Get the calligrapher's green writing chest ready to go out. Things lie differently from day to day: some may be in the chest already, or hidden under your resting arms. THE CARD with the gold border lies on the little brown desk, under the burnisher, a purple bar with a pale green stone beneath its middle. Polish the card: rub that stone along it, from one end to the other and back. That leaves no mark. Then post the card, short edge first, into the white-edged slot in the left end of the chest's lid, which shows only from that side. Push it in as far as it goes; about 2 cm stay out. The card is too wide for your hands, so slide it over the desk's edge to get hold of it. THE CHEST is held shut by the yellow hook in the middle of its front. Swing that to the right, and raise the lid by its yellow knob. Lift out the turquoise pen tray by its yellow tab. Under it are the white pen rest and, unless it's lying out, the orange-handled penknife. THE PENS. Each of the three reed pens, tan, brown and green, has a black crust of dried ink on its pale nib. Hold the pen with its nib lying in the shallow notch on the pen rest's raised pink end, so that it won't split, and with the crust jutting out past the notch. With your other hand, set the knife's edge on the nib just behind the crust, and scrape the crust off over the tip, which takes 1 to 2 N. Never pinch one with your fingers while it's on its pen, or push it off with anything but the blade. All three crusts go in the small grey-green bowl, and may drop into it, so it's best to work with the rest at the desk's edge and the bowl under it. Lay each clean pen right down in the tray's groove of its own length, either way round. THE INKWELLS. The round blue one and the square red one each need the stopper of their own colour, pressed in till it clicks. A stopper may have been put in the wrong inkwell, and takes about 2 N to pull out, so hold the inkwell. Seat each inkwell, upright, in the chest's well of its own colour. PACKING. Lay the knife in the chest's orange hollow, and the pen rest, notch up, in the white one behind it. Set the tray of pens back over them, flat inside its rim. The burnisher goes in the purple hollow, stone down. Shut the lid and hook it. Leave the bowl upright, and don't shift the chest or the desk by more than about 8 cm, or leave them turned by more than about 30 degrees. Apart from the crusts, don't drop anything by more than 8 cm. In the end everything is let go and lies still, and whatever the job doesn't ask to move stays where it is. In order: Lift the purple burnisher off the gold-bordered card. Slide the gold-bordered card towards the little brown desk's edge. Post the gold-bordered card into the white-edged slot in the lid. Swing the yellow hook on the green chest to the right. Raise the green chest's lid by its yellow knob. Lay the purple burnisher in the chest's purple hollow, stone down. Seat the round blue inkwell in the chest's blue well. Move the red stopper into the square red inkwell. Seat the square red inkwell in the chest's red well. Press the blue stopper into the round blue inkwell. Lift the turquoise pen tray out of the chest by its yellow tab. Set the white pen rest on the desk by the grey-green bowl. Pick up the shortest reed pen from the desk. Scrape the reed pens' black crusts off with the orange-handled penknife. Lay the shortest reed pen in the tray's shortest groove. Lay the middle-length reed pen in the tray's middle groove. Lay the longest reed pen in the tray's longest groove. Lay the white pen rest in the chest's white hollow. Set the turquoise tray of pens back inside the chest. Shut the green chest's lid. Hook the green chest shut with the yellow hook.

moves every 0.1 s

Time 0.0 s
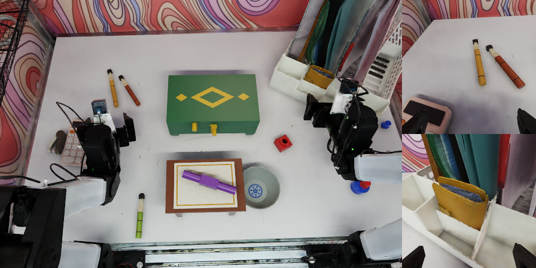C566 R586673360500532595600503499091 L430675345474538589596515522092

R488495492497495498500 L501494491495501499500
R476490484494491496500 L501489482490502497500
R471486479493489494500 L502484478488502496500
R466486475491487493493 L504484476485503495500
R466496471487486492493 L504493473480503494500
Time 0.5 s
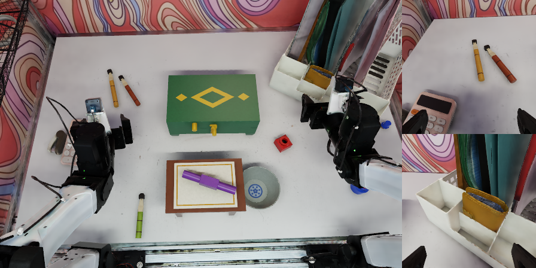C566 R577665355493534594600498508086 L431667339477545586597514518092

R469503471485487492500 L503499471478503494500
R468500472486486491500 L503500468477503494500
R468496473486486491500 L504499466476503494500
R470493475488487492500 L504498467478503494500
R469490474488487492493 L504494466479503494500
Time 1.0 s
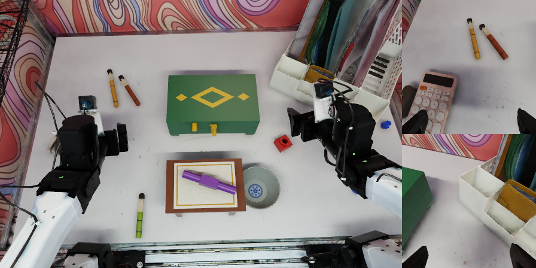C566 R564662345480547586596492527083 L432662330483564575599512512092

R469492472488486491493 L504493464479503494500
R472493473488487491500 L504493466480503494500
R472492472488487491500 L505490465480503494500
R471492471488487491500 L505489463479503493500
R474492473489488491500 L505489465481503494500
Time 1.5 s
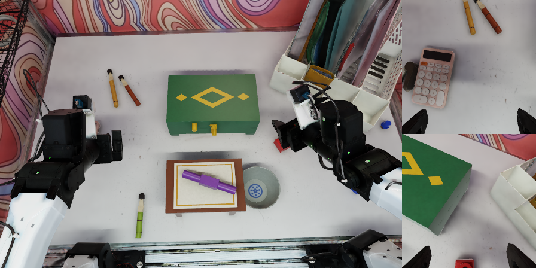C566 R550657335468559574588489546078 L433657320490579560599508506092

R474492472490488491492 L505488463481503494500
R475492471489488490492 L506489461479504494500
R477492473490489491500 L505489464481504494500
R476493473490489490500 L504494473486503496500
R475498472489488489500 L504501480490502497500
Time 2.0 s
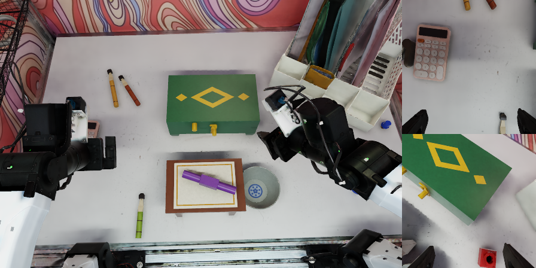C566 R537652325462569561577488562071 L434652311496589546600503503092

R477501474489489490500 L503503487493502498500
R477500473490489490493 L502500492496501498500
R476499472489488490493 L502498496
R477498474490489491500 L501497497
R476498474490488491500 L501497499
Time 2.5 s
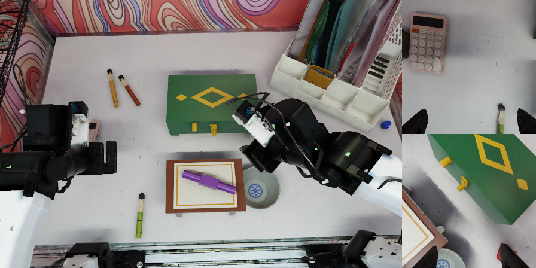C566 R525651316460579547564488576064 L435653308498591542600502502092

R475500471489488490500 L500498500
R476500472490488491500
R475500471490488491493
R475500469489487491493
R477499472489488492500
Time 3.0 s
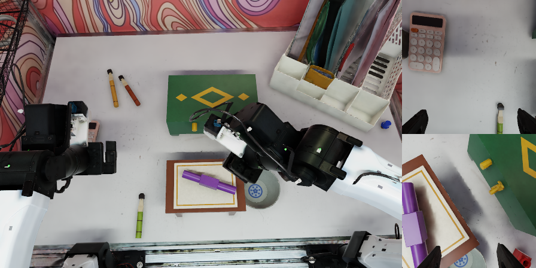C566 R515649307461586534552490585058 L435652308498591541600501502092

R476499471489487492500
R479500471489488491500
R479500471489488491500
R487501476491490492500
R494507481493492493494
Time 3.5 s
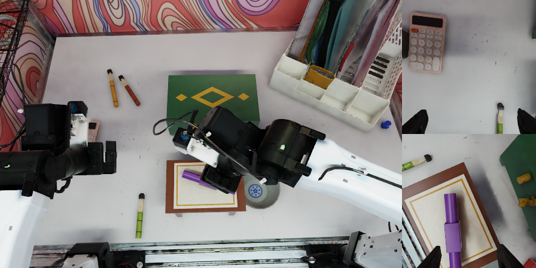C566 R503648299464591519538496592056 L435652308498591541600501502092

R498511484494493494494
R497513485494494495500
R495512487495494496500
R497511490496496497500
R499510492497497498500
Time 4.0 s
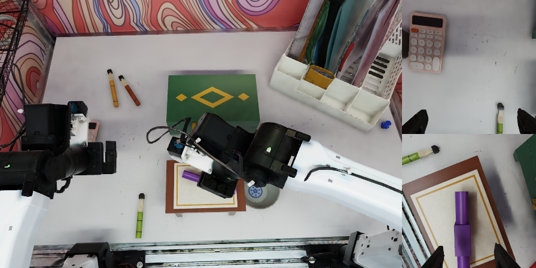C566 R501652296467593514534498594052 L435652308498591541600501502092

R500511493498497498500
R500513494498497498500
R501514494498498498500
R501511494498498498500
R501508494498498498500
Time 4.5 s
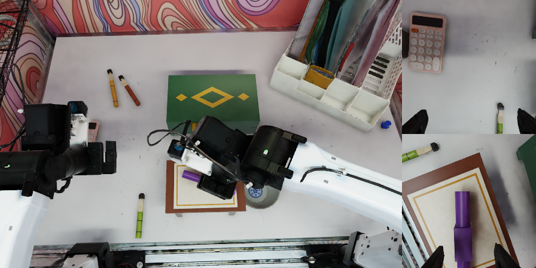C566 R501654295467593513534498594052 L435652308498591541600501502092

R500506494498498498500
R501506495498498498500
R501506494498498498500
R501506494498498498500
R501506495498498498500
R501505496
R502504498
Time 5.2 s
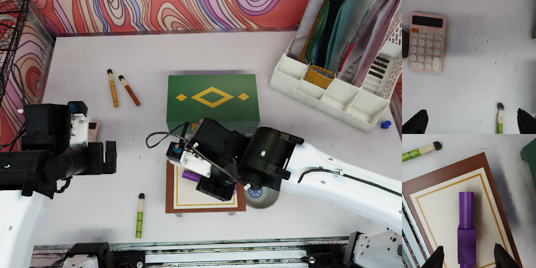C566 R501655294467594512532499595052 L435652308498591541600501502092

R502502498
R503501499
R502501499
hold
hold
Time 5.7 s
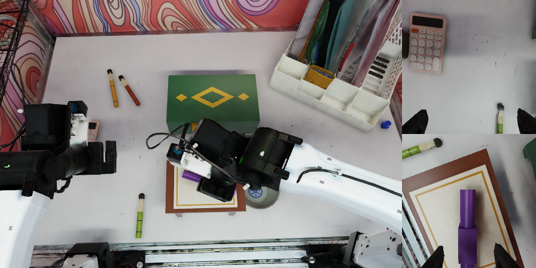C566 R501656294468594511532500595052 L435652308498591542600501502092

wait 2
R502500499
R503501498
R503504498
R501503499
R498502501501500503500
R496500502502500504500
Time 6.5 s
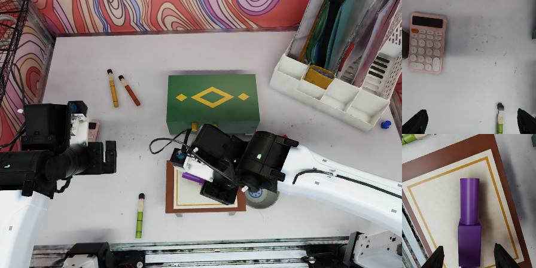C566 R503660293472595509532500595052 L435652308498591542600501502092

R495500503502500505500
R495500503502500504500
R494499503502500505500
R494496504503500505500
R495494503502500504500
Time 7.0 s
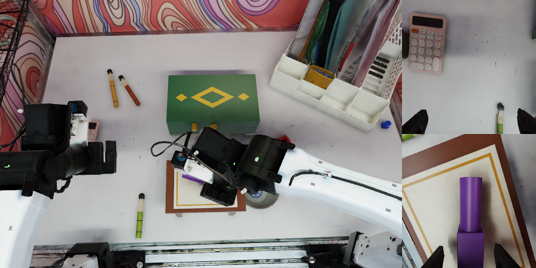C566 R503663293471595509531500595052 L435652308498591542600501502092

R495492503502501504500
R495491503502501504500
R495491503502501504500
R495491503502501504500
R496491503502501504500
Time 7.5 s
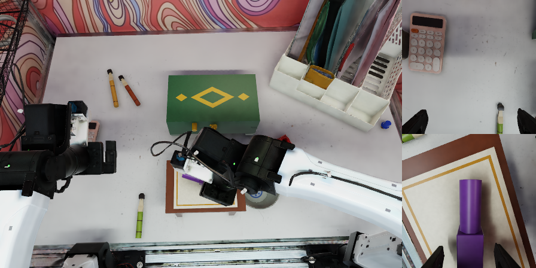C566 R503663293470595510531500595052 L435652308498591542600501502092

R497492502502500503500
R498493502502500503500
R499495501
R499497501
hold
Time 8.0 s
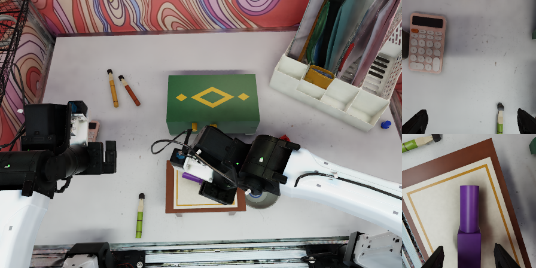C566 R502661293467594511531500595052 L435652308498591542600501502092

hold
hold
R501501500500500499460
R501501500500500499460
R501501500500500499479
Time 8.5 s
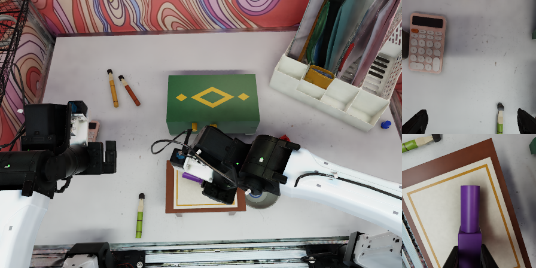C566 R502661293467594511531500595022 L435652308498591542600501502092

R501501500500500499490
R501501500500500499490
R501501500500500499490
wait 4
R508502501
R516503502500501500490
R525504502
R533505501
R536505503
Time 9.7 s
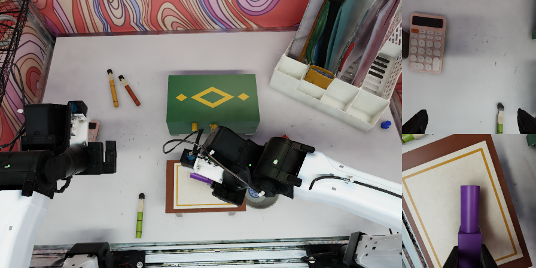C566 R508661293466593512532499595022 L435652308498591542600501502092

R535506502
R525506501
R515506499
R496506498
R483505497498498499490
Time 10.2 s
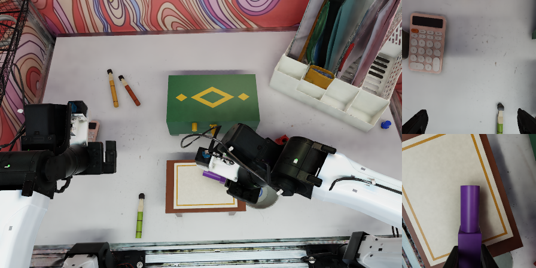C566 R514661294467593513533498595022 L435652308498591542600501502092

R474505498
R466505499
R466505500
R466505501
R467505501
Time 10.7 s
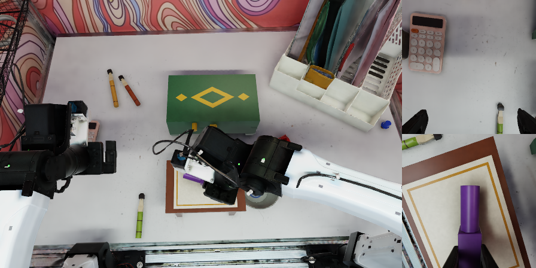C566 R501661293467594511530499596022 L435652308498591542600501502092

R467504501
R467504501
R467504502
R468504502
R468504501
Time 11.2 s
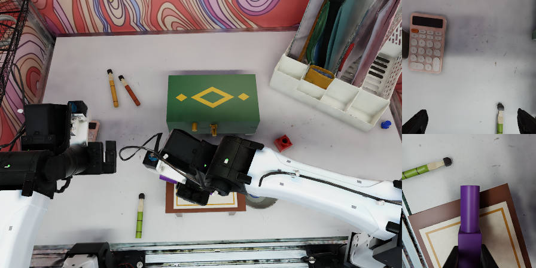C566 R489661293466594511529500596022 L435652308498591542600501502092

R480504501
R490505501
R510505503
R522505505
R532506504
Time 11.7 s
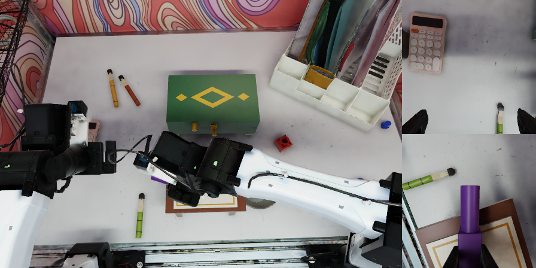C566 R485661292465593511530500595022 L435652308498591542600501502092

R540506503
R542506504
R541506503
R539506503
R538506502
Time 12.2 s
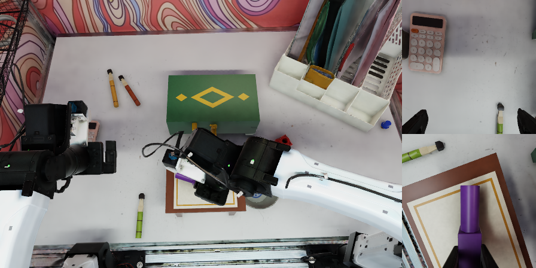C566 R499661293466593512532500595022 L435652308498591542600501502092

R538506502
R538506501
R539506500
R537506500
R528506499
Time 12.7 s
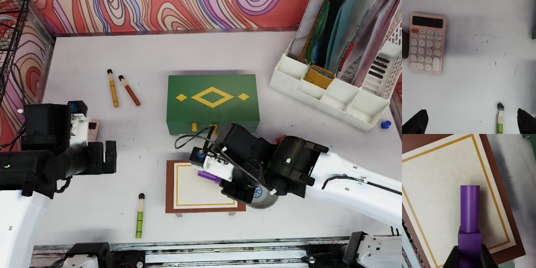C566 R512661294466593513532499595022 L435652308498591542600501502092

R517506498
R509506498
R507506498
R507506498
R506497497
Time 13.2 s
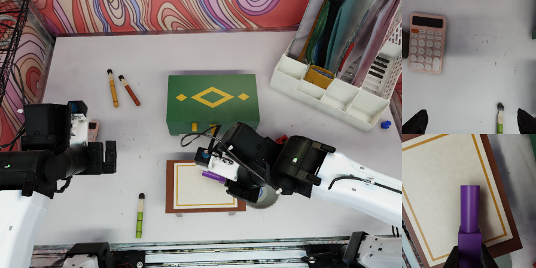C566 R514661294466593513531498595022 L435652308498591542600501502092

R505489496
R504481496
R501473498
R497476500
R498485500
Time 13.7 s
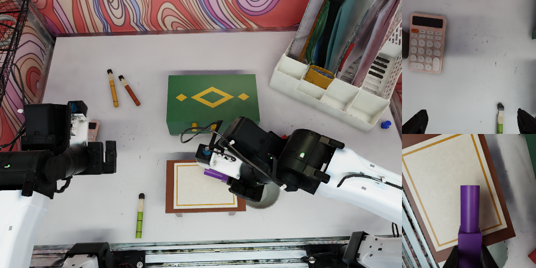C566 R515656294468594512531499595022 L435652308498591542600501502092

R500494499
R499495500
R497495501
R497494501
R496494501
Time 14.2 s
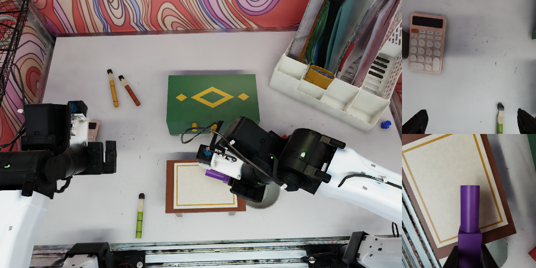C566 R516655293469594511531500595022 L435652308498591542600501502092

R497495501
R498497501
R499498501
hold
hold
R514496501501505501490
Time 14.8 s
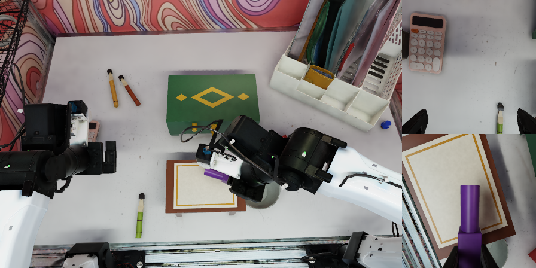C566 R515654293468594511531500595022 L435652308498591542600501502092

R529494502501509500490
R543492501500513500490
R539498500499512498490
R541505499498513496490
R543510498497514495490
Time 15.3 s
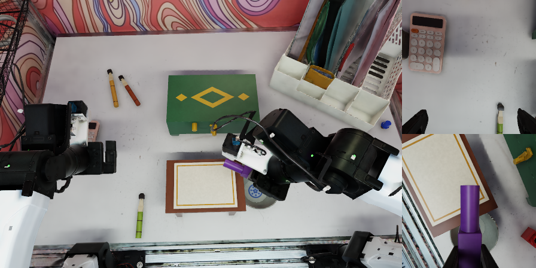C566 R527648295464592517542500591022 L435652308498591542600501502092

R550511499496516494490
R540508499497513495490
R539514500498513496490
R540523501497513495490
R547529503497516495490
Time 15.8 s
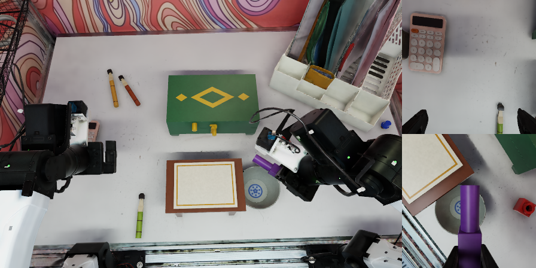C566 R543651296469593521558500582022 L435652308498591542600501502092

R534521503498512496490
R529525504499510497490
R527531506499509497490
R533539508498510497490
R524530507499507498490
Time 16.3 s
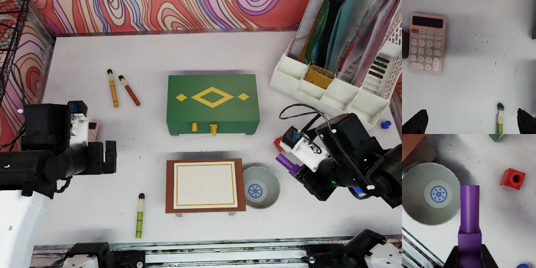C566 R555659297475594524570500572022 L435652308498591542600501502092

R520528508500506499490
R520530509501506500490
R526536509500508500490
R521530507500506500490
R513527506501503500490
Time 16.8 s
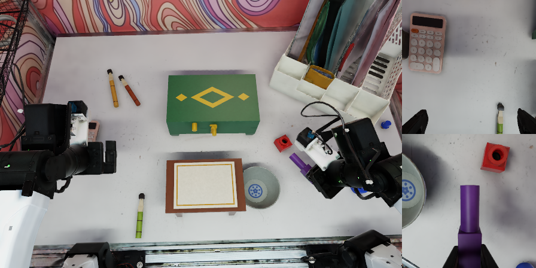C566 R566670301479594526579500562022 L435652308498591542600501502092

R508525505502502501490
R507526503
R507524503500502500490
R505519503
R503515502
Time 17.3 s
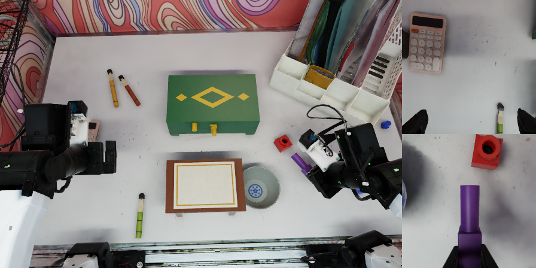C566 R568676303479593529580499559022 L435652308498591542600501502092

R502516499
R501517498
R501519496
R501520496
R502520496
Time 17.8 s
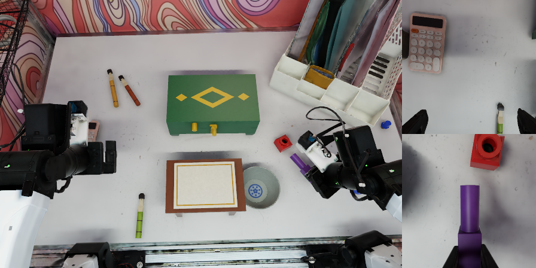C566 R568679303479593530580499560022 L435652308498591542600501502092

R501517497
R501513497
R501511497
R502511496
R502511495
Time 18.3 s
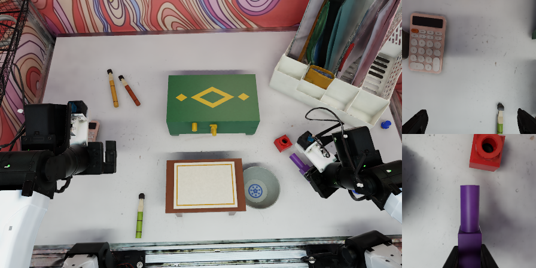C566 R568680304479593530580499560022 L435652308498591542600501502092

R502511494497501499490
R501509495
R501505497
R500502499
hold
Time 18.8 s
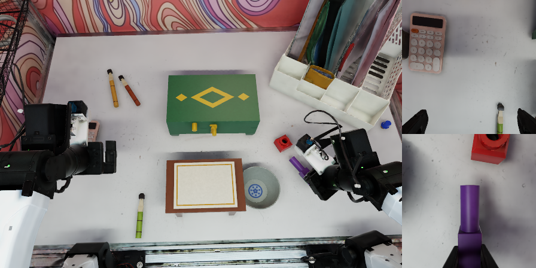C566 R569683302479594528580500560022 L435652308498591542600501502092

hold
hold
R501503500
R501506500
R501507500
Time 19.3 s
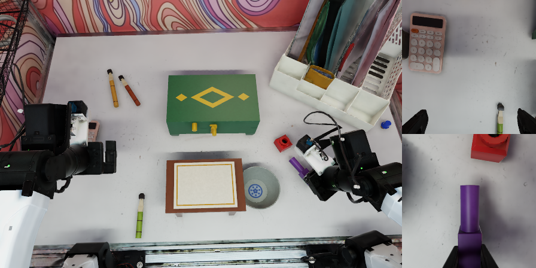C566 R569684302480594528581500559022 L435652308498591542600501502092

R500508500
R500507501
R500506502
R500503502
R500501502
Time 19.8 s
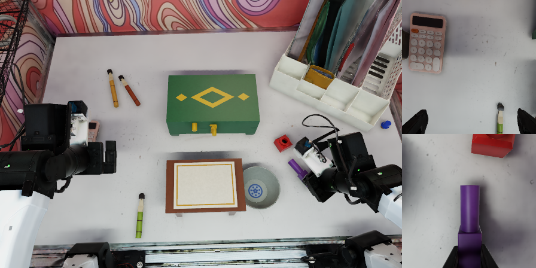C566 R569687302480594528581500559022 L435652308498591542600501502092

hold
hold
R500501500500499500515
R500501500500499500515
R500501500500499500511
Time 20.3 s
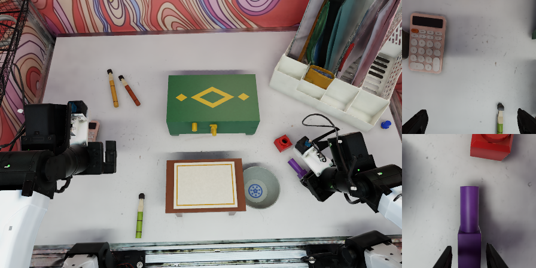C566 R569687302479594529581500559036 L435652308498591542600501502092

hold
hold
hold
hold
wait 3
R500497499 L514501493497500500500
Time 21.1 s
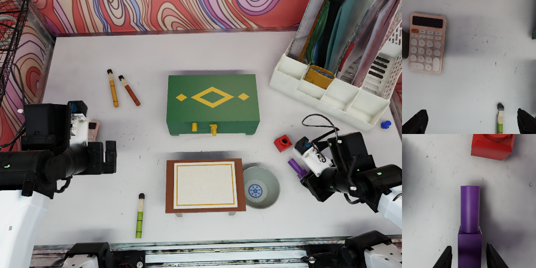C566 R569687302479594528581500559036 L435652308498591542600501502092

R500494499 L527503486495501500500
R500492499 L538504480492501500500
R499491500 L526503482493498500500
R499485502 L523503482493494501492
R498479503 L525504480492493501492
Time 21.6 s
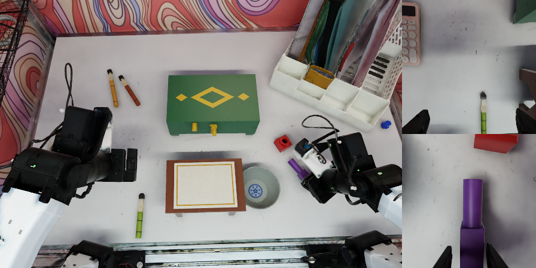C566 R569687301480594526580500560036 L449653303501594535600500496086

R498474505 L533505477491495502500
R499479504 L521503482493494501500
R500486502 L519503482493492502500
R499491500 L522503481493492502500
R499492501 L532504477491495502500
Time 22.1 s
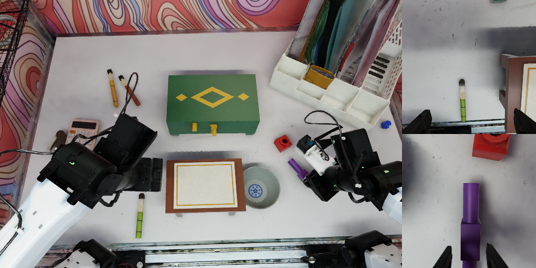C566 R569683301480594527580500560036 L461655297501596527600499497084

R499491502 L520504483493494502500
R499492503 L519503482493493502492
R498494502 L523503480493494502492
R499498501 L532503476491496503495
L521504482493496503500
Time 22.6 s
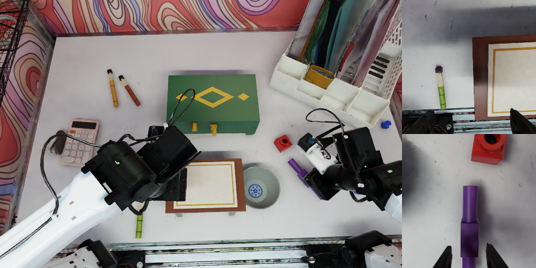C566 R569681302479594528580500560036 L476656291501598518600500497076

L521504481492495502495
L524503478492495501500
L533504474490497501500
L523504479492497502500
L521504480492496502500
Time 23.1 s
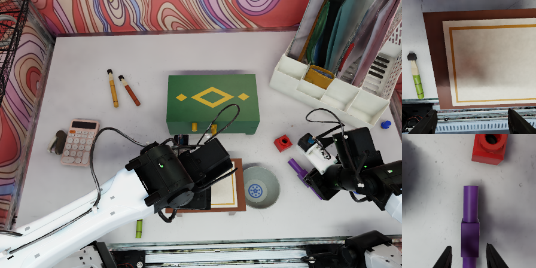C566 R569681302479594528580500560036 L487658285501599512600499498072

L520503480492496503500
L523503479491497503500
L519505480492498503500
L511504482493498503500
L505506485494498503495
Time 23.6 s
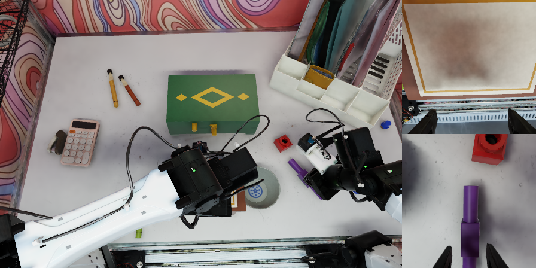C566 R569681302479594528580500560036 L498659280502600505600498500071

L503508488495498503495
L501510490496499504500
L501511490496499503500
L501512491497499503500
L500512491497500504500
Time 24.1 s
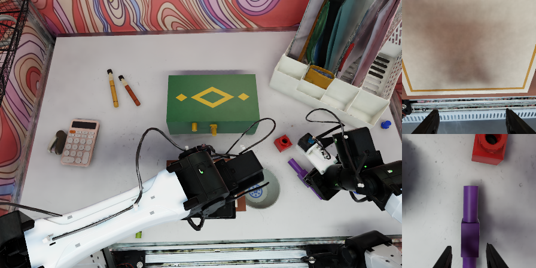C566 R569681302479594528580500560036 L500660279503600503600497502068

L498515490496500505500
L496514490496500505500
L494511491497500505500
L493508492497500505500
L493508492497500505500
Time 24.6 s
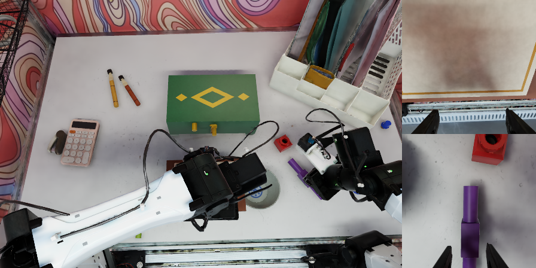C566 R569681302479594528580500560036 L502662279503600502600497501068

L492508492497500505500
L492508492497500505500
L492507493498500504500
L494504495498500504500
L495502497
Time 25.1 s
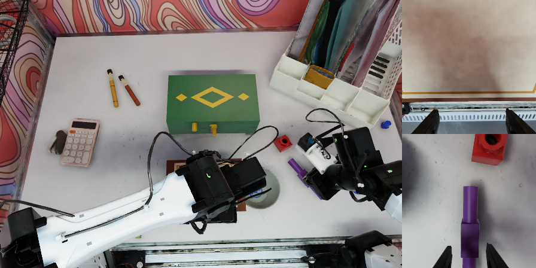C566 R569681302479594528580500560036 L500664277500600500600500501068

L497500498
hold
hold
hold
L501498501
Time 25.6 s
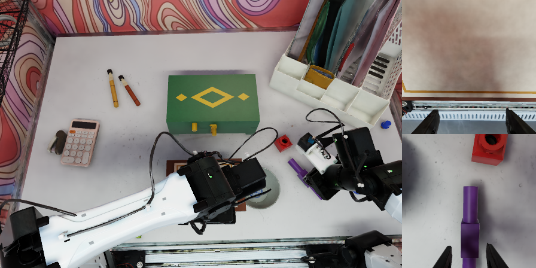C566 R569681302479594528580500560036 L499664277498600499600502502068

L501498501
L502498501
L502498501
L502498501
L502498501
L501499501
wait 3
L500503500
L500506500
L500508500
L500510499
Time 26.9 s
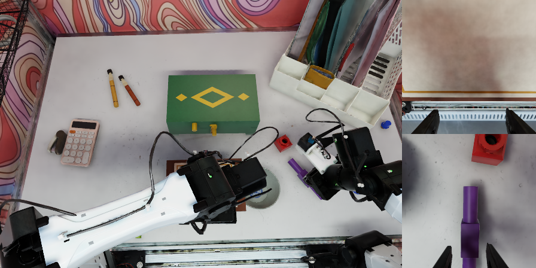C566 R569681302479594528580500560036 L500664277499600499600501502068

L499513498
L498513498500499500500
L499511498
L499508499
L500505499
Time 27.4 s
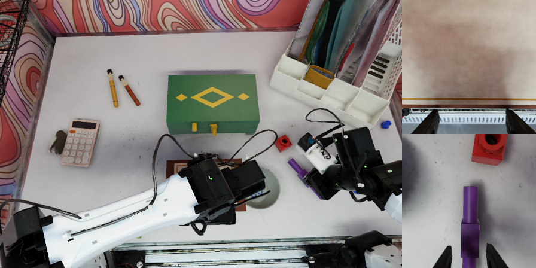C566 R569681302479594528580500560036 L500667277499600499600501502068

L499505499
L498505499
L498505499
L498503499
L499502499
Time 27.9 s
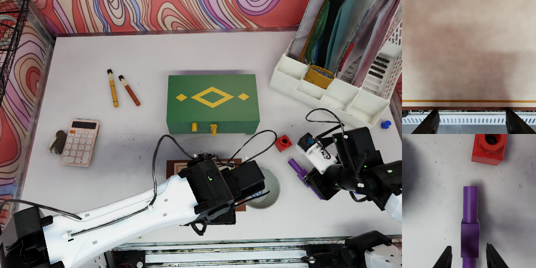C566 R569681302479594528580500560036 L500667277500600499600500502068

L499502499
L499502499
L499502499
L499503499
L499502499
L499502499
L499502499
L499502499
L499502499
L500502505499497501500
L501502512499494501500
L502502517499491501500
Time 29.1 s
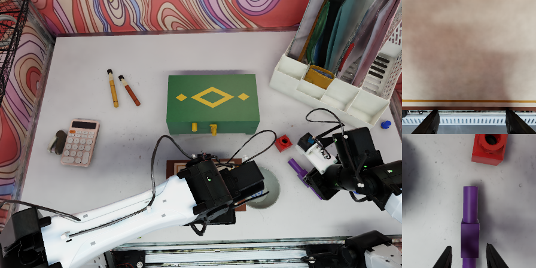C566 R569681302479594528580500560036 L500667277500600499600500504067

L504502520499489501500
L506502524500489500500
L506502527502489501500
L507502529503489501500
L507502530505489501500
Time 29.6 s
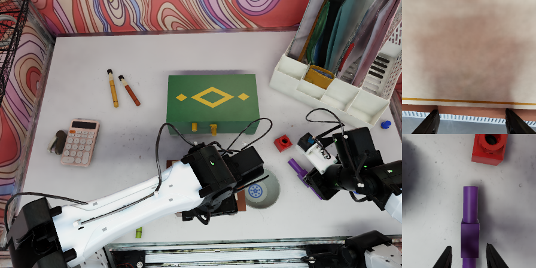C566 R569681302479594528580500560036 L501667280499600493599502515067

L506502529506490501500
L505502526506492500500
L505503527506493501500
L506502528507493501500
L506502530507492501500
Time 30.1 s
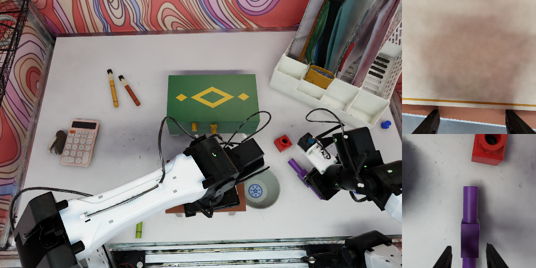C566 R569681302479594528580500560036 L501667282500600492598502521067

L506503530507492501500
L505503527507493500500
L504503524507495500500
L504503523507496501500
L503503522507497501500
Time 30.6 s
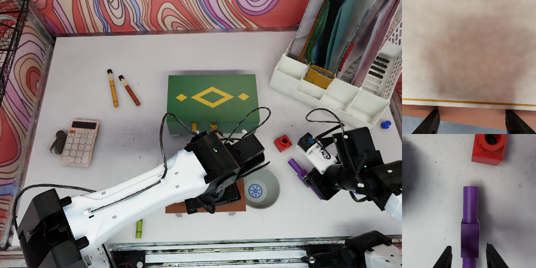C566 R569681302479594528580500560036 L502667284500600493597502525067

L503503522507497501500
L503503522507497501500
L503503522507497501500
L503502520506498501500
L502502514505499500500
L501502510504499500500
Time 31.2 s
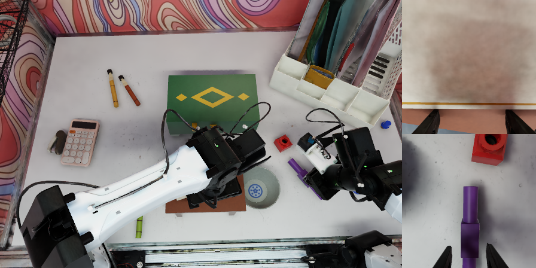C566 R569681302479594528580500560036 L503667288500600497596501527067

L501502507
L500502503
L500502501
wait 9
R494494502506495501500 L500492499
R488488504511489502500 L501482497500501501500
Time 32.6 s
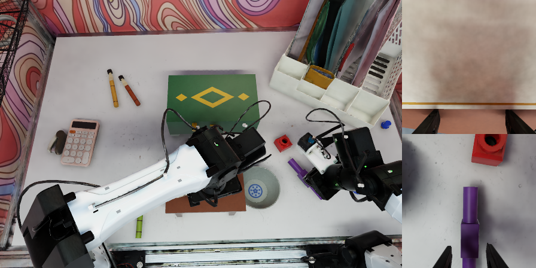C566 R568680302478593530580499560036 L503667290499600499596501528067

R485483506516485504500 L500468498
R483483505517483504500 L498454496
R487490502513485503500 L493455490496501499500
R486491502512485502500 L481458494496498496500
R486490503512485502500 L471463499496496493500
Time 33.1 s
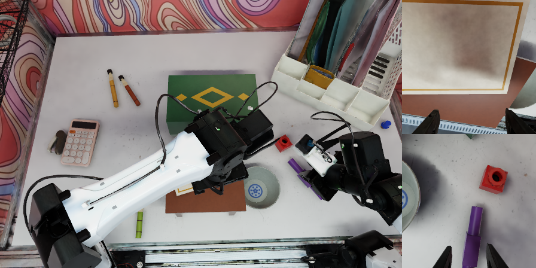C566 R563674304468585542570491571036 L504658296501600505595497532067

R486490503512486502500 L470463500497496491500
R485489504514485502500 L471459501499497485500
R485489504515484503500 L472461499499498483500
R486491503514485502500 L476467498498499484500
R485489504514485503500 L479468501499499482494
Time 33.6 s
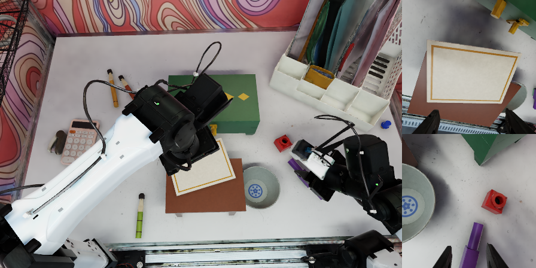C566 R559669306459577549559482579036 L491648306512599511588484545066

R485489506515485503500 L482468502500499481494
R486490505514486503500 L485470500500500481500
R485490505515485503500 L485467501502500480500
R484488506516485503500 L486466502503501478500
R485489505515486503500 L489467501503501480500
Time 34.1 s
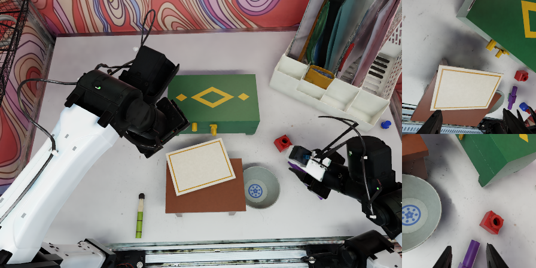C566 R554666307448568552547472584036 L480641316525595518577469555062

R485489505516485503500 L490466502504501479495
R485489505517485504500 L491464503505501478495
R486490505516486503500 L493463503505502478500
R486489506517486504500 L493459505507501478500
R485487506518485504500 L496455507509502476500
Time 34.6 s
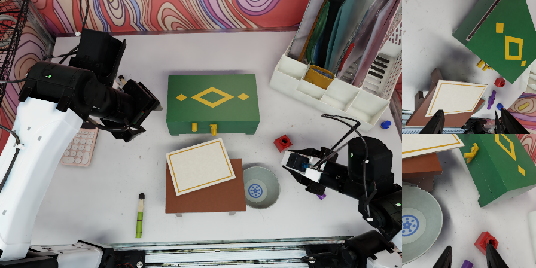C566 R549663309437557553534460585036 L469637324537589525564456563057

R486489505517486504500 L498455506510502478500
R486488505518486504500 L497454508510502477500
R485489506518485504500 L498453509511502477500
R487490505516486503500 L499455509510502478500
R486489505517486503500 L499456511510502478494
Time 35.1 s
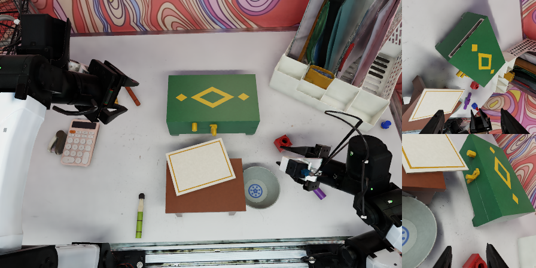C566 R544661311426545550523448582036 L459628334549579538547440565056

R486487504518485504500 L499456513511502477494
R487489503517487504500 L500457511511502479500
R486488504519485504500 L508462502510504483500
R484487504521483505500 L517466494508507487500
R483486504523482505500 L521469489507508489500
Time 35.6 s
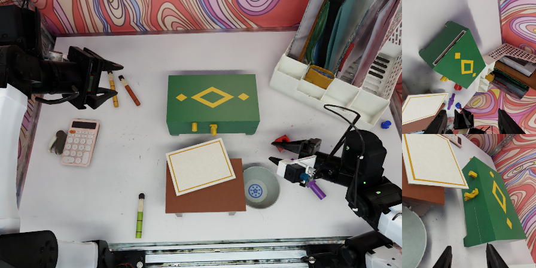C566 R539659313416534543512436575036 L453624340555570545535432565052

R482483504524481506500 L519471488506508491500
R481482502525480506500 L518473488506507492500
R481481502526479506500 L518474488506507492500
R481480502527479506500 L516478488505507493500
R481478503528480507500 L513481488504505494500
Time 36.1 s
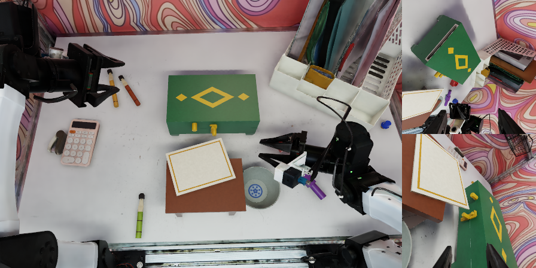C566 R532658314406521528501422563036 L455620340560566545533428561052

R481476504529480508500 L510485490503504496500
R481478503529480508500 L507491492502503497500
R481480502529480507500 L504497496
R481482501529479507500 L502502499
R481486499528479507500 L501504501
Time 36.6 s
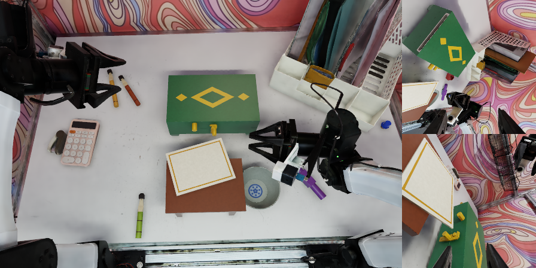C566 R526655317401509511496409542036 L457616337563563546532425558052

R482489499527480507500 L500504501
R483492498526480506500 L499504502
R483492498525480506500 L499504502
R484498499524481506500 L499504502
R484507498522482506500 L499504502
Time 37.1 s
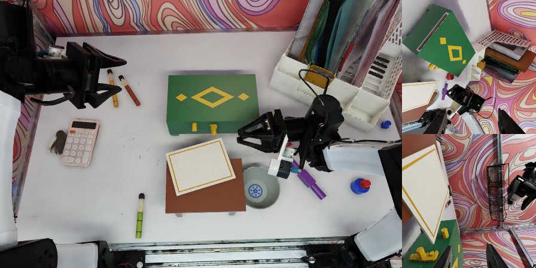C566 R518653319401501486497401512036 L458616337564563545532425558052

R490518498516487504500 L499504502
R494522497511492503500 L499503502
R498518497508496502500 L499504501
R499515500506498502500 L499504501
R499513501505499501500 L499503501
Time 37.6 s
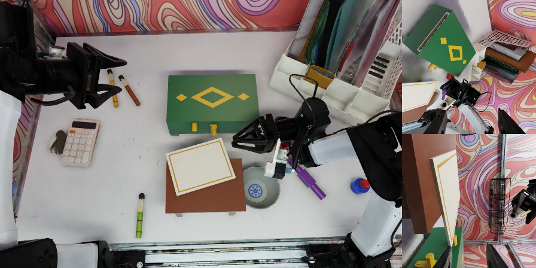C566 R517661319403500477499400503036 L458617337564563545532426558052

R500513503504500501500 L499502502
R500510503 L499501502
R500509503
R499509502
R499510502
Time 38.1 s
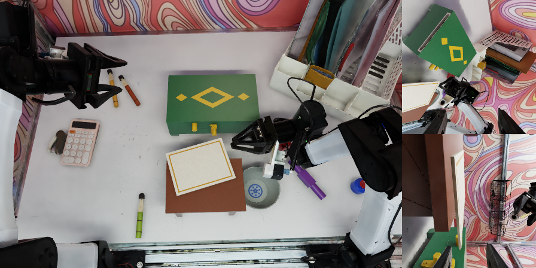C566 R516664319403500477500400500036 L458617337563563545532426559052

R500512503
R500511503
R500507502
R499504501
R500503502
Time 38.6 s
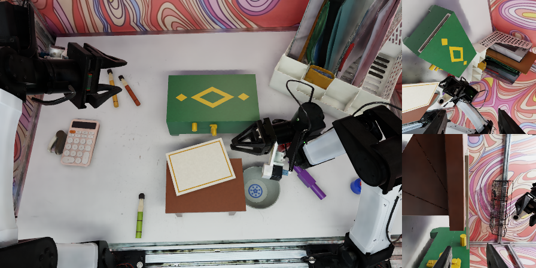C566 R516666319403500476500400500036 L457617338563563545532426559052

R500504502
R500504502
R499504501
R500502501
hold
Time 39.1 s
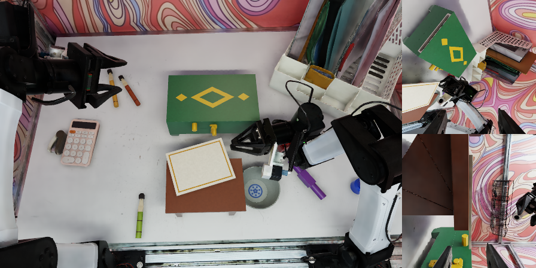C566 R516667319403500476500400500036 L457617338563563545532426559052

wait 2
R493499502
R487498503501499500500
R488499505
R486501501
R487503499
R487503499497501499500
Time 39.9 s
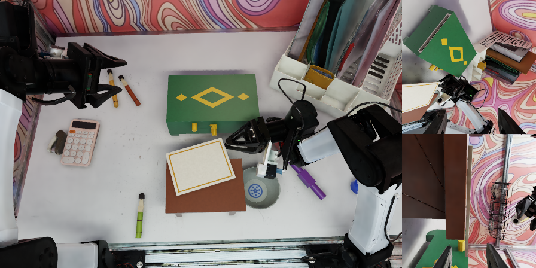C566 R512666319403500474501400497036 L457617338563563545532426559052

R490502501497501500500
R491502502
R491501501498502500500
R490498499
R489497499
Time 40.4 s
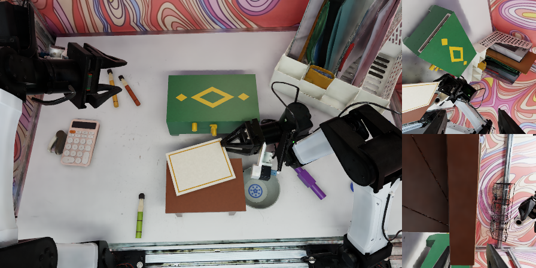C566 R509667319403500474501400498036 L457617338563563545532426559052

R492498500
R495498502
R497498503
R497498502
R497498502
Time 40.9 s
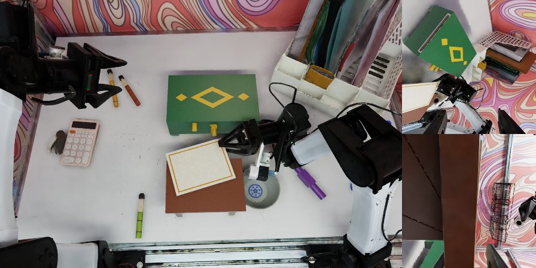C566 R508667319403500475501400498036 L457617338563563545532426559052

R498498502
R498498501
R498499500
hold
hold
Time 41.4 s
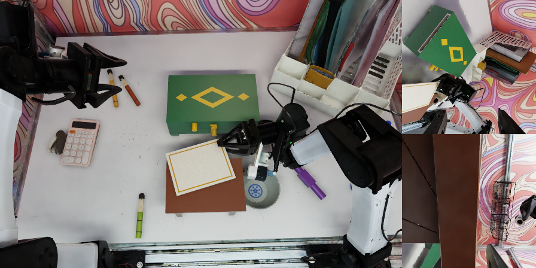C566 R507667319403500476501400499036 L457617338563563545532426559052

hold
R501498500
R501498500
R501498500
hold
R501498500
R501498500500500500464
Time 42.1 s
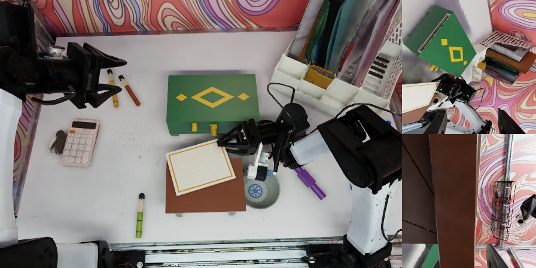C566 R507667319403500476500400500025 L457617338563563545532426559052

R501498500500500500464
R501498500500500500486
hold
hold
hold
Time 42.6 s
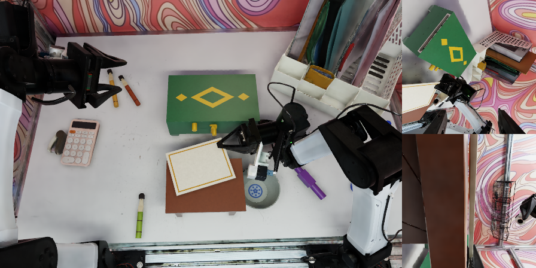C566 R507667319403500476500400500003 L457617338563563545532426559052

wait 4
R500495499
R500489499
R500475499
R500463499
R500471499
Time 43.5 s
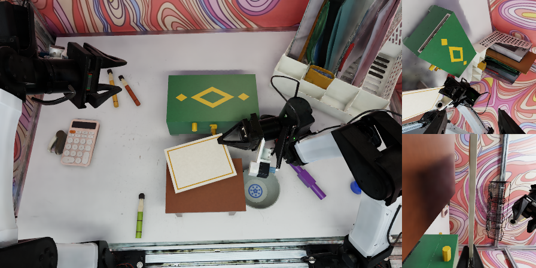C566 R507660319403499476501400498003 L457617338563563545532426559052

R498475503494504500498
R496479509487507501498
R493479514481512502498
R492475516480515504498
R491474516480516506498
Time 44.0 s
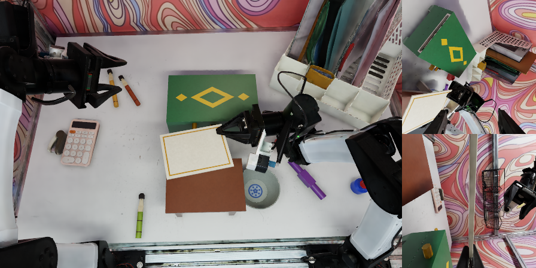C566 R506650322401495486503401512003 L457617338563563545532426559052

R491475517479517506498
R492476519478518506498
R492476520477518507498
R493477521477519507498
R493480521476519506498
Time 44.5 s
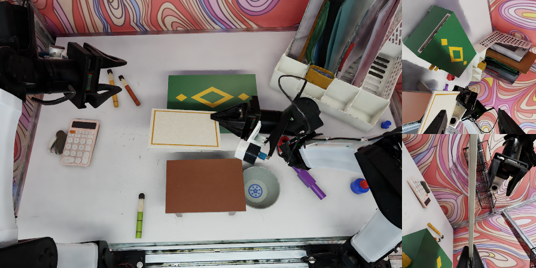C566 R502640327401488507514407533003 L457617338563563545532426559052

R494482522475519506498
R495482522475519506498
R496486521477517505498 L507505503500500500508
R497489520481515504498 L513510506500501500508
R498491518485513504498 L516514508500501500505
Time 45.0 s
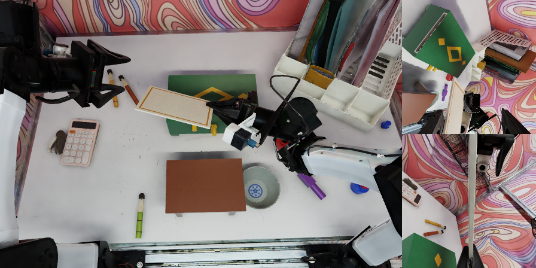C566 R500635331405489527525418552003 L460617339564563545533425557059

R497490515488511504498 L514516508
R497488513491509504498 L510515508
R498487509495506504498 L506511507
R499487507498504504498 L504511506
R499488505500503503498 L504512505
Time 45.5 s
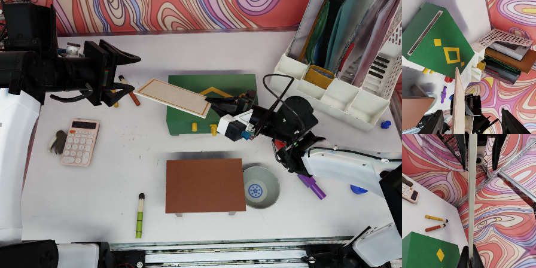C566 R500635334407491536529424558003 L463620341564562545534424556059

R499488504501502503498 L505514505
R499487503502501503498 L506515505
R498486502502501503498 L506515505
R498487502502501503498 L505514505
R499491501 L503513503497499500500
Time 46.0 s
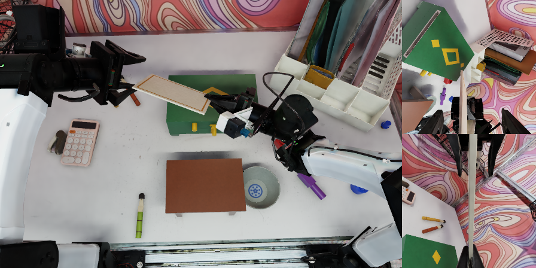C566 R499633335408490537531425558003 L466621342564562546533424556059

R500495500 L501512503
R501498500 L500512502497499500500
L500512501497499500500
R500498499 L500512501497499500500
L500510500497499501500
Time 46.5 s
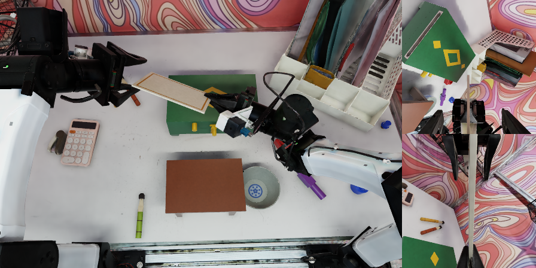C566 R499633335408489537532425557003 L466623342564562545533425557059

L500505501
L501502500
hold
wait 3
L502502502
L504504504500501499500
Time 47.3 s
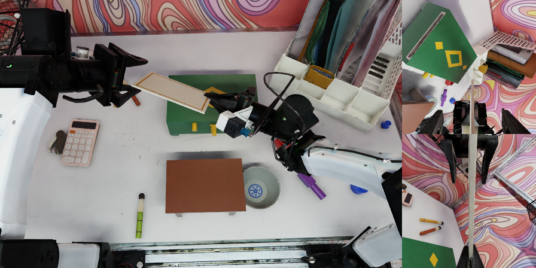C566 R499632335408489537532424557003 L466624343563563545533426558059

L506507505
L507509507499501498500
L508509507
L509508508
L507505506
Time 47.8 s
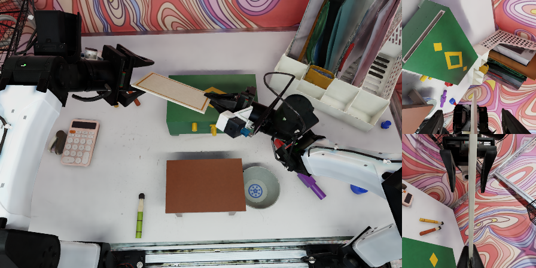C566 R499632335408489537532424557003 L469628345564563543533426559059

L506504505
L505504506
L505505506
L505506506
L505507506
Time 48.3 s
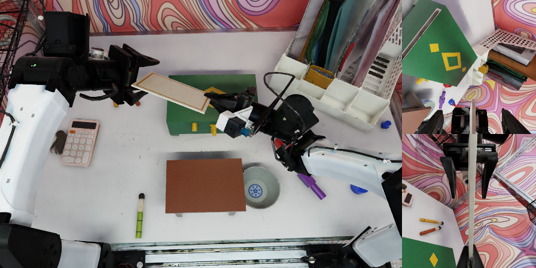C566 R499632335408489537532424557003 L471629346565562544533425558059

L505507506
L505506504
L505504502
L505504500
L504503499
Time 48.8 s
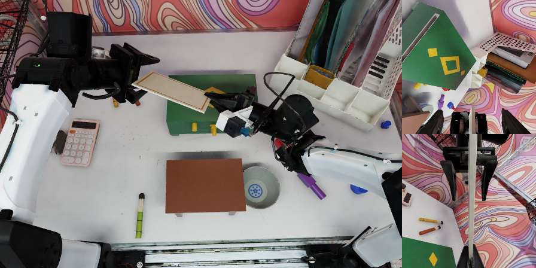C566 R499632335408489538533425557003 L471630348564562545532425558059

L504503499
L504504498
L504503498
L504502498
L504501498
L503501498
L503501498
L503501498
L503501498
L503501498
L502501498
L502501498
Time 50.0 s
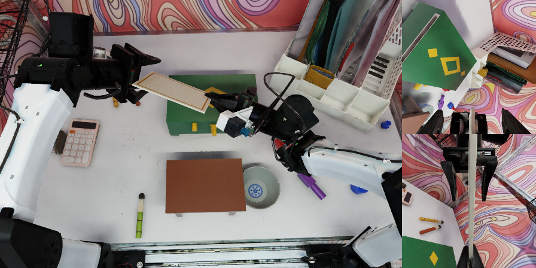C566 R500633335408489538533425557003 L471631348564562545532425558059

L502501498
L502501498
L502501498
L502500498
L498498496
L495496495
L493495494
L492494494
L489490492
L486486490
R500498501 L487485492
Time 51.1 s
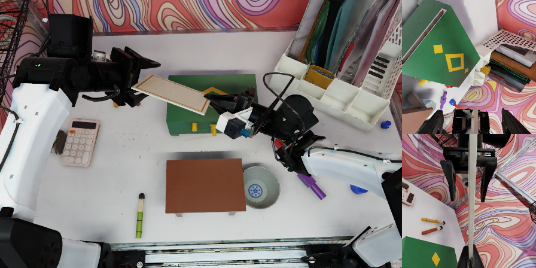C566 R499633335407489536531424557003 L471632346565564542533427560059

R501498502 L487484495
R502498503 L488483498504499500500
R502498504 L488483499504498500500
R502498504 L488483500504498500500
R502499504 L488483500505498500500
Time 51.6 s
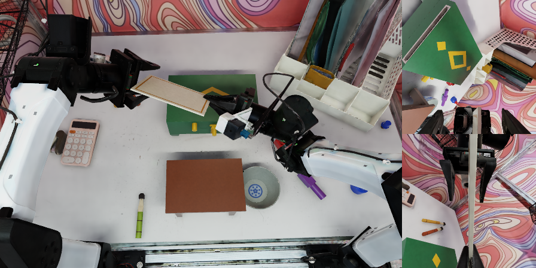C566 R499633334407489536531424557003 L471632345566564540533428561059

R502499504 L491483500505499500500
R502500503 L492486501505498500500
L493490503504498501500
L496495503
L498499504
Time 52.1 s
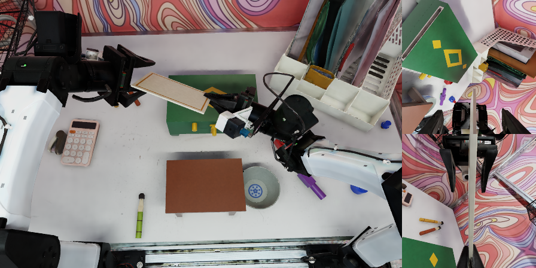C566 R499632335408489538532424557003 L469627344566562543533426558059

L498502503
L498503503
L499503502
L499503502
L499503502
L499502502
L500502502
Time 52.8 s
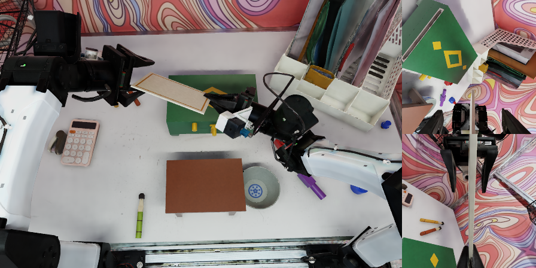C566 R499632335408489537532424557003 L469627344565562543533426558059

L500502502
L500502501
L500502501
L500502500
L500502500
L500502500
L500502500
L500502500
L500502500
L504504501
L508506502
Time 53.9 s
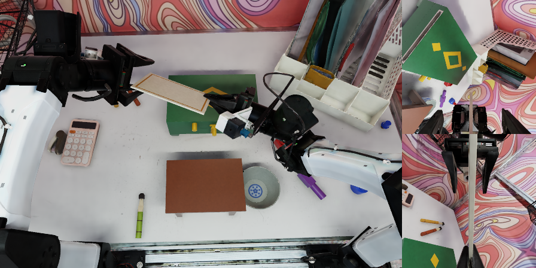C566 R499632335408489537532424557003 L469627345565562544533425558059

L508506502
L508508503
L509509503
L509509503
L509509503
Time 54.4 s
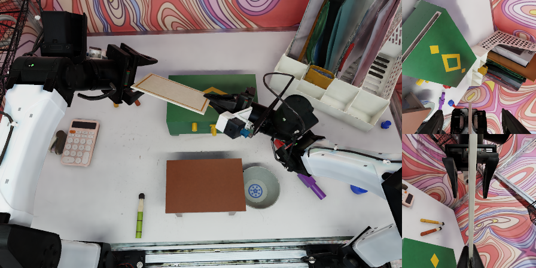C566 R499632335408489537532424557003 L470629347564562544532425558059

L509509503
L508508502
L507506501
L505505500
L505504499
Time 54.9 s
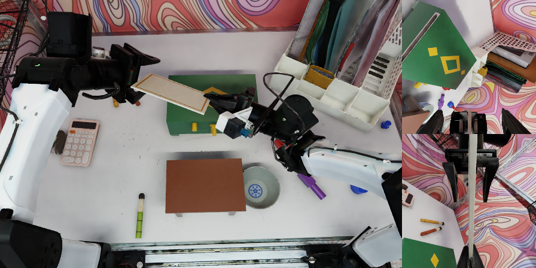C566 R499632335408489537532424557003 L471630348564562545532425558059

L505504498
L505504498
L505504498
L504504497
L504504497
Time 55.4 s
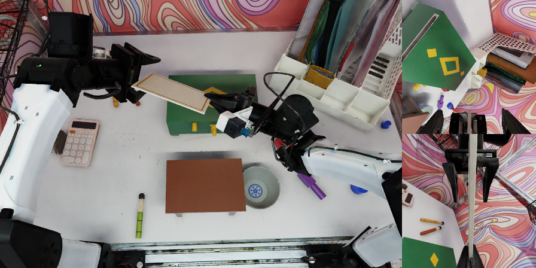C566 R499632335408489537532424557003 L471630348564562546532425558059

L504503496
L503503496
L503502496
L503502496
L503502497
L503502497
L502502497
L502502497
L502502497
L502501497
L502501497
L502501497
L502501497
L502501497
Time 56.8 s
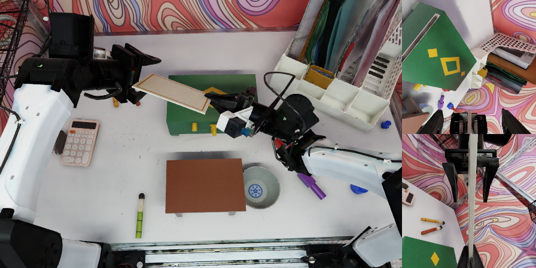C566 R499633335408489537532425557002 L472631348564562545532425558059

L503502496499501499481
L505502496499501499481
L506503495499501499470
R500498502 L507502493499501500479
R500496502 L506502493499501500489
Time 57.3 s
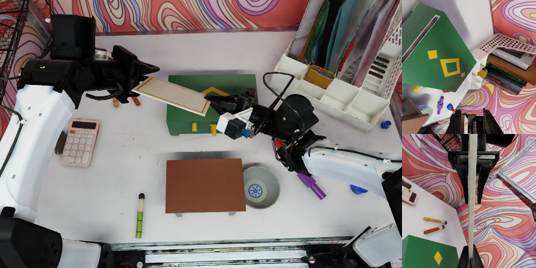C566 R499634334407491536530425558002 L472632349563562546532425558022

R500495503 L506500492
R500494503501502502498 L506498492
R500493503502502502498 L506497492
R500493503502502502498 L506497492
R500493503502502502498 L506497492
R500493503502502502498 L506497492
R500493502502502502498 L506497492
R500493502502502502498 L506497492
R500493503502502502498 L506497492
R500493503502502502498 L506497492
R500493503502502502498 L506497492
R500493502502502502498 L506497492
R500493502502502502498 L503497492499503498500
R500493502502502502498 L500497493498504497500
R500493502502502502498 L500497493498504496500
R500493503502502502498 L499497492498505495505
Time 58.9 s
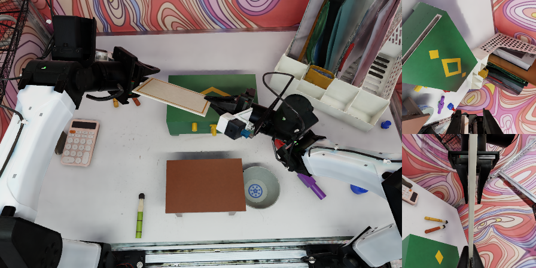C566 R499634334407491535529425559002 L472632348564562545532425558022

R500493503502502502498 L497497493498506494505
R501494503501502502498 L497497494498505495500
R501495503 L497497497499503496500
R500496503 L496495499
R500496503 L495494500
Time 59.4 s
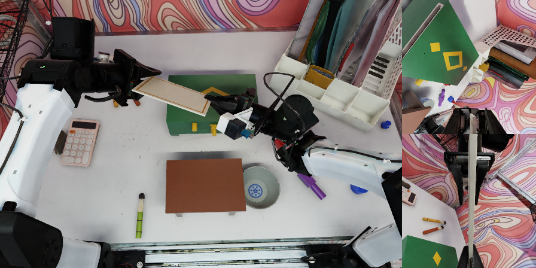C566 R499633334407490536530424558002 L473633347568561540531426559026

R500497503 L495494500
R501497503 L495495500
R501497503 L495495501
R502498504 L496496502
R502498503 L496497502
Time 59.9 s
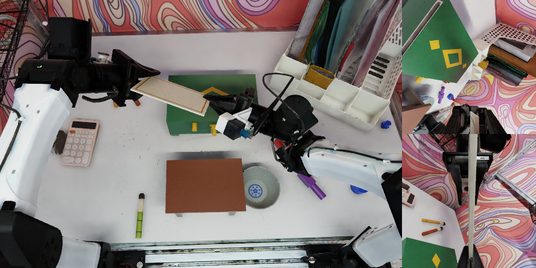C566 R499632334407489536531424557002 L472633346570559539530425559026

R501499502 L497497502
L498497502
L498497502
L499498501
R500502499 L499499501
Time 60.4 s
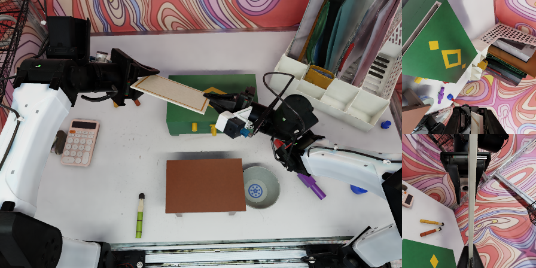C566 R499632335408488537532424557002 L472632347570559540530425559026

R500502499
R500503499
R500502499
R500503499
R500503499
R500503499
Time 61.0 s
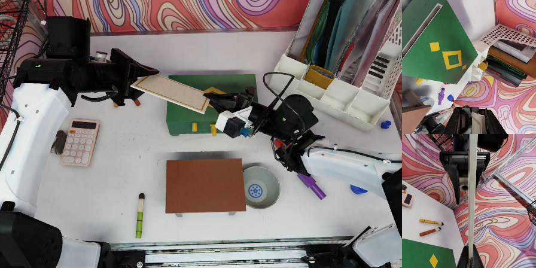C566 R499632335408488537532425557002 L471632347569560540530425559026

R500502499
R500502498
R500502498
R500503498 L500496501500500500495
R500502498 L501493501500500500495
R500502498 L502491502500500500490
R500503499 L502491502500500500493
R500504499 L502493503
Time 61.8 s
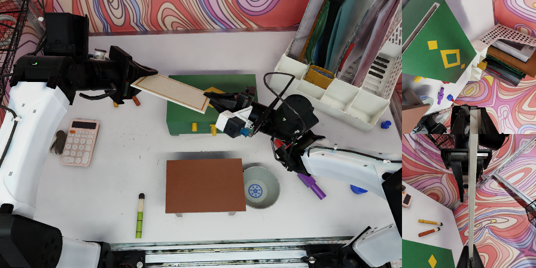C566 R499631335408488537533424556003 L472630346569560540531425559015

R499504498 L502497503
R499504498 L501499504
R499504498 L501499504
R499504498 L501499504
R499504498 L501499504
R499504498 L501499504
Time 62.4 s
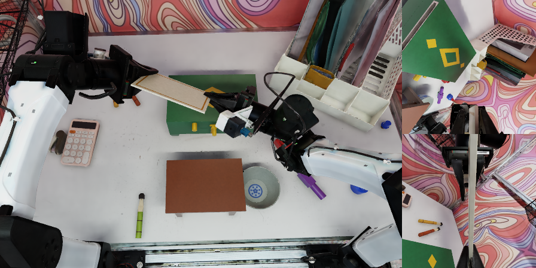C566 R499631335408488537533424556003 L472629346569560540531425559015

R499504498 L501501504
R499503498 L500502504
R499502498 L500502503
R500502499 L499501502
hold
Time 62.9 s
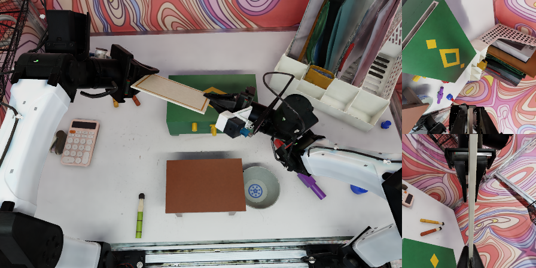C566 R499632335408489537532425557003 L472630347569560540531426559015

L499498501
L500498501
L499498501
L499498501
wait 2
L500499501501500500486
L500499500501501500486
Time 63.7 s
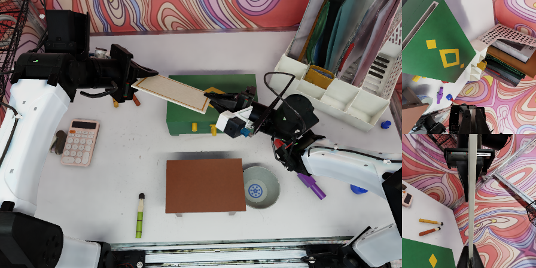C566 R499632335408488537532424557003 L472630347569560540531426559004

hold
R499502499
R499502499
R499502499
R499502499
R499502499
R499502499
R499502499
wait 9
R500501500500500500533
R500501500500500500533
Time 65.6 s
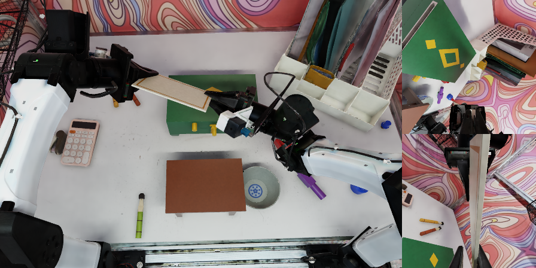C566 R499633335408489537532425558024 L472629347570559540530425559002

R500500500500500500522
R500494501 L499504499
R500494501 L499504499
R500494501 L499504499
R499494501 L499504499
R499494501 L499504499
R499495501 L499504499
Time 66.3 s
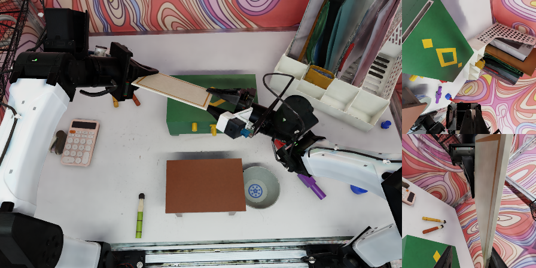C566 R499634335408490537532425558035 L472628347570559540530424558002

R500495501 L500504499
R500495501 L500504499
R499495501 L499504499
R499495500 L499504499
R500497500 L499504499
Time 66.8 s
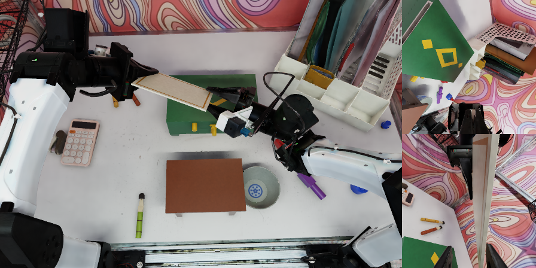C566 R499633335408489537532425558035 L472628347570559540531424557002

L500504499
L499503499
L499503500
hold
hold
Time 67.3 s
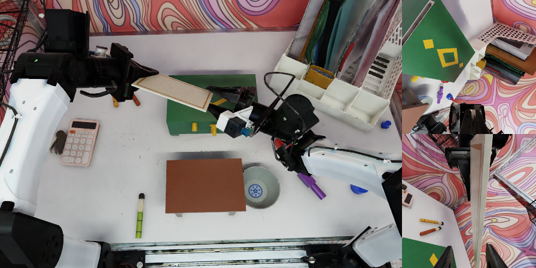C566 R499632335408488537532424557035 L472629347570559540531424558002

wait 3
R508503498
R516504496
R528506489 L488507503503495495499
R539505484 L476513506506491489499
R530497485 L478508506507492489499
R531493487 L478491510513492486499
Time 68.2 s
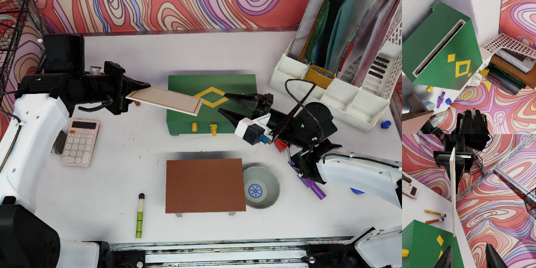C566 R509635332408490538532424557035 L465641347569558544522426564002

R534496490 L482479514518493485499
R537501491 L483480510517494485499
R537497499 L481483511516493485499
R535494506 L481483511517494485499
R538493512500498500500 L481484510517493485499
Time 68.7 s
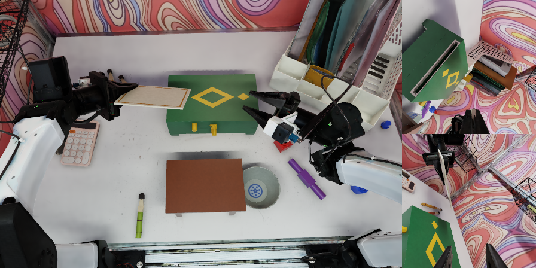C566 R525634334409489539533424556035 L457646350570542557502419558002

R526495508 L486479508516496489499
R524494508499496500500 L486476509517496489499
R527494511499496500500 L484477509518496489499
R535495517498497500500 L480484508517494487499
R526498514498498500500 L485484507514496490499
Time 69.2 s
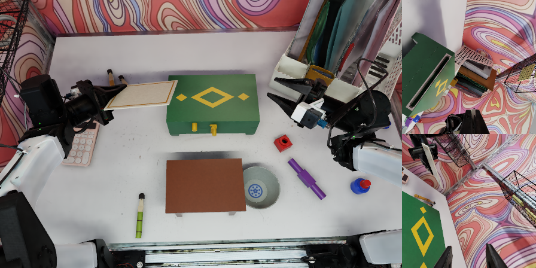C566 R538632341409488539534423554035 L449648352568527568485414549002

R524499511497497500500 L485487511516497493499
R527498512497497500500 L482490514518496494499
R535497518497497500500 L477498515519495495499
R528498515497498500500 L483495511516496496499
R525499513497497500500 L487490512519498501499
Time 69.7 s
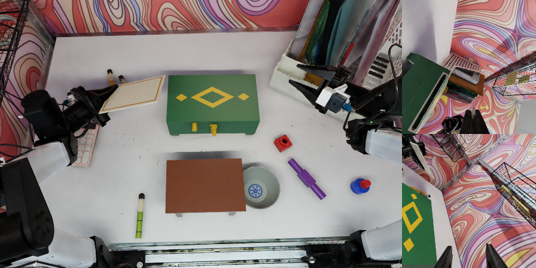C566 R550630348409488539533422554035 L442655356563515576475411538002

R527498512497497500500 L490486514522500506499
R534497518497498501500 L488493516523499509499
R528499514496499501500 L490494512518500508499
R514501506496498501500 L491494516521500512499
R502501499496498501500 L490493521525500517499
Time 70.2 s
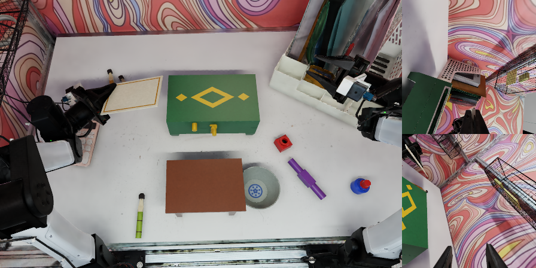C566 R560629354408488538532422554035 L439659360562509578479406527002

R500501499496499501500 L491501524526500519499
R500502501496500501500 L493504521524499518499
R500502502496500501500 L495498515520499514499
R500502502496500501500 L497494511517499511499
R501502502496500501500 L498492509515500508499
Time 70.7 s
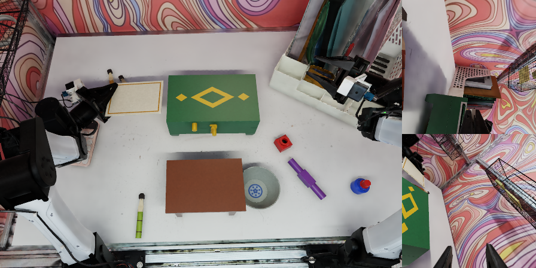C566 R559629353408489537532423555035 L437667365561506579494401512002

R501501502 L498492508513500506499
L499495507510499505499
L499494506509499504499
L500493505509500504499
L501495505508500503499
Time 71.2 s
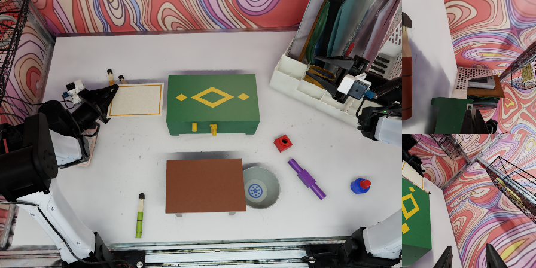C566 R559630353408489537532425557035 L437670366561505579497400508002

L504495505508500503499
L506493505508500503499
L507491505507500503499
L505490504507500503499
L502490504507500502499
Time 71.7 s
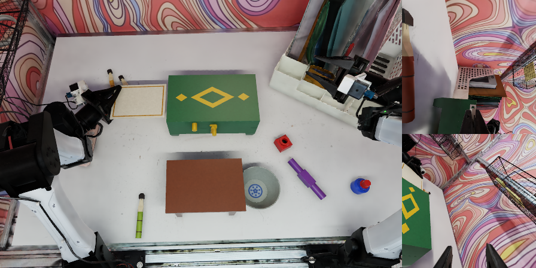C566 R559630353408489537532425557035 L438671366561504579498400507002

L501490503506500502499
L501491503506500502499
L501491503505500502499
L501492503505500502499
L501493503504500501499
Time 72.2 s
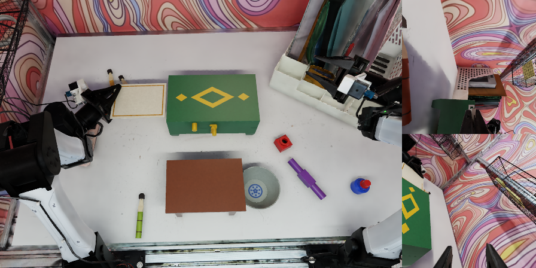C566 R559630353408489537532425557035 L438670366561503579499400504002

L500495503503500501499
L499497502
hold
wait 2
L502502500
L503502500
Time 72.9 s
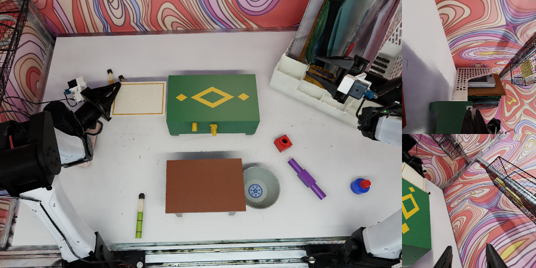C566 R559630353408489537532425557035 L438669367561501579500400501002

L505502499
L507501499
L507501499
L507501498
L507501498
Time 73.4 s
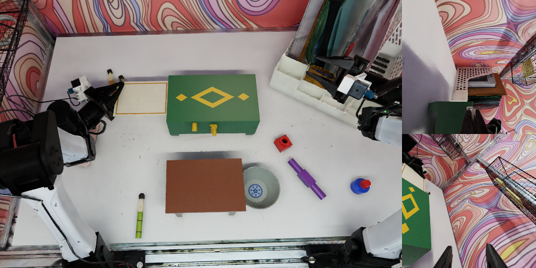C566 R559629353408489537532425557035 L441669368561501579500400501002

L506501497
L505502497
L503502497
L502502497
L502502497
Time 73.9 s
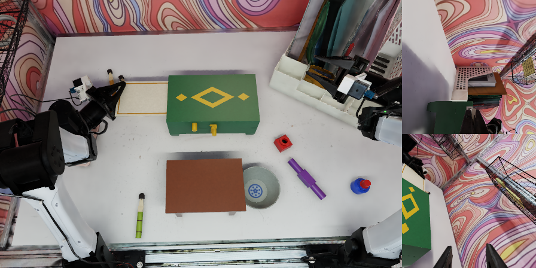C566 R559629353408489537532425557035 L442669368561501579500400500002

L501502497
L501501498
hold
hold
hold
L500498499
L500498499
L500498499
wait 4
L508498500
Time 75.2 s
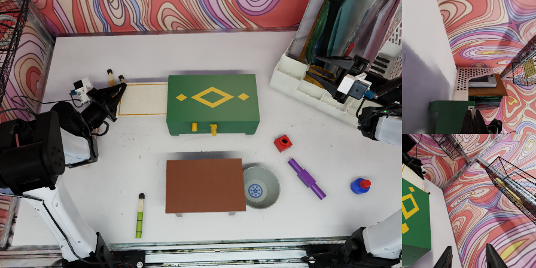C566 R559629353408489537532425557035 L442670367560501580500400502002

L516498500
L522498500
L527499501
L530499501
L523499501
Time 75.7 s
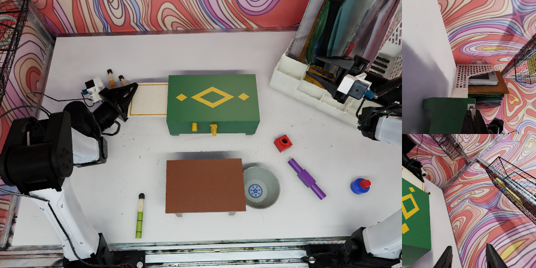C566 R559629353408489537532425557035 L451669367561501579500400502002

L521499501
L522499501501500500499
L523500501
L523500501
L515500500
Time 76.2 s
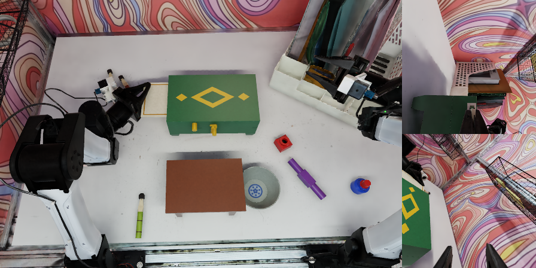C566 R559629353408489537532424557035 L460669367561501579500400502002

L514500500
L513500500
L515500500
L511500501
L508500501
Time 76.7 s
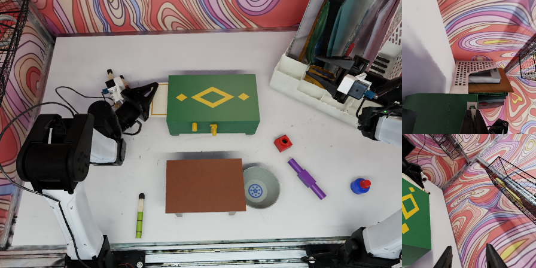C566 R559629353408489537532424557035 L465669367561501579500400502002

L508500501
L510500501
L511500500
L510500501
L508500501
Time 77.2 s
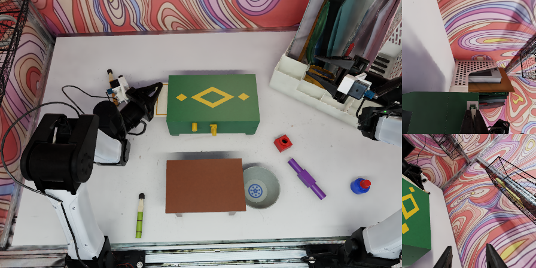C566 R559629353408489537532424557035 L468669367561501579500400502002

L505500501
L503500501
L502500501
L502500501
L502500501
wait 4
L503500501
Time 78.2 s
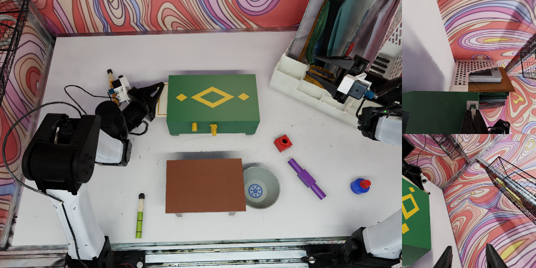C566 R559629353408489537532424557035 L469669367561501579500400501002

L506500501
L508501501
L508501501
L508502501
L508502501
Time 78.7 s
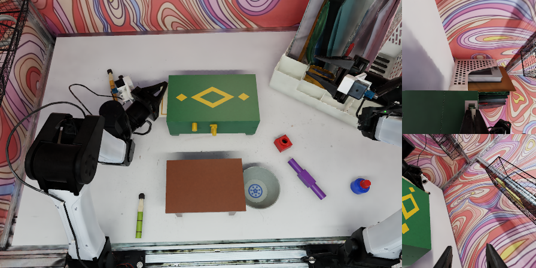C566 R559629353408489537532424557035 L472669367561501579501400501002

L507502500
L507502500
L507502500
L507502500
L507502500
L507502500
L507502500
L506502500
L505502500
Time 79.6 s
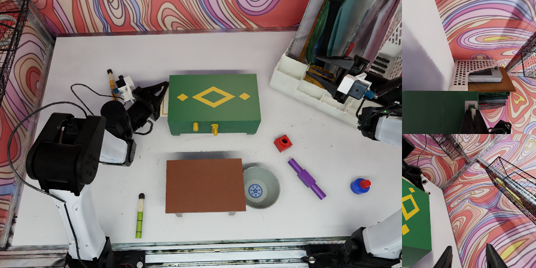C566 R559629353408489537532424557035 L472669367561501580501400501002

L504502500
L504502500
L503501499
L502501499
L501501499
L501501499
L501501499
L501501499
L501501499
L501501499
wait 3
L501501499500501500516
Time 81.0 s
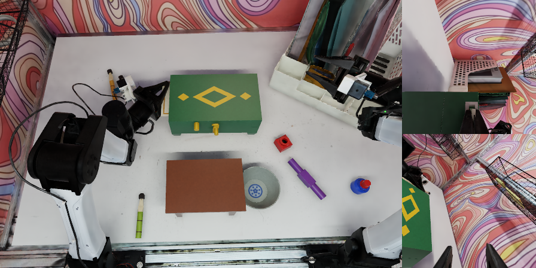C566 R559629353408489537532424557035 L473669368560501580500400501004

L501501499500501500516
L501501499500501500512
L500502499
L500502499
L500502499
L500502499
L500502499
L500502499
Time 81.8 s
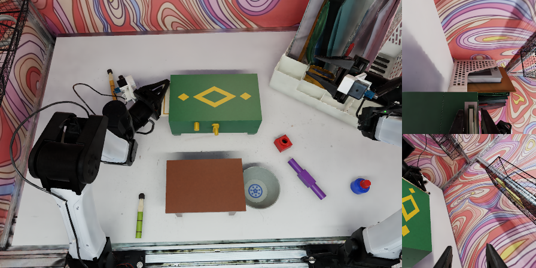C566 R559629353408489537532424557035 L473669368560500580500400500017

L500502499
L500502499
L500502499
L500501499
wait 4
L490501500
L480501501
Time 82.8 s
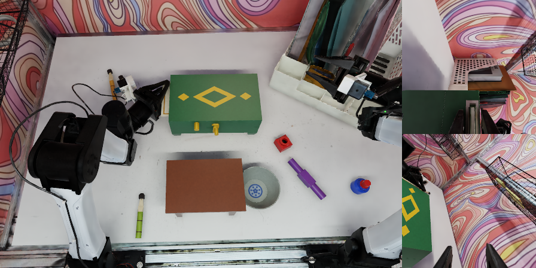C566 R559629353408489537532424557035 L473669367563501578500400501017

L469495501
L460488503500496500500
L453472506501493501500
L452455506502492501500
L471445498503494508500
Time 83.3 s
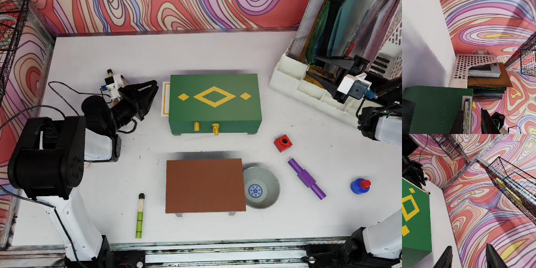C566 R559629353408489537532424557035 L464665366567504574501400505017

L490449490502496516500
L505463484499497522500
L512478481495497526500
L513491482493496528500
L509497486493495530500
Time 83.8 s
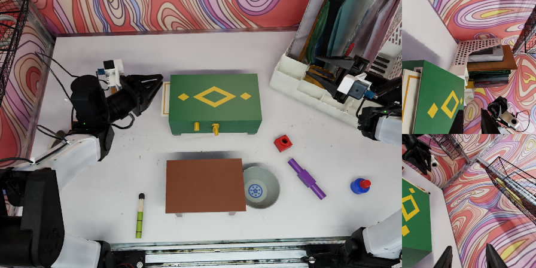C566 R559629353408489537532424557035 L473648357572519567523403503017

L506501487494494532500
L504505486495493533500
L503508484496493533500
L502510484497493534500
L500509486498493534505
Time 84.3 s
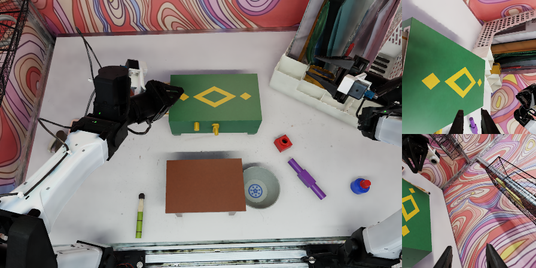C566 R559629353408489537532424557035 L485650347567547558553416507018

L500507487500494534505
L498505487501494534500
L497504487502494534500
L496505488502494534500
L496508490502494535500
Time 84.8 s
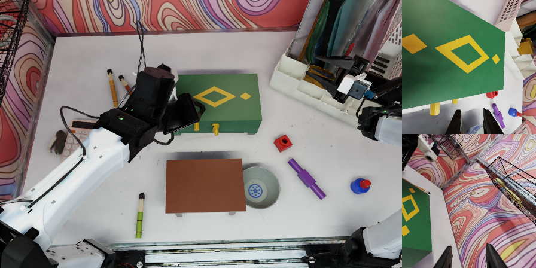C566 R559629353408489537532424557035 L497652336553569549578437504022

L496516491502494535500
L494521491501494536500
L493526491502495536500
L493525493503495535500
L486516500505494527500
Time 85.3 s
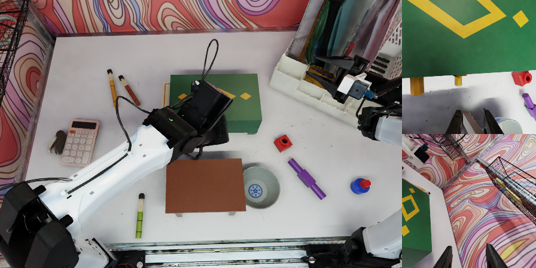C566 R559629353408489537532424557035 L508663326531587540594467499022

L485515502506494525500
L485512504507493523500
L490512506508494523500
L488506508508494518500
L485504513508493516505
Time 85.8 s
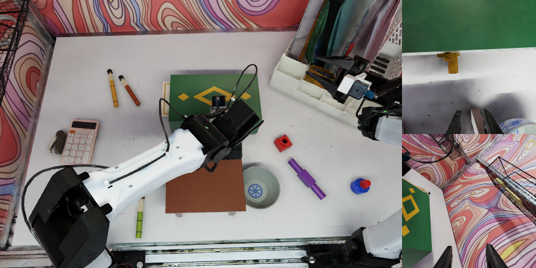C566 R559629353408489537532424557035 L511672321514592535599486495023

L483501519509493514505
L486501521510493514500
L486502519509494513500
L484498519509494511500
L482494523510494509500
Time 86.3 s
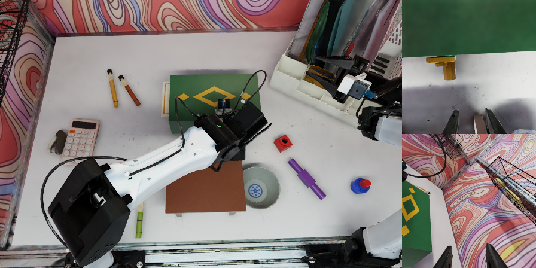C566 R559629353408489537532424557035 L512676322508594534600494495026

L481492525510493508500
L481493527510493507500
L481494528510494507500
L480493527510494507500
L481491526511494507500
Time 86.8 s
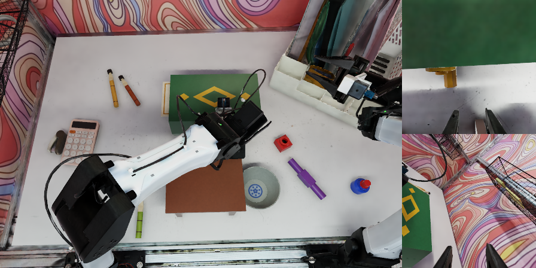C566 R559629353408489537532424557035 L512677323507594534600495496026

L483490523511494506500
L484489523511494506500
L483489522510494506500
L483490522510494507500
L484491520510495506500
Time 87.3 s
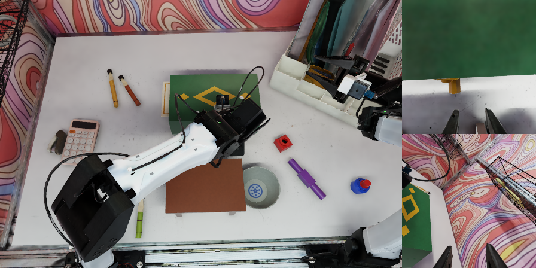C566 R559629353408489537532424557035 L511676325505593537600495497026

L486493516508496506500
L489495511506497506500
L492496507505498504500
L494497504503499503500
L496499501
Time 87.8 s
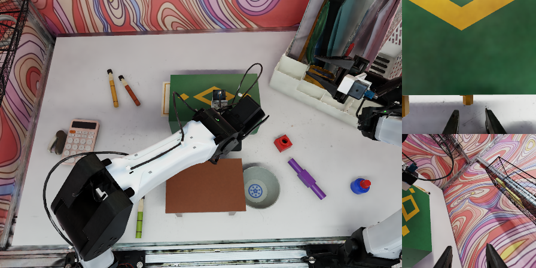C566 R559629353408489537532424557035 L508675329500591542600500500026

L498500500
hold
hold
L499501498
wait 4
L499505502
L499510505
L498515508
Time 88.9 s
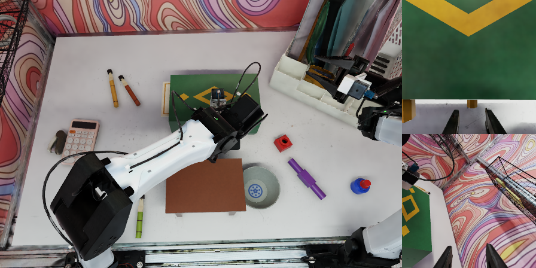C566 R559629353408489537532424557035 L507675330499590543600501501026

L499519508
L504518503
L510514499
L515509498
L517506498
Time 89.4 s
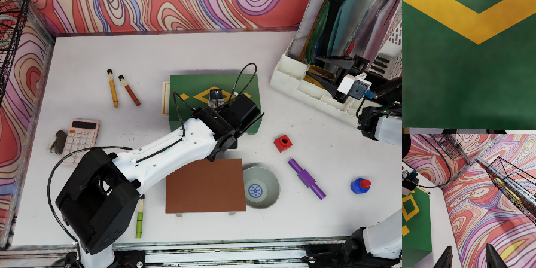C566 R559629353408489537532424557035 L506679332497591542600503501026

L516503499
L518502499
L517502498
L516504498
L516505498
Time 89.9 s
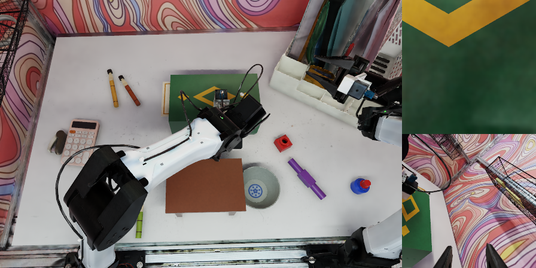C566 R559629353408489537532424557035 L509680332498590543600502500026

L516506498
L518506498
L517505497
L516503497500501497500
L515502498500501497500
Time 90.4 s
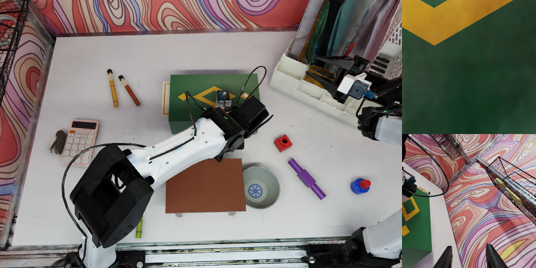C566 R559629353408489537532424557035 L510681332496590542600504501026

L515502498500501496500
L515501498500501496500
L514501497500501496500
L514501498500501496500
L511501498500501497500
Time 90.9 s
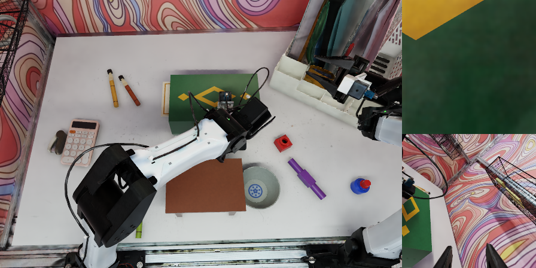C566 R559629353408489537532424557035 L511682332497591542600503501026

L508499499
L506498500
L504497501
L504497501
L504497501
L504497501
L504497501
L503497501
L503497501
L503497501
L503497501
L503497501
L502497501
L502497501
L502498501
L502498501
L502498501
L502498501
L502498501
L501498501
L501498501
L501498501
L501498501
L497491497
L492484493
L483477489504500499494
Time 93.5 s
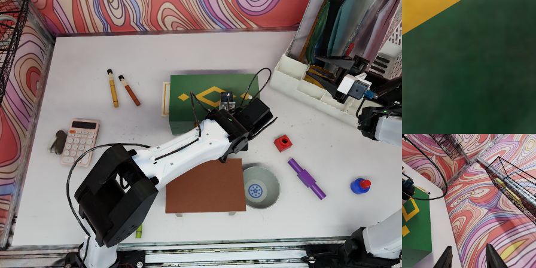C566 R559629353408489537532424557035 L513681331499591543600501500026

L475471485507500499494
L465475486509499501488
L456488490508498505491
L447507495505495511495
L446519497502495514495
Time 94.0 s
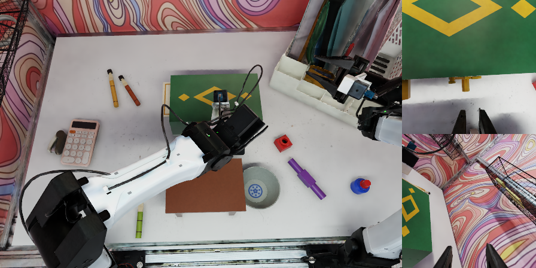C566 R559629353408489537532424557035 L511668327512583554599489496011

L448519498501495514495
L450516500501495513500
L452514501501495513500
L455515501500495513500
L455518500498495513500
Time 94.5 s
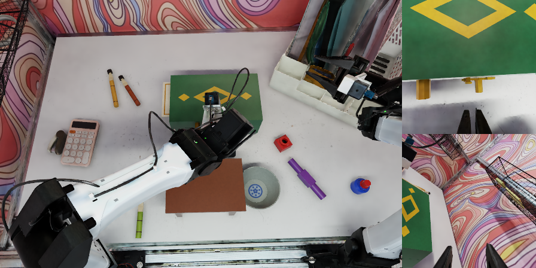C566 R559629353408489537532424557035 L506667327512580559599489495006

L454521499497494513500
L454521499496494514500
L457521498496495513500
L460520497496495513500
L461520495495495513500
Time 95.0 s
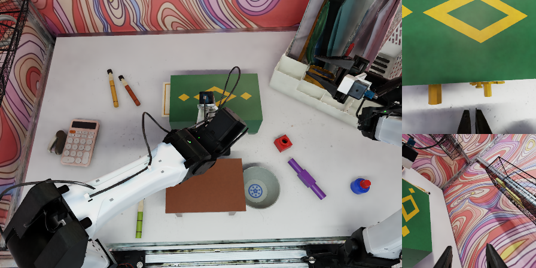C566 R559629353408489537532424557035 L504668328511580560599489496006

L463519495495495513500
L463519494495495513500
L463519494495495513500
L463519494495495513500
L467517494495496512500
L477513494496497510500
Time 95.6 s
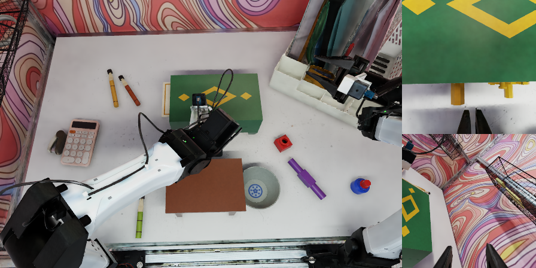C566 R559629353408489537532424557035 L498671328505581558600495499006

L486508494497499506500
L493504496498500503500
L496503497
hold
hold
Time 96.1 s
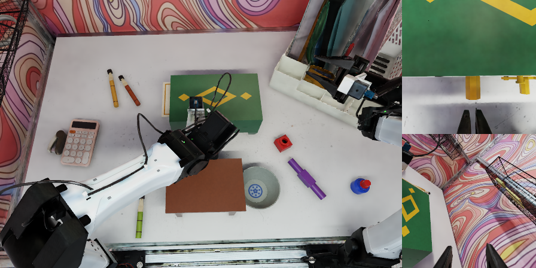C566 R559629353408489537532424557035 L494673327499583556600501500006

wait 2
L501503503500499500500
L501507506
L501511508
L502514509
L504514507500499500500
L504516506
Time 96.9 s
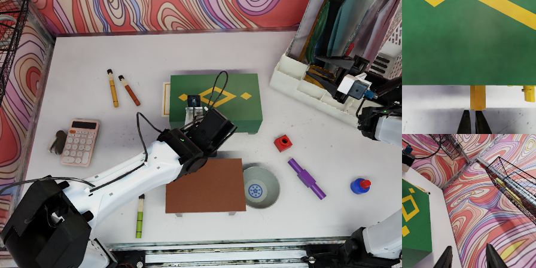C566 R559629353408489537532424557035 L493674329499582557600500501006

L504516506
L504515506
L503515506
L504516506
L504515505
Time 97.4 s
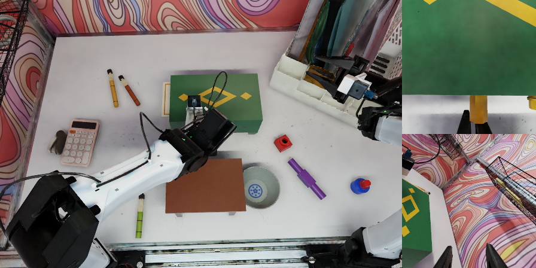C566 R559629353408489537532424557035 L493676330499582557600500502006

L504513504
L503511503
L503510502
L503510502
L503509502
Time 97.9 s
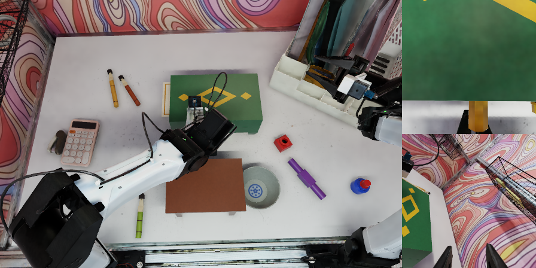C566 R559629353408489537532424557035 L494678331498582557600501502006

L503508501
L502504501
L502501500
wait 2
L502498498499501501500
L502495495499502502500
L501489498
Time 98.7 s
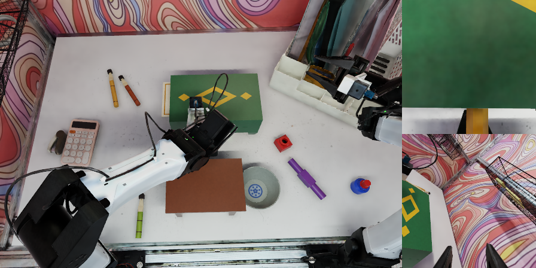C566 R559629353408489537532424557035 L494680331498583556600502502006

L499482501500501502500
L499475504
L500470503501500501500
L499463505503500501500
L500455508504500500500
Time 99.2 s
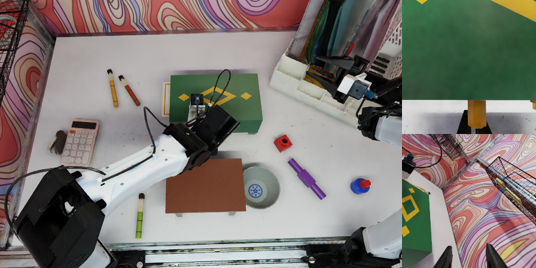C566 R559629353408489537532424557035 L493677330496584553600505500006

L501447514506501499500
L501440519509500497500
L502434528512500496500
L502429537515498494500
L503437535516497493500
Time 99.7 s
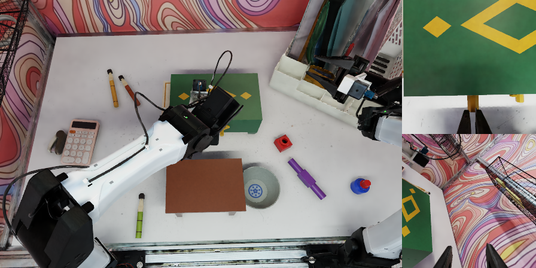C566 R559629353408489537532424557035 L494666332495586551600508496006

L501442535515497495500
L499456526509500499500
L499457529507500500500
L497460534506500501500
L497469534504500502500
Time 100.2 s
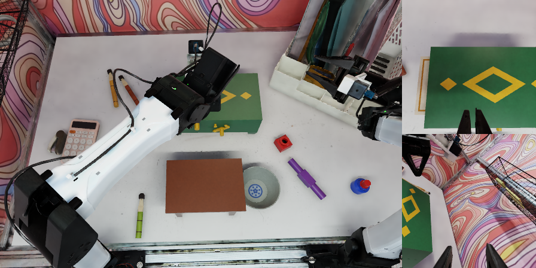C566 R559629353408489537532424557035 L495646349500576565600500500006

L498474533503501502500
L499478535503501501500
L500479536504501501500
L500484535504501500500
L501488532503502500500
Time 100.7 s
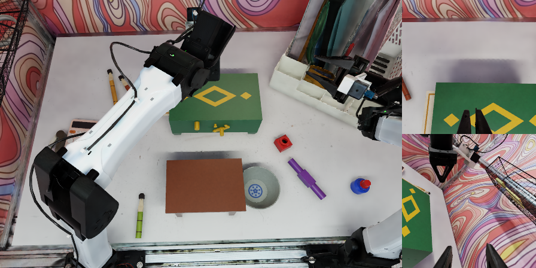C566 R559629353408489537532424557035 L494639365498572569600501501006

L501492520
L502492518502502500500
L503492515
L503491517
L502493512
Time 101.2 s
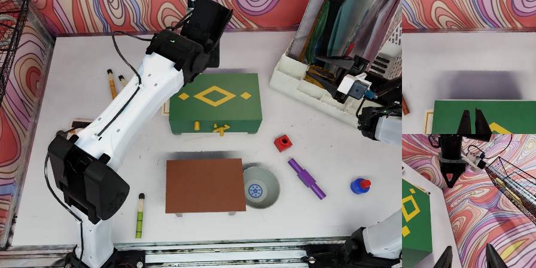C566 R559629353408489537532424557035 L494638373499571571600501501006

L500495509501501500500
L501495507
L502494509502500499500
L502493510
L501494510
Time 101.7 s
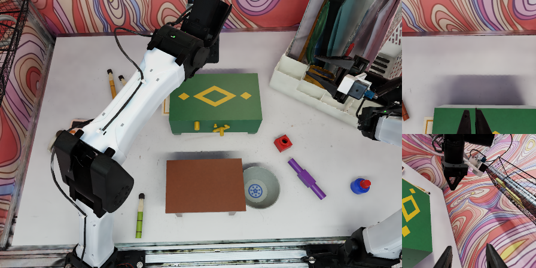C566 R559629353408489537532424557035 L494639376498570571600502501006

L501494510
L501494508
L501495504
L501495501
L501494500
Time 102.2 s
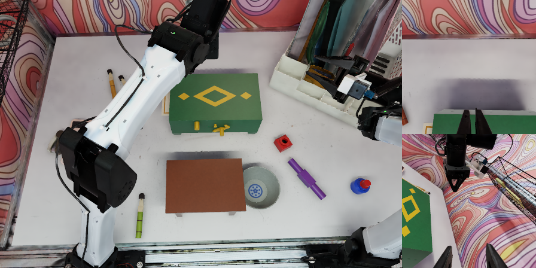C566 R559629353408489537532424557035 L494638379498570572600501501006

L501494500
L501494500
L501495501
L501497500
hold
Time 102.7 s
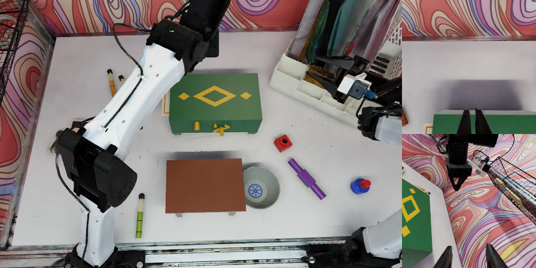C566 R559629353408489537532424557035 L494637379499569572600500501006

hold
hold
hold
hold
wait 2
R496504497497504501500 L499502486500501498500
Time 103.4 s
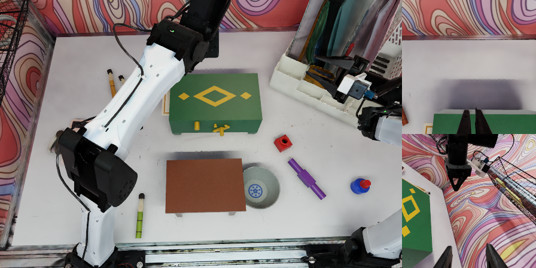C566 R560630353408489537532425557035 L494637379499570572600501501006

R492508494493507502500 L498504471498503496500
R490510492490510503500 L497504457497505494500
R491504494494508502500 L499486467502504492500
R493505497493510502494 L501475469505503490500
R494510498491512502494 L502478467505504489500
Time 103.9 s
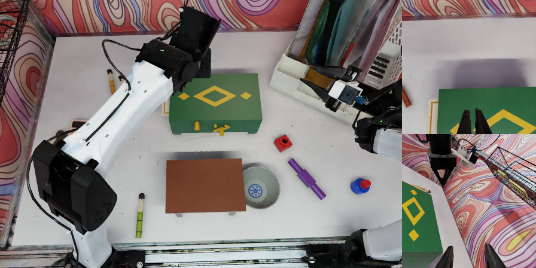C566 R557632351411491545538431561033 L491643368502575566600500497006

R492513495488514503500 L499490457501504490500
R492511494488514503500 L498494453500505490508
R493512495488515503500 L498493454500504489508
R494513496488515502500 L499493454500504489505
R497510498491512501500 L502491469501503491500
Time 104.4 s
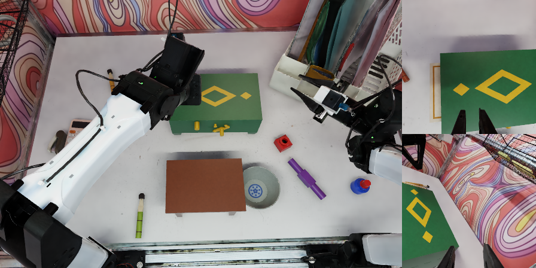C566 R552637347419496558550443565030 L487645350511577563599492493013

R498510498491512502493 L502494468501503491505
R497511497491513502493 L500499464500503492500
R494513493489513503500 L497505454498504492500
R493512492488514504500 L503509457501501495509
R495511494487515504500 L509515464505498498509
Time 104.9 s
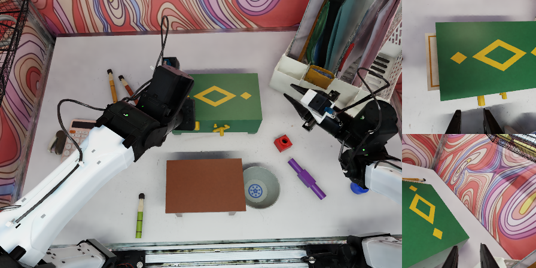C566 R548642344428504570560453564023 L487648334518578560598486488024

R496512494487515504500 L513523469506496501500
R497514494486516504494 L512529480509491505508
R497516493485517505494 L511528490512488507508
R497515494486516504500 L511523497514486507500
R497516493485518505500 L506527509512487506500
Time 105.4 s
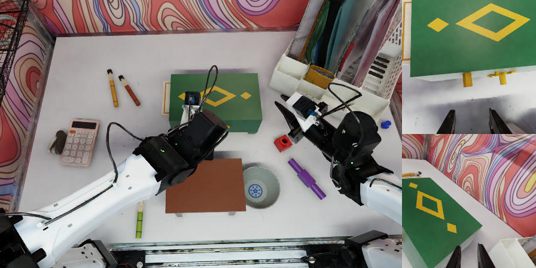C566 R544647340440514579571465561018 L495662325508576564600497491034

R497518492483520505500 L500529518511487505500
R495520489481522506493 L496517517509490502500
R497521489481523506493 L496506511507493500500
R499520491481525506495 L496496506506495498500
R499516493482526507500 L495495503505496498500
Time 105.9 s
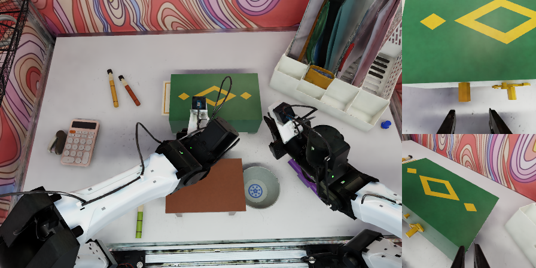C566 R538657334456534583584482551010 L496668329502573569600501497034

R502504498489520506500 L494496501504496499500
R502503499490519506500 L493498500503496500500
R502507498490518505500 L494498500502497500500
R497507497490516505500 L496497500
R498503498493512505500 L498496499
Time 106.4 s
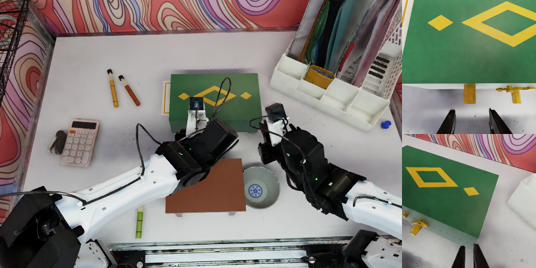C566 R536661331471545584593491537009 L494668329499571570600501500034

R500501500494511505500 L499496499
R499499500495510504500 L500497500
R495499499495509504500
R494499498496509504500
R495501498496509504500
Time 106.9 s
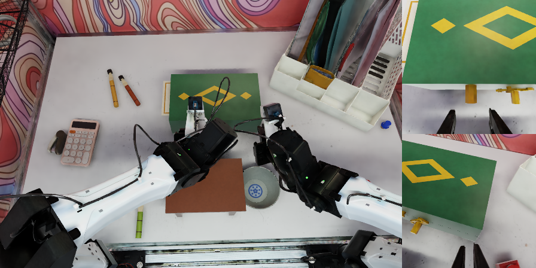C566 R535663330478552583596496528009 L494667329499570571600501500034

R496500498496508504500
R498498500498506504500
R499495502500505503500
R498493503501503503500
R497492503502502502500
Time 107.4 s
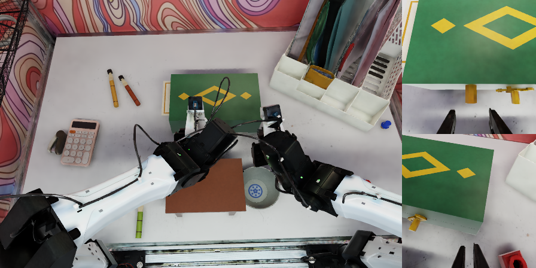C566 R536665329482556581597498523009 L494667329499570571600501500034

R496491503502501502500
R496492503502501502500
R496493503502501502500
R498496502
R499498501
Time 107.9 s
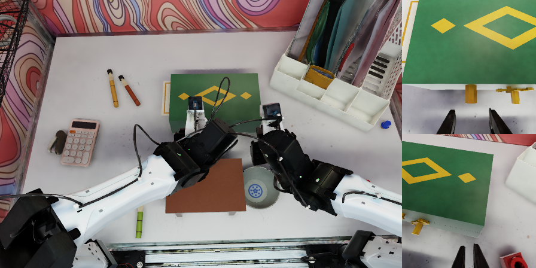C566 R535664329483554582598499522009 L494667329499570571600501500034

R499498501
R499498501
R499498501
R499498501
R499498501
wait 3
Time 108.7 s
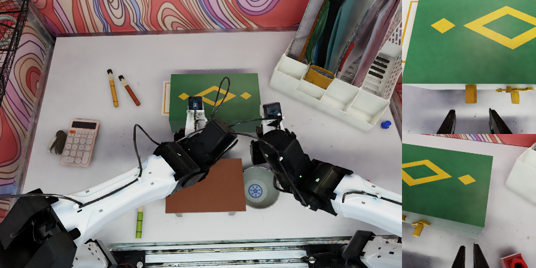C566 R535663329483554582598499521009 L494667329499570571600500500034

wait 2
L500503503
L499505506
L499508509
L500510510
L501510509
L502509508
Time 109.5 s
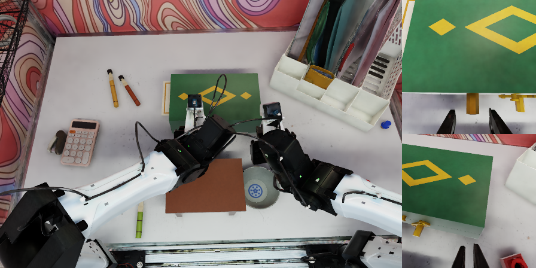C566 R535663329482554582598499521009 L494670332499571571600500501034

L502509508
L502509508
L502507506
L501505504
L501503502
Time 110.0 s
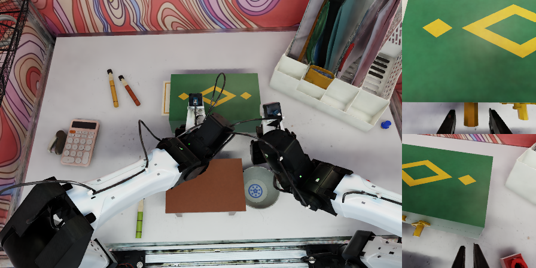C566 R535663329482554582598499521009 L494671334500571571600500501034

L501503502
L500503501
L500503501
L500503501
L499503501
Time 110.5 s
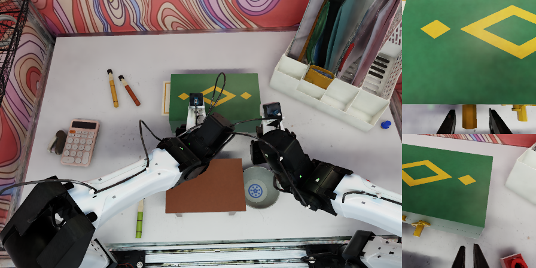C566 R535663329482554582598499521009 L495672334500571571600500500034

L499502500
hold
L499501499500500500475
L499501499500500500475
L500500499500500500488
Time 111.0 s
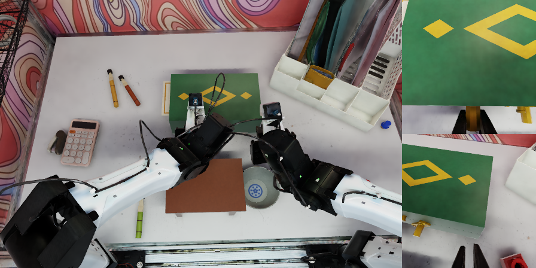C566 R535663329482554582598499521009 L494672334499570571600501501013

L502500499
L502500499
L502500499
L502500499500501499504
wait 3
L498502496496501501500
L496504492492501502500
L496501493489501503500
L496497493487501503500
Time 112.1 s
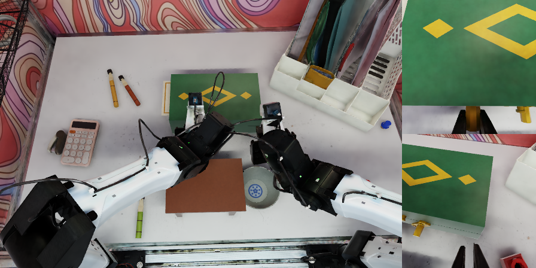C566 R535663329482554582598499521009 L494672334499571570600501501013

L496494493486501503500
L496494493486501503500
L496494493485501503500
L496494493485501503500
L496493493485501503500
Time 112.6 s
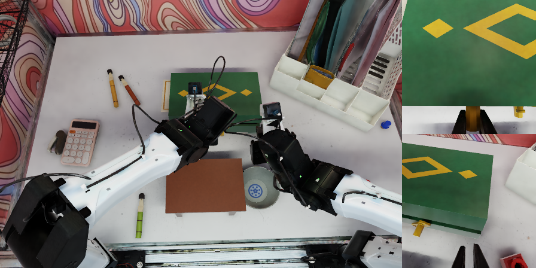C566 R535663329482554582598499521009 L494667335499579561600501501013

L496493494485501503500
L496493494485501503500
L496493494485501503500
L496493494486501503500
L496493494486501503500
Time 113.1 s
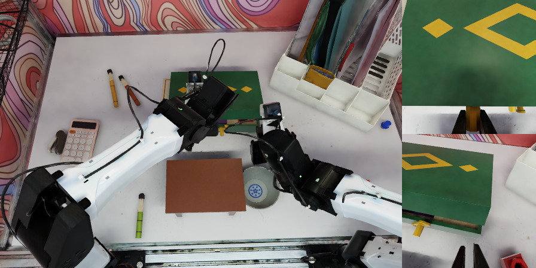C566 R535663329482554582598499521009 L494663337499586551600501501013

L496493494486501503500
L496492495486501503500
L496492495486501503500
L496492495486501503500
L496492495486501503500
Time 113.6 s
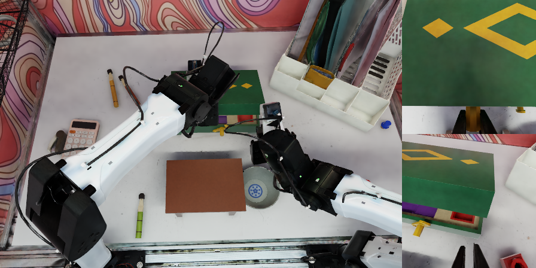C566 R535663329482554582598499521009 L494659338499591541600501501013

L496492495486501503500
L498490501490501501500
L501489507493500500500
L501492505495500500500
L501494504
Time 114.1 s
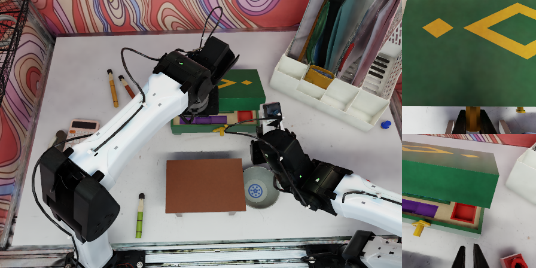C566 R535663329482554582598499521009 L494656340499595532600501501013

L501496503
L501497503
L501497502
L501497502
L501497502
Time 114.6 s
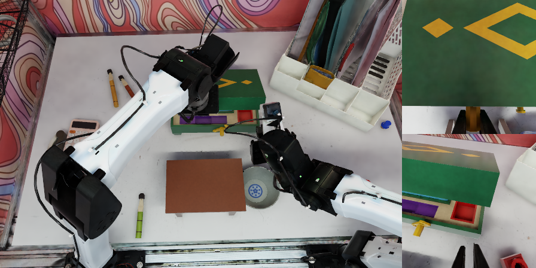C566 R535663329482554582598499521009 L494655340499595531600501501013

L501498502
L501498502
hold
hold
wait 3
R497504508
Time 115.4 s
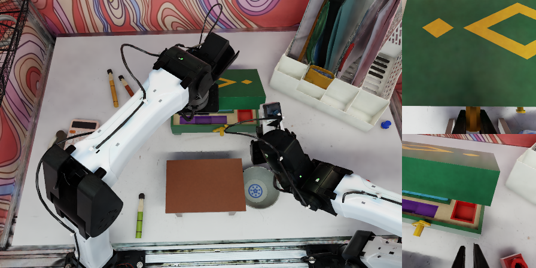C566 R534663329482554582598499521009 L494655340499595530600501501013

R495508516
R491511522
R491511524
R492504517
R492502516503500501500
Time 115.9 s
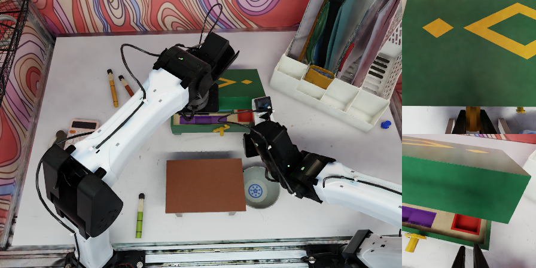C566 R531668336483555582598499521009 L494655340499595530600501501013

R493501516503500501500
R494504517
R497504513
R497501511
R497498510
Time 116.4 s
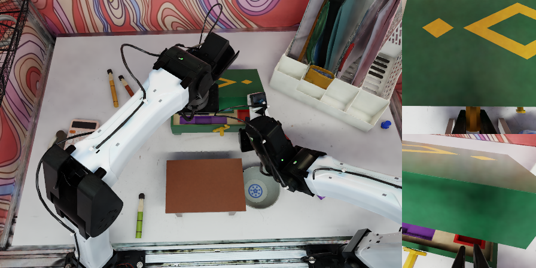C566 R529669340482554582598499521009 L494655340499595530600501501013

R497498512
R499499509
R501498507
R502496505499500499500
R502497504
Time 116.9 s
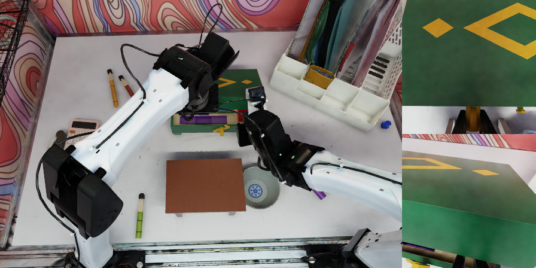C566 R528667343482553583598500521009 L494655341499595530600501501013

R503499502
R503502501
R504502501
R504502501
R504502501
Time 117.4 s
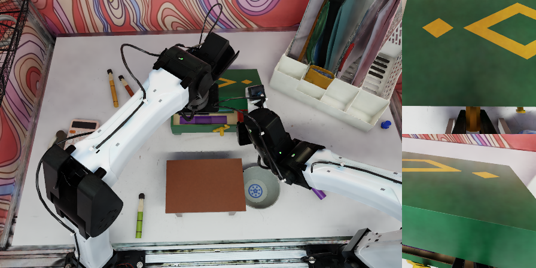C566 R528667343482554583598500521009 L494655341499595530600501501013

R503502501
R502501500
hold
hold
hold
L501500501501500500520
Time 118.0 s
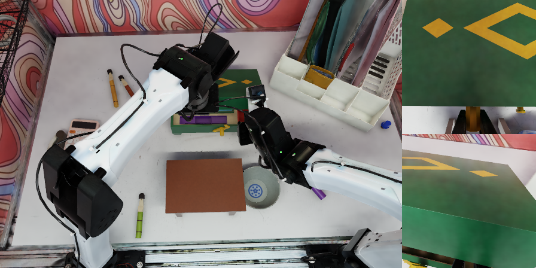C566 R528667343482554582598499521009 L494655341500595531600500501016

L501500501501500500520
L498501498499500501513
R500498501 L494504495498500503500
R500498501 L494504495498500503500
L494504495498500503500
L494504495498500503500
L495504495498500502500
R500498501 L495504495498500502500
L495504495498500502500
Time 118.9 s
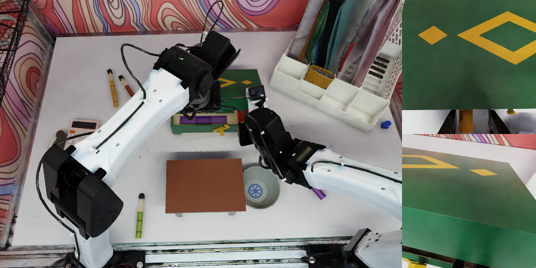C566 R528668343483555582598499522009 L495654342501595532600499500032

R500498501 L496503496
R500498501 L497501497
R500498501 L498499497
R500498501 L498499497
R500498501 L498498498
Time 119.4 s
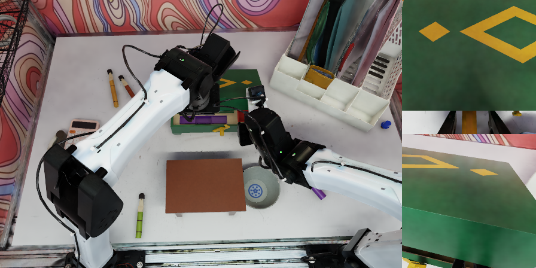C566 R528668343483555582598499522009 L495656341500595531600500500032

R500498501 L499498498
R500498501 L499497499
R500498501 L499497499
R500498501 L499497499
R500498501 L499497499
R500498501 L499497499
L500497499
L500498499
hold
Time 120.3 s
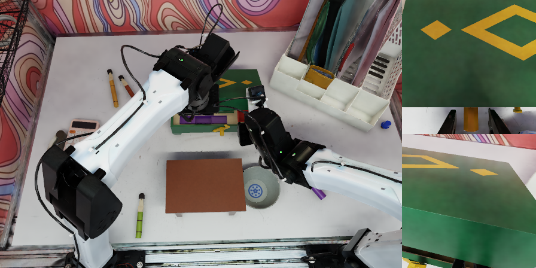C566 R528668343483555582598499522009 L494655341500595531600500500032

hold
L502495494
L503490488
L501483478
L499477471
L491479468502503499500
L482485470503506500500
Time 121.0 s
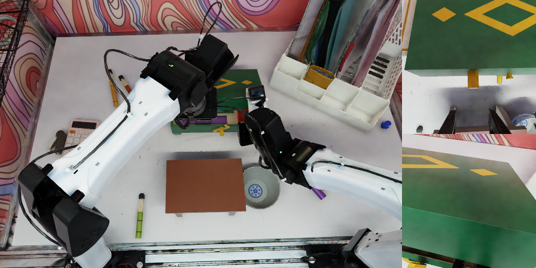C566 R528668343483555582598499522009 L492647332502594533600498498032

L470496479505512500500
L468500490509517498500
L467503498511521496500
L470502502513524495500
L475500504514527494505
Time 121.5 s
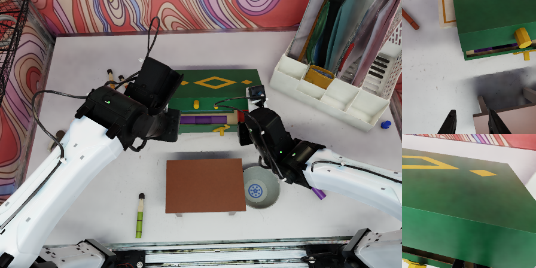C566 R528667343483554582598499521009 L474647324510591539598498481033

L476499504515528494505
R501502498496499498500 L477499504515529494500
R503503497493498496500 L477499503515530494500
R503496501492497495500 L478499502514531494500
R502489505491497496500 L478499501514532494500
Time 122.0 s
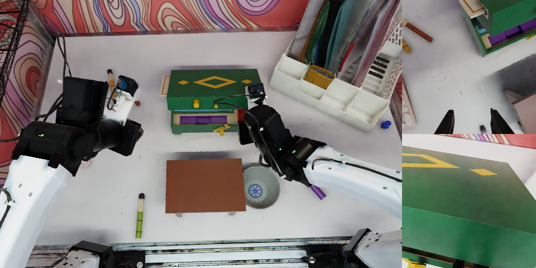C566 R529666343484557580598498522009 L456647322525584548590498457037

R502480512492497497500 L479498499515533493500
R501475517492497498500 L479499498515533493500
R501476521492497497500 L494498498512527494500
R500481522491496497500 L508498498508522495500
R499492524489496496500 L517500499504516495500
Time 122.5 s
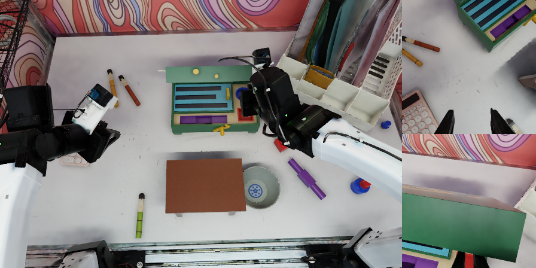C566 R529650355484557581598500520009 L446646321539577550577502437037

R499500523487495495500 L514502500502510495500
R498506524487495495500 L511503501500507496500
R498509522487495495500 L509504501499505496500
R497515512488495496500 L507504502499503497500
R497520508487495496500 L505503501499502498500
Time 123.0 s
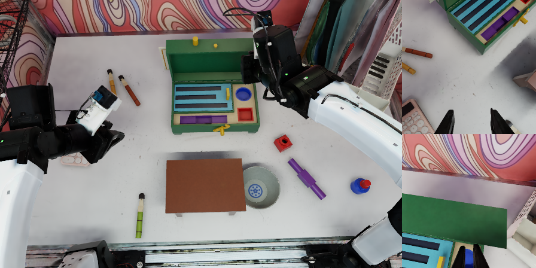C566 R530641370485557581598500518009 L448647321545576548573500432037

R497525505486495495500 L503501501
R496530503485494495500 L501499502
R496532500485495495500 L500499502
R496533497486495496500 L500499502
R495531496487495496500 L500498501
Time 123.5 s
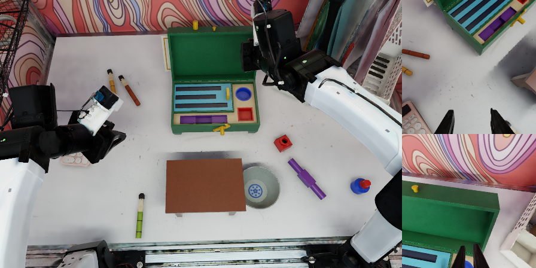C566 R529639376486558580598500518009 L449647321546575547572499431037

R496530496487495497500 L499499501
R496529496487495497500
R495529496488495497500
R495530496488495497500
R495532494488495496500
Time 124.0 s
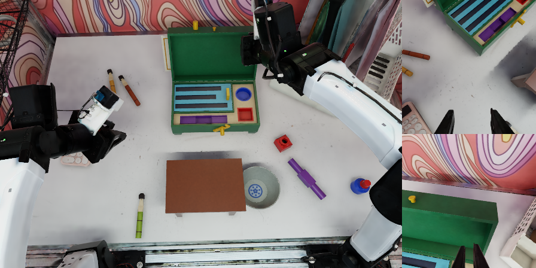C566 R529638379485558580598501518009 L449647321546575547572499431037

R495532492487495496500
R495532490487495496500
R495532489487495496500
R495532488488495497500
R495533488488495497500
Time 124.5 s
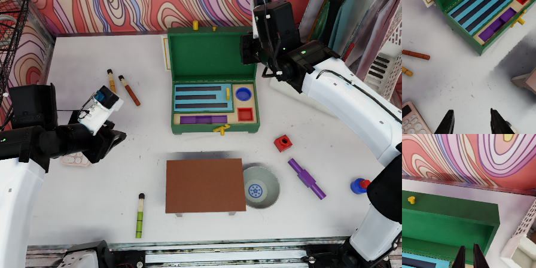C566 R529638380485559580598500518009 L449647321546575547572499431037

R496530489489496497500
R498525490490497497500
R500517492493498497500
R500508494496499498500
R500501497
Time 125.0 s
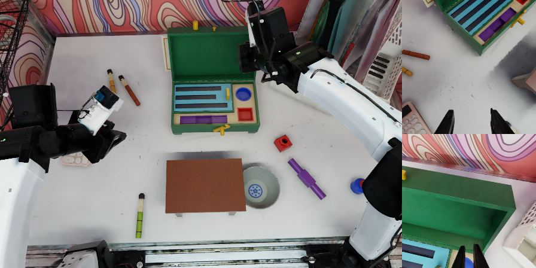C566 R528646377484567572598499522009 L449647321546575547572499431037

hold
R499498500
R500497501
R500497501
R500497501
R500497501
R500497501
R500497501
R501497501
R502487489
R503477476
R509477463500499500500
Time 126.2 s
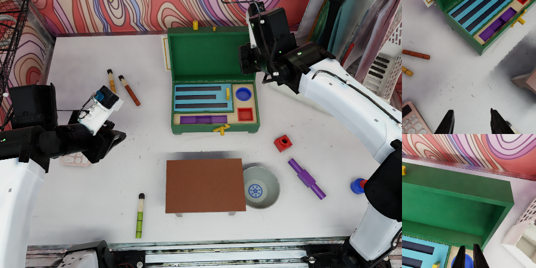C566 R529645375485568572598499522009 L449647321546575547572500431037

R513478452498498499500
R514484456497498499500
R517500460495497498500
R520515461493495497500
R522525458490494496500
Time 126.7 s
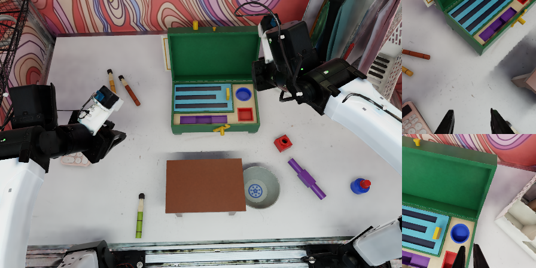C566 R535643359483571569597498526009 L449647321546575547572500431037

R516517468492494497500
R516512469494494498511
R518513467494494498511
R522519460492493498506
R517513470494494499500
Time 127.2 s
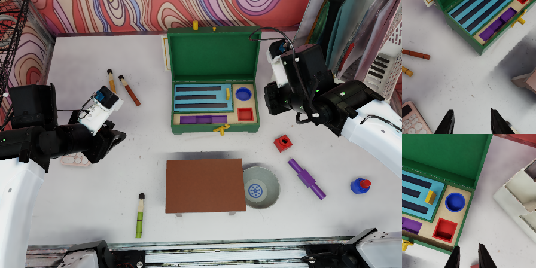C566 R542649347482577561594496532020 L449647321546575547572500431037

R516514469493494499508
R516517466493493498508
R520522459491492497500
R517517467492494498500
R516515467492493498507
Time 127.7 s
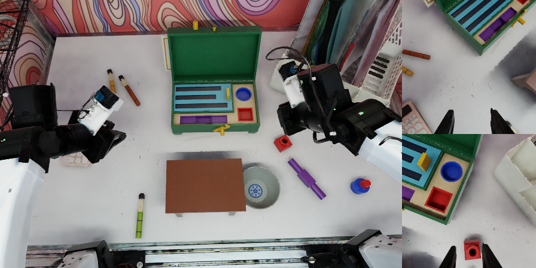C566 R549655337481581555592495539029 L449647321546575547572500431037

R517518465492493498507
R521524457490492497500
R516519465492494498500
R515518465492493498508
R516520463491493498508
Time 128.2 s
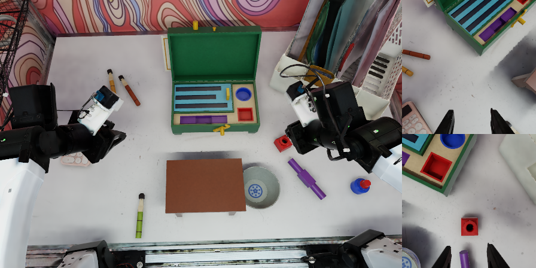C566 R556661326481586548589495545039 L449647321546575547572500431037

R521524457489492498500
R516519464491493498500
R515519464491493498508
R515521461490492498508
R519524457489492498500
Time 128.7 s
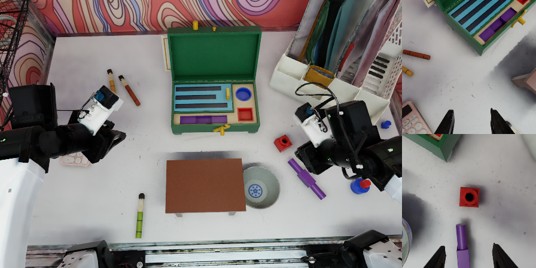C566 R563667314481590540585495552049 L449647321546575547572500431037

R515520462490493498500
R510521468491494499500
R507522473492495500500
R507524476492496500500
R506520479494496500500
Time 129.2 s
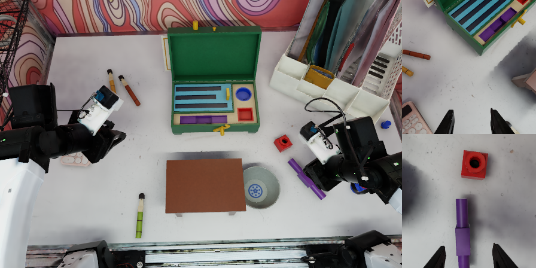C566 R568673306482593533583496556049 L449647321546575547572500431037

R503515483495497501500
R501513487496497501500
R499512490497498502500
R499513492498499502500
R499514493498499502500
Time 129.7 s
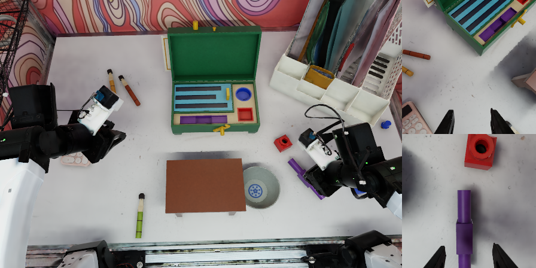C566 R569678304483594530581496558049 L449647321546575547572500431037

R499513494498500502500
R498510495498500502500
R498507494498500502500
R499506494497500502500
R499506493497500502500
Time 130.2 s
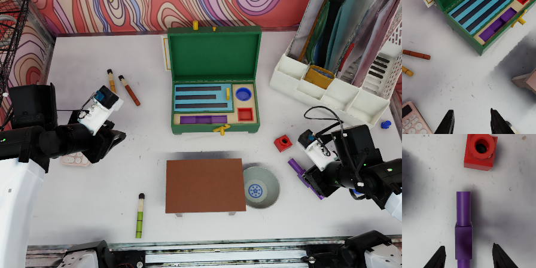C566 R569679304482593531581496558049 L449647321546575547572500431037

R499507492497500502500
R499507492496500502500
R499505493497500502500
R499502496
R500502496
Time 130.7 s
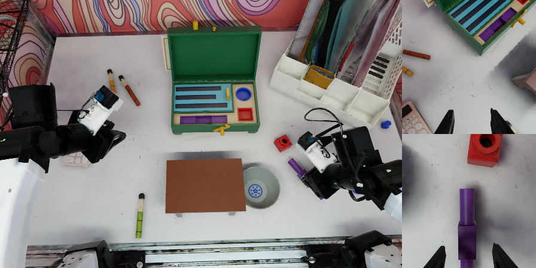C566 R569681303481594529581499558049 L449647321546575547572500431037

R500501497
R500500498
hold
hold
hold
hold
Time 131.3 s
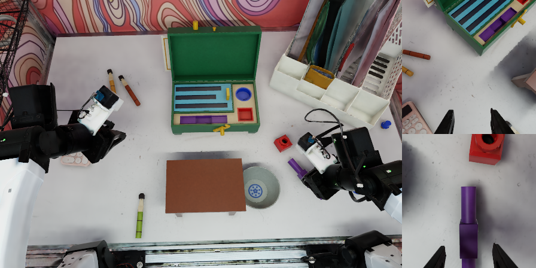C566 R569681302480594528581499558049 L449647321546575547572500431037

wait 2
R500505500
R500509500
R500512500
R499509503
R499507505
R499508506
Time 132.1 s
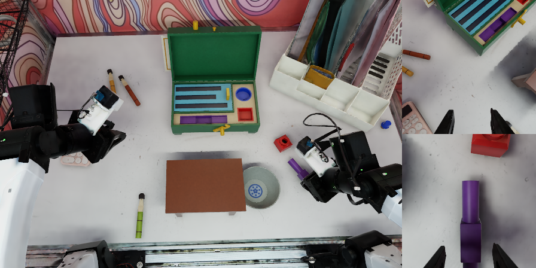C566 R569684301481594528581500558049 L449647321546575547572500431037

R499510505
R499510504
R499506505
R499503505
R499501505
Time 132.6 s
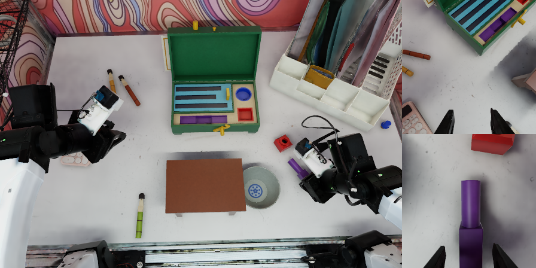C566 R569687301481594528581500558049 L449647321546575547572500431037

R499501504
R499502503
R499502503
R500501502
R500501502
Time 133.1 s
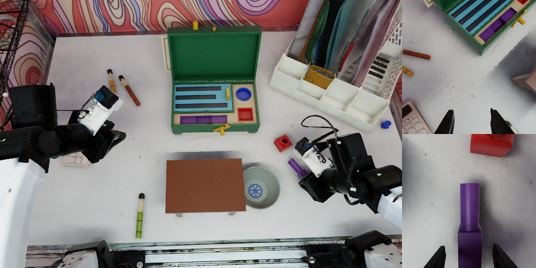C566 R569687302480594528581499558049 L449647321546575547572500431037

hold
hold
hold
R500500499500499500463
R500500499499499500463
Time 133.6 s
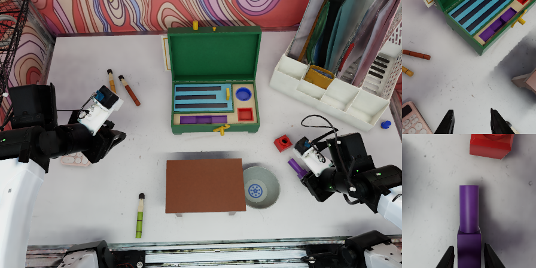C566 R569687302480594529581499558027 L449647321546575547572500431037

R500500499499499500481
R500500499500499500491
R500499500500499500490
R500500499500500500490
hold
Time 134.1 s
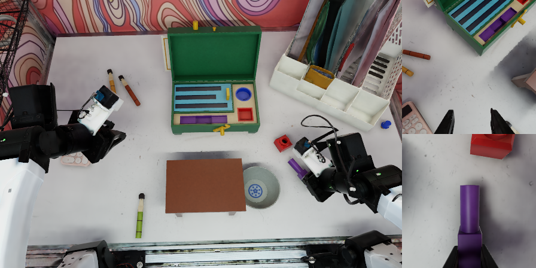C566 R569687302480594529581499559022 L449647321546575547572500431037

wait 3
R500494499
R500489499
R500474500
R500458502
R486451514502495500490
R473454520502489500490
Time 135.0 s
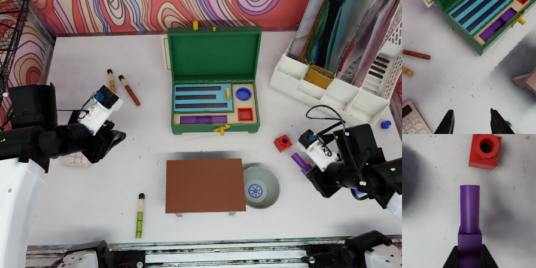C566 R567676304479593530580499560022 L449647321546575547572500431037

R465468521500485500490
R464478522500485499490
R466483522501485500490
R464480525503485501490
R462479528504484501490
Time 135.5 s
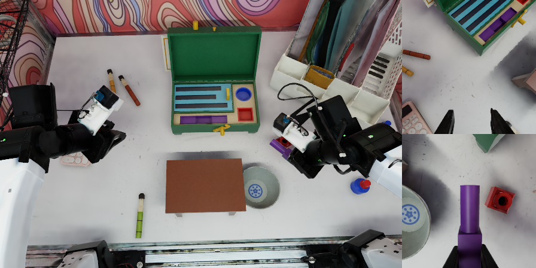C566 R554669312475594523567499575022 L449647321546575547572500431037

R460479528504484501490
R460480527503483501490
R461481526503483501490
R461481525503483501490
R461482524502483501490
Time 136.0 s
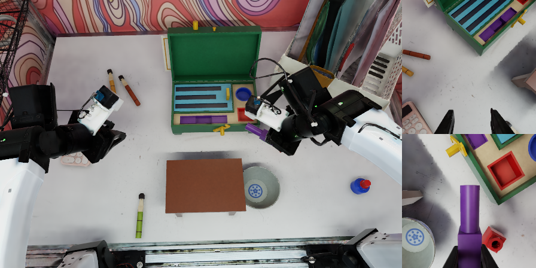C566 R540664323471593521552497585022 L449647321546575547572500431037

R460482524502483501490
R460482523502483501490
R461483522502482501490
R461483520501482501490
R461484520501482501490
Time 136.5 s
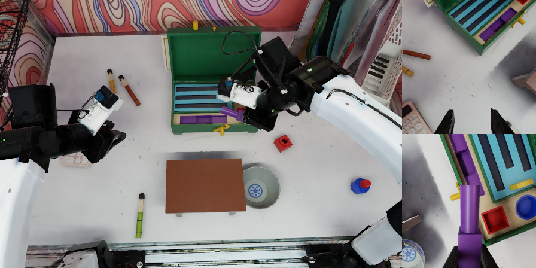C566 R524657335466592517532495594022 L449647321546575547572500431037

R460490518500481500490
R459495515500481500490
R459499513500481500490
R461511507500483500490
R464519503500484500490
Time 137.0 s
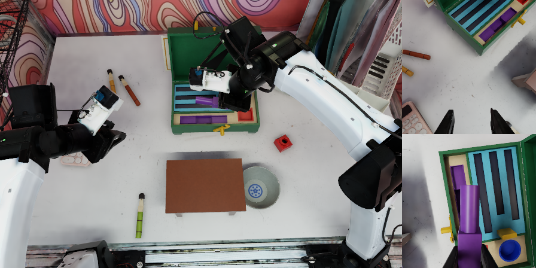C566 R509656343463592512512493599022 L449647321546575547572500431037

R468523500499486500490
R473518501500489501490
R478516502500492502490
R483513502501494502490
R484512503502495502490
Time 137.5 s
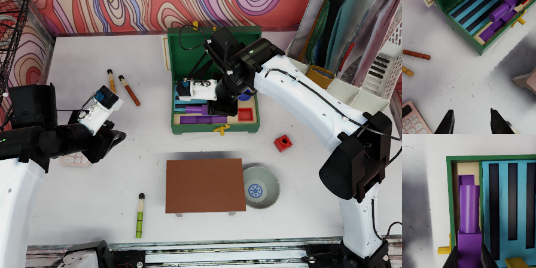C566 R503664343464593506502495600022 L449647321546575547572500431037

R484513503502495502490
R486513501501496502490
R488512500500497502490
R490513499499498501490
R491514499498498500490
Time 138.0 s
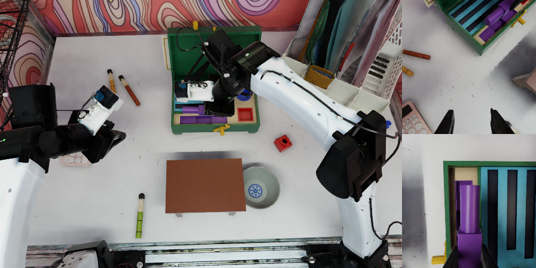C566 R501667344462592507500493600022 L449647321546575547572500431037

R492517499497498499490
R492517498497498499490
R492512498
R492505498
R492502498
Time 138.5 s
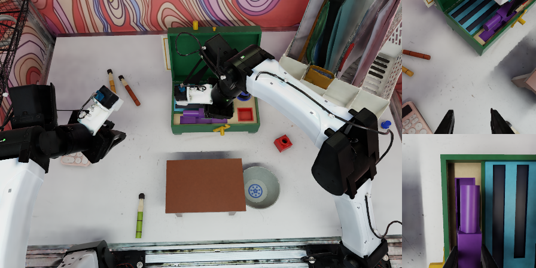C566 R501671344464593504500495600022 L449647321546575547572500431037

R492502498
R492502498
R493502499
R494501500
R496499502
R498498502
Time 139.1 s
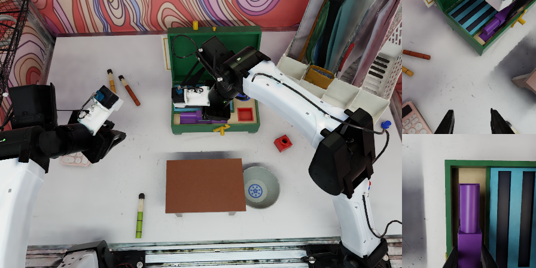C566 R499672343464593503498496600022 L449647321546575547572500431037

R499498502
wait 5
R501503500
R501507500499500499490
R501510500
R501513499497500498490
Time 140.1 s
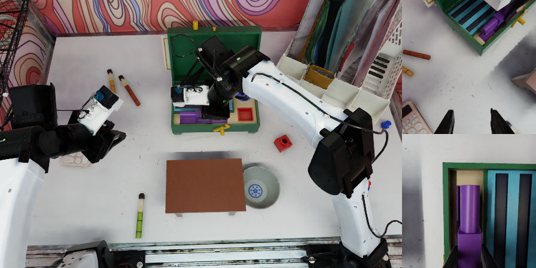C566 R498672344463593503498496600022 L449647321546575547572500431037

R501514499497500498490
R502514499497500498490
R502510498
R502508498498500499490
R502509499498500498490
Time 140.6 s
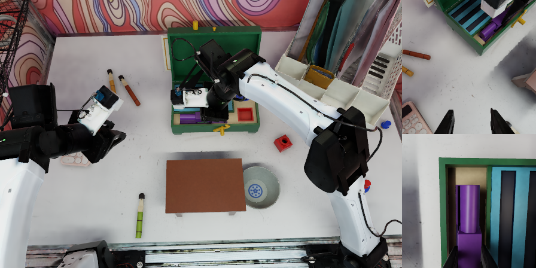C566 R498676344464593501498498600022 L449647321546575547572500431037

R502510498
R502508499
R503509498
R503509498
R503509497
R503509497
R503508497
R503508497
R503508498
R503508498
R503508498
R502508498
R502507498
R502507498
R502507499
R502507499
R502507499
R502507499
R502507499
R502507499
R502507499
R502507499
R502503499499500500490
R502500498
R503497499500500501490
R504493500
R504490500501501502490
R504487498502501503490
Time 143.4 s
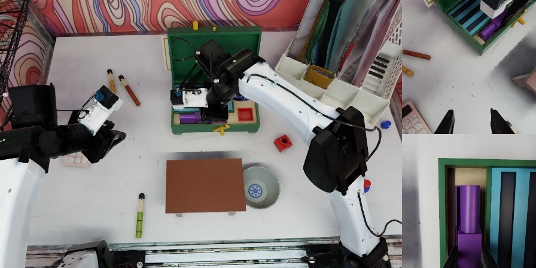C566 R498676344464593501497497600022 L449647321546575547572500431037

R503487498502500503490
R502487498
R502487498
R502487498
R502487498
R502487498
R502488498
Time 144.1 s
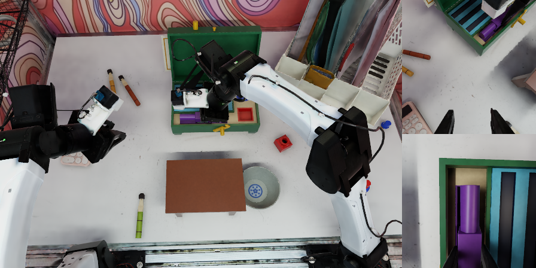C566 R498676344463593503497496600022 L449647321546575547572500431037

R502488498
R502488499
R501488501
R499486502
R498486502
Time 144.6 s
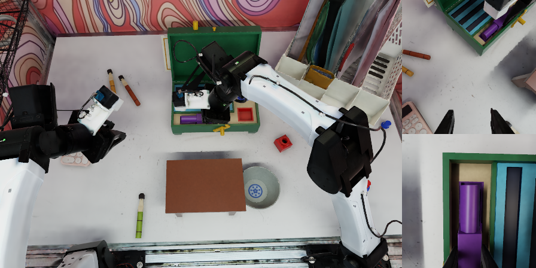C566 R499677343464593501497498600022 L449647321546575547572500431037

R498487502
R498489502
R497493504
R497497505
R497498505
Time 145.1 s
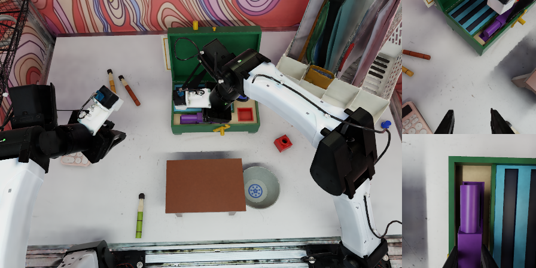C566 R500674342463593501497498600022 L449647321546575547572500431037

R497498505
R498499504
R499501502
R500503501
R500503501
R500503501
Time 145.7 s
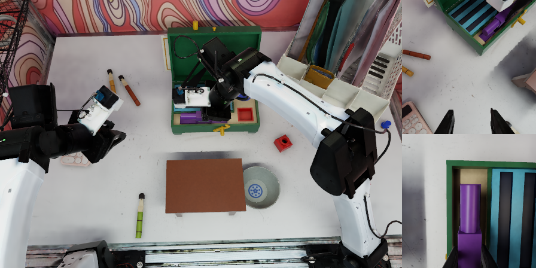C566 R499673343462593502497496600022 L449647321546575547572500431037

R500503501
R500503500
R500503500
R501503500
R501503500
R501503499
R501506500498500498490
R501510500498501498490
R501512500497501498490
R501516500497501497490
R501517500497501497490
R501519500496501497490
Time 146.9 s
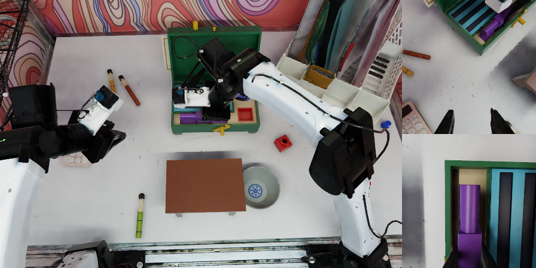C566 R499673343462593502497497600022 L449647321546575547572500431037

R501519500496501497490
R500517500496501497490
R500514501497501498490
R500510501498501498490
R501508500
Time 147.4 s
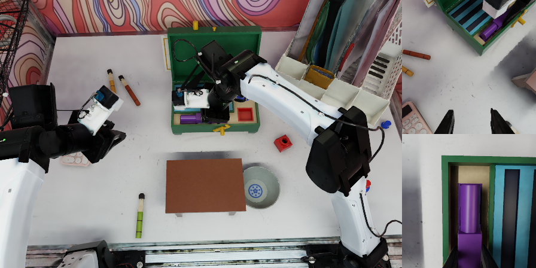C566 R499676343464593501497498600022 L449647321546575547572500431037

R501508500
R501508500
R501507500
R501506500
R501503500
R501502500
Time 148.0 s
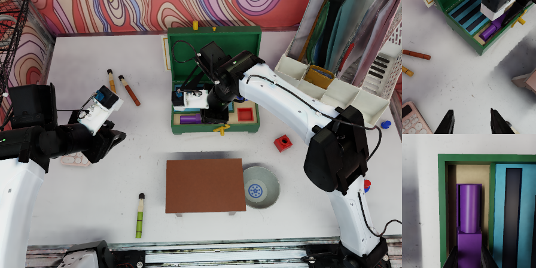C566 R499678343464593500498499600022 L449647321546575547572500431037

hold
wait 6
R501501500500499500514
R501500500500499500509
R500500500500500500506
hold
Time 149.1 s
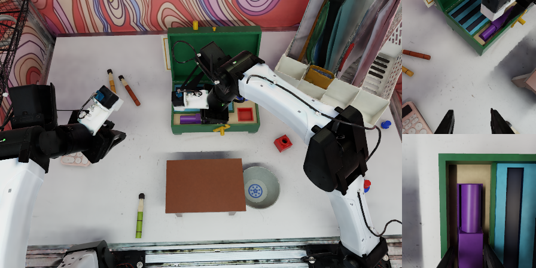C566 R499678343464593499498500600030 L449647321546575547572500431037

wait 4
R501489500
R501478500
R504460499501502500500
R508448496502504501500
R520450487503512501509
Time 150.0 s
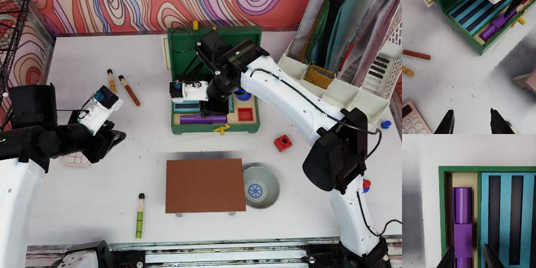C566 R499669345464593503500497600032 L449647321546575547572500431037

R531453481504518501509
R537450479507523503512
R534447485512526506507
R531456489514527507508
R529468490513527507505
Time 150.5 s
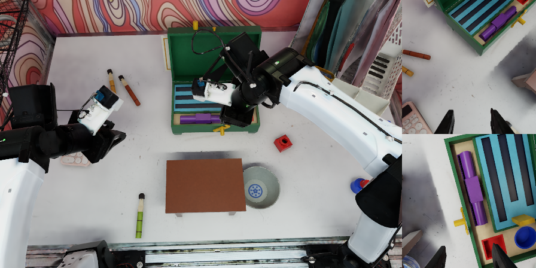C566 R513657336468593515523492597048 L449647321546575547572500431037

R529479491513527506500
R529484492513527506500
R529487492514527507500
R529487493515528507500
R529488493515527508500
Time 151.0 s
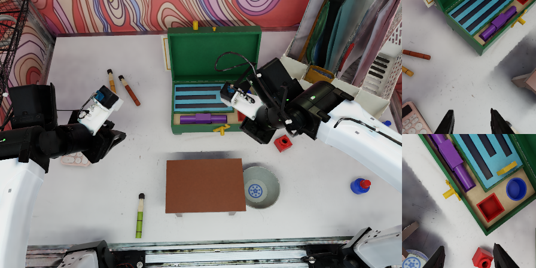C566 R527657330475590535553483583050 L449647321546575547572500431037

R528489493516527508500
R529490492516527508506
R529491491516527507506
R530491491516528507500
R531492491516528507500
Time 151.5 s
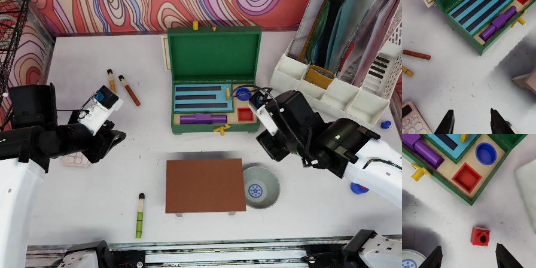C566 R540658325487584553577475559056 L449647321546575547572500431037

R532493491516528507500
R534493491516528507500
R535494490516528507500
R535494490516528507500
R536495489515528506505
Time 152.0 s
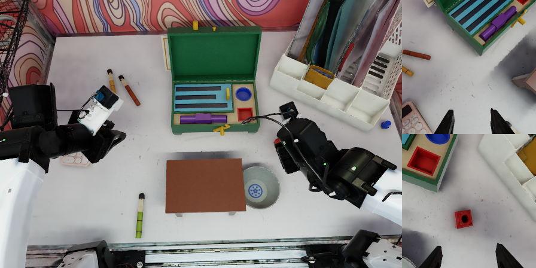C566 R554660319504576565592472528056 L449647321546575547572500431037

R536496488515529506505
R538498486515529505500
R540500484514529504500
R542500483514529504500
R543500482514529504500
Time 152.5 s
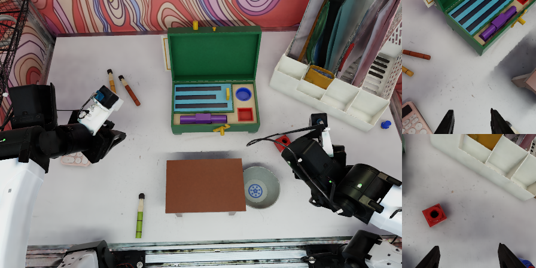C566 R568662314525567570596475489060 L449647321546575547572500431037

R544500482514528503500
R544501481514528503500
R544501481514528502505
R545501480514529502505
R545501480515529502500
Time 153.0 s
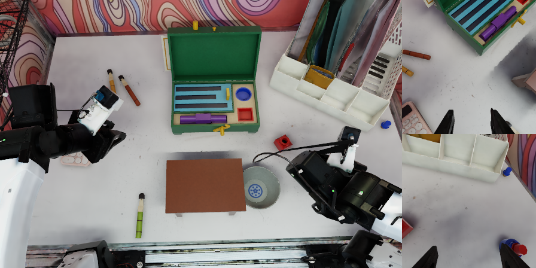C566 R581664309545561565588482456065 L449647321546575547572500431037

R546501479515529501500
R546502479514528501500
R545501479514527501500
R544501479514527500505
R540500480513524499505
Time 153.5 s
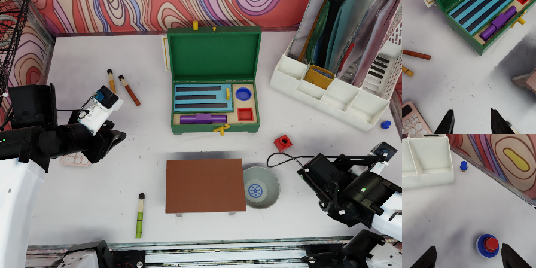C566 R595666303563556554570491429067 L449647321546575547572500431037

R531499484511518498500
R523503487509513498500
R518506489507509498500
R516509491506507498500
R513507494506506498500
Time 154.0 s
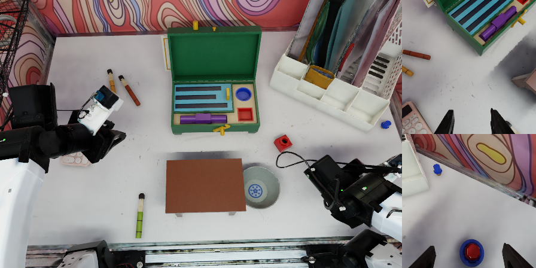C566 R604670298572554544554496416069 L449647321546575547572500431037

R509505497506504498500
R506504499506502497500
R505505499505501497500
R505506498504500497500
R505506499504500497500
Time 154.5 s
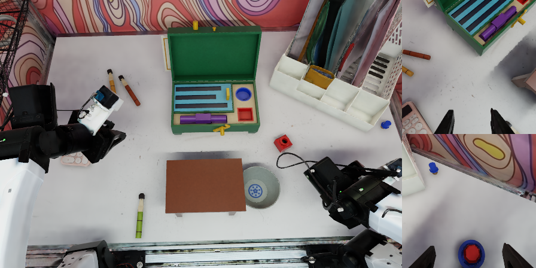C566 R605674298572553544552499415069 L449647321546575547572500431037

R505503499504500497500
R505500499503500497500
R504498499503500497500
R505497498502500496500
R505497497502500496500
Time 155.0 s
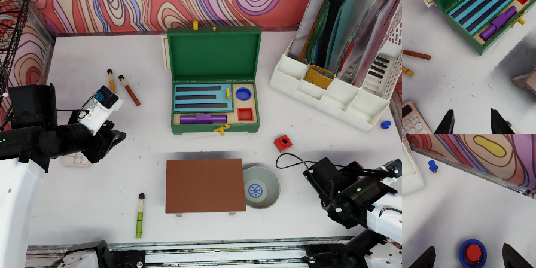C566 R605675298572553544552500415069 L449647321546575547572500431037

R505497497502500496500
R504497497502500497500
R503497498
R502498499
R501499499
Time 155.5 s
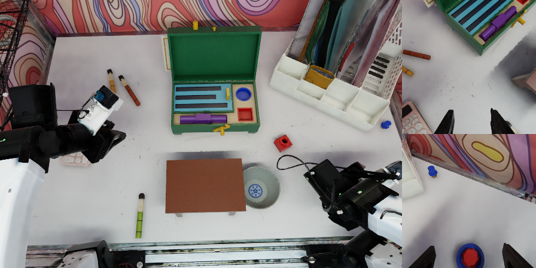C566 R606674298574550545552501414069 L449647321546575547572500431037

hold
hold
hold
hold
hold
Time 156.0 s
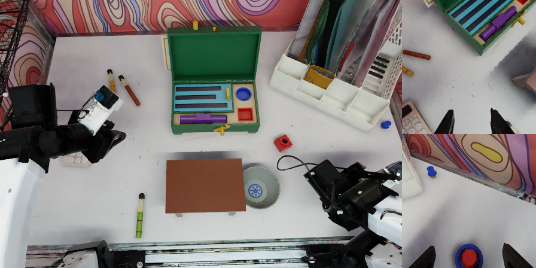C566 R606674298574550545552500414069 L449647321546575547572500431037

R499508500
R498515500499499500500
R498520500
R496521502
R495518505504499503500
R494515507505499503500
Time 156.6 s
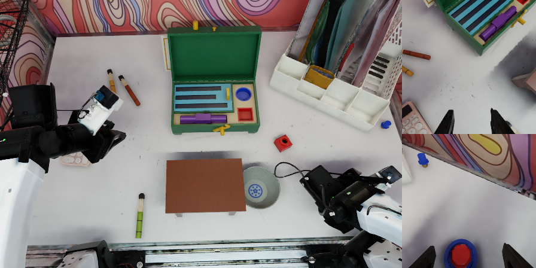C566 R607681296576550543552494415069 L449647321546575547572500431037

R495513507505500504500
R495508507504500503500
R495507506504499503500
R496508505504499503500
R497510503503500502500
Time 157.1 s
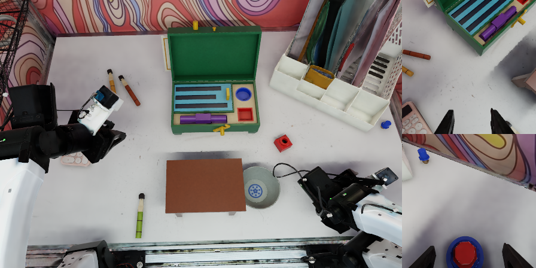C566 R606685297575550544552497415069 L449647321546575547572500431037

R497511504
R496508505502499502500
R496504505503499503500
R496501504503499502500
R497501504502499502500
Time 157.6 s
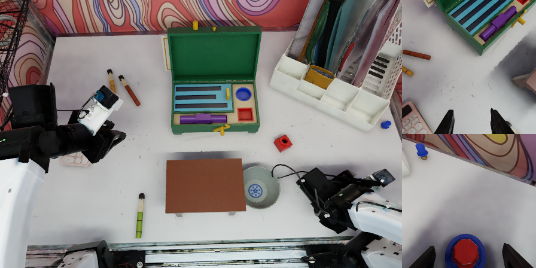C566 R606687297575550544552497414069 L449647321546575547572500431037

R497501503
R497501503
R498501502
R499501501
R499500501
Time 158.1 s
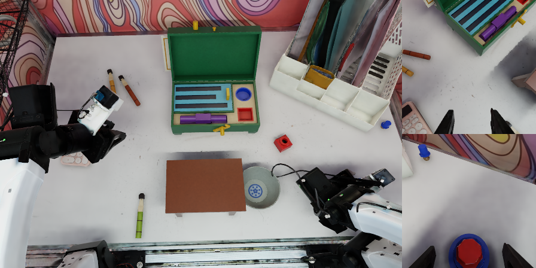C566 R606687298574550545552500415069 L449647321546575547572500431037

R499500500500500500462
R499501500500500500462
R500501500500500500481
R500501500500500500492
R500501500500501501492
R500501500500501501492
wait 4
R499495500 L513496498502507497500
R499489500 L526493497503514494500
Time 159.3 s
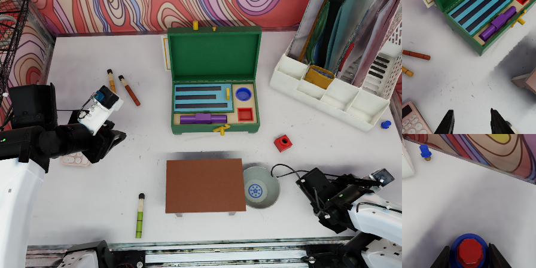C566 R606687298574550545553499415040 L450647321547575547571500430037

R499474500 L535490495504519492500
R500460500 L539488495504522491500
R501463499 L530488497504518492500
R494469497497492496490 L532487496504519491500
R486475496495485494490 L535487494504521490500
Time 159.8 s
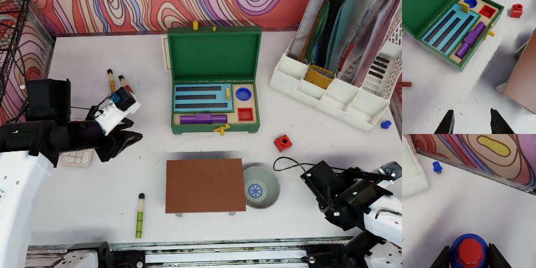C566 R603676299571551549556503417040 L462644320562569538554498416037

R476478500497478495490 L541485493505524489500
R473478504500477496490 L542485492505525489500
R473481505500476496490 L542484492505525488500
R472482506500476495490 L542483492505525488500
R471481507501475495490 L542484491505525488495
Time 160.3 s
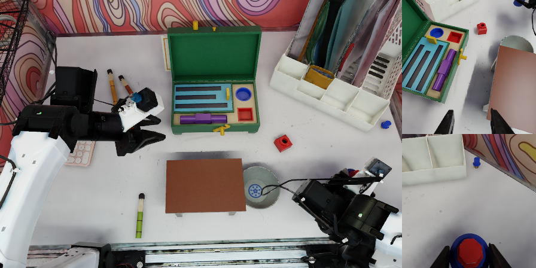C566 R590671300551551569579503439040 L477640318578559520526499403036

R469481508502475495490 L541484490505525488495
R468480509503474495490 L541484490504525488495
R466480511504474496490 L540484490504524488500
R465480511504474497490 L540484489504524488500
R464482511504473496490 L539484488503524488500
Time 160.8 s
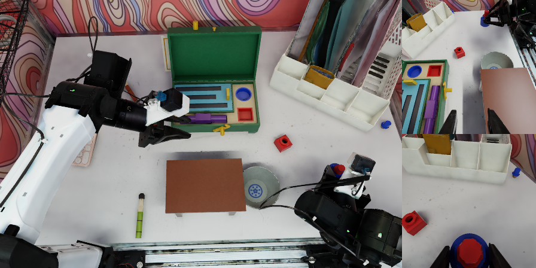C566 R578665302527548584595502468040 L493635317587549499496504400031

R463484510503473496490 L538490488502520489500
R462486510503472497490 L536496488501516491500
R460486510503471497490 L531502488499510494500
R458485510503470498490 L527504493499505495500
R457483510503470499490 L517504498498502496500
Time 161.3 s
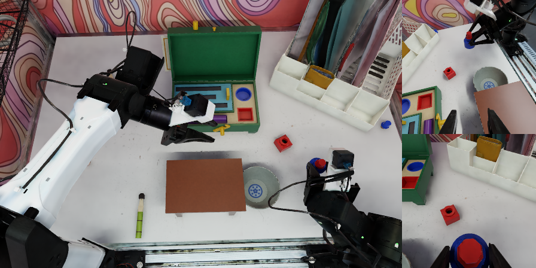C566 R566662305500547588600498501040 L505635313589544486480509402031

R456481510504470500490 L509505499497500497500
R455480509505469501490 L504502499497500498500
R453479508506468502490 L503502498497501498500
R453478508506468502490 L503502497497501499500
R452477507506467503490 L502502496496501499500
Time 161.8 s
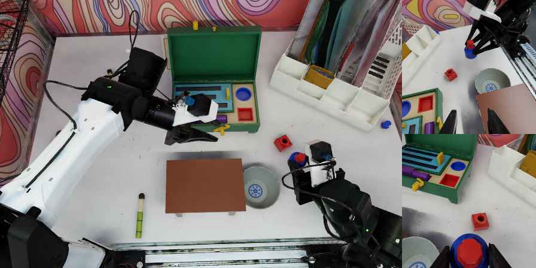C566 R555659307475548584595496530040 L506635314590543487481510402031

R451475507506467503490 L502502496497501499500
R449469507508466505490 L502502497497501499500
R448462507509466507490 L501502498
R448456508511466509490
R448455507511466509490
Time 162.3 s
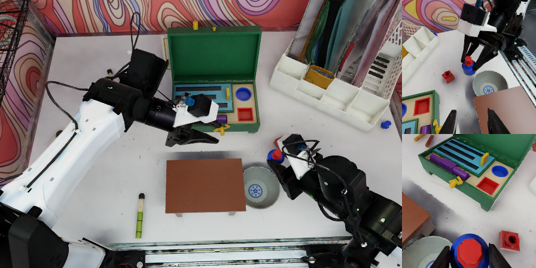C566 R542660309451553569579495561040 L507635313590541485480508402031

R449455507512466509490 L500502501
R450455506512466509490
R452456505512466508490
R464458503512474509490
R467459502512476509490
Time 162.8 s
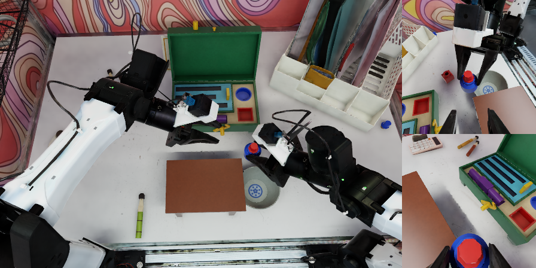C566 R526655311428552546553497585040 L507635313590541485480507402031

R470464501511478508490
R470466504510479507490
R477469503509484507490
R481470503509485507490
R483471502509487507490
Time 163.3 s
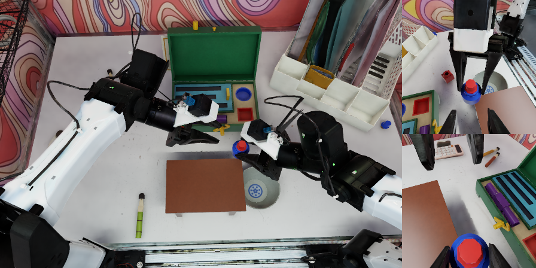C566 R519652311420550533537497593040 L507635313590541485480507402031

R483472503508487506490
R484474502508488506490
R485475502507488505490
R486477502507489505490
R487478502506489505490
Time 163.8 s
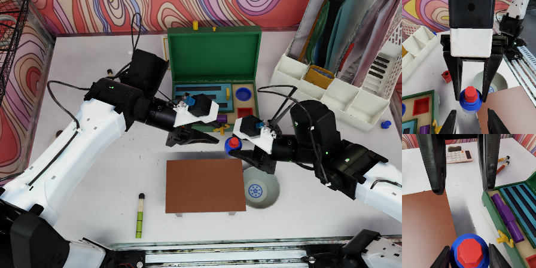C566 R515649312416549525527496596040 L507635313590541485480507402031

R490479501506491505490
R493480501506493505490
R495481501506495505490
R496481501506496505490
R496481502505496505490
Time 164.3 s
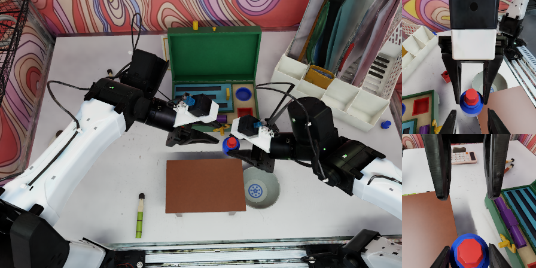C566 R514649312415548522523495597040 L507635313590541484480507402031

R496481502505497505490
R496483502505497505490
R497488500504498504490
R498492500503499503490
R499493501503500502490
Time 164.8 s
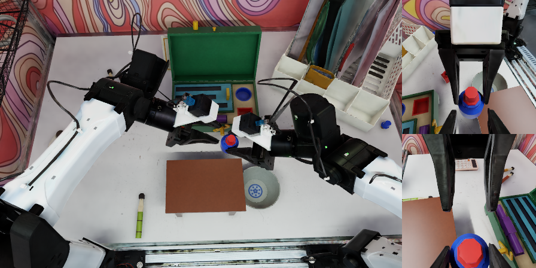C566 R513646312413545521520493598040 L507635313590541484480507402031

R500495501
R500496501
R500498500
hold
hold
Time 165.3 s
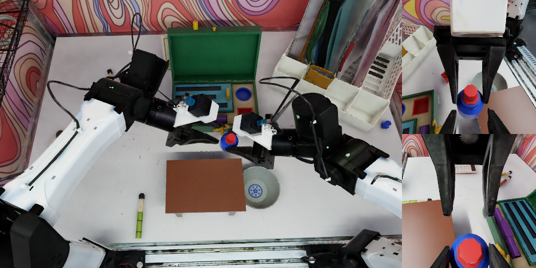C566 R512644312412543522520491598040 L507635313590541484480507402031

R501502500
R501502500
R501502500
R501502500
R501502500
R501502500
R500502500
R500503500 L505501499501500501500
R500503500 L509502499
R500502500 L512504498
R500502499 L513505498
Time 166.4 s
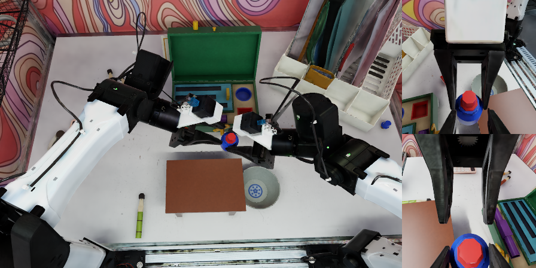C566 R512644313412543523521491597040 L509635313590541484479507403031

R500502499 L509506500
R500502499 L508508500
R500502499 L507508500
R500502499 L508508499
R501502500 L508508499
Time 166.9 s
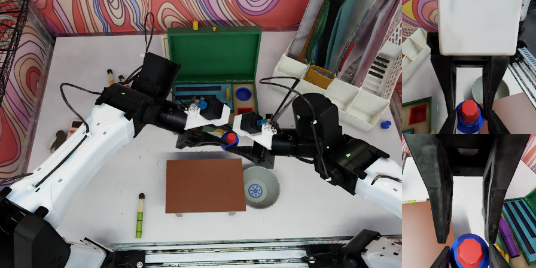C566 R512644313412543523521491597040 L512636312590541484479507403031

R501502500 L508507500
R500502499 L508508500
R500502499 L506507500
R500502499 L503507501
L502506501
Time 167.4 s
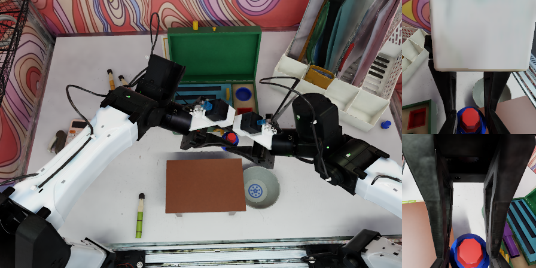C566 R512644313412543523521491597040 L514637312590541484479508403031

R500502499 L501506501
L501506500
L501506500
L501505500
L501502500
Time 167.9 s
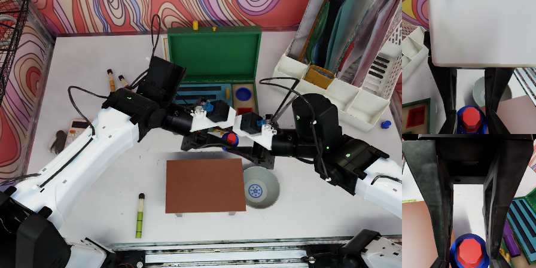C566 R513644313413543523521491597040 L515638312590542485480507402031

hold
hold
hold
hold
L499499499501500500477
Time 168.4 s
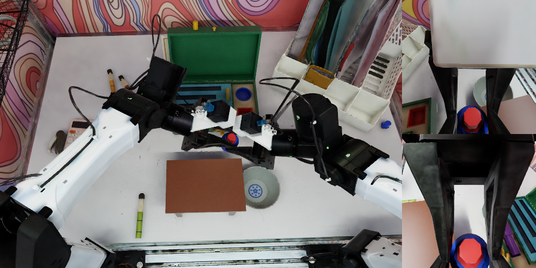C566 R513644313413543523521491597040 L515639312589542485480507402024

L500499499501500500477
L500499499501500500490
L499499499501500500493
L499499499500500500493
L499498500500500500493
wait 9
R500501501 L500496499
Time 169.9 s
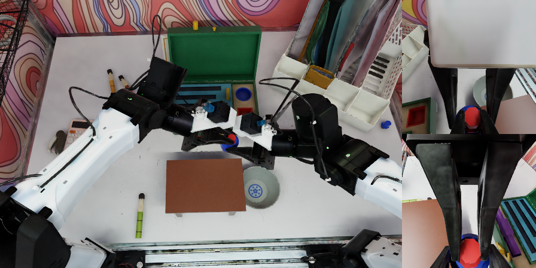C566 R513644312413543522520492598040 L515639312589542485480507402015

R500503502 L500493499
R500505502 L501490499
R500507502 L501488499
R500507501 L501489499
R500510501 L502487498
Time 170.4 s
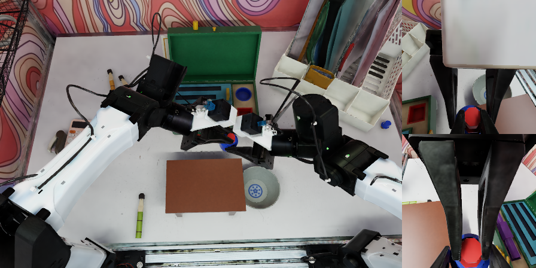C566 R512644312412541522520490598040 L514638312588544486481506402015

R501513501498501498490 L502485498501501497490
R501514502498501497490 L503483497502501497490
R502514502497501497490 L503484497502502496490
R502514501497501497490 L503486497501502496490
R502512501497501497490 L503491498500502497490
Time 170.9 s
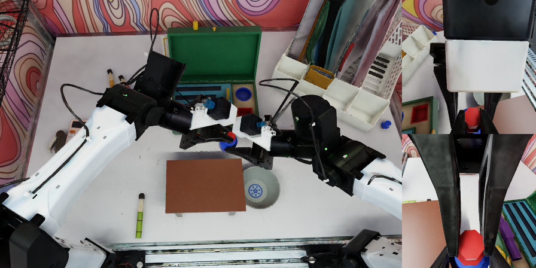C566 R512645313412541522520490598040 L514635312589545486481507402015

R502509501498501498490 L503494499500502497490
R501508501 L504494499500502497490
R501507500 L504495500501501497490
R501505500 L504495500501501497490
R501502500 L503497500
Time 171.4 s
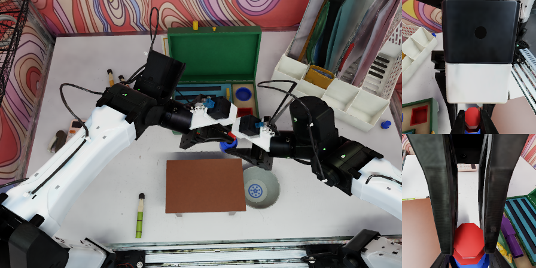C566 R512647313412543522520491598040 L514634312589543486481507402015

L503498500
L502499500
hold
hold
hold
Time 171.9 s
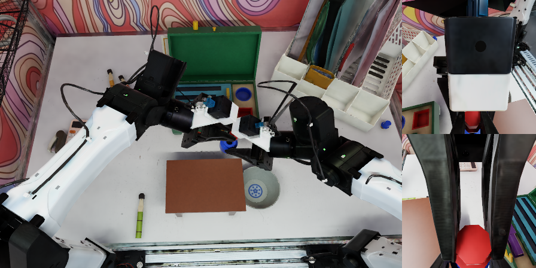C566 R512647313413543522520492598040 L515633312590542486480509402015

L499502500
L499502500
L499502500
L499502499
L499502500
L499502500
R505500499 L489502502
R511500498 L479502505
R518498495 L466500506
R522493491 L457497508
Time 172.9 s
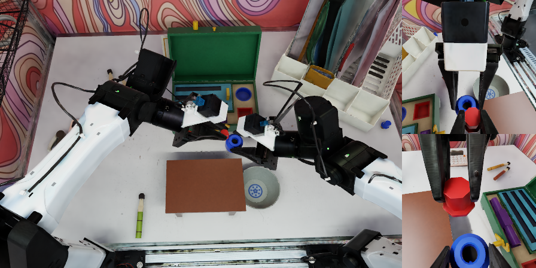C566 R517649314414545524524493597040 L509634313589543487482508402015

R519488489502497501490 L462494505
R523490491503499501490 L463495504500499499490
R527494493502502500490 L462500505498497500490
R523497494 L469503505497496500490
R512500501502507499490 L477504506497491499490
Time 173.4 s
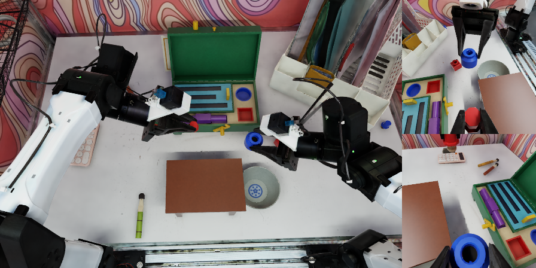C566 R527647314416545530529491595040 L494632317590543492487509401015

R503503508503512498490 L485505508498485498490
R501507518504519497490 L486507511498479498490
R501503525506524498490 L485503518499475498490
R503498531508527499490 L484503527500473498490
R504497534508528499490 L484506531500471499490
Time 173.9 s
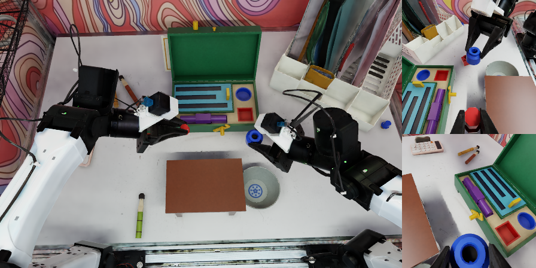C566 R528652319428549548549487586040 L489636317591540512511506401015

R505498536508529499490 L483508533499470500490
R505499536508530499490 L482506533500469500490
R506499535508530499490 L482504534501468499490
R507497535509530500490 L481505533501468499490
R508495535509531500490 L480504533501467499490
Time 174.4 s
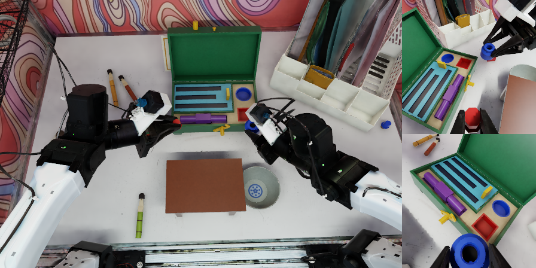C566 R529657328447551568570480569040 L484640322584540537539503408015

R507492535510531501490 L480503534501467499490
R505488537511531502490 L479502533502467499490
R504483540512531503490 L479502532502467499490
R504481545510531507490 L478502531502467499490
R504482548509531510490 L477501531503467499490
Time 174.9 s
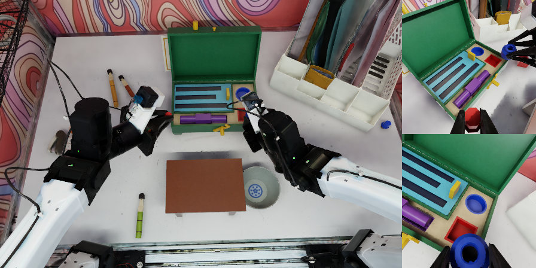C566 R531664342479551584588473538039 L478644330565541564570500428015

R501483550505528515490 L476501530503466499490
R499486550502524518490 L475501529503466498490
R501486536502517516490 L478497524504473499490
R501490534500515516490 L477496524504473499490
R499494531498512516490 L478496523504474499490
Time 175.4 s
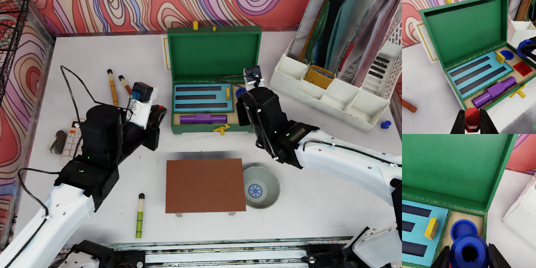C566 R530663357492550586598488516039 L473646336544541580587500452015

R496495530498510515490 L481499520504477499490
R496502522497507512490 L484501516503482499490
R495507513497505508490 L486500513503487500490
R494510510498503506490 L489497510503491500490
R494508509498502504490 L492497509503493500490
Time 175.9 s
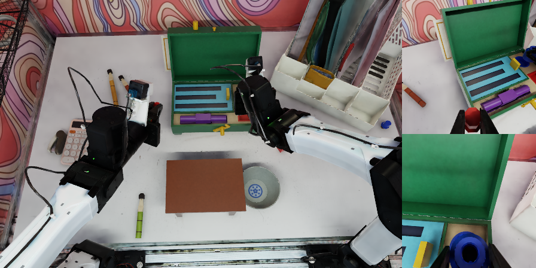C566 R530668363494554584600498509040 L471647338535541585593499463015

R495501508500502504490 L493497508503494500490
R495497508501501503490 L494497508503494501490
R495496508502501502490 L495498506502496501490
R496499507 L497499504502497501490
R496500507501501501490 L498499502
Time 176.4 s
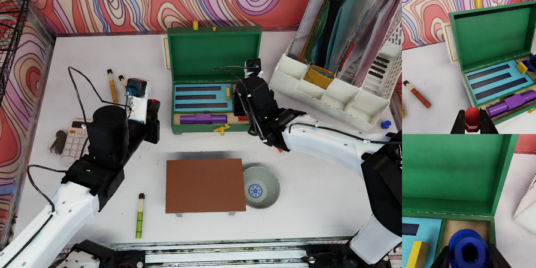C566 R529671363494556582600498508040 L469646340530539587595500467015

R496500507
R496497507
R496494508502501502490
R496492508502501502490 L501502499
R496492507502501502490 L501502499
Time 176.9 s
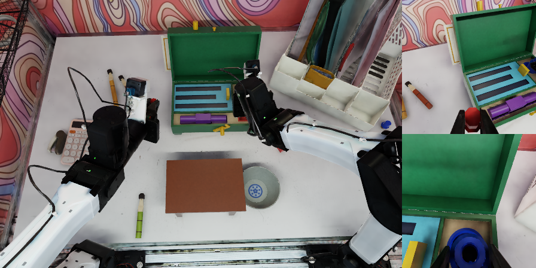C566 R529673364495557582600498508040 L469646340529538588595501468015

R496492507502501502490
R496493506502501502490
R497494505
R498496503
R499499501
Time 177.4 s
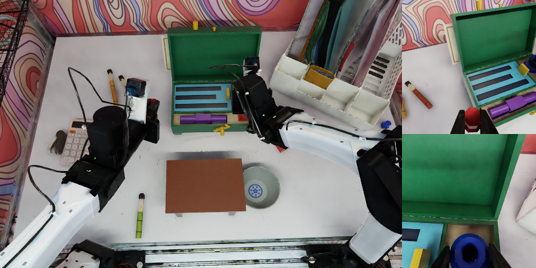C566 R529671365494556583600500507040 L469646340529538588595501468015

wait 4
R500501501
R500504501500500499490
R500507501
R500508502499500499490
R500507503
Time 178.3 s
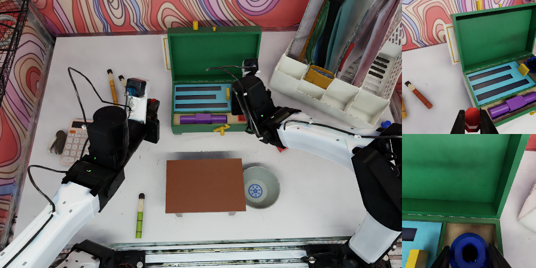C566 R528673365495557582600499507040 L469646340529538588595501468015

R500507503499500498490
R500506502
R500503501
hold
hold
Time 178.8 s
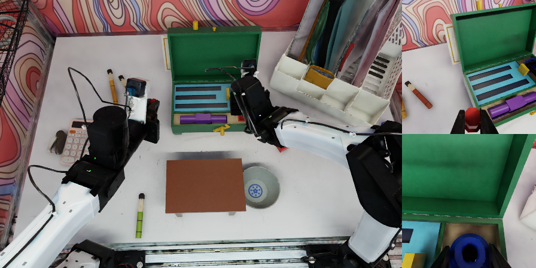C566 R528675366496558581600498507040 L469646340529538588595501468015

hold
R501499500500500500514
R501499500500500500508
R501499500500500500505
hold
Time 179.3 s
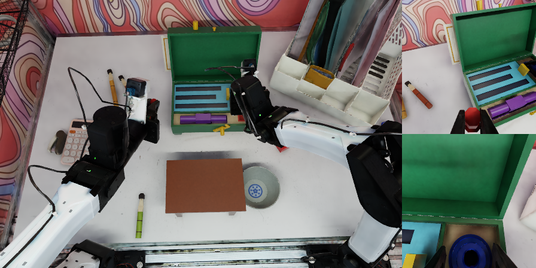C566 R528675366495558582600498507048 L469646340529538588595501468015

hold
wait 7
R500489499
R500478499
R505464492498498499500
R509449485497497499500
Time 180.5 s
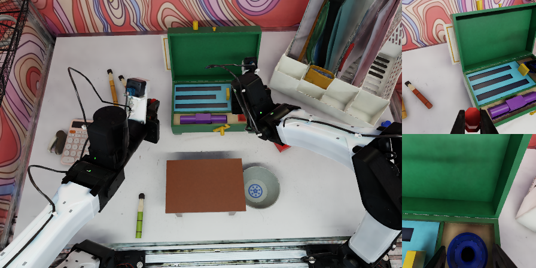C566 R529671365496560580600497507048 L469646340529538588595501468015

R516456474494494498504
R519472465490491496500
R523492458486489493500
R517509463486490493500
R518516461484490492505
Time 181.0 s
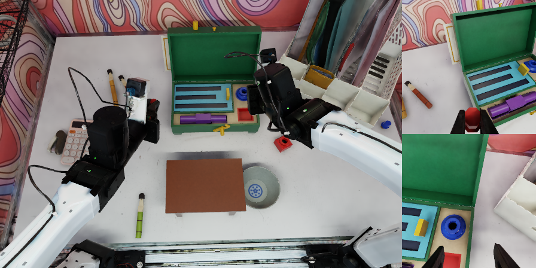C566 R537658355492565576599495514052 L469646340529538588595501468015

R519515459484489493505
R523512454484488493500
R526512454483486495500
R525517455482485496500
R520521462482486496500
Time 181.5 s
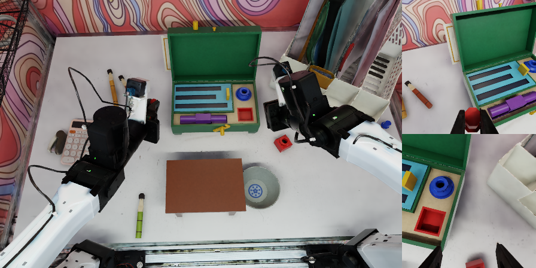C566 R547661343489577563596492526056 L469646340529538588595501468015

R519528462481484497509
R516530464481483498509
R516528466482485499500
R509526471486487500500
R503523476489488501500
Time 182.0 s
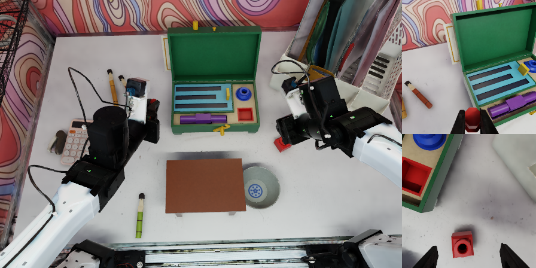C566 R556670334486588546592495539064 L469646340529538588595501468015

R501522480491490501500
R501518484493492502500
R500515487495494502500
R498515489496495501500
R496513492497496501500
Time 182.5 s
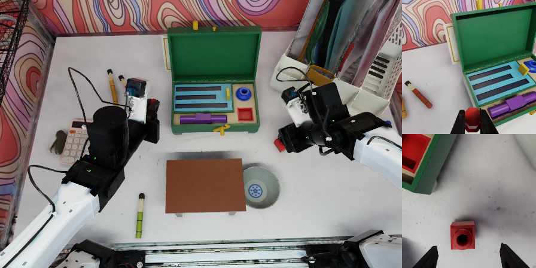C566 R558675331484590540590497544064 L469646340529538588595501468015

R496513495498497502500
R496515495498497502500
R496517494497497501500
R496514495497497501500
R496511495498498501500
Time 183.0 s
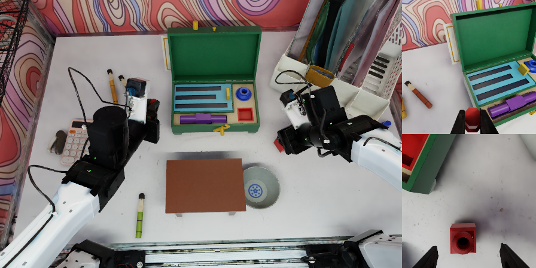C566 R557677331483590540589497545064 L469646340529538588595501468015

R497509495498498501500
R497508494497498501500
R497507494497498501500
R497507494497498501500
R497507494497498501500
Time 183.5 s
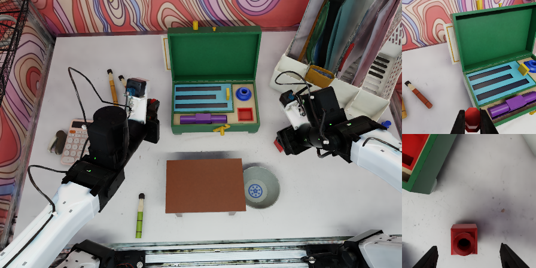C566 R557678330482590540589498545064 L469646340529538588595501468015

R498506495
R498503497
R499501499
hold
hold
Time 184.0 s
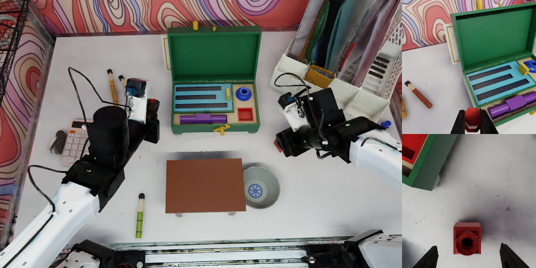C566 R556679329481591538589499546064 L469646340529538588595501468015

hold
R499507499
R498512498
R498512498
R498511500
R498508503502500501500
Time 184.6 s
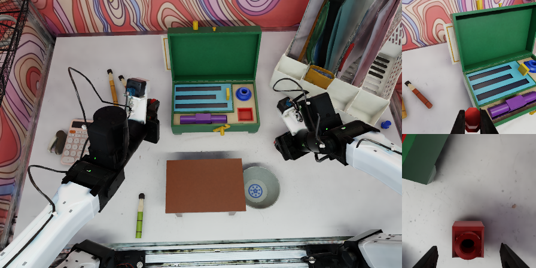C566 R557683328482591536589499546064 L469646340529538588595501468015

R497508504
R498505503
R498504503
R498504503
R498507502
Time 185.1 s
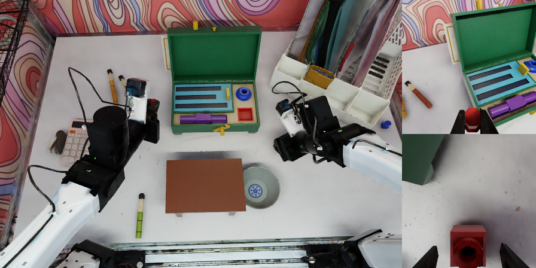C566 R557687328481591537589499546064 L469646340529538588595501468015

R499508502
R498505502
R498501503
R498499503
R499499502
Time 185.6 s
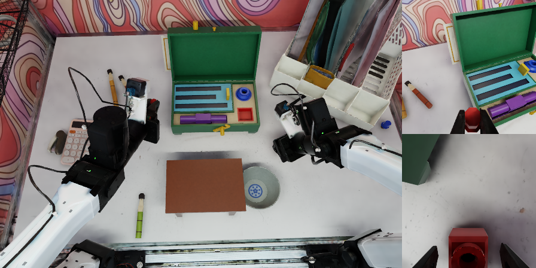C566 R557688329481591537589499546064 L469646340529538588595501468015

hold
hold
R499499500500500500463
R499500500500500500463
R500500500500500500481
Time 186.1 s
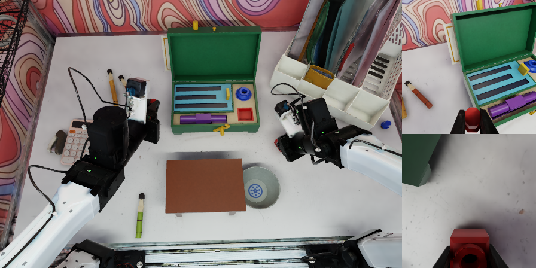C566 R556688329481591538589499546036 L469646340529538588595501468015

R500500500500500500492
R500500500500500500492
R500500500500500500492
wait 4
R500494500
R500487500
R500470499
R500453500
R497435504
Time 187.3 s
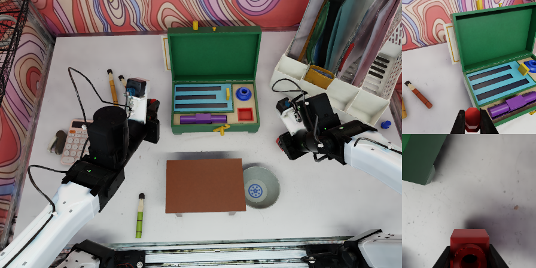C566 R556682329481591537589500546036 L469646340529538588595501468015

R496427504502502501490
R486437509499509500490
R478449513496515500490
R471473516495520500490
R473495518495524500490
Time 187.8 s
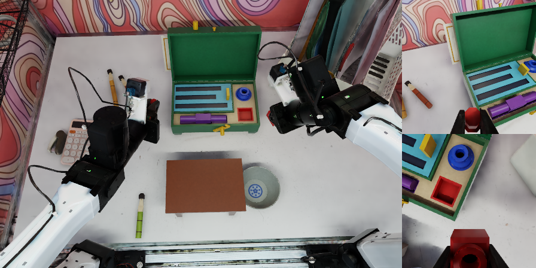C566 R544660337480589540592502539036 L469646340529538588595501468015

R479506515496524499490
R478504520498525500490
R476497525501525501490
R476494527503524502490
R486494519503519501490
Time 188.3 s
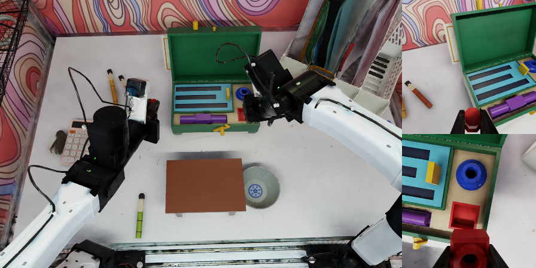C566 R532664343488591539598505519036 L469646340529538588595501468015

R494501513502515499490
R499505510501512498490
R499508511501510498490
R498507510501508498490
R498502510502506498490
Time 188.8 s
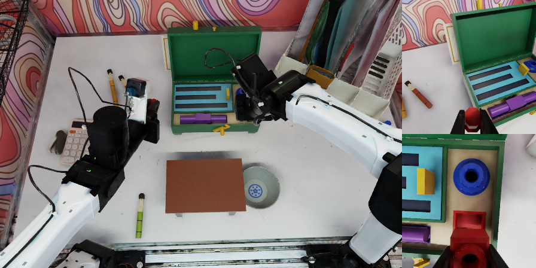C566 R529670345494593537600504507036 L469646340529538588595501468015

R499498510503505498490
R500497509503504498490
R501499508503503498490
R501501508502503497490
R501502508502503497490
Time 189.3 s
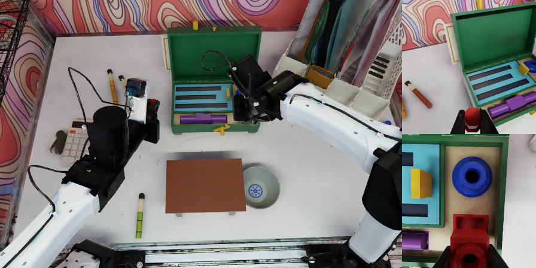C566 R529673345496593536600503505036 L469646340529538588595501468015

R501500508502503497490
R501496508503502498490
R501492508504502499490
R501491508504502499490
R501491508504502499490
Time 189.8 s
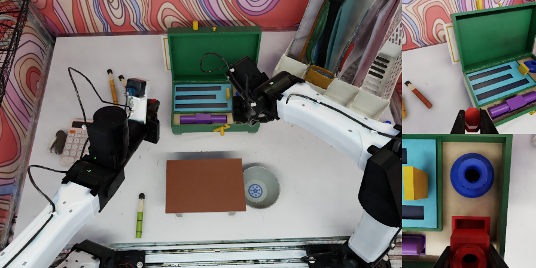C566 R529675345497594535600502504036 L469646340529538588595501468015

R502491508504502499490
R502493507503502499490
R502495504
R502498502
hold
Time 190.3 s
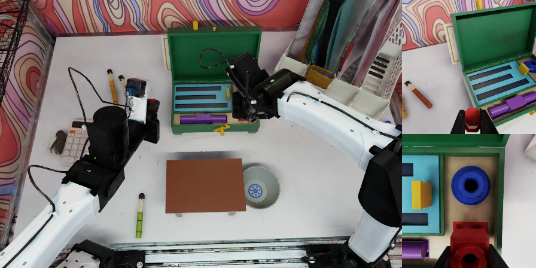C566 R529672348498592539600501503036 L469646340529538588595501468015

hold
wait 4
R500503499
R500505500499500499490
R501508501
R502509502498500499490
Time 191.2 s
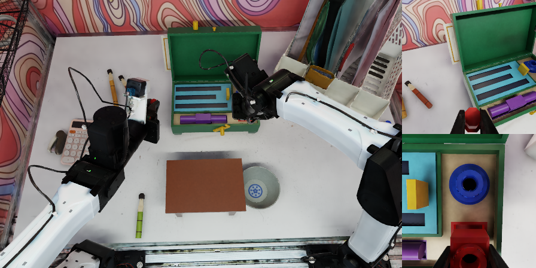C566 R529674347499593538600500502036 L469646340529538588595501468015

R501508502498500499490
R500508502
R499507502498500499490
R499507502
R500509502497500499490
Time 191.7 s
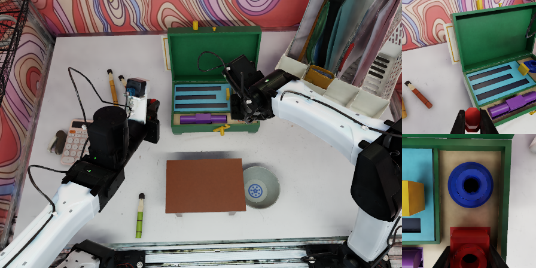C566 R529677348500593536600499502036 L469646340529538588595501468015

R500509501
R500506501
R501503501
hold
hold
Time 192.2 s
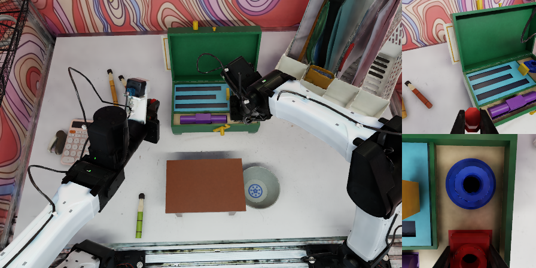C566 R529678348501594534600498502036 L469646340529538588595501468015

R500501501499500500514
R500501501499500500508
R500501501499500500505
R502502499
R502502499
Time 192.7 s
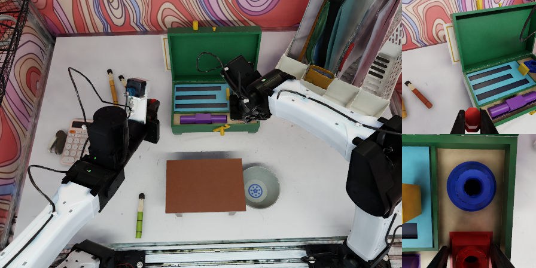C566 R528678349501594535600498502044 L469646340529538588595501468015

R501502499
R500501498
hold
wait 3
R499494499 L514500507499499499490
R499487499 L527501513499497498490
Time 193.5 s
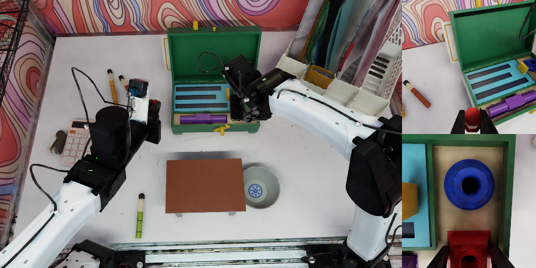C566 R529678348502594533600497502044 L471648340530541586594501467015

R499481500 L535498519500496498490
R500471500 L536491519504493496490
R501464499 L536486517508491494490
R502459498 L536487513508491494490
R509455496502500500500 L534490512508490494490
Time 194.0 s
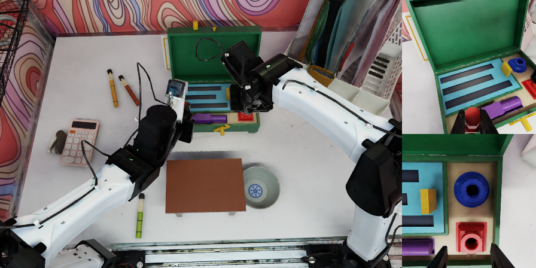C566 R528667349501594534600498502044 L489654342528543586595501468015

R516454494503500500500 L533489513508490493490
R522452492503500499500 L533489513508490493490
R518455495504500500500 L523486512507491493490
R526461497508500500500 L524487511506491493490
R536471495510500499500 L528489511506491493490
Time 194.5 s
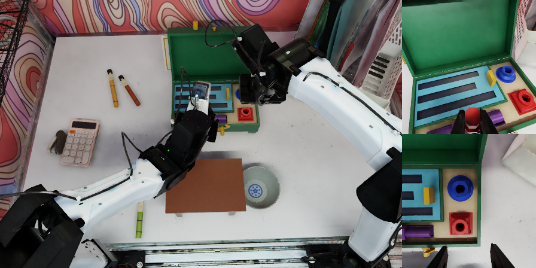C566 R534656348501594535600498501044 L501656344524539589597500474015

R547477495511501499500 L537494510506491493490
R535480500510501499500 L526495508505493495490
R533484505513501499495 L523495508505492495490
R534490505514500499495 L525493509505492494490
R543496501514500498500 L535494510505492494490
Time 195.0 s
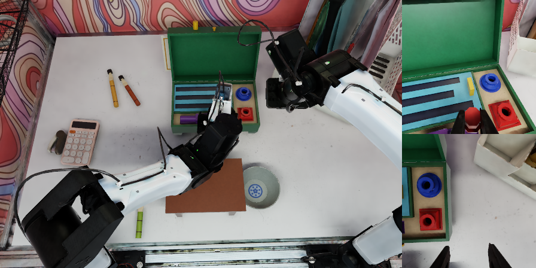C566 R549655345503592540600497498040 L514659346520535591598498479015

R535489505514501499500 L528496507504494495490
R532485508516500499500 L524499506503493495490
R533487508516500499500 L523501507503492496490
R541492505516500499500 L531504508503493496490
R534490506514500499500 L524504505503494497490
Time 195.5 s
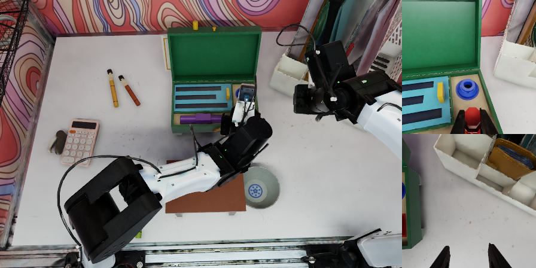C566 R566656344506587549600496494040 L527661347518533593598496483015

R531488507515499499500 L511507504501495499490
R530488507516498500500 L500507505501495500490
R537492504516498500500 L499508506500496500490
R530489505514499500500 L500506505500497500490
R528487507515498499500 L501506505
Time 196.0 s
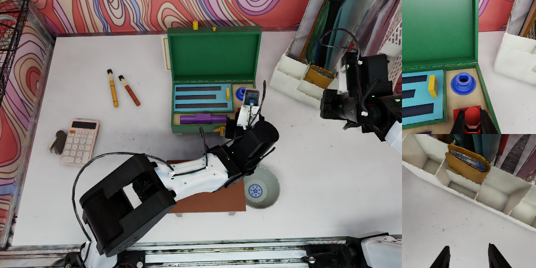C566 R581657344508582557599496491040 L529666347515534593599497485015

R529488507516498499500 L501505505500497500490
R537492504516498499500 L501507505
R530490504514499499500 L501505505
R527487507515497498500 L501502505
R529487507516496498500 L501499505
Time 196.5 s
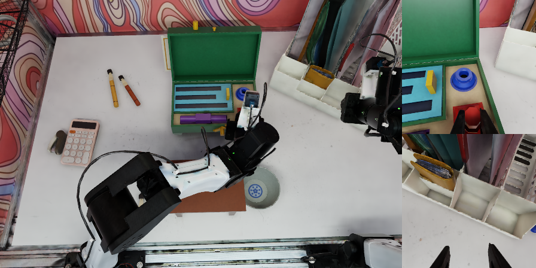C566 R593658344510577563599497488040 L529669347515535592599498485015

R537489505516497498500 L501497505
R529488505514498498500 L501497505
R526487507515496497500 L501497505
R528487506516496497500 L500498504
R536489504517497497500 L499499502
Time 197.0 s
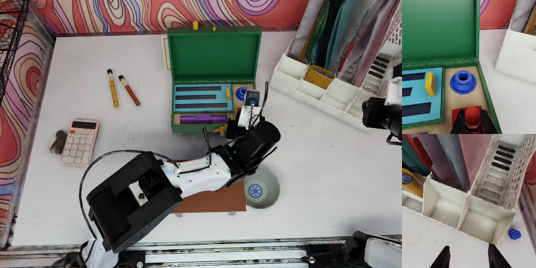C566 R610660343512570570599499485040 L529668348513534593599498487015

R528487504515497496500
R526486507516496496495
R528489507516496496495
R536494505516497496500
R527496504513497496500
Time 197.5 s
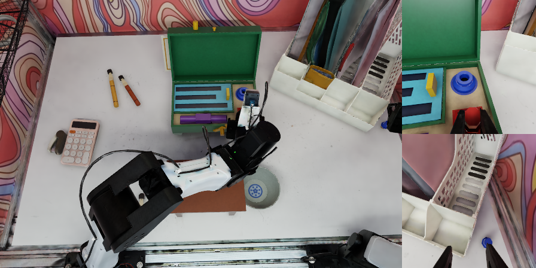C566 R625661342515562577598501481035 L529668348513534593599497487015

R519505506512496495500
R515513507512495495500
R517522507511496495500
R515515505510497495500
R510507508511497494500
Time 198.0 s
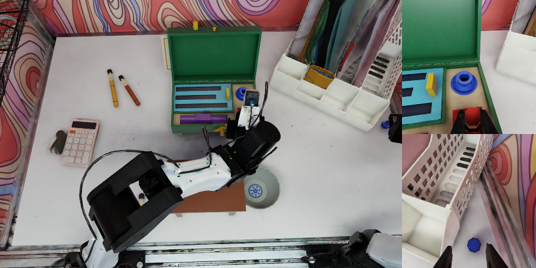C566 R632672341513560579598503481035 L529668348513534593599497487015

R506500509511496493500
R505504507510497494500
R504505505508498495500
R503503504507498495500
R503497504507498495500
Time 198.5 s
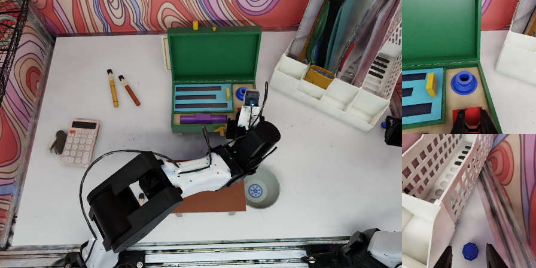C566 R634678343513555582599502483035 L529668348513534593599497487015

R502496504507498495500
R501497502506498496500
R499500502505498496500
R499502501505499497500
R499502501505499497500
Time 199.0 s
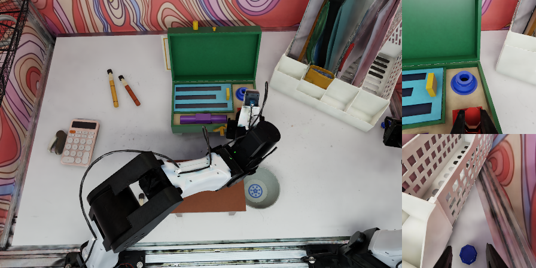C566 R634681343513554583599501483035 L529668348513534593599497487015

R499499501504499497500
R500495502504499497500
R500492502505499497500
R500492502505499497500
R500493502504499497500
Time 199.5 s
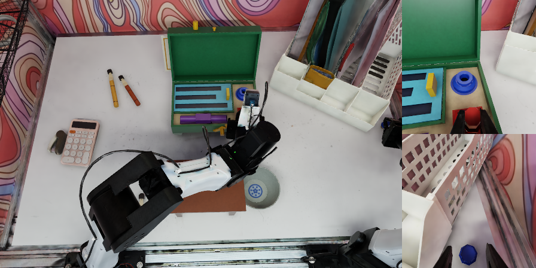C566 R634682344514553584599501484035 L529668348513534593599497487015

R499494501504499497500
R499495500503499498500
R499496500502499498500
R500496501
R500496500
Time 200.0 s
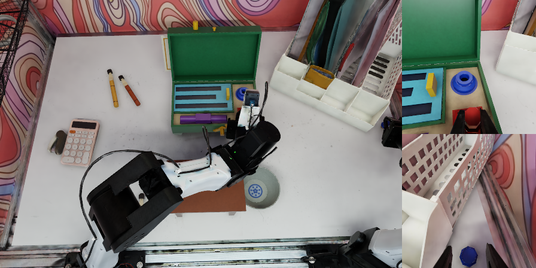C566 R634681344514551585599499484035 L529668348513534593599497487015

R500498500
hold
R500498500
hold
hold
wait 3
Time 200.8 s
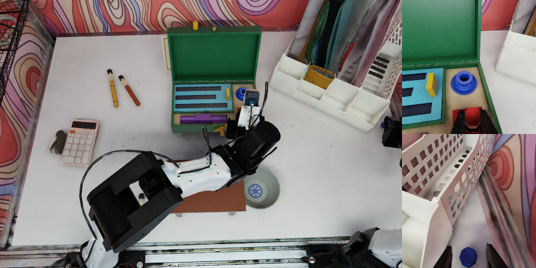C566 R634680344514550585599499485035 L529668348513534593599497487015

hold
hold
hold
L500501501
L499502502500500501490
L499501502
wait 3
L500502501
L500505502499500501490
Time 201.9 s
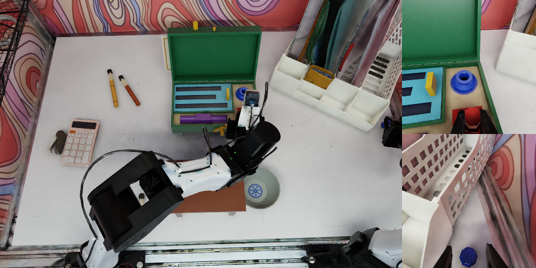C566 R634680344514550585599499485035 L529668348513534593599497487015

L499507502
L499508503499499502490
L498507502
L498507502
L498505501
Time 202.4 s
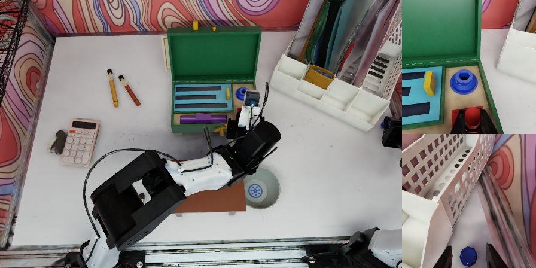C566 R634680344514550585599499485035 L529670349512534593599498488015

L498505500
L498505500
L498505500
L498505501
L498504500
L499503500
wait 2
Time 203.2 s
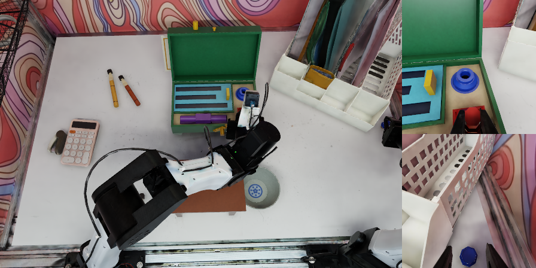C566 R634680344514550585599499485035 L529671349512535593599499488015

hold
L500504500
L500507500499500502490
L500510500
L500511500498500502490
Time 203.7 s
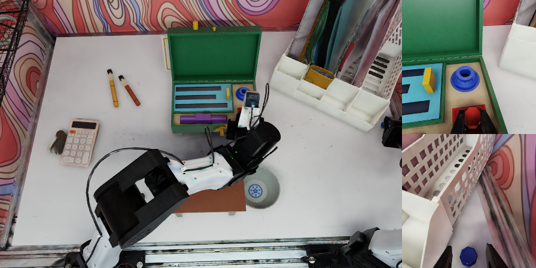C566 R634680344514550585599499485035 L529672349511535593599500488015

L500507500
L500507499
L499507499
L499507499
L499507499
L499507499
L499507499
L499507499
L499507499
L499507499
L499507499
L499506499
L499506499
L499509499
L499510499498501502490
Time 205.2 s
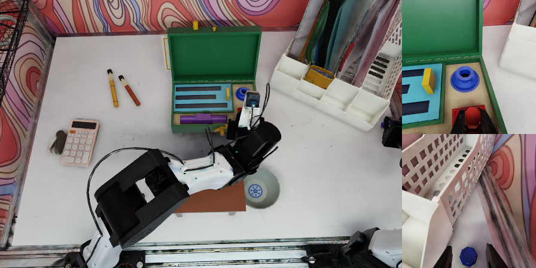C566 R634680344514550585599499485035 L529672349511535593599500488015

L499510499
L499510499498501502490
L499510499498501502490
L499510499498501502490
L499510499498501502490
L499510499498501502490
L499510499498501502490
L499510499498501502490
L499510499498501502490
L499510499498501502490
L499510499498501502490
L499510499498501502490
L499510499498501502490
L499512499498501503490
L499513499498501503490
L499513499498501503490
L499513499498501503490
L499513499497501503490
L499513499497501503490
L499513499497501503490
L499513499497501503490
L499513499497501503490
L499513499497501503490
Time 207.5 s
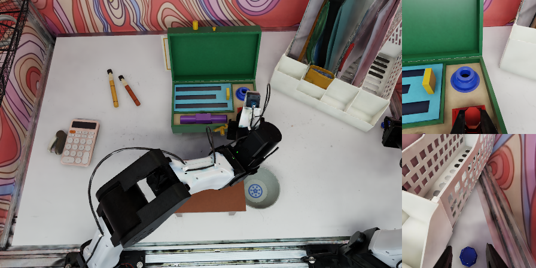C566 R634680344514550585599499485035 L529672349510534593599500489015

L499513498497502503490
L499513498497502503490
L499514498497502503490
L499513498497502503490
L499513498497502503490
L499507498497502503514
L499500498497502503511
L499500498497501503509
L497498499498500502500
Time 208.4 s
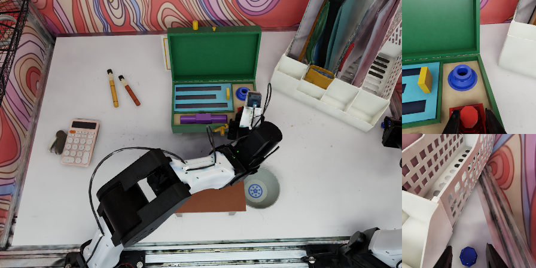C566 R634680344514550585599499485035 L530673349511536593599501488026

L496498499
L497498498
L496498499
L496498499
L496498499
L496498499
L496498499
L497498499
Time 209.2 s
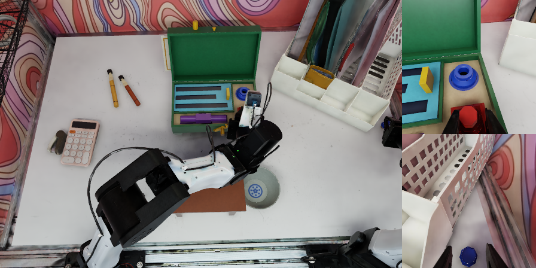C566 R634680344514550585599499485035 L529673349511537592599502487026

L499499499
L500499499
L500499499
L501498499
L500499499
L501499499
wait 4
R499506501
R499510501500501500500
R499514502
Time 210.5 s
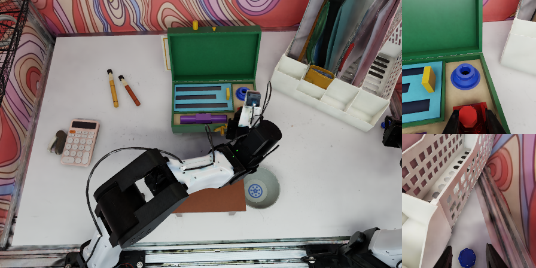C566 R634680344515550586599498484035 L529672349511538592599502488026

R498517500
R497518499
R496517499
R496516500
R496518499
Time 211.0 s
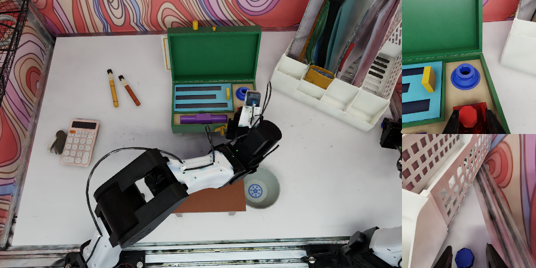C566 R635684344516549585599497483035 L529672349511538592599502488026

R496516499
R496513499
R496510499
R496509499
R495510498
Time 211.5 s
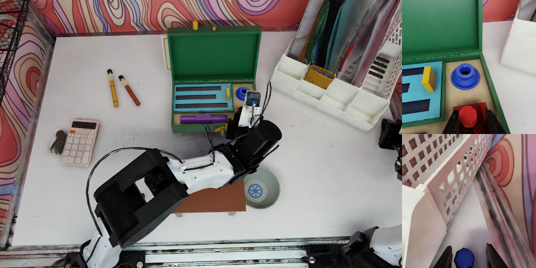C566 R635685344516549586599497483035 L529672349511538592599502488026

R495509498
R497505499
hold
hold
hold
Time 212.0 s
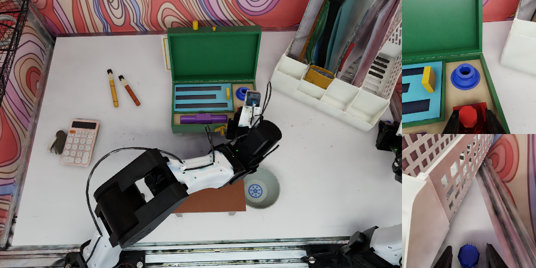C566 R634687344515550585599499483035 L529672349511538592599502488026

R500501500500500501472
R500501500500500501472
R500500500500500500487
R500500500500500500491
R500500500500500500491
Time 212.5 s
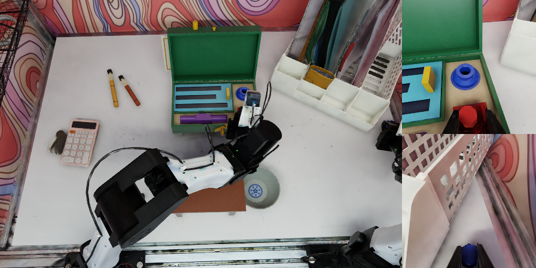C566 R634687344515550585599499483016 L529672349511538592599502488026

R500500500500500500491
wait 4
R500495500 L500488500
R500489500 L500478500
R500473500 L494462501498501501500
R500458500 L490446503496502500500
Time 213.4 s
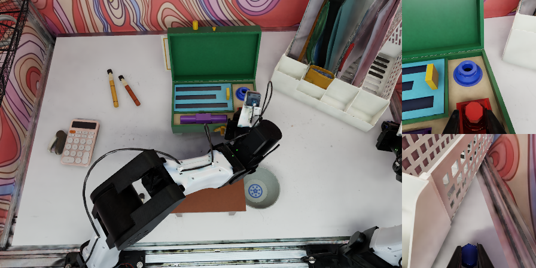C566 R634687343515551585599500483016 L528673348510540591599505487026

R500446500 L479448508492504499500
R499445500 L468460513488505499500
R496461496 L466480511487505501500
R486475486498499503490 L468495508484506504500
R477483476498498503490 L471501503483508504500
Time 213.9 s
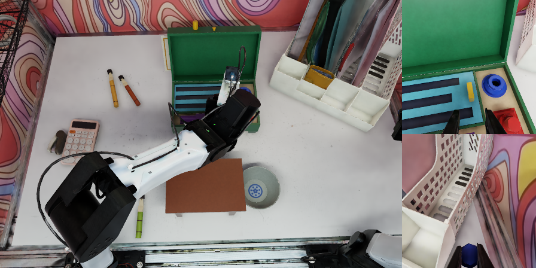C566 R633667343516547587598498483016 L514662352512554583599503484026

R470482470500497502490 L471498503483510504500
R465483468501495502490 L469490506484510503500
R463485469502494503490 L469484507485510502500
R462488470501494503490 L471483507486510501500
R458490475501492503490 L471485505486511502505
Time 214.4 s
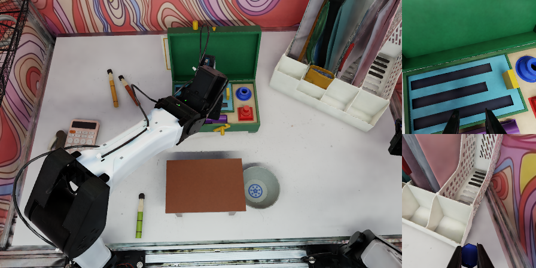C566 R622658331514543589599497486016 L499665355514573567597502478027

R455491480500491503490 L470487504485511502505
R453492483500490503490 L470486504485511502500
R453496490499490503490 L482487502490509501500
R454498497498490503490 L494491498494508501500
R457501502498491502490 L503497495496507501500
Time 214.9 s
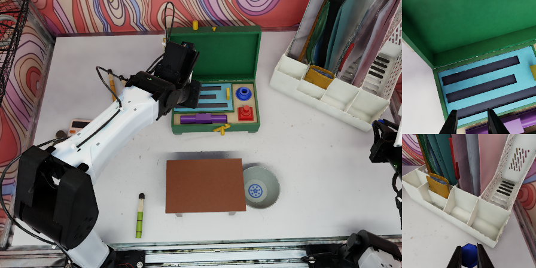C566 R602652328498539592600498503016 L487662357515582555596500473030

R461500507498492501490 L506496497498506500500
R463498511499493500490 L506493501501504500500
R465496514500493500490 L506492503502503500500
R467492518502494499490 L505492504502502500500
R469485522505494499490 L504494503
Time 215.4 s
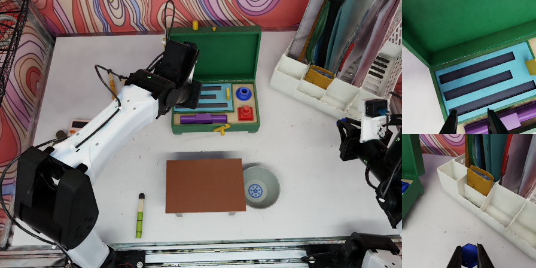C566 R583657331482545587598500521016 L488661357517583554595500469030

R468479525507493498490 L503498501
R481475520508496499490 L501502500
R480475521509495499490 L501503499
R476476524509494499490 L500502500
R466480527508491499490
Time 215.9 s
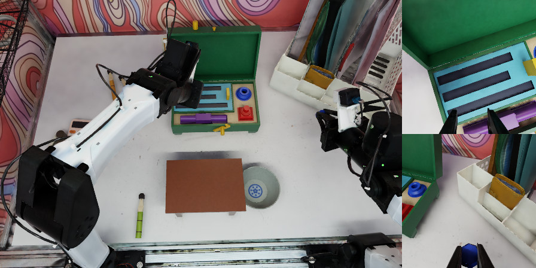C566 R571658338472546584595499532016 L489661357517583553595501468030

R476480521507493500490
R477479522508493500490
R473480525508492500490
R465483529507489500490
R461486529507487500490
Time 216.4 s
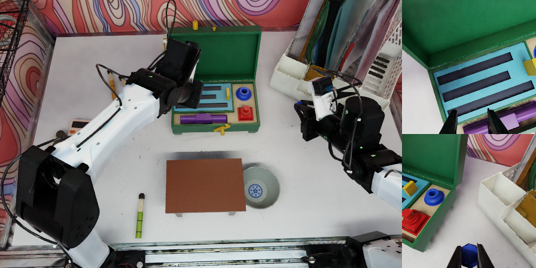C566 R560659344464547581591498541016 L489661357517583553595501468030

R461484530507486500490
R460484530508485500490
R458484529508484501490
R458486528507484501490
R457488527506483501490
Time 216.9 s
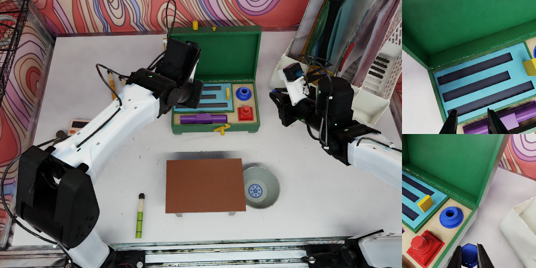C566 R546661355451547574583499556016 L489661357517583553595501468030

R469486519506487500490
R470488518506487500490
R470490517505487500490
R467492520505487500490
R470494516504488500490
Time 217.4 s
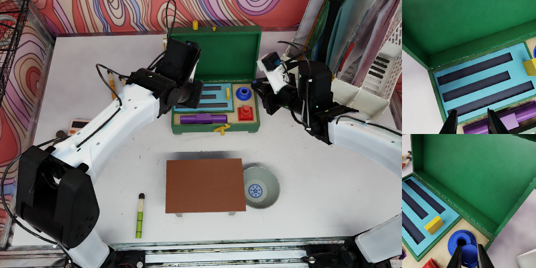C566 R534662363441546567574498567016 L489661357517583553595501468030

R479492509504491500490
R488495506503494500490
R493499504501495500490
R494503504501496500490
R495503504501497500490
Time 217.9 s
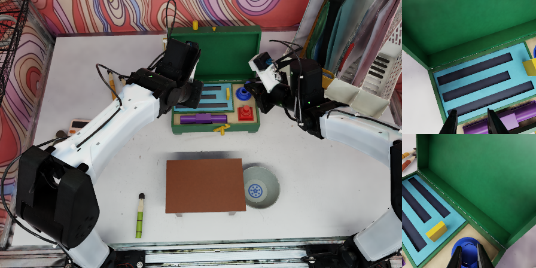C566 R529666364438548562570499571016 L489661357517583553595501468030

R496498503502497500490
R496496504502497500490
R496496504502497500490
R496499504502498500490
R496500504502498500490
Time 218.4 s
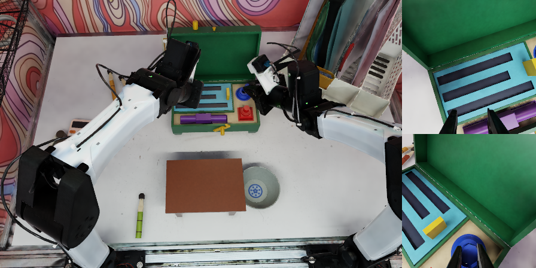C566 R529669364438549561570500572016 L489661357517583553595501468030

R496496504502498500490
R496495504502498500490
R497495503
R497495503
R497495503
R497495503
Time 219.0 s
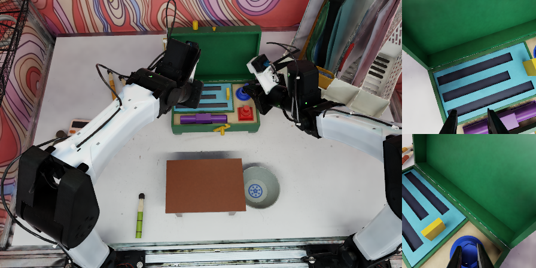C566 R529669365438549561570499572016 L489661357517583553595501468030

R497495502
R498496501
R499498500
hold
hold
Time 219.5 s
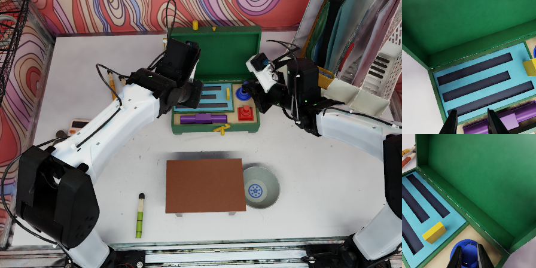C566 R528668365437548561568498573016 L489661357517583553595501468030

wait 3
R500501500
R500503500
R501505501499500500490
R502507501
R502508501498500499490
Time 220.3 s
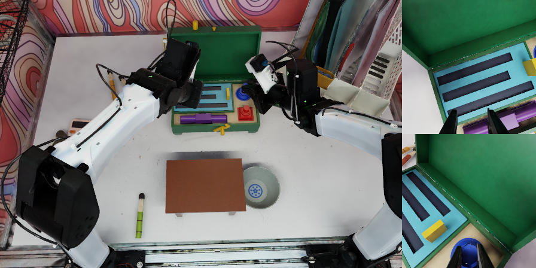C566 R528669365437549560568499573016 L489661357517583553595501468030

R502507501
R502504501
R502503501
R502502501
R502502501
R502502501
R502502501
R501501501
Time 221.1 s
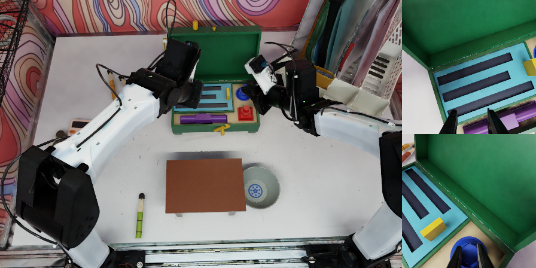C566 R528670365437550559568499574016 L489661357517583553595501468030

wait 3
R501503501
R500506501499500500490
R500509501498500499490
R501511501
R501509500
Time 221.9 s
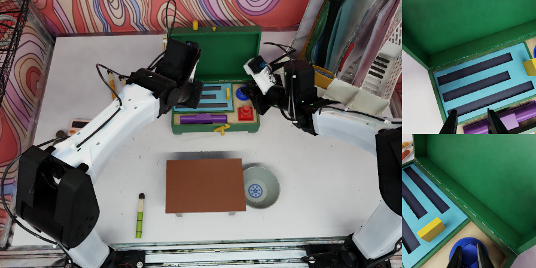C566 R527672366436551558567500574016 L489661357517583553595501468030

R502506499
R502506499
R502506499
R502506499
R502506499
R502506499
R502506499
R502506499
R502506499
R501506499
R501505499
R502506499
R499503499498500499514
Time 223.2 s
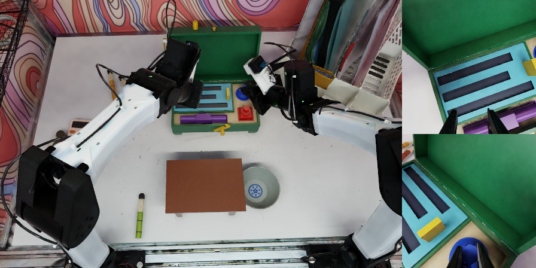C566 R527672366436550558567500574017 L489661357517583554595501468030

R496500499498500499511
R496500499498500499508
R498498498
R499496498
R499497498
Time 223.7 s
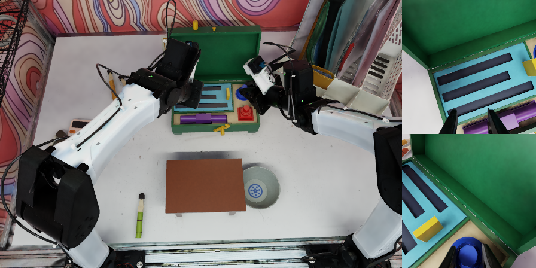C566 R528673366437551558568500574027 L489661357517583554595501468030

R499496498
R499496498
R499497498
R498497498
R498497498
R498497498
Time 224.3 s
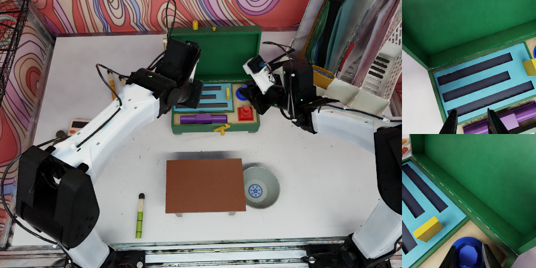C566 R528673366437552558568500574027 L489661357517583554595501468030

R499497498
R499497498
R499497499
R499497499
R500497499
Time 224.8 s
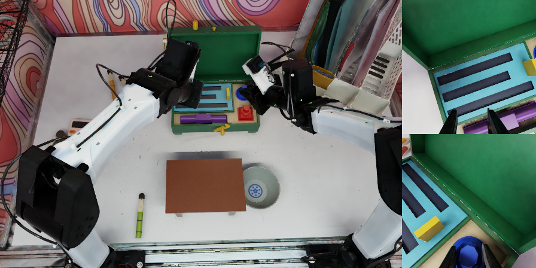C566 R527673366438553557568500574027 L489661357517583554595501468030

R500497500
R500497500
R500497501
R500497501
R500497501
R500497501
R500497501
R500488501
R500478501
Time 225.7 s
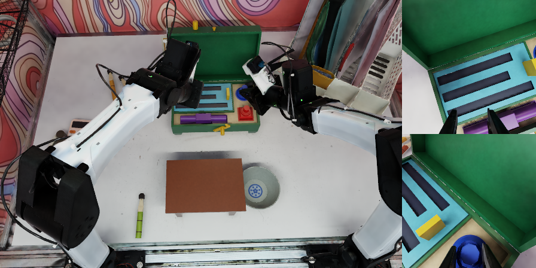C566 R528673365438554557568501574027 L489661357517583554595501468030

R504464500
R508452502503501502500
R508455504504501502500
R518473499 L515499502499495500500
R530493494 L529498505497490500500
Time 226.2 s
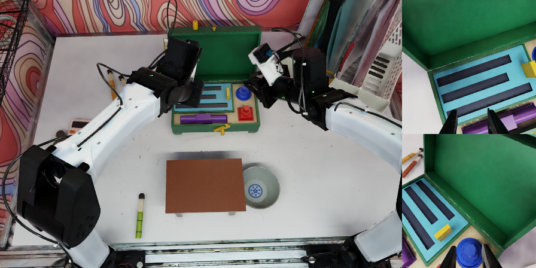C566 R530659364437551559568500573027 L491660358517582554595500470030

R540505489 L541499505496486500500
R530507490 L528505499495488501500
R528504489501497499500 L521510496492484503500
R529502488502496500500 L520510497491481504500
R536504484502497500500 L528506502492479504500
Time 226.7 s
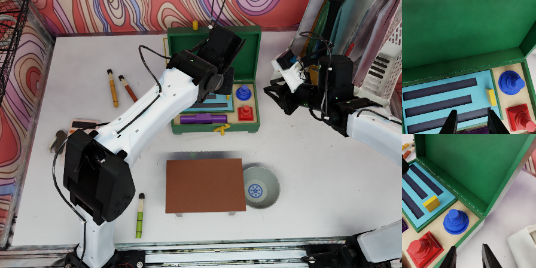C566 R545662359439553559570502571027 L509657363513582555598496483030

R528502489502497500500 L518510495492484505500
R523502489503496500500 L507517489492487506500
R520502490503496500500 L495521489492488507500
R521504488502496500500 L495520494494489507500
R522502491502497500500 L497519496495491506500
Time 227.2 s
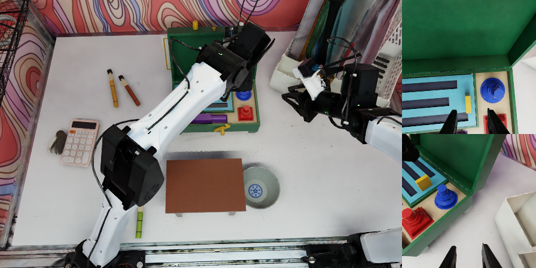C566 R555664356439553559570502571027 L516658364507585553600495495030

R517501492502497500500 L498518495495493506500
R512501492502496500500 L499516493496495506500
R507501494502497500500 L498512493496496505500
R503501496501497500500 L495514493497497505500
R501500498 L493516494497497505500
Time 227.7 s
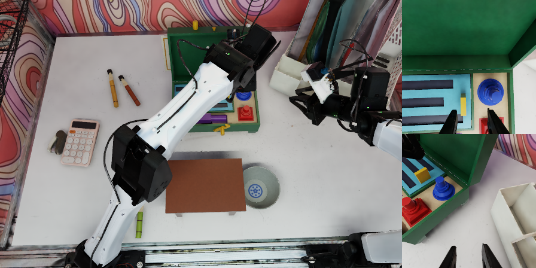C566 R560664354439553558569501572027 L518661364504586551600496500030

L493519494497498505500
L493520495498498505500
R502499501 L494520495498498505500
R502499501 L495513496499498504500
L496508497500498503500
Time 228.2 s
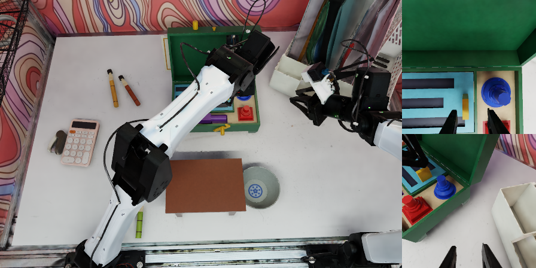C566 R560664353438553558568501573027 L518665363502587549600497500030

L495507497500499503500
L495507496499499504500
L494505495499499504500
L494503495500499504500
L495504495499499503500
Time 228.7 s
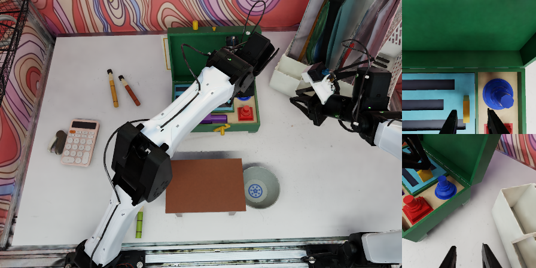C566 R560664353437552558568501573027 L517667363501587549600499501030

L496502496
L498497498
L498496499
L498496499
L499496499
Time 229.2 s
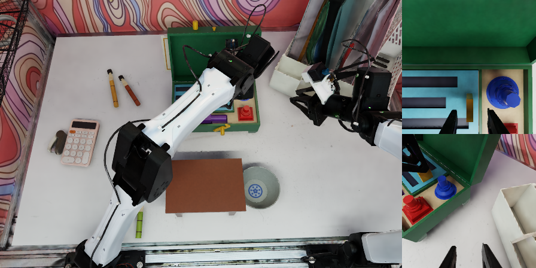C566 R560664353437552558568500573027 L517668362499588548600500501030

L500496499
L500496500
L500496500
L501496500
L501496500
L501497500
L500498500
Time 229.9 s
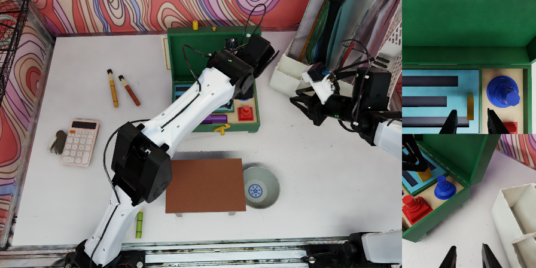C566 R560664353437552558568500573027 L516667362499587549600500501030

hold
hold
hold
L500502500
L500502500
L500502500
L500502500
L500502500
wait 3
L500507502
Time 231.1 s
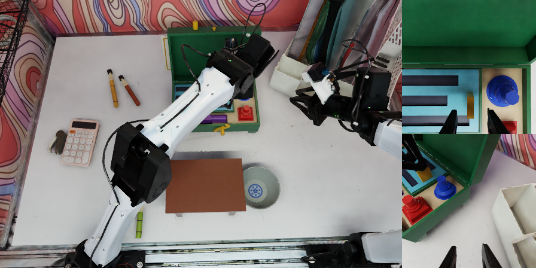C566 R560664353437552558568500573027 L516667362499587549600500501030

L499513503500499500500
L499515503
L499511504
L500508505
L500506505
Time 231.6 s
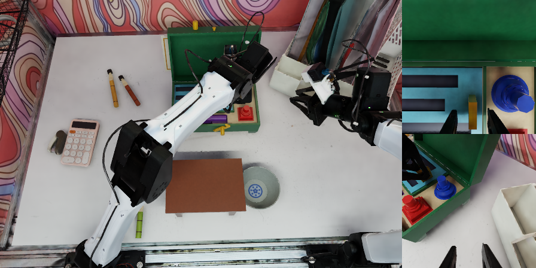C566 R560664353437552558568500573027 L516673362498588547600501501030

L500505505
L500505504
L500506504
L500503504
L500499504
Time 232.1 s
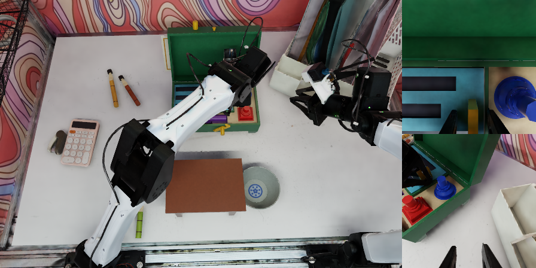C566 R560664353437552558568500573027 L516676362498588547600501501030

L500497504
L499497504
L499497503
L499497503
L499497502
L499497502
L500498501
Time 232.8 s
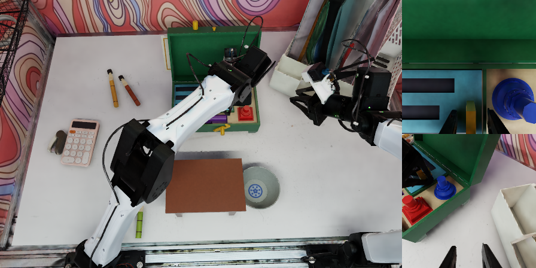C566 R560664353437552558568500573027 L516676362499588548600500501030

L500498501
hold
L500500500501500500470
L500500500501500500470
L500500500500500501490
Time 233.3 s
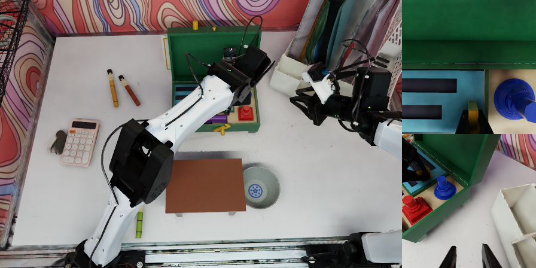C566 R560664353437552558568500573027 L516675362499587549600501502008

L501500501500500500493
L501500501500500500493
L502500501500500500493
hold
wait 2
L500503500
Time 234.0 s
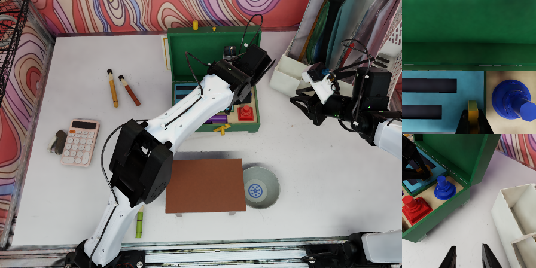C566 R560664353437552558568500573027 L516674363499587549600500502008

L500504500
L500505500
L500505500
L500505500
L500505500
L500505500
L500505500
L500503500
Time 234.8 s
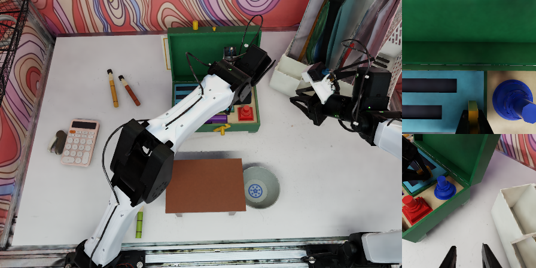C566 R560664353437552558568500573027 L516675363498587549600500502008

hold
hold
hold
L500493500
L500487500
L499470500
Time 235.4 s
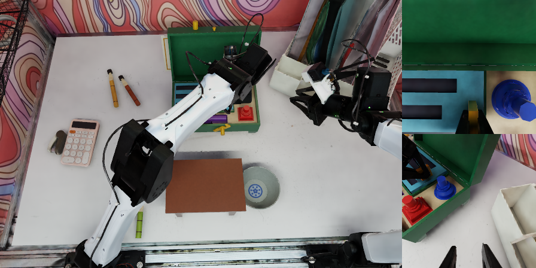C566 R560664353437552558568500573027 L516673363499587549600500502008

L498457499
L487444496505501502493
L473442488507503505493
L460441481509504508493
L456426482514505508493
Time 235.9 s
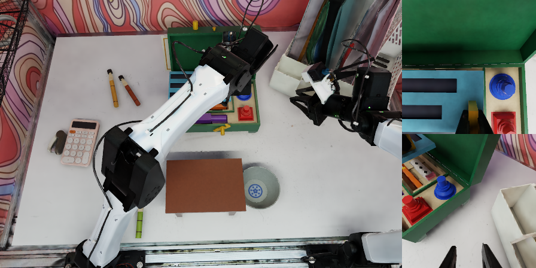C566 R560664353437552558568500573027 L512657360499585553600502499008

L467435492514503505493
L463438493516506504493
L457448489515510505493
L451466480511515507493
L455469480511519504493
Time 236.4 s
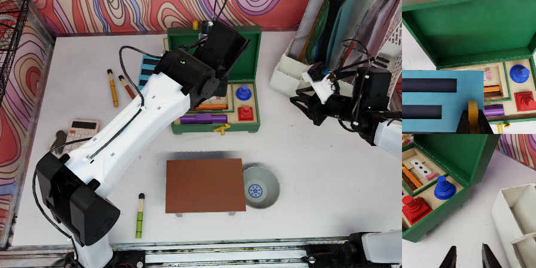C566 R560664353437552558568500573027 L496640353500578563599509489008

L470474485510518501493
L479489485507522500493
L483502483504524500493
L487507484502521500493
L487506483502522499493
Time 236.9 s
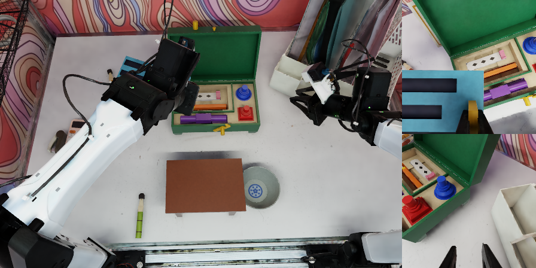C566 R560664353437552558568500573027 L484642345510578561594512468008

L489505482503524498493
L490504483503522498493
L488506481502523498493
L488508480502525498493
L490508481502522498493
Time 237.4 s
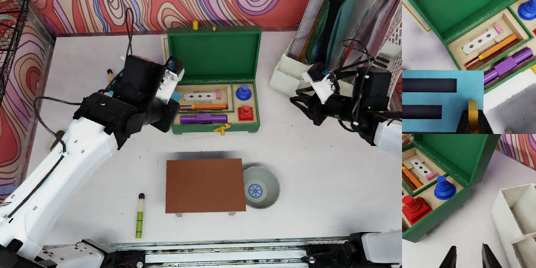C566 R560664353437552558568500573027 L476650338522582553585511448008

L489510479502524498493
L489511477502526498493
L490510479502523497493
L489511477501524498493
L490513474501526498493
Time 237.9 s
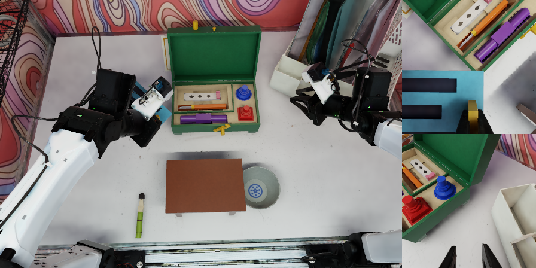C566 R560664353437552558568500573027 L468657331532584544571509430008

L491513475500524498493
L489516471499525498493
L489517469499527498493
L491515471499524497493
L490518469498525497493
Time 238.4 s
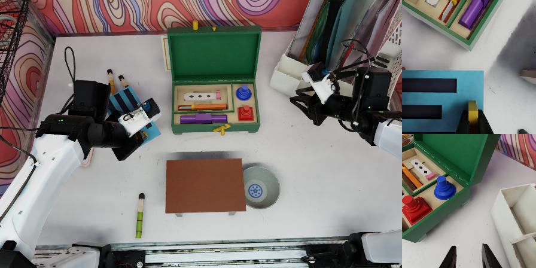C566 R560664353437552558568500573027 L459665324539587532553507415008

L489519467498526497493
L491518470497523496493
L491523467496525497493
L492522467495525496493
L492521468496523496493
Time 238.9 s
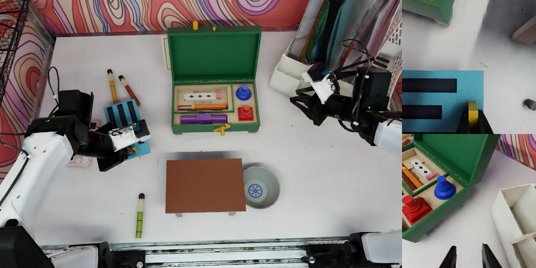C566 R560664353437552558568500573027 L452672317542589520533505406008

L496520471496519495493
L502518475497516494493
L504516479498513493493
L505514481498510493493
L506510484498507493493
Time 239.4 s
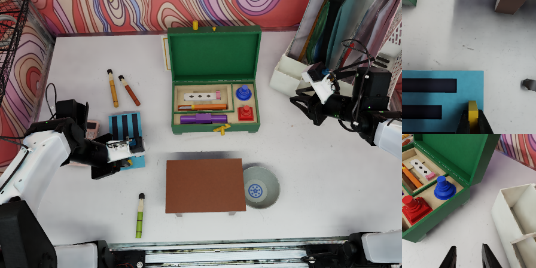C566 R560664353437552558568500573027 L447680311543590509516502401008

L508508488499505493493
L509507490499503493493
L510508490499502493493
L510509490499501493493
L509509491499501493493
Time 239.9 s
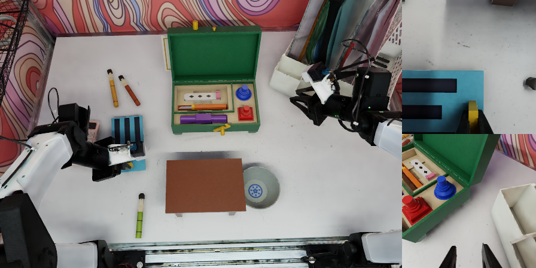C566 R560664353437552558568500573027 L447684311543590508513502401008

L509506491498501493493
L509503492498501493493
L509500491499501493493
L510499491499501493493
L510499490498501493493
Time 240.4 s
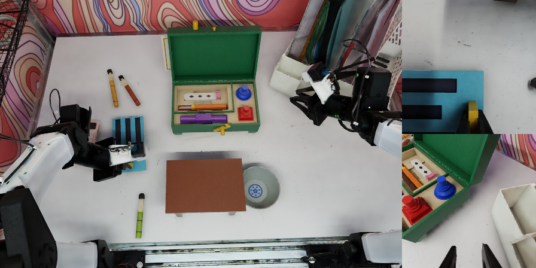C566 R560664353437552558568500573027 L447685311543590508513503401008

L510499490498501493493
L509498491498500493493
L507497493499500495493
L504497495499500497493
L502497497
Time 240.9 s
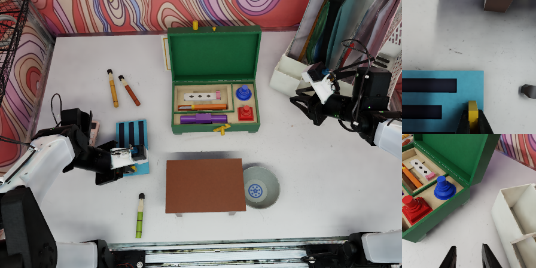C566 R560664353437552558568500573027 L449686309548587506513500401008

L501497499
L500498500
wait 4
L499503501
L499506501
L499507501
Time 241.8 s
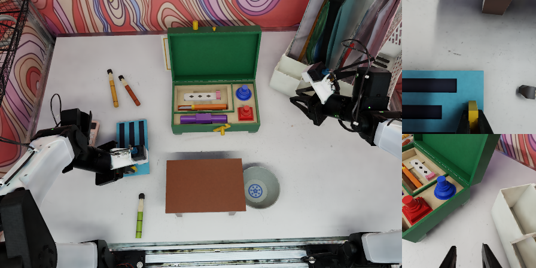C566 R560664353437552558568500573027 L450685308549587506512500401008

L498510501500500499493
L498512501
L498513502
L500511502
L500508502
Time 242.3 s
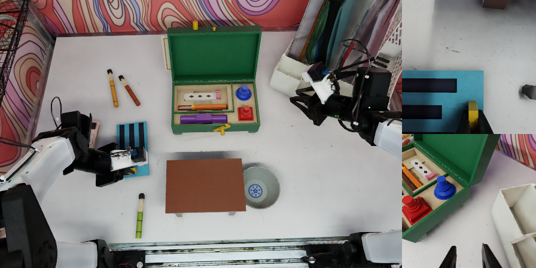C566 R560664353437552558568500573027 L449688308549587506513500401008

L500506502
L500505501
L500505501
L500505501
L500505500
L500503500
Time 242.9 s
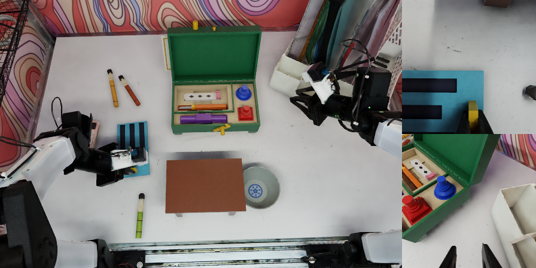C566 R560664353437552558568500573027 L449689309549587506512500401008

hold
hold
L500501500500500500515
L500500500500500500515
L500500499500500500512
hold
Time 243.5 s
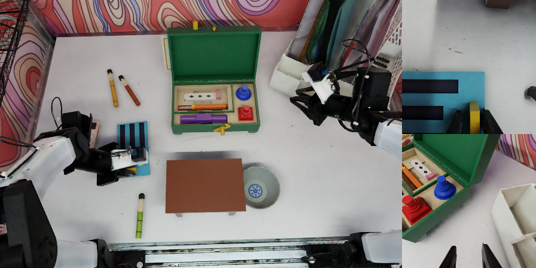C566 R560664353437552558568500573027 L449689309550586507512501401021

L499500498
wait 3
R486496503496505499500 L499493499
R472492506492511497500 L499487499
R471491507492511497500 L499486500
R470489508490515496500 L499472503
R475491509488520495500 L498460504
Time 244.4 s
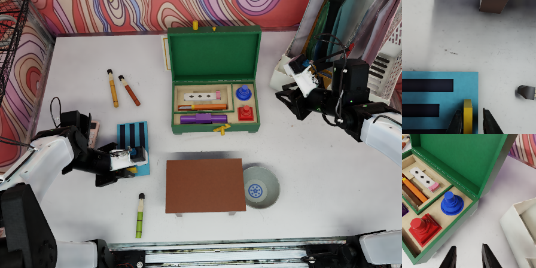C566 R549660356444558559574502567027 L450685308550586505512499401021

R482494508489518496500 L498462504
R477497507487519496500 L500463492500495503506
R477502506484521495500 L502466478498490503506
R484503505486518495500 L502473479497491503500
R478499503486519495500 L501478473496486505509
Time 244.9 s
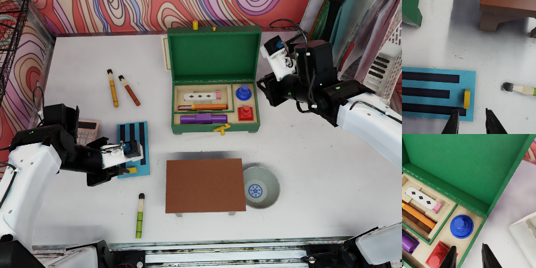C566 R536655360458568560585505553027 L450671306548586513519505402029

R478500503485521494500 L500485467493483506509
R484501504488518494500 L500490472494485505500
R480501501487518494500 L499493483495490504500
R480502500484521492500 L498500493495494503500
R485501501487518493500 L498504496496496503500
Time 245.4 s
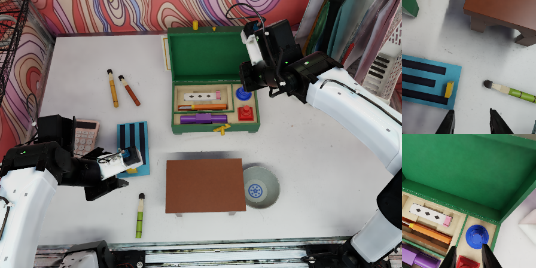C566 R524651365473577558594507535027 L450667299544588516531501405035

R480507498486518493500 L498502498498498503500
R480514494483520491500 L498502499498499503500
R478525500484521491500
R480539496485519491500
R490548489484516490500
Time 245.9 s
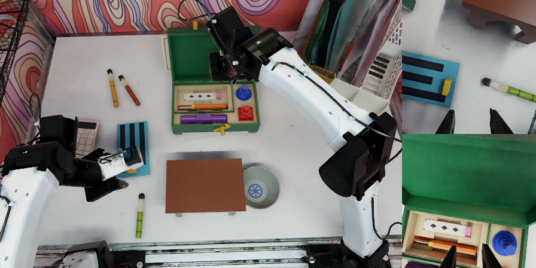C566 R512654368485584552598507517027 L450668298542589514533500406035

R499536491488513492500
R502528493493510494495
R503522492496507495495
R500520495498505496500 L501498501
R498524495497504496500 L501498501
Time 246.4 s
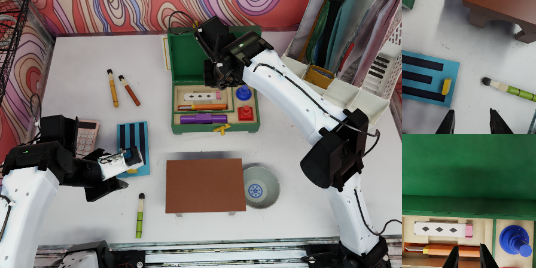C566 R510663367494589545600504506022 L450668298542590514533499406035

R498527496497503495500 L500498501
R498527496497502495500 L500498501
R499522497499502496500 L500498502
R499519497500501497500 L500498502
R500518497500501497500
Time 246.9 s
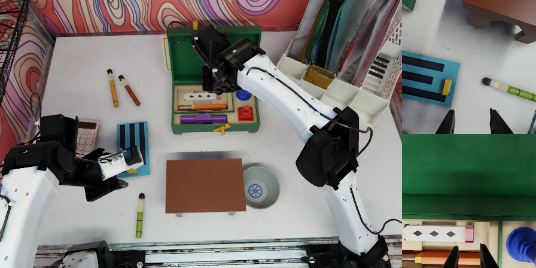C566 R510671367497591542600502504022 L450667298542590514533500405035

R500515497
R499509498
R499506498
R499503498
R500503497
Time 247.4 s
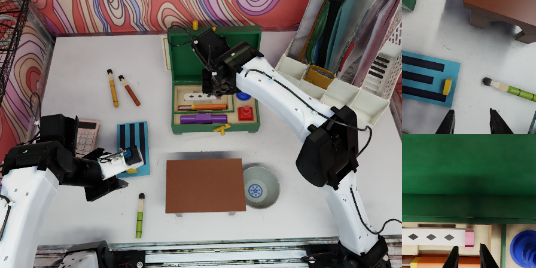C566 R510673367497591542600502504022 L450667298542590514533500405035

R500503497
R500503496
R500503496
R501503497
hold
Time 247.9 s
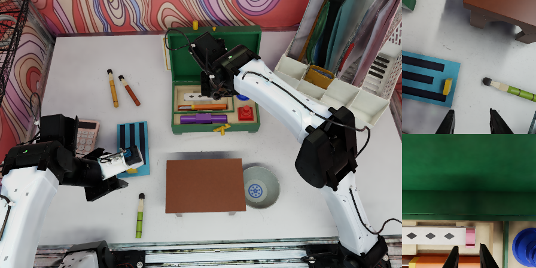C566 R509674366499591542600500504022 L450667298542590514533500405035

hold
R501498501
R501498501
R500498500
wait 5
R500505500
R500510500
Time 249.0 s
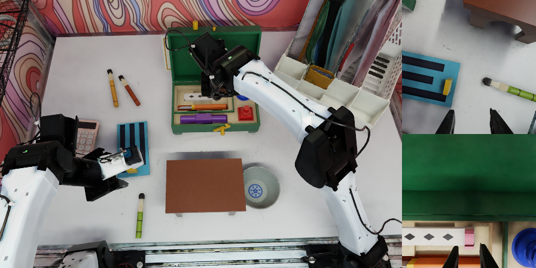C566 R510675366499591542600499503022 L450667298542590514533500405035

R500513500
R500509501
R498504502
R498504502
R498504502
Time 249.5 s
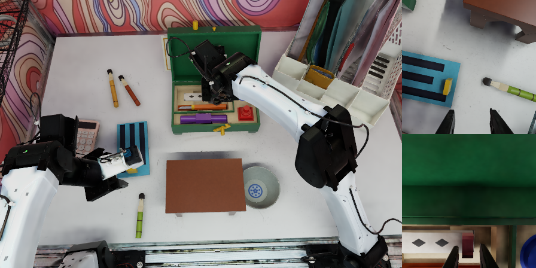C566 R510680365500591541600498503022 L450667298542590514533500405035

R498504502
R498504502
R499503502
hold
R499498501
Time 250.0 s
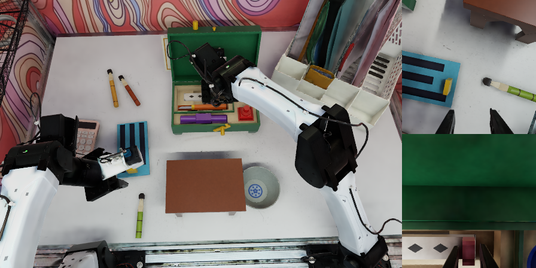C566 R510682366500591542600499503022 L450667298542590514533500405035

R499498501
hold
R500498500
R500498500
R500498500
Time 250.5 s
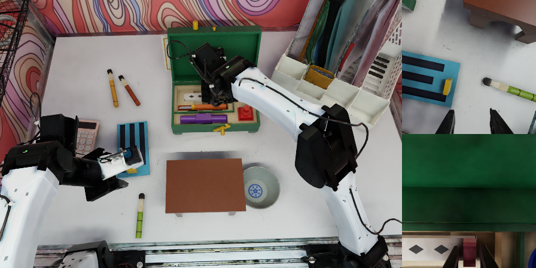C566 R510682366499591542600499503022 L450667298542590514533500405035

R500498500
R500498500
R500498499
R500498499
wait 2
R500498500500501500484
R500498500500501500484
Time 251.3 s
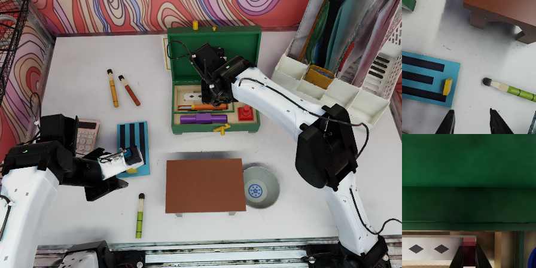C566 R510682366499591542600499503012 L450667298542590514533500405035

R500498500500501500494
R500498500500500500495
R500498500500500500495
R500498500500500500495
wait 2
R499498501
hold
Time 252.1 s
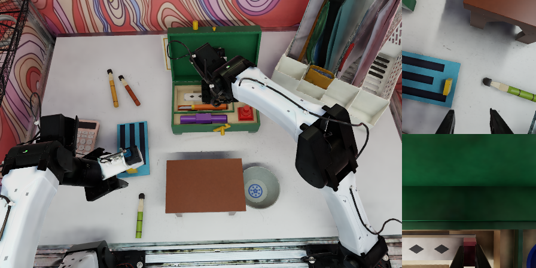C566 R510682366500591542600499502012 L450667298542590514533500405035

hold
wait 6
R500502500
hold
R500496500 L501503495499492501500
R500490500 L503505490497485503500
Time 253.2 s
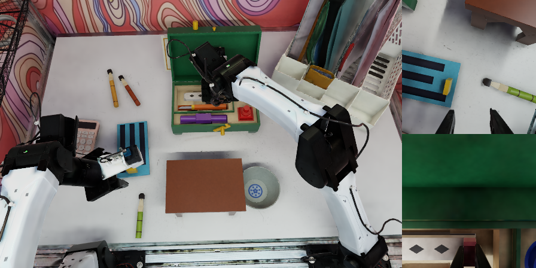C566 R510681366500591542600499502012 L450667298542590515534500406035

R500476500 L504508485495479504500
R500463499 L502511481492475505500
R501471498 L497512486492480505500
R504475492498500498490 L495512489493480506500
R508479486495500496490 L495513489493479506500
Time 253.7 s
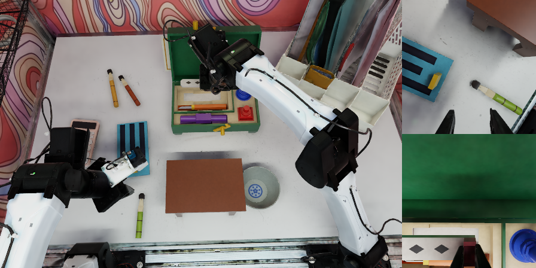C566 R508668368496589546600503502012 L453668294537591519553496415035

R508480485495500496490 L496512488494481506500
R506480477496500497490 L495511489494481506505
R508490464495500496490 L494512490494480506505
R510491453495500495490 L494513489494480507500
R507486464498500498490 L494511491496484506500
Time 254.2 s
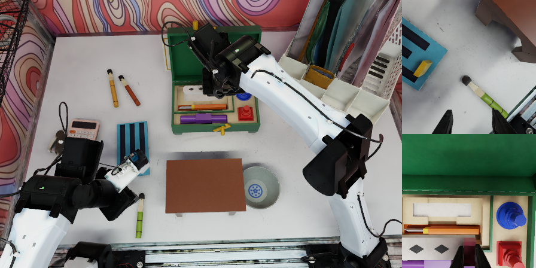C566 R511660357499591541600499504012 L454670289530594519570493429040

R506480468 L493510493496484506500
R507483468 L493511492496483506500
R510488460 L494512489495481507500
R505491471 L493511491496485507500
R504492469 L492510492496484507500
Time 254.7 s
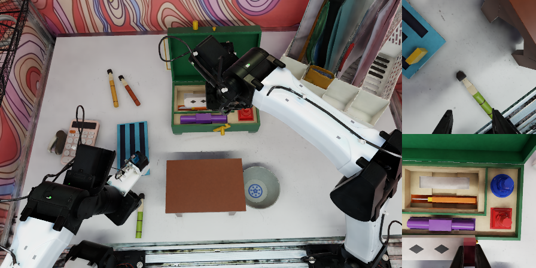C566 R512653344498591542600500505012 L455671286524595520580492441040

R507495467 L492511491496482507500
R510498458499502498490 L493512488495481507500
R506496469 L491511491496484507500
R506495469 L490511491496483507500
R510498466500503498490 L491511491496482508500
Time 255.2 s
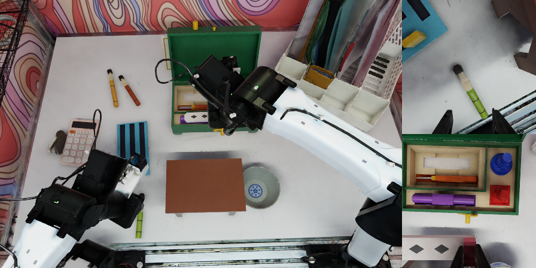C566 R514650331497591542600501505012 L456672283519597518589491455040

R513501457500503497490 L492512488496481508500
R509499467 L490511491497484507500
R510500467 L489510492497483507505
R512503466500503498490 L489510492497482508505
R515507458499503497490 L491511490497482509500
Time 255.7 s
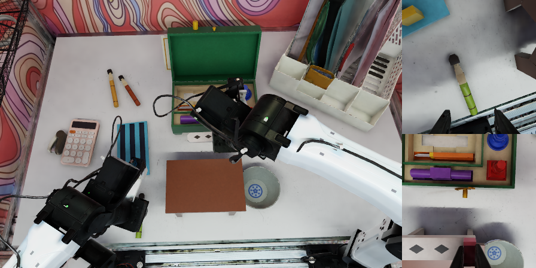C566 R515648318497591542600501505012 L457674280514598516595491469044

R511505467499502498490 L490509492498485508500
R511507468500503498490 L489510492498484508500
R513511467500504497490 L488511492497482509500
R515515464500504496490 L489511491497482509500
R511512469500503497490 L488511493498485509500
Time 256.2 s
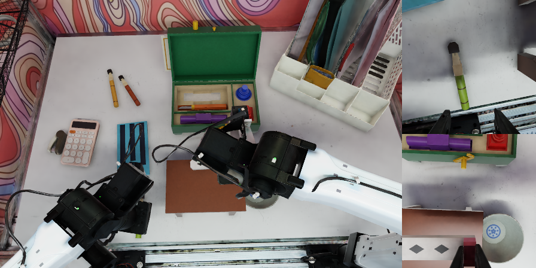C566 R517650301496591541600501507012 L459675276509599512599493487044

R511515478500504497490 L488514494499487508500
R512517485501504497490 L488517495500489508500
R511520487501503497490 L488518497500491508500
R508517490501502498490 L490516500501492507500
R506512493502502499490 L491513502502494506500
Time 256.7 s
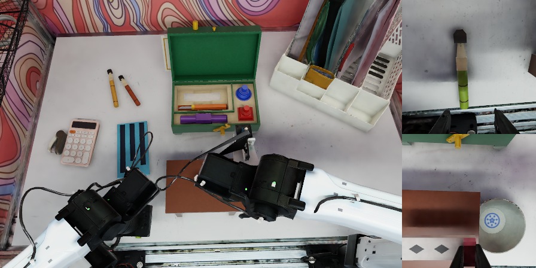C566 R519655295498592540600500506012 L458679274505599509600495497044

R505511497502502499490 L491513503503496505500
R505512499502502498490 L491513503503497505500
R505513500501502498490 L490514503503498505500
R505514501501502498490 L491514503503499505500
R506514500501501498490 L491515503503499505500
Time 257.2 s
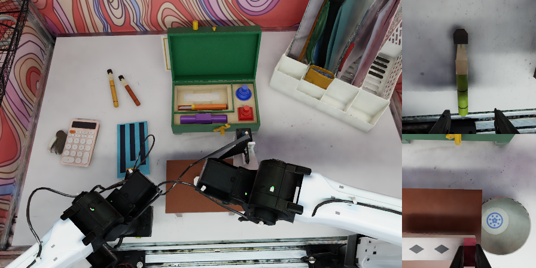C566 R519658294497591541600501504012 L458682274505600509600495499044

R506512500501501497490 L491512503503499505500
R506509500501501497490 L491509504503499505500
R505506500 L491506504504499505500
R506506500501501497490 L490505503503499506500
R507506500501501497490 L489505502503499506500
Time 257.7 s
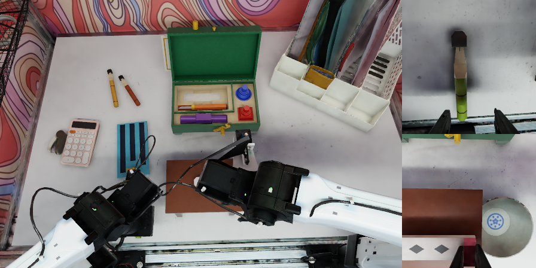C566 R519660294498591541600501504012 L458684274505599509600495500044

R506505500501501497490 L489505502503499506500
R504503500 L491505501502499505500
R502501500 L494503501502500503500
L497501501
hold
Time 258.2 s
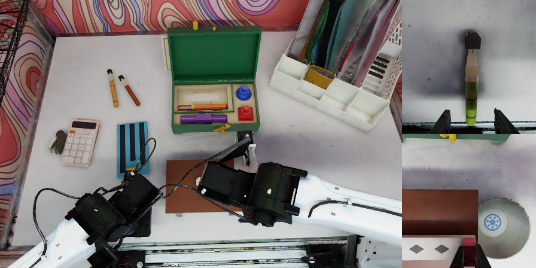C566 R520661294499591542600499503012 L456685274500599511600500500044

hold
hold
hold
R500504500
R500507500
R500508500
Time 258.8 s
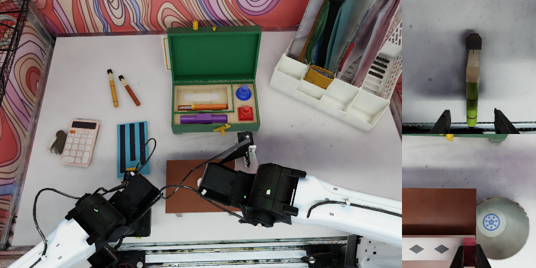C566 R521662294500591542600498503012 L456685274499599511600501500044

R499508500501500501490
R497507501
R497507501
R497503501
R498502501
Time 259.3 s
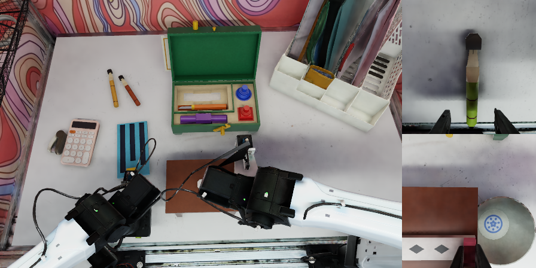C566 R521665294500591542600499503012 L456685274499599511600501500044

hold
hold
hold
R500500500501500500515
R500500500501500500515
R500500500500500500513
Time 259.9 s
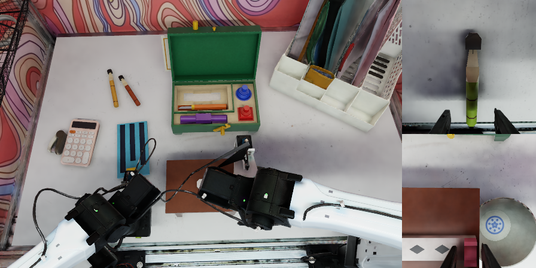C566 R520665294499590543600499503026 L456685274500599511600500500044

hold
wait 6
L500505501
L500510501
L500512502
L501509503
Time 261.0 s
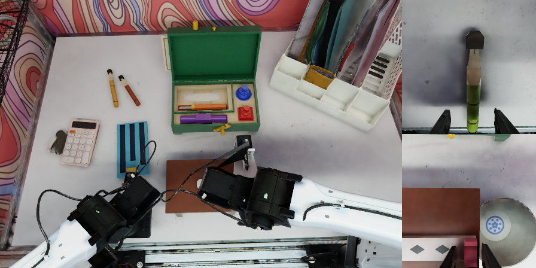C566 R520665294499590543600500503026 L456688274500599511600500500044

L502507504
L502508503
L501509503
L501509502
L501506503
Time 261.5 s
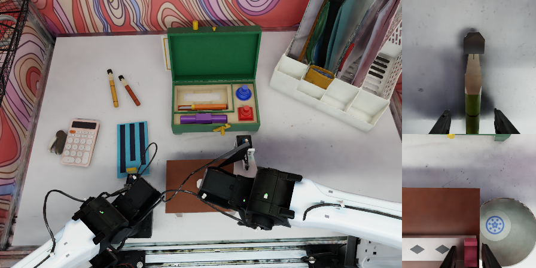C566 R520665294499590543600500503026 L456691274500599511600500499044

L501503503
L501501503
L500501502
hold
L499501501500499501471
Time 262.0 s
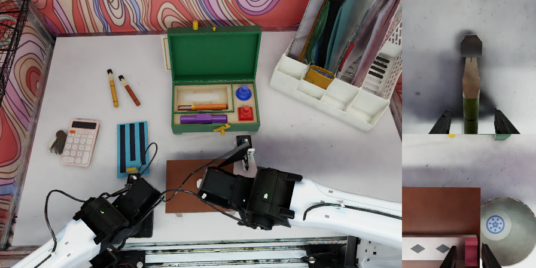C566 R520665294499590543600500503026 L456692275501599512600499499037

L499500501500499501471
L499500501500499501482
hold
L500499501500500500500
hold
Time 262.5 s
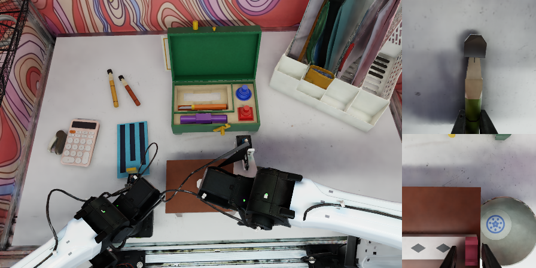C566 R520665294499590543600500503026 L456692274500599511600500499014

L500499501500500500493
L500499501500501500493
L500499501500501500493
hold
hold
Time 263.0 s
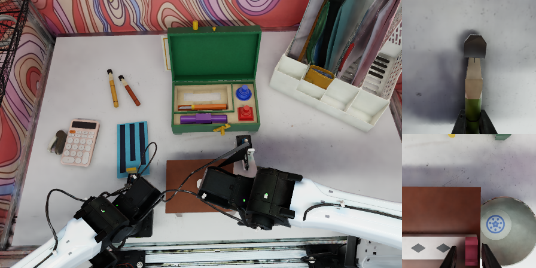C566 R520665294499590543600500503026 L456692275500599511600500499013

hold
hold
hold
hold
R501488501 L501492501
R501477501 L501485501
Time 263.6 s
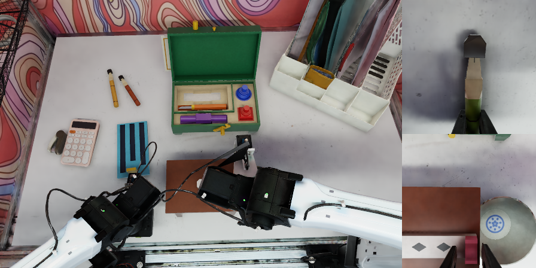C566 R520663294498590543600500503026 L456691275500599511600500499013

R500466504501496500500 L501471502501502499490
R501462507500492499500 L499461501500504500490
R502476514500484497500 L495470502500512501490
R500490519499479496500 L492484503499519502490
R497502520499474496500 L488500502497525503490
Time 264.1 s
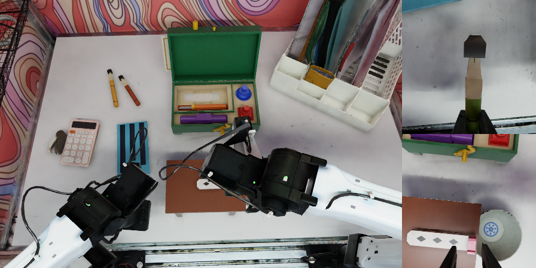C566 R519652299494590544599501513026 L456680279502599515600499492013

R490506520499471497500 L491504504497529502490
R485506521499468499500 L495504507498532500490
R484507522499468500500 L497504509499534499490
R483509523499467500500 L499504511500534498490
R481510523499467500500 L500503512501535498490
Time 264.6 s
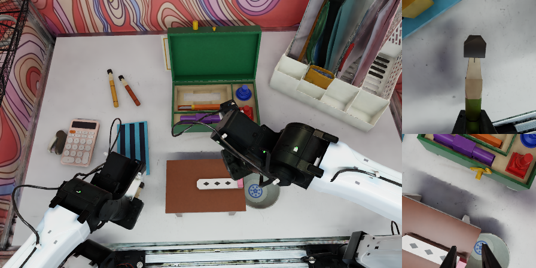C566 R518651308483590540591499542026 L451682281502600509592502462013

R479513525499466500496 L501503513502535497490
R477514528499466500500 L501502514502534497490
R476513532500466501500 L501501516503534496490
R475512534501466502500 L502500516503534496490
R476514537501466503500 L502500517503534496490
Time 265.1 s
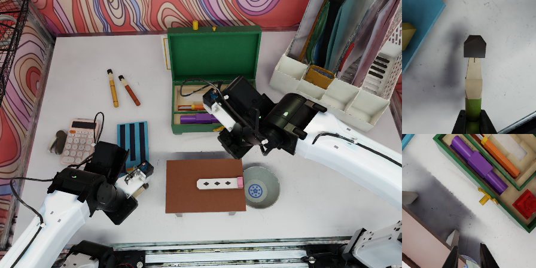C566 R514656321473592529568497573023 L447684285505600505570500428013

R477516539500466503500 L502500517503533496490
R481513527500474503500 L504499513503525496490
R481515526500475503500 L505503511503520496490
R482516527499474503500 L505507509503517496490
R483514525499478503500 L505507507502512496490
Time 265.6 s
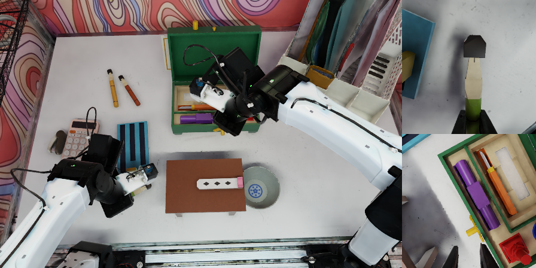C566 R508659335465591522545496589023 L446686290507600504548500412013

R488520528498477502500 L505509504502508496490
R489523527497475501500 L506510501501505496490
R488519521497478502500 L506510498500503497490
R489521520496478501500 L506508497499502497490
R492521515495479500500 L506505497500501497490
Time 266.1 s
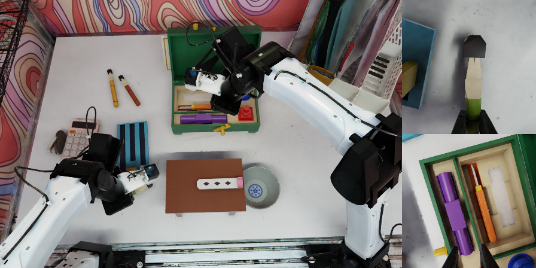C566 R505664347462591514524495597023 L446688291507600505544502410013

R490519518496479501500 L506504496499501497490
R494520510495484501500 L506504495499501497490
R497522504494486501495 L505504495499501497490
R496521501494488501495 L505503496499500497490
R494520503494489501500 L504502498
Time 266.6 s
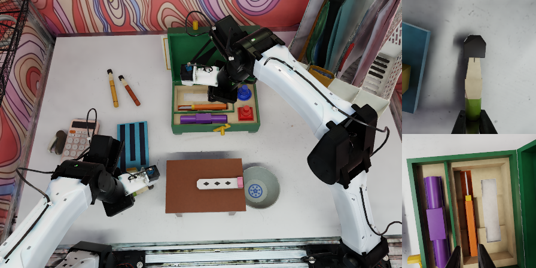C566 R504666354461592509509494599018 L447689290508600505544500410013

R495521503494491501500 L503500500
R497522502494492501500
R498521500493493501500
R498518499494494502500
R498519497494496502500
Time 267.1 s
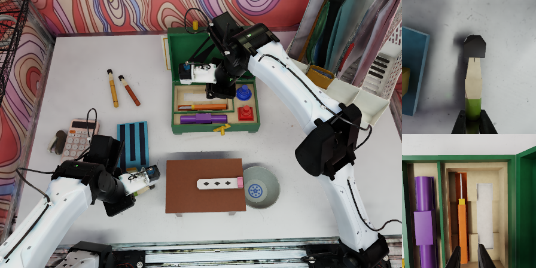C566 R502668357461592506501494600018 L448689290510599505544500410013

R499522494494497502500
R498521495494497502500
R498518495494498502500
R496510498496498503500
R496510498496498503500
R496510499496498503500
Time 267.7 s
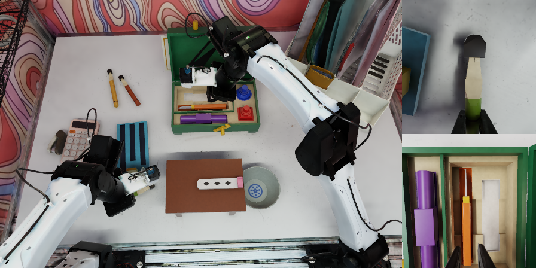C566 R503671356462592503500496600018 L448689290510599505544500410014

R496510499497498503500
R497511499497499503500
R498510498497499501500
R499509498
R500506499
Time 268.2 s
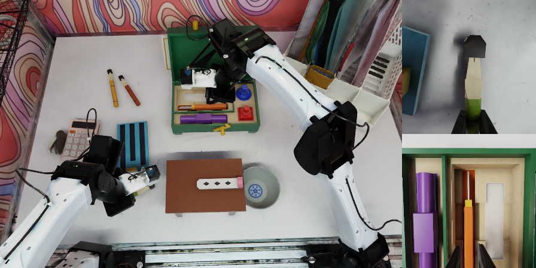C566 R502674356460592500498500600018 L448689290510599505544500410014

hold
R500497500
R500497500
R500497500
R500497500
R500497500
R500497500
R500497501
R500497501
R500497501
R500497501 L499503500
R500497501 L499506500
R500497501 L499506500
R500497501 L500507501
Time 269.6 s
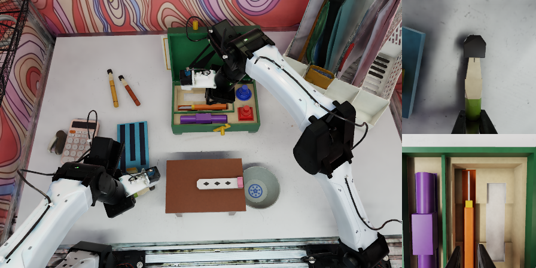C566 R502674356460592500498500600018 L448690290510599505544500410014

R500498501 L500508502
L499508501
L499506501
L500503502
L500502502
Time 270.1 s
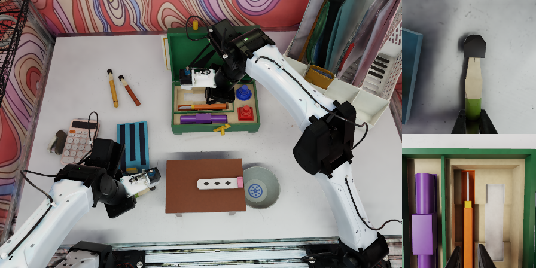C566 R502674356460591500498499600018 L448692290510599505544500410014

L499502501
hold
hold
L499500500500501501521
L500500500500501500521
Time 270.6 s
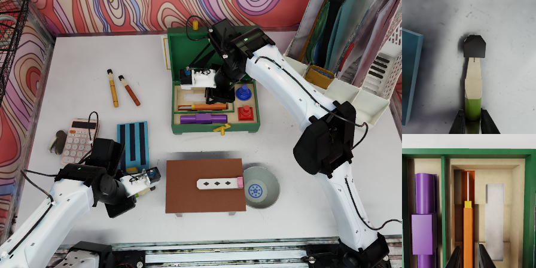C566 R502674356460591500498499600018 L448692290510599505544500410017

L499500500500501500516
hold
hold
hold
hold
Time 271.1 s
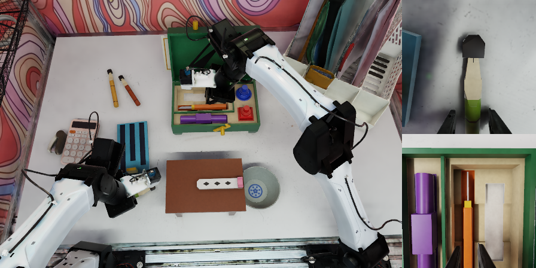C566 R502674356460592500498499600018 L448692290510599505543500410033

hold
R500507499
R500513499
R501514498
R500511500
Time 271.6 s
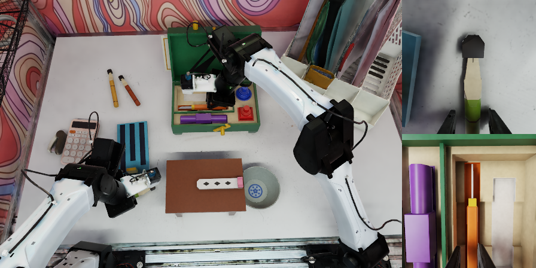C566 R503678355461592498498502600018 L448692290510599505542500409033

R498505502502500502500
R498503503503500503500
R498499502502501503500
R498499502502501502500
R498499502502500502500
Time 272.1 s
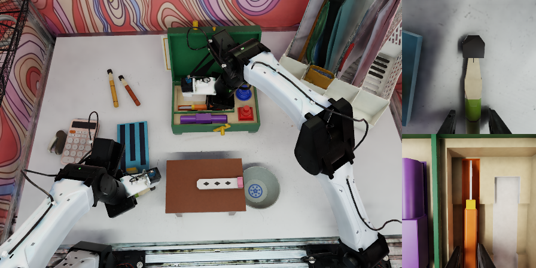C566 R503682355461592498498501600018 L448692290510599505542501409033

R499502501
R500505500
R499502500
hold
R499496499
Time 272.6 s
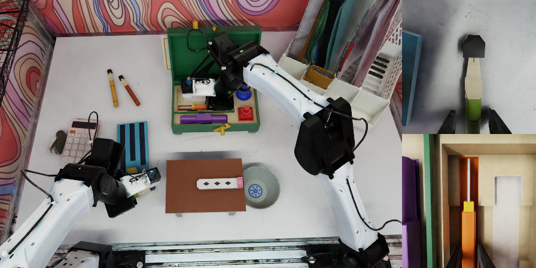C566 R502684356460592499498500600018 L448692290510599505543501410033

R500497499
R500497498
R500497499
R500497499
R499497499
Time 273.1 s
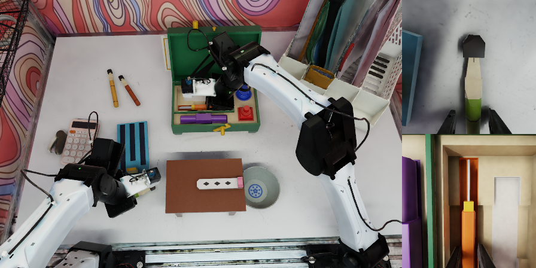C566 R502684356460592500498499600018 L448692290510599505543501410033

hold
hold
hold
R500501499499500501487
R500500499499500501487
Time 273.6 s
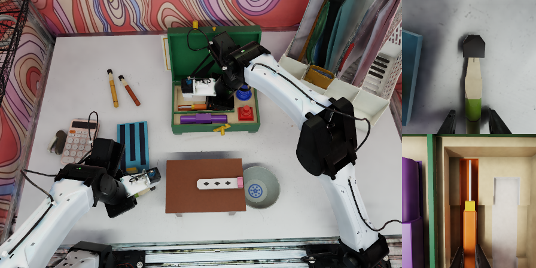C566 R502683356460592500498499600012 L448692290510599505543501410033

R500500499500500500494
R500500500500500500494
R500500500500500500494
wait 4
R499494500 L500491500
R500488500 L500482500
R499473501 L498478500503500493500
R499460501501501501490 L496479499506500487500
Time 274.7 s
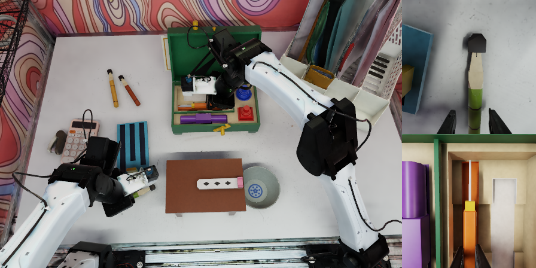C566 R502678356459591501498498600012 L446688291513599509545502411033

R500466500 L497486496505501487500
R505475487497505499490 L502491493504504487500
R510479474494509498490 L504496491502506486500
R511471469495512499490 L503497490503505484500
R510463470499515501490 L503495492504505483500
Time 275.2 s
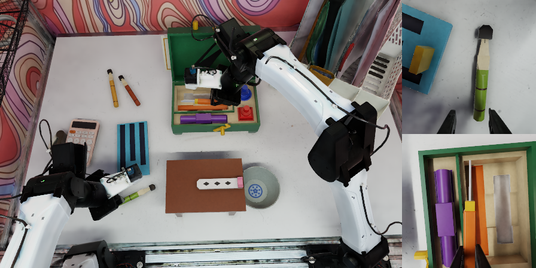C566 R505669351459591500505502600012 L443684291525595517548503412033

R508462472501517501490 L505494492506506483500
R507467473501518501490 L506493493506506483500
R502480485501514500490 L508495493505507486500
R504483486500514499490 L509495494505507486500
R506483484500516499490 L508495494505506484500
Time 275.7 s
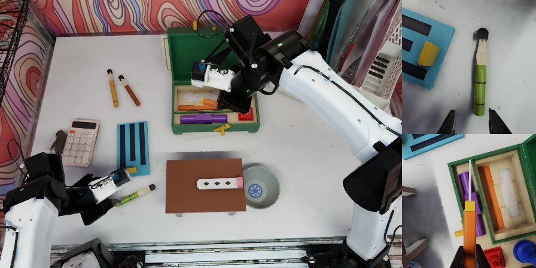C566 R509653340456590508523503597012 L441682290539589524547503412033

R510480476499518499490 L506494493505505483500
R507480482501514499490 L508494493504505486500
R506476484502514500490 L510496494504506488500
R508478482500516499490 L510498495504505489500
R512480476498518498490 L508501495503503489500
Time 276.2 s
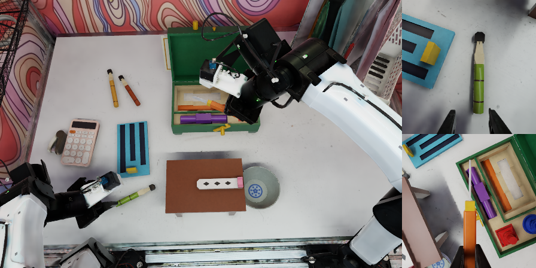C566 R513643331457589514540505592012 L440682289550582528546502411033

R509485481499514498490 L509501495502503491500
R511486479499516498490 L510503496501503493500
R513488476498519497490 L509506497501503494500
R514491474497519497490 L508508497500502495500
R515492470498521498490 L506505499500501496500
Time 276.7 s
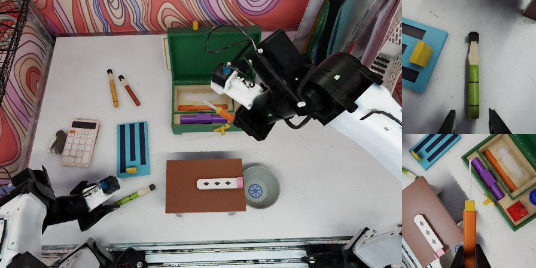C566 R517634318459589520557508581012 L441685288555579528544501410033

R517495469499524499490 L505501500501500497500
R515500476499521498490 L505499500501500496500
R514505477499522498490 L506499499500500496500
R515510477499524498490 L506499499500501496500
R513513481500522498490 L506499499500501496500
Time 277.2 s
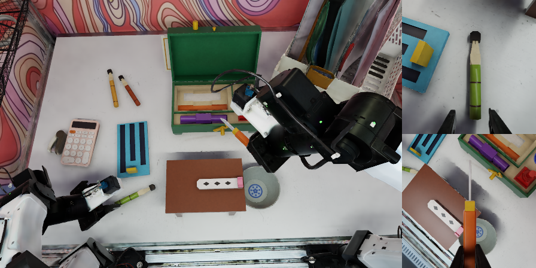C566 R524634303464590524574512566012 L441685288555579529544502410033

R512514482501522499490 L506499499500501496500
R512516483502524500490 L505499498
R510519483502522500490 L503499498
R510520483503523500490 L502500498
R510520484503525501490 L502500498
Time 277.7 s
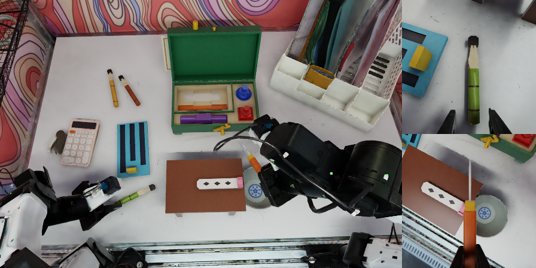C566 R530641290471591528587513548012 L442685288557577529544501410033

R509520485504524501490
R510520484504525501490
R510519485504525502490
R510519486504524501490
R507512495505520501490
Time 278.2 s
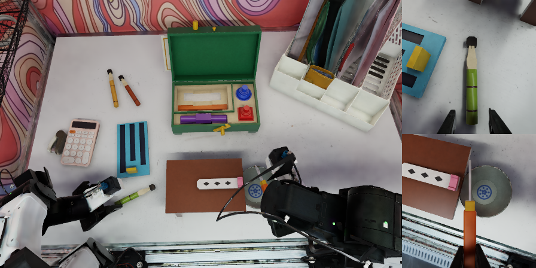C566 R534649279476592531595515529012 L442685288558577528544500410033

R506510498505518500490
R506509498506516500490
R507510496506513499490
R507509498505512498490
R507507501506511498490
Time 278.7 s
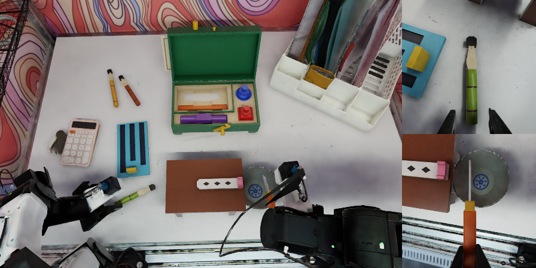C566 R536653273479592534598518513012 L442685288558577528544500410033

R506506502506509497490
R506506502506508497490
R505505503506507497490
R506506502506507497490
R506505503506505497490
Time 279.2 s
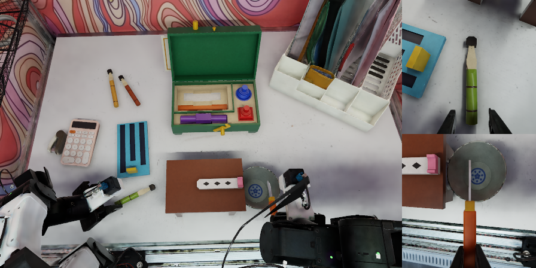C566 R537656271481592534598518506012 L442685288558577528544500410033

R505503506507504497490
R504501508507503497490
R503500509507502497490
R502500508507501496490
R502500508507501496490
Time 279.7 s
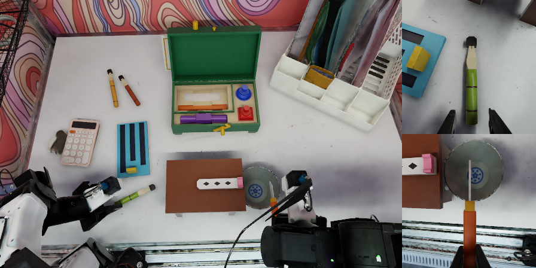C566 R537656270481592535598519503012 L442685288558577528544500410033

R502501507506501496490
R501501506505501497490
R501500505503500498490
R500500502
hold
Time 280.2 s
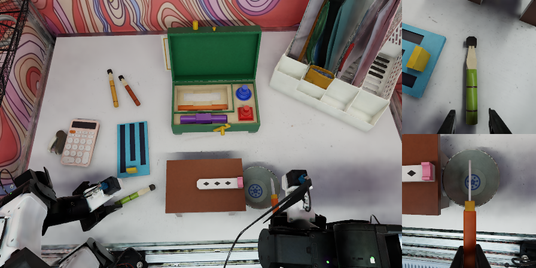C566 R538656272484590540599516503012 L442685288558577528544500410033

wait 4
L499505500
L499509500499499500500
L499512500
L498511502
L497510503
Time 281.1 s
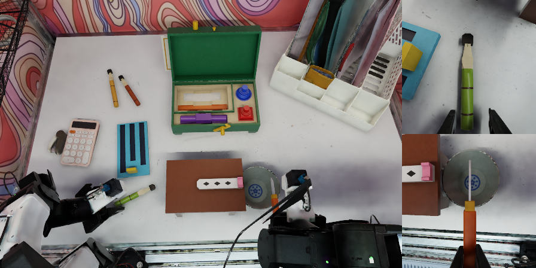C566 R538656272484590540599516503012 L443687287558576527544498410033

L496510504
L497511504
L497511503
L497508504
L496504504
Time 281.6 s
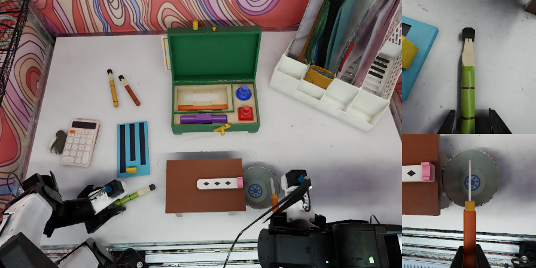C566 R538656272484590540599516504012 L443690287558577527544498410033

L497502504
L497502503
L498502502
L498502502
L498501501
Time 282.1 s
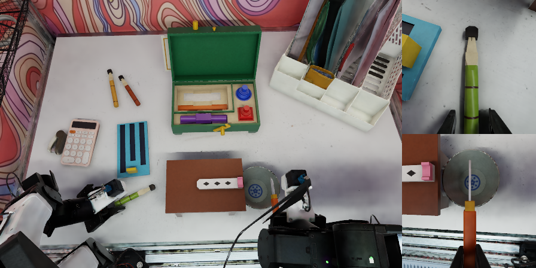C566 R538656272484590540599516504012 L442691287558577528545500410033

hold
L499501500500500501482
L499500501500500501482
L499500500500500501488
hold
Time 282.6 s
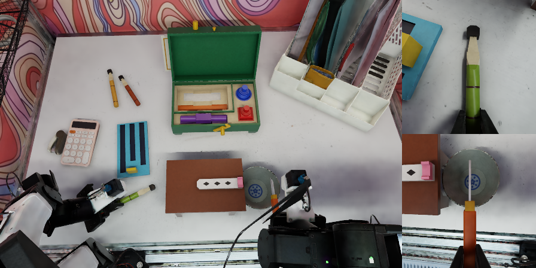C566 R538656272484590540599516504012 L442691288557577528545500411014

L499500500500499501495
hold
L500500500500499501493
L500500499500499500493
L501500499500499500494
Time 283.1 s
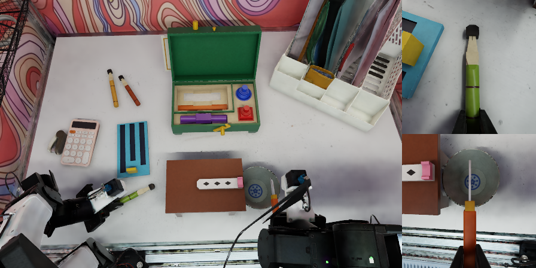C566 R538656272484590540599516504012 L442691288556577529546500411013

L501501499
L501501499
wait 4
R501500500 L500494500
L500488500
L500474500
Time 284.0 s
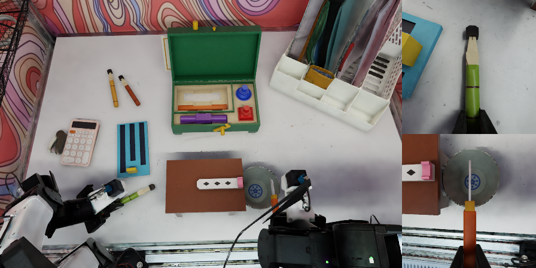C566 R538656272484590540599516504012 L442691287556577529546500411013

L499460501
L499460502
L505458497498502499490
L511457492495504498490
L513452491496505499490
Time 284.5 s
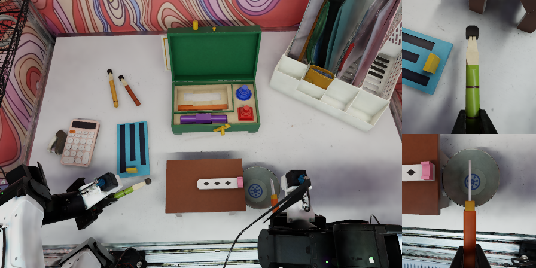C566 R538656272484590540599516504012 L442676288555578530544504410014

L511462492496504499490
L513464490496504500490
L515462490495504500490
L516453492496505501490
L512462494497503501490
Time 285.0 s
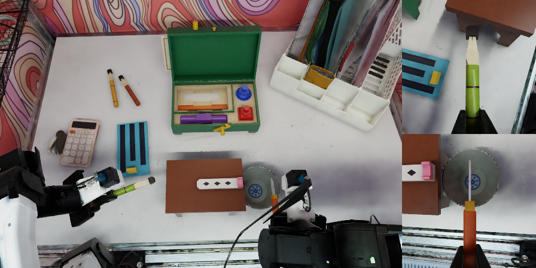C566 R538656272484590540599516504012 L447661287555580525536504407014

L517466494496503501490
L524468494496505501490
L529462497498506502490
L520468499
L523475502500500501490
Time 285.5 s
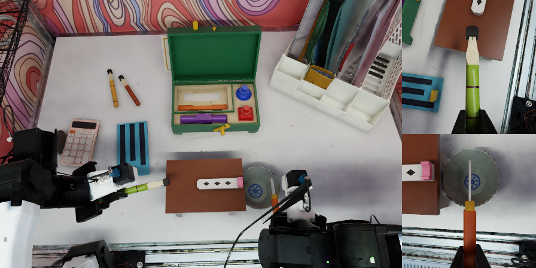C566 R538656272484590540599516504012 L456650286556582516526502403014

L528479505500501500490
L537476509502504501490
L526478514504500500490
L528480518505499500490
L532484519505500500490
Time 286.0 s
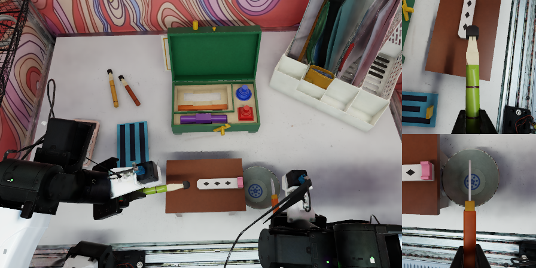C566 R538656272484590540599516504012 L469645285555583509517500401014

L542483519506504499490
L531483520507500498490
L532489522507499497490
L536495520508500496490
L544499520508503495490
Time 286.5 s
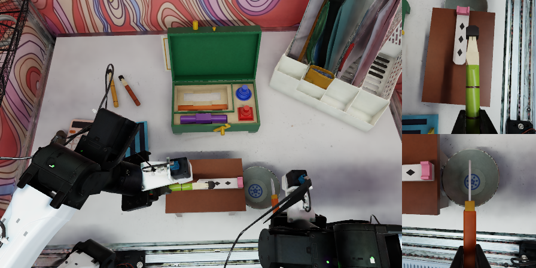C566 R538656272484590540599516504012 L482646287555584504509499400014

L535498519508501494490
L533505519507500494490
L533510517507501494490
L536514516506502493490
L534511516506502493490
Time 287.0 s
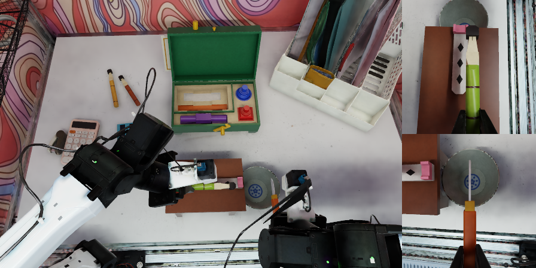C566 R538656272484590540599516504012 L492653289556583502504500400014

L529506517507501493490
L526502516507500494490
L522502514506500495490
L519502512505500496490
L516500511504500496490
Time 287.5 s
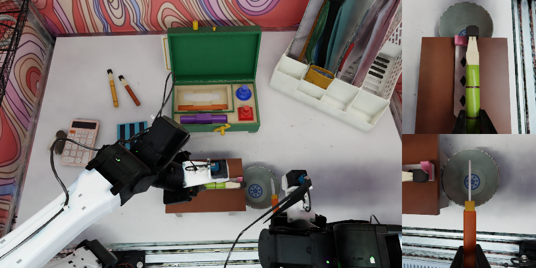C566 R538656272484590540599516504012 L499659291558581502503500400014

L515499510504500496490
L513497509505500496490
L511499508504500497490
L509500508503500498490
L509501508502500499490
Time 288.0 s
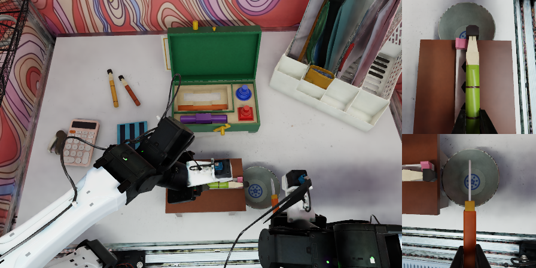C566 R538656272484590540599516504012 L501661292558581501503500400014

L508500508
L506499506
L505497506503500498490
L505496506503500499490
L505496505503500499490
L505496506503500499490
L505496505
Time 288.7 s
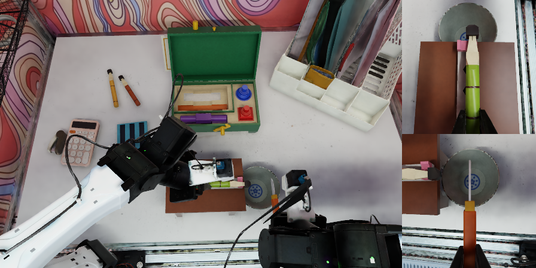C566 R538656272484590540599516504012 L502661293558581501502500400014

L504496505
L503496504
L502496504
L502496503
L502496502
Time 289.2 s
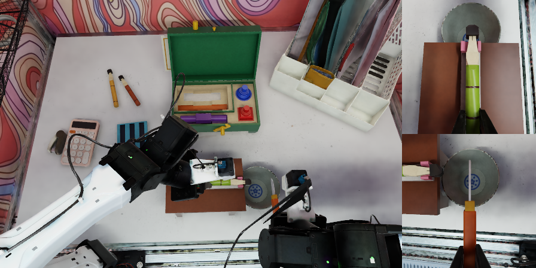C566 R538656272484590540599516504012 L502662294558582503503501400014

L502496501
L502497500
L501497500
L501498500
L501498500
L501498499
L501498499
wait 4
R494501506 L500499500
R488500512501501500490 L499500501
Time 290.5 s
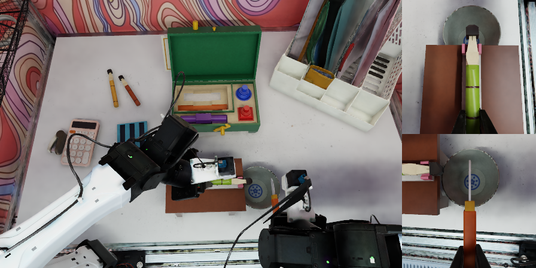C566 R538656273485590540599515503012 L503661294558581503503502400014

R482500516 L499501501
R476499517 L499501501500500499490
R469495512501498504490 L500505501499500500490
R466494506500497505490 L499508500498500502490
R471494502500497505490 L498509500498500502490
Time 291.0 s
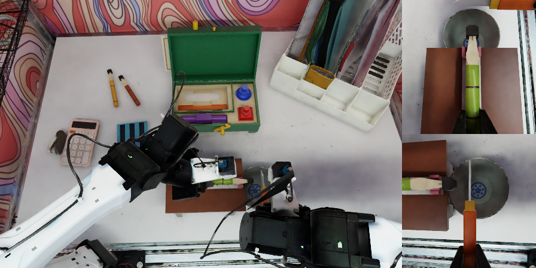C566 R533658277488590541599512502012 L503660294560580503502502400014

R474496501500498504490 L498509500498500502490
R476496500500499504490 L498508500498500502490
R476496501500499504490 L498508500498500502490
R477496500500499504490 L498508500498500502490
R481495500500499504490 L498508500
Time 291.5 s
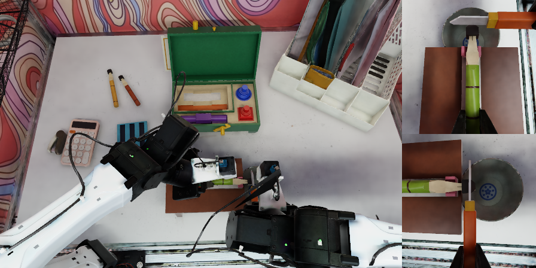C566 R527659278488590541599512503012 L503661294559581502502501400014

R484497499500499504490 L498506500
R486499499500499504490 L498504500
R487501499500499504490 L498503500
R489504499500499503490 L498503500
R490504499 L498503499
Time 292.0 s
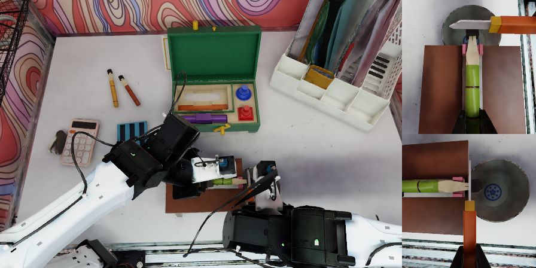C566 R525659278486590541599514503012 L503662294558581502503500400014

R492505498 L498502499
R493503498 L499502498
R494503498 L499502498
R494503499 L499502498
R494503499 L499502498
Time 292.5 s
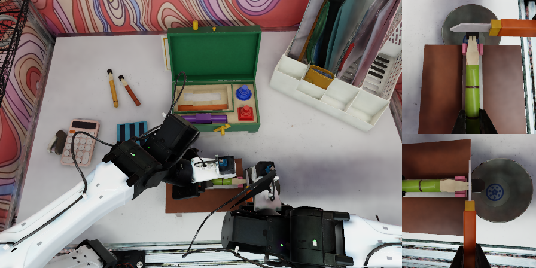C566 R524659278485590541599515503012 L503662294558581502503500400014

R495502499 L499502499
R497501499 L499502499
hold
L499501499
L499501499
L498501499
L498501499
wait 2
R501503500500501500490
R502505501
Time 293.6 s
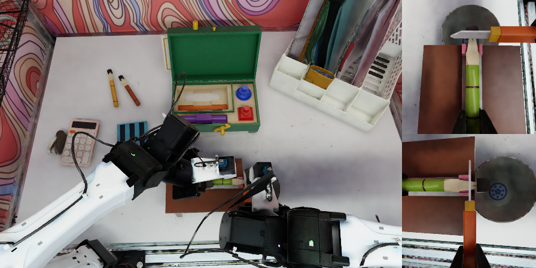C566 R523660277485590541599515504012 L503662294559581501502500400014

R502507501
R501507501499501501490
R499504501
R499501501
hold
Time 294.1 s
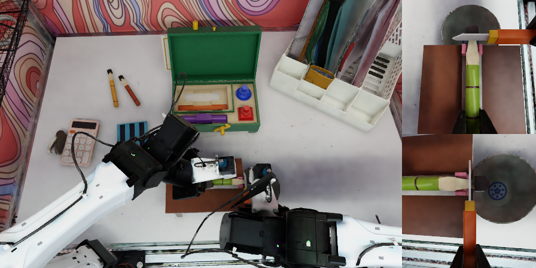C566 R524662277485590541599515504012 L503662294559581501502500400014

hold
hold
R503501501
R505501501
R507501501
R508501500
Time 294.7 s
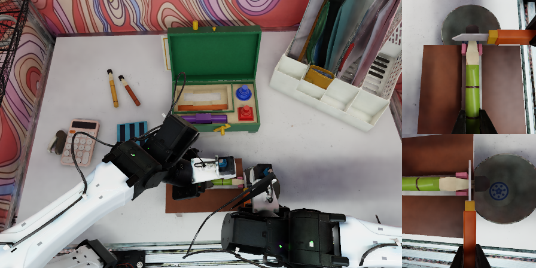C566 R524662277483590541598517504012 L503662294559581501502500400014

R510501500
R511501500
R513501500
R513501500
R513501500
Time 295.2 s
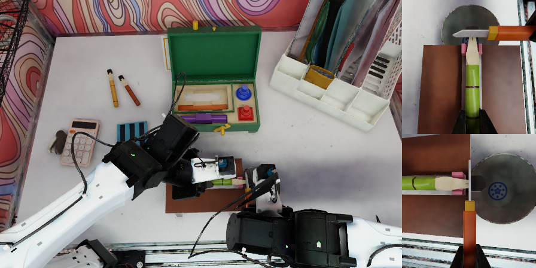C566 R525662277481589541598519504012 L503662294559581501502500400014

R515501500
R515501501499501497490
R514501501499502497490
R512501501499501497490
R511501501500501496490
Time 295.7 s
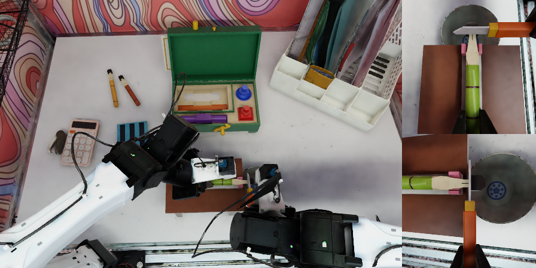C566 R526662277480589540598520505012 L503662294559581501502500400014

R511501501500501496490
R511501501500502497490
R511501501500501497490
R509501501500501497490
R503500501
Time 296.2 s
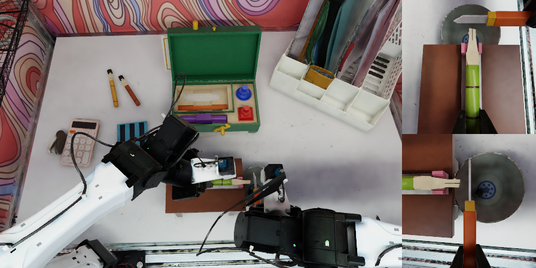C566 R530663277484590540599516504012 L503662294559581501502500400014

R496498501
R494497501
R493497501
R493497501
R494497501
R495497501
R496497501
R496498501
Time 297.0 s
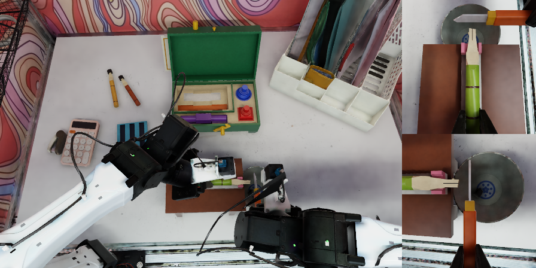C566 R530663277485590540599515503012 L503662294559581501502500400014

R497498501
R498498500
hold
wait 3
R506493497
R512486493
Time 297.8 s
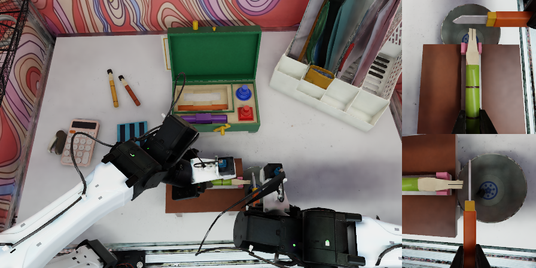C566 R529662277484590540599517503012 L503662294558581501502500400014

R523481487 L500495500
R534480481 L500489500
R531486485 L501489501
R523494492 L495476501
R514501498501502497490 L490464501
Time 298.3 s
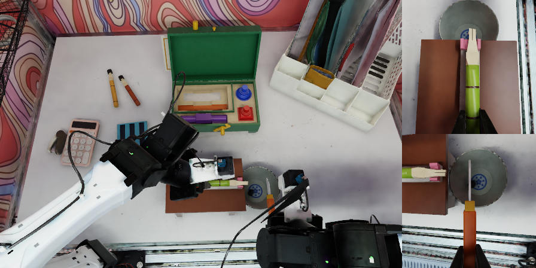C566 R536656272481590540598519504012 L501661293555583500503497400014

R509502500501501497490 L492462502
R507502500 L492453504504500495490
R506502500 L492448504505500493490
R506502500 L492448505506500493490
R505502500 L485461511508496491490
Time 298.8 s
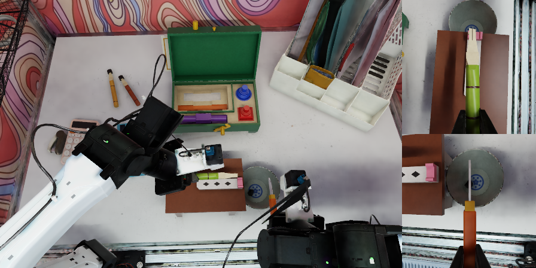C566 R537656272482590541598518503012 L494650295553585502508497400014

R504501500 L478475516509492489490
R503502500 L477484518508490489490
R503502500 L478488519509490488490
R502502500 L480488522511490487490
L483488523512491487490
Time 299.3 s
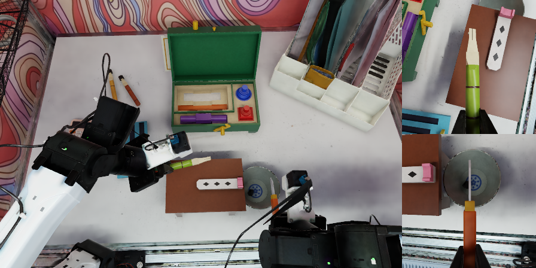C566 R538656272483590541598517503012 L478650300554583516529500404014

L483485526514490487490
L482484529515490486490
L484484528515491487490
L482484529516491487490
L481483530517491488490
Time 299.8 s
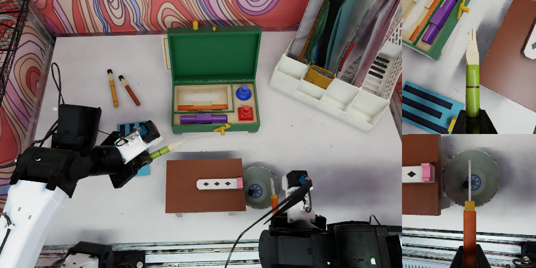C566 R538656272483590541598517503012 L466653307553578532549503413014

L482483529517492489490
L481482531518491489490
L478482532519490490490
L479481531518491491490
L479483534519490491490
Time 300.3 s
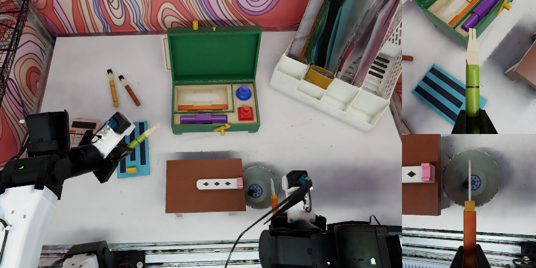C566 R538656272483590541598517503012 L453656314549572549566505425014

L479485537519490491490
L482488534518490491490
L492496534515489492490
L502504535514489492490
L505504533513489493490
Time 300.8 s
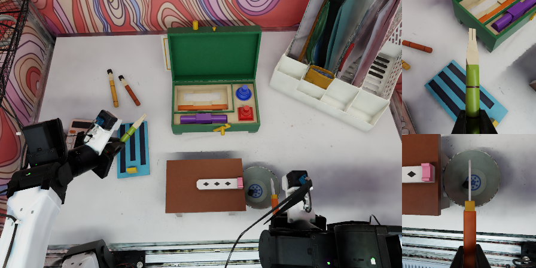C566 R538656272483590541598517503012 L446663320545567559578503437013

L503500528511485496490
L500493525511480498490
L499492520509476498490
L497492517508474498490
L496493516507472498490
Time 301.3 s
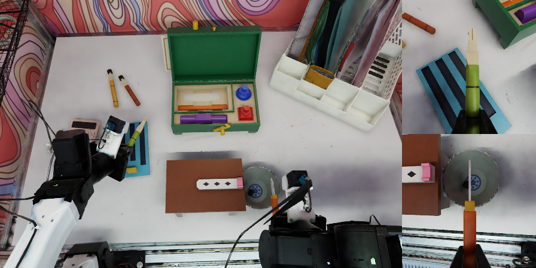C566 R538656272483590541599517503012 L448674320530571564591500458014

L495494516506471497490
L495494515506470497490
L494494515506469497490
L494495515506469497490
L495498514506469496490
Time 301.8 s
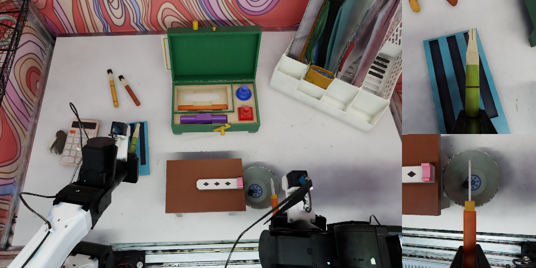C566 R538656272483590541599517503012 L448682318507576564599500489014

L495499515507474496490
L497498516508481496490
L498494518510486496490
L502491519510491496490
L505490517510494496490
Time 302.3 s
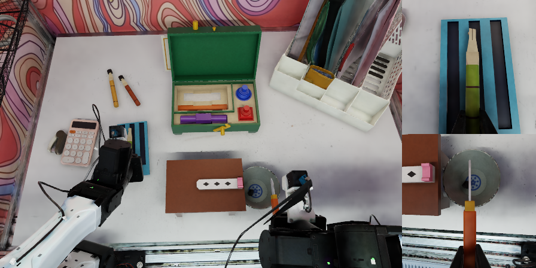C566 R538656272483590541599517503012 L445687318493578562600502509014

L506492516508496496490
L507494514507498497490
L507496513505499498490
L507498511504500498490
L507497509503501498490
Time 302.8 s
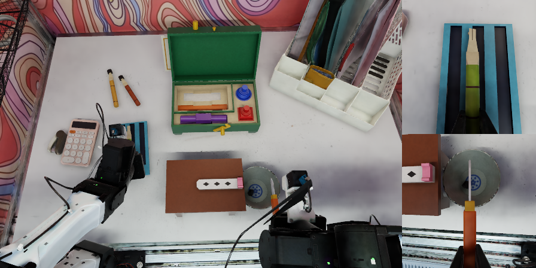C566 R538656272483590541599517503012 L445688320490577563599501513014

L507496507503502498490
L507495506502502498490
L507495506502502498490
L507495506502502498490
L507495506502502498490
L507495505502502498490
L506495505503502498490
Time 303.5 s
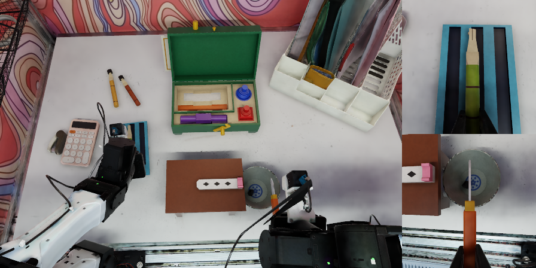C566 R538656272483590541599517503012 L445689320491577563599501513014

L505495505503502498490
L504495505503501498490
L503495505503500499490
L502495505
L501495505
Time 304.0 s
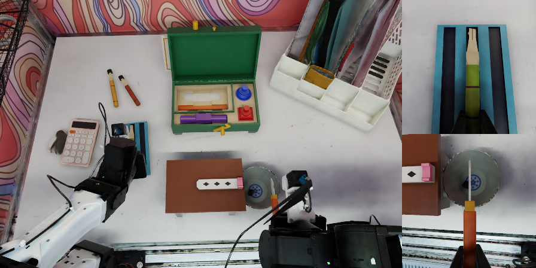C566 R538656272483590541599517503012 L447689320492577564599500511014

L500495505
L500495504
L500496504
L499497503
L499497502
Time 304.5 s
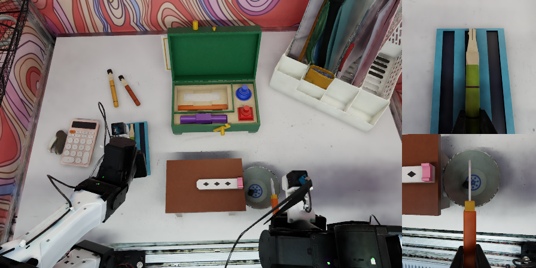C566 R538656272483590541599517503012 L447688321493576565599500511014

L499498501
L499498501
L499498501
L499498501
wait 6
L499502500498500500490
L499504500497500500490
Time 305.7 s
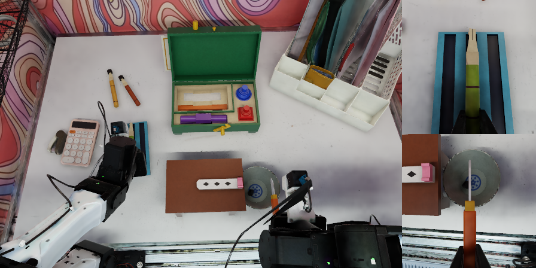C566 R538656272483590541599517503012 L447687322492575566599500512014

L499507500496499500490
L499511498494499500490
L498512496494500500490
L498509495495500500490
L499507495496500500490
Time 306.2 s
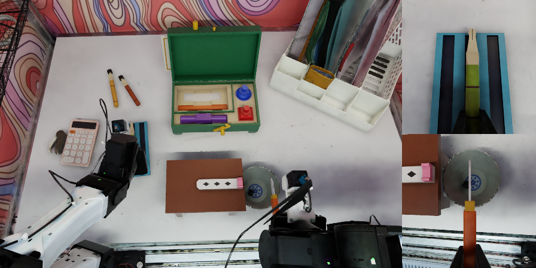C566 R538656272483590541599517503012 L447688323492576564599500513014

L499507496496500500490
L499506496497500500490
L499506496497500500490
L499506496
L500505497
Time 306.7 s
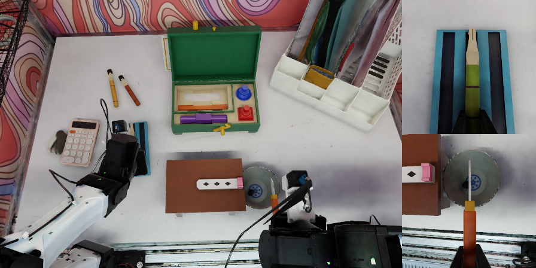C566 R538656272483590541599517503012 L447688322492577563599501513014

L500504498
L500502499
hold
hold
hold
L500500500500500500514
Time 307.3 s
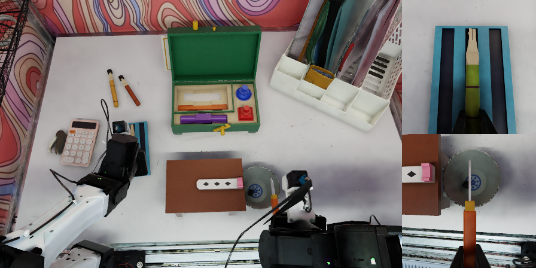C566 R538656272483590541599517503012 L447689322492578562599500513014

L500500500500500500508
L500500500500500500506
hold
hold
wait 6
L500490500
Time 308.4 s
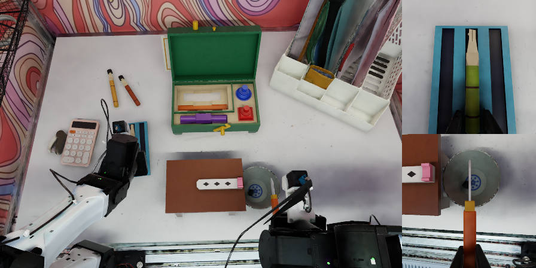C566 R538656272483590541599517503012 L447689322492578561599500513022

L500480499
L499465506501499500500
L499455512501497500500
L497469523500494500506
L495487529498490501506
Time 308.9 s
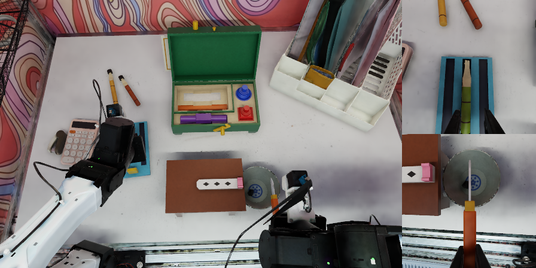C566 R538656272483590541599517503012 L448675329492576565599498515025

L492504531496488502500
L492507535496487502507
L491500540500486502507
L492495543502486502500
L492495543502485502506
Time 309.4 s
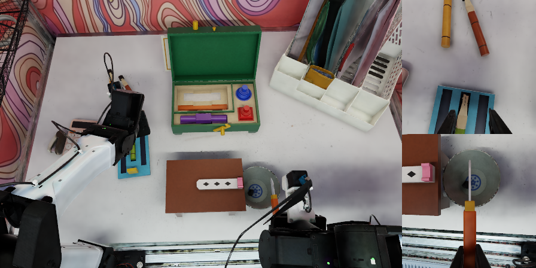C566 R538656272483590541599517503012 L446678343483579559596499528033

L491497542502485502506
L491499539501485502500
L490500538500485502506
L490501536500485503506
L490501532499486503500
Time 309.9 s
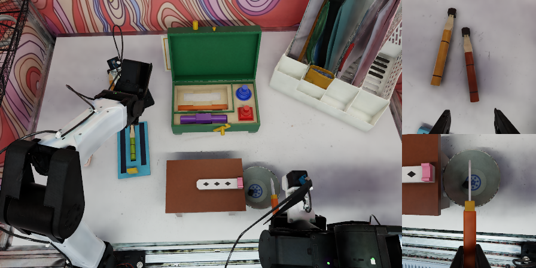C566 R538656272483590541599517503012 L445677363474577558589497545044

L490502522499489503500
L491508513498491503500
L491513507498493503500
L493516506497494503500
L493515505498495503500
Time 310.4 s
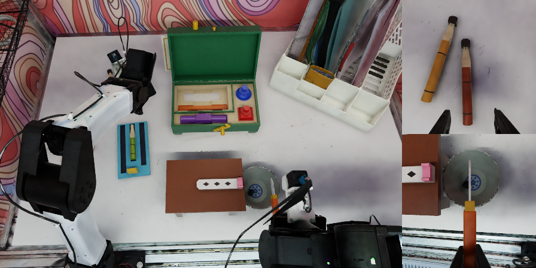C566 R538656272483590541599517503012 L444680369469578555585498552044

L494509504499496503500
L494507502500497503500
L495506502500497503500
L495509502500498503500
L496511502500498503500
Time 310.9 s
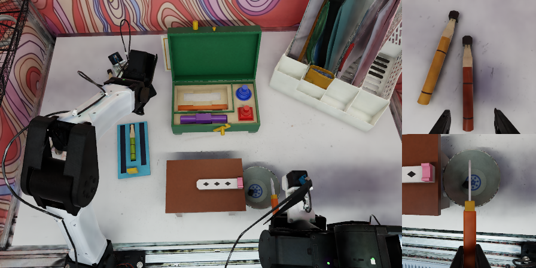C566 R538656272483590541599517503012 L444683370468579553585498553044

L496510502501498503500
L495508501501498503500
L495507500500498503500
L495507498499498503500
L495508497499499504500
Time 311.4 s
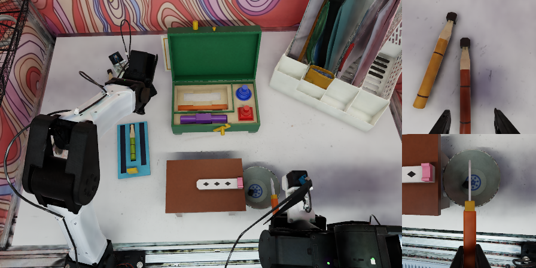C566 R538656272483590541599517503012 L444683371468578554584497553044

L495508497499499504500
L495508497499499504500
L496508496498499503500
L497506497
L499503498
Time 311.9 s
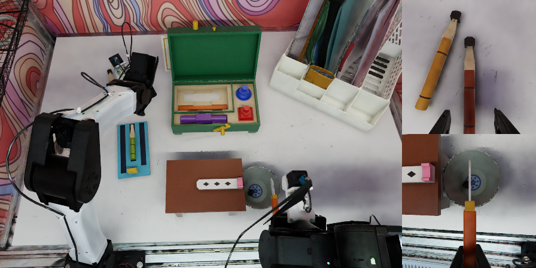C566 R538656272483590541599517503012 L443685370465577553584500555044

hold
hold
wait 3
L500505499
L500509499
L500512499
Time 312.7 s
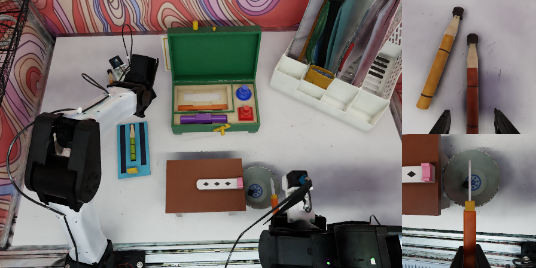C566 R538656272483590541599517503012 L442686369465578552584501555044

L500510500
L501508502
L501506503
L501507504
L501508503
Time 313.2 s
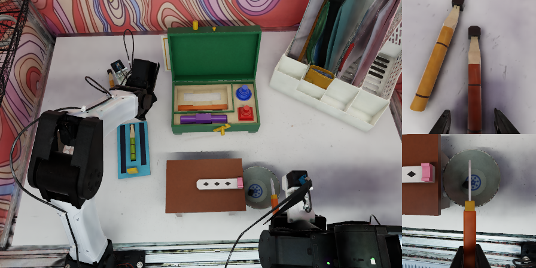C566 R538656272483590541599517503012 L442690369465578552584501555044

L501506502
L501503502
L501500503
L501499503
L501499503
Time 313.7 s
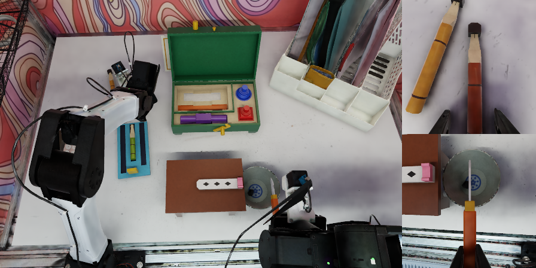C566 R538656272483590541599517503012 L442691369465578552584501555044

L501500502
hold
L501500501500500500471
L500500501500500500471
L500499501500501500482
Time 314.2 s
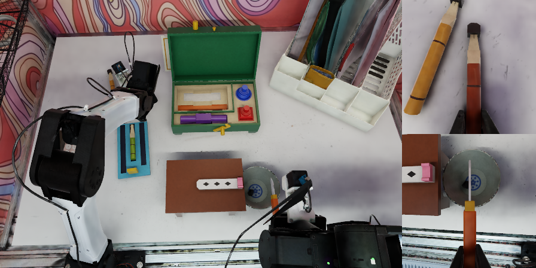C566 R538656272483590541599517503012 L442692369465577553584501555015

hold
L501498501500501500495
hold
L501499501500501500493
hold
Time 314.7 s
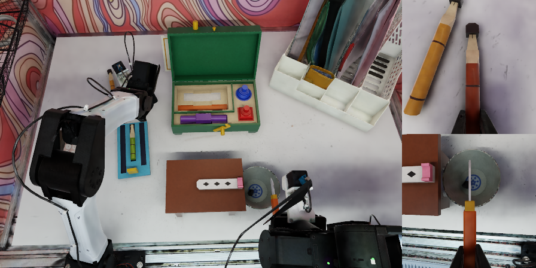C566 R538656272483590541599517503012 L442692369465577553584501554014

hold
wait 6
R500500499 L500493501
R500499498 L500487501
R500499499 L500472500
L500458500
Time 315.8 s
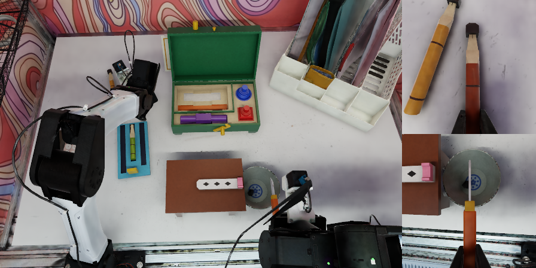C566 R538656272483590541599517503012 L443691369465578552584502554014

L499457500
L505454490503505500490
L510457478502510500490
L513463471500512501490
L515468466499515501490
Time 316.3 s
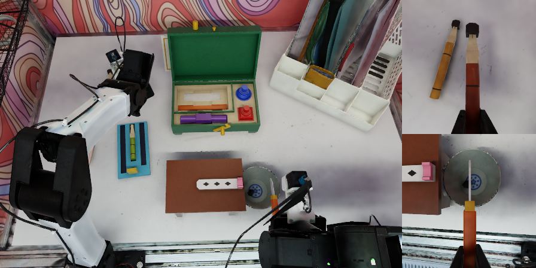C566 R538656272483590541598517504012 L444675366470576557588499547014

L520473464499518501490
L519479462498518502490
L519478462498519502490
L521476463499521502490
L519479465499519501490
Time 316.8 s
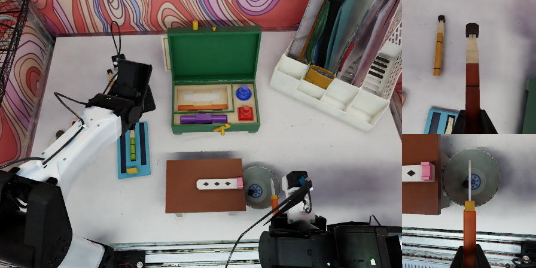C566 R538656272483590541599517503012 L451665354482576562596500527014

L520480464499521501490
L521482462499522501490
L518488467498519502490
L520488465499520502490
L522489464499523502490
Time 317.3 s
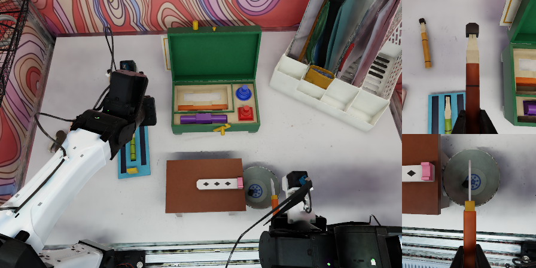C566 R538656272483590541599517503012 L458658343497576565600501503014

L524490458498526502490
L526488458499528502490
L527489459499528502490
L527493459498529502490
L527496459498529502490
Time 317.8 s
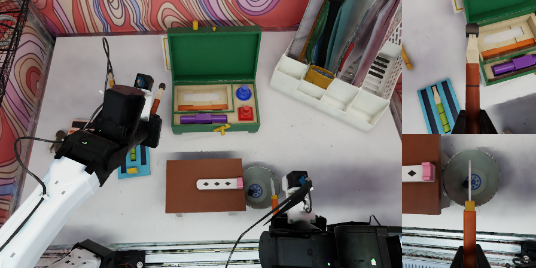C566 R538656272483590541599517503012 L467652330517575564596503471014

L526498459498529502490
L526498458498529502490
L526496458499529501490
L526496458499529501490
L526496458499529501490
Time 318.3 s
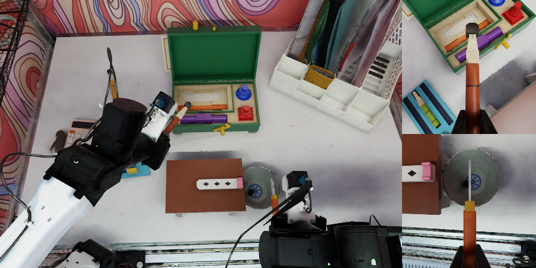C566 R538656272483590541599517503012 L476649319534576556582505443014

L526498459498529501490
L526498460499529501490
L525498463499529501490
L526497465500529500490
L526499469501529499490
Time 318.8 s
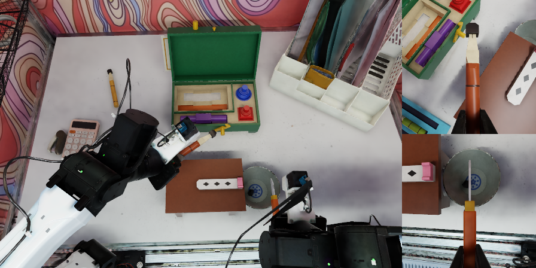C566 R538656272483590541599517503012 L486650306549579538555506417014

L527501472501529498490
L527505475501530498490
L527509475500530499490
L527509476500529498490
L526508478501527498490
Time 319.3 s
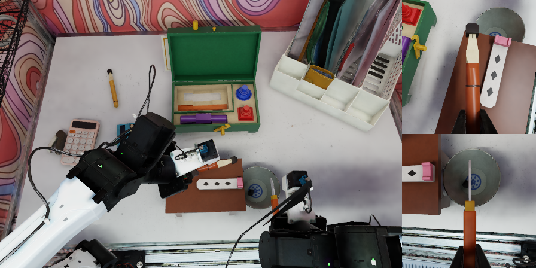C566 R538656272483590541599517503012 L495655298557580519525505403014

L521504482501522497490
L518503486501517497490
L516502490500513496490
L515502492500510497490
L513502493499508497490
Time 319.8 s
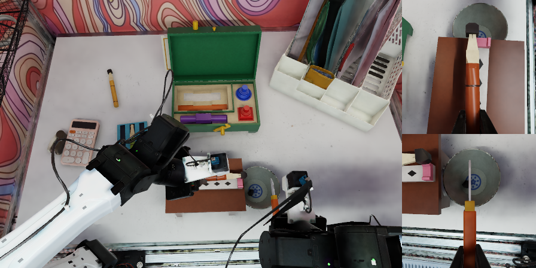C566 R538656272483590541599517503012 L499659295558581509509504401014

L512501493499507497490
L510501494498505497490
L508502494498504498490
L507502495498504498490
L506500494498503498490
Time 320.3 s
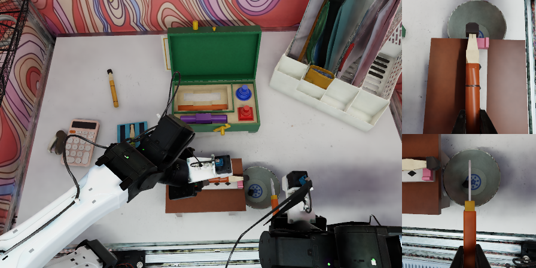C566 R538656272483590541599517503012 L501661295557582505505503400014

L506498494498503497490
L505496494499503497490
L505496494499503497490
L505496494499502497490
L505496494499502497490
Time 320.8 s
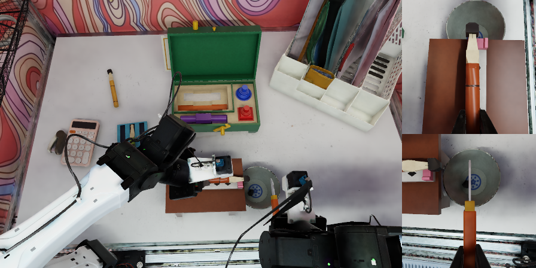C566 R538656272483590541599517503012 L501662295557582505504503400014

L505497495499502497490
L503497496
L501498498
hold
hold
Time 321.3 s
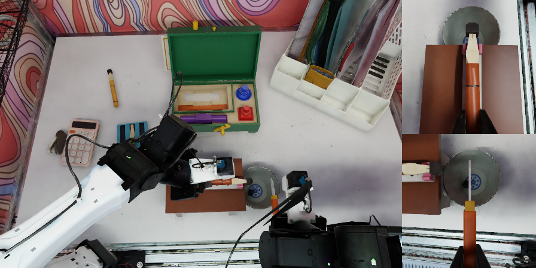C566 R538656272483590541599517503012 L502661294559580503503502400014

hold
hold
hold
hold
L499502499
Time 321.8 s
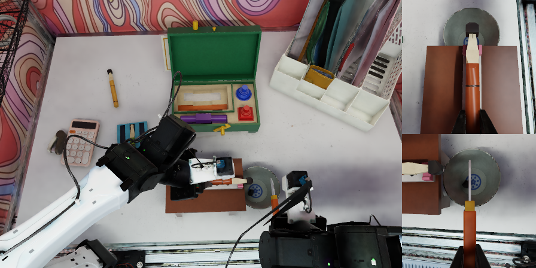C566 R538656272483590541598517503012 L502660294560580503503502400014

L499502500
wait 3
R495501506500501501490 L499502501
R489501511 L499502502
R483500515 L499503502499500501490
R479499517 L499503502
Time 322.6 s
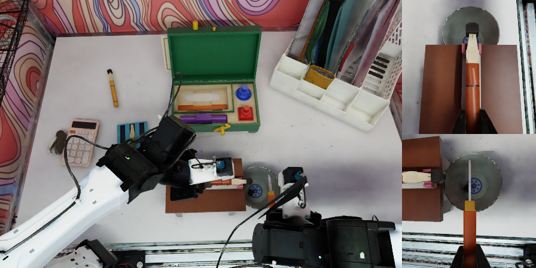C566 R536657274485590541599516502012 L502661293560580503503502400014

R474500511 L499506501498500502490
R473502505498497502490 L500509501498501503490
R478502501498497502490 L500509501498501503490
R481502499498498502490 L500507501498501502490
R483501499498499502490 L499504501
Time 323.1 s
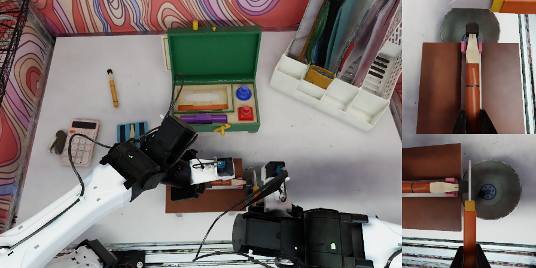C566 R528657277485589542599516502012 L502662294559581502502501400014

R484502498498499502490 L499503501
R486502499 L500503501
R489502498 L500503501
R491503498498499502490 L500503501
R493506498
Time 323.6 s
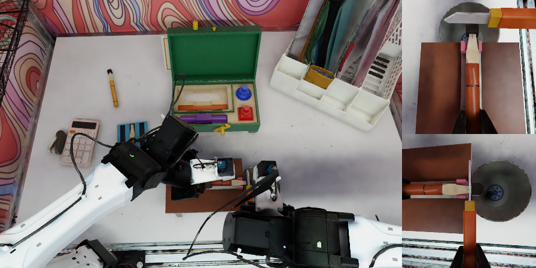C566 R524657278484589542599516502012 L502663294558581501501500400014

R495508497
R496511497
R498511497
R500511496
R501510496497499499490
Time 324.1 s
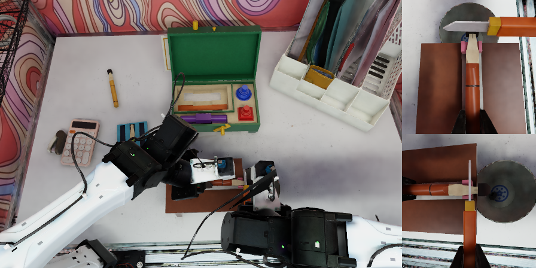C566 R523658278482589543598518503012 L503663294559581500501500400014

R501509496497499499490
R501509496497499499490
R501509496497499499490
R501508497
R501505498
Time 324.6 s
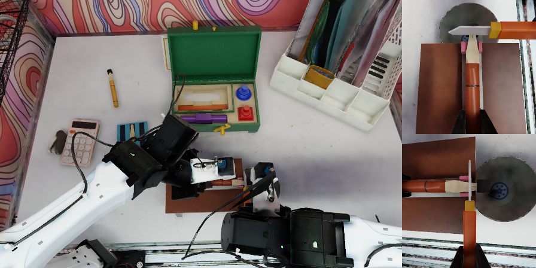C566 R523659277483590541598518503012 L503663294559581500501500400014

R500502499
hold
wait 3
R501502501
R502505502
R502507501
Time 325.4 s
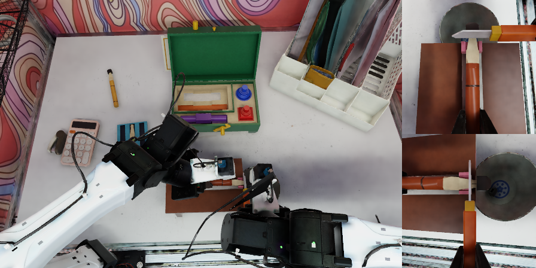C566 R523661277483590540598517504012 L503663294559581500501500400014

R502507501
R500503501
hold
hold
hold
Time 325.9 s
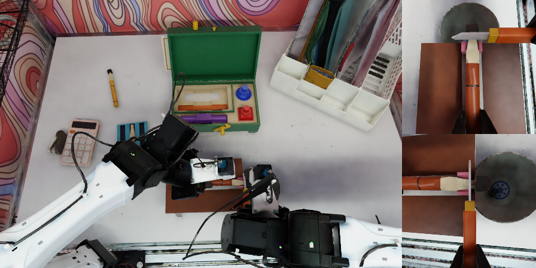C566 R523662277483590541598517504012 L503663294558581500501500400014

hold
hold
hold
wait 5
R503501500
R505501500
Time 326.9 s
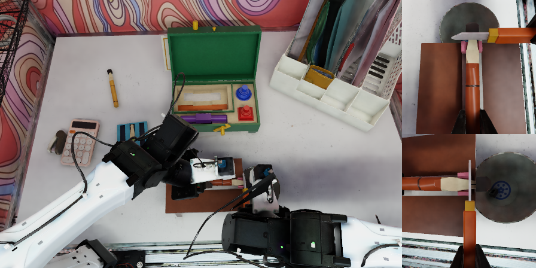C566 R523662277482590541598519504012 L503663294558581500501500400014

R507501500
R509501500
R510501499
R510501499
R511501499
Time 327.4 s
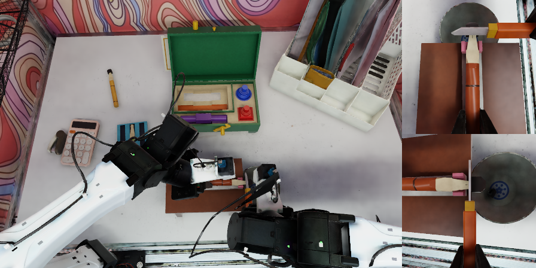C566 R525662277480589540598521504012 L503663294558581500501500400014

R512501500501500498490
R513501500
R515501500501501497490
R513501500501502496490
R511501500501501496490
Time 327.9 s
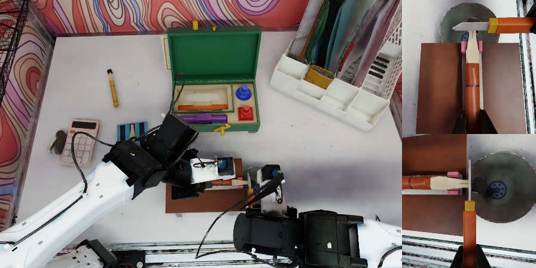C566 R526662277478589540597522505012 L503663294558581500501500400014

R509500501501502496490
R509500501501501496490
R509500501501501496490
R509500501501501496490
R508500501501501497490
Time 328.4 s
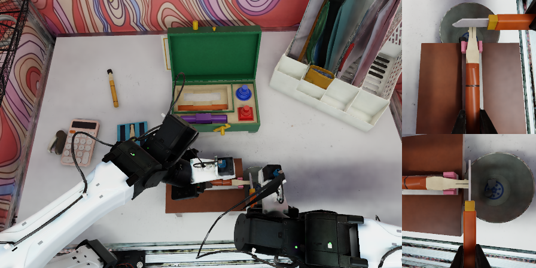C566 R528663277481589541598519505012 L503663294558581500501500400014

R505500500
hold
R495496502501501503490
R493496502501501503490
R494496502501501503490
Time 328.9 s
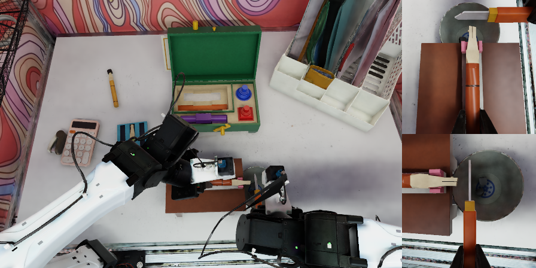C566 R530664277484590540599516504012 L503663294558581500501500400014

R494496502501500503490
R494496502
R495496502
R496497502
R497497501
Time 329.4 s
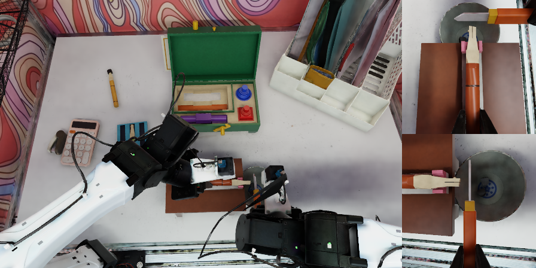C566 R529663277483590540598517504012 L503663294558581500501500400014

R498497501
R499498501
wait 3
R506492498
R511485495
R523481487 L499494499
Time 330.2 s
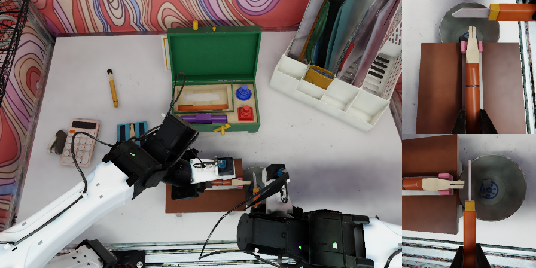C566 R529660277481589541598520504012 L503663294558581500501500400014

R534481481 L499489499
R532490482 L500488500
R524498490499501496490 L495475501
R515504497499502495490 L490463501
R509505498499501496490 L490460502
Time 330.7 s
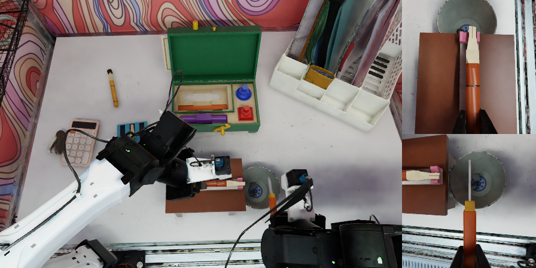C566 R536655272479589541598521505012 L499659293554584499503497400014

R506504498 L488458509506494495490
R506504498 L484460514509489494490
R506504498 L480466521511482493490
R505504498 L480468527512478492490
R503504498 L481474529512476492490
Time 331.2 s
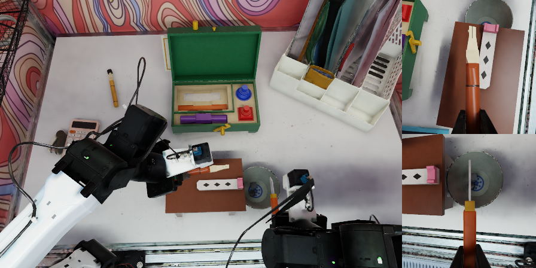C566 R537655272480589541598520504012 L490650296553583514518505402014

R502503498 L481479530512475493490
R502503499 L481479532513475492490
R502503499 L481476535514474492490
R501503499 L481475536515474491490
L482475537516474491490
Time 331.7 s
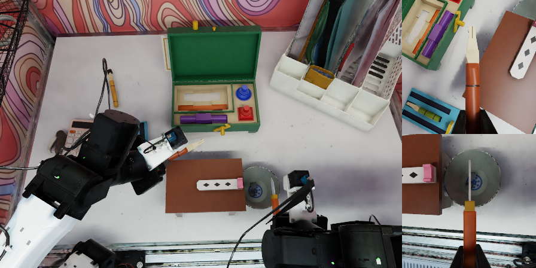C566 R538656272481589541598519504012 L478647303545581538548514413014

L481477536516474491490
L481478536516473491490
L481480536515473491490
L481483535515472490490
L482488534514472489490
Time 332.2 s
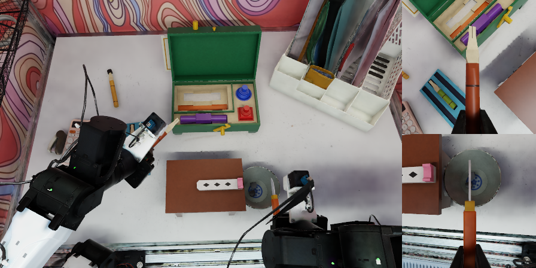C566 R538656272481589541598519504012 L468648311530576557573521435014

L483491533514471489490
L485497532513471488490
L487501531512471487490
L490508528510473486490
L493513526509473485490
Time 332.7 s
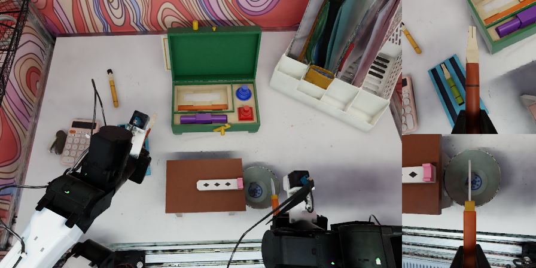C566 R538656272481589541598519504012 L459657315511574566591519463014

L498505524509480486490
L500507522509480485490
L501509523509480485490
L502510521509482486490
L501515521507481486490
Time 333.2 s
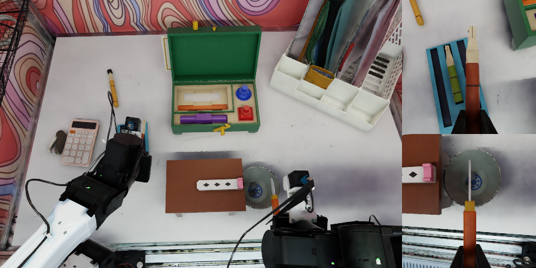C566 R538656272481589541598519504012 L455673316498577564599511489014

L501513522508481485490
L501512522509482486490
L503509521509486488490
L505504522510489489490
L506500522510491490490
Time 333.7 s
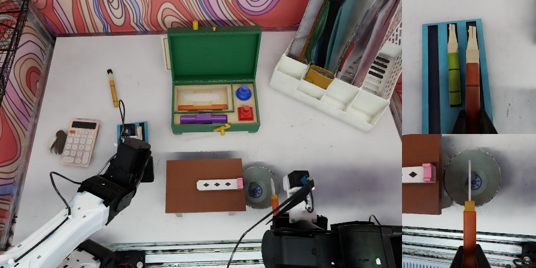C566 R538656272481589541598519504012 L453684317493579561600505506014

L506498521509493492490
L505497519509494493490
L505494519509495493490
L505494518508496494490
L505496516506497496490
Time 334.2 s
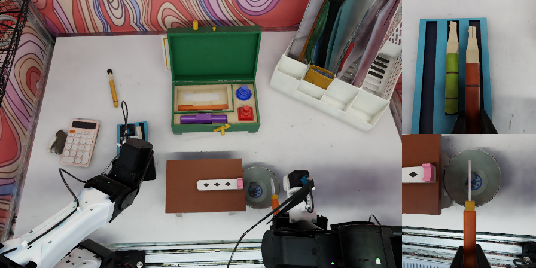C566 R538656272481589541598519504012 L453687319492578561599502511014

L505498514505498497490
L505500512503499497490
L506499510503499497490
L506498509502500497490
L506497507502500496490
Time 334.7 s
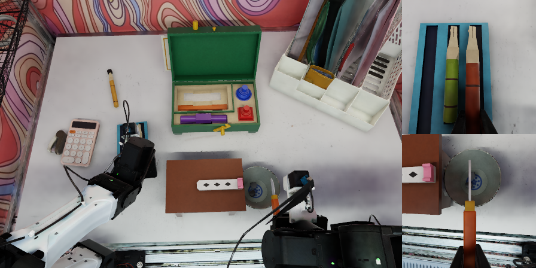C566 R538656272481589541598519504012 L453688320490577563599503512014

L506497507502500496490
L506497506502500496490
L506497506502500496490
L506497506501500496490
L505497506501500497490
L504496505
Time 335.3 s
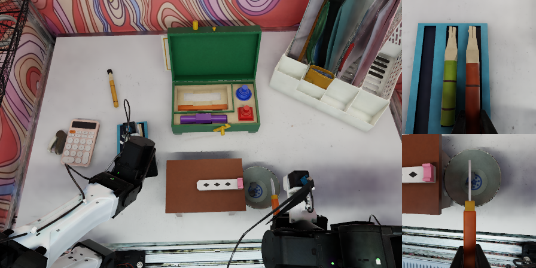C566 R538656272481589541598519504012 L453689321491578562599502513014

L503496504
L502496503
L502496503
L501496503
L501496503
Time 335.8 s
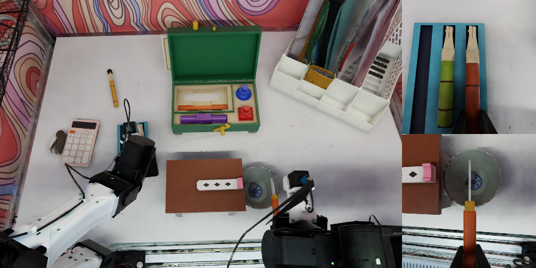C566 R538656272481589541598519504012 L454689321492578562599500512014

L501496503
L500496503
L500496503
L500497503
L500497502
L500498502
L500498502
L500498501
L499498501
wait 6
L499503500
L499505500498500501490
L499507500497500501490
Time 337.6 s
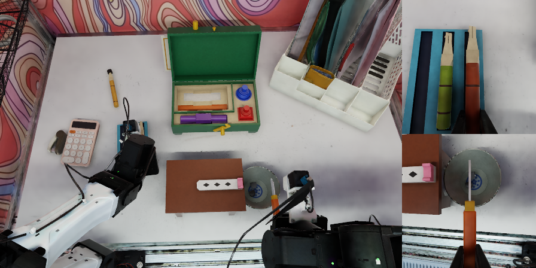C566 R538656272481590541598519504012 L454687322493577564599499513014

L498509500495500502490
L498509499495500502490
L499508498496500501490
L499507496496500501490
L499508496496500501490
L499507496496500501490
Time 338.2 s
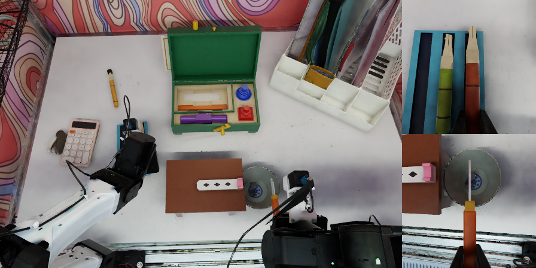C566 R538656272481590541598519504012 L454688323492577563599500513014

L499507496496501501490
L499506496497501501490
L499505497
L500504497
L500503498
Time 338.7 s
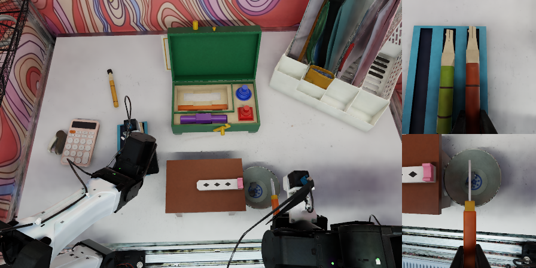C566 R538656272481590541598519504012 L454689323491579561599501513014

L500502498
L500502498
L500502498
L500501498
L500501498
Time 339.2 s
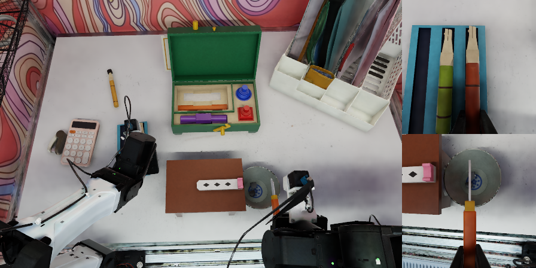C566 R538656272481590541598519504012 L454689323492579561599501513014

L500501498
hold
L500501499
hold
hold
L500500499500500500514
L500500499500500500508
L500499499500500500506
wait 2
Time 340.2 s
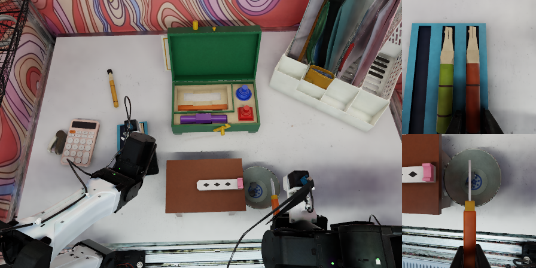C566 R538656272481590541598519504012 L454690322492579560599501513022

hold
hold
hold
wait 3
L501488500
L502477500
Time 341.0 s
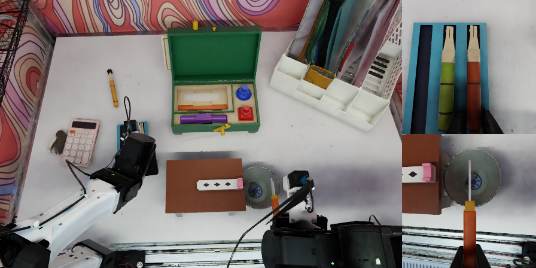C566 R538656272481590541598519504012 L453689321491580560599501513022

L497464511
L492455523501498499500
L486468533500497500507
L481485535499497501507
L481501536497499501500
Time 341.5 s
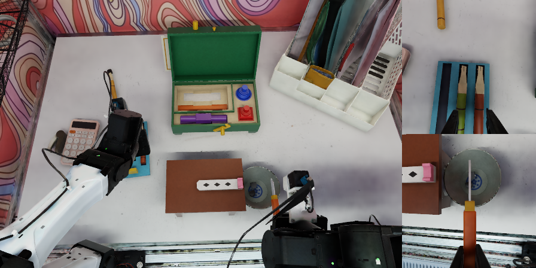C566 R538656272481590541598519504012 L449676330489577563598499518028

L487505527
L489498534501501500506
L490492541504500499506
L486491550505499499500
L489492542505500499500
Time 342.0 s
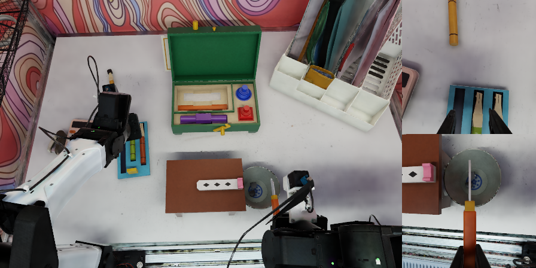C566 R538656272481590541598519504012 L442679341486580558598502522033

L488493541505500499506
L487494542504500500505
L483494549504499500500
L487494541504499500500
L487495540504499499506
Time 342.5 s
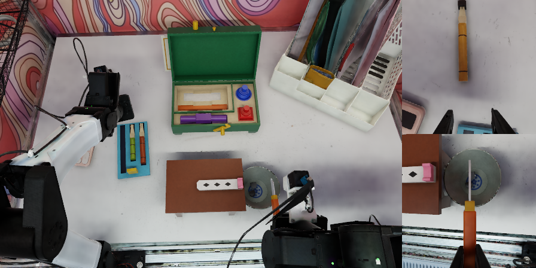C566 R538656272481590541598519504012 L435678355484579559597501525040

L485496541504499499506
L482497545503498500500
L485498538
L489503531
L492508524501500500500
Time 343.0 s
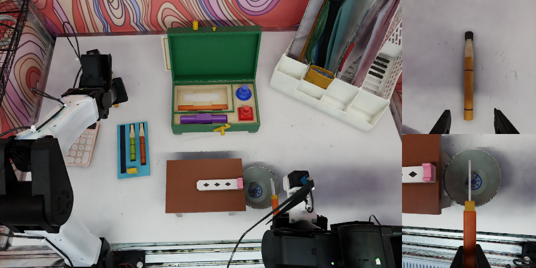C566 R538656272481590540598519504012 L429677368481578560596501528044

L492512521
L492512519
L494506518
L496503516504500499500
L498503515504501499500
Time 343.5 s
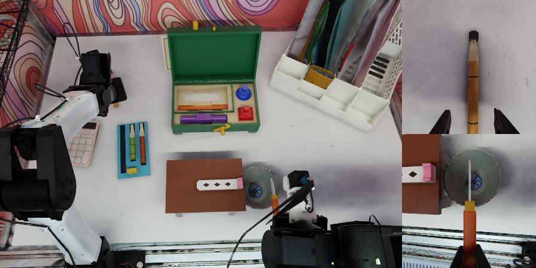C566 R538656272481590540598519504012 L427682370481579558596501529044

L499506514504501499500
L499510512
L498512510
L498511508
L498509507
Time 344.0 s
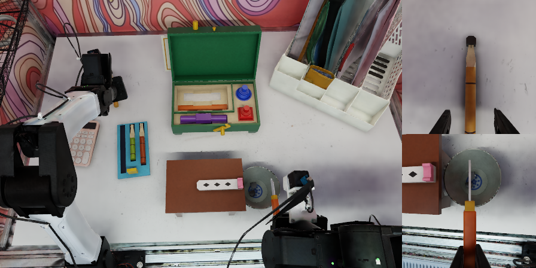C566 R538656272481590540598519504012 L427683372482578560596500529044

L498509505
L498509504
L498509504
L498510504
L498508503
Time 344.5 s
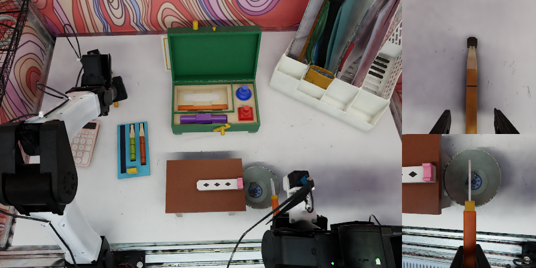C566 R538656272481590540598519504012 L426684373481577561596500529044

L499505502
hold
L501499501
hold
hold
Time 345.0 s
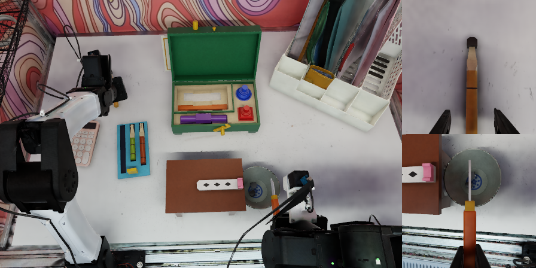C566 R538656272481590540598519504012 L426685374482577561596500529044

hold
L500505499
L501509499
L501512499
L501511499
L501509500
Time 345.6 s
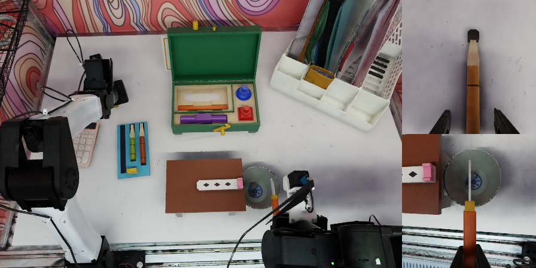C566 R538656272481590540598519504012 L426688373482578560596500529044

L501507501
L501507502
L501509502
L501507501
L501504501
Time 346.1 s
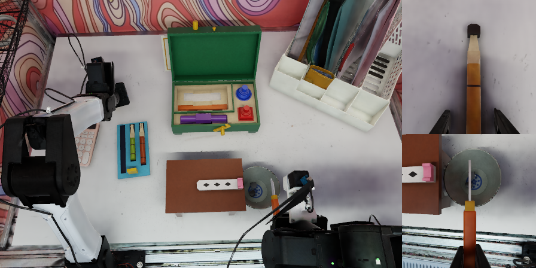C566 R538656272481590540598519504012 L426691373482577561596500529044

hold
L501499502
hold
L502500501500500500471
L504500501500501500471
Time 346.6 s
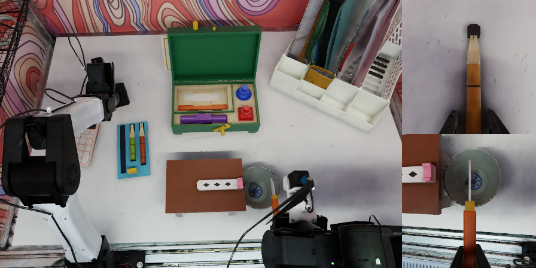C566 R538656272481590540598519504012 L426691373482577561596500529023

L503500501500500500482
L502499501
hold
hold
L501499501500499500493
L501499501500499500493
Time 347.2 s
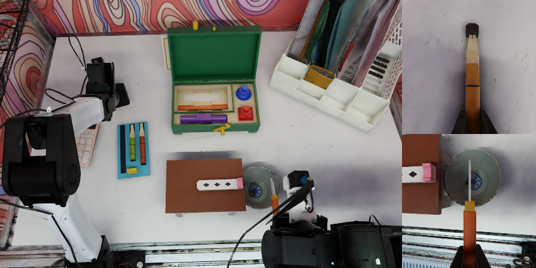C566 R538656272481590540598519504012 L426692373482577561596500529013

L501499501500499500494
hold
hold
hold
hold
hold
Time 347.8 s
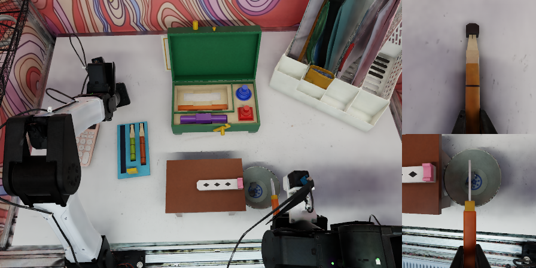C566 R538656272481590540598519504012 L427691373482577561596500529013

hold
hold
hold
L500493500
R500500499 L500488500
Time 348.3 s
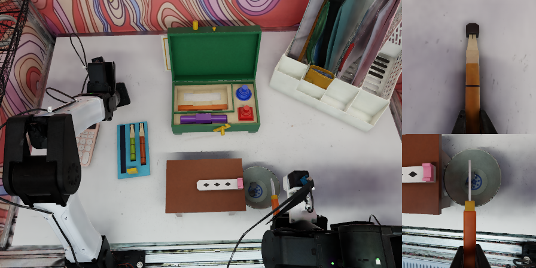C566 R538656272481590540598519504012 L427691373481578560596500529013

L500473500
L500459500
L499457500
L506452492504505500490
L513453482504510501490
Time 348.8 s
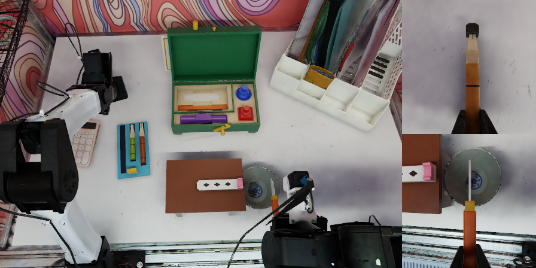C566 R538656272481590540598519504012 L427682373482578560596501529013

L517458476502513501490
L523464469501516501490
L525471466500519500490
L526477462499520500490
L527476462500521500490
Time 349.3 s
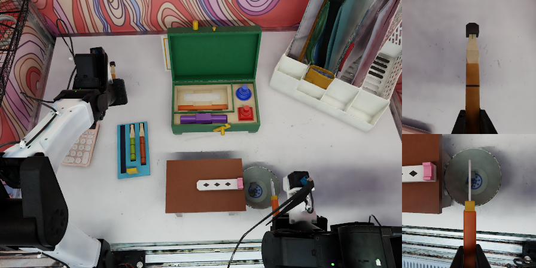C566 R538656272481590540598519504012 L434670363491577563599502512013

L529474463501522500490
L529474463501522500490
L529475463501522500490
L528477461500522500490
L528479461500522500490
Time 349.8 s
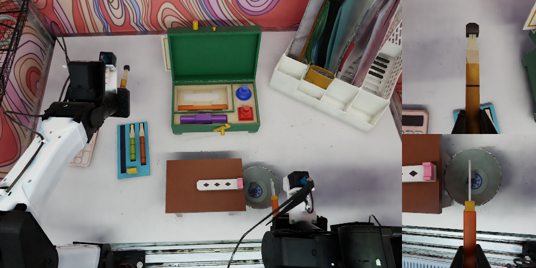C566 R538656272481590540598519504012 L444659351505576564599502490013

L528479460499522500490
L529479459499522500490
L529481459499522500490
L529482458500523500490
L530483458500524500490
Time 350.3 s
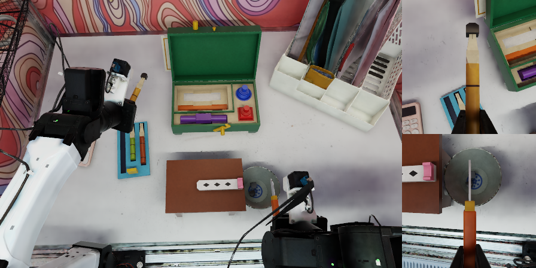C566 R538656272481590540598519504012 L454651339519577561594504467013

L527486462500522500490
L529489461499523500490
L531491461500524500490
L526491467500521499490
L528492466501522498490
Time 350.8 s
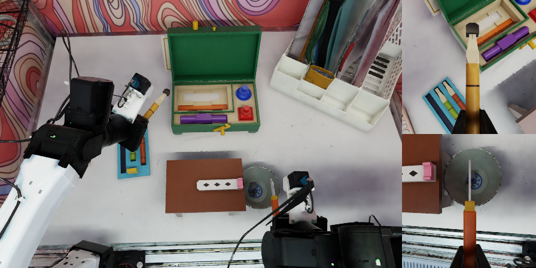C566 R538656272481590540598519504012 L464647327532578554583504445013

L529494465501524498490
L525495471502520498490
L527498468501522498490
L530502466501524499490
L524504471500520499490
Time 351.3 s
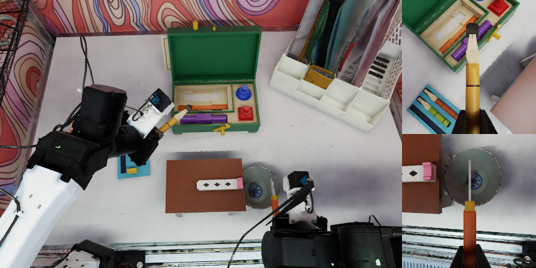C566 R538656272481590540598519504012 L474646318543578545567505426013

L525507470500521498490
L527508468501523498490
L534510463501527498490
L537510462502529497490
L536510464502529497490
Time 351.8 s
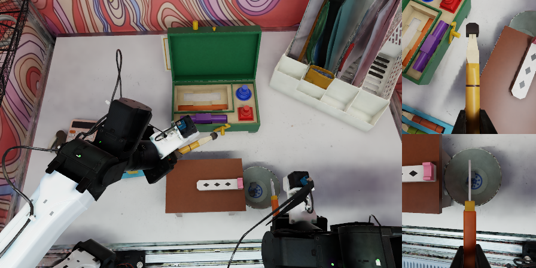C566 R538656272481590540598519504012 L486651307552580530544505410013

L536510465502529497490
L526506476502521496490
L524507478501520496490
L522506480501518496490
L524507478501519496490
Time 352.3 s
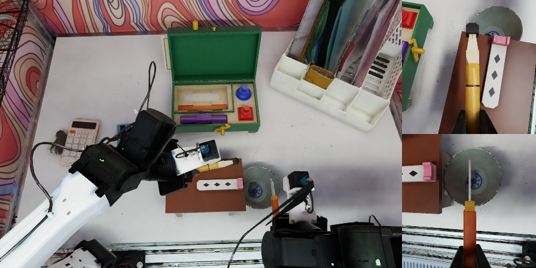C566 R538656272481590540598519504012 L495654299557580518522506403014

L518504482500515496490
L514505486500512496490
L512507489499510496490
L512507489499509497490
L511508489498508497490
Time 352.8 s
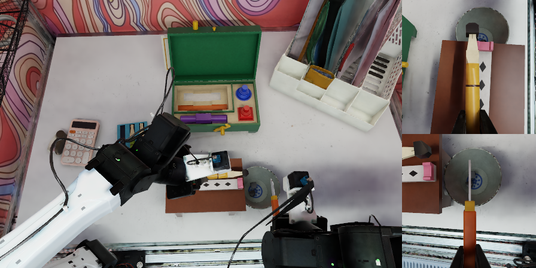C566 R538656272481590540598519504012 L500657296558581510510505401014

L510507489498507497490
L508504491499506496490
L505505492498505497490
L504507493497505498490
L503508493497504498490
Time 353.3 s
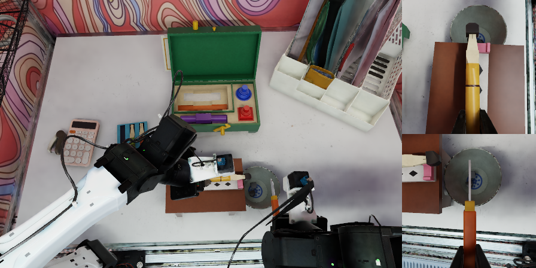C566 R538656272481590540598519504012 L502660295557582507507504400014

L503505492497504497490
L503501492498504496490
L503500492499504496490
L503500493499504496490
L503500493499504496490
L503500492499504496490
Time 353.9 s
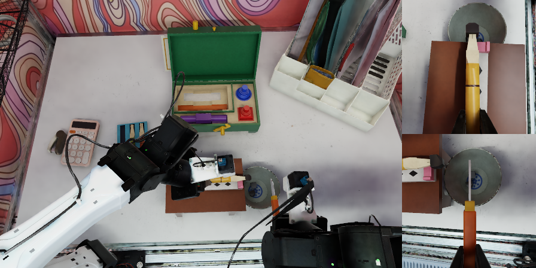C566 R538656272481590540598519504012 L502661295557582506506502400014

L502500493499503497490
L502497496500502497490
L501496498
L501496499
L500498499
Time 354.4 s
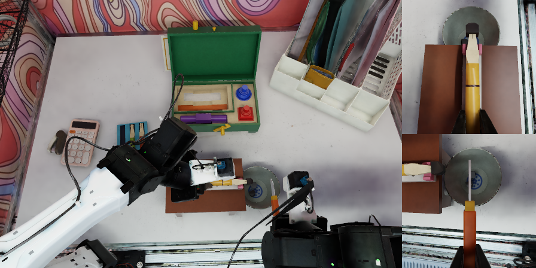C566 R538656272481590540598519504012 L503661293559580504504502400014

hold
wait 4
R495500506 L499501502
R489500512 L498501503
R483500515 L498502503499500501490
R479498517 L497503503
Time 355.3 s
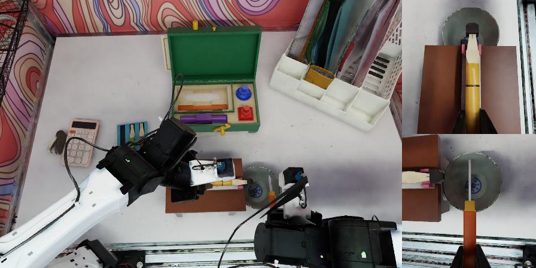C566 R536658275485590541599516502012 L503661293560580504504502400014

R473496510499498503490 L498506502498501502490
R471497505499498504490 L498508502497500503490
R476498500498498504490 L498509502497500503490
R479499499498498503490 L498507502497500503490
R481498498498498503490 L498505502
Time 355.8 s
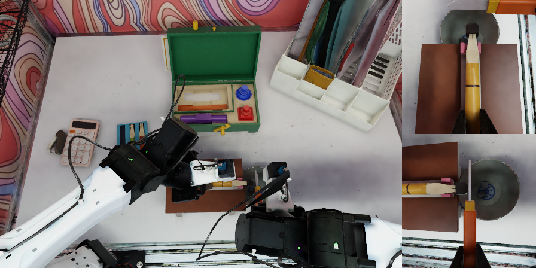C566 R529658277484589542599516503012 L503662293559581503502501400014

R481498498498499503490 L498504502
R483498498498499503490 L498503502
R486498497498499503490 L498503502
R489500497498499503490 L498502502
R492502497498499503490 L498501501
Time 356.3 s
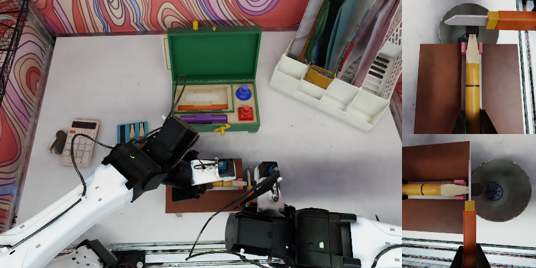C566 R525658277484589542599517503012 L503663293559581501502500400014

R493504497498499503490 L498501501
R494507497498499502490 L497501501
R496507497 L498501501
R498508497 L498501501
R499506496 L498501501
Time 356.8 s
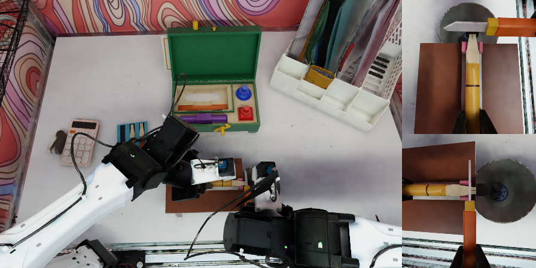C566 R523658278481589542598519503012 L503662293558581501502499400014

R499506496 L498501501
R499506496 L499502501
R499506496 L499501501
R500505497
R500503497 L499502500
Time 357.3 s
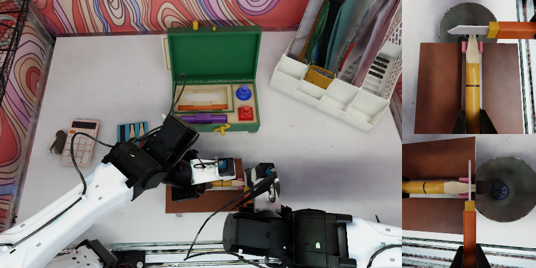C566 R523660277482589541598519503012 L503662293558581501502499400014

R500501498
hold
hold
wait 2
R500502500
R500505499
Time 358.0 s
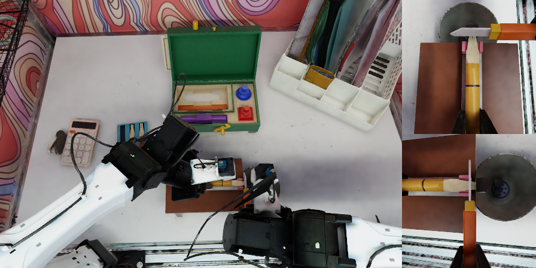C566 R523660276481590540598519504012 L503662293558581501502499400014

R500507499500501500490
R499507499
R498504500
R498502500
hold
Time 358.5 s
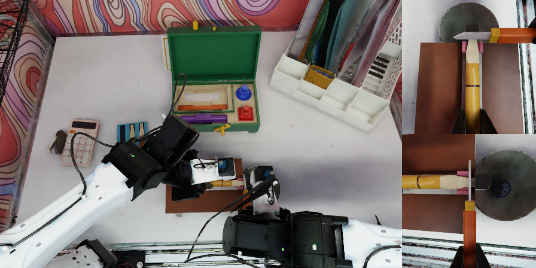C566 R523662276481590540598519504012 L503662293558581501502499400014

hold
hold
hold
R503501502500502500490
R505501502
R507502502
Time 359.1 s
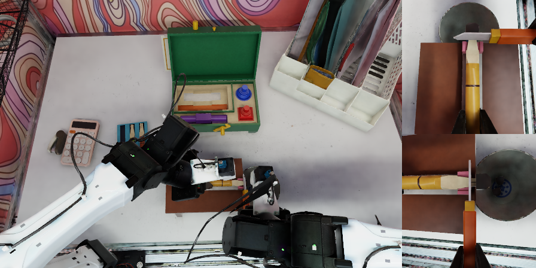C566 R523662276481589541598520503012 L503662293558581501502500400014

R510502502
R511501501
R512501500
R513501500
R514501500
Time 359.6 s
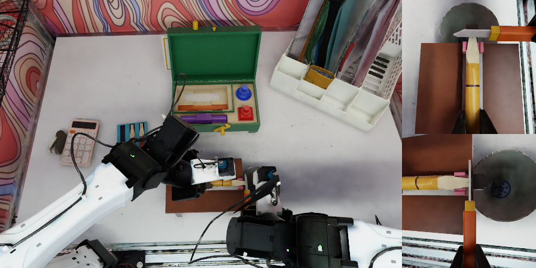C566 R524662276479589541598522503012 L503663293558581501502500400014

R515501500
R515502500
R514501500
R513501501
R511501501499501497490
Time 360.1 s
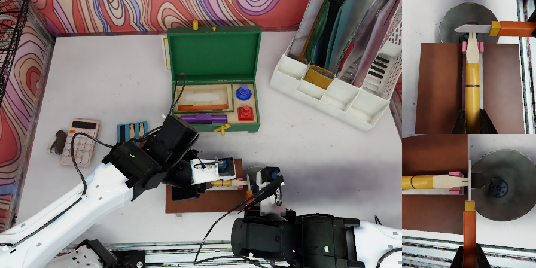C566 R525662276478588541597523503012 L503663293558581501502500400014

R511501501499501497490
R511501501499501497490
R511501501499501497490
R510501501499501497490
R507501500
R502500499
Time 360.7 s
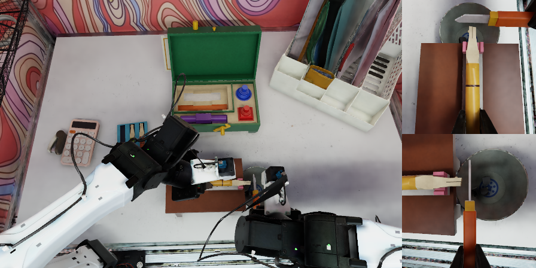C566 R529664276483590540598518501012 L503663293558581501502500400014

R497497500
R495496501501499503490
R495496501501499503490
R495496501
R496497501
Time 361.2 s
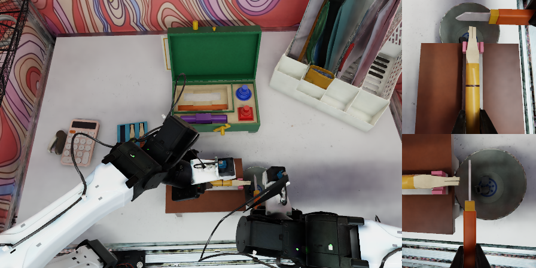C566 R529663276483590540598518502012 L503663293558581501502500400014

R496498501
R497499501
R497499501
hold
hold
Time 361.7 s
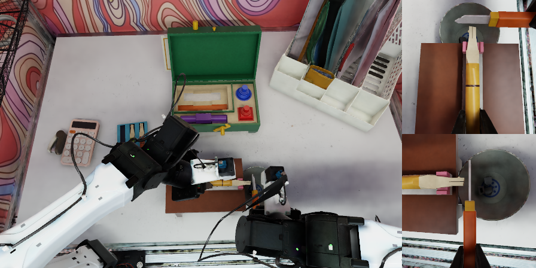C566 R529663276481590540598520502012 L503663293558581501502500400014

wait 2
R505493497501501500490
R509486493502502500490
R520481486 L500494501
R530478481502503500490 L499488501
R526484487501503499490 L500488501
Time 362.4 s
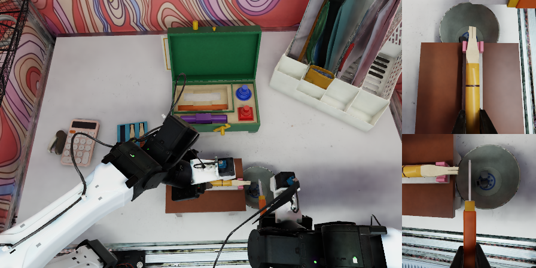C566 R533658271478589540597522504012 L502662293557582501502500400014

R526484494502501498490 L494475500
R524484500503498497490 L490462501
R520486501503497497490 L491462501501501497490
R508490515504491497490 L490461504503496494490
R496496529506486496490 L490460507504493491490
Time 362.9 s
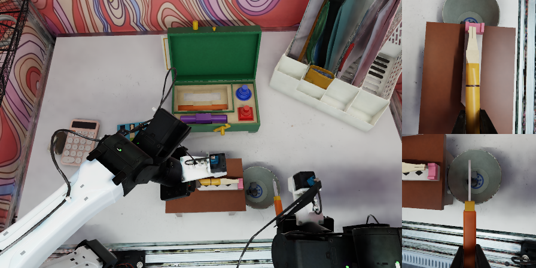C566 R539654273477588541597521507011 L495658293551586502508497400014

R492499529505486496490 L494462509505493490490
R484501529504480498490 L494466513506489489490
R479504529504475498490 L494470515506485489490
R481505525503478498490 L496473515506487489490
R477506526503475498490 L494478515505485490490
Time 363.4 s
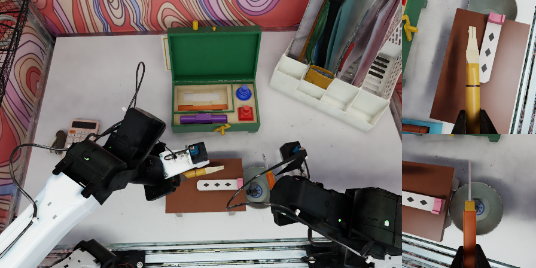C566 R537653286473587542595518524012 L487652296550585514526500404014

R474505528503473499490 L492482517505483490490
R477504525503478500490 L495483516505486490490
R475503527504476500490 L495482518507485489490
R472501529504474501490 L494481521508484489490
R475499526503478502490 L497482520508486489490
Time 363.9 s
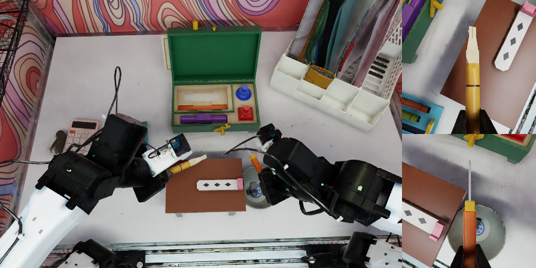C566 R532657298469588536588512546012 L478654298545586525548500412014

R472495531504477503490 L495483522509485489490
R469492533505474504490 L494485523509484489490
R472492530505478505490 L496484522509486490490
R473494531505477504490 L495484523510485490490
R472494531505475504490 L494484525511484490490
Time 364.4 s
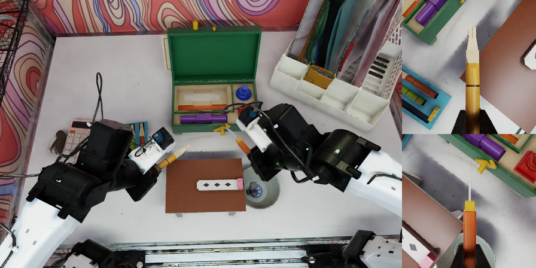C566 R526658310462587531575510565012 L471657301539585535566501425014

R474493529505479504490 L495484523511486490490
R473495531505478504490 L494483524511485490490
R473496532505476503490 L492483527512483490490
R475495528504479504490 L495483525511486490490
R476497530504478503490 L493484526512485491490
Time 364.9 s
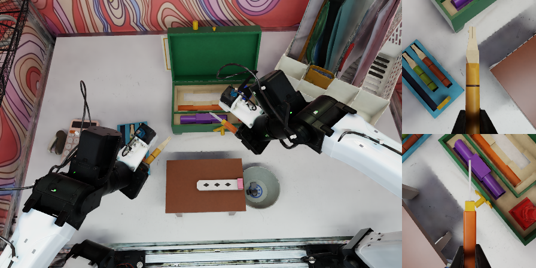C566 R520658324456586526559506581012 L463660304530584545582502442014

R475498529503476503490 L492484527512484491490
R477497525502479503490 L494483526512486491490
R479501526502478502490 L492483527512485491490
R479504525501476501490 L490485528513483491490
R481503521500480502490 L493484526513486492490
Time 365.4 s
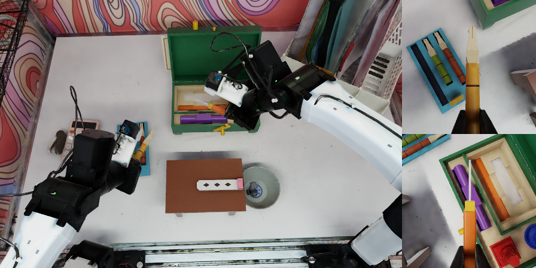C566 R513657338451585520538500592012 L455664307519583552593503462014

R481509522500479501490 L492486527513485492490
R482513521499478501490 L490486530514484492490
R482511520499480501490 L491486529514486493490
R483518520498480501490 L491488529514485493490
R484523518498479501490 L490489530514485493490
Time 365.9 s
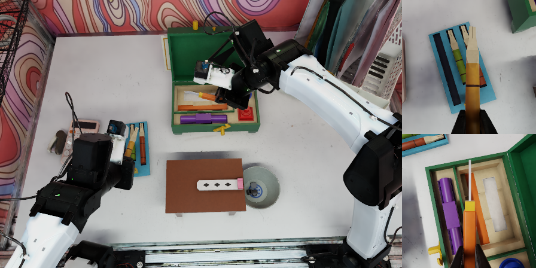C566 R507661350449585513518496598012 L448669310507582557598503483014

R483523518498480501490 L490490530514485493490
R485532512497482496490 L486496532514482493490
R487537505495485491490 L484499534515480493490
R490531497495489492490 L487507533514483494490
R496525492494493494490 L492507531514487494490
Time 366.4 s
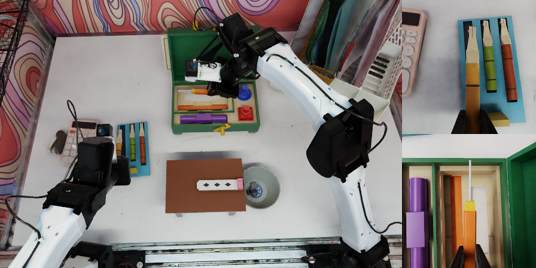C566 R503670359453588507501493600012 L440680312493582556600504507014

R498518486494496496490 L499500531515492494490
R496513489494497498490 L503494531516496494490
R494513491495498500490 L506491531516499494490
R493514492495498500490 L507490528515500495490
R493515492495498500490 L507490527514501495490
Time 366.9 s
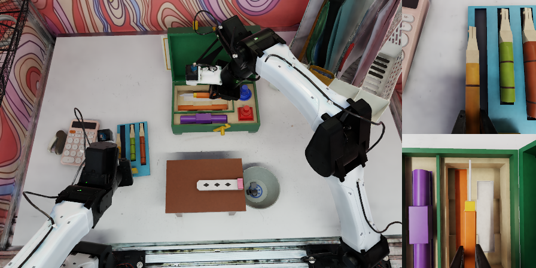C566 R504671358455589505499494600012 L438687313489582557599504513014

R493516492495498500490 L508487526513502495490
R494516492495498500490 L508484526513502495490
R493516492495498500490 L508486523510502495490
R493516492495498500490 L508488521508502496490
R493516491495498500490 L508491520507502496490
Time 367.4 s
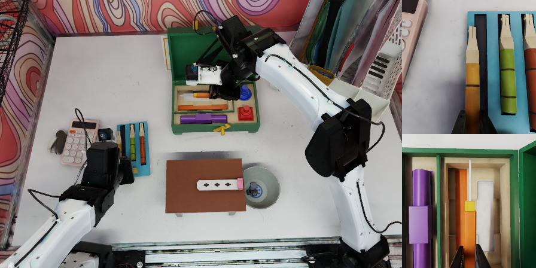C566 R504671358455589505499494600012 L438689316489580560599504514014

R493516492495498500490 L508493518505502496490
R494514492495498500490 L508493515505503496490
R495509493496499500490 L508493513504503496490
R497502495 L508492511503503496490
R498497497 L508492511503503496490
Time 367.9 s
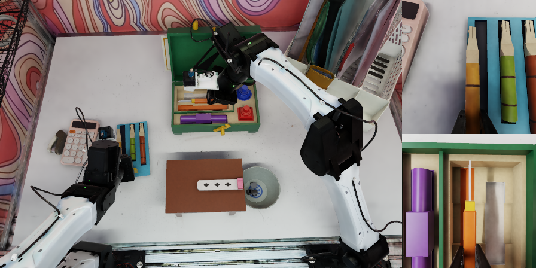C566 R503676356456590501498498600012 L438689318488579561599504515014

R500496498 L508492511503503496490
R500496499 L508492510503503496490
R500497500 L508492510503503496490
R501497500 L507493509503503496490
R501497501 L506493508503503497490
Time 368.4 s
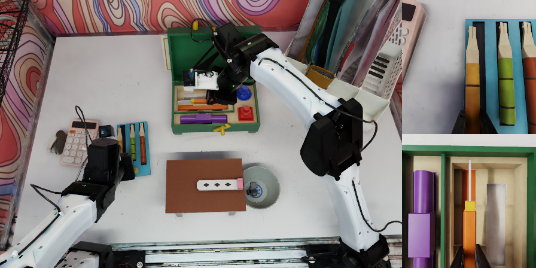C566 R502676356455589500497499600012 L438689318490579560599502514014

R501497501 L505493507504502498490
R500497501 L503493506504501499490
R500497501 L502493506504501500490
R500497501 L501493506504500500490
R500497502 L500494506503500500490
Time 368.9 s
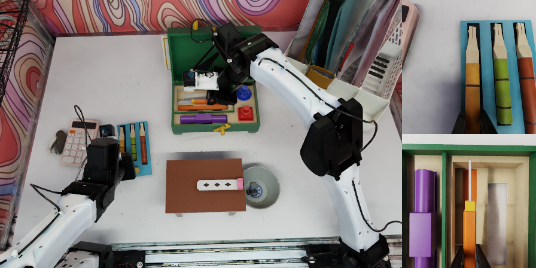C566 R502676356455590500497499600012 L440689319493579561599500513014

R500497502 L499494505503500501490
R500497502 L499495504
R500497501 L499497502
R500498501
hold
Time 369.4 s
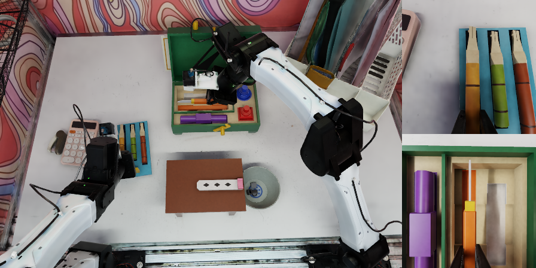C566 R502675356455589500498499600012 L440688320493577563599499512014

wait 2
L500503500499499500490
L502505500497499500490
L502507500496499500490
L501510500495498500490
L501509498495498500490
L500508496496498500490
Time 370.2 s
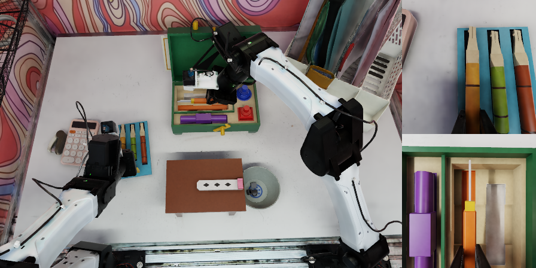C566 R502675356455589500498499600012 L440689321493579561599500512014

L500505497
L500506496
L500506496
L500506496
L499505496
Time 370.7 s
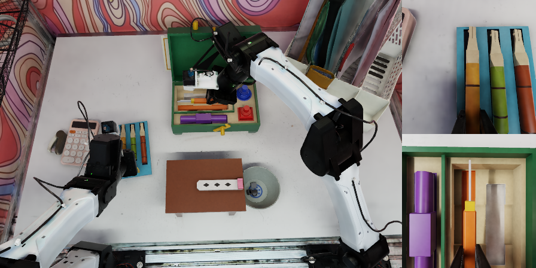C566 R502675356455589500498499600012 L440689321492579561599500513014

L499504497
L499503497
L500502498
hold
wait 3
L500501499500500500514
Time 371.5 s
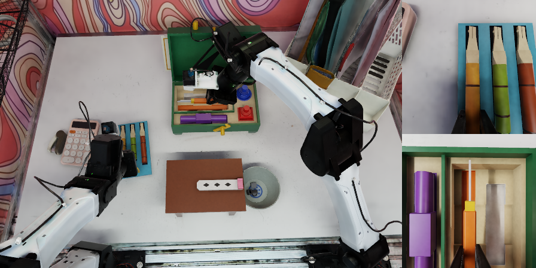C566 R502675356455589500498499600012 L440690321492580560599500514014

L500501499500500500508
L500501499500500500506
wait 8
R500503500
R500507500499500499490
R500510500
R500514499497500498490
R501517500497500498490
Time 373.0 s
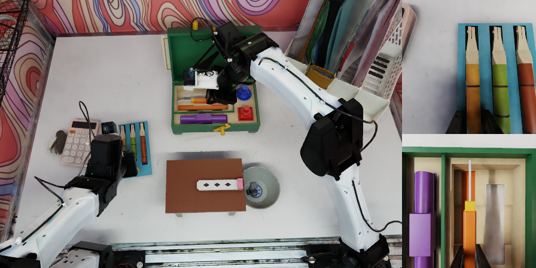C566 R502675356455589501498498600012 L440690321492580560599500514022

R500520500496500497490
R501526499495500496490
R501530498494500496490
R503530496494500496490
R503530496494500496490
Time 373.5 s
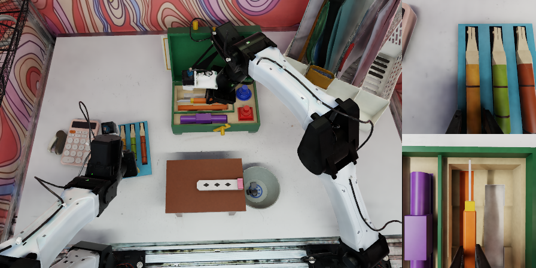C566 R502676357456590500498499600012 L440690321492580560599500514022

R502529497495500496490
R502530497494500496490
R502528497495500496490
R502525497495500496490
R502521497496500497490
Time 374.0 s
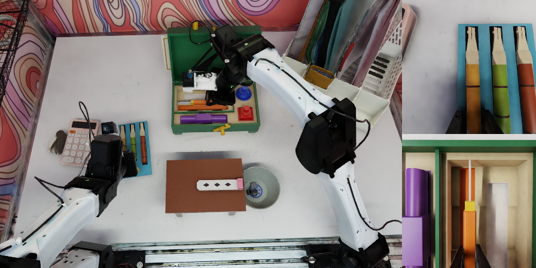C566 R502678357456590498498501600012 L440690321492580560599500514022

R502521497496500497490
R502522497496500497490
R502520498497500497490
R502514498497500498490
R501507499
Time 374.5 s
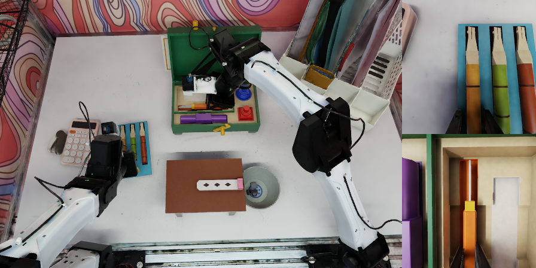C566 R502683356459591496498504600012 L440690321492580560599500514022

hold
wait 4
R500500499500500500514
R500499499500500500508
R500500499500500500506
hold
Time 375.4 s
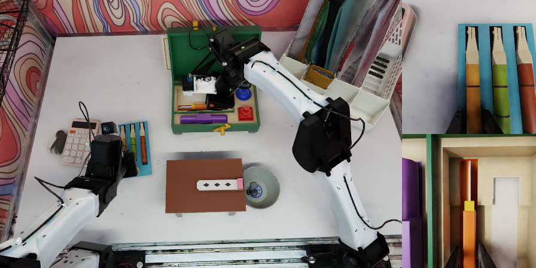C566 R502683356459591496498504600020 L440690321492580560599500514022

hold
hold
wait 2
R500491499 L500489499
R500483500 L500477499
R500465496499502500500 L501463500500505500500
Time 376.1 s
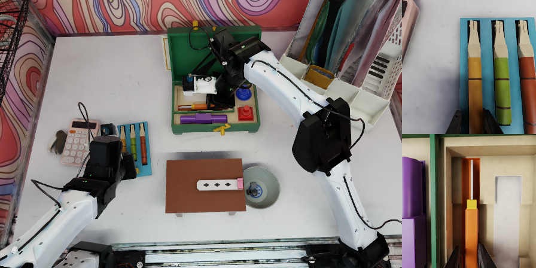C566 R503683356459591495498505600020 L440689318491581558599501514022

R500450492498505501500 L502452505502509500500
R503448482495509501500 L504459507503514500500
R505453473492513501500 L504474504501518501500
R505454468491514501500 L505487501500519502500
R502443468493516503505 L507489503501521502500
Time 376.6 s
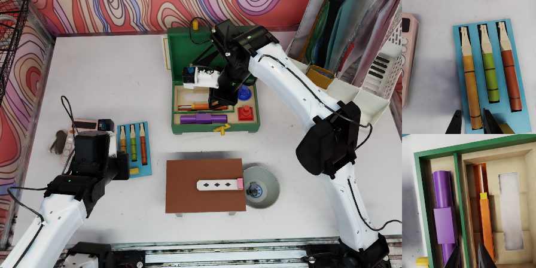C566 R504670350460591493511513599020 L440681316500584555600501499022

R500437470495518505505 L508484507504523501500
R501442472495517505500 L508481510506522500500
R503449469495520504500 L509478511507524500500
R504455466496522503500 L510477511507527500500
R506461463497525502500 L510477510507530501505
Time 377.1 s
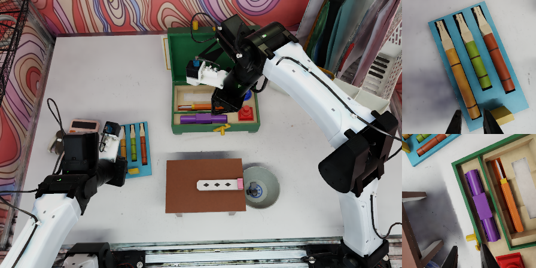C566 R506657339459591493531521593024 L442681313511586550597501477022

R505462467501527502500 L511478509507531501505
R505467473505528501505 L512481507506532500500
R506473477506529500506 L512482506505533500500
R507480480507530499500 L511483505505533500500
R508484481507530499500 L511482505506533500500
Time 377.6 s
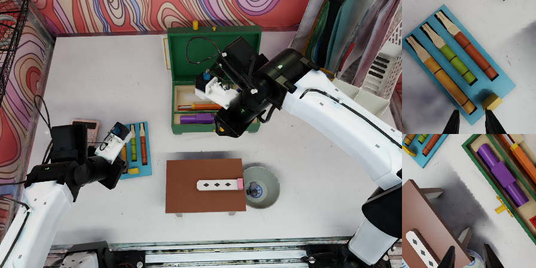C566 R510651321464593503561520577030 L444678312528587540582500443026

R509486481508530498500 L511483504506533500500
R509486482509530498500 L510484503506532499500
R509486482510531498500 L510484503505532499505
R511487482510531499500 L509485502505531499505
R512488482510531498500 L510485501505532499500
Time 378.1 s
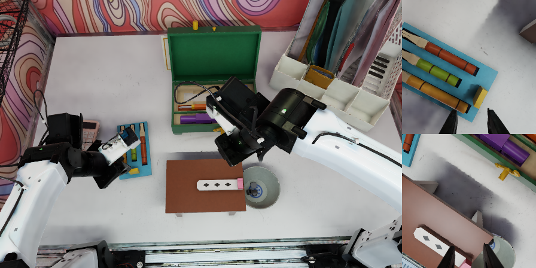C566 R513652308476596516583511554030 L447677310540588526556499417030

R513488482509532498500 L510486500504532498500
R513488481509532498505 L510486500504531498500
R517490479508532497505 L509487499504531497500
R520491478508532496500 L509495499504527497500
R520491480508531497500 L508502500503522497500
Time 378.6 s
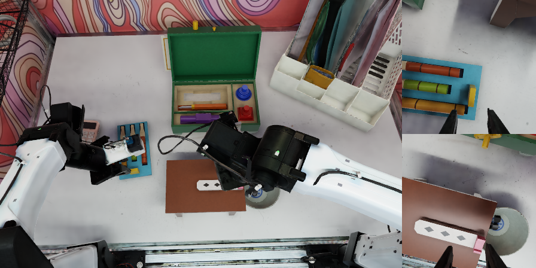C566 R516653297490596527597503525034 L449676308545589510526497404030

R518490488507524498500 L507503502504515497500
R517495494507519499500 L506504506505510497500
R514498498507515500500 L505504507505506497500
R512501498507512500500 L505507507504504496500
R508498498506509501500 L505508507503503496500
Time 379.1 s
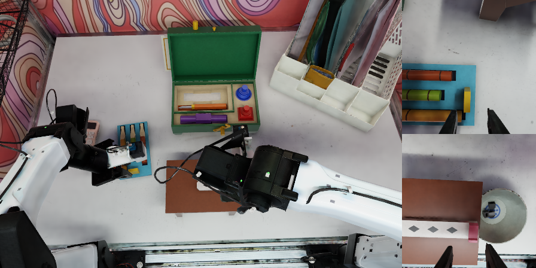C566 R519657292500596529600498506034 L449680306546589505517497402030

R505496502506506502500 L505504508504503496500
R504495505506504503500 L505500509505502496500
R503496506507502503500 L505497509505502496500
R501497506507501503500 L505496508504502496500
R500495507507501504500 L505496508504502496500
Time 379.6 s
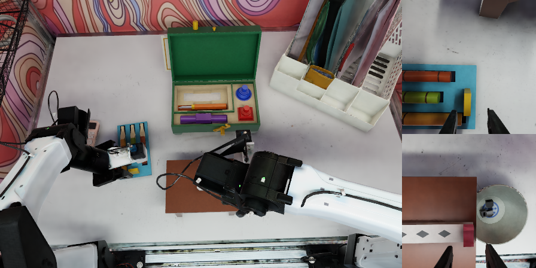C566 R521661291503596529600496502034 L449681307546589506517498401030

R499492507507501504500 L505496508504502496500
R499489506506501504500 L504496507503501497500
R500487506506500504500 L502497506502501498500
R501488506506500503500 L501497505
R501488506506500503500 L500497504
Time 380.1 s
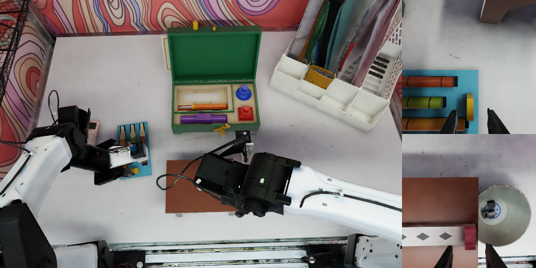C566 R520661292502596530600497502034 L451681308549587506515499401030

R501488506506500503500 L500497504
R501489505505500503500 L499498502
R501493503504500501500
R500497502
hold
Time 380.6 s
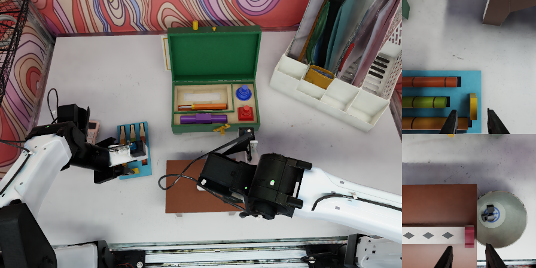C566 R520658293499594535600500502034 L451680309549587507515500401030

hold
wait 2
R500507500
R500511501
R500514501
R500512501
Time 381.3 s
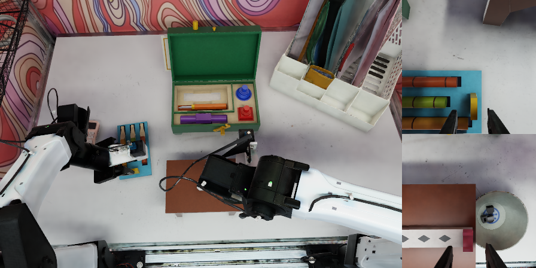C566 R521660293500594535600499502034 L451680309549587507515500401030

R499510502
R499510502
R499512501
R499512501
R499509502
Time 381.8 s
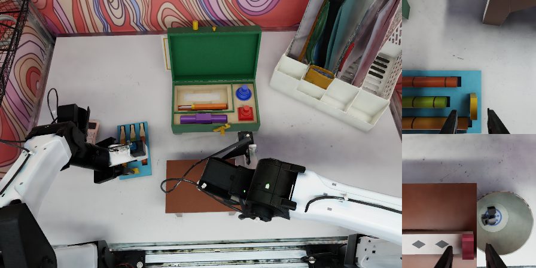C566 R521663293500594535600500502034 L451680309549587507515500401030

R499506502
R499504501
R500504501
R501504501
R501504501
R501504500
R500504500
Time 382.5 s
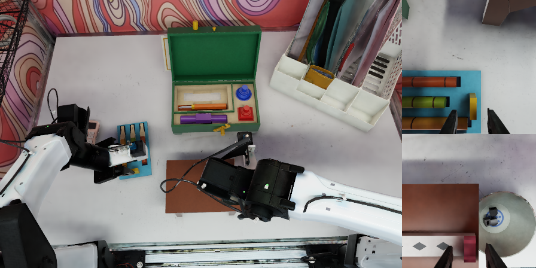C566 R520664293499594535600500502034 L451680309549587507515500401030

R500503500
hold
hold
hold
R500500500499499500472
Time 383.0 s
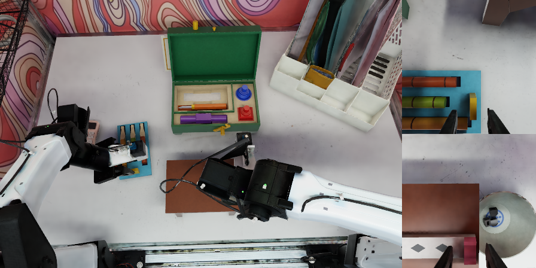C566 R520664293500594535600500502027 L451680309549587507515500401030

R500500500499499500472
R500500499499499500487
R500500499499500500495
R500500499499500500495
R500500499499500500495
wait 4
R500494499
R500488499
R500472500
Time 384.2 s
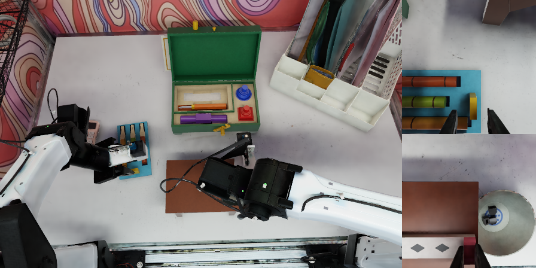C566 R521664293500594534600499502012 L450680309549587507515500401030

R499456501
R498458517503500501490
R500470530505500500490
R504485536504501498490
R501493540505500497490
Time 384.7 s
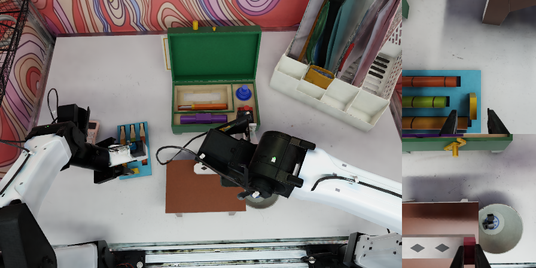C566 R519653301499594535600500501012 L450680309549587507515500401030

R496493543507499499490
R493492547509498500490
R493491536508498501490
R491489539509498502490
R491489543510499502490
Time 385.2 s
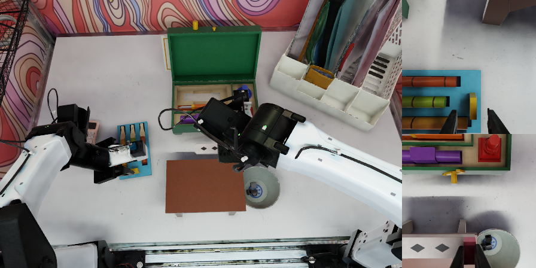C566 R519654314501593536600498502012 L450680309549587507515500401030

R490489551511499502490
R492490541510500502490
R491489541511499502490
R491488543511499502490
R490487552512500502490
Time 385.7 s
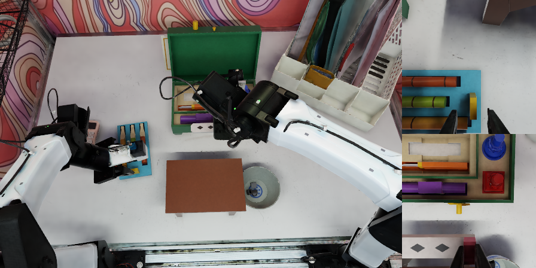C566 R517654329500591541600499503012 L450680309549587507515500401030

R492488543511501502490
R493489543510500501490
R492489544510500501490
R491488552511500502490
R494490541510501501490
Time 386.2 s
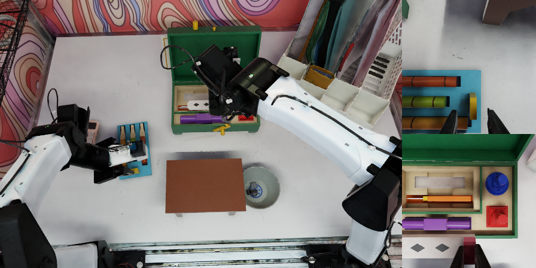C566 R514654344500589546600499502012 L450680309549587507515500401030

R494498538510500501490
R492504539510500501490
R490508546511500502490
R492504539510501502490
R493508535510501502490
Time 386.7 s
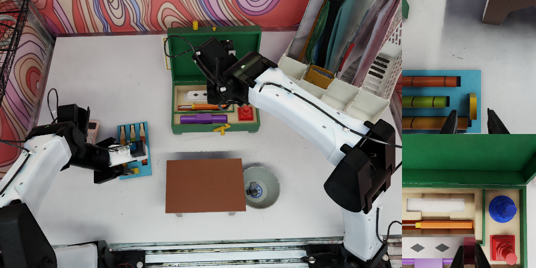C566 R514661355501588548600498503012 L450680309549587507515500401030

R491510532511501503490
R490514533511501503490
R494516530509502502490
R497518523507502500490
R497515518506502500490
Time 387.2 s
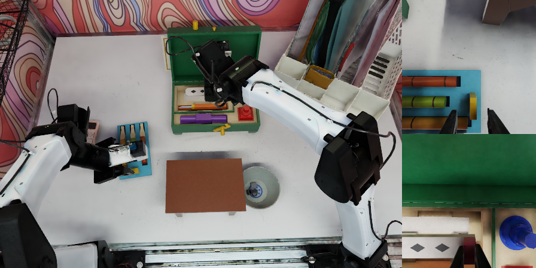C566 R512670362499586552600499503012 L450680309549587507515500401030

R497512514505501500490
R497509513505502500490
R498508512505502500490
R499505511505502500490
R499505510504502499490
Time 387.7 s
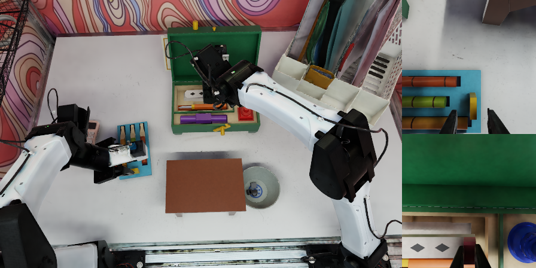C566 R511675364500586551600498504012 L450680309549587507515500401030

R499505509504502499490
R500506509503502499490
R499504509504502499490
R499500510504502500490
R499497510505502500490
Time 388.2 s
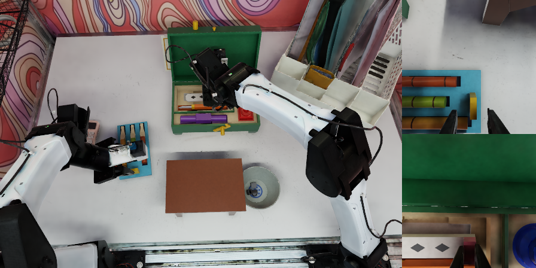C566 R511678364501587549600496504012 L450680309549587507515500401030

R499495510505502500490
R498493510506502501490
R498493510506502501490
R498493510506502501490
R499494509505502501490
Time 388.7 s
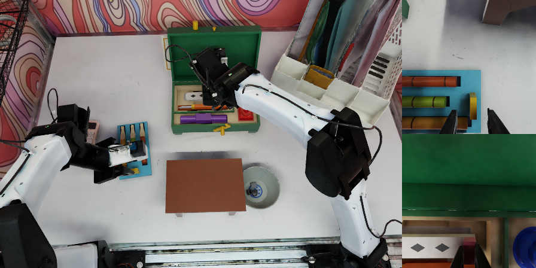C566 R511678364501586551600496504012 L450680309549587507515500401030

R499495506503502500490
R499497504
R499498503
hold
hold
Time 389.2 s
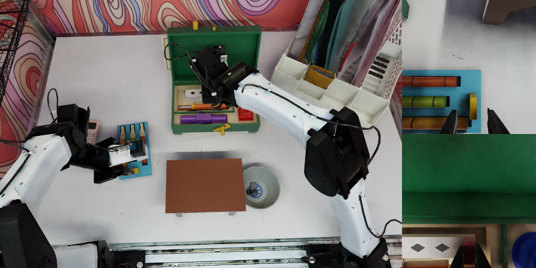C566 R511677366502584554600496503012 L450680309549587507515500401030

hold
hold
hold
R501501498
R501501498
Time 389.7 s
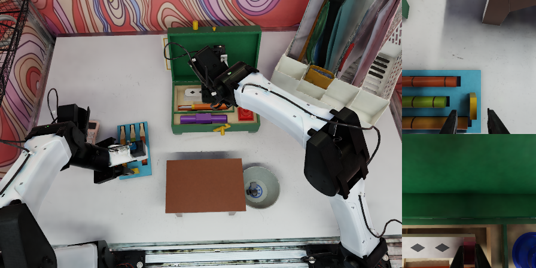C566 R511677367502584554600496502012 L450680309549587507515500401030

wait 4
R500503499
R500506499
R500509499498500500490
R500512499
R500512499
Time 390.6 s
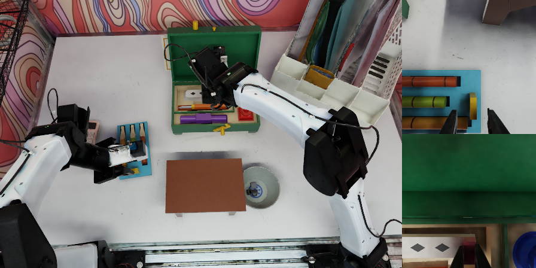C566 R511678366503585553600495502012 L450680309549587507515500401030

R499510499
R497506498
R495505496
R493505495
R492504493
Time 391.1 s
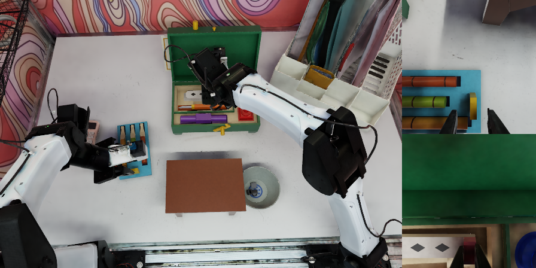C566 R511679366503585552600496501012 L450680309549587507515500401030

R493504493
R493504493
R493504494
R494504495
R496504495
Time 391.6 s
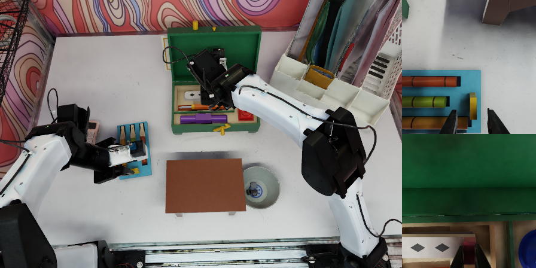C566 R510679365503585552600496500012 L450680309549587507515500401030

R496504495
R496503495
R496503496
R498504497
R500503498
R501503499
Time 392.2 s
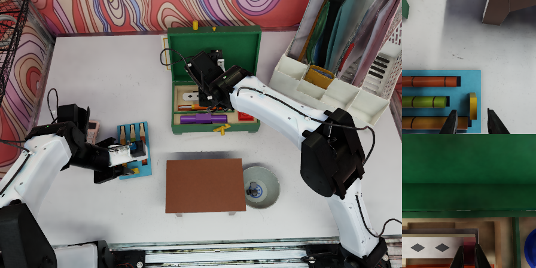C566 R509680365502585552600497501012 L450680309549587507515500401030

R502503499
R502503499
R502503499
R502502499
R502502499
R502502499
R502502499
R502502499
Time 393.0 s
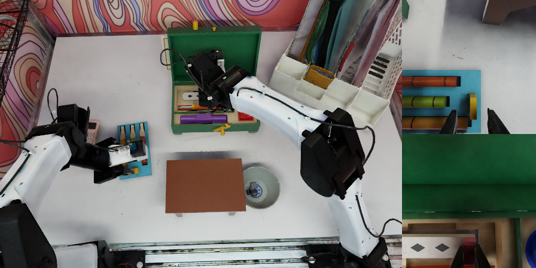C566 R509680365502585553600497501012 L450680309549587507515500401030

R501501500499499499514
R500500500499499499506
R499499500
R498498502
R497495503
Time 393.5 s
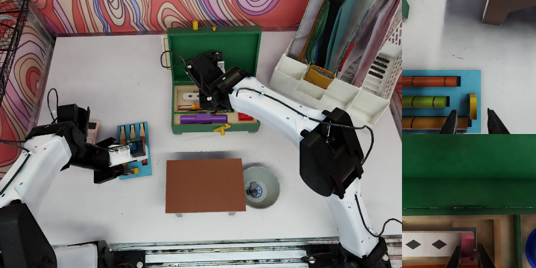C566 R509681364504586551600495501018 L450680309549587507515500401030

R497494504
R497494504
R497494504
R496494504
R496494503
R497495503
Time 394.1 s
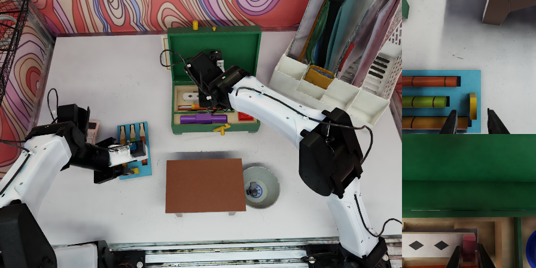C566 R509681364503586551600495502018 L450680309549587507515500401030

R498496502
R499497501
R499498501
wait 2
R501501502499501502500
R502502504498503504500
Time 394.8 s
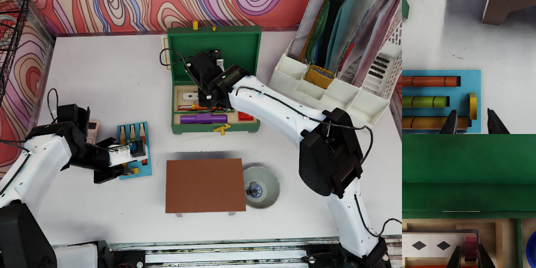C566 R508680365502586551600496502018 L450680309549587507515500401030

R502502503498503504500
R503502503498503503500
R503504502498502502500
R502503501499502502500
R502503500
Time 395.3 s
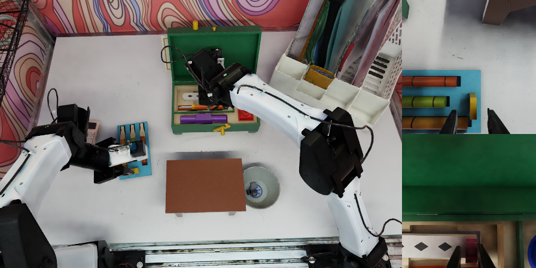C566 R508680365500586551600498502018 L450680309549587507515500401030

R503503501
R503503501
R503503500
R502503500
R500503499
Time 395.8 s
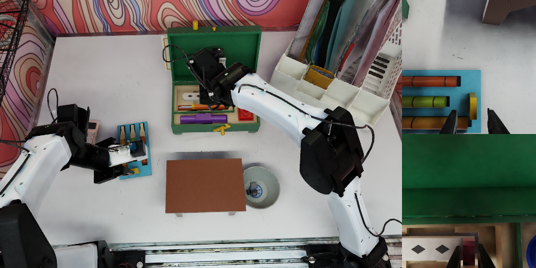C566 R509680366500586550600499500018 L450680309549587507515500401030

hold
hold
hold
R500500499500500500489
R500500499500500500489
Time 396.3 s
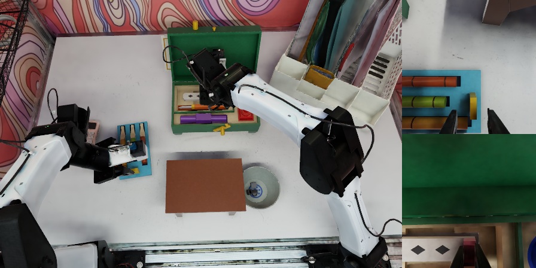C566 R509681366500587550600500500012 L450680309549587507515500401030

R500500499500500500495
R500499499500500500495
R500500499500500500495
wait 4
R501500500497499501490
R501500500494499502490
R501500501491499503490
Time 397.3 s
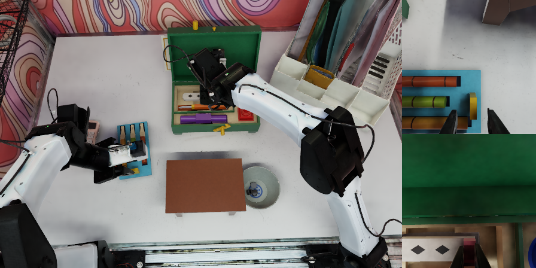C566 R509681365499587548600501500012 L450680309549587507515500401030

R501500502490498504490
R501500503490498504490
R502500502490498504490
R501500501492498502490
R500501500495498501490
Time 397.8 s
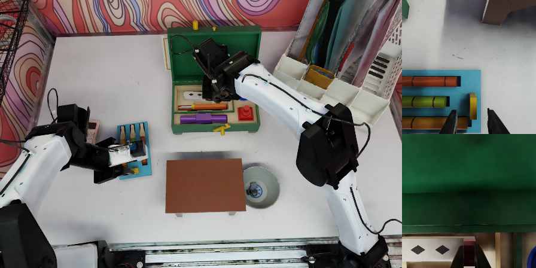C566 R510681366495592539600506499012 L450680309549587507515500401030

R500501499497498500490
R499501499498498500490
R501501500498498500490
R503502500498498500490
R504502500498498500490
R506501501498498499490
R504502501499497498490
R502502501500497497490
R501502502501497496490
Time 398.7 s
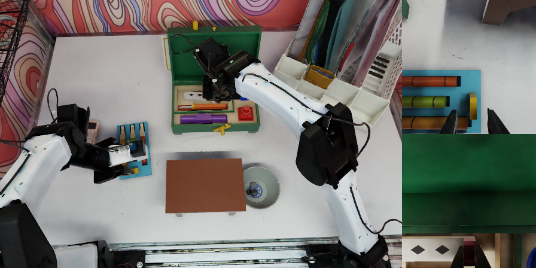C566 R510681366495592539600505500012 L450680309549587507515500401030

R501502503502498495490
R501502503502498495490
R502502503502498495490
R502502503501498496490
R502502503501498496490
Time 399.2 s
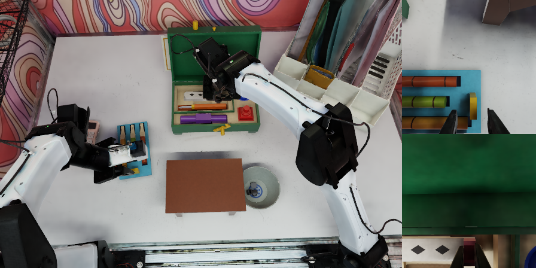C566 R510681367496592539600504500012 L450680309549587507515500401030

R502502503501499496490
R502502503501499497490
R502502503501499497490
R502502503
R502503503
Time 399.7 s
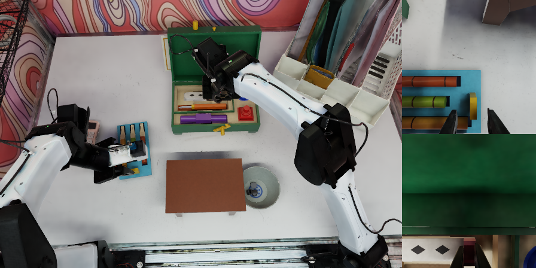C566 R510681367498592540600501503012 L450680309549587507515500401030

R501502502
R500501501
hold
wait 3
R499500501500501501514
R499500501500501501506
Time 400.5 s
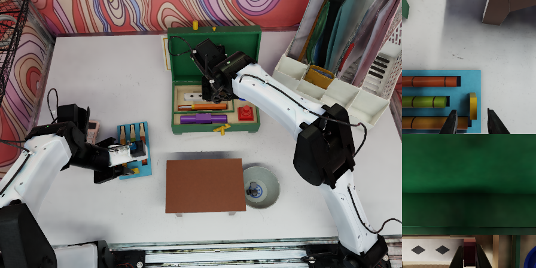C566 R510681367499591540600500503013 L450680309549587507515500401030

hold
R500495499
R500495498
R500495498
R500495497
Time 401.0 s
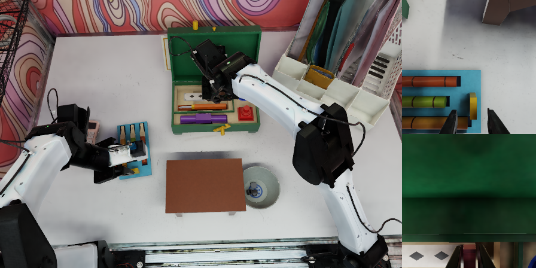C566 R510683368499591541600500502018 L450680309549587507515500401030

R499496497
R499496498
R500496498
R500496498
R499496499
R499496499
R499496499
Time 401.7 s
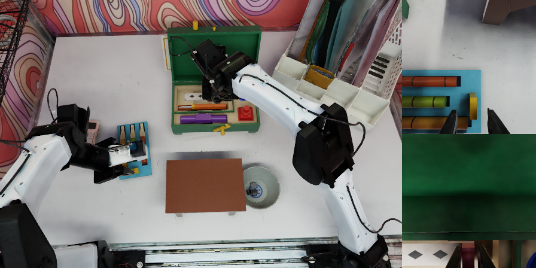C566 R510683367499592540600500502018 L450680309549587507515500401030

R499496499
R498496500
R498496500
R499496500
R498496501
R498496502
R498497502
R499497502 L501507500
R499497502 L501513499
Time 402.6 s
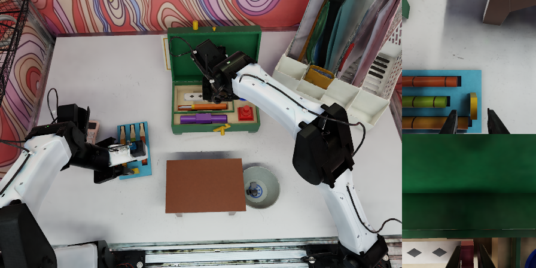C566 R511683367500592539600500502018 L450680309549587507515500401030

R499497502 L501517498
R499497502 L501516497
R499497502 L501515499
R499497501 L500514500
R499497501 L501515499
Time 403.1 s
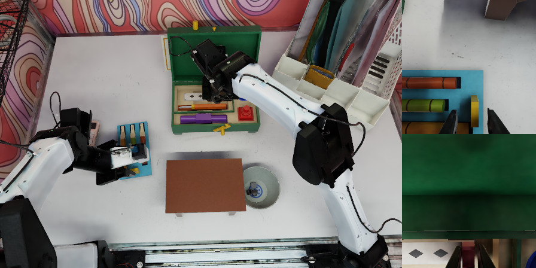C566 R510682367499592540600500502018 L450684309548587509515501401030

R500498500 L501516498
L501516498
L501514498
L501510498
R501503499 L501507498
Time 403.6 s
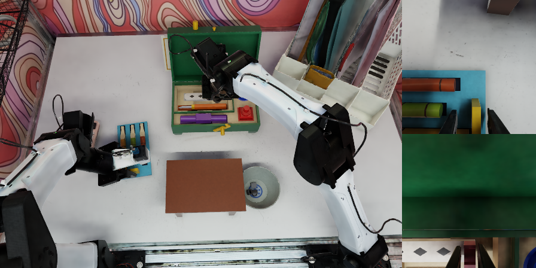C566 R510681368498591541600501502018 L450687309548587509515501401030

R501503499 L501506497
R501503499 L501506497
R501503499 L501506497
R501503499 L501506496
R501503499 L501504497
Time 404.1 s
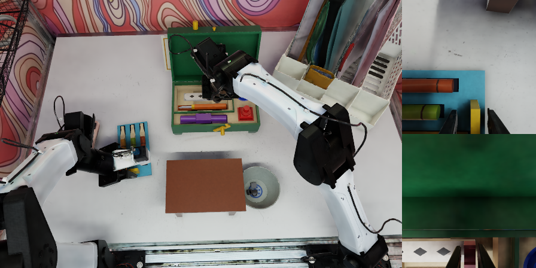C566 R510681368498591541600501502018 L450688308549587508515500401030

R501503499 L501502499
R501503499
R501503499
R500503499
R501503499
R500503499
R501503499 L500499500500499500470
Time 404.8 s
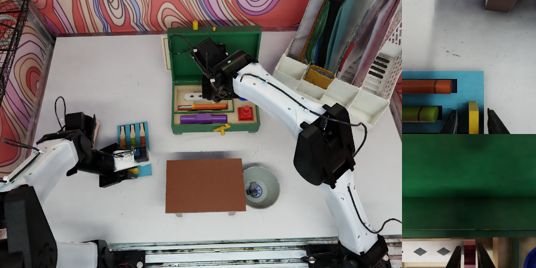C566 R510681368498591541600501502018 L451689308549587507515500401031

R501502499 L500499500500499500470
R501503499 L500499500500499500490
R501502499 L499500500500499500493
R500502499 L499499500500499500493
R500502499 L499500500500499500493
R500502500
R501502500
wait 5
R500491500 L500493499
R500481500 L500488499
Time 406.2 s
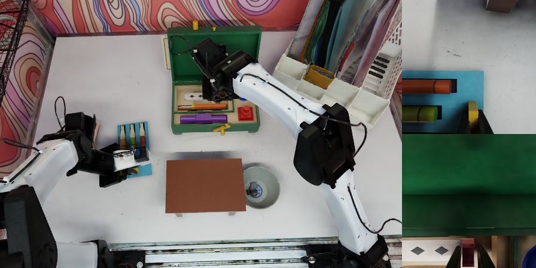C566 R510681367499592540600500502018 L451689308549587508515500401008

R501462499501499501500 L500471499
R502446498 L500455501
R515442484504493502500 L511444514502495503493
R527441471507488503500 L522441523501489505493
R539444462510483504500 L534447527498483506493
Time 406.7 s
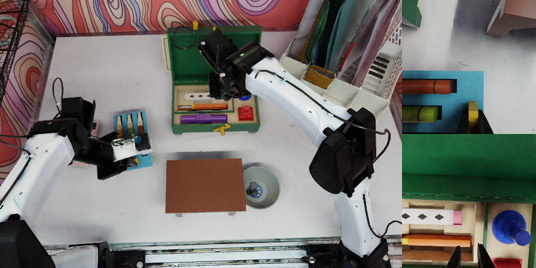C566 R517668359498592539600499508018 L455673311545589509521500402008

R538436473517480508500 L537452530495477507493
R531445489520480511500 L531459530495475507493
R525459497520480510500 L526464530495475507493
R519473501517481508500 L520472529496476507493
R518481500516480507500 L521474528497477507493
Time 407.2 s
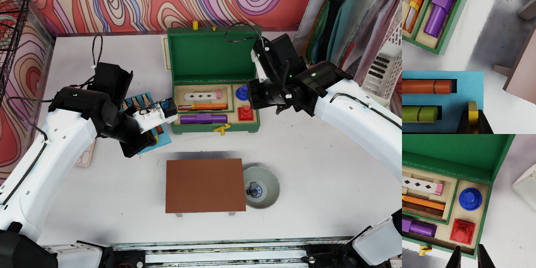C566 R534655349482585550596505528018 L469659320535593512545495411008

R519480501517480507500 L523472529498478507493
R519478501517481507500 L522472529499480506493
R520476502518480508500 L524474532501479506493
R521478503519478508500 L526478532501477505493
R518482502517480507500 L522482528501480505493
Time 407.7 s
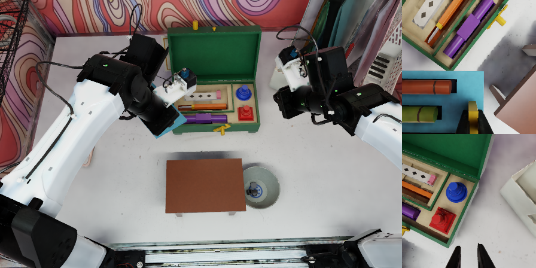C566 R546654347469578555590506543018 L478651328527595515563494423008

R518489506518479507500 L523486529503480503493
R518494509519477507500 L523489530504478503493
R516497509517479506500 L522490528505481502493
R515500513518479506500 L523492529506482501493
R511502517519478506500 L521494529507482501493
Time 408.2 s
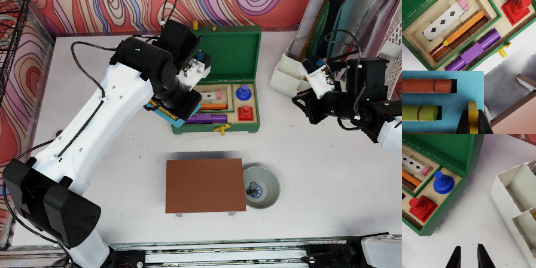C566 R559658348455569556581505558018 L489649335521596518579494439008

R514511518518478506500 L522495531508481501493
R510509515514482504500 L517495527507486500493
R500499509512486503500 L522498530509484499493
R491488506511489503500 L526500535511480498493
R490487504509492503500 L525499534512483498493
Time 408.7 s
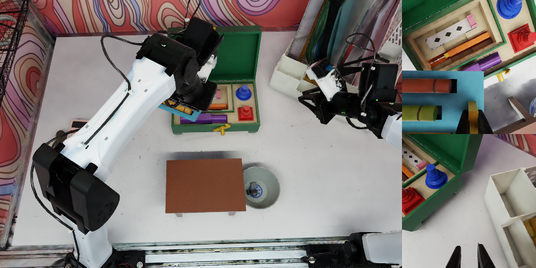C566 R565664353444561556572501570018 L497652342516596523591495459008

R493490503506494503500 L529501537513482497493
R494492502505496502500 L530502540513479497493
R496494502503497502500 L525498538514482497493
R497496501 L528500538514481497493
R499498501 L529502538514479497493
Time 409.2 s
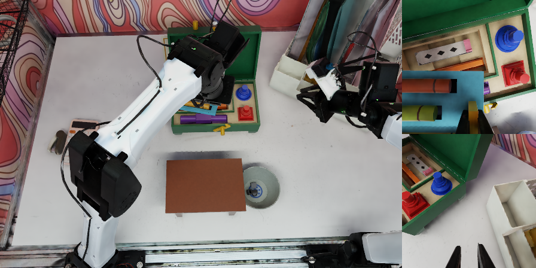C566 R563662353440557556568500573018 L507657350512594531598495479008

L525498536514483497493
L524502534513483498493
L519503530512484499493
L519502531512484499493
L513500524511489500493
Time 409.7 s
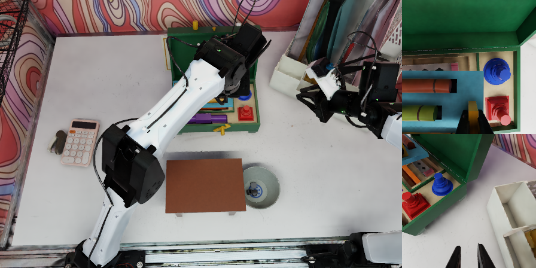C566 R563661353440557556568500573018 L516662358508592539600492498008

L506502518509493501493
L502502514508496501493
L501504515509497501493
L501505513508499501493
L502496514509499501493
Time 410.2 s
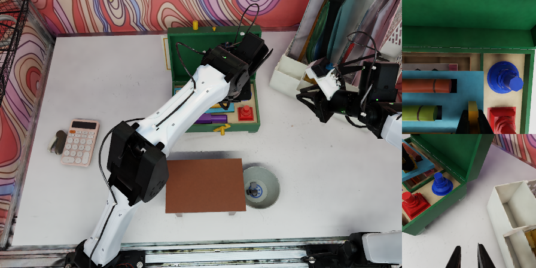C566 R563662353440557556568500573018 L516668358505592538600493503008

L503489515510500500493
L504487516511500499493
L503491515510500500493
L502492513510500501493
L502487514510500500493
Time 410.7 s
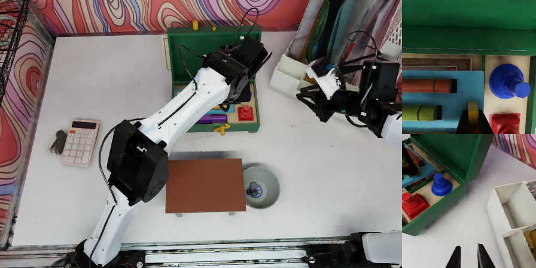C566 R563661354440557556568499573018 L516671359505592540600494503008

L503485513510500500493
L503485511509500499493
L503485511508500499493
L503485511508501499493
L503485511508500500493
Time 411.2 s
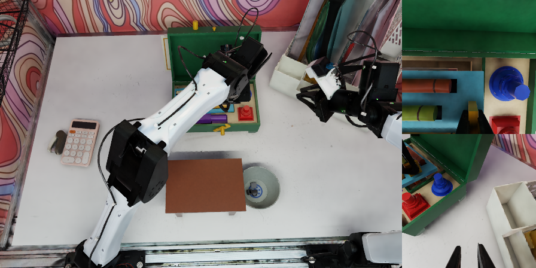C566 R563661353440557556568500573018 L516671359505591541600493503008

L503486510508500500493
L502487508506500500493
L501489505504501500493
L500490503503501500493
L501491502
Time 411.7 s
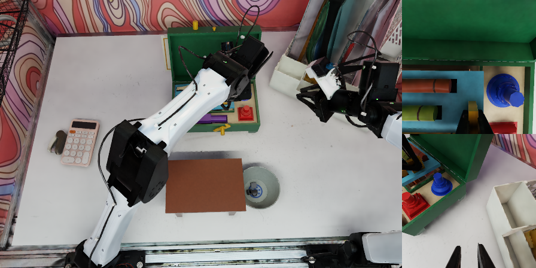C566 R563661353440557556568500573018 L516670361504589545600494503008

L501491501
L501493501
L501494500
L501497501
hold
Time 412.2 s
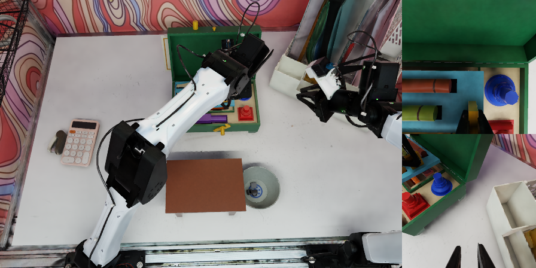C566 R563661353440557556568500573018 L517668362505588547600493502008

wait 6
L500504499
L500506499499500501493
L500509500
L500511499498500502493
L500514499497500502493
L500516499497500502493
L500519499496500503493
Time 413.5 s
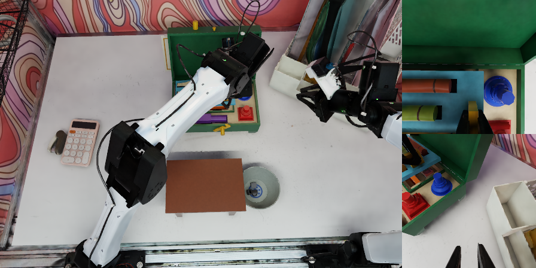C566 R563661353440557556568500573018 L517667362506588548600492502008

L499523498496500504493
L497524500496500504493
L495527501495500504493
L493527502495500504493
L492528503495500504493
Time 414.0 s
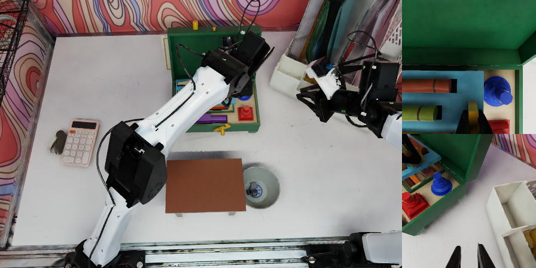C566 R563661353440557556568500573018 L517666363506587548600492502008

L492528504495500504493
L492528504495500504493
L492528504495499504493
L493528504495499504493
L494528503495499503493
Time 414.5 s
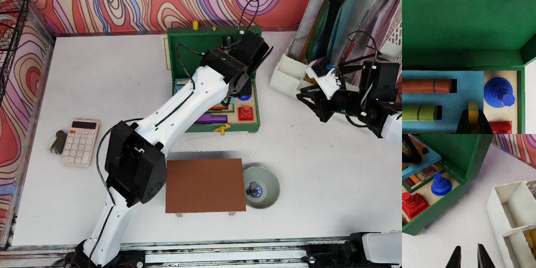C566 R563661353440557556568500573018 L517666363506588548600493501008

L494527502495499503493
L494526502496499503493
L494524502496499503493
L496518500497500502493
L498512498
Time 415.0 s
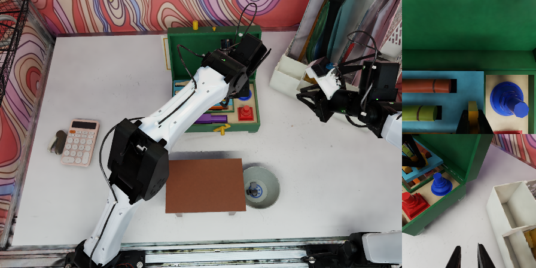C566 R563661353440557556568500573018 L515670364503588547600496502008

L499511497
L499510497
L499509497497500500493
L498508498497499500493
L498507498497499500493
L498507498497499500493
L498507498497499500493
L498507498497499500493
L499507498
L499507498
L499506498
L498506498
L498506498
L499506498
L499506498
L498506498
L499506498
L501502497498500500493
L503498496
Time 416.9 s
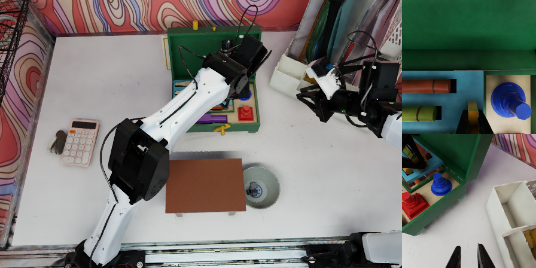C566 R563661353440557556568500573018 L515671364502588547600497501008

L504498493
L505498491
L505498489
L506498487
L506500487
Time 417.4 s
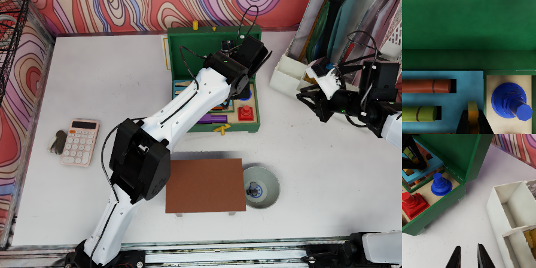C566 R563661353440557556568500573018 L515672364501588547600498501008

L506500487
L506499487497500498493
L506497487497500497493
L506497487496500497493
L506497487496500497493
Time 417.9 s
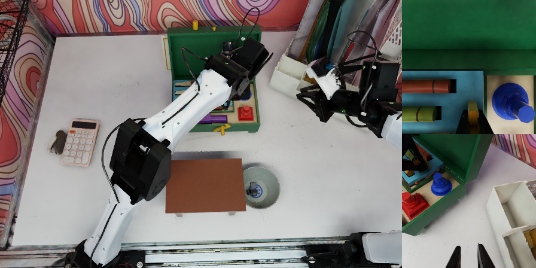C566 R563661353440557556568500573018 L515672364500588548600499501008

L506497487496500497493
L505497487496500497493
L506497488497500497493
L505497490497500497493
L504497492497499497493
L504497494498499497493
L504498495
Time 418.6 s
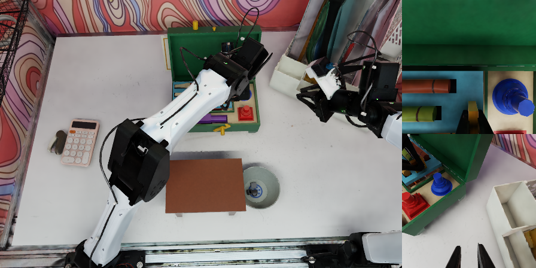C566 R563661353440557556568500573018 L515672363501588547600498502008

L504499496
L504500498
L504501498
L504501499
L504501499
L504501499
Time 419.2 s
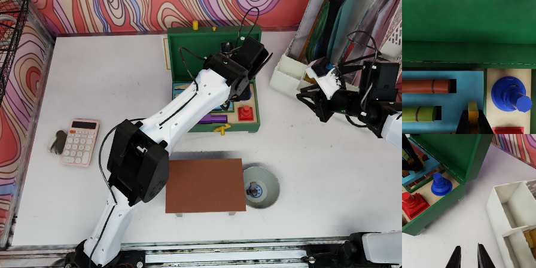C566 R563661354440557556568500573018 L515671362502589546600497503008

L503501500
L503501500
L502501500
L502501500
L502501500
L502501500
L502501500
L502501500
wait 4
L503501500
L504500500
L506500500
L507500500
L506500501
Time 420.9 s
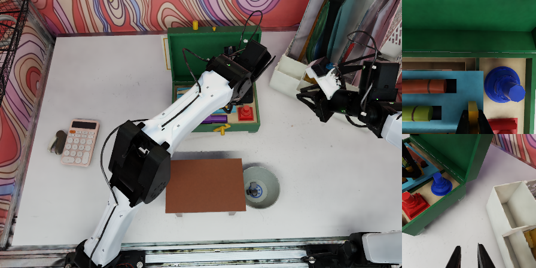C566 R563661354440557556568500573018 L518672359505590542600494502008

L499497509504499503493
L496498512505499503493
L496499513505498503493
L496500513505498503493
L496501513505498503493
L496501513505498503493
L496501513505498503493
L496501513505498503493
L496501513505498503493
L496501513505498503493
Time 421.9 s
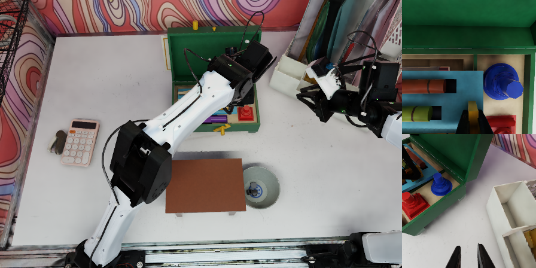C566 R563661354440557556568500573018 L519673358505591541600494501008

L496501512505499503493
L496499511505499502493
L496499511505499502493
L497499511505499502493
L497499510504500502493
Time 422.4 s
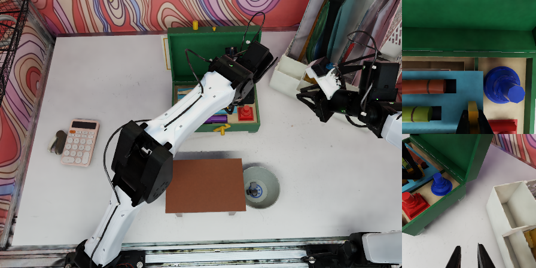C566 R563661354440557556568500573018 L518673359503590543600495502008

L497499509504500501493
L498498506
L499499505
L499498505
L499498504
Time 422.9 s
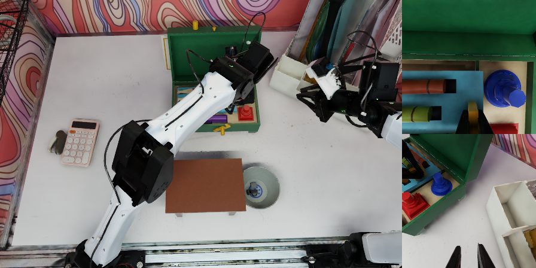C566 R563661354440557556568500573018 L518673360502590544600496503008

L500498503
L500498502
L500498502
L500498501
L500498500
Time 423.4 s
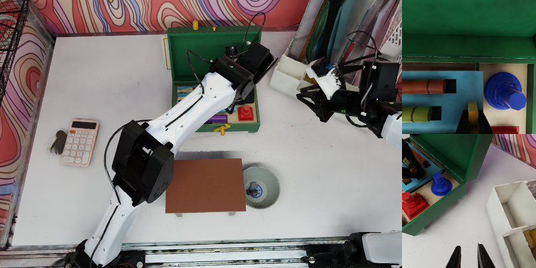C566 R563661354440557556568500573018 L518673361502589545600497503008

L500498500
L500498500
L500498500
L500498500
L500498500
L500498500
L499497500
L498497501499501499493
L497497502
L495497503498501498493
L494497504
L493498505
L492498506
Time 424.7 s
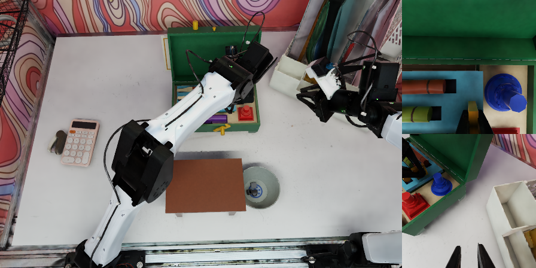C566 R563661354440557556568500573018 L518673361502589546600496502008

L491498506
L491499507
L490499506
L491499505
L492499504
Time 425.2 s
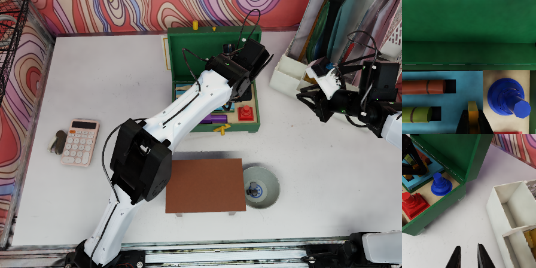C566 R563661354440557556568500573018 L517673363503589545600495502008

L493499503
L493499503
L493499502
L493499502
L493499502
L492499502
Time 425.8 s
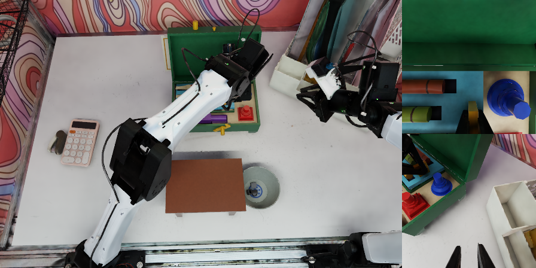C566 R563661354440557556568500573018 L517673363504589546600495502008

L493499502
L493499502
L493499502
L493499502
L493499502
L494499500
L495498498499501500493
L494498498
L494498497
L494498497
L494497497
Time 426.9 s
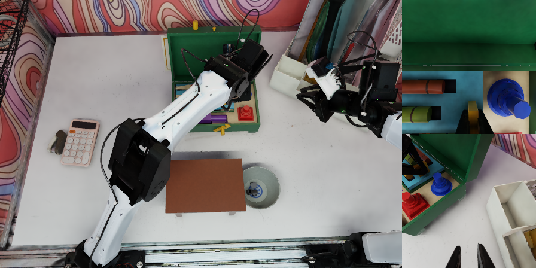C566 R563661354440557556568500573018 L517673363504589546600495501008

L494497497
L494497497
L494498497
L494497497
L494497497
L494497497
L494497497
L494497497
L494497497
L494497497
L494497497
L493497497
L493496497
L492496498
L491495498
L491495498
L491495498
L491495498
L491495498
L491495498
L491495498
L491495498
L491495498
L491495498
L491495498
L491495498
L491495498
L491495498
L493496497498501502493
L495496496498501503493
L495497496498501504493
L495497497498501504493
L495497497498501504493
L495497497498501504493
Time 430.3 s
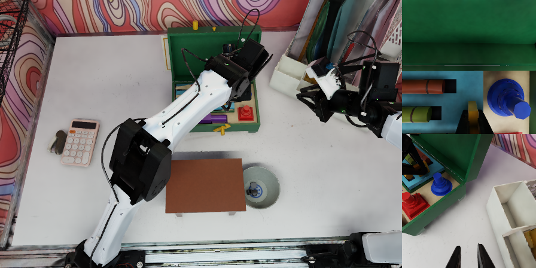C566 R563661354440557556568500573018 L517673363504589546600495501008

L495497497498501504493
L495497497499501504493
L495497497499501503493
L495497497499501503493
L496497497499501503493
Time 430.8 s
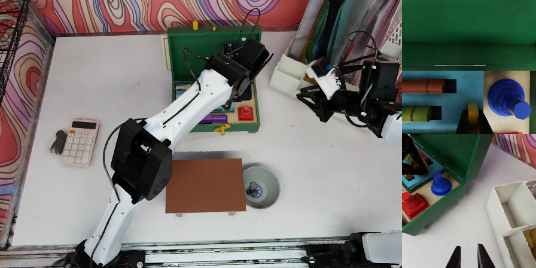C566 R563661354440557556568500573018 L517673363503589545600496502008

L495498497499501503493
L496498497
L496498497
L496498497
L497498497
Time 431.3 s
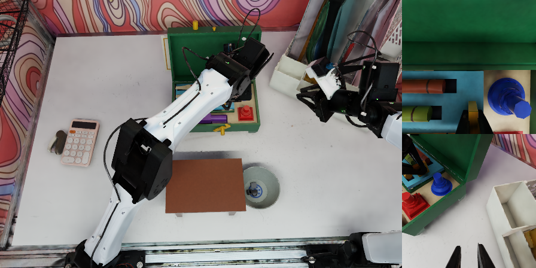C566 R563661354440557556568500573018 L517673363503590544600496501008

L497498498
L498498498
L498498499
L498498499
L498498499
L498498499
L498498499
L498498499
L498498499
L498498499
L498498499
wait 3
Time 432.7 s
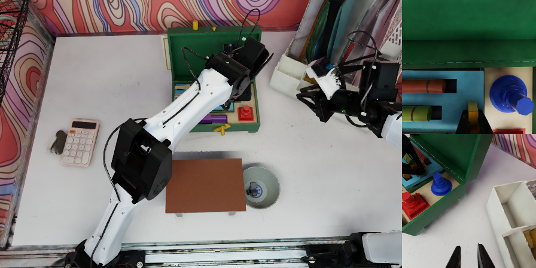C566 R563661354440557556568500573018 L516673362502590544600498500008

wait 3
L501499502
L501499502
L499499503
L497499505501497499493
L495499507501497499493
L492499508500496499493
L493500508500496499493
L493500508501496499493
L495500507501497499493
L497500506
L497502505502497500493
L497503505502497500493
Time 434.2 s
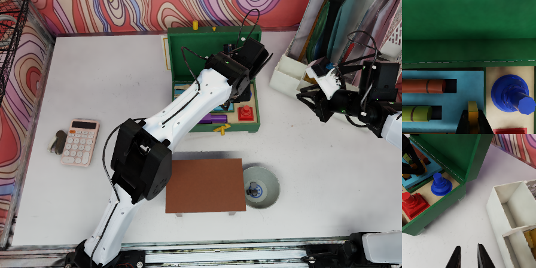C566 R563661354440557556568500573018 L516673362502590543600498499008

L497505504503497501493
L498505504503498501493
L498504504504498501493
L499505503503498501493
L499504503503499501493
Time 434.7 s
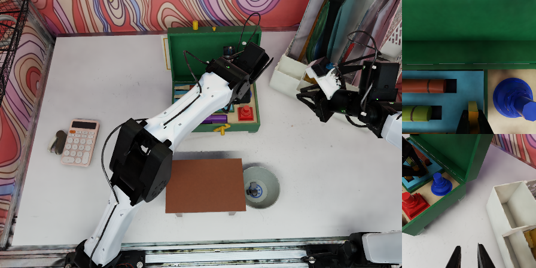C566 R563661354440557556568500573018 L516675362500588547600499501008

L499502503
L499501502
L499500502
L499500502
L499500502
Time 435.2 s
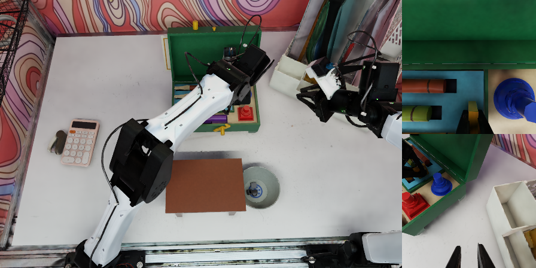C566 R563661354440557556568500573018 L516675362499588548600500501008

L499500501
L499500501
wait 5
L499500501499499500514
L499500501499499500513
L500500502500499500510
L505498502
L505498502
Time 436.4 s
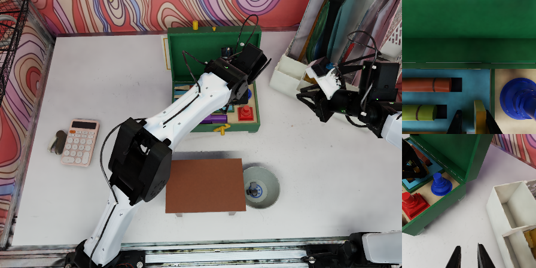C566 R563661354440557556568500573018 L514676362499589546600501502020

L505498502
L505498502
L504500502
L504502501
L503504501
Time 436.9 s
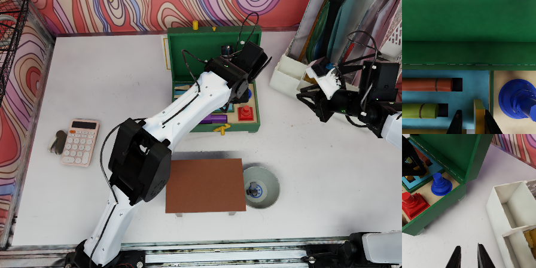C566 R563661354440557556568500573018 L514674363499589547600500502020

L502503502
L502503502
L502503501
L502502500
L502500499
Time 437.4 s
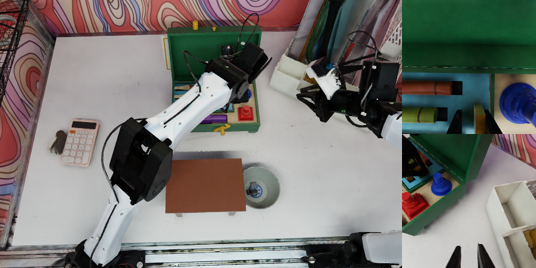C566 R563661354440557556568500573018 L514675363498588547600501503020

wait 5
L503492498
L504483498500501499500
L504465498
L502451497499502499500
L494453496499509500500
L484463493498517502500
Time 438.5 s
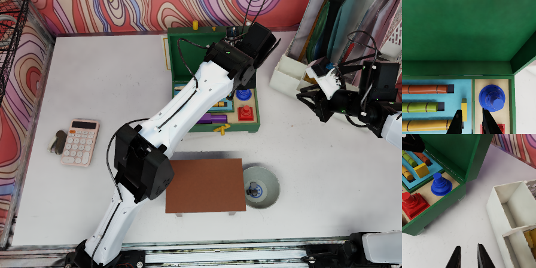C566 R563661354440557556568500573018 L518660365503585552600497499020

L477480490497524504500
L476477494500528502500
L479473501504530497500
L486472505508531494500
L491477505508532493500
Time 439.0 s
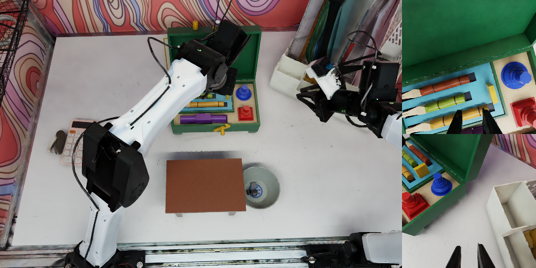C566 R563661354440557556568500573018 L507661362512588545595502470020

L494483505508533493500
L494485505509534493500
L492486504509534493500
L492483504509534493500
L494480504510534493500
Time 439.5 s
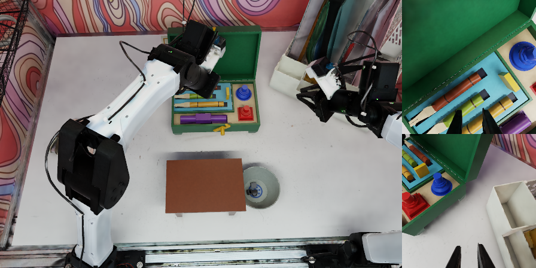C566 R563661354440557556568500573018 L501664364527587540582500443020

L494480502510534493500
L493482498509534493500
L492483497509534493500
L491485496508535492500
L490489494507535493500
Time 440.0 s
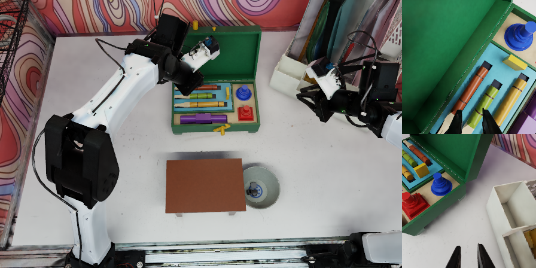C566 R563661354440557556568500573018 L496664366543584533557503418020

L490493493506535494500
L491496494505535494500
L491499493504534494500
L490502491502534494500
L489503490502533494500
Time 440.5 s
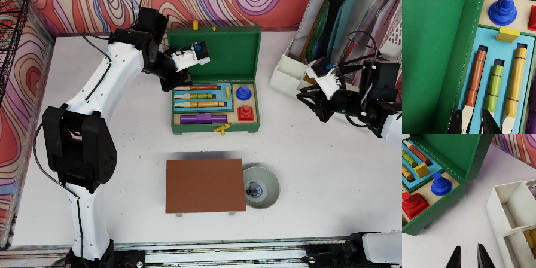C566 R563661354440557556568500573018 L489666368555582518521508403020

L494506488499526494500
L498507486497518494500
L502506485495511494500
L504503489496507494500
L504498493497505494500
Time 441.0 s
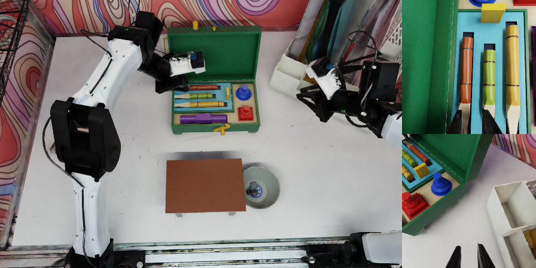C566 R563661354440557556568500573018 L487671367556582508505506400020

L504498494497504494500
L504499495496503494500
L504500494496502494500
L504501495496502494500
L504498494496502493500
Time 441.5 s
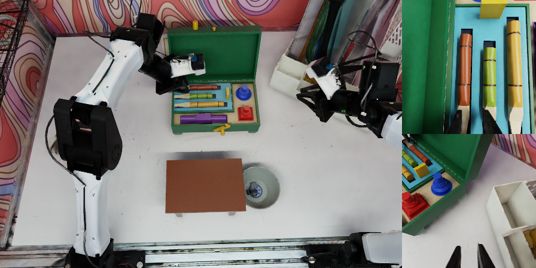C566 R563661354440557556568500573018 L487674366556583506504504400020

L504498494496502493500
L504496495497502493500
L503494495497502494500
L503493495498502494500
L503493495498502494500
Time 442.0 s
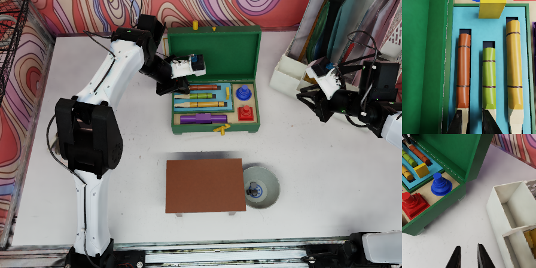C566 R563661354440557556568500573018 L488674366557582505503503400020

L503494496498501494500
L501495497498501495500
L500496498499501497500
L500498499
hold
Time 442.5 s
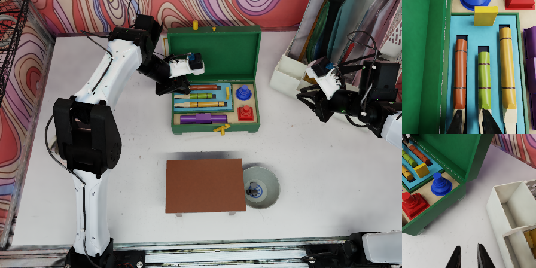C566 R563661354440557556568500573018 L488673365561579503502502400020

hold
hold
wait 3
L500503499499500501504
L499505499
L498507498498500501500
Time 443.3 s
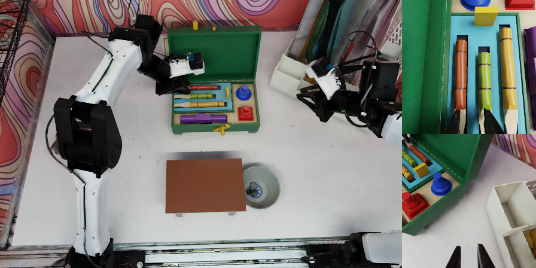C566 R563661354440557556568500573018 L488673366561579502502502400023

L498508498
L501507497
L504505497
L504505496
L504505496
L504505497
L506504497
L507504497
L507505497
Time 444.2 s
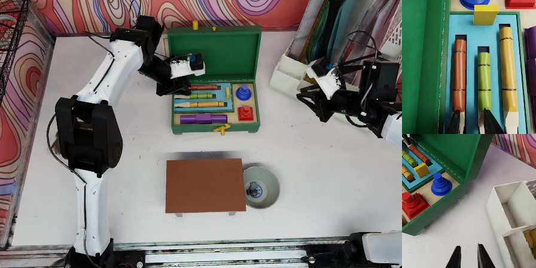C566 R563661354440557556568500573018 L489674365561579502502501400023

L505505497
L504504498
L503504498
L503505498
L502505498
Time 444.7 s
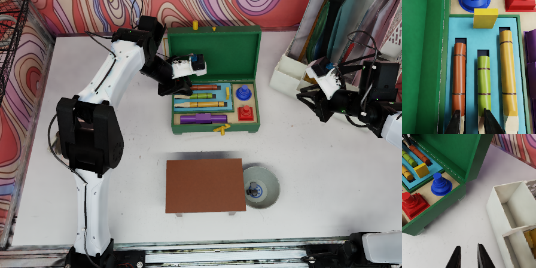C566 R563661354440557556568500573018 L490674365561579502502501400023

L501504498
L500504498
L500504498
L500504498
L499504498
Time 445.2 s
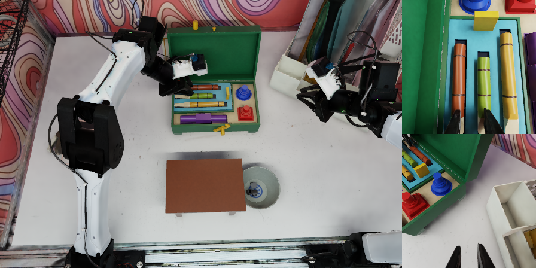C566 R563661354440557556568500573018 L490674365562578502503500400023

L498503498
L498503498
L499503498
L498503498
L498503498
L498503498
L500504499
L502503499
L504503499
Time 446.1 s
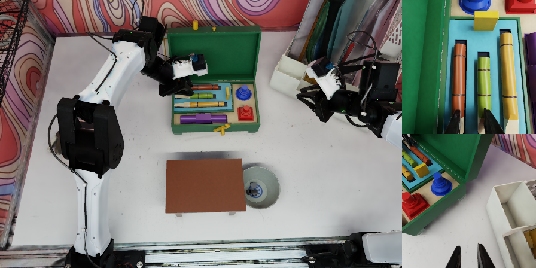C566 R563661354440557556568500573018 L490674365562578502503500400023

L505503499
L504503500
L502503500
L501503500
L501503500
L501498500
L501493500
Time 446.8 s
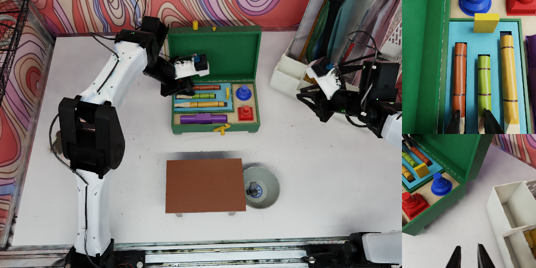C566 R563661354440557556568500573018 L491674365562579502503501400023

L498489497
L495486493501499500500
L493485489
L492485486502499498500
L494482491505499497500
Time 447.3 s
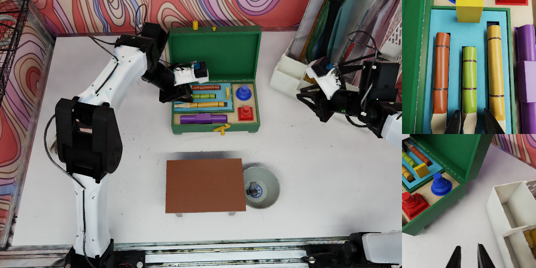C566 R563661354440557556568500573018 L490676360559581500503498400023

L496476497507500496500
L497478498506500496500
L497480496503500496500
L497483496502500496500
L497485496500500496500
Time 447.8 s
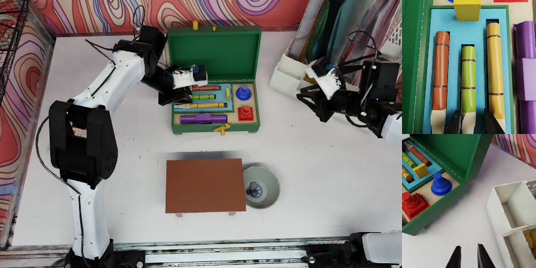C566 R563661354440557556568500573018 L489676360559581504503503400024

L497486496499500497500
L497486496499500497500
L497486496499500497500
L497486496499500497500
L497486496499500497500
L497486496499500497500
L498486496499500497500
L500486495499500497500
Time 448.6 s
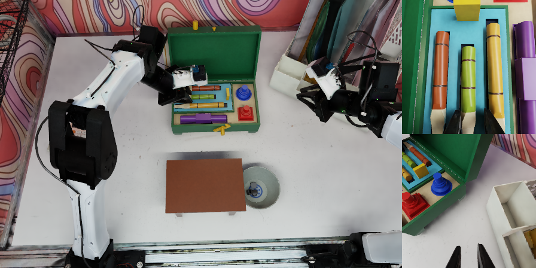C566 R563661354440557556568500573018 L489676359559581504503503400024

L500487495499500497500
L501490496499500497500
L502493503502500497500
L502496508504500497500
L502497510505500498500
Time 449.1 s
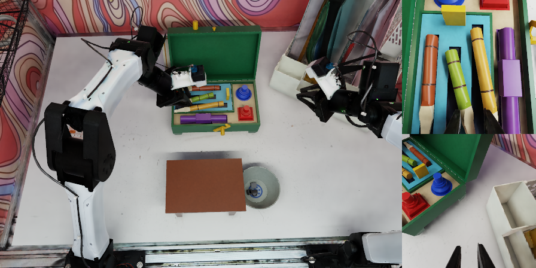C566 R563661354440557556568500573018 L489673356560580500503498400024

L501498509504500499500
L501499508504500499500
L501499507503500500500
L501499505
L500500503
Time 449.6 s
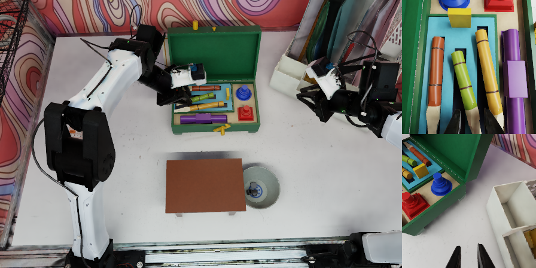C566 R563661354440557556568500573018 L489673357561579502503500400024

L500500502
hold
hold
L500496501
L500492501
L500490500
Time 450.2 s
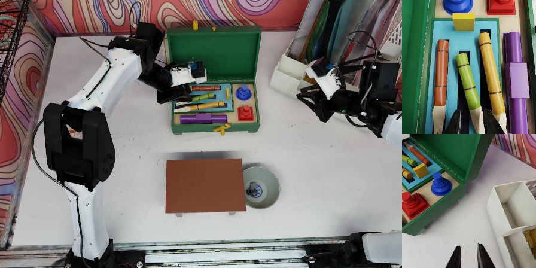C566 R563661354440557556568500573018 L489672358561579503503502400024

L499490498
L499489496
L499486495
L507489496499493500500
L515493496500486499500
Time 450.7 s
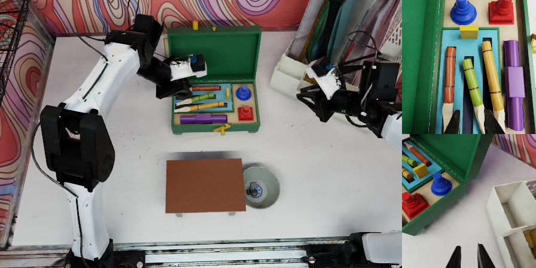C566 R563661354440557556568500573018 L490666359562578506505504400024

L520498498501480498500
L523499503503479498500
L521499509504480498500
L512504511503485499500
L505508510501489500500
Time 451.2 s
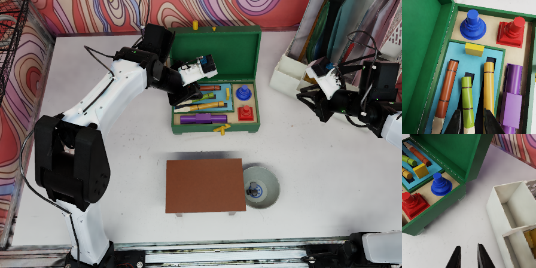C566 R563661354440557556568500573018 L496666358562576519524505403024

L501510508500493501500
L501512504499495502500
L501515501498496503500
L501519500497497503500
L501520498497498503500
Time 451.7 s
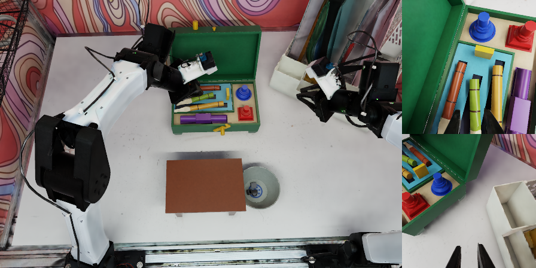C566 R563661354440557556568500573018 L496666360562576522528506404024

L501520498496498503500
L501520497496498503500
L501519497496498503500
L501519497496498503500
L501519497497498503500
L501518498497499503500
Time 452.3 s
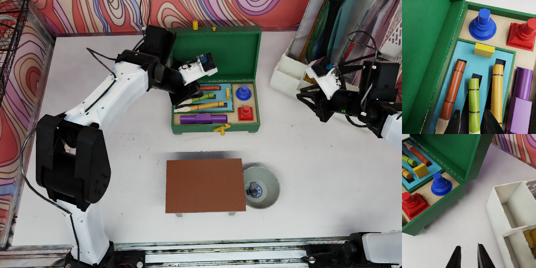C566 R563661354440557556568500573018 L497668360560577522529505404024

L501514499497499502500
L500507501
hold
L500496501
L500496500
L500496500
L500496500
L500496500
L500496500
L500497500
L500497500
L500497500
L500497500501501500494
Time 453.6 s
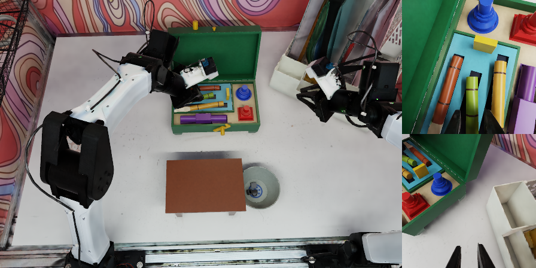C566 R563661354440557556568500573018 L497672360559578520529503404023

L500497500501501500494
L500497500
L500497500
L500497500
L500497500
L500500500
L500502501500500500500
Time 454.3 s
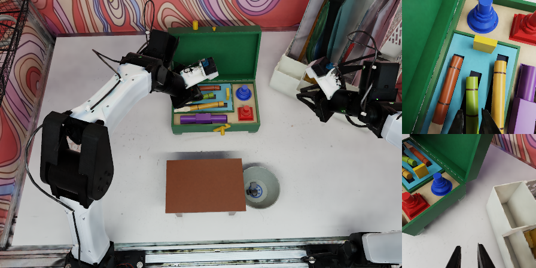C566 R563661354440557556568500573017 L497672360559578520529503404019

L500504501499500500500
L500507501498499500500
L500509501
L500511501497499501500
L500514501497499501500
L500516501496499501500
L500516501496499501500
L500516501496499501500
L500515501496499501500
L500514501497499501500
L500512500497499501500
L500507500
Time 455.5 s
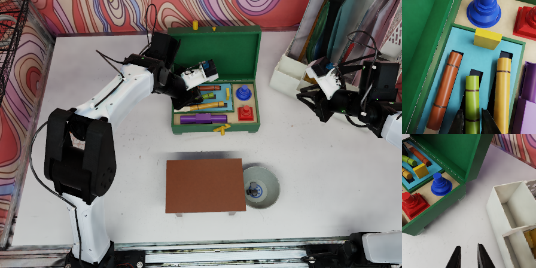C566 R563661354440557556568500573017 L497675360558579518529500404018

L500502501
hold
L500500501500500500488
L500500500500500500488
L500500500500500500494
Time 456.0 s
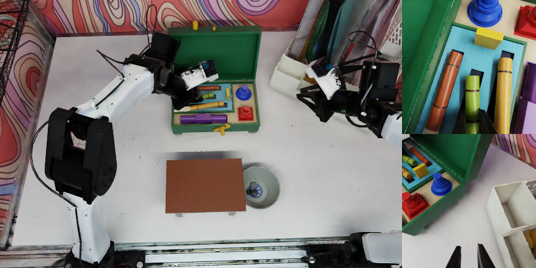C566 R563661354440557556568500573017 L497676360558579518530500405013

L500500500500500500494
L500500500500500500494
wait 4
L500497500
L500494500
L500491500
L500490499
L500489498
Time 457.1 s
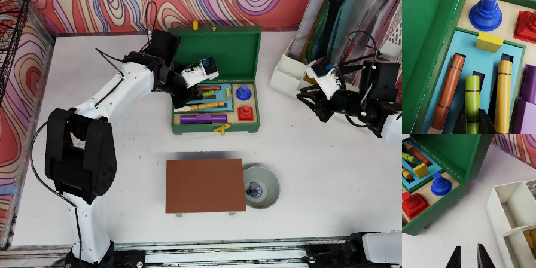C566 R563661354440557556568500573017 L497674360558579518530500405013

L499487498
L498488499501507500490
L498490501503513500490
L498495501504519499490
L499501497503523498490
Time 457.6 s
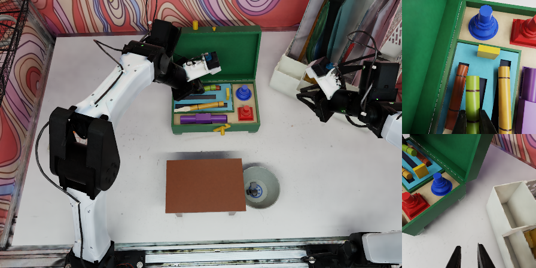C566 R563661354440557556568500573017 L498669363559579516519505402013

L497506494500520498490
L498507491499516498490
L499506490497511498490
L500506490497507498490
L500505493497505498490
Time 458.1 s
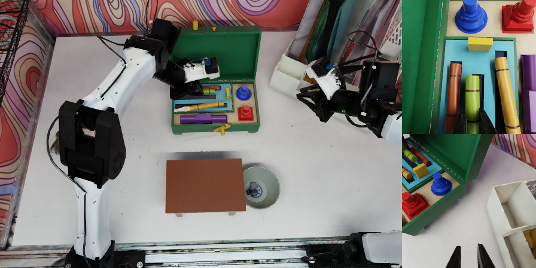C566 R563661354440557556568500573017 L497672363560579507506505400013

L500503494497503498490
L500502495497503498490
L500500495498502497490
L500498496499502497490
L500498495499502497490
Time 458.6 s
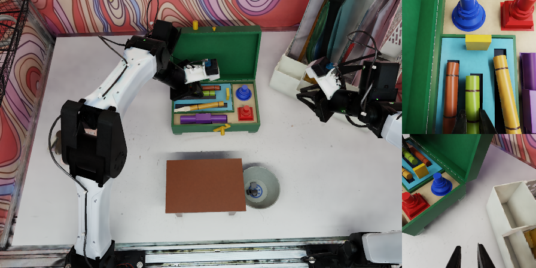C566 R563661354440557556568500573017 L498674362560580505504504400013

L500498495499502497490
L499498496499501498490
L498499496
L498499497
L499498498
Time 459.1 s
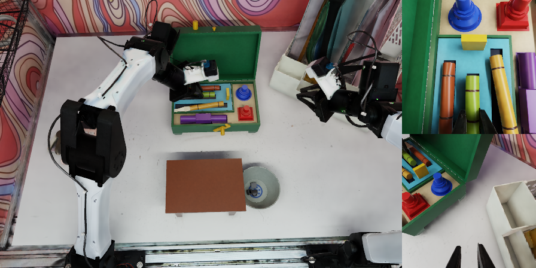C566 R563661354440557556568500573017 L497674361562578504503502400013

L500496499
L500496499
L500497499
L500499500499500500490
L500501500
L501503500499501501490
L503506501499501501490
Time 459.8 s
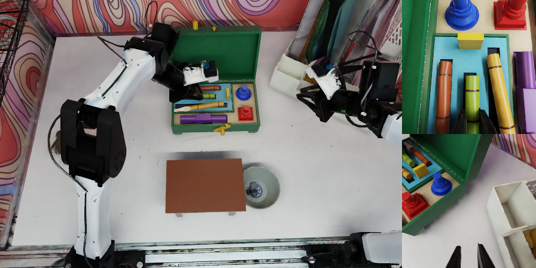C566 R563661354440557556568500573017 L497675360562579502503501400013

L503506501
L503505502
L503505503
L503505503
L503505503
L503505503
L503506503
L501507502
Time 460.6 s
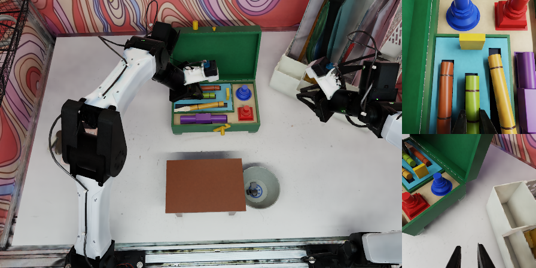C566 R563661354440557556568500573017 L497675361562579502503501400013

L500506501
L500503501
hold
hold
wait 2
L500500500500500501514
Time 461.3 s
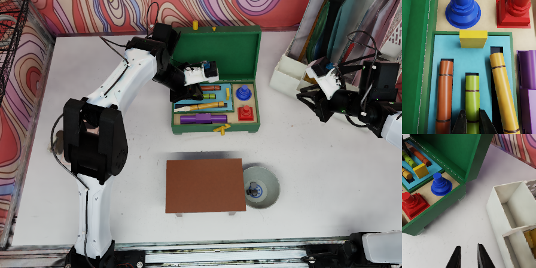C566 R563661354440557556568500573017 L497676361562579502503500400013

L500500500500500501508
L500500500500500501506
L499502499
L499502499
L499502499
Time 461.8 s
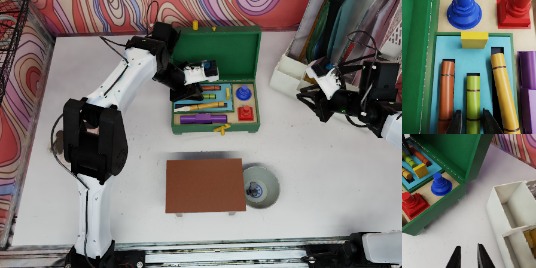C566 R563661354440557556568500573017 L497676361561579502503500400021

L500502499
hold
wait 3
L501496499
L500492500
L500489500
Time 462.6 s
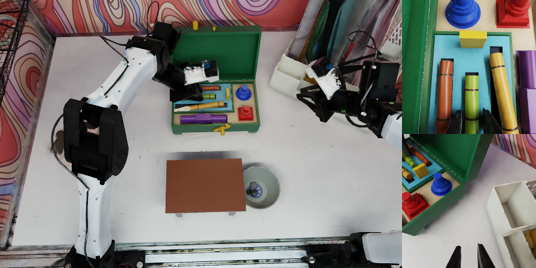C566 R563661354440557556568500573017 L497675361561579502503500400021

L500487500
L499484499
L499481499
L500477499
L499478498
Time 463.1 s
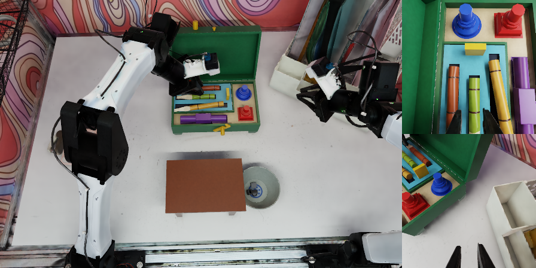C566 R563661354440557556568500573017 L498668362561579503503501400021

L501483491500498499500
L502487486500495499500
L506489478502491498500
L509480480508488496500
L509473490511489495500
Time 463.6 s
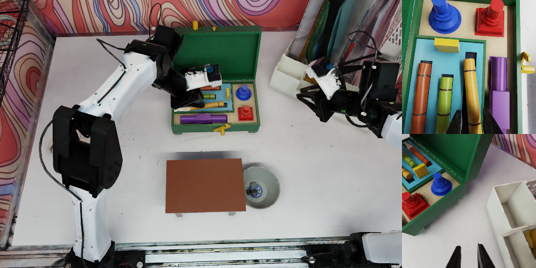C566 R563661354440557556568500573017 L499670352559580502508496400021

L508474502512490495500
L506483507510490495500
L502496505506492497500
L502498503504494498500
L502494506505496498500
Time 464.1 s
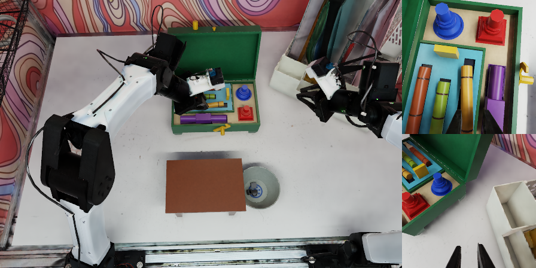C566 R563661354440557556568500573017 L500670352560579511515501401021

L502493506504497498500
L500496504503498498500
L500499503502498499500
L500500502
hold
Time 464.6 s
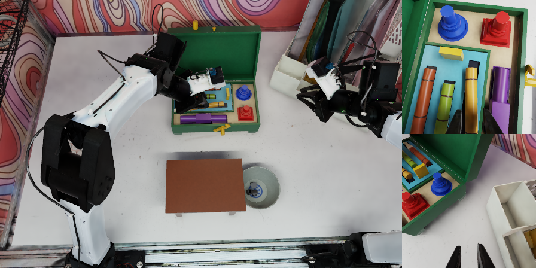C566 R563661354440557556568500573017 L501671353561579512516503401021

hold
hold
hold
L500498500
L500496501
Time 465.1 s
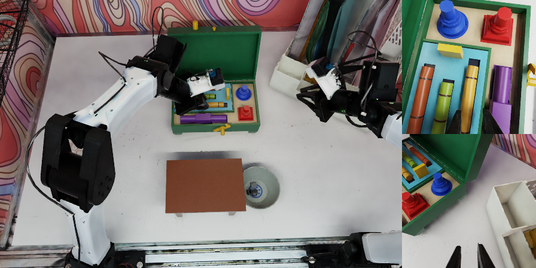C566 R563661354440557556568500573017 L501672353560579513517503402021

L500494501
L500494501
L500494500
L500494500
L500494500
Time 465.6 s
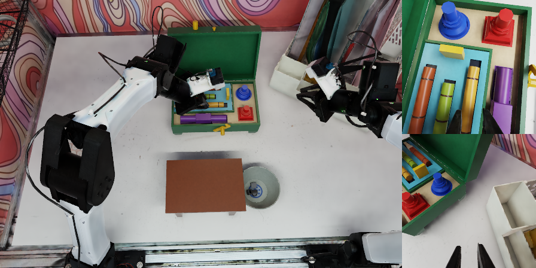C566 R563661354440557556568500573017 L501671353561578514518503402021

L500496500
L500498500
hold
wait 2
L499498502500504500500
L498497504501508500500
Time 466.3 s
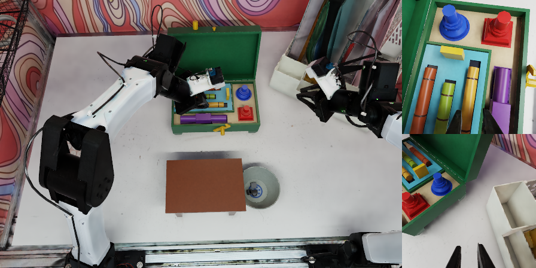C566 R563661354440557556568500573017 L501670353561578514517504402021

L498495505501511500500
L499499505501514500500
L499513501496511500500
L497523497493507501500
L496523496493504501500
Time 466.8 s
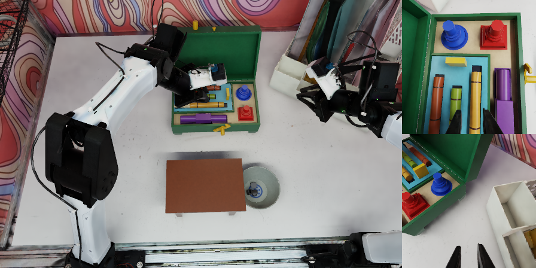C566 R563661354440557556568500573017 L502666355561578511506509401021

L497520498494503500500
L498519500494502499500
L498519500494502499500
L498518501494501499500
L498514501495501499500
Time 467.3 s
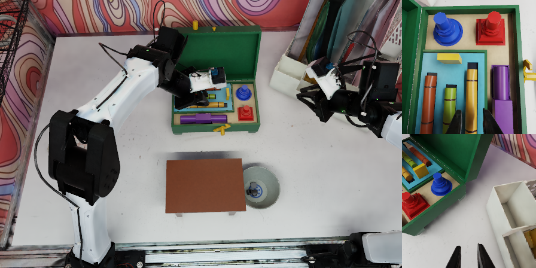C566 R563661354440557556568500573017 L501669354560579508504506400021

L499512502496501499500
L499511502496501499500
L498511502496501499500
L498510501496501499500
L499507499497501499500
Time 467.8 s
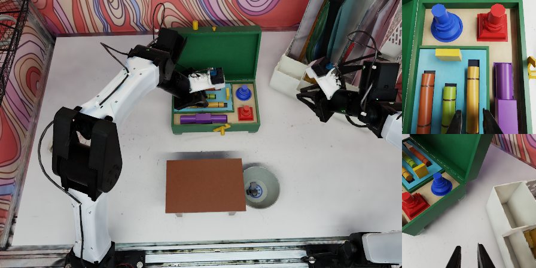C566 R563661354440557556568500573017 L501672354561579505504503400021

hold
L502498500
L501498500
hold
hold
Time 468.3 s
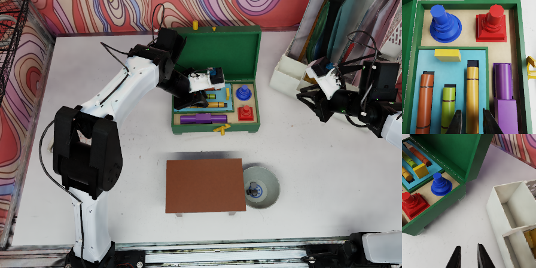C566 R563661354440557556568500573017 L501672354562579504503503400021

hold
L500503500
L500506500499500501500
L500508500
L500511500498500501500
L500511500
L500511500498500501500
L501508501
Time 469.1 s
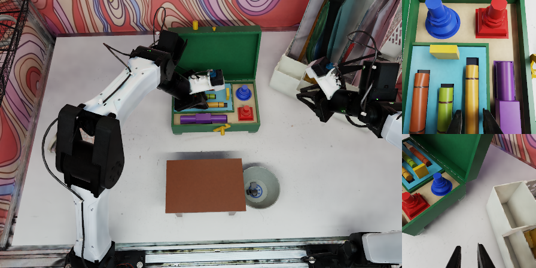C566 R563661354440557556568500573017 L501675354561579502503500400021

L500505501
L501503501
hold
hold
L501500501500500500488
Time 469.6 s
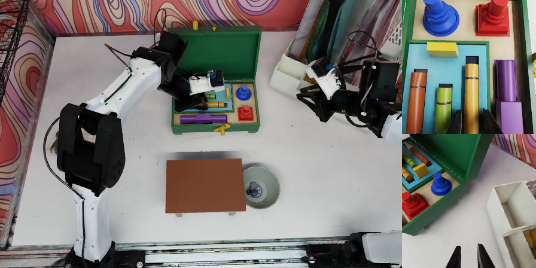C566 R563661354440557556568500573017 L501676354561579501503500400018

L501500501500500500488
L501500501500500500494
hold
hold
hold
L499501500500500501504
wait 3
L502501499
L505501499
L504500499
L505500500
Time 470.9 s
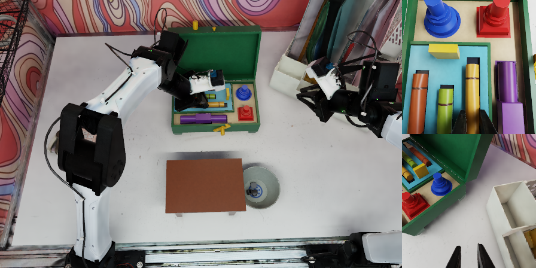C566 R563661354440557556568500573017 L501676354561579501503500400013

L506500500
L506500500
L505500500
L503500500
L502499501
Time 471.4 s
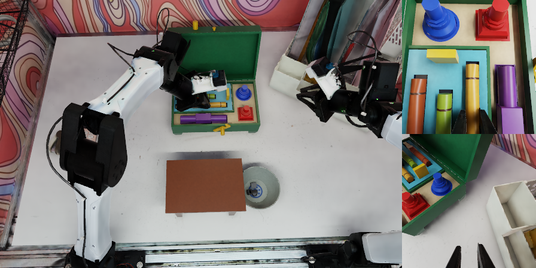C566 R563661354440557556568500573017 L502676354561579501502499400013

hold
hold
hold
hold
hold
hold
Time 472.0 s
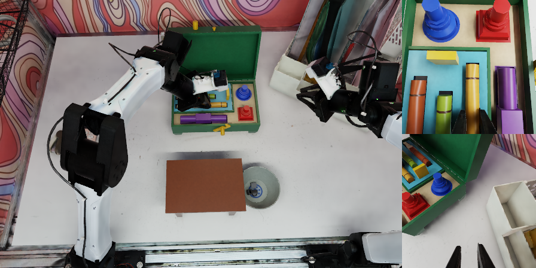C566 R563661354440557556568500573017 L503676354560580501503499400013

hold
L500500501501500499514
L500500501501500499509
hold
hold
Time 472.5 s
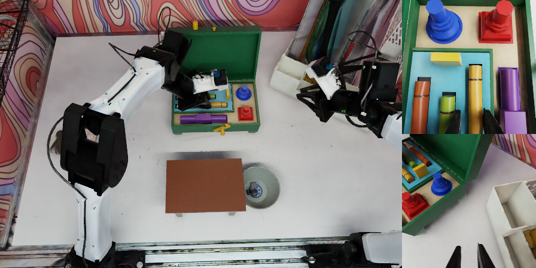C566 R563661354440557556568500573017 L503676355561579503503501400023

L499500498
L499501497
L499501497
L499500497
L499499498
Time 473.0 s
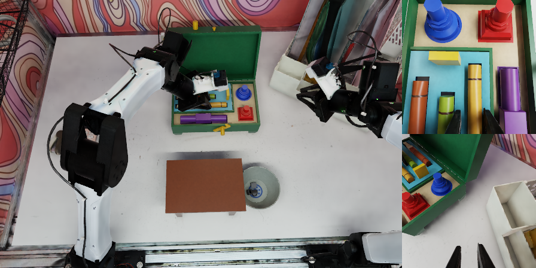C566 R563661354440557556568500573017 L503676355561580502503500400023

L499498499
L499498499
L499499498
L499499498
L499499498
L500499498
L500499498
L500498498
L499499498
L500499498
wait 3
L500495501
L501491501
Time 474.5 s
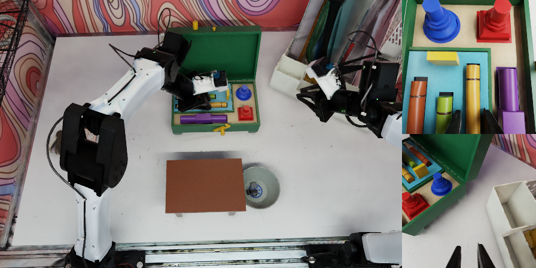C566 R563661354440557556568500573017 L503676354561579502503500400023

L501487502
L501484503
L501472505
L502462507504500499500
L502453507504500499500
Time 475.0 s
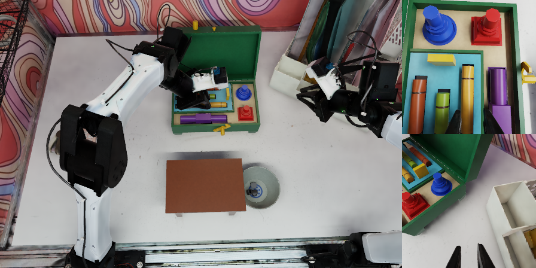C566 R563661354440557556568500573017 L503671353560580500503497400023

L502450506504500499500
L500451505504495499500
L498454505504490498500
L496465506504482497500
L496473511505477496500
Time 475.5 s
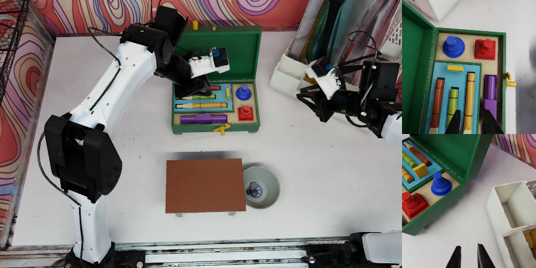C566 R563661354440557556568500573017 L502655353562578507512499401023

L496482516506473496500
L499485524509471496500
L500485528510470495504
L501482529512470495500
L501478532513470494500
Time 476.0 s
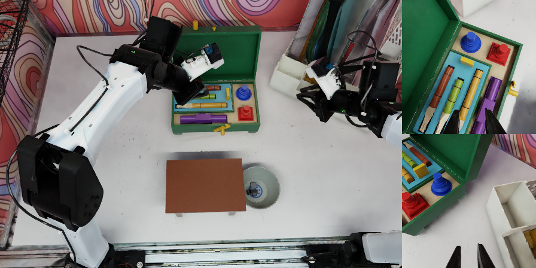C566 R563661354440557556568500573017 L500653353558577527542500409026

L500475535513469494500
L499475537513468494500
L498475538513468494500
L496476538513468494505
L495475539513468493505
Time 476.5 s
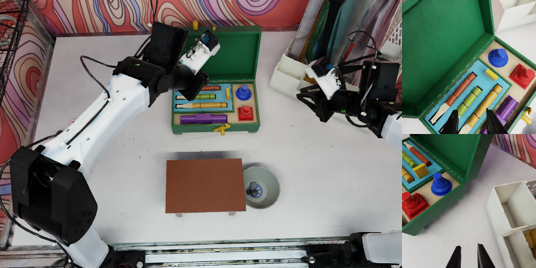C566 R563661354440557556568500573017 L499650360549573548567504426028

L494473541513467493500
L494472542514467493500
L494471544514467493500
L495471547514467493500
L495472550514467493500
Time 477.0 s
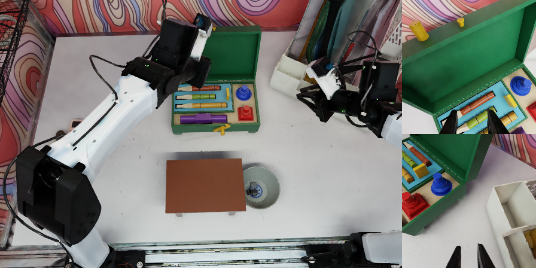C566 R563661354440557556568500573017 L497644370530566569590505456030

L494477551513467493500
L493482548511467493506
L493483544511469494506
L493485534510475495500
L493491528508480497500
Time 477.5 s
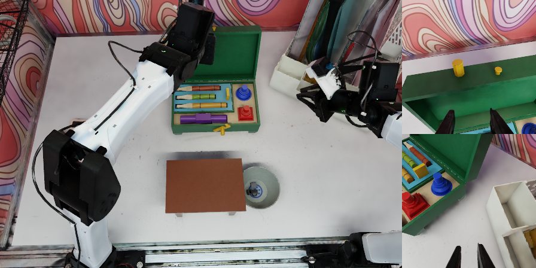C566 R563661354440557556568500573017 L495640382511559580599501486035

L493495525506484498500
L495497525506487499500
L496499522505489499500
L495500521505491500500
L496499521505491499500
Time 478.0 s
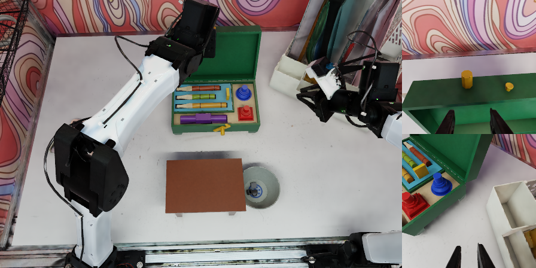C566 R563661354440557556568500573017 L494640386505558581600500494035

L495498522506491499500
L496498520506491500500
L496498517506493500500
L497497515505494500500
L497497514505494500500
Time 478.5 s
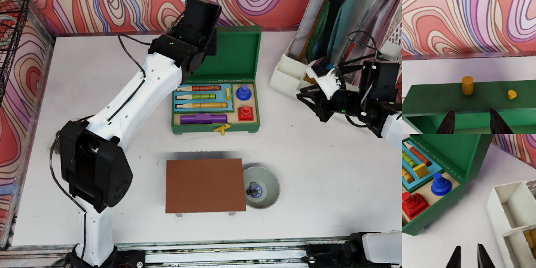C566 R563661354440557556568500573017 L494640388502558582600500497035

L497497514505494500500
L497497514505494500500
L498498511505495500500
L498497508504497500500
L499498505503498500500
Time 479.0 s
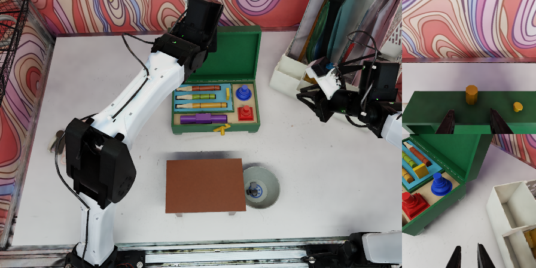C566 R563661354440557556568500573017 L493640391498555584600501502035

L500497503
L501497502
L501498501
hold
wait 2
L501502503
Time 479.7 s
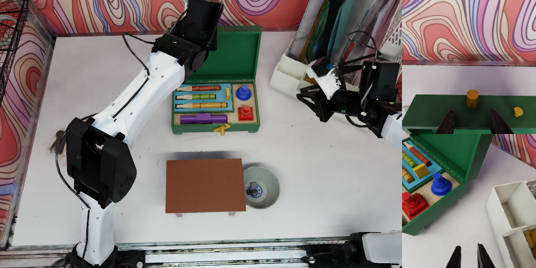C566 R563661354440557556568500573017 L493639392497553585600500503036

L500505506
L500507509
L499508509
L498507509
L498506509
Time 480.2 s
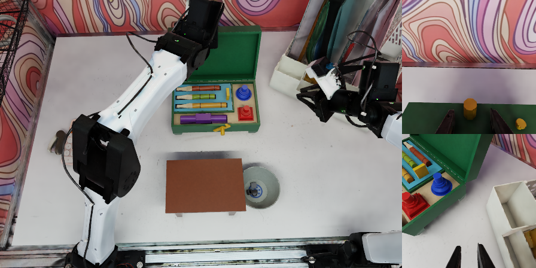C566 R563661354440557556568500573017 L494641395497553585600500504036

L499507509
L499509508
L499508505
L499508503497502500500
L499508501497502500500
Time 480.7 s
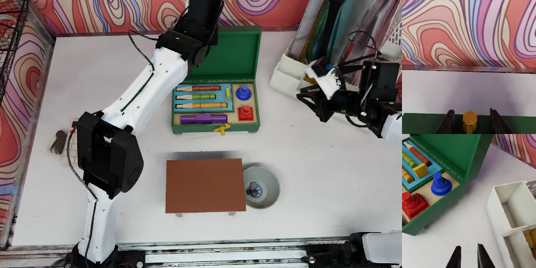C566 R563661354440557556568500573017 L494641398497552586600499504036

L499508500497502501500
L499508498497502501500
L498508498497502501500
L498508498497502501500
L498507498497502501500
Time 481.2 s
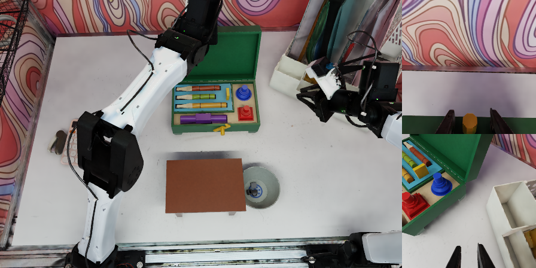C566 R563661354440557556568500573017 L494641398498552586600499503036

L499507498497501501500
L499507497
L498507497
L498507497
L498507497
L498507497
L498507497498500501474
L498506497498500502473
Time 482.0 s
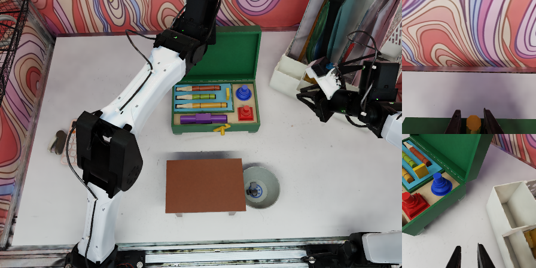C566 R563661354440557556568500573017 L493642398498552586600499503023

L501506497498500501486
L502506496
L502506496
L501506496
L499506497498499501505
L498506498
L498505498
L499505498
L499505498
L498504498
L499504498
L499504498
L499504498
L499504498
L499504498
L499504499
L499504498
L500501490498500500500
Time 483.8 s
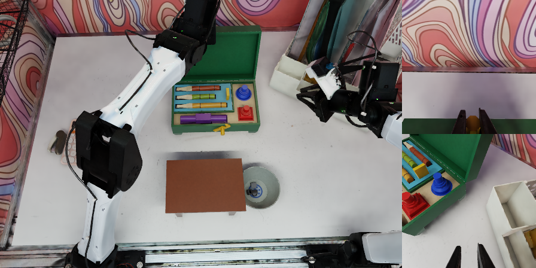C566 R563661354440557556568500573017 L493641398498551586600499502013

L502497481
L502493471496500500500
L503490464495501500500
L506488455494503500500
L509486448494505500500
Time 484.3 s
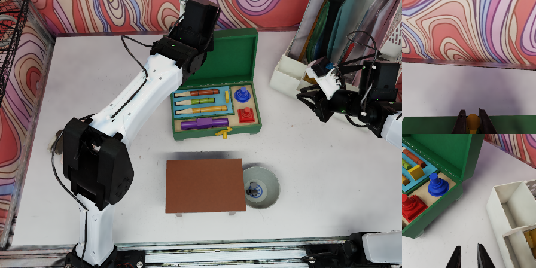C566 R563661354440557556568500573017 L490640390493552585600500509013

L512487456495506500500
L514490455495507500500
L515494453495508500500
L514496458495508499500
L514501456494508499500
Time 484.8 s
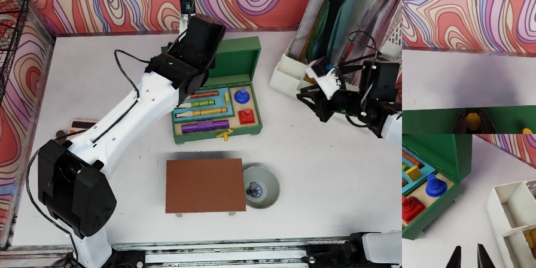C566 R563661354440557556568500573017 L491637375492554584600501509013

L512506455494507499500
L511508461494507499500
L510514459493506498500
L509520460493505498500
L508520466493504497500
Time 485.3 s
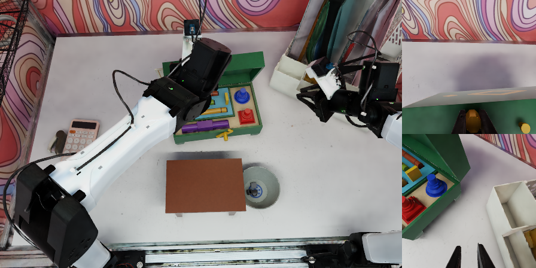C566 R563661354440557556568500573017 L492638362494554584600502506014

L507527465491504497500
L507532466491503497500
L507532470491504497500
L505539471490503497500
L505544472490504497500
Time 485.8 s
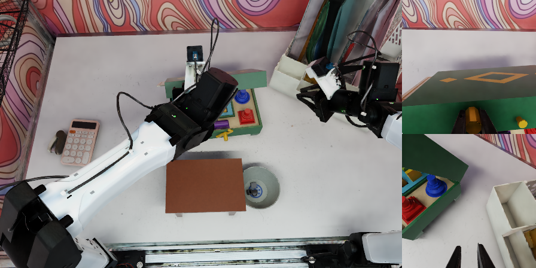C566 R563661354440557556568500573017 L494643348495556583600502505014

L504543476490504497500
L504549478489504498500
L503552482489503498500
L503552484489503499500
L504549489490503499500
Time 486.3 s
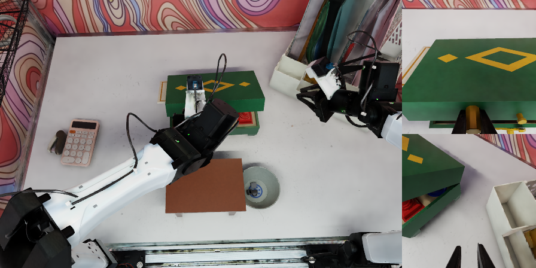C566 R563661354440557556568500573017 L493657338495562578600503505013

L507537495493504497500
L509521502498503496500
L510505508503502494500
L510496511505502494500
L511493511505502494500
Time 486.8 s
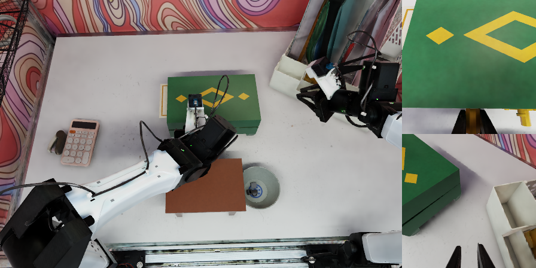C566 R563661354440557556568500573017 L493670333495569572600504503013

L511493511505502494500
L511494511505502495500
L510495510505502495500
L510495510505502495500
L510496510505502496500
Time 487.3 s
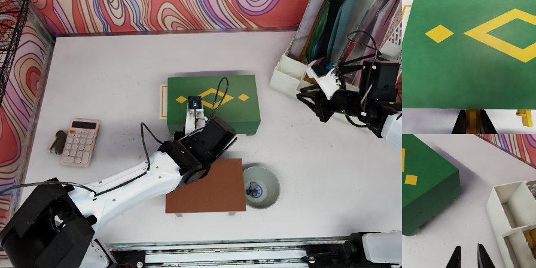C566 R563661354440557556568500573017 L493672333495569572600504504013

L510496510504502496500
L510496510504502496500
L510495510504502496500
L510495510504502496500
L510496510503502496500
L510495510504502496500
L510495510504503496500
L510495510504502496500
L510496510503503496500
L510495510503502496500
L510496510503502496500
L510495510503502496500
L510495510503502496518
L510495510503502496518
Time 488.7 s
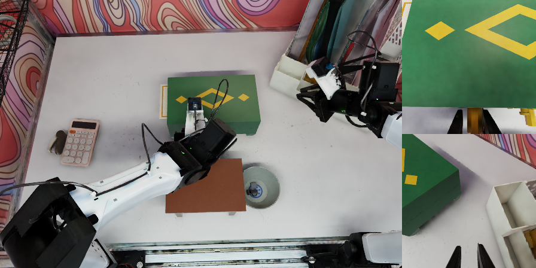C566 R563661354440557556568500573017 L492672333494569572600505504019

L512492511504502495511
L516480515508502491500
L517476516509502490500
L516477515509502491500
L513479512507501492500
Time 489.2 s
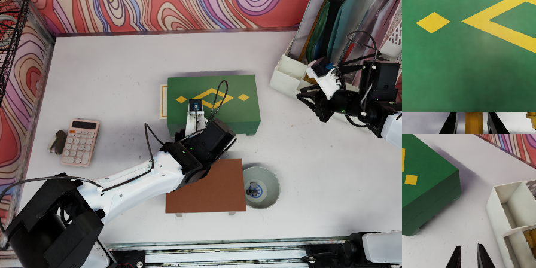C566 R563661354440557556568500573017 L492676333494570571600506502030

L511481509506501494500
L509482509506500494500
L508483509506500495500
L507485508506500496500
L506487508505499496500
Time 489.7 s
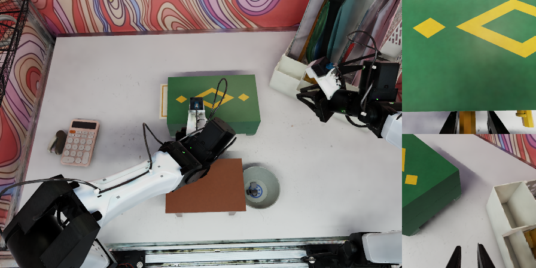C566 R563661354440557556568500573017 L494674333497570572600503501030

L505488507505499497500
L504490507504499497500
L502493505504499498500
L502494504503499498500
L502494504503499498500
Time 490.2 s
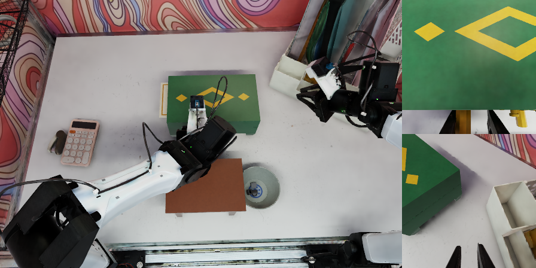C566 R563661354440557556568500573017 L495672334498569573600502501030

L502495504503499498500
L502495503
L501496503
L501497502
hold
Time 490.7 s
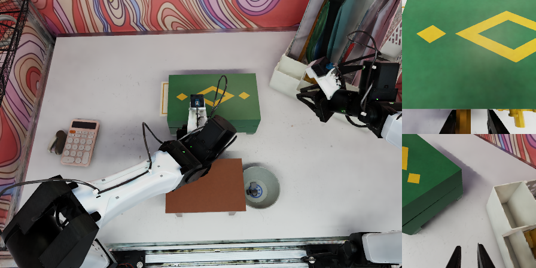C566 R563661354440557556568500573017 L495672335498567574600501501030

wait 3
L500501497
L500503494500501500500
L497500489
L493500484
L490496474497500502500
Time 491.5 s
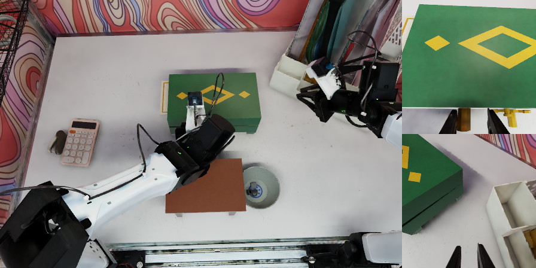C566 R563661354440557556568500573017 L495665336501562579600495502030

L488498463495500504500
L496499457485502508500
L500504456476503514500
L508528466469503517500
L511557470465503520500
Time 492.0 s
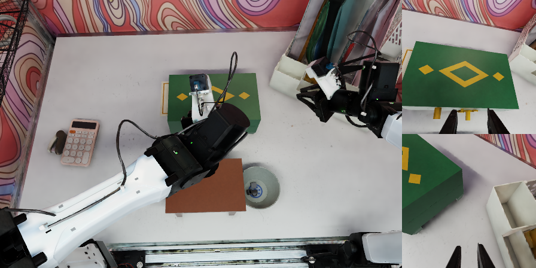C566 R563661354440557556568500573017 L503642333510554583598479502030

L500582469465504524500
L487586465468505525500
L478569463474505522500
L486558467476504519500
L492568470475504519500
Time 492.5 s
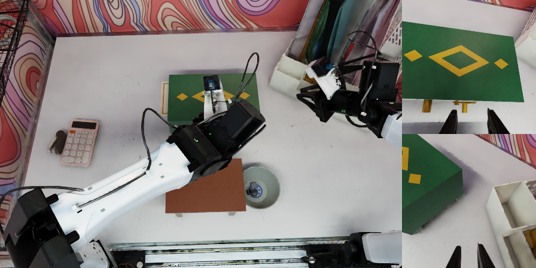C566 R563661354440557556568500573017 L509650333508566575599484504030

L491567471475504518500
L487565469476505519500
L486566469477504518500
L488568470477504518500
L488567471477504518500
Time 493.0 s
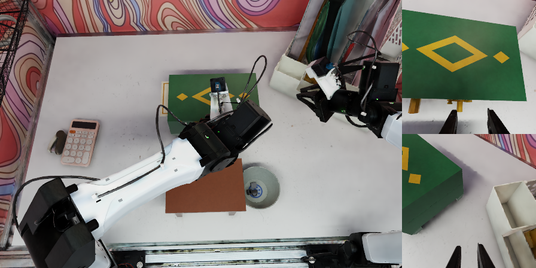C566 R563661354440557556568500573017 L512655334508569572599485504030

L489567471477504518500
L489563471478504517500
L488561471479504516500
L486559470479504516500
L483557471480504516500
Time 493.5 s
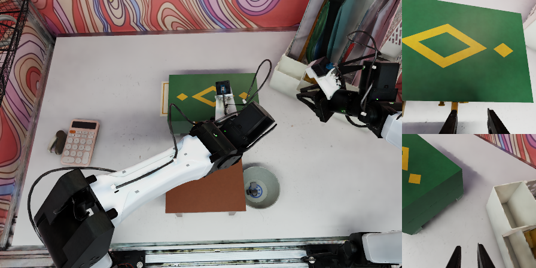C566 R563661354440557556568500573017 L515662334508572569599486504030

L482557473480503517500
L480558474481503517500
L479560475480503517500
L478559476480503517500
L478558474480504517500
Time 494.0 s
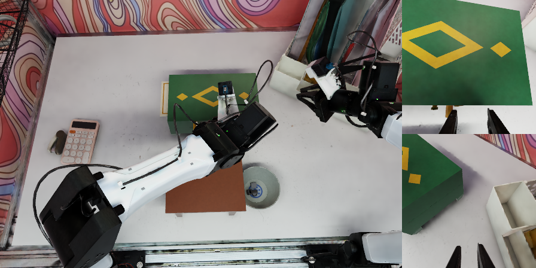C566 R563661354440557556568500573017 L516663335509572568599485503030

L476557473480503518500
L476555472481503518500
L476554471481503518500
L475554471481503518500
L475555470480503519500
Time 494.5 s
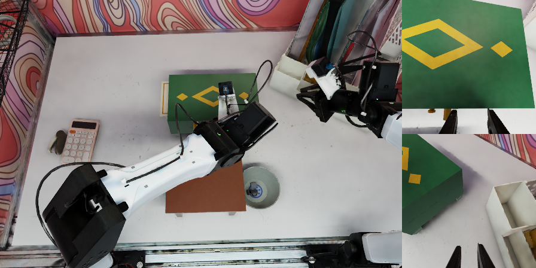C566 R563661354440557556568500573017 L517665336509573568599484503030

L474551471481503518500
L474542473483503517500
L474533476486502515500
L479515483491501511500
L485503489495500508500
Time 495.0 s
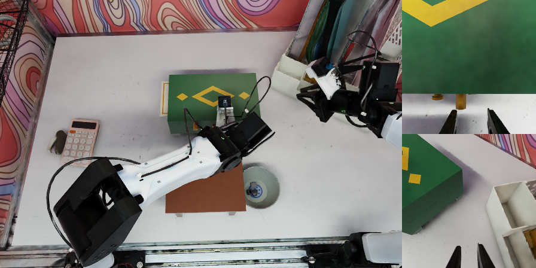C566 R563661354440557556568500573017 L513678330502582557600496502030

L488500493497500506500
L491498495498500504500
L495496498
L497495500
L499494501
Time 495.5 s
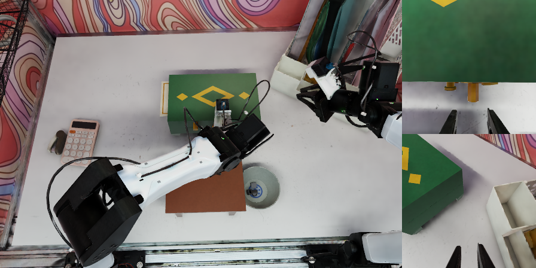C566 R563661354440557556568500573017 L510679328498585553600501502030

L501494502
L501493503
L501494503
L501495502
L502497502
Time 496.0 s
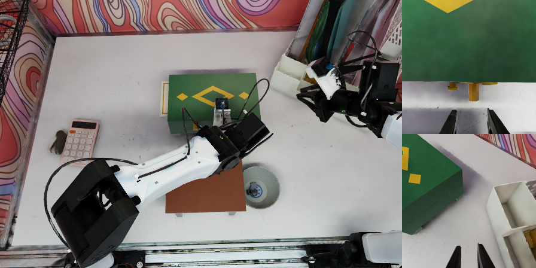C566 R563661354440557556568500573017 L510678328499584554600500502030

L502499502
L501499502
L502499502
L502499502
L502499501
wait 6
L500506504
L500510508
L501515511
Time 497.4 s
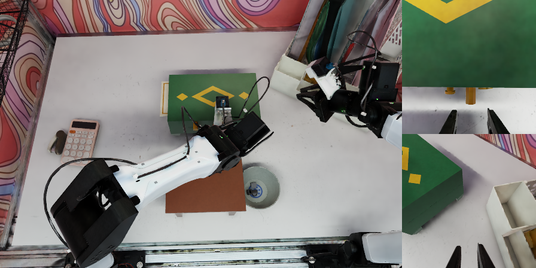C566 R563661354440557556568500573017 L511677329500583556600499502030

L500520513
L498520510
L497516505
L493511501
L488510499498501502500
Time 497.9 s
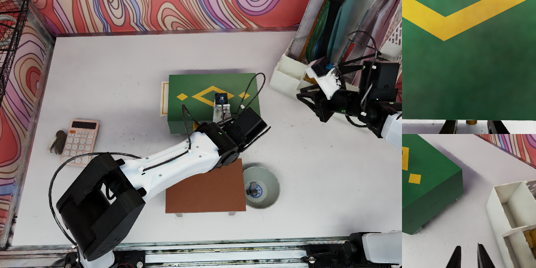C566 R563661354440557556568500573017 L510679333500582557600498503030

L484507497497501502500
L481504496497501502500
L483499495
L485498495
L483500495498501501500
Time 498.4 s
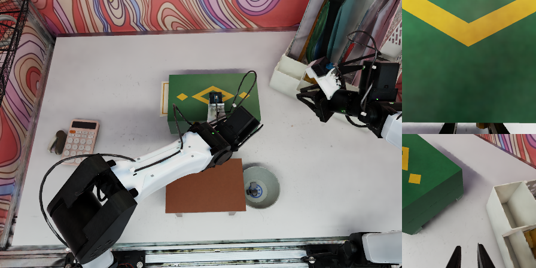C566 R563661354440557556568500573017 L507679334500582557600498503030

L483504495497501502500
L485506495497501503500
L486507495496500503500
L487508494496500503500
L487508494496500503500
L487508494496500503500
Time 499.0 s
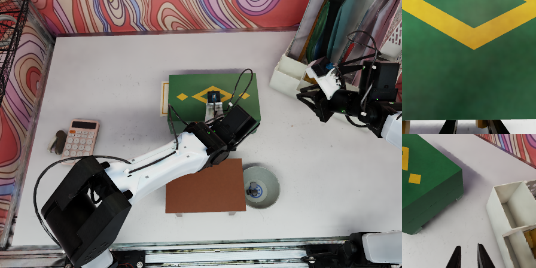C566 R563661354440557556568500573017 L506678334502582557600497502030

L487508494497500504500
L487508494497500504500
L489509494497500504500
L491509495497500504500
L492508496497500504500
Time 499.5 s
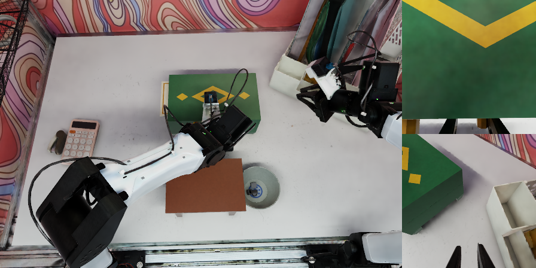C566 R563661354440557556568500573017 L504678333502582557600497502030

L495506497498500503500
L496505497498500503500
L496505497498500503500
L496505497498500503500
L496505497498500503500
L496505497498500503500
L496505497498500503500
L496505497498500503500
L496505497498500503500
L497505497498500503500
L497504497
L497504497
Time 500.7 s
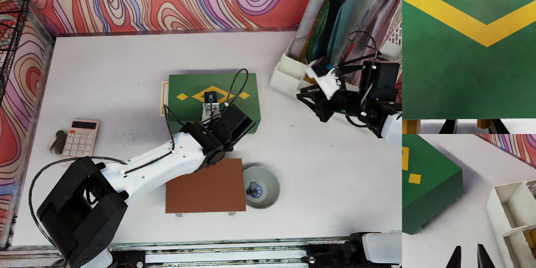C566 R563661354440557556568500573017 L504678333501583556600498501030

L497505497
L497504498
L503499492
L510494486
L510481480
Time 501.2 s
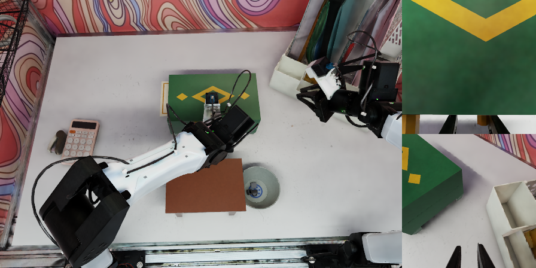C566 R563661354440557556568500573017 L504678331498584554600502501030

L510467477
L511452482503499496500
L517438490506498490500
L519429488508501486500
L520424490510502482500
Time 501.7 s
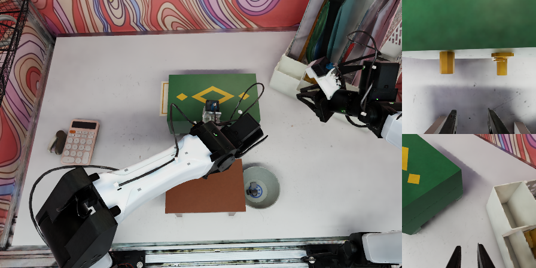C566 R563661354440557556568500573017 L498670320484587547598518500031

L507435500513504480506
L497447508515505479506
L489460513515507480500
L502468517514505480500
L507467521515507479509
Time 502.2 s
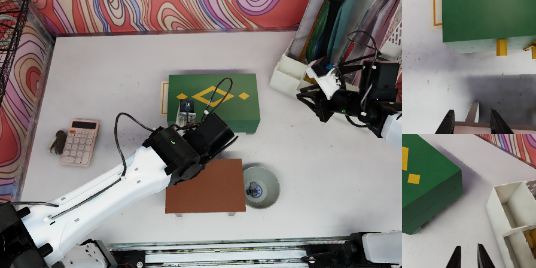C566 R563661354440557556568500573017 L484662316485586549598518498036

L508466521517510478509
L499465520517511477505
L495460521519512477508
L498457524520513477508
L502459524520514478505
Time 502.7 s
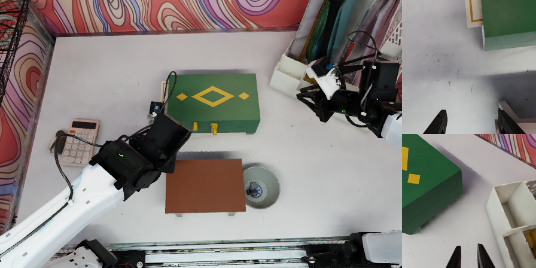C566 R563661354440557556568500573017 L467660315492585552599515491052

L513461525519513479500
L516461525520513480508
L518461526520512481508
L515460526521510481505
L517458527521510482500
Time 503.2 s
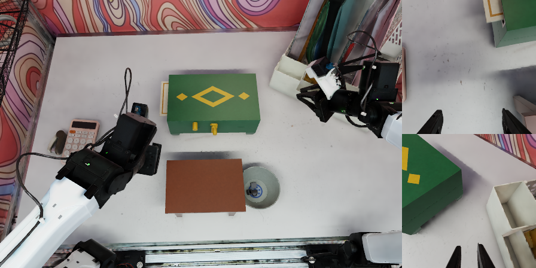C566 R563661354440557556568500573017 L459660315498585553598511485060

L519457527522509482500
L521458528522509483500
L521458528522508483500
L520458528522507483500
L519457529522507483500
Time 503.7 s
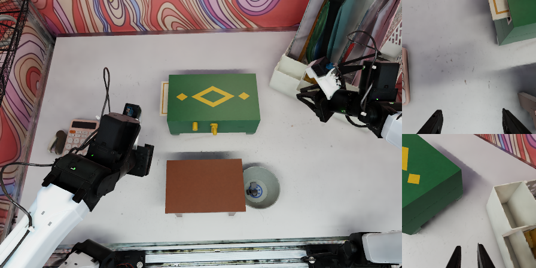C566 R563661354440557556568500573017 L456660314502585553598509481060

L519456529523507484500
L522457529523506484500
L525457529522506485500
L526457529522505485500
L525457530522505485500
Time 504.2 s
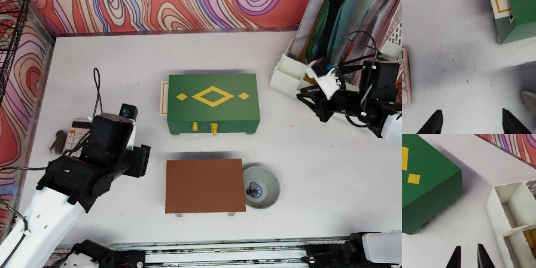C566 R563661354440557556568500573017 L455660314504585553598509480060

L525457530522504485500
L525457530522504485500
L523458530522503486500
L520462528520502488500
L516468526517501490500
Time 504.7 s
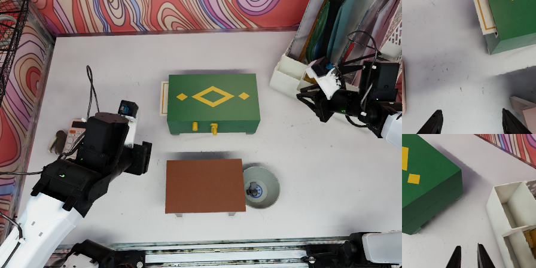C566 R563661354440557556568500573017 L458655316511580559597503477060

L512473524515501493500
L509478521512500494500
L506483517510500496500
L504487513508499497500
L503491509506499498500
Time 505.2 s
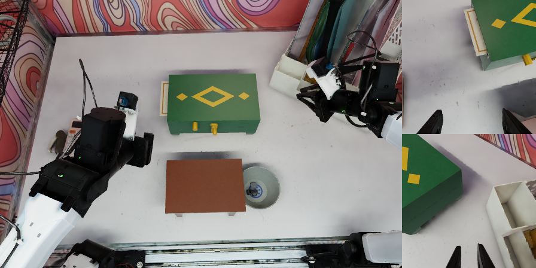C566 R563661354440557556568500573017 L461650321516573566597500477060

L501495505503499499500
L500498503
hold
hold
hold
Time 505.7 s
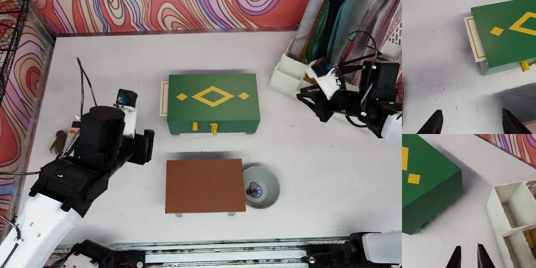C566 R563661354440557556568500573017 L461649322516571568597500477060

hold
hold
L499502499
L499502499
L499502499
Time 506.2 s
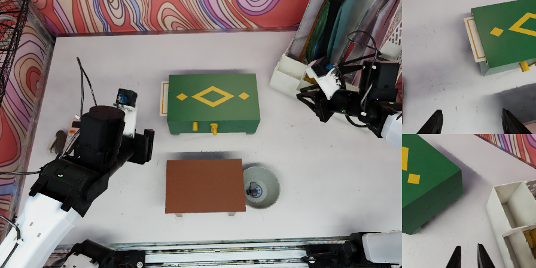C566 R563661354440557556568500573017 L461649322516571568597500477060

L499502499
L499502499
L499501499
L499502499
L499501499
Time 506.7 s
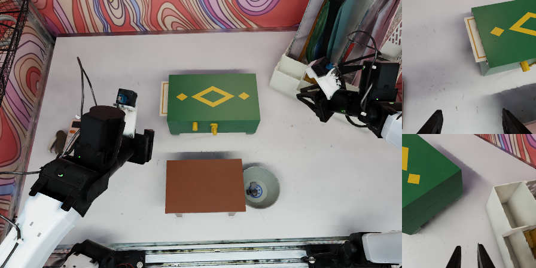C566 R563661354440557556568500573017 L461649322516571568597500477060

done
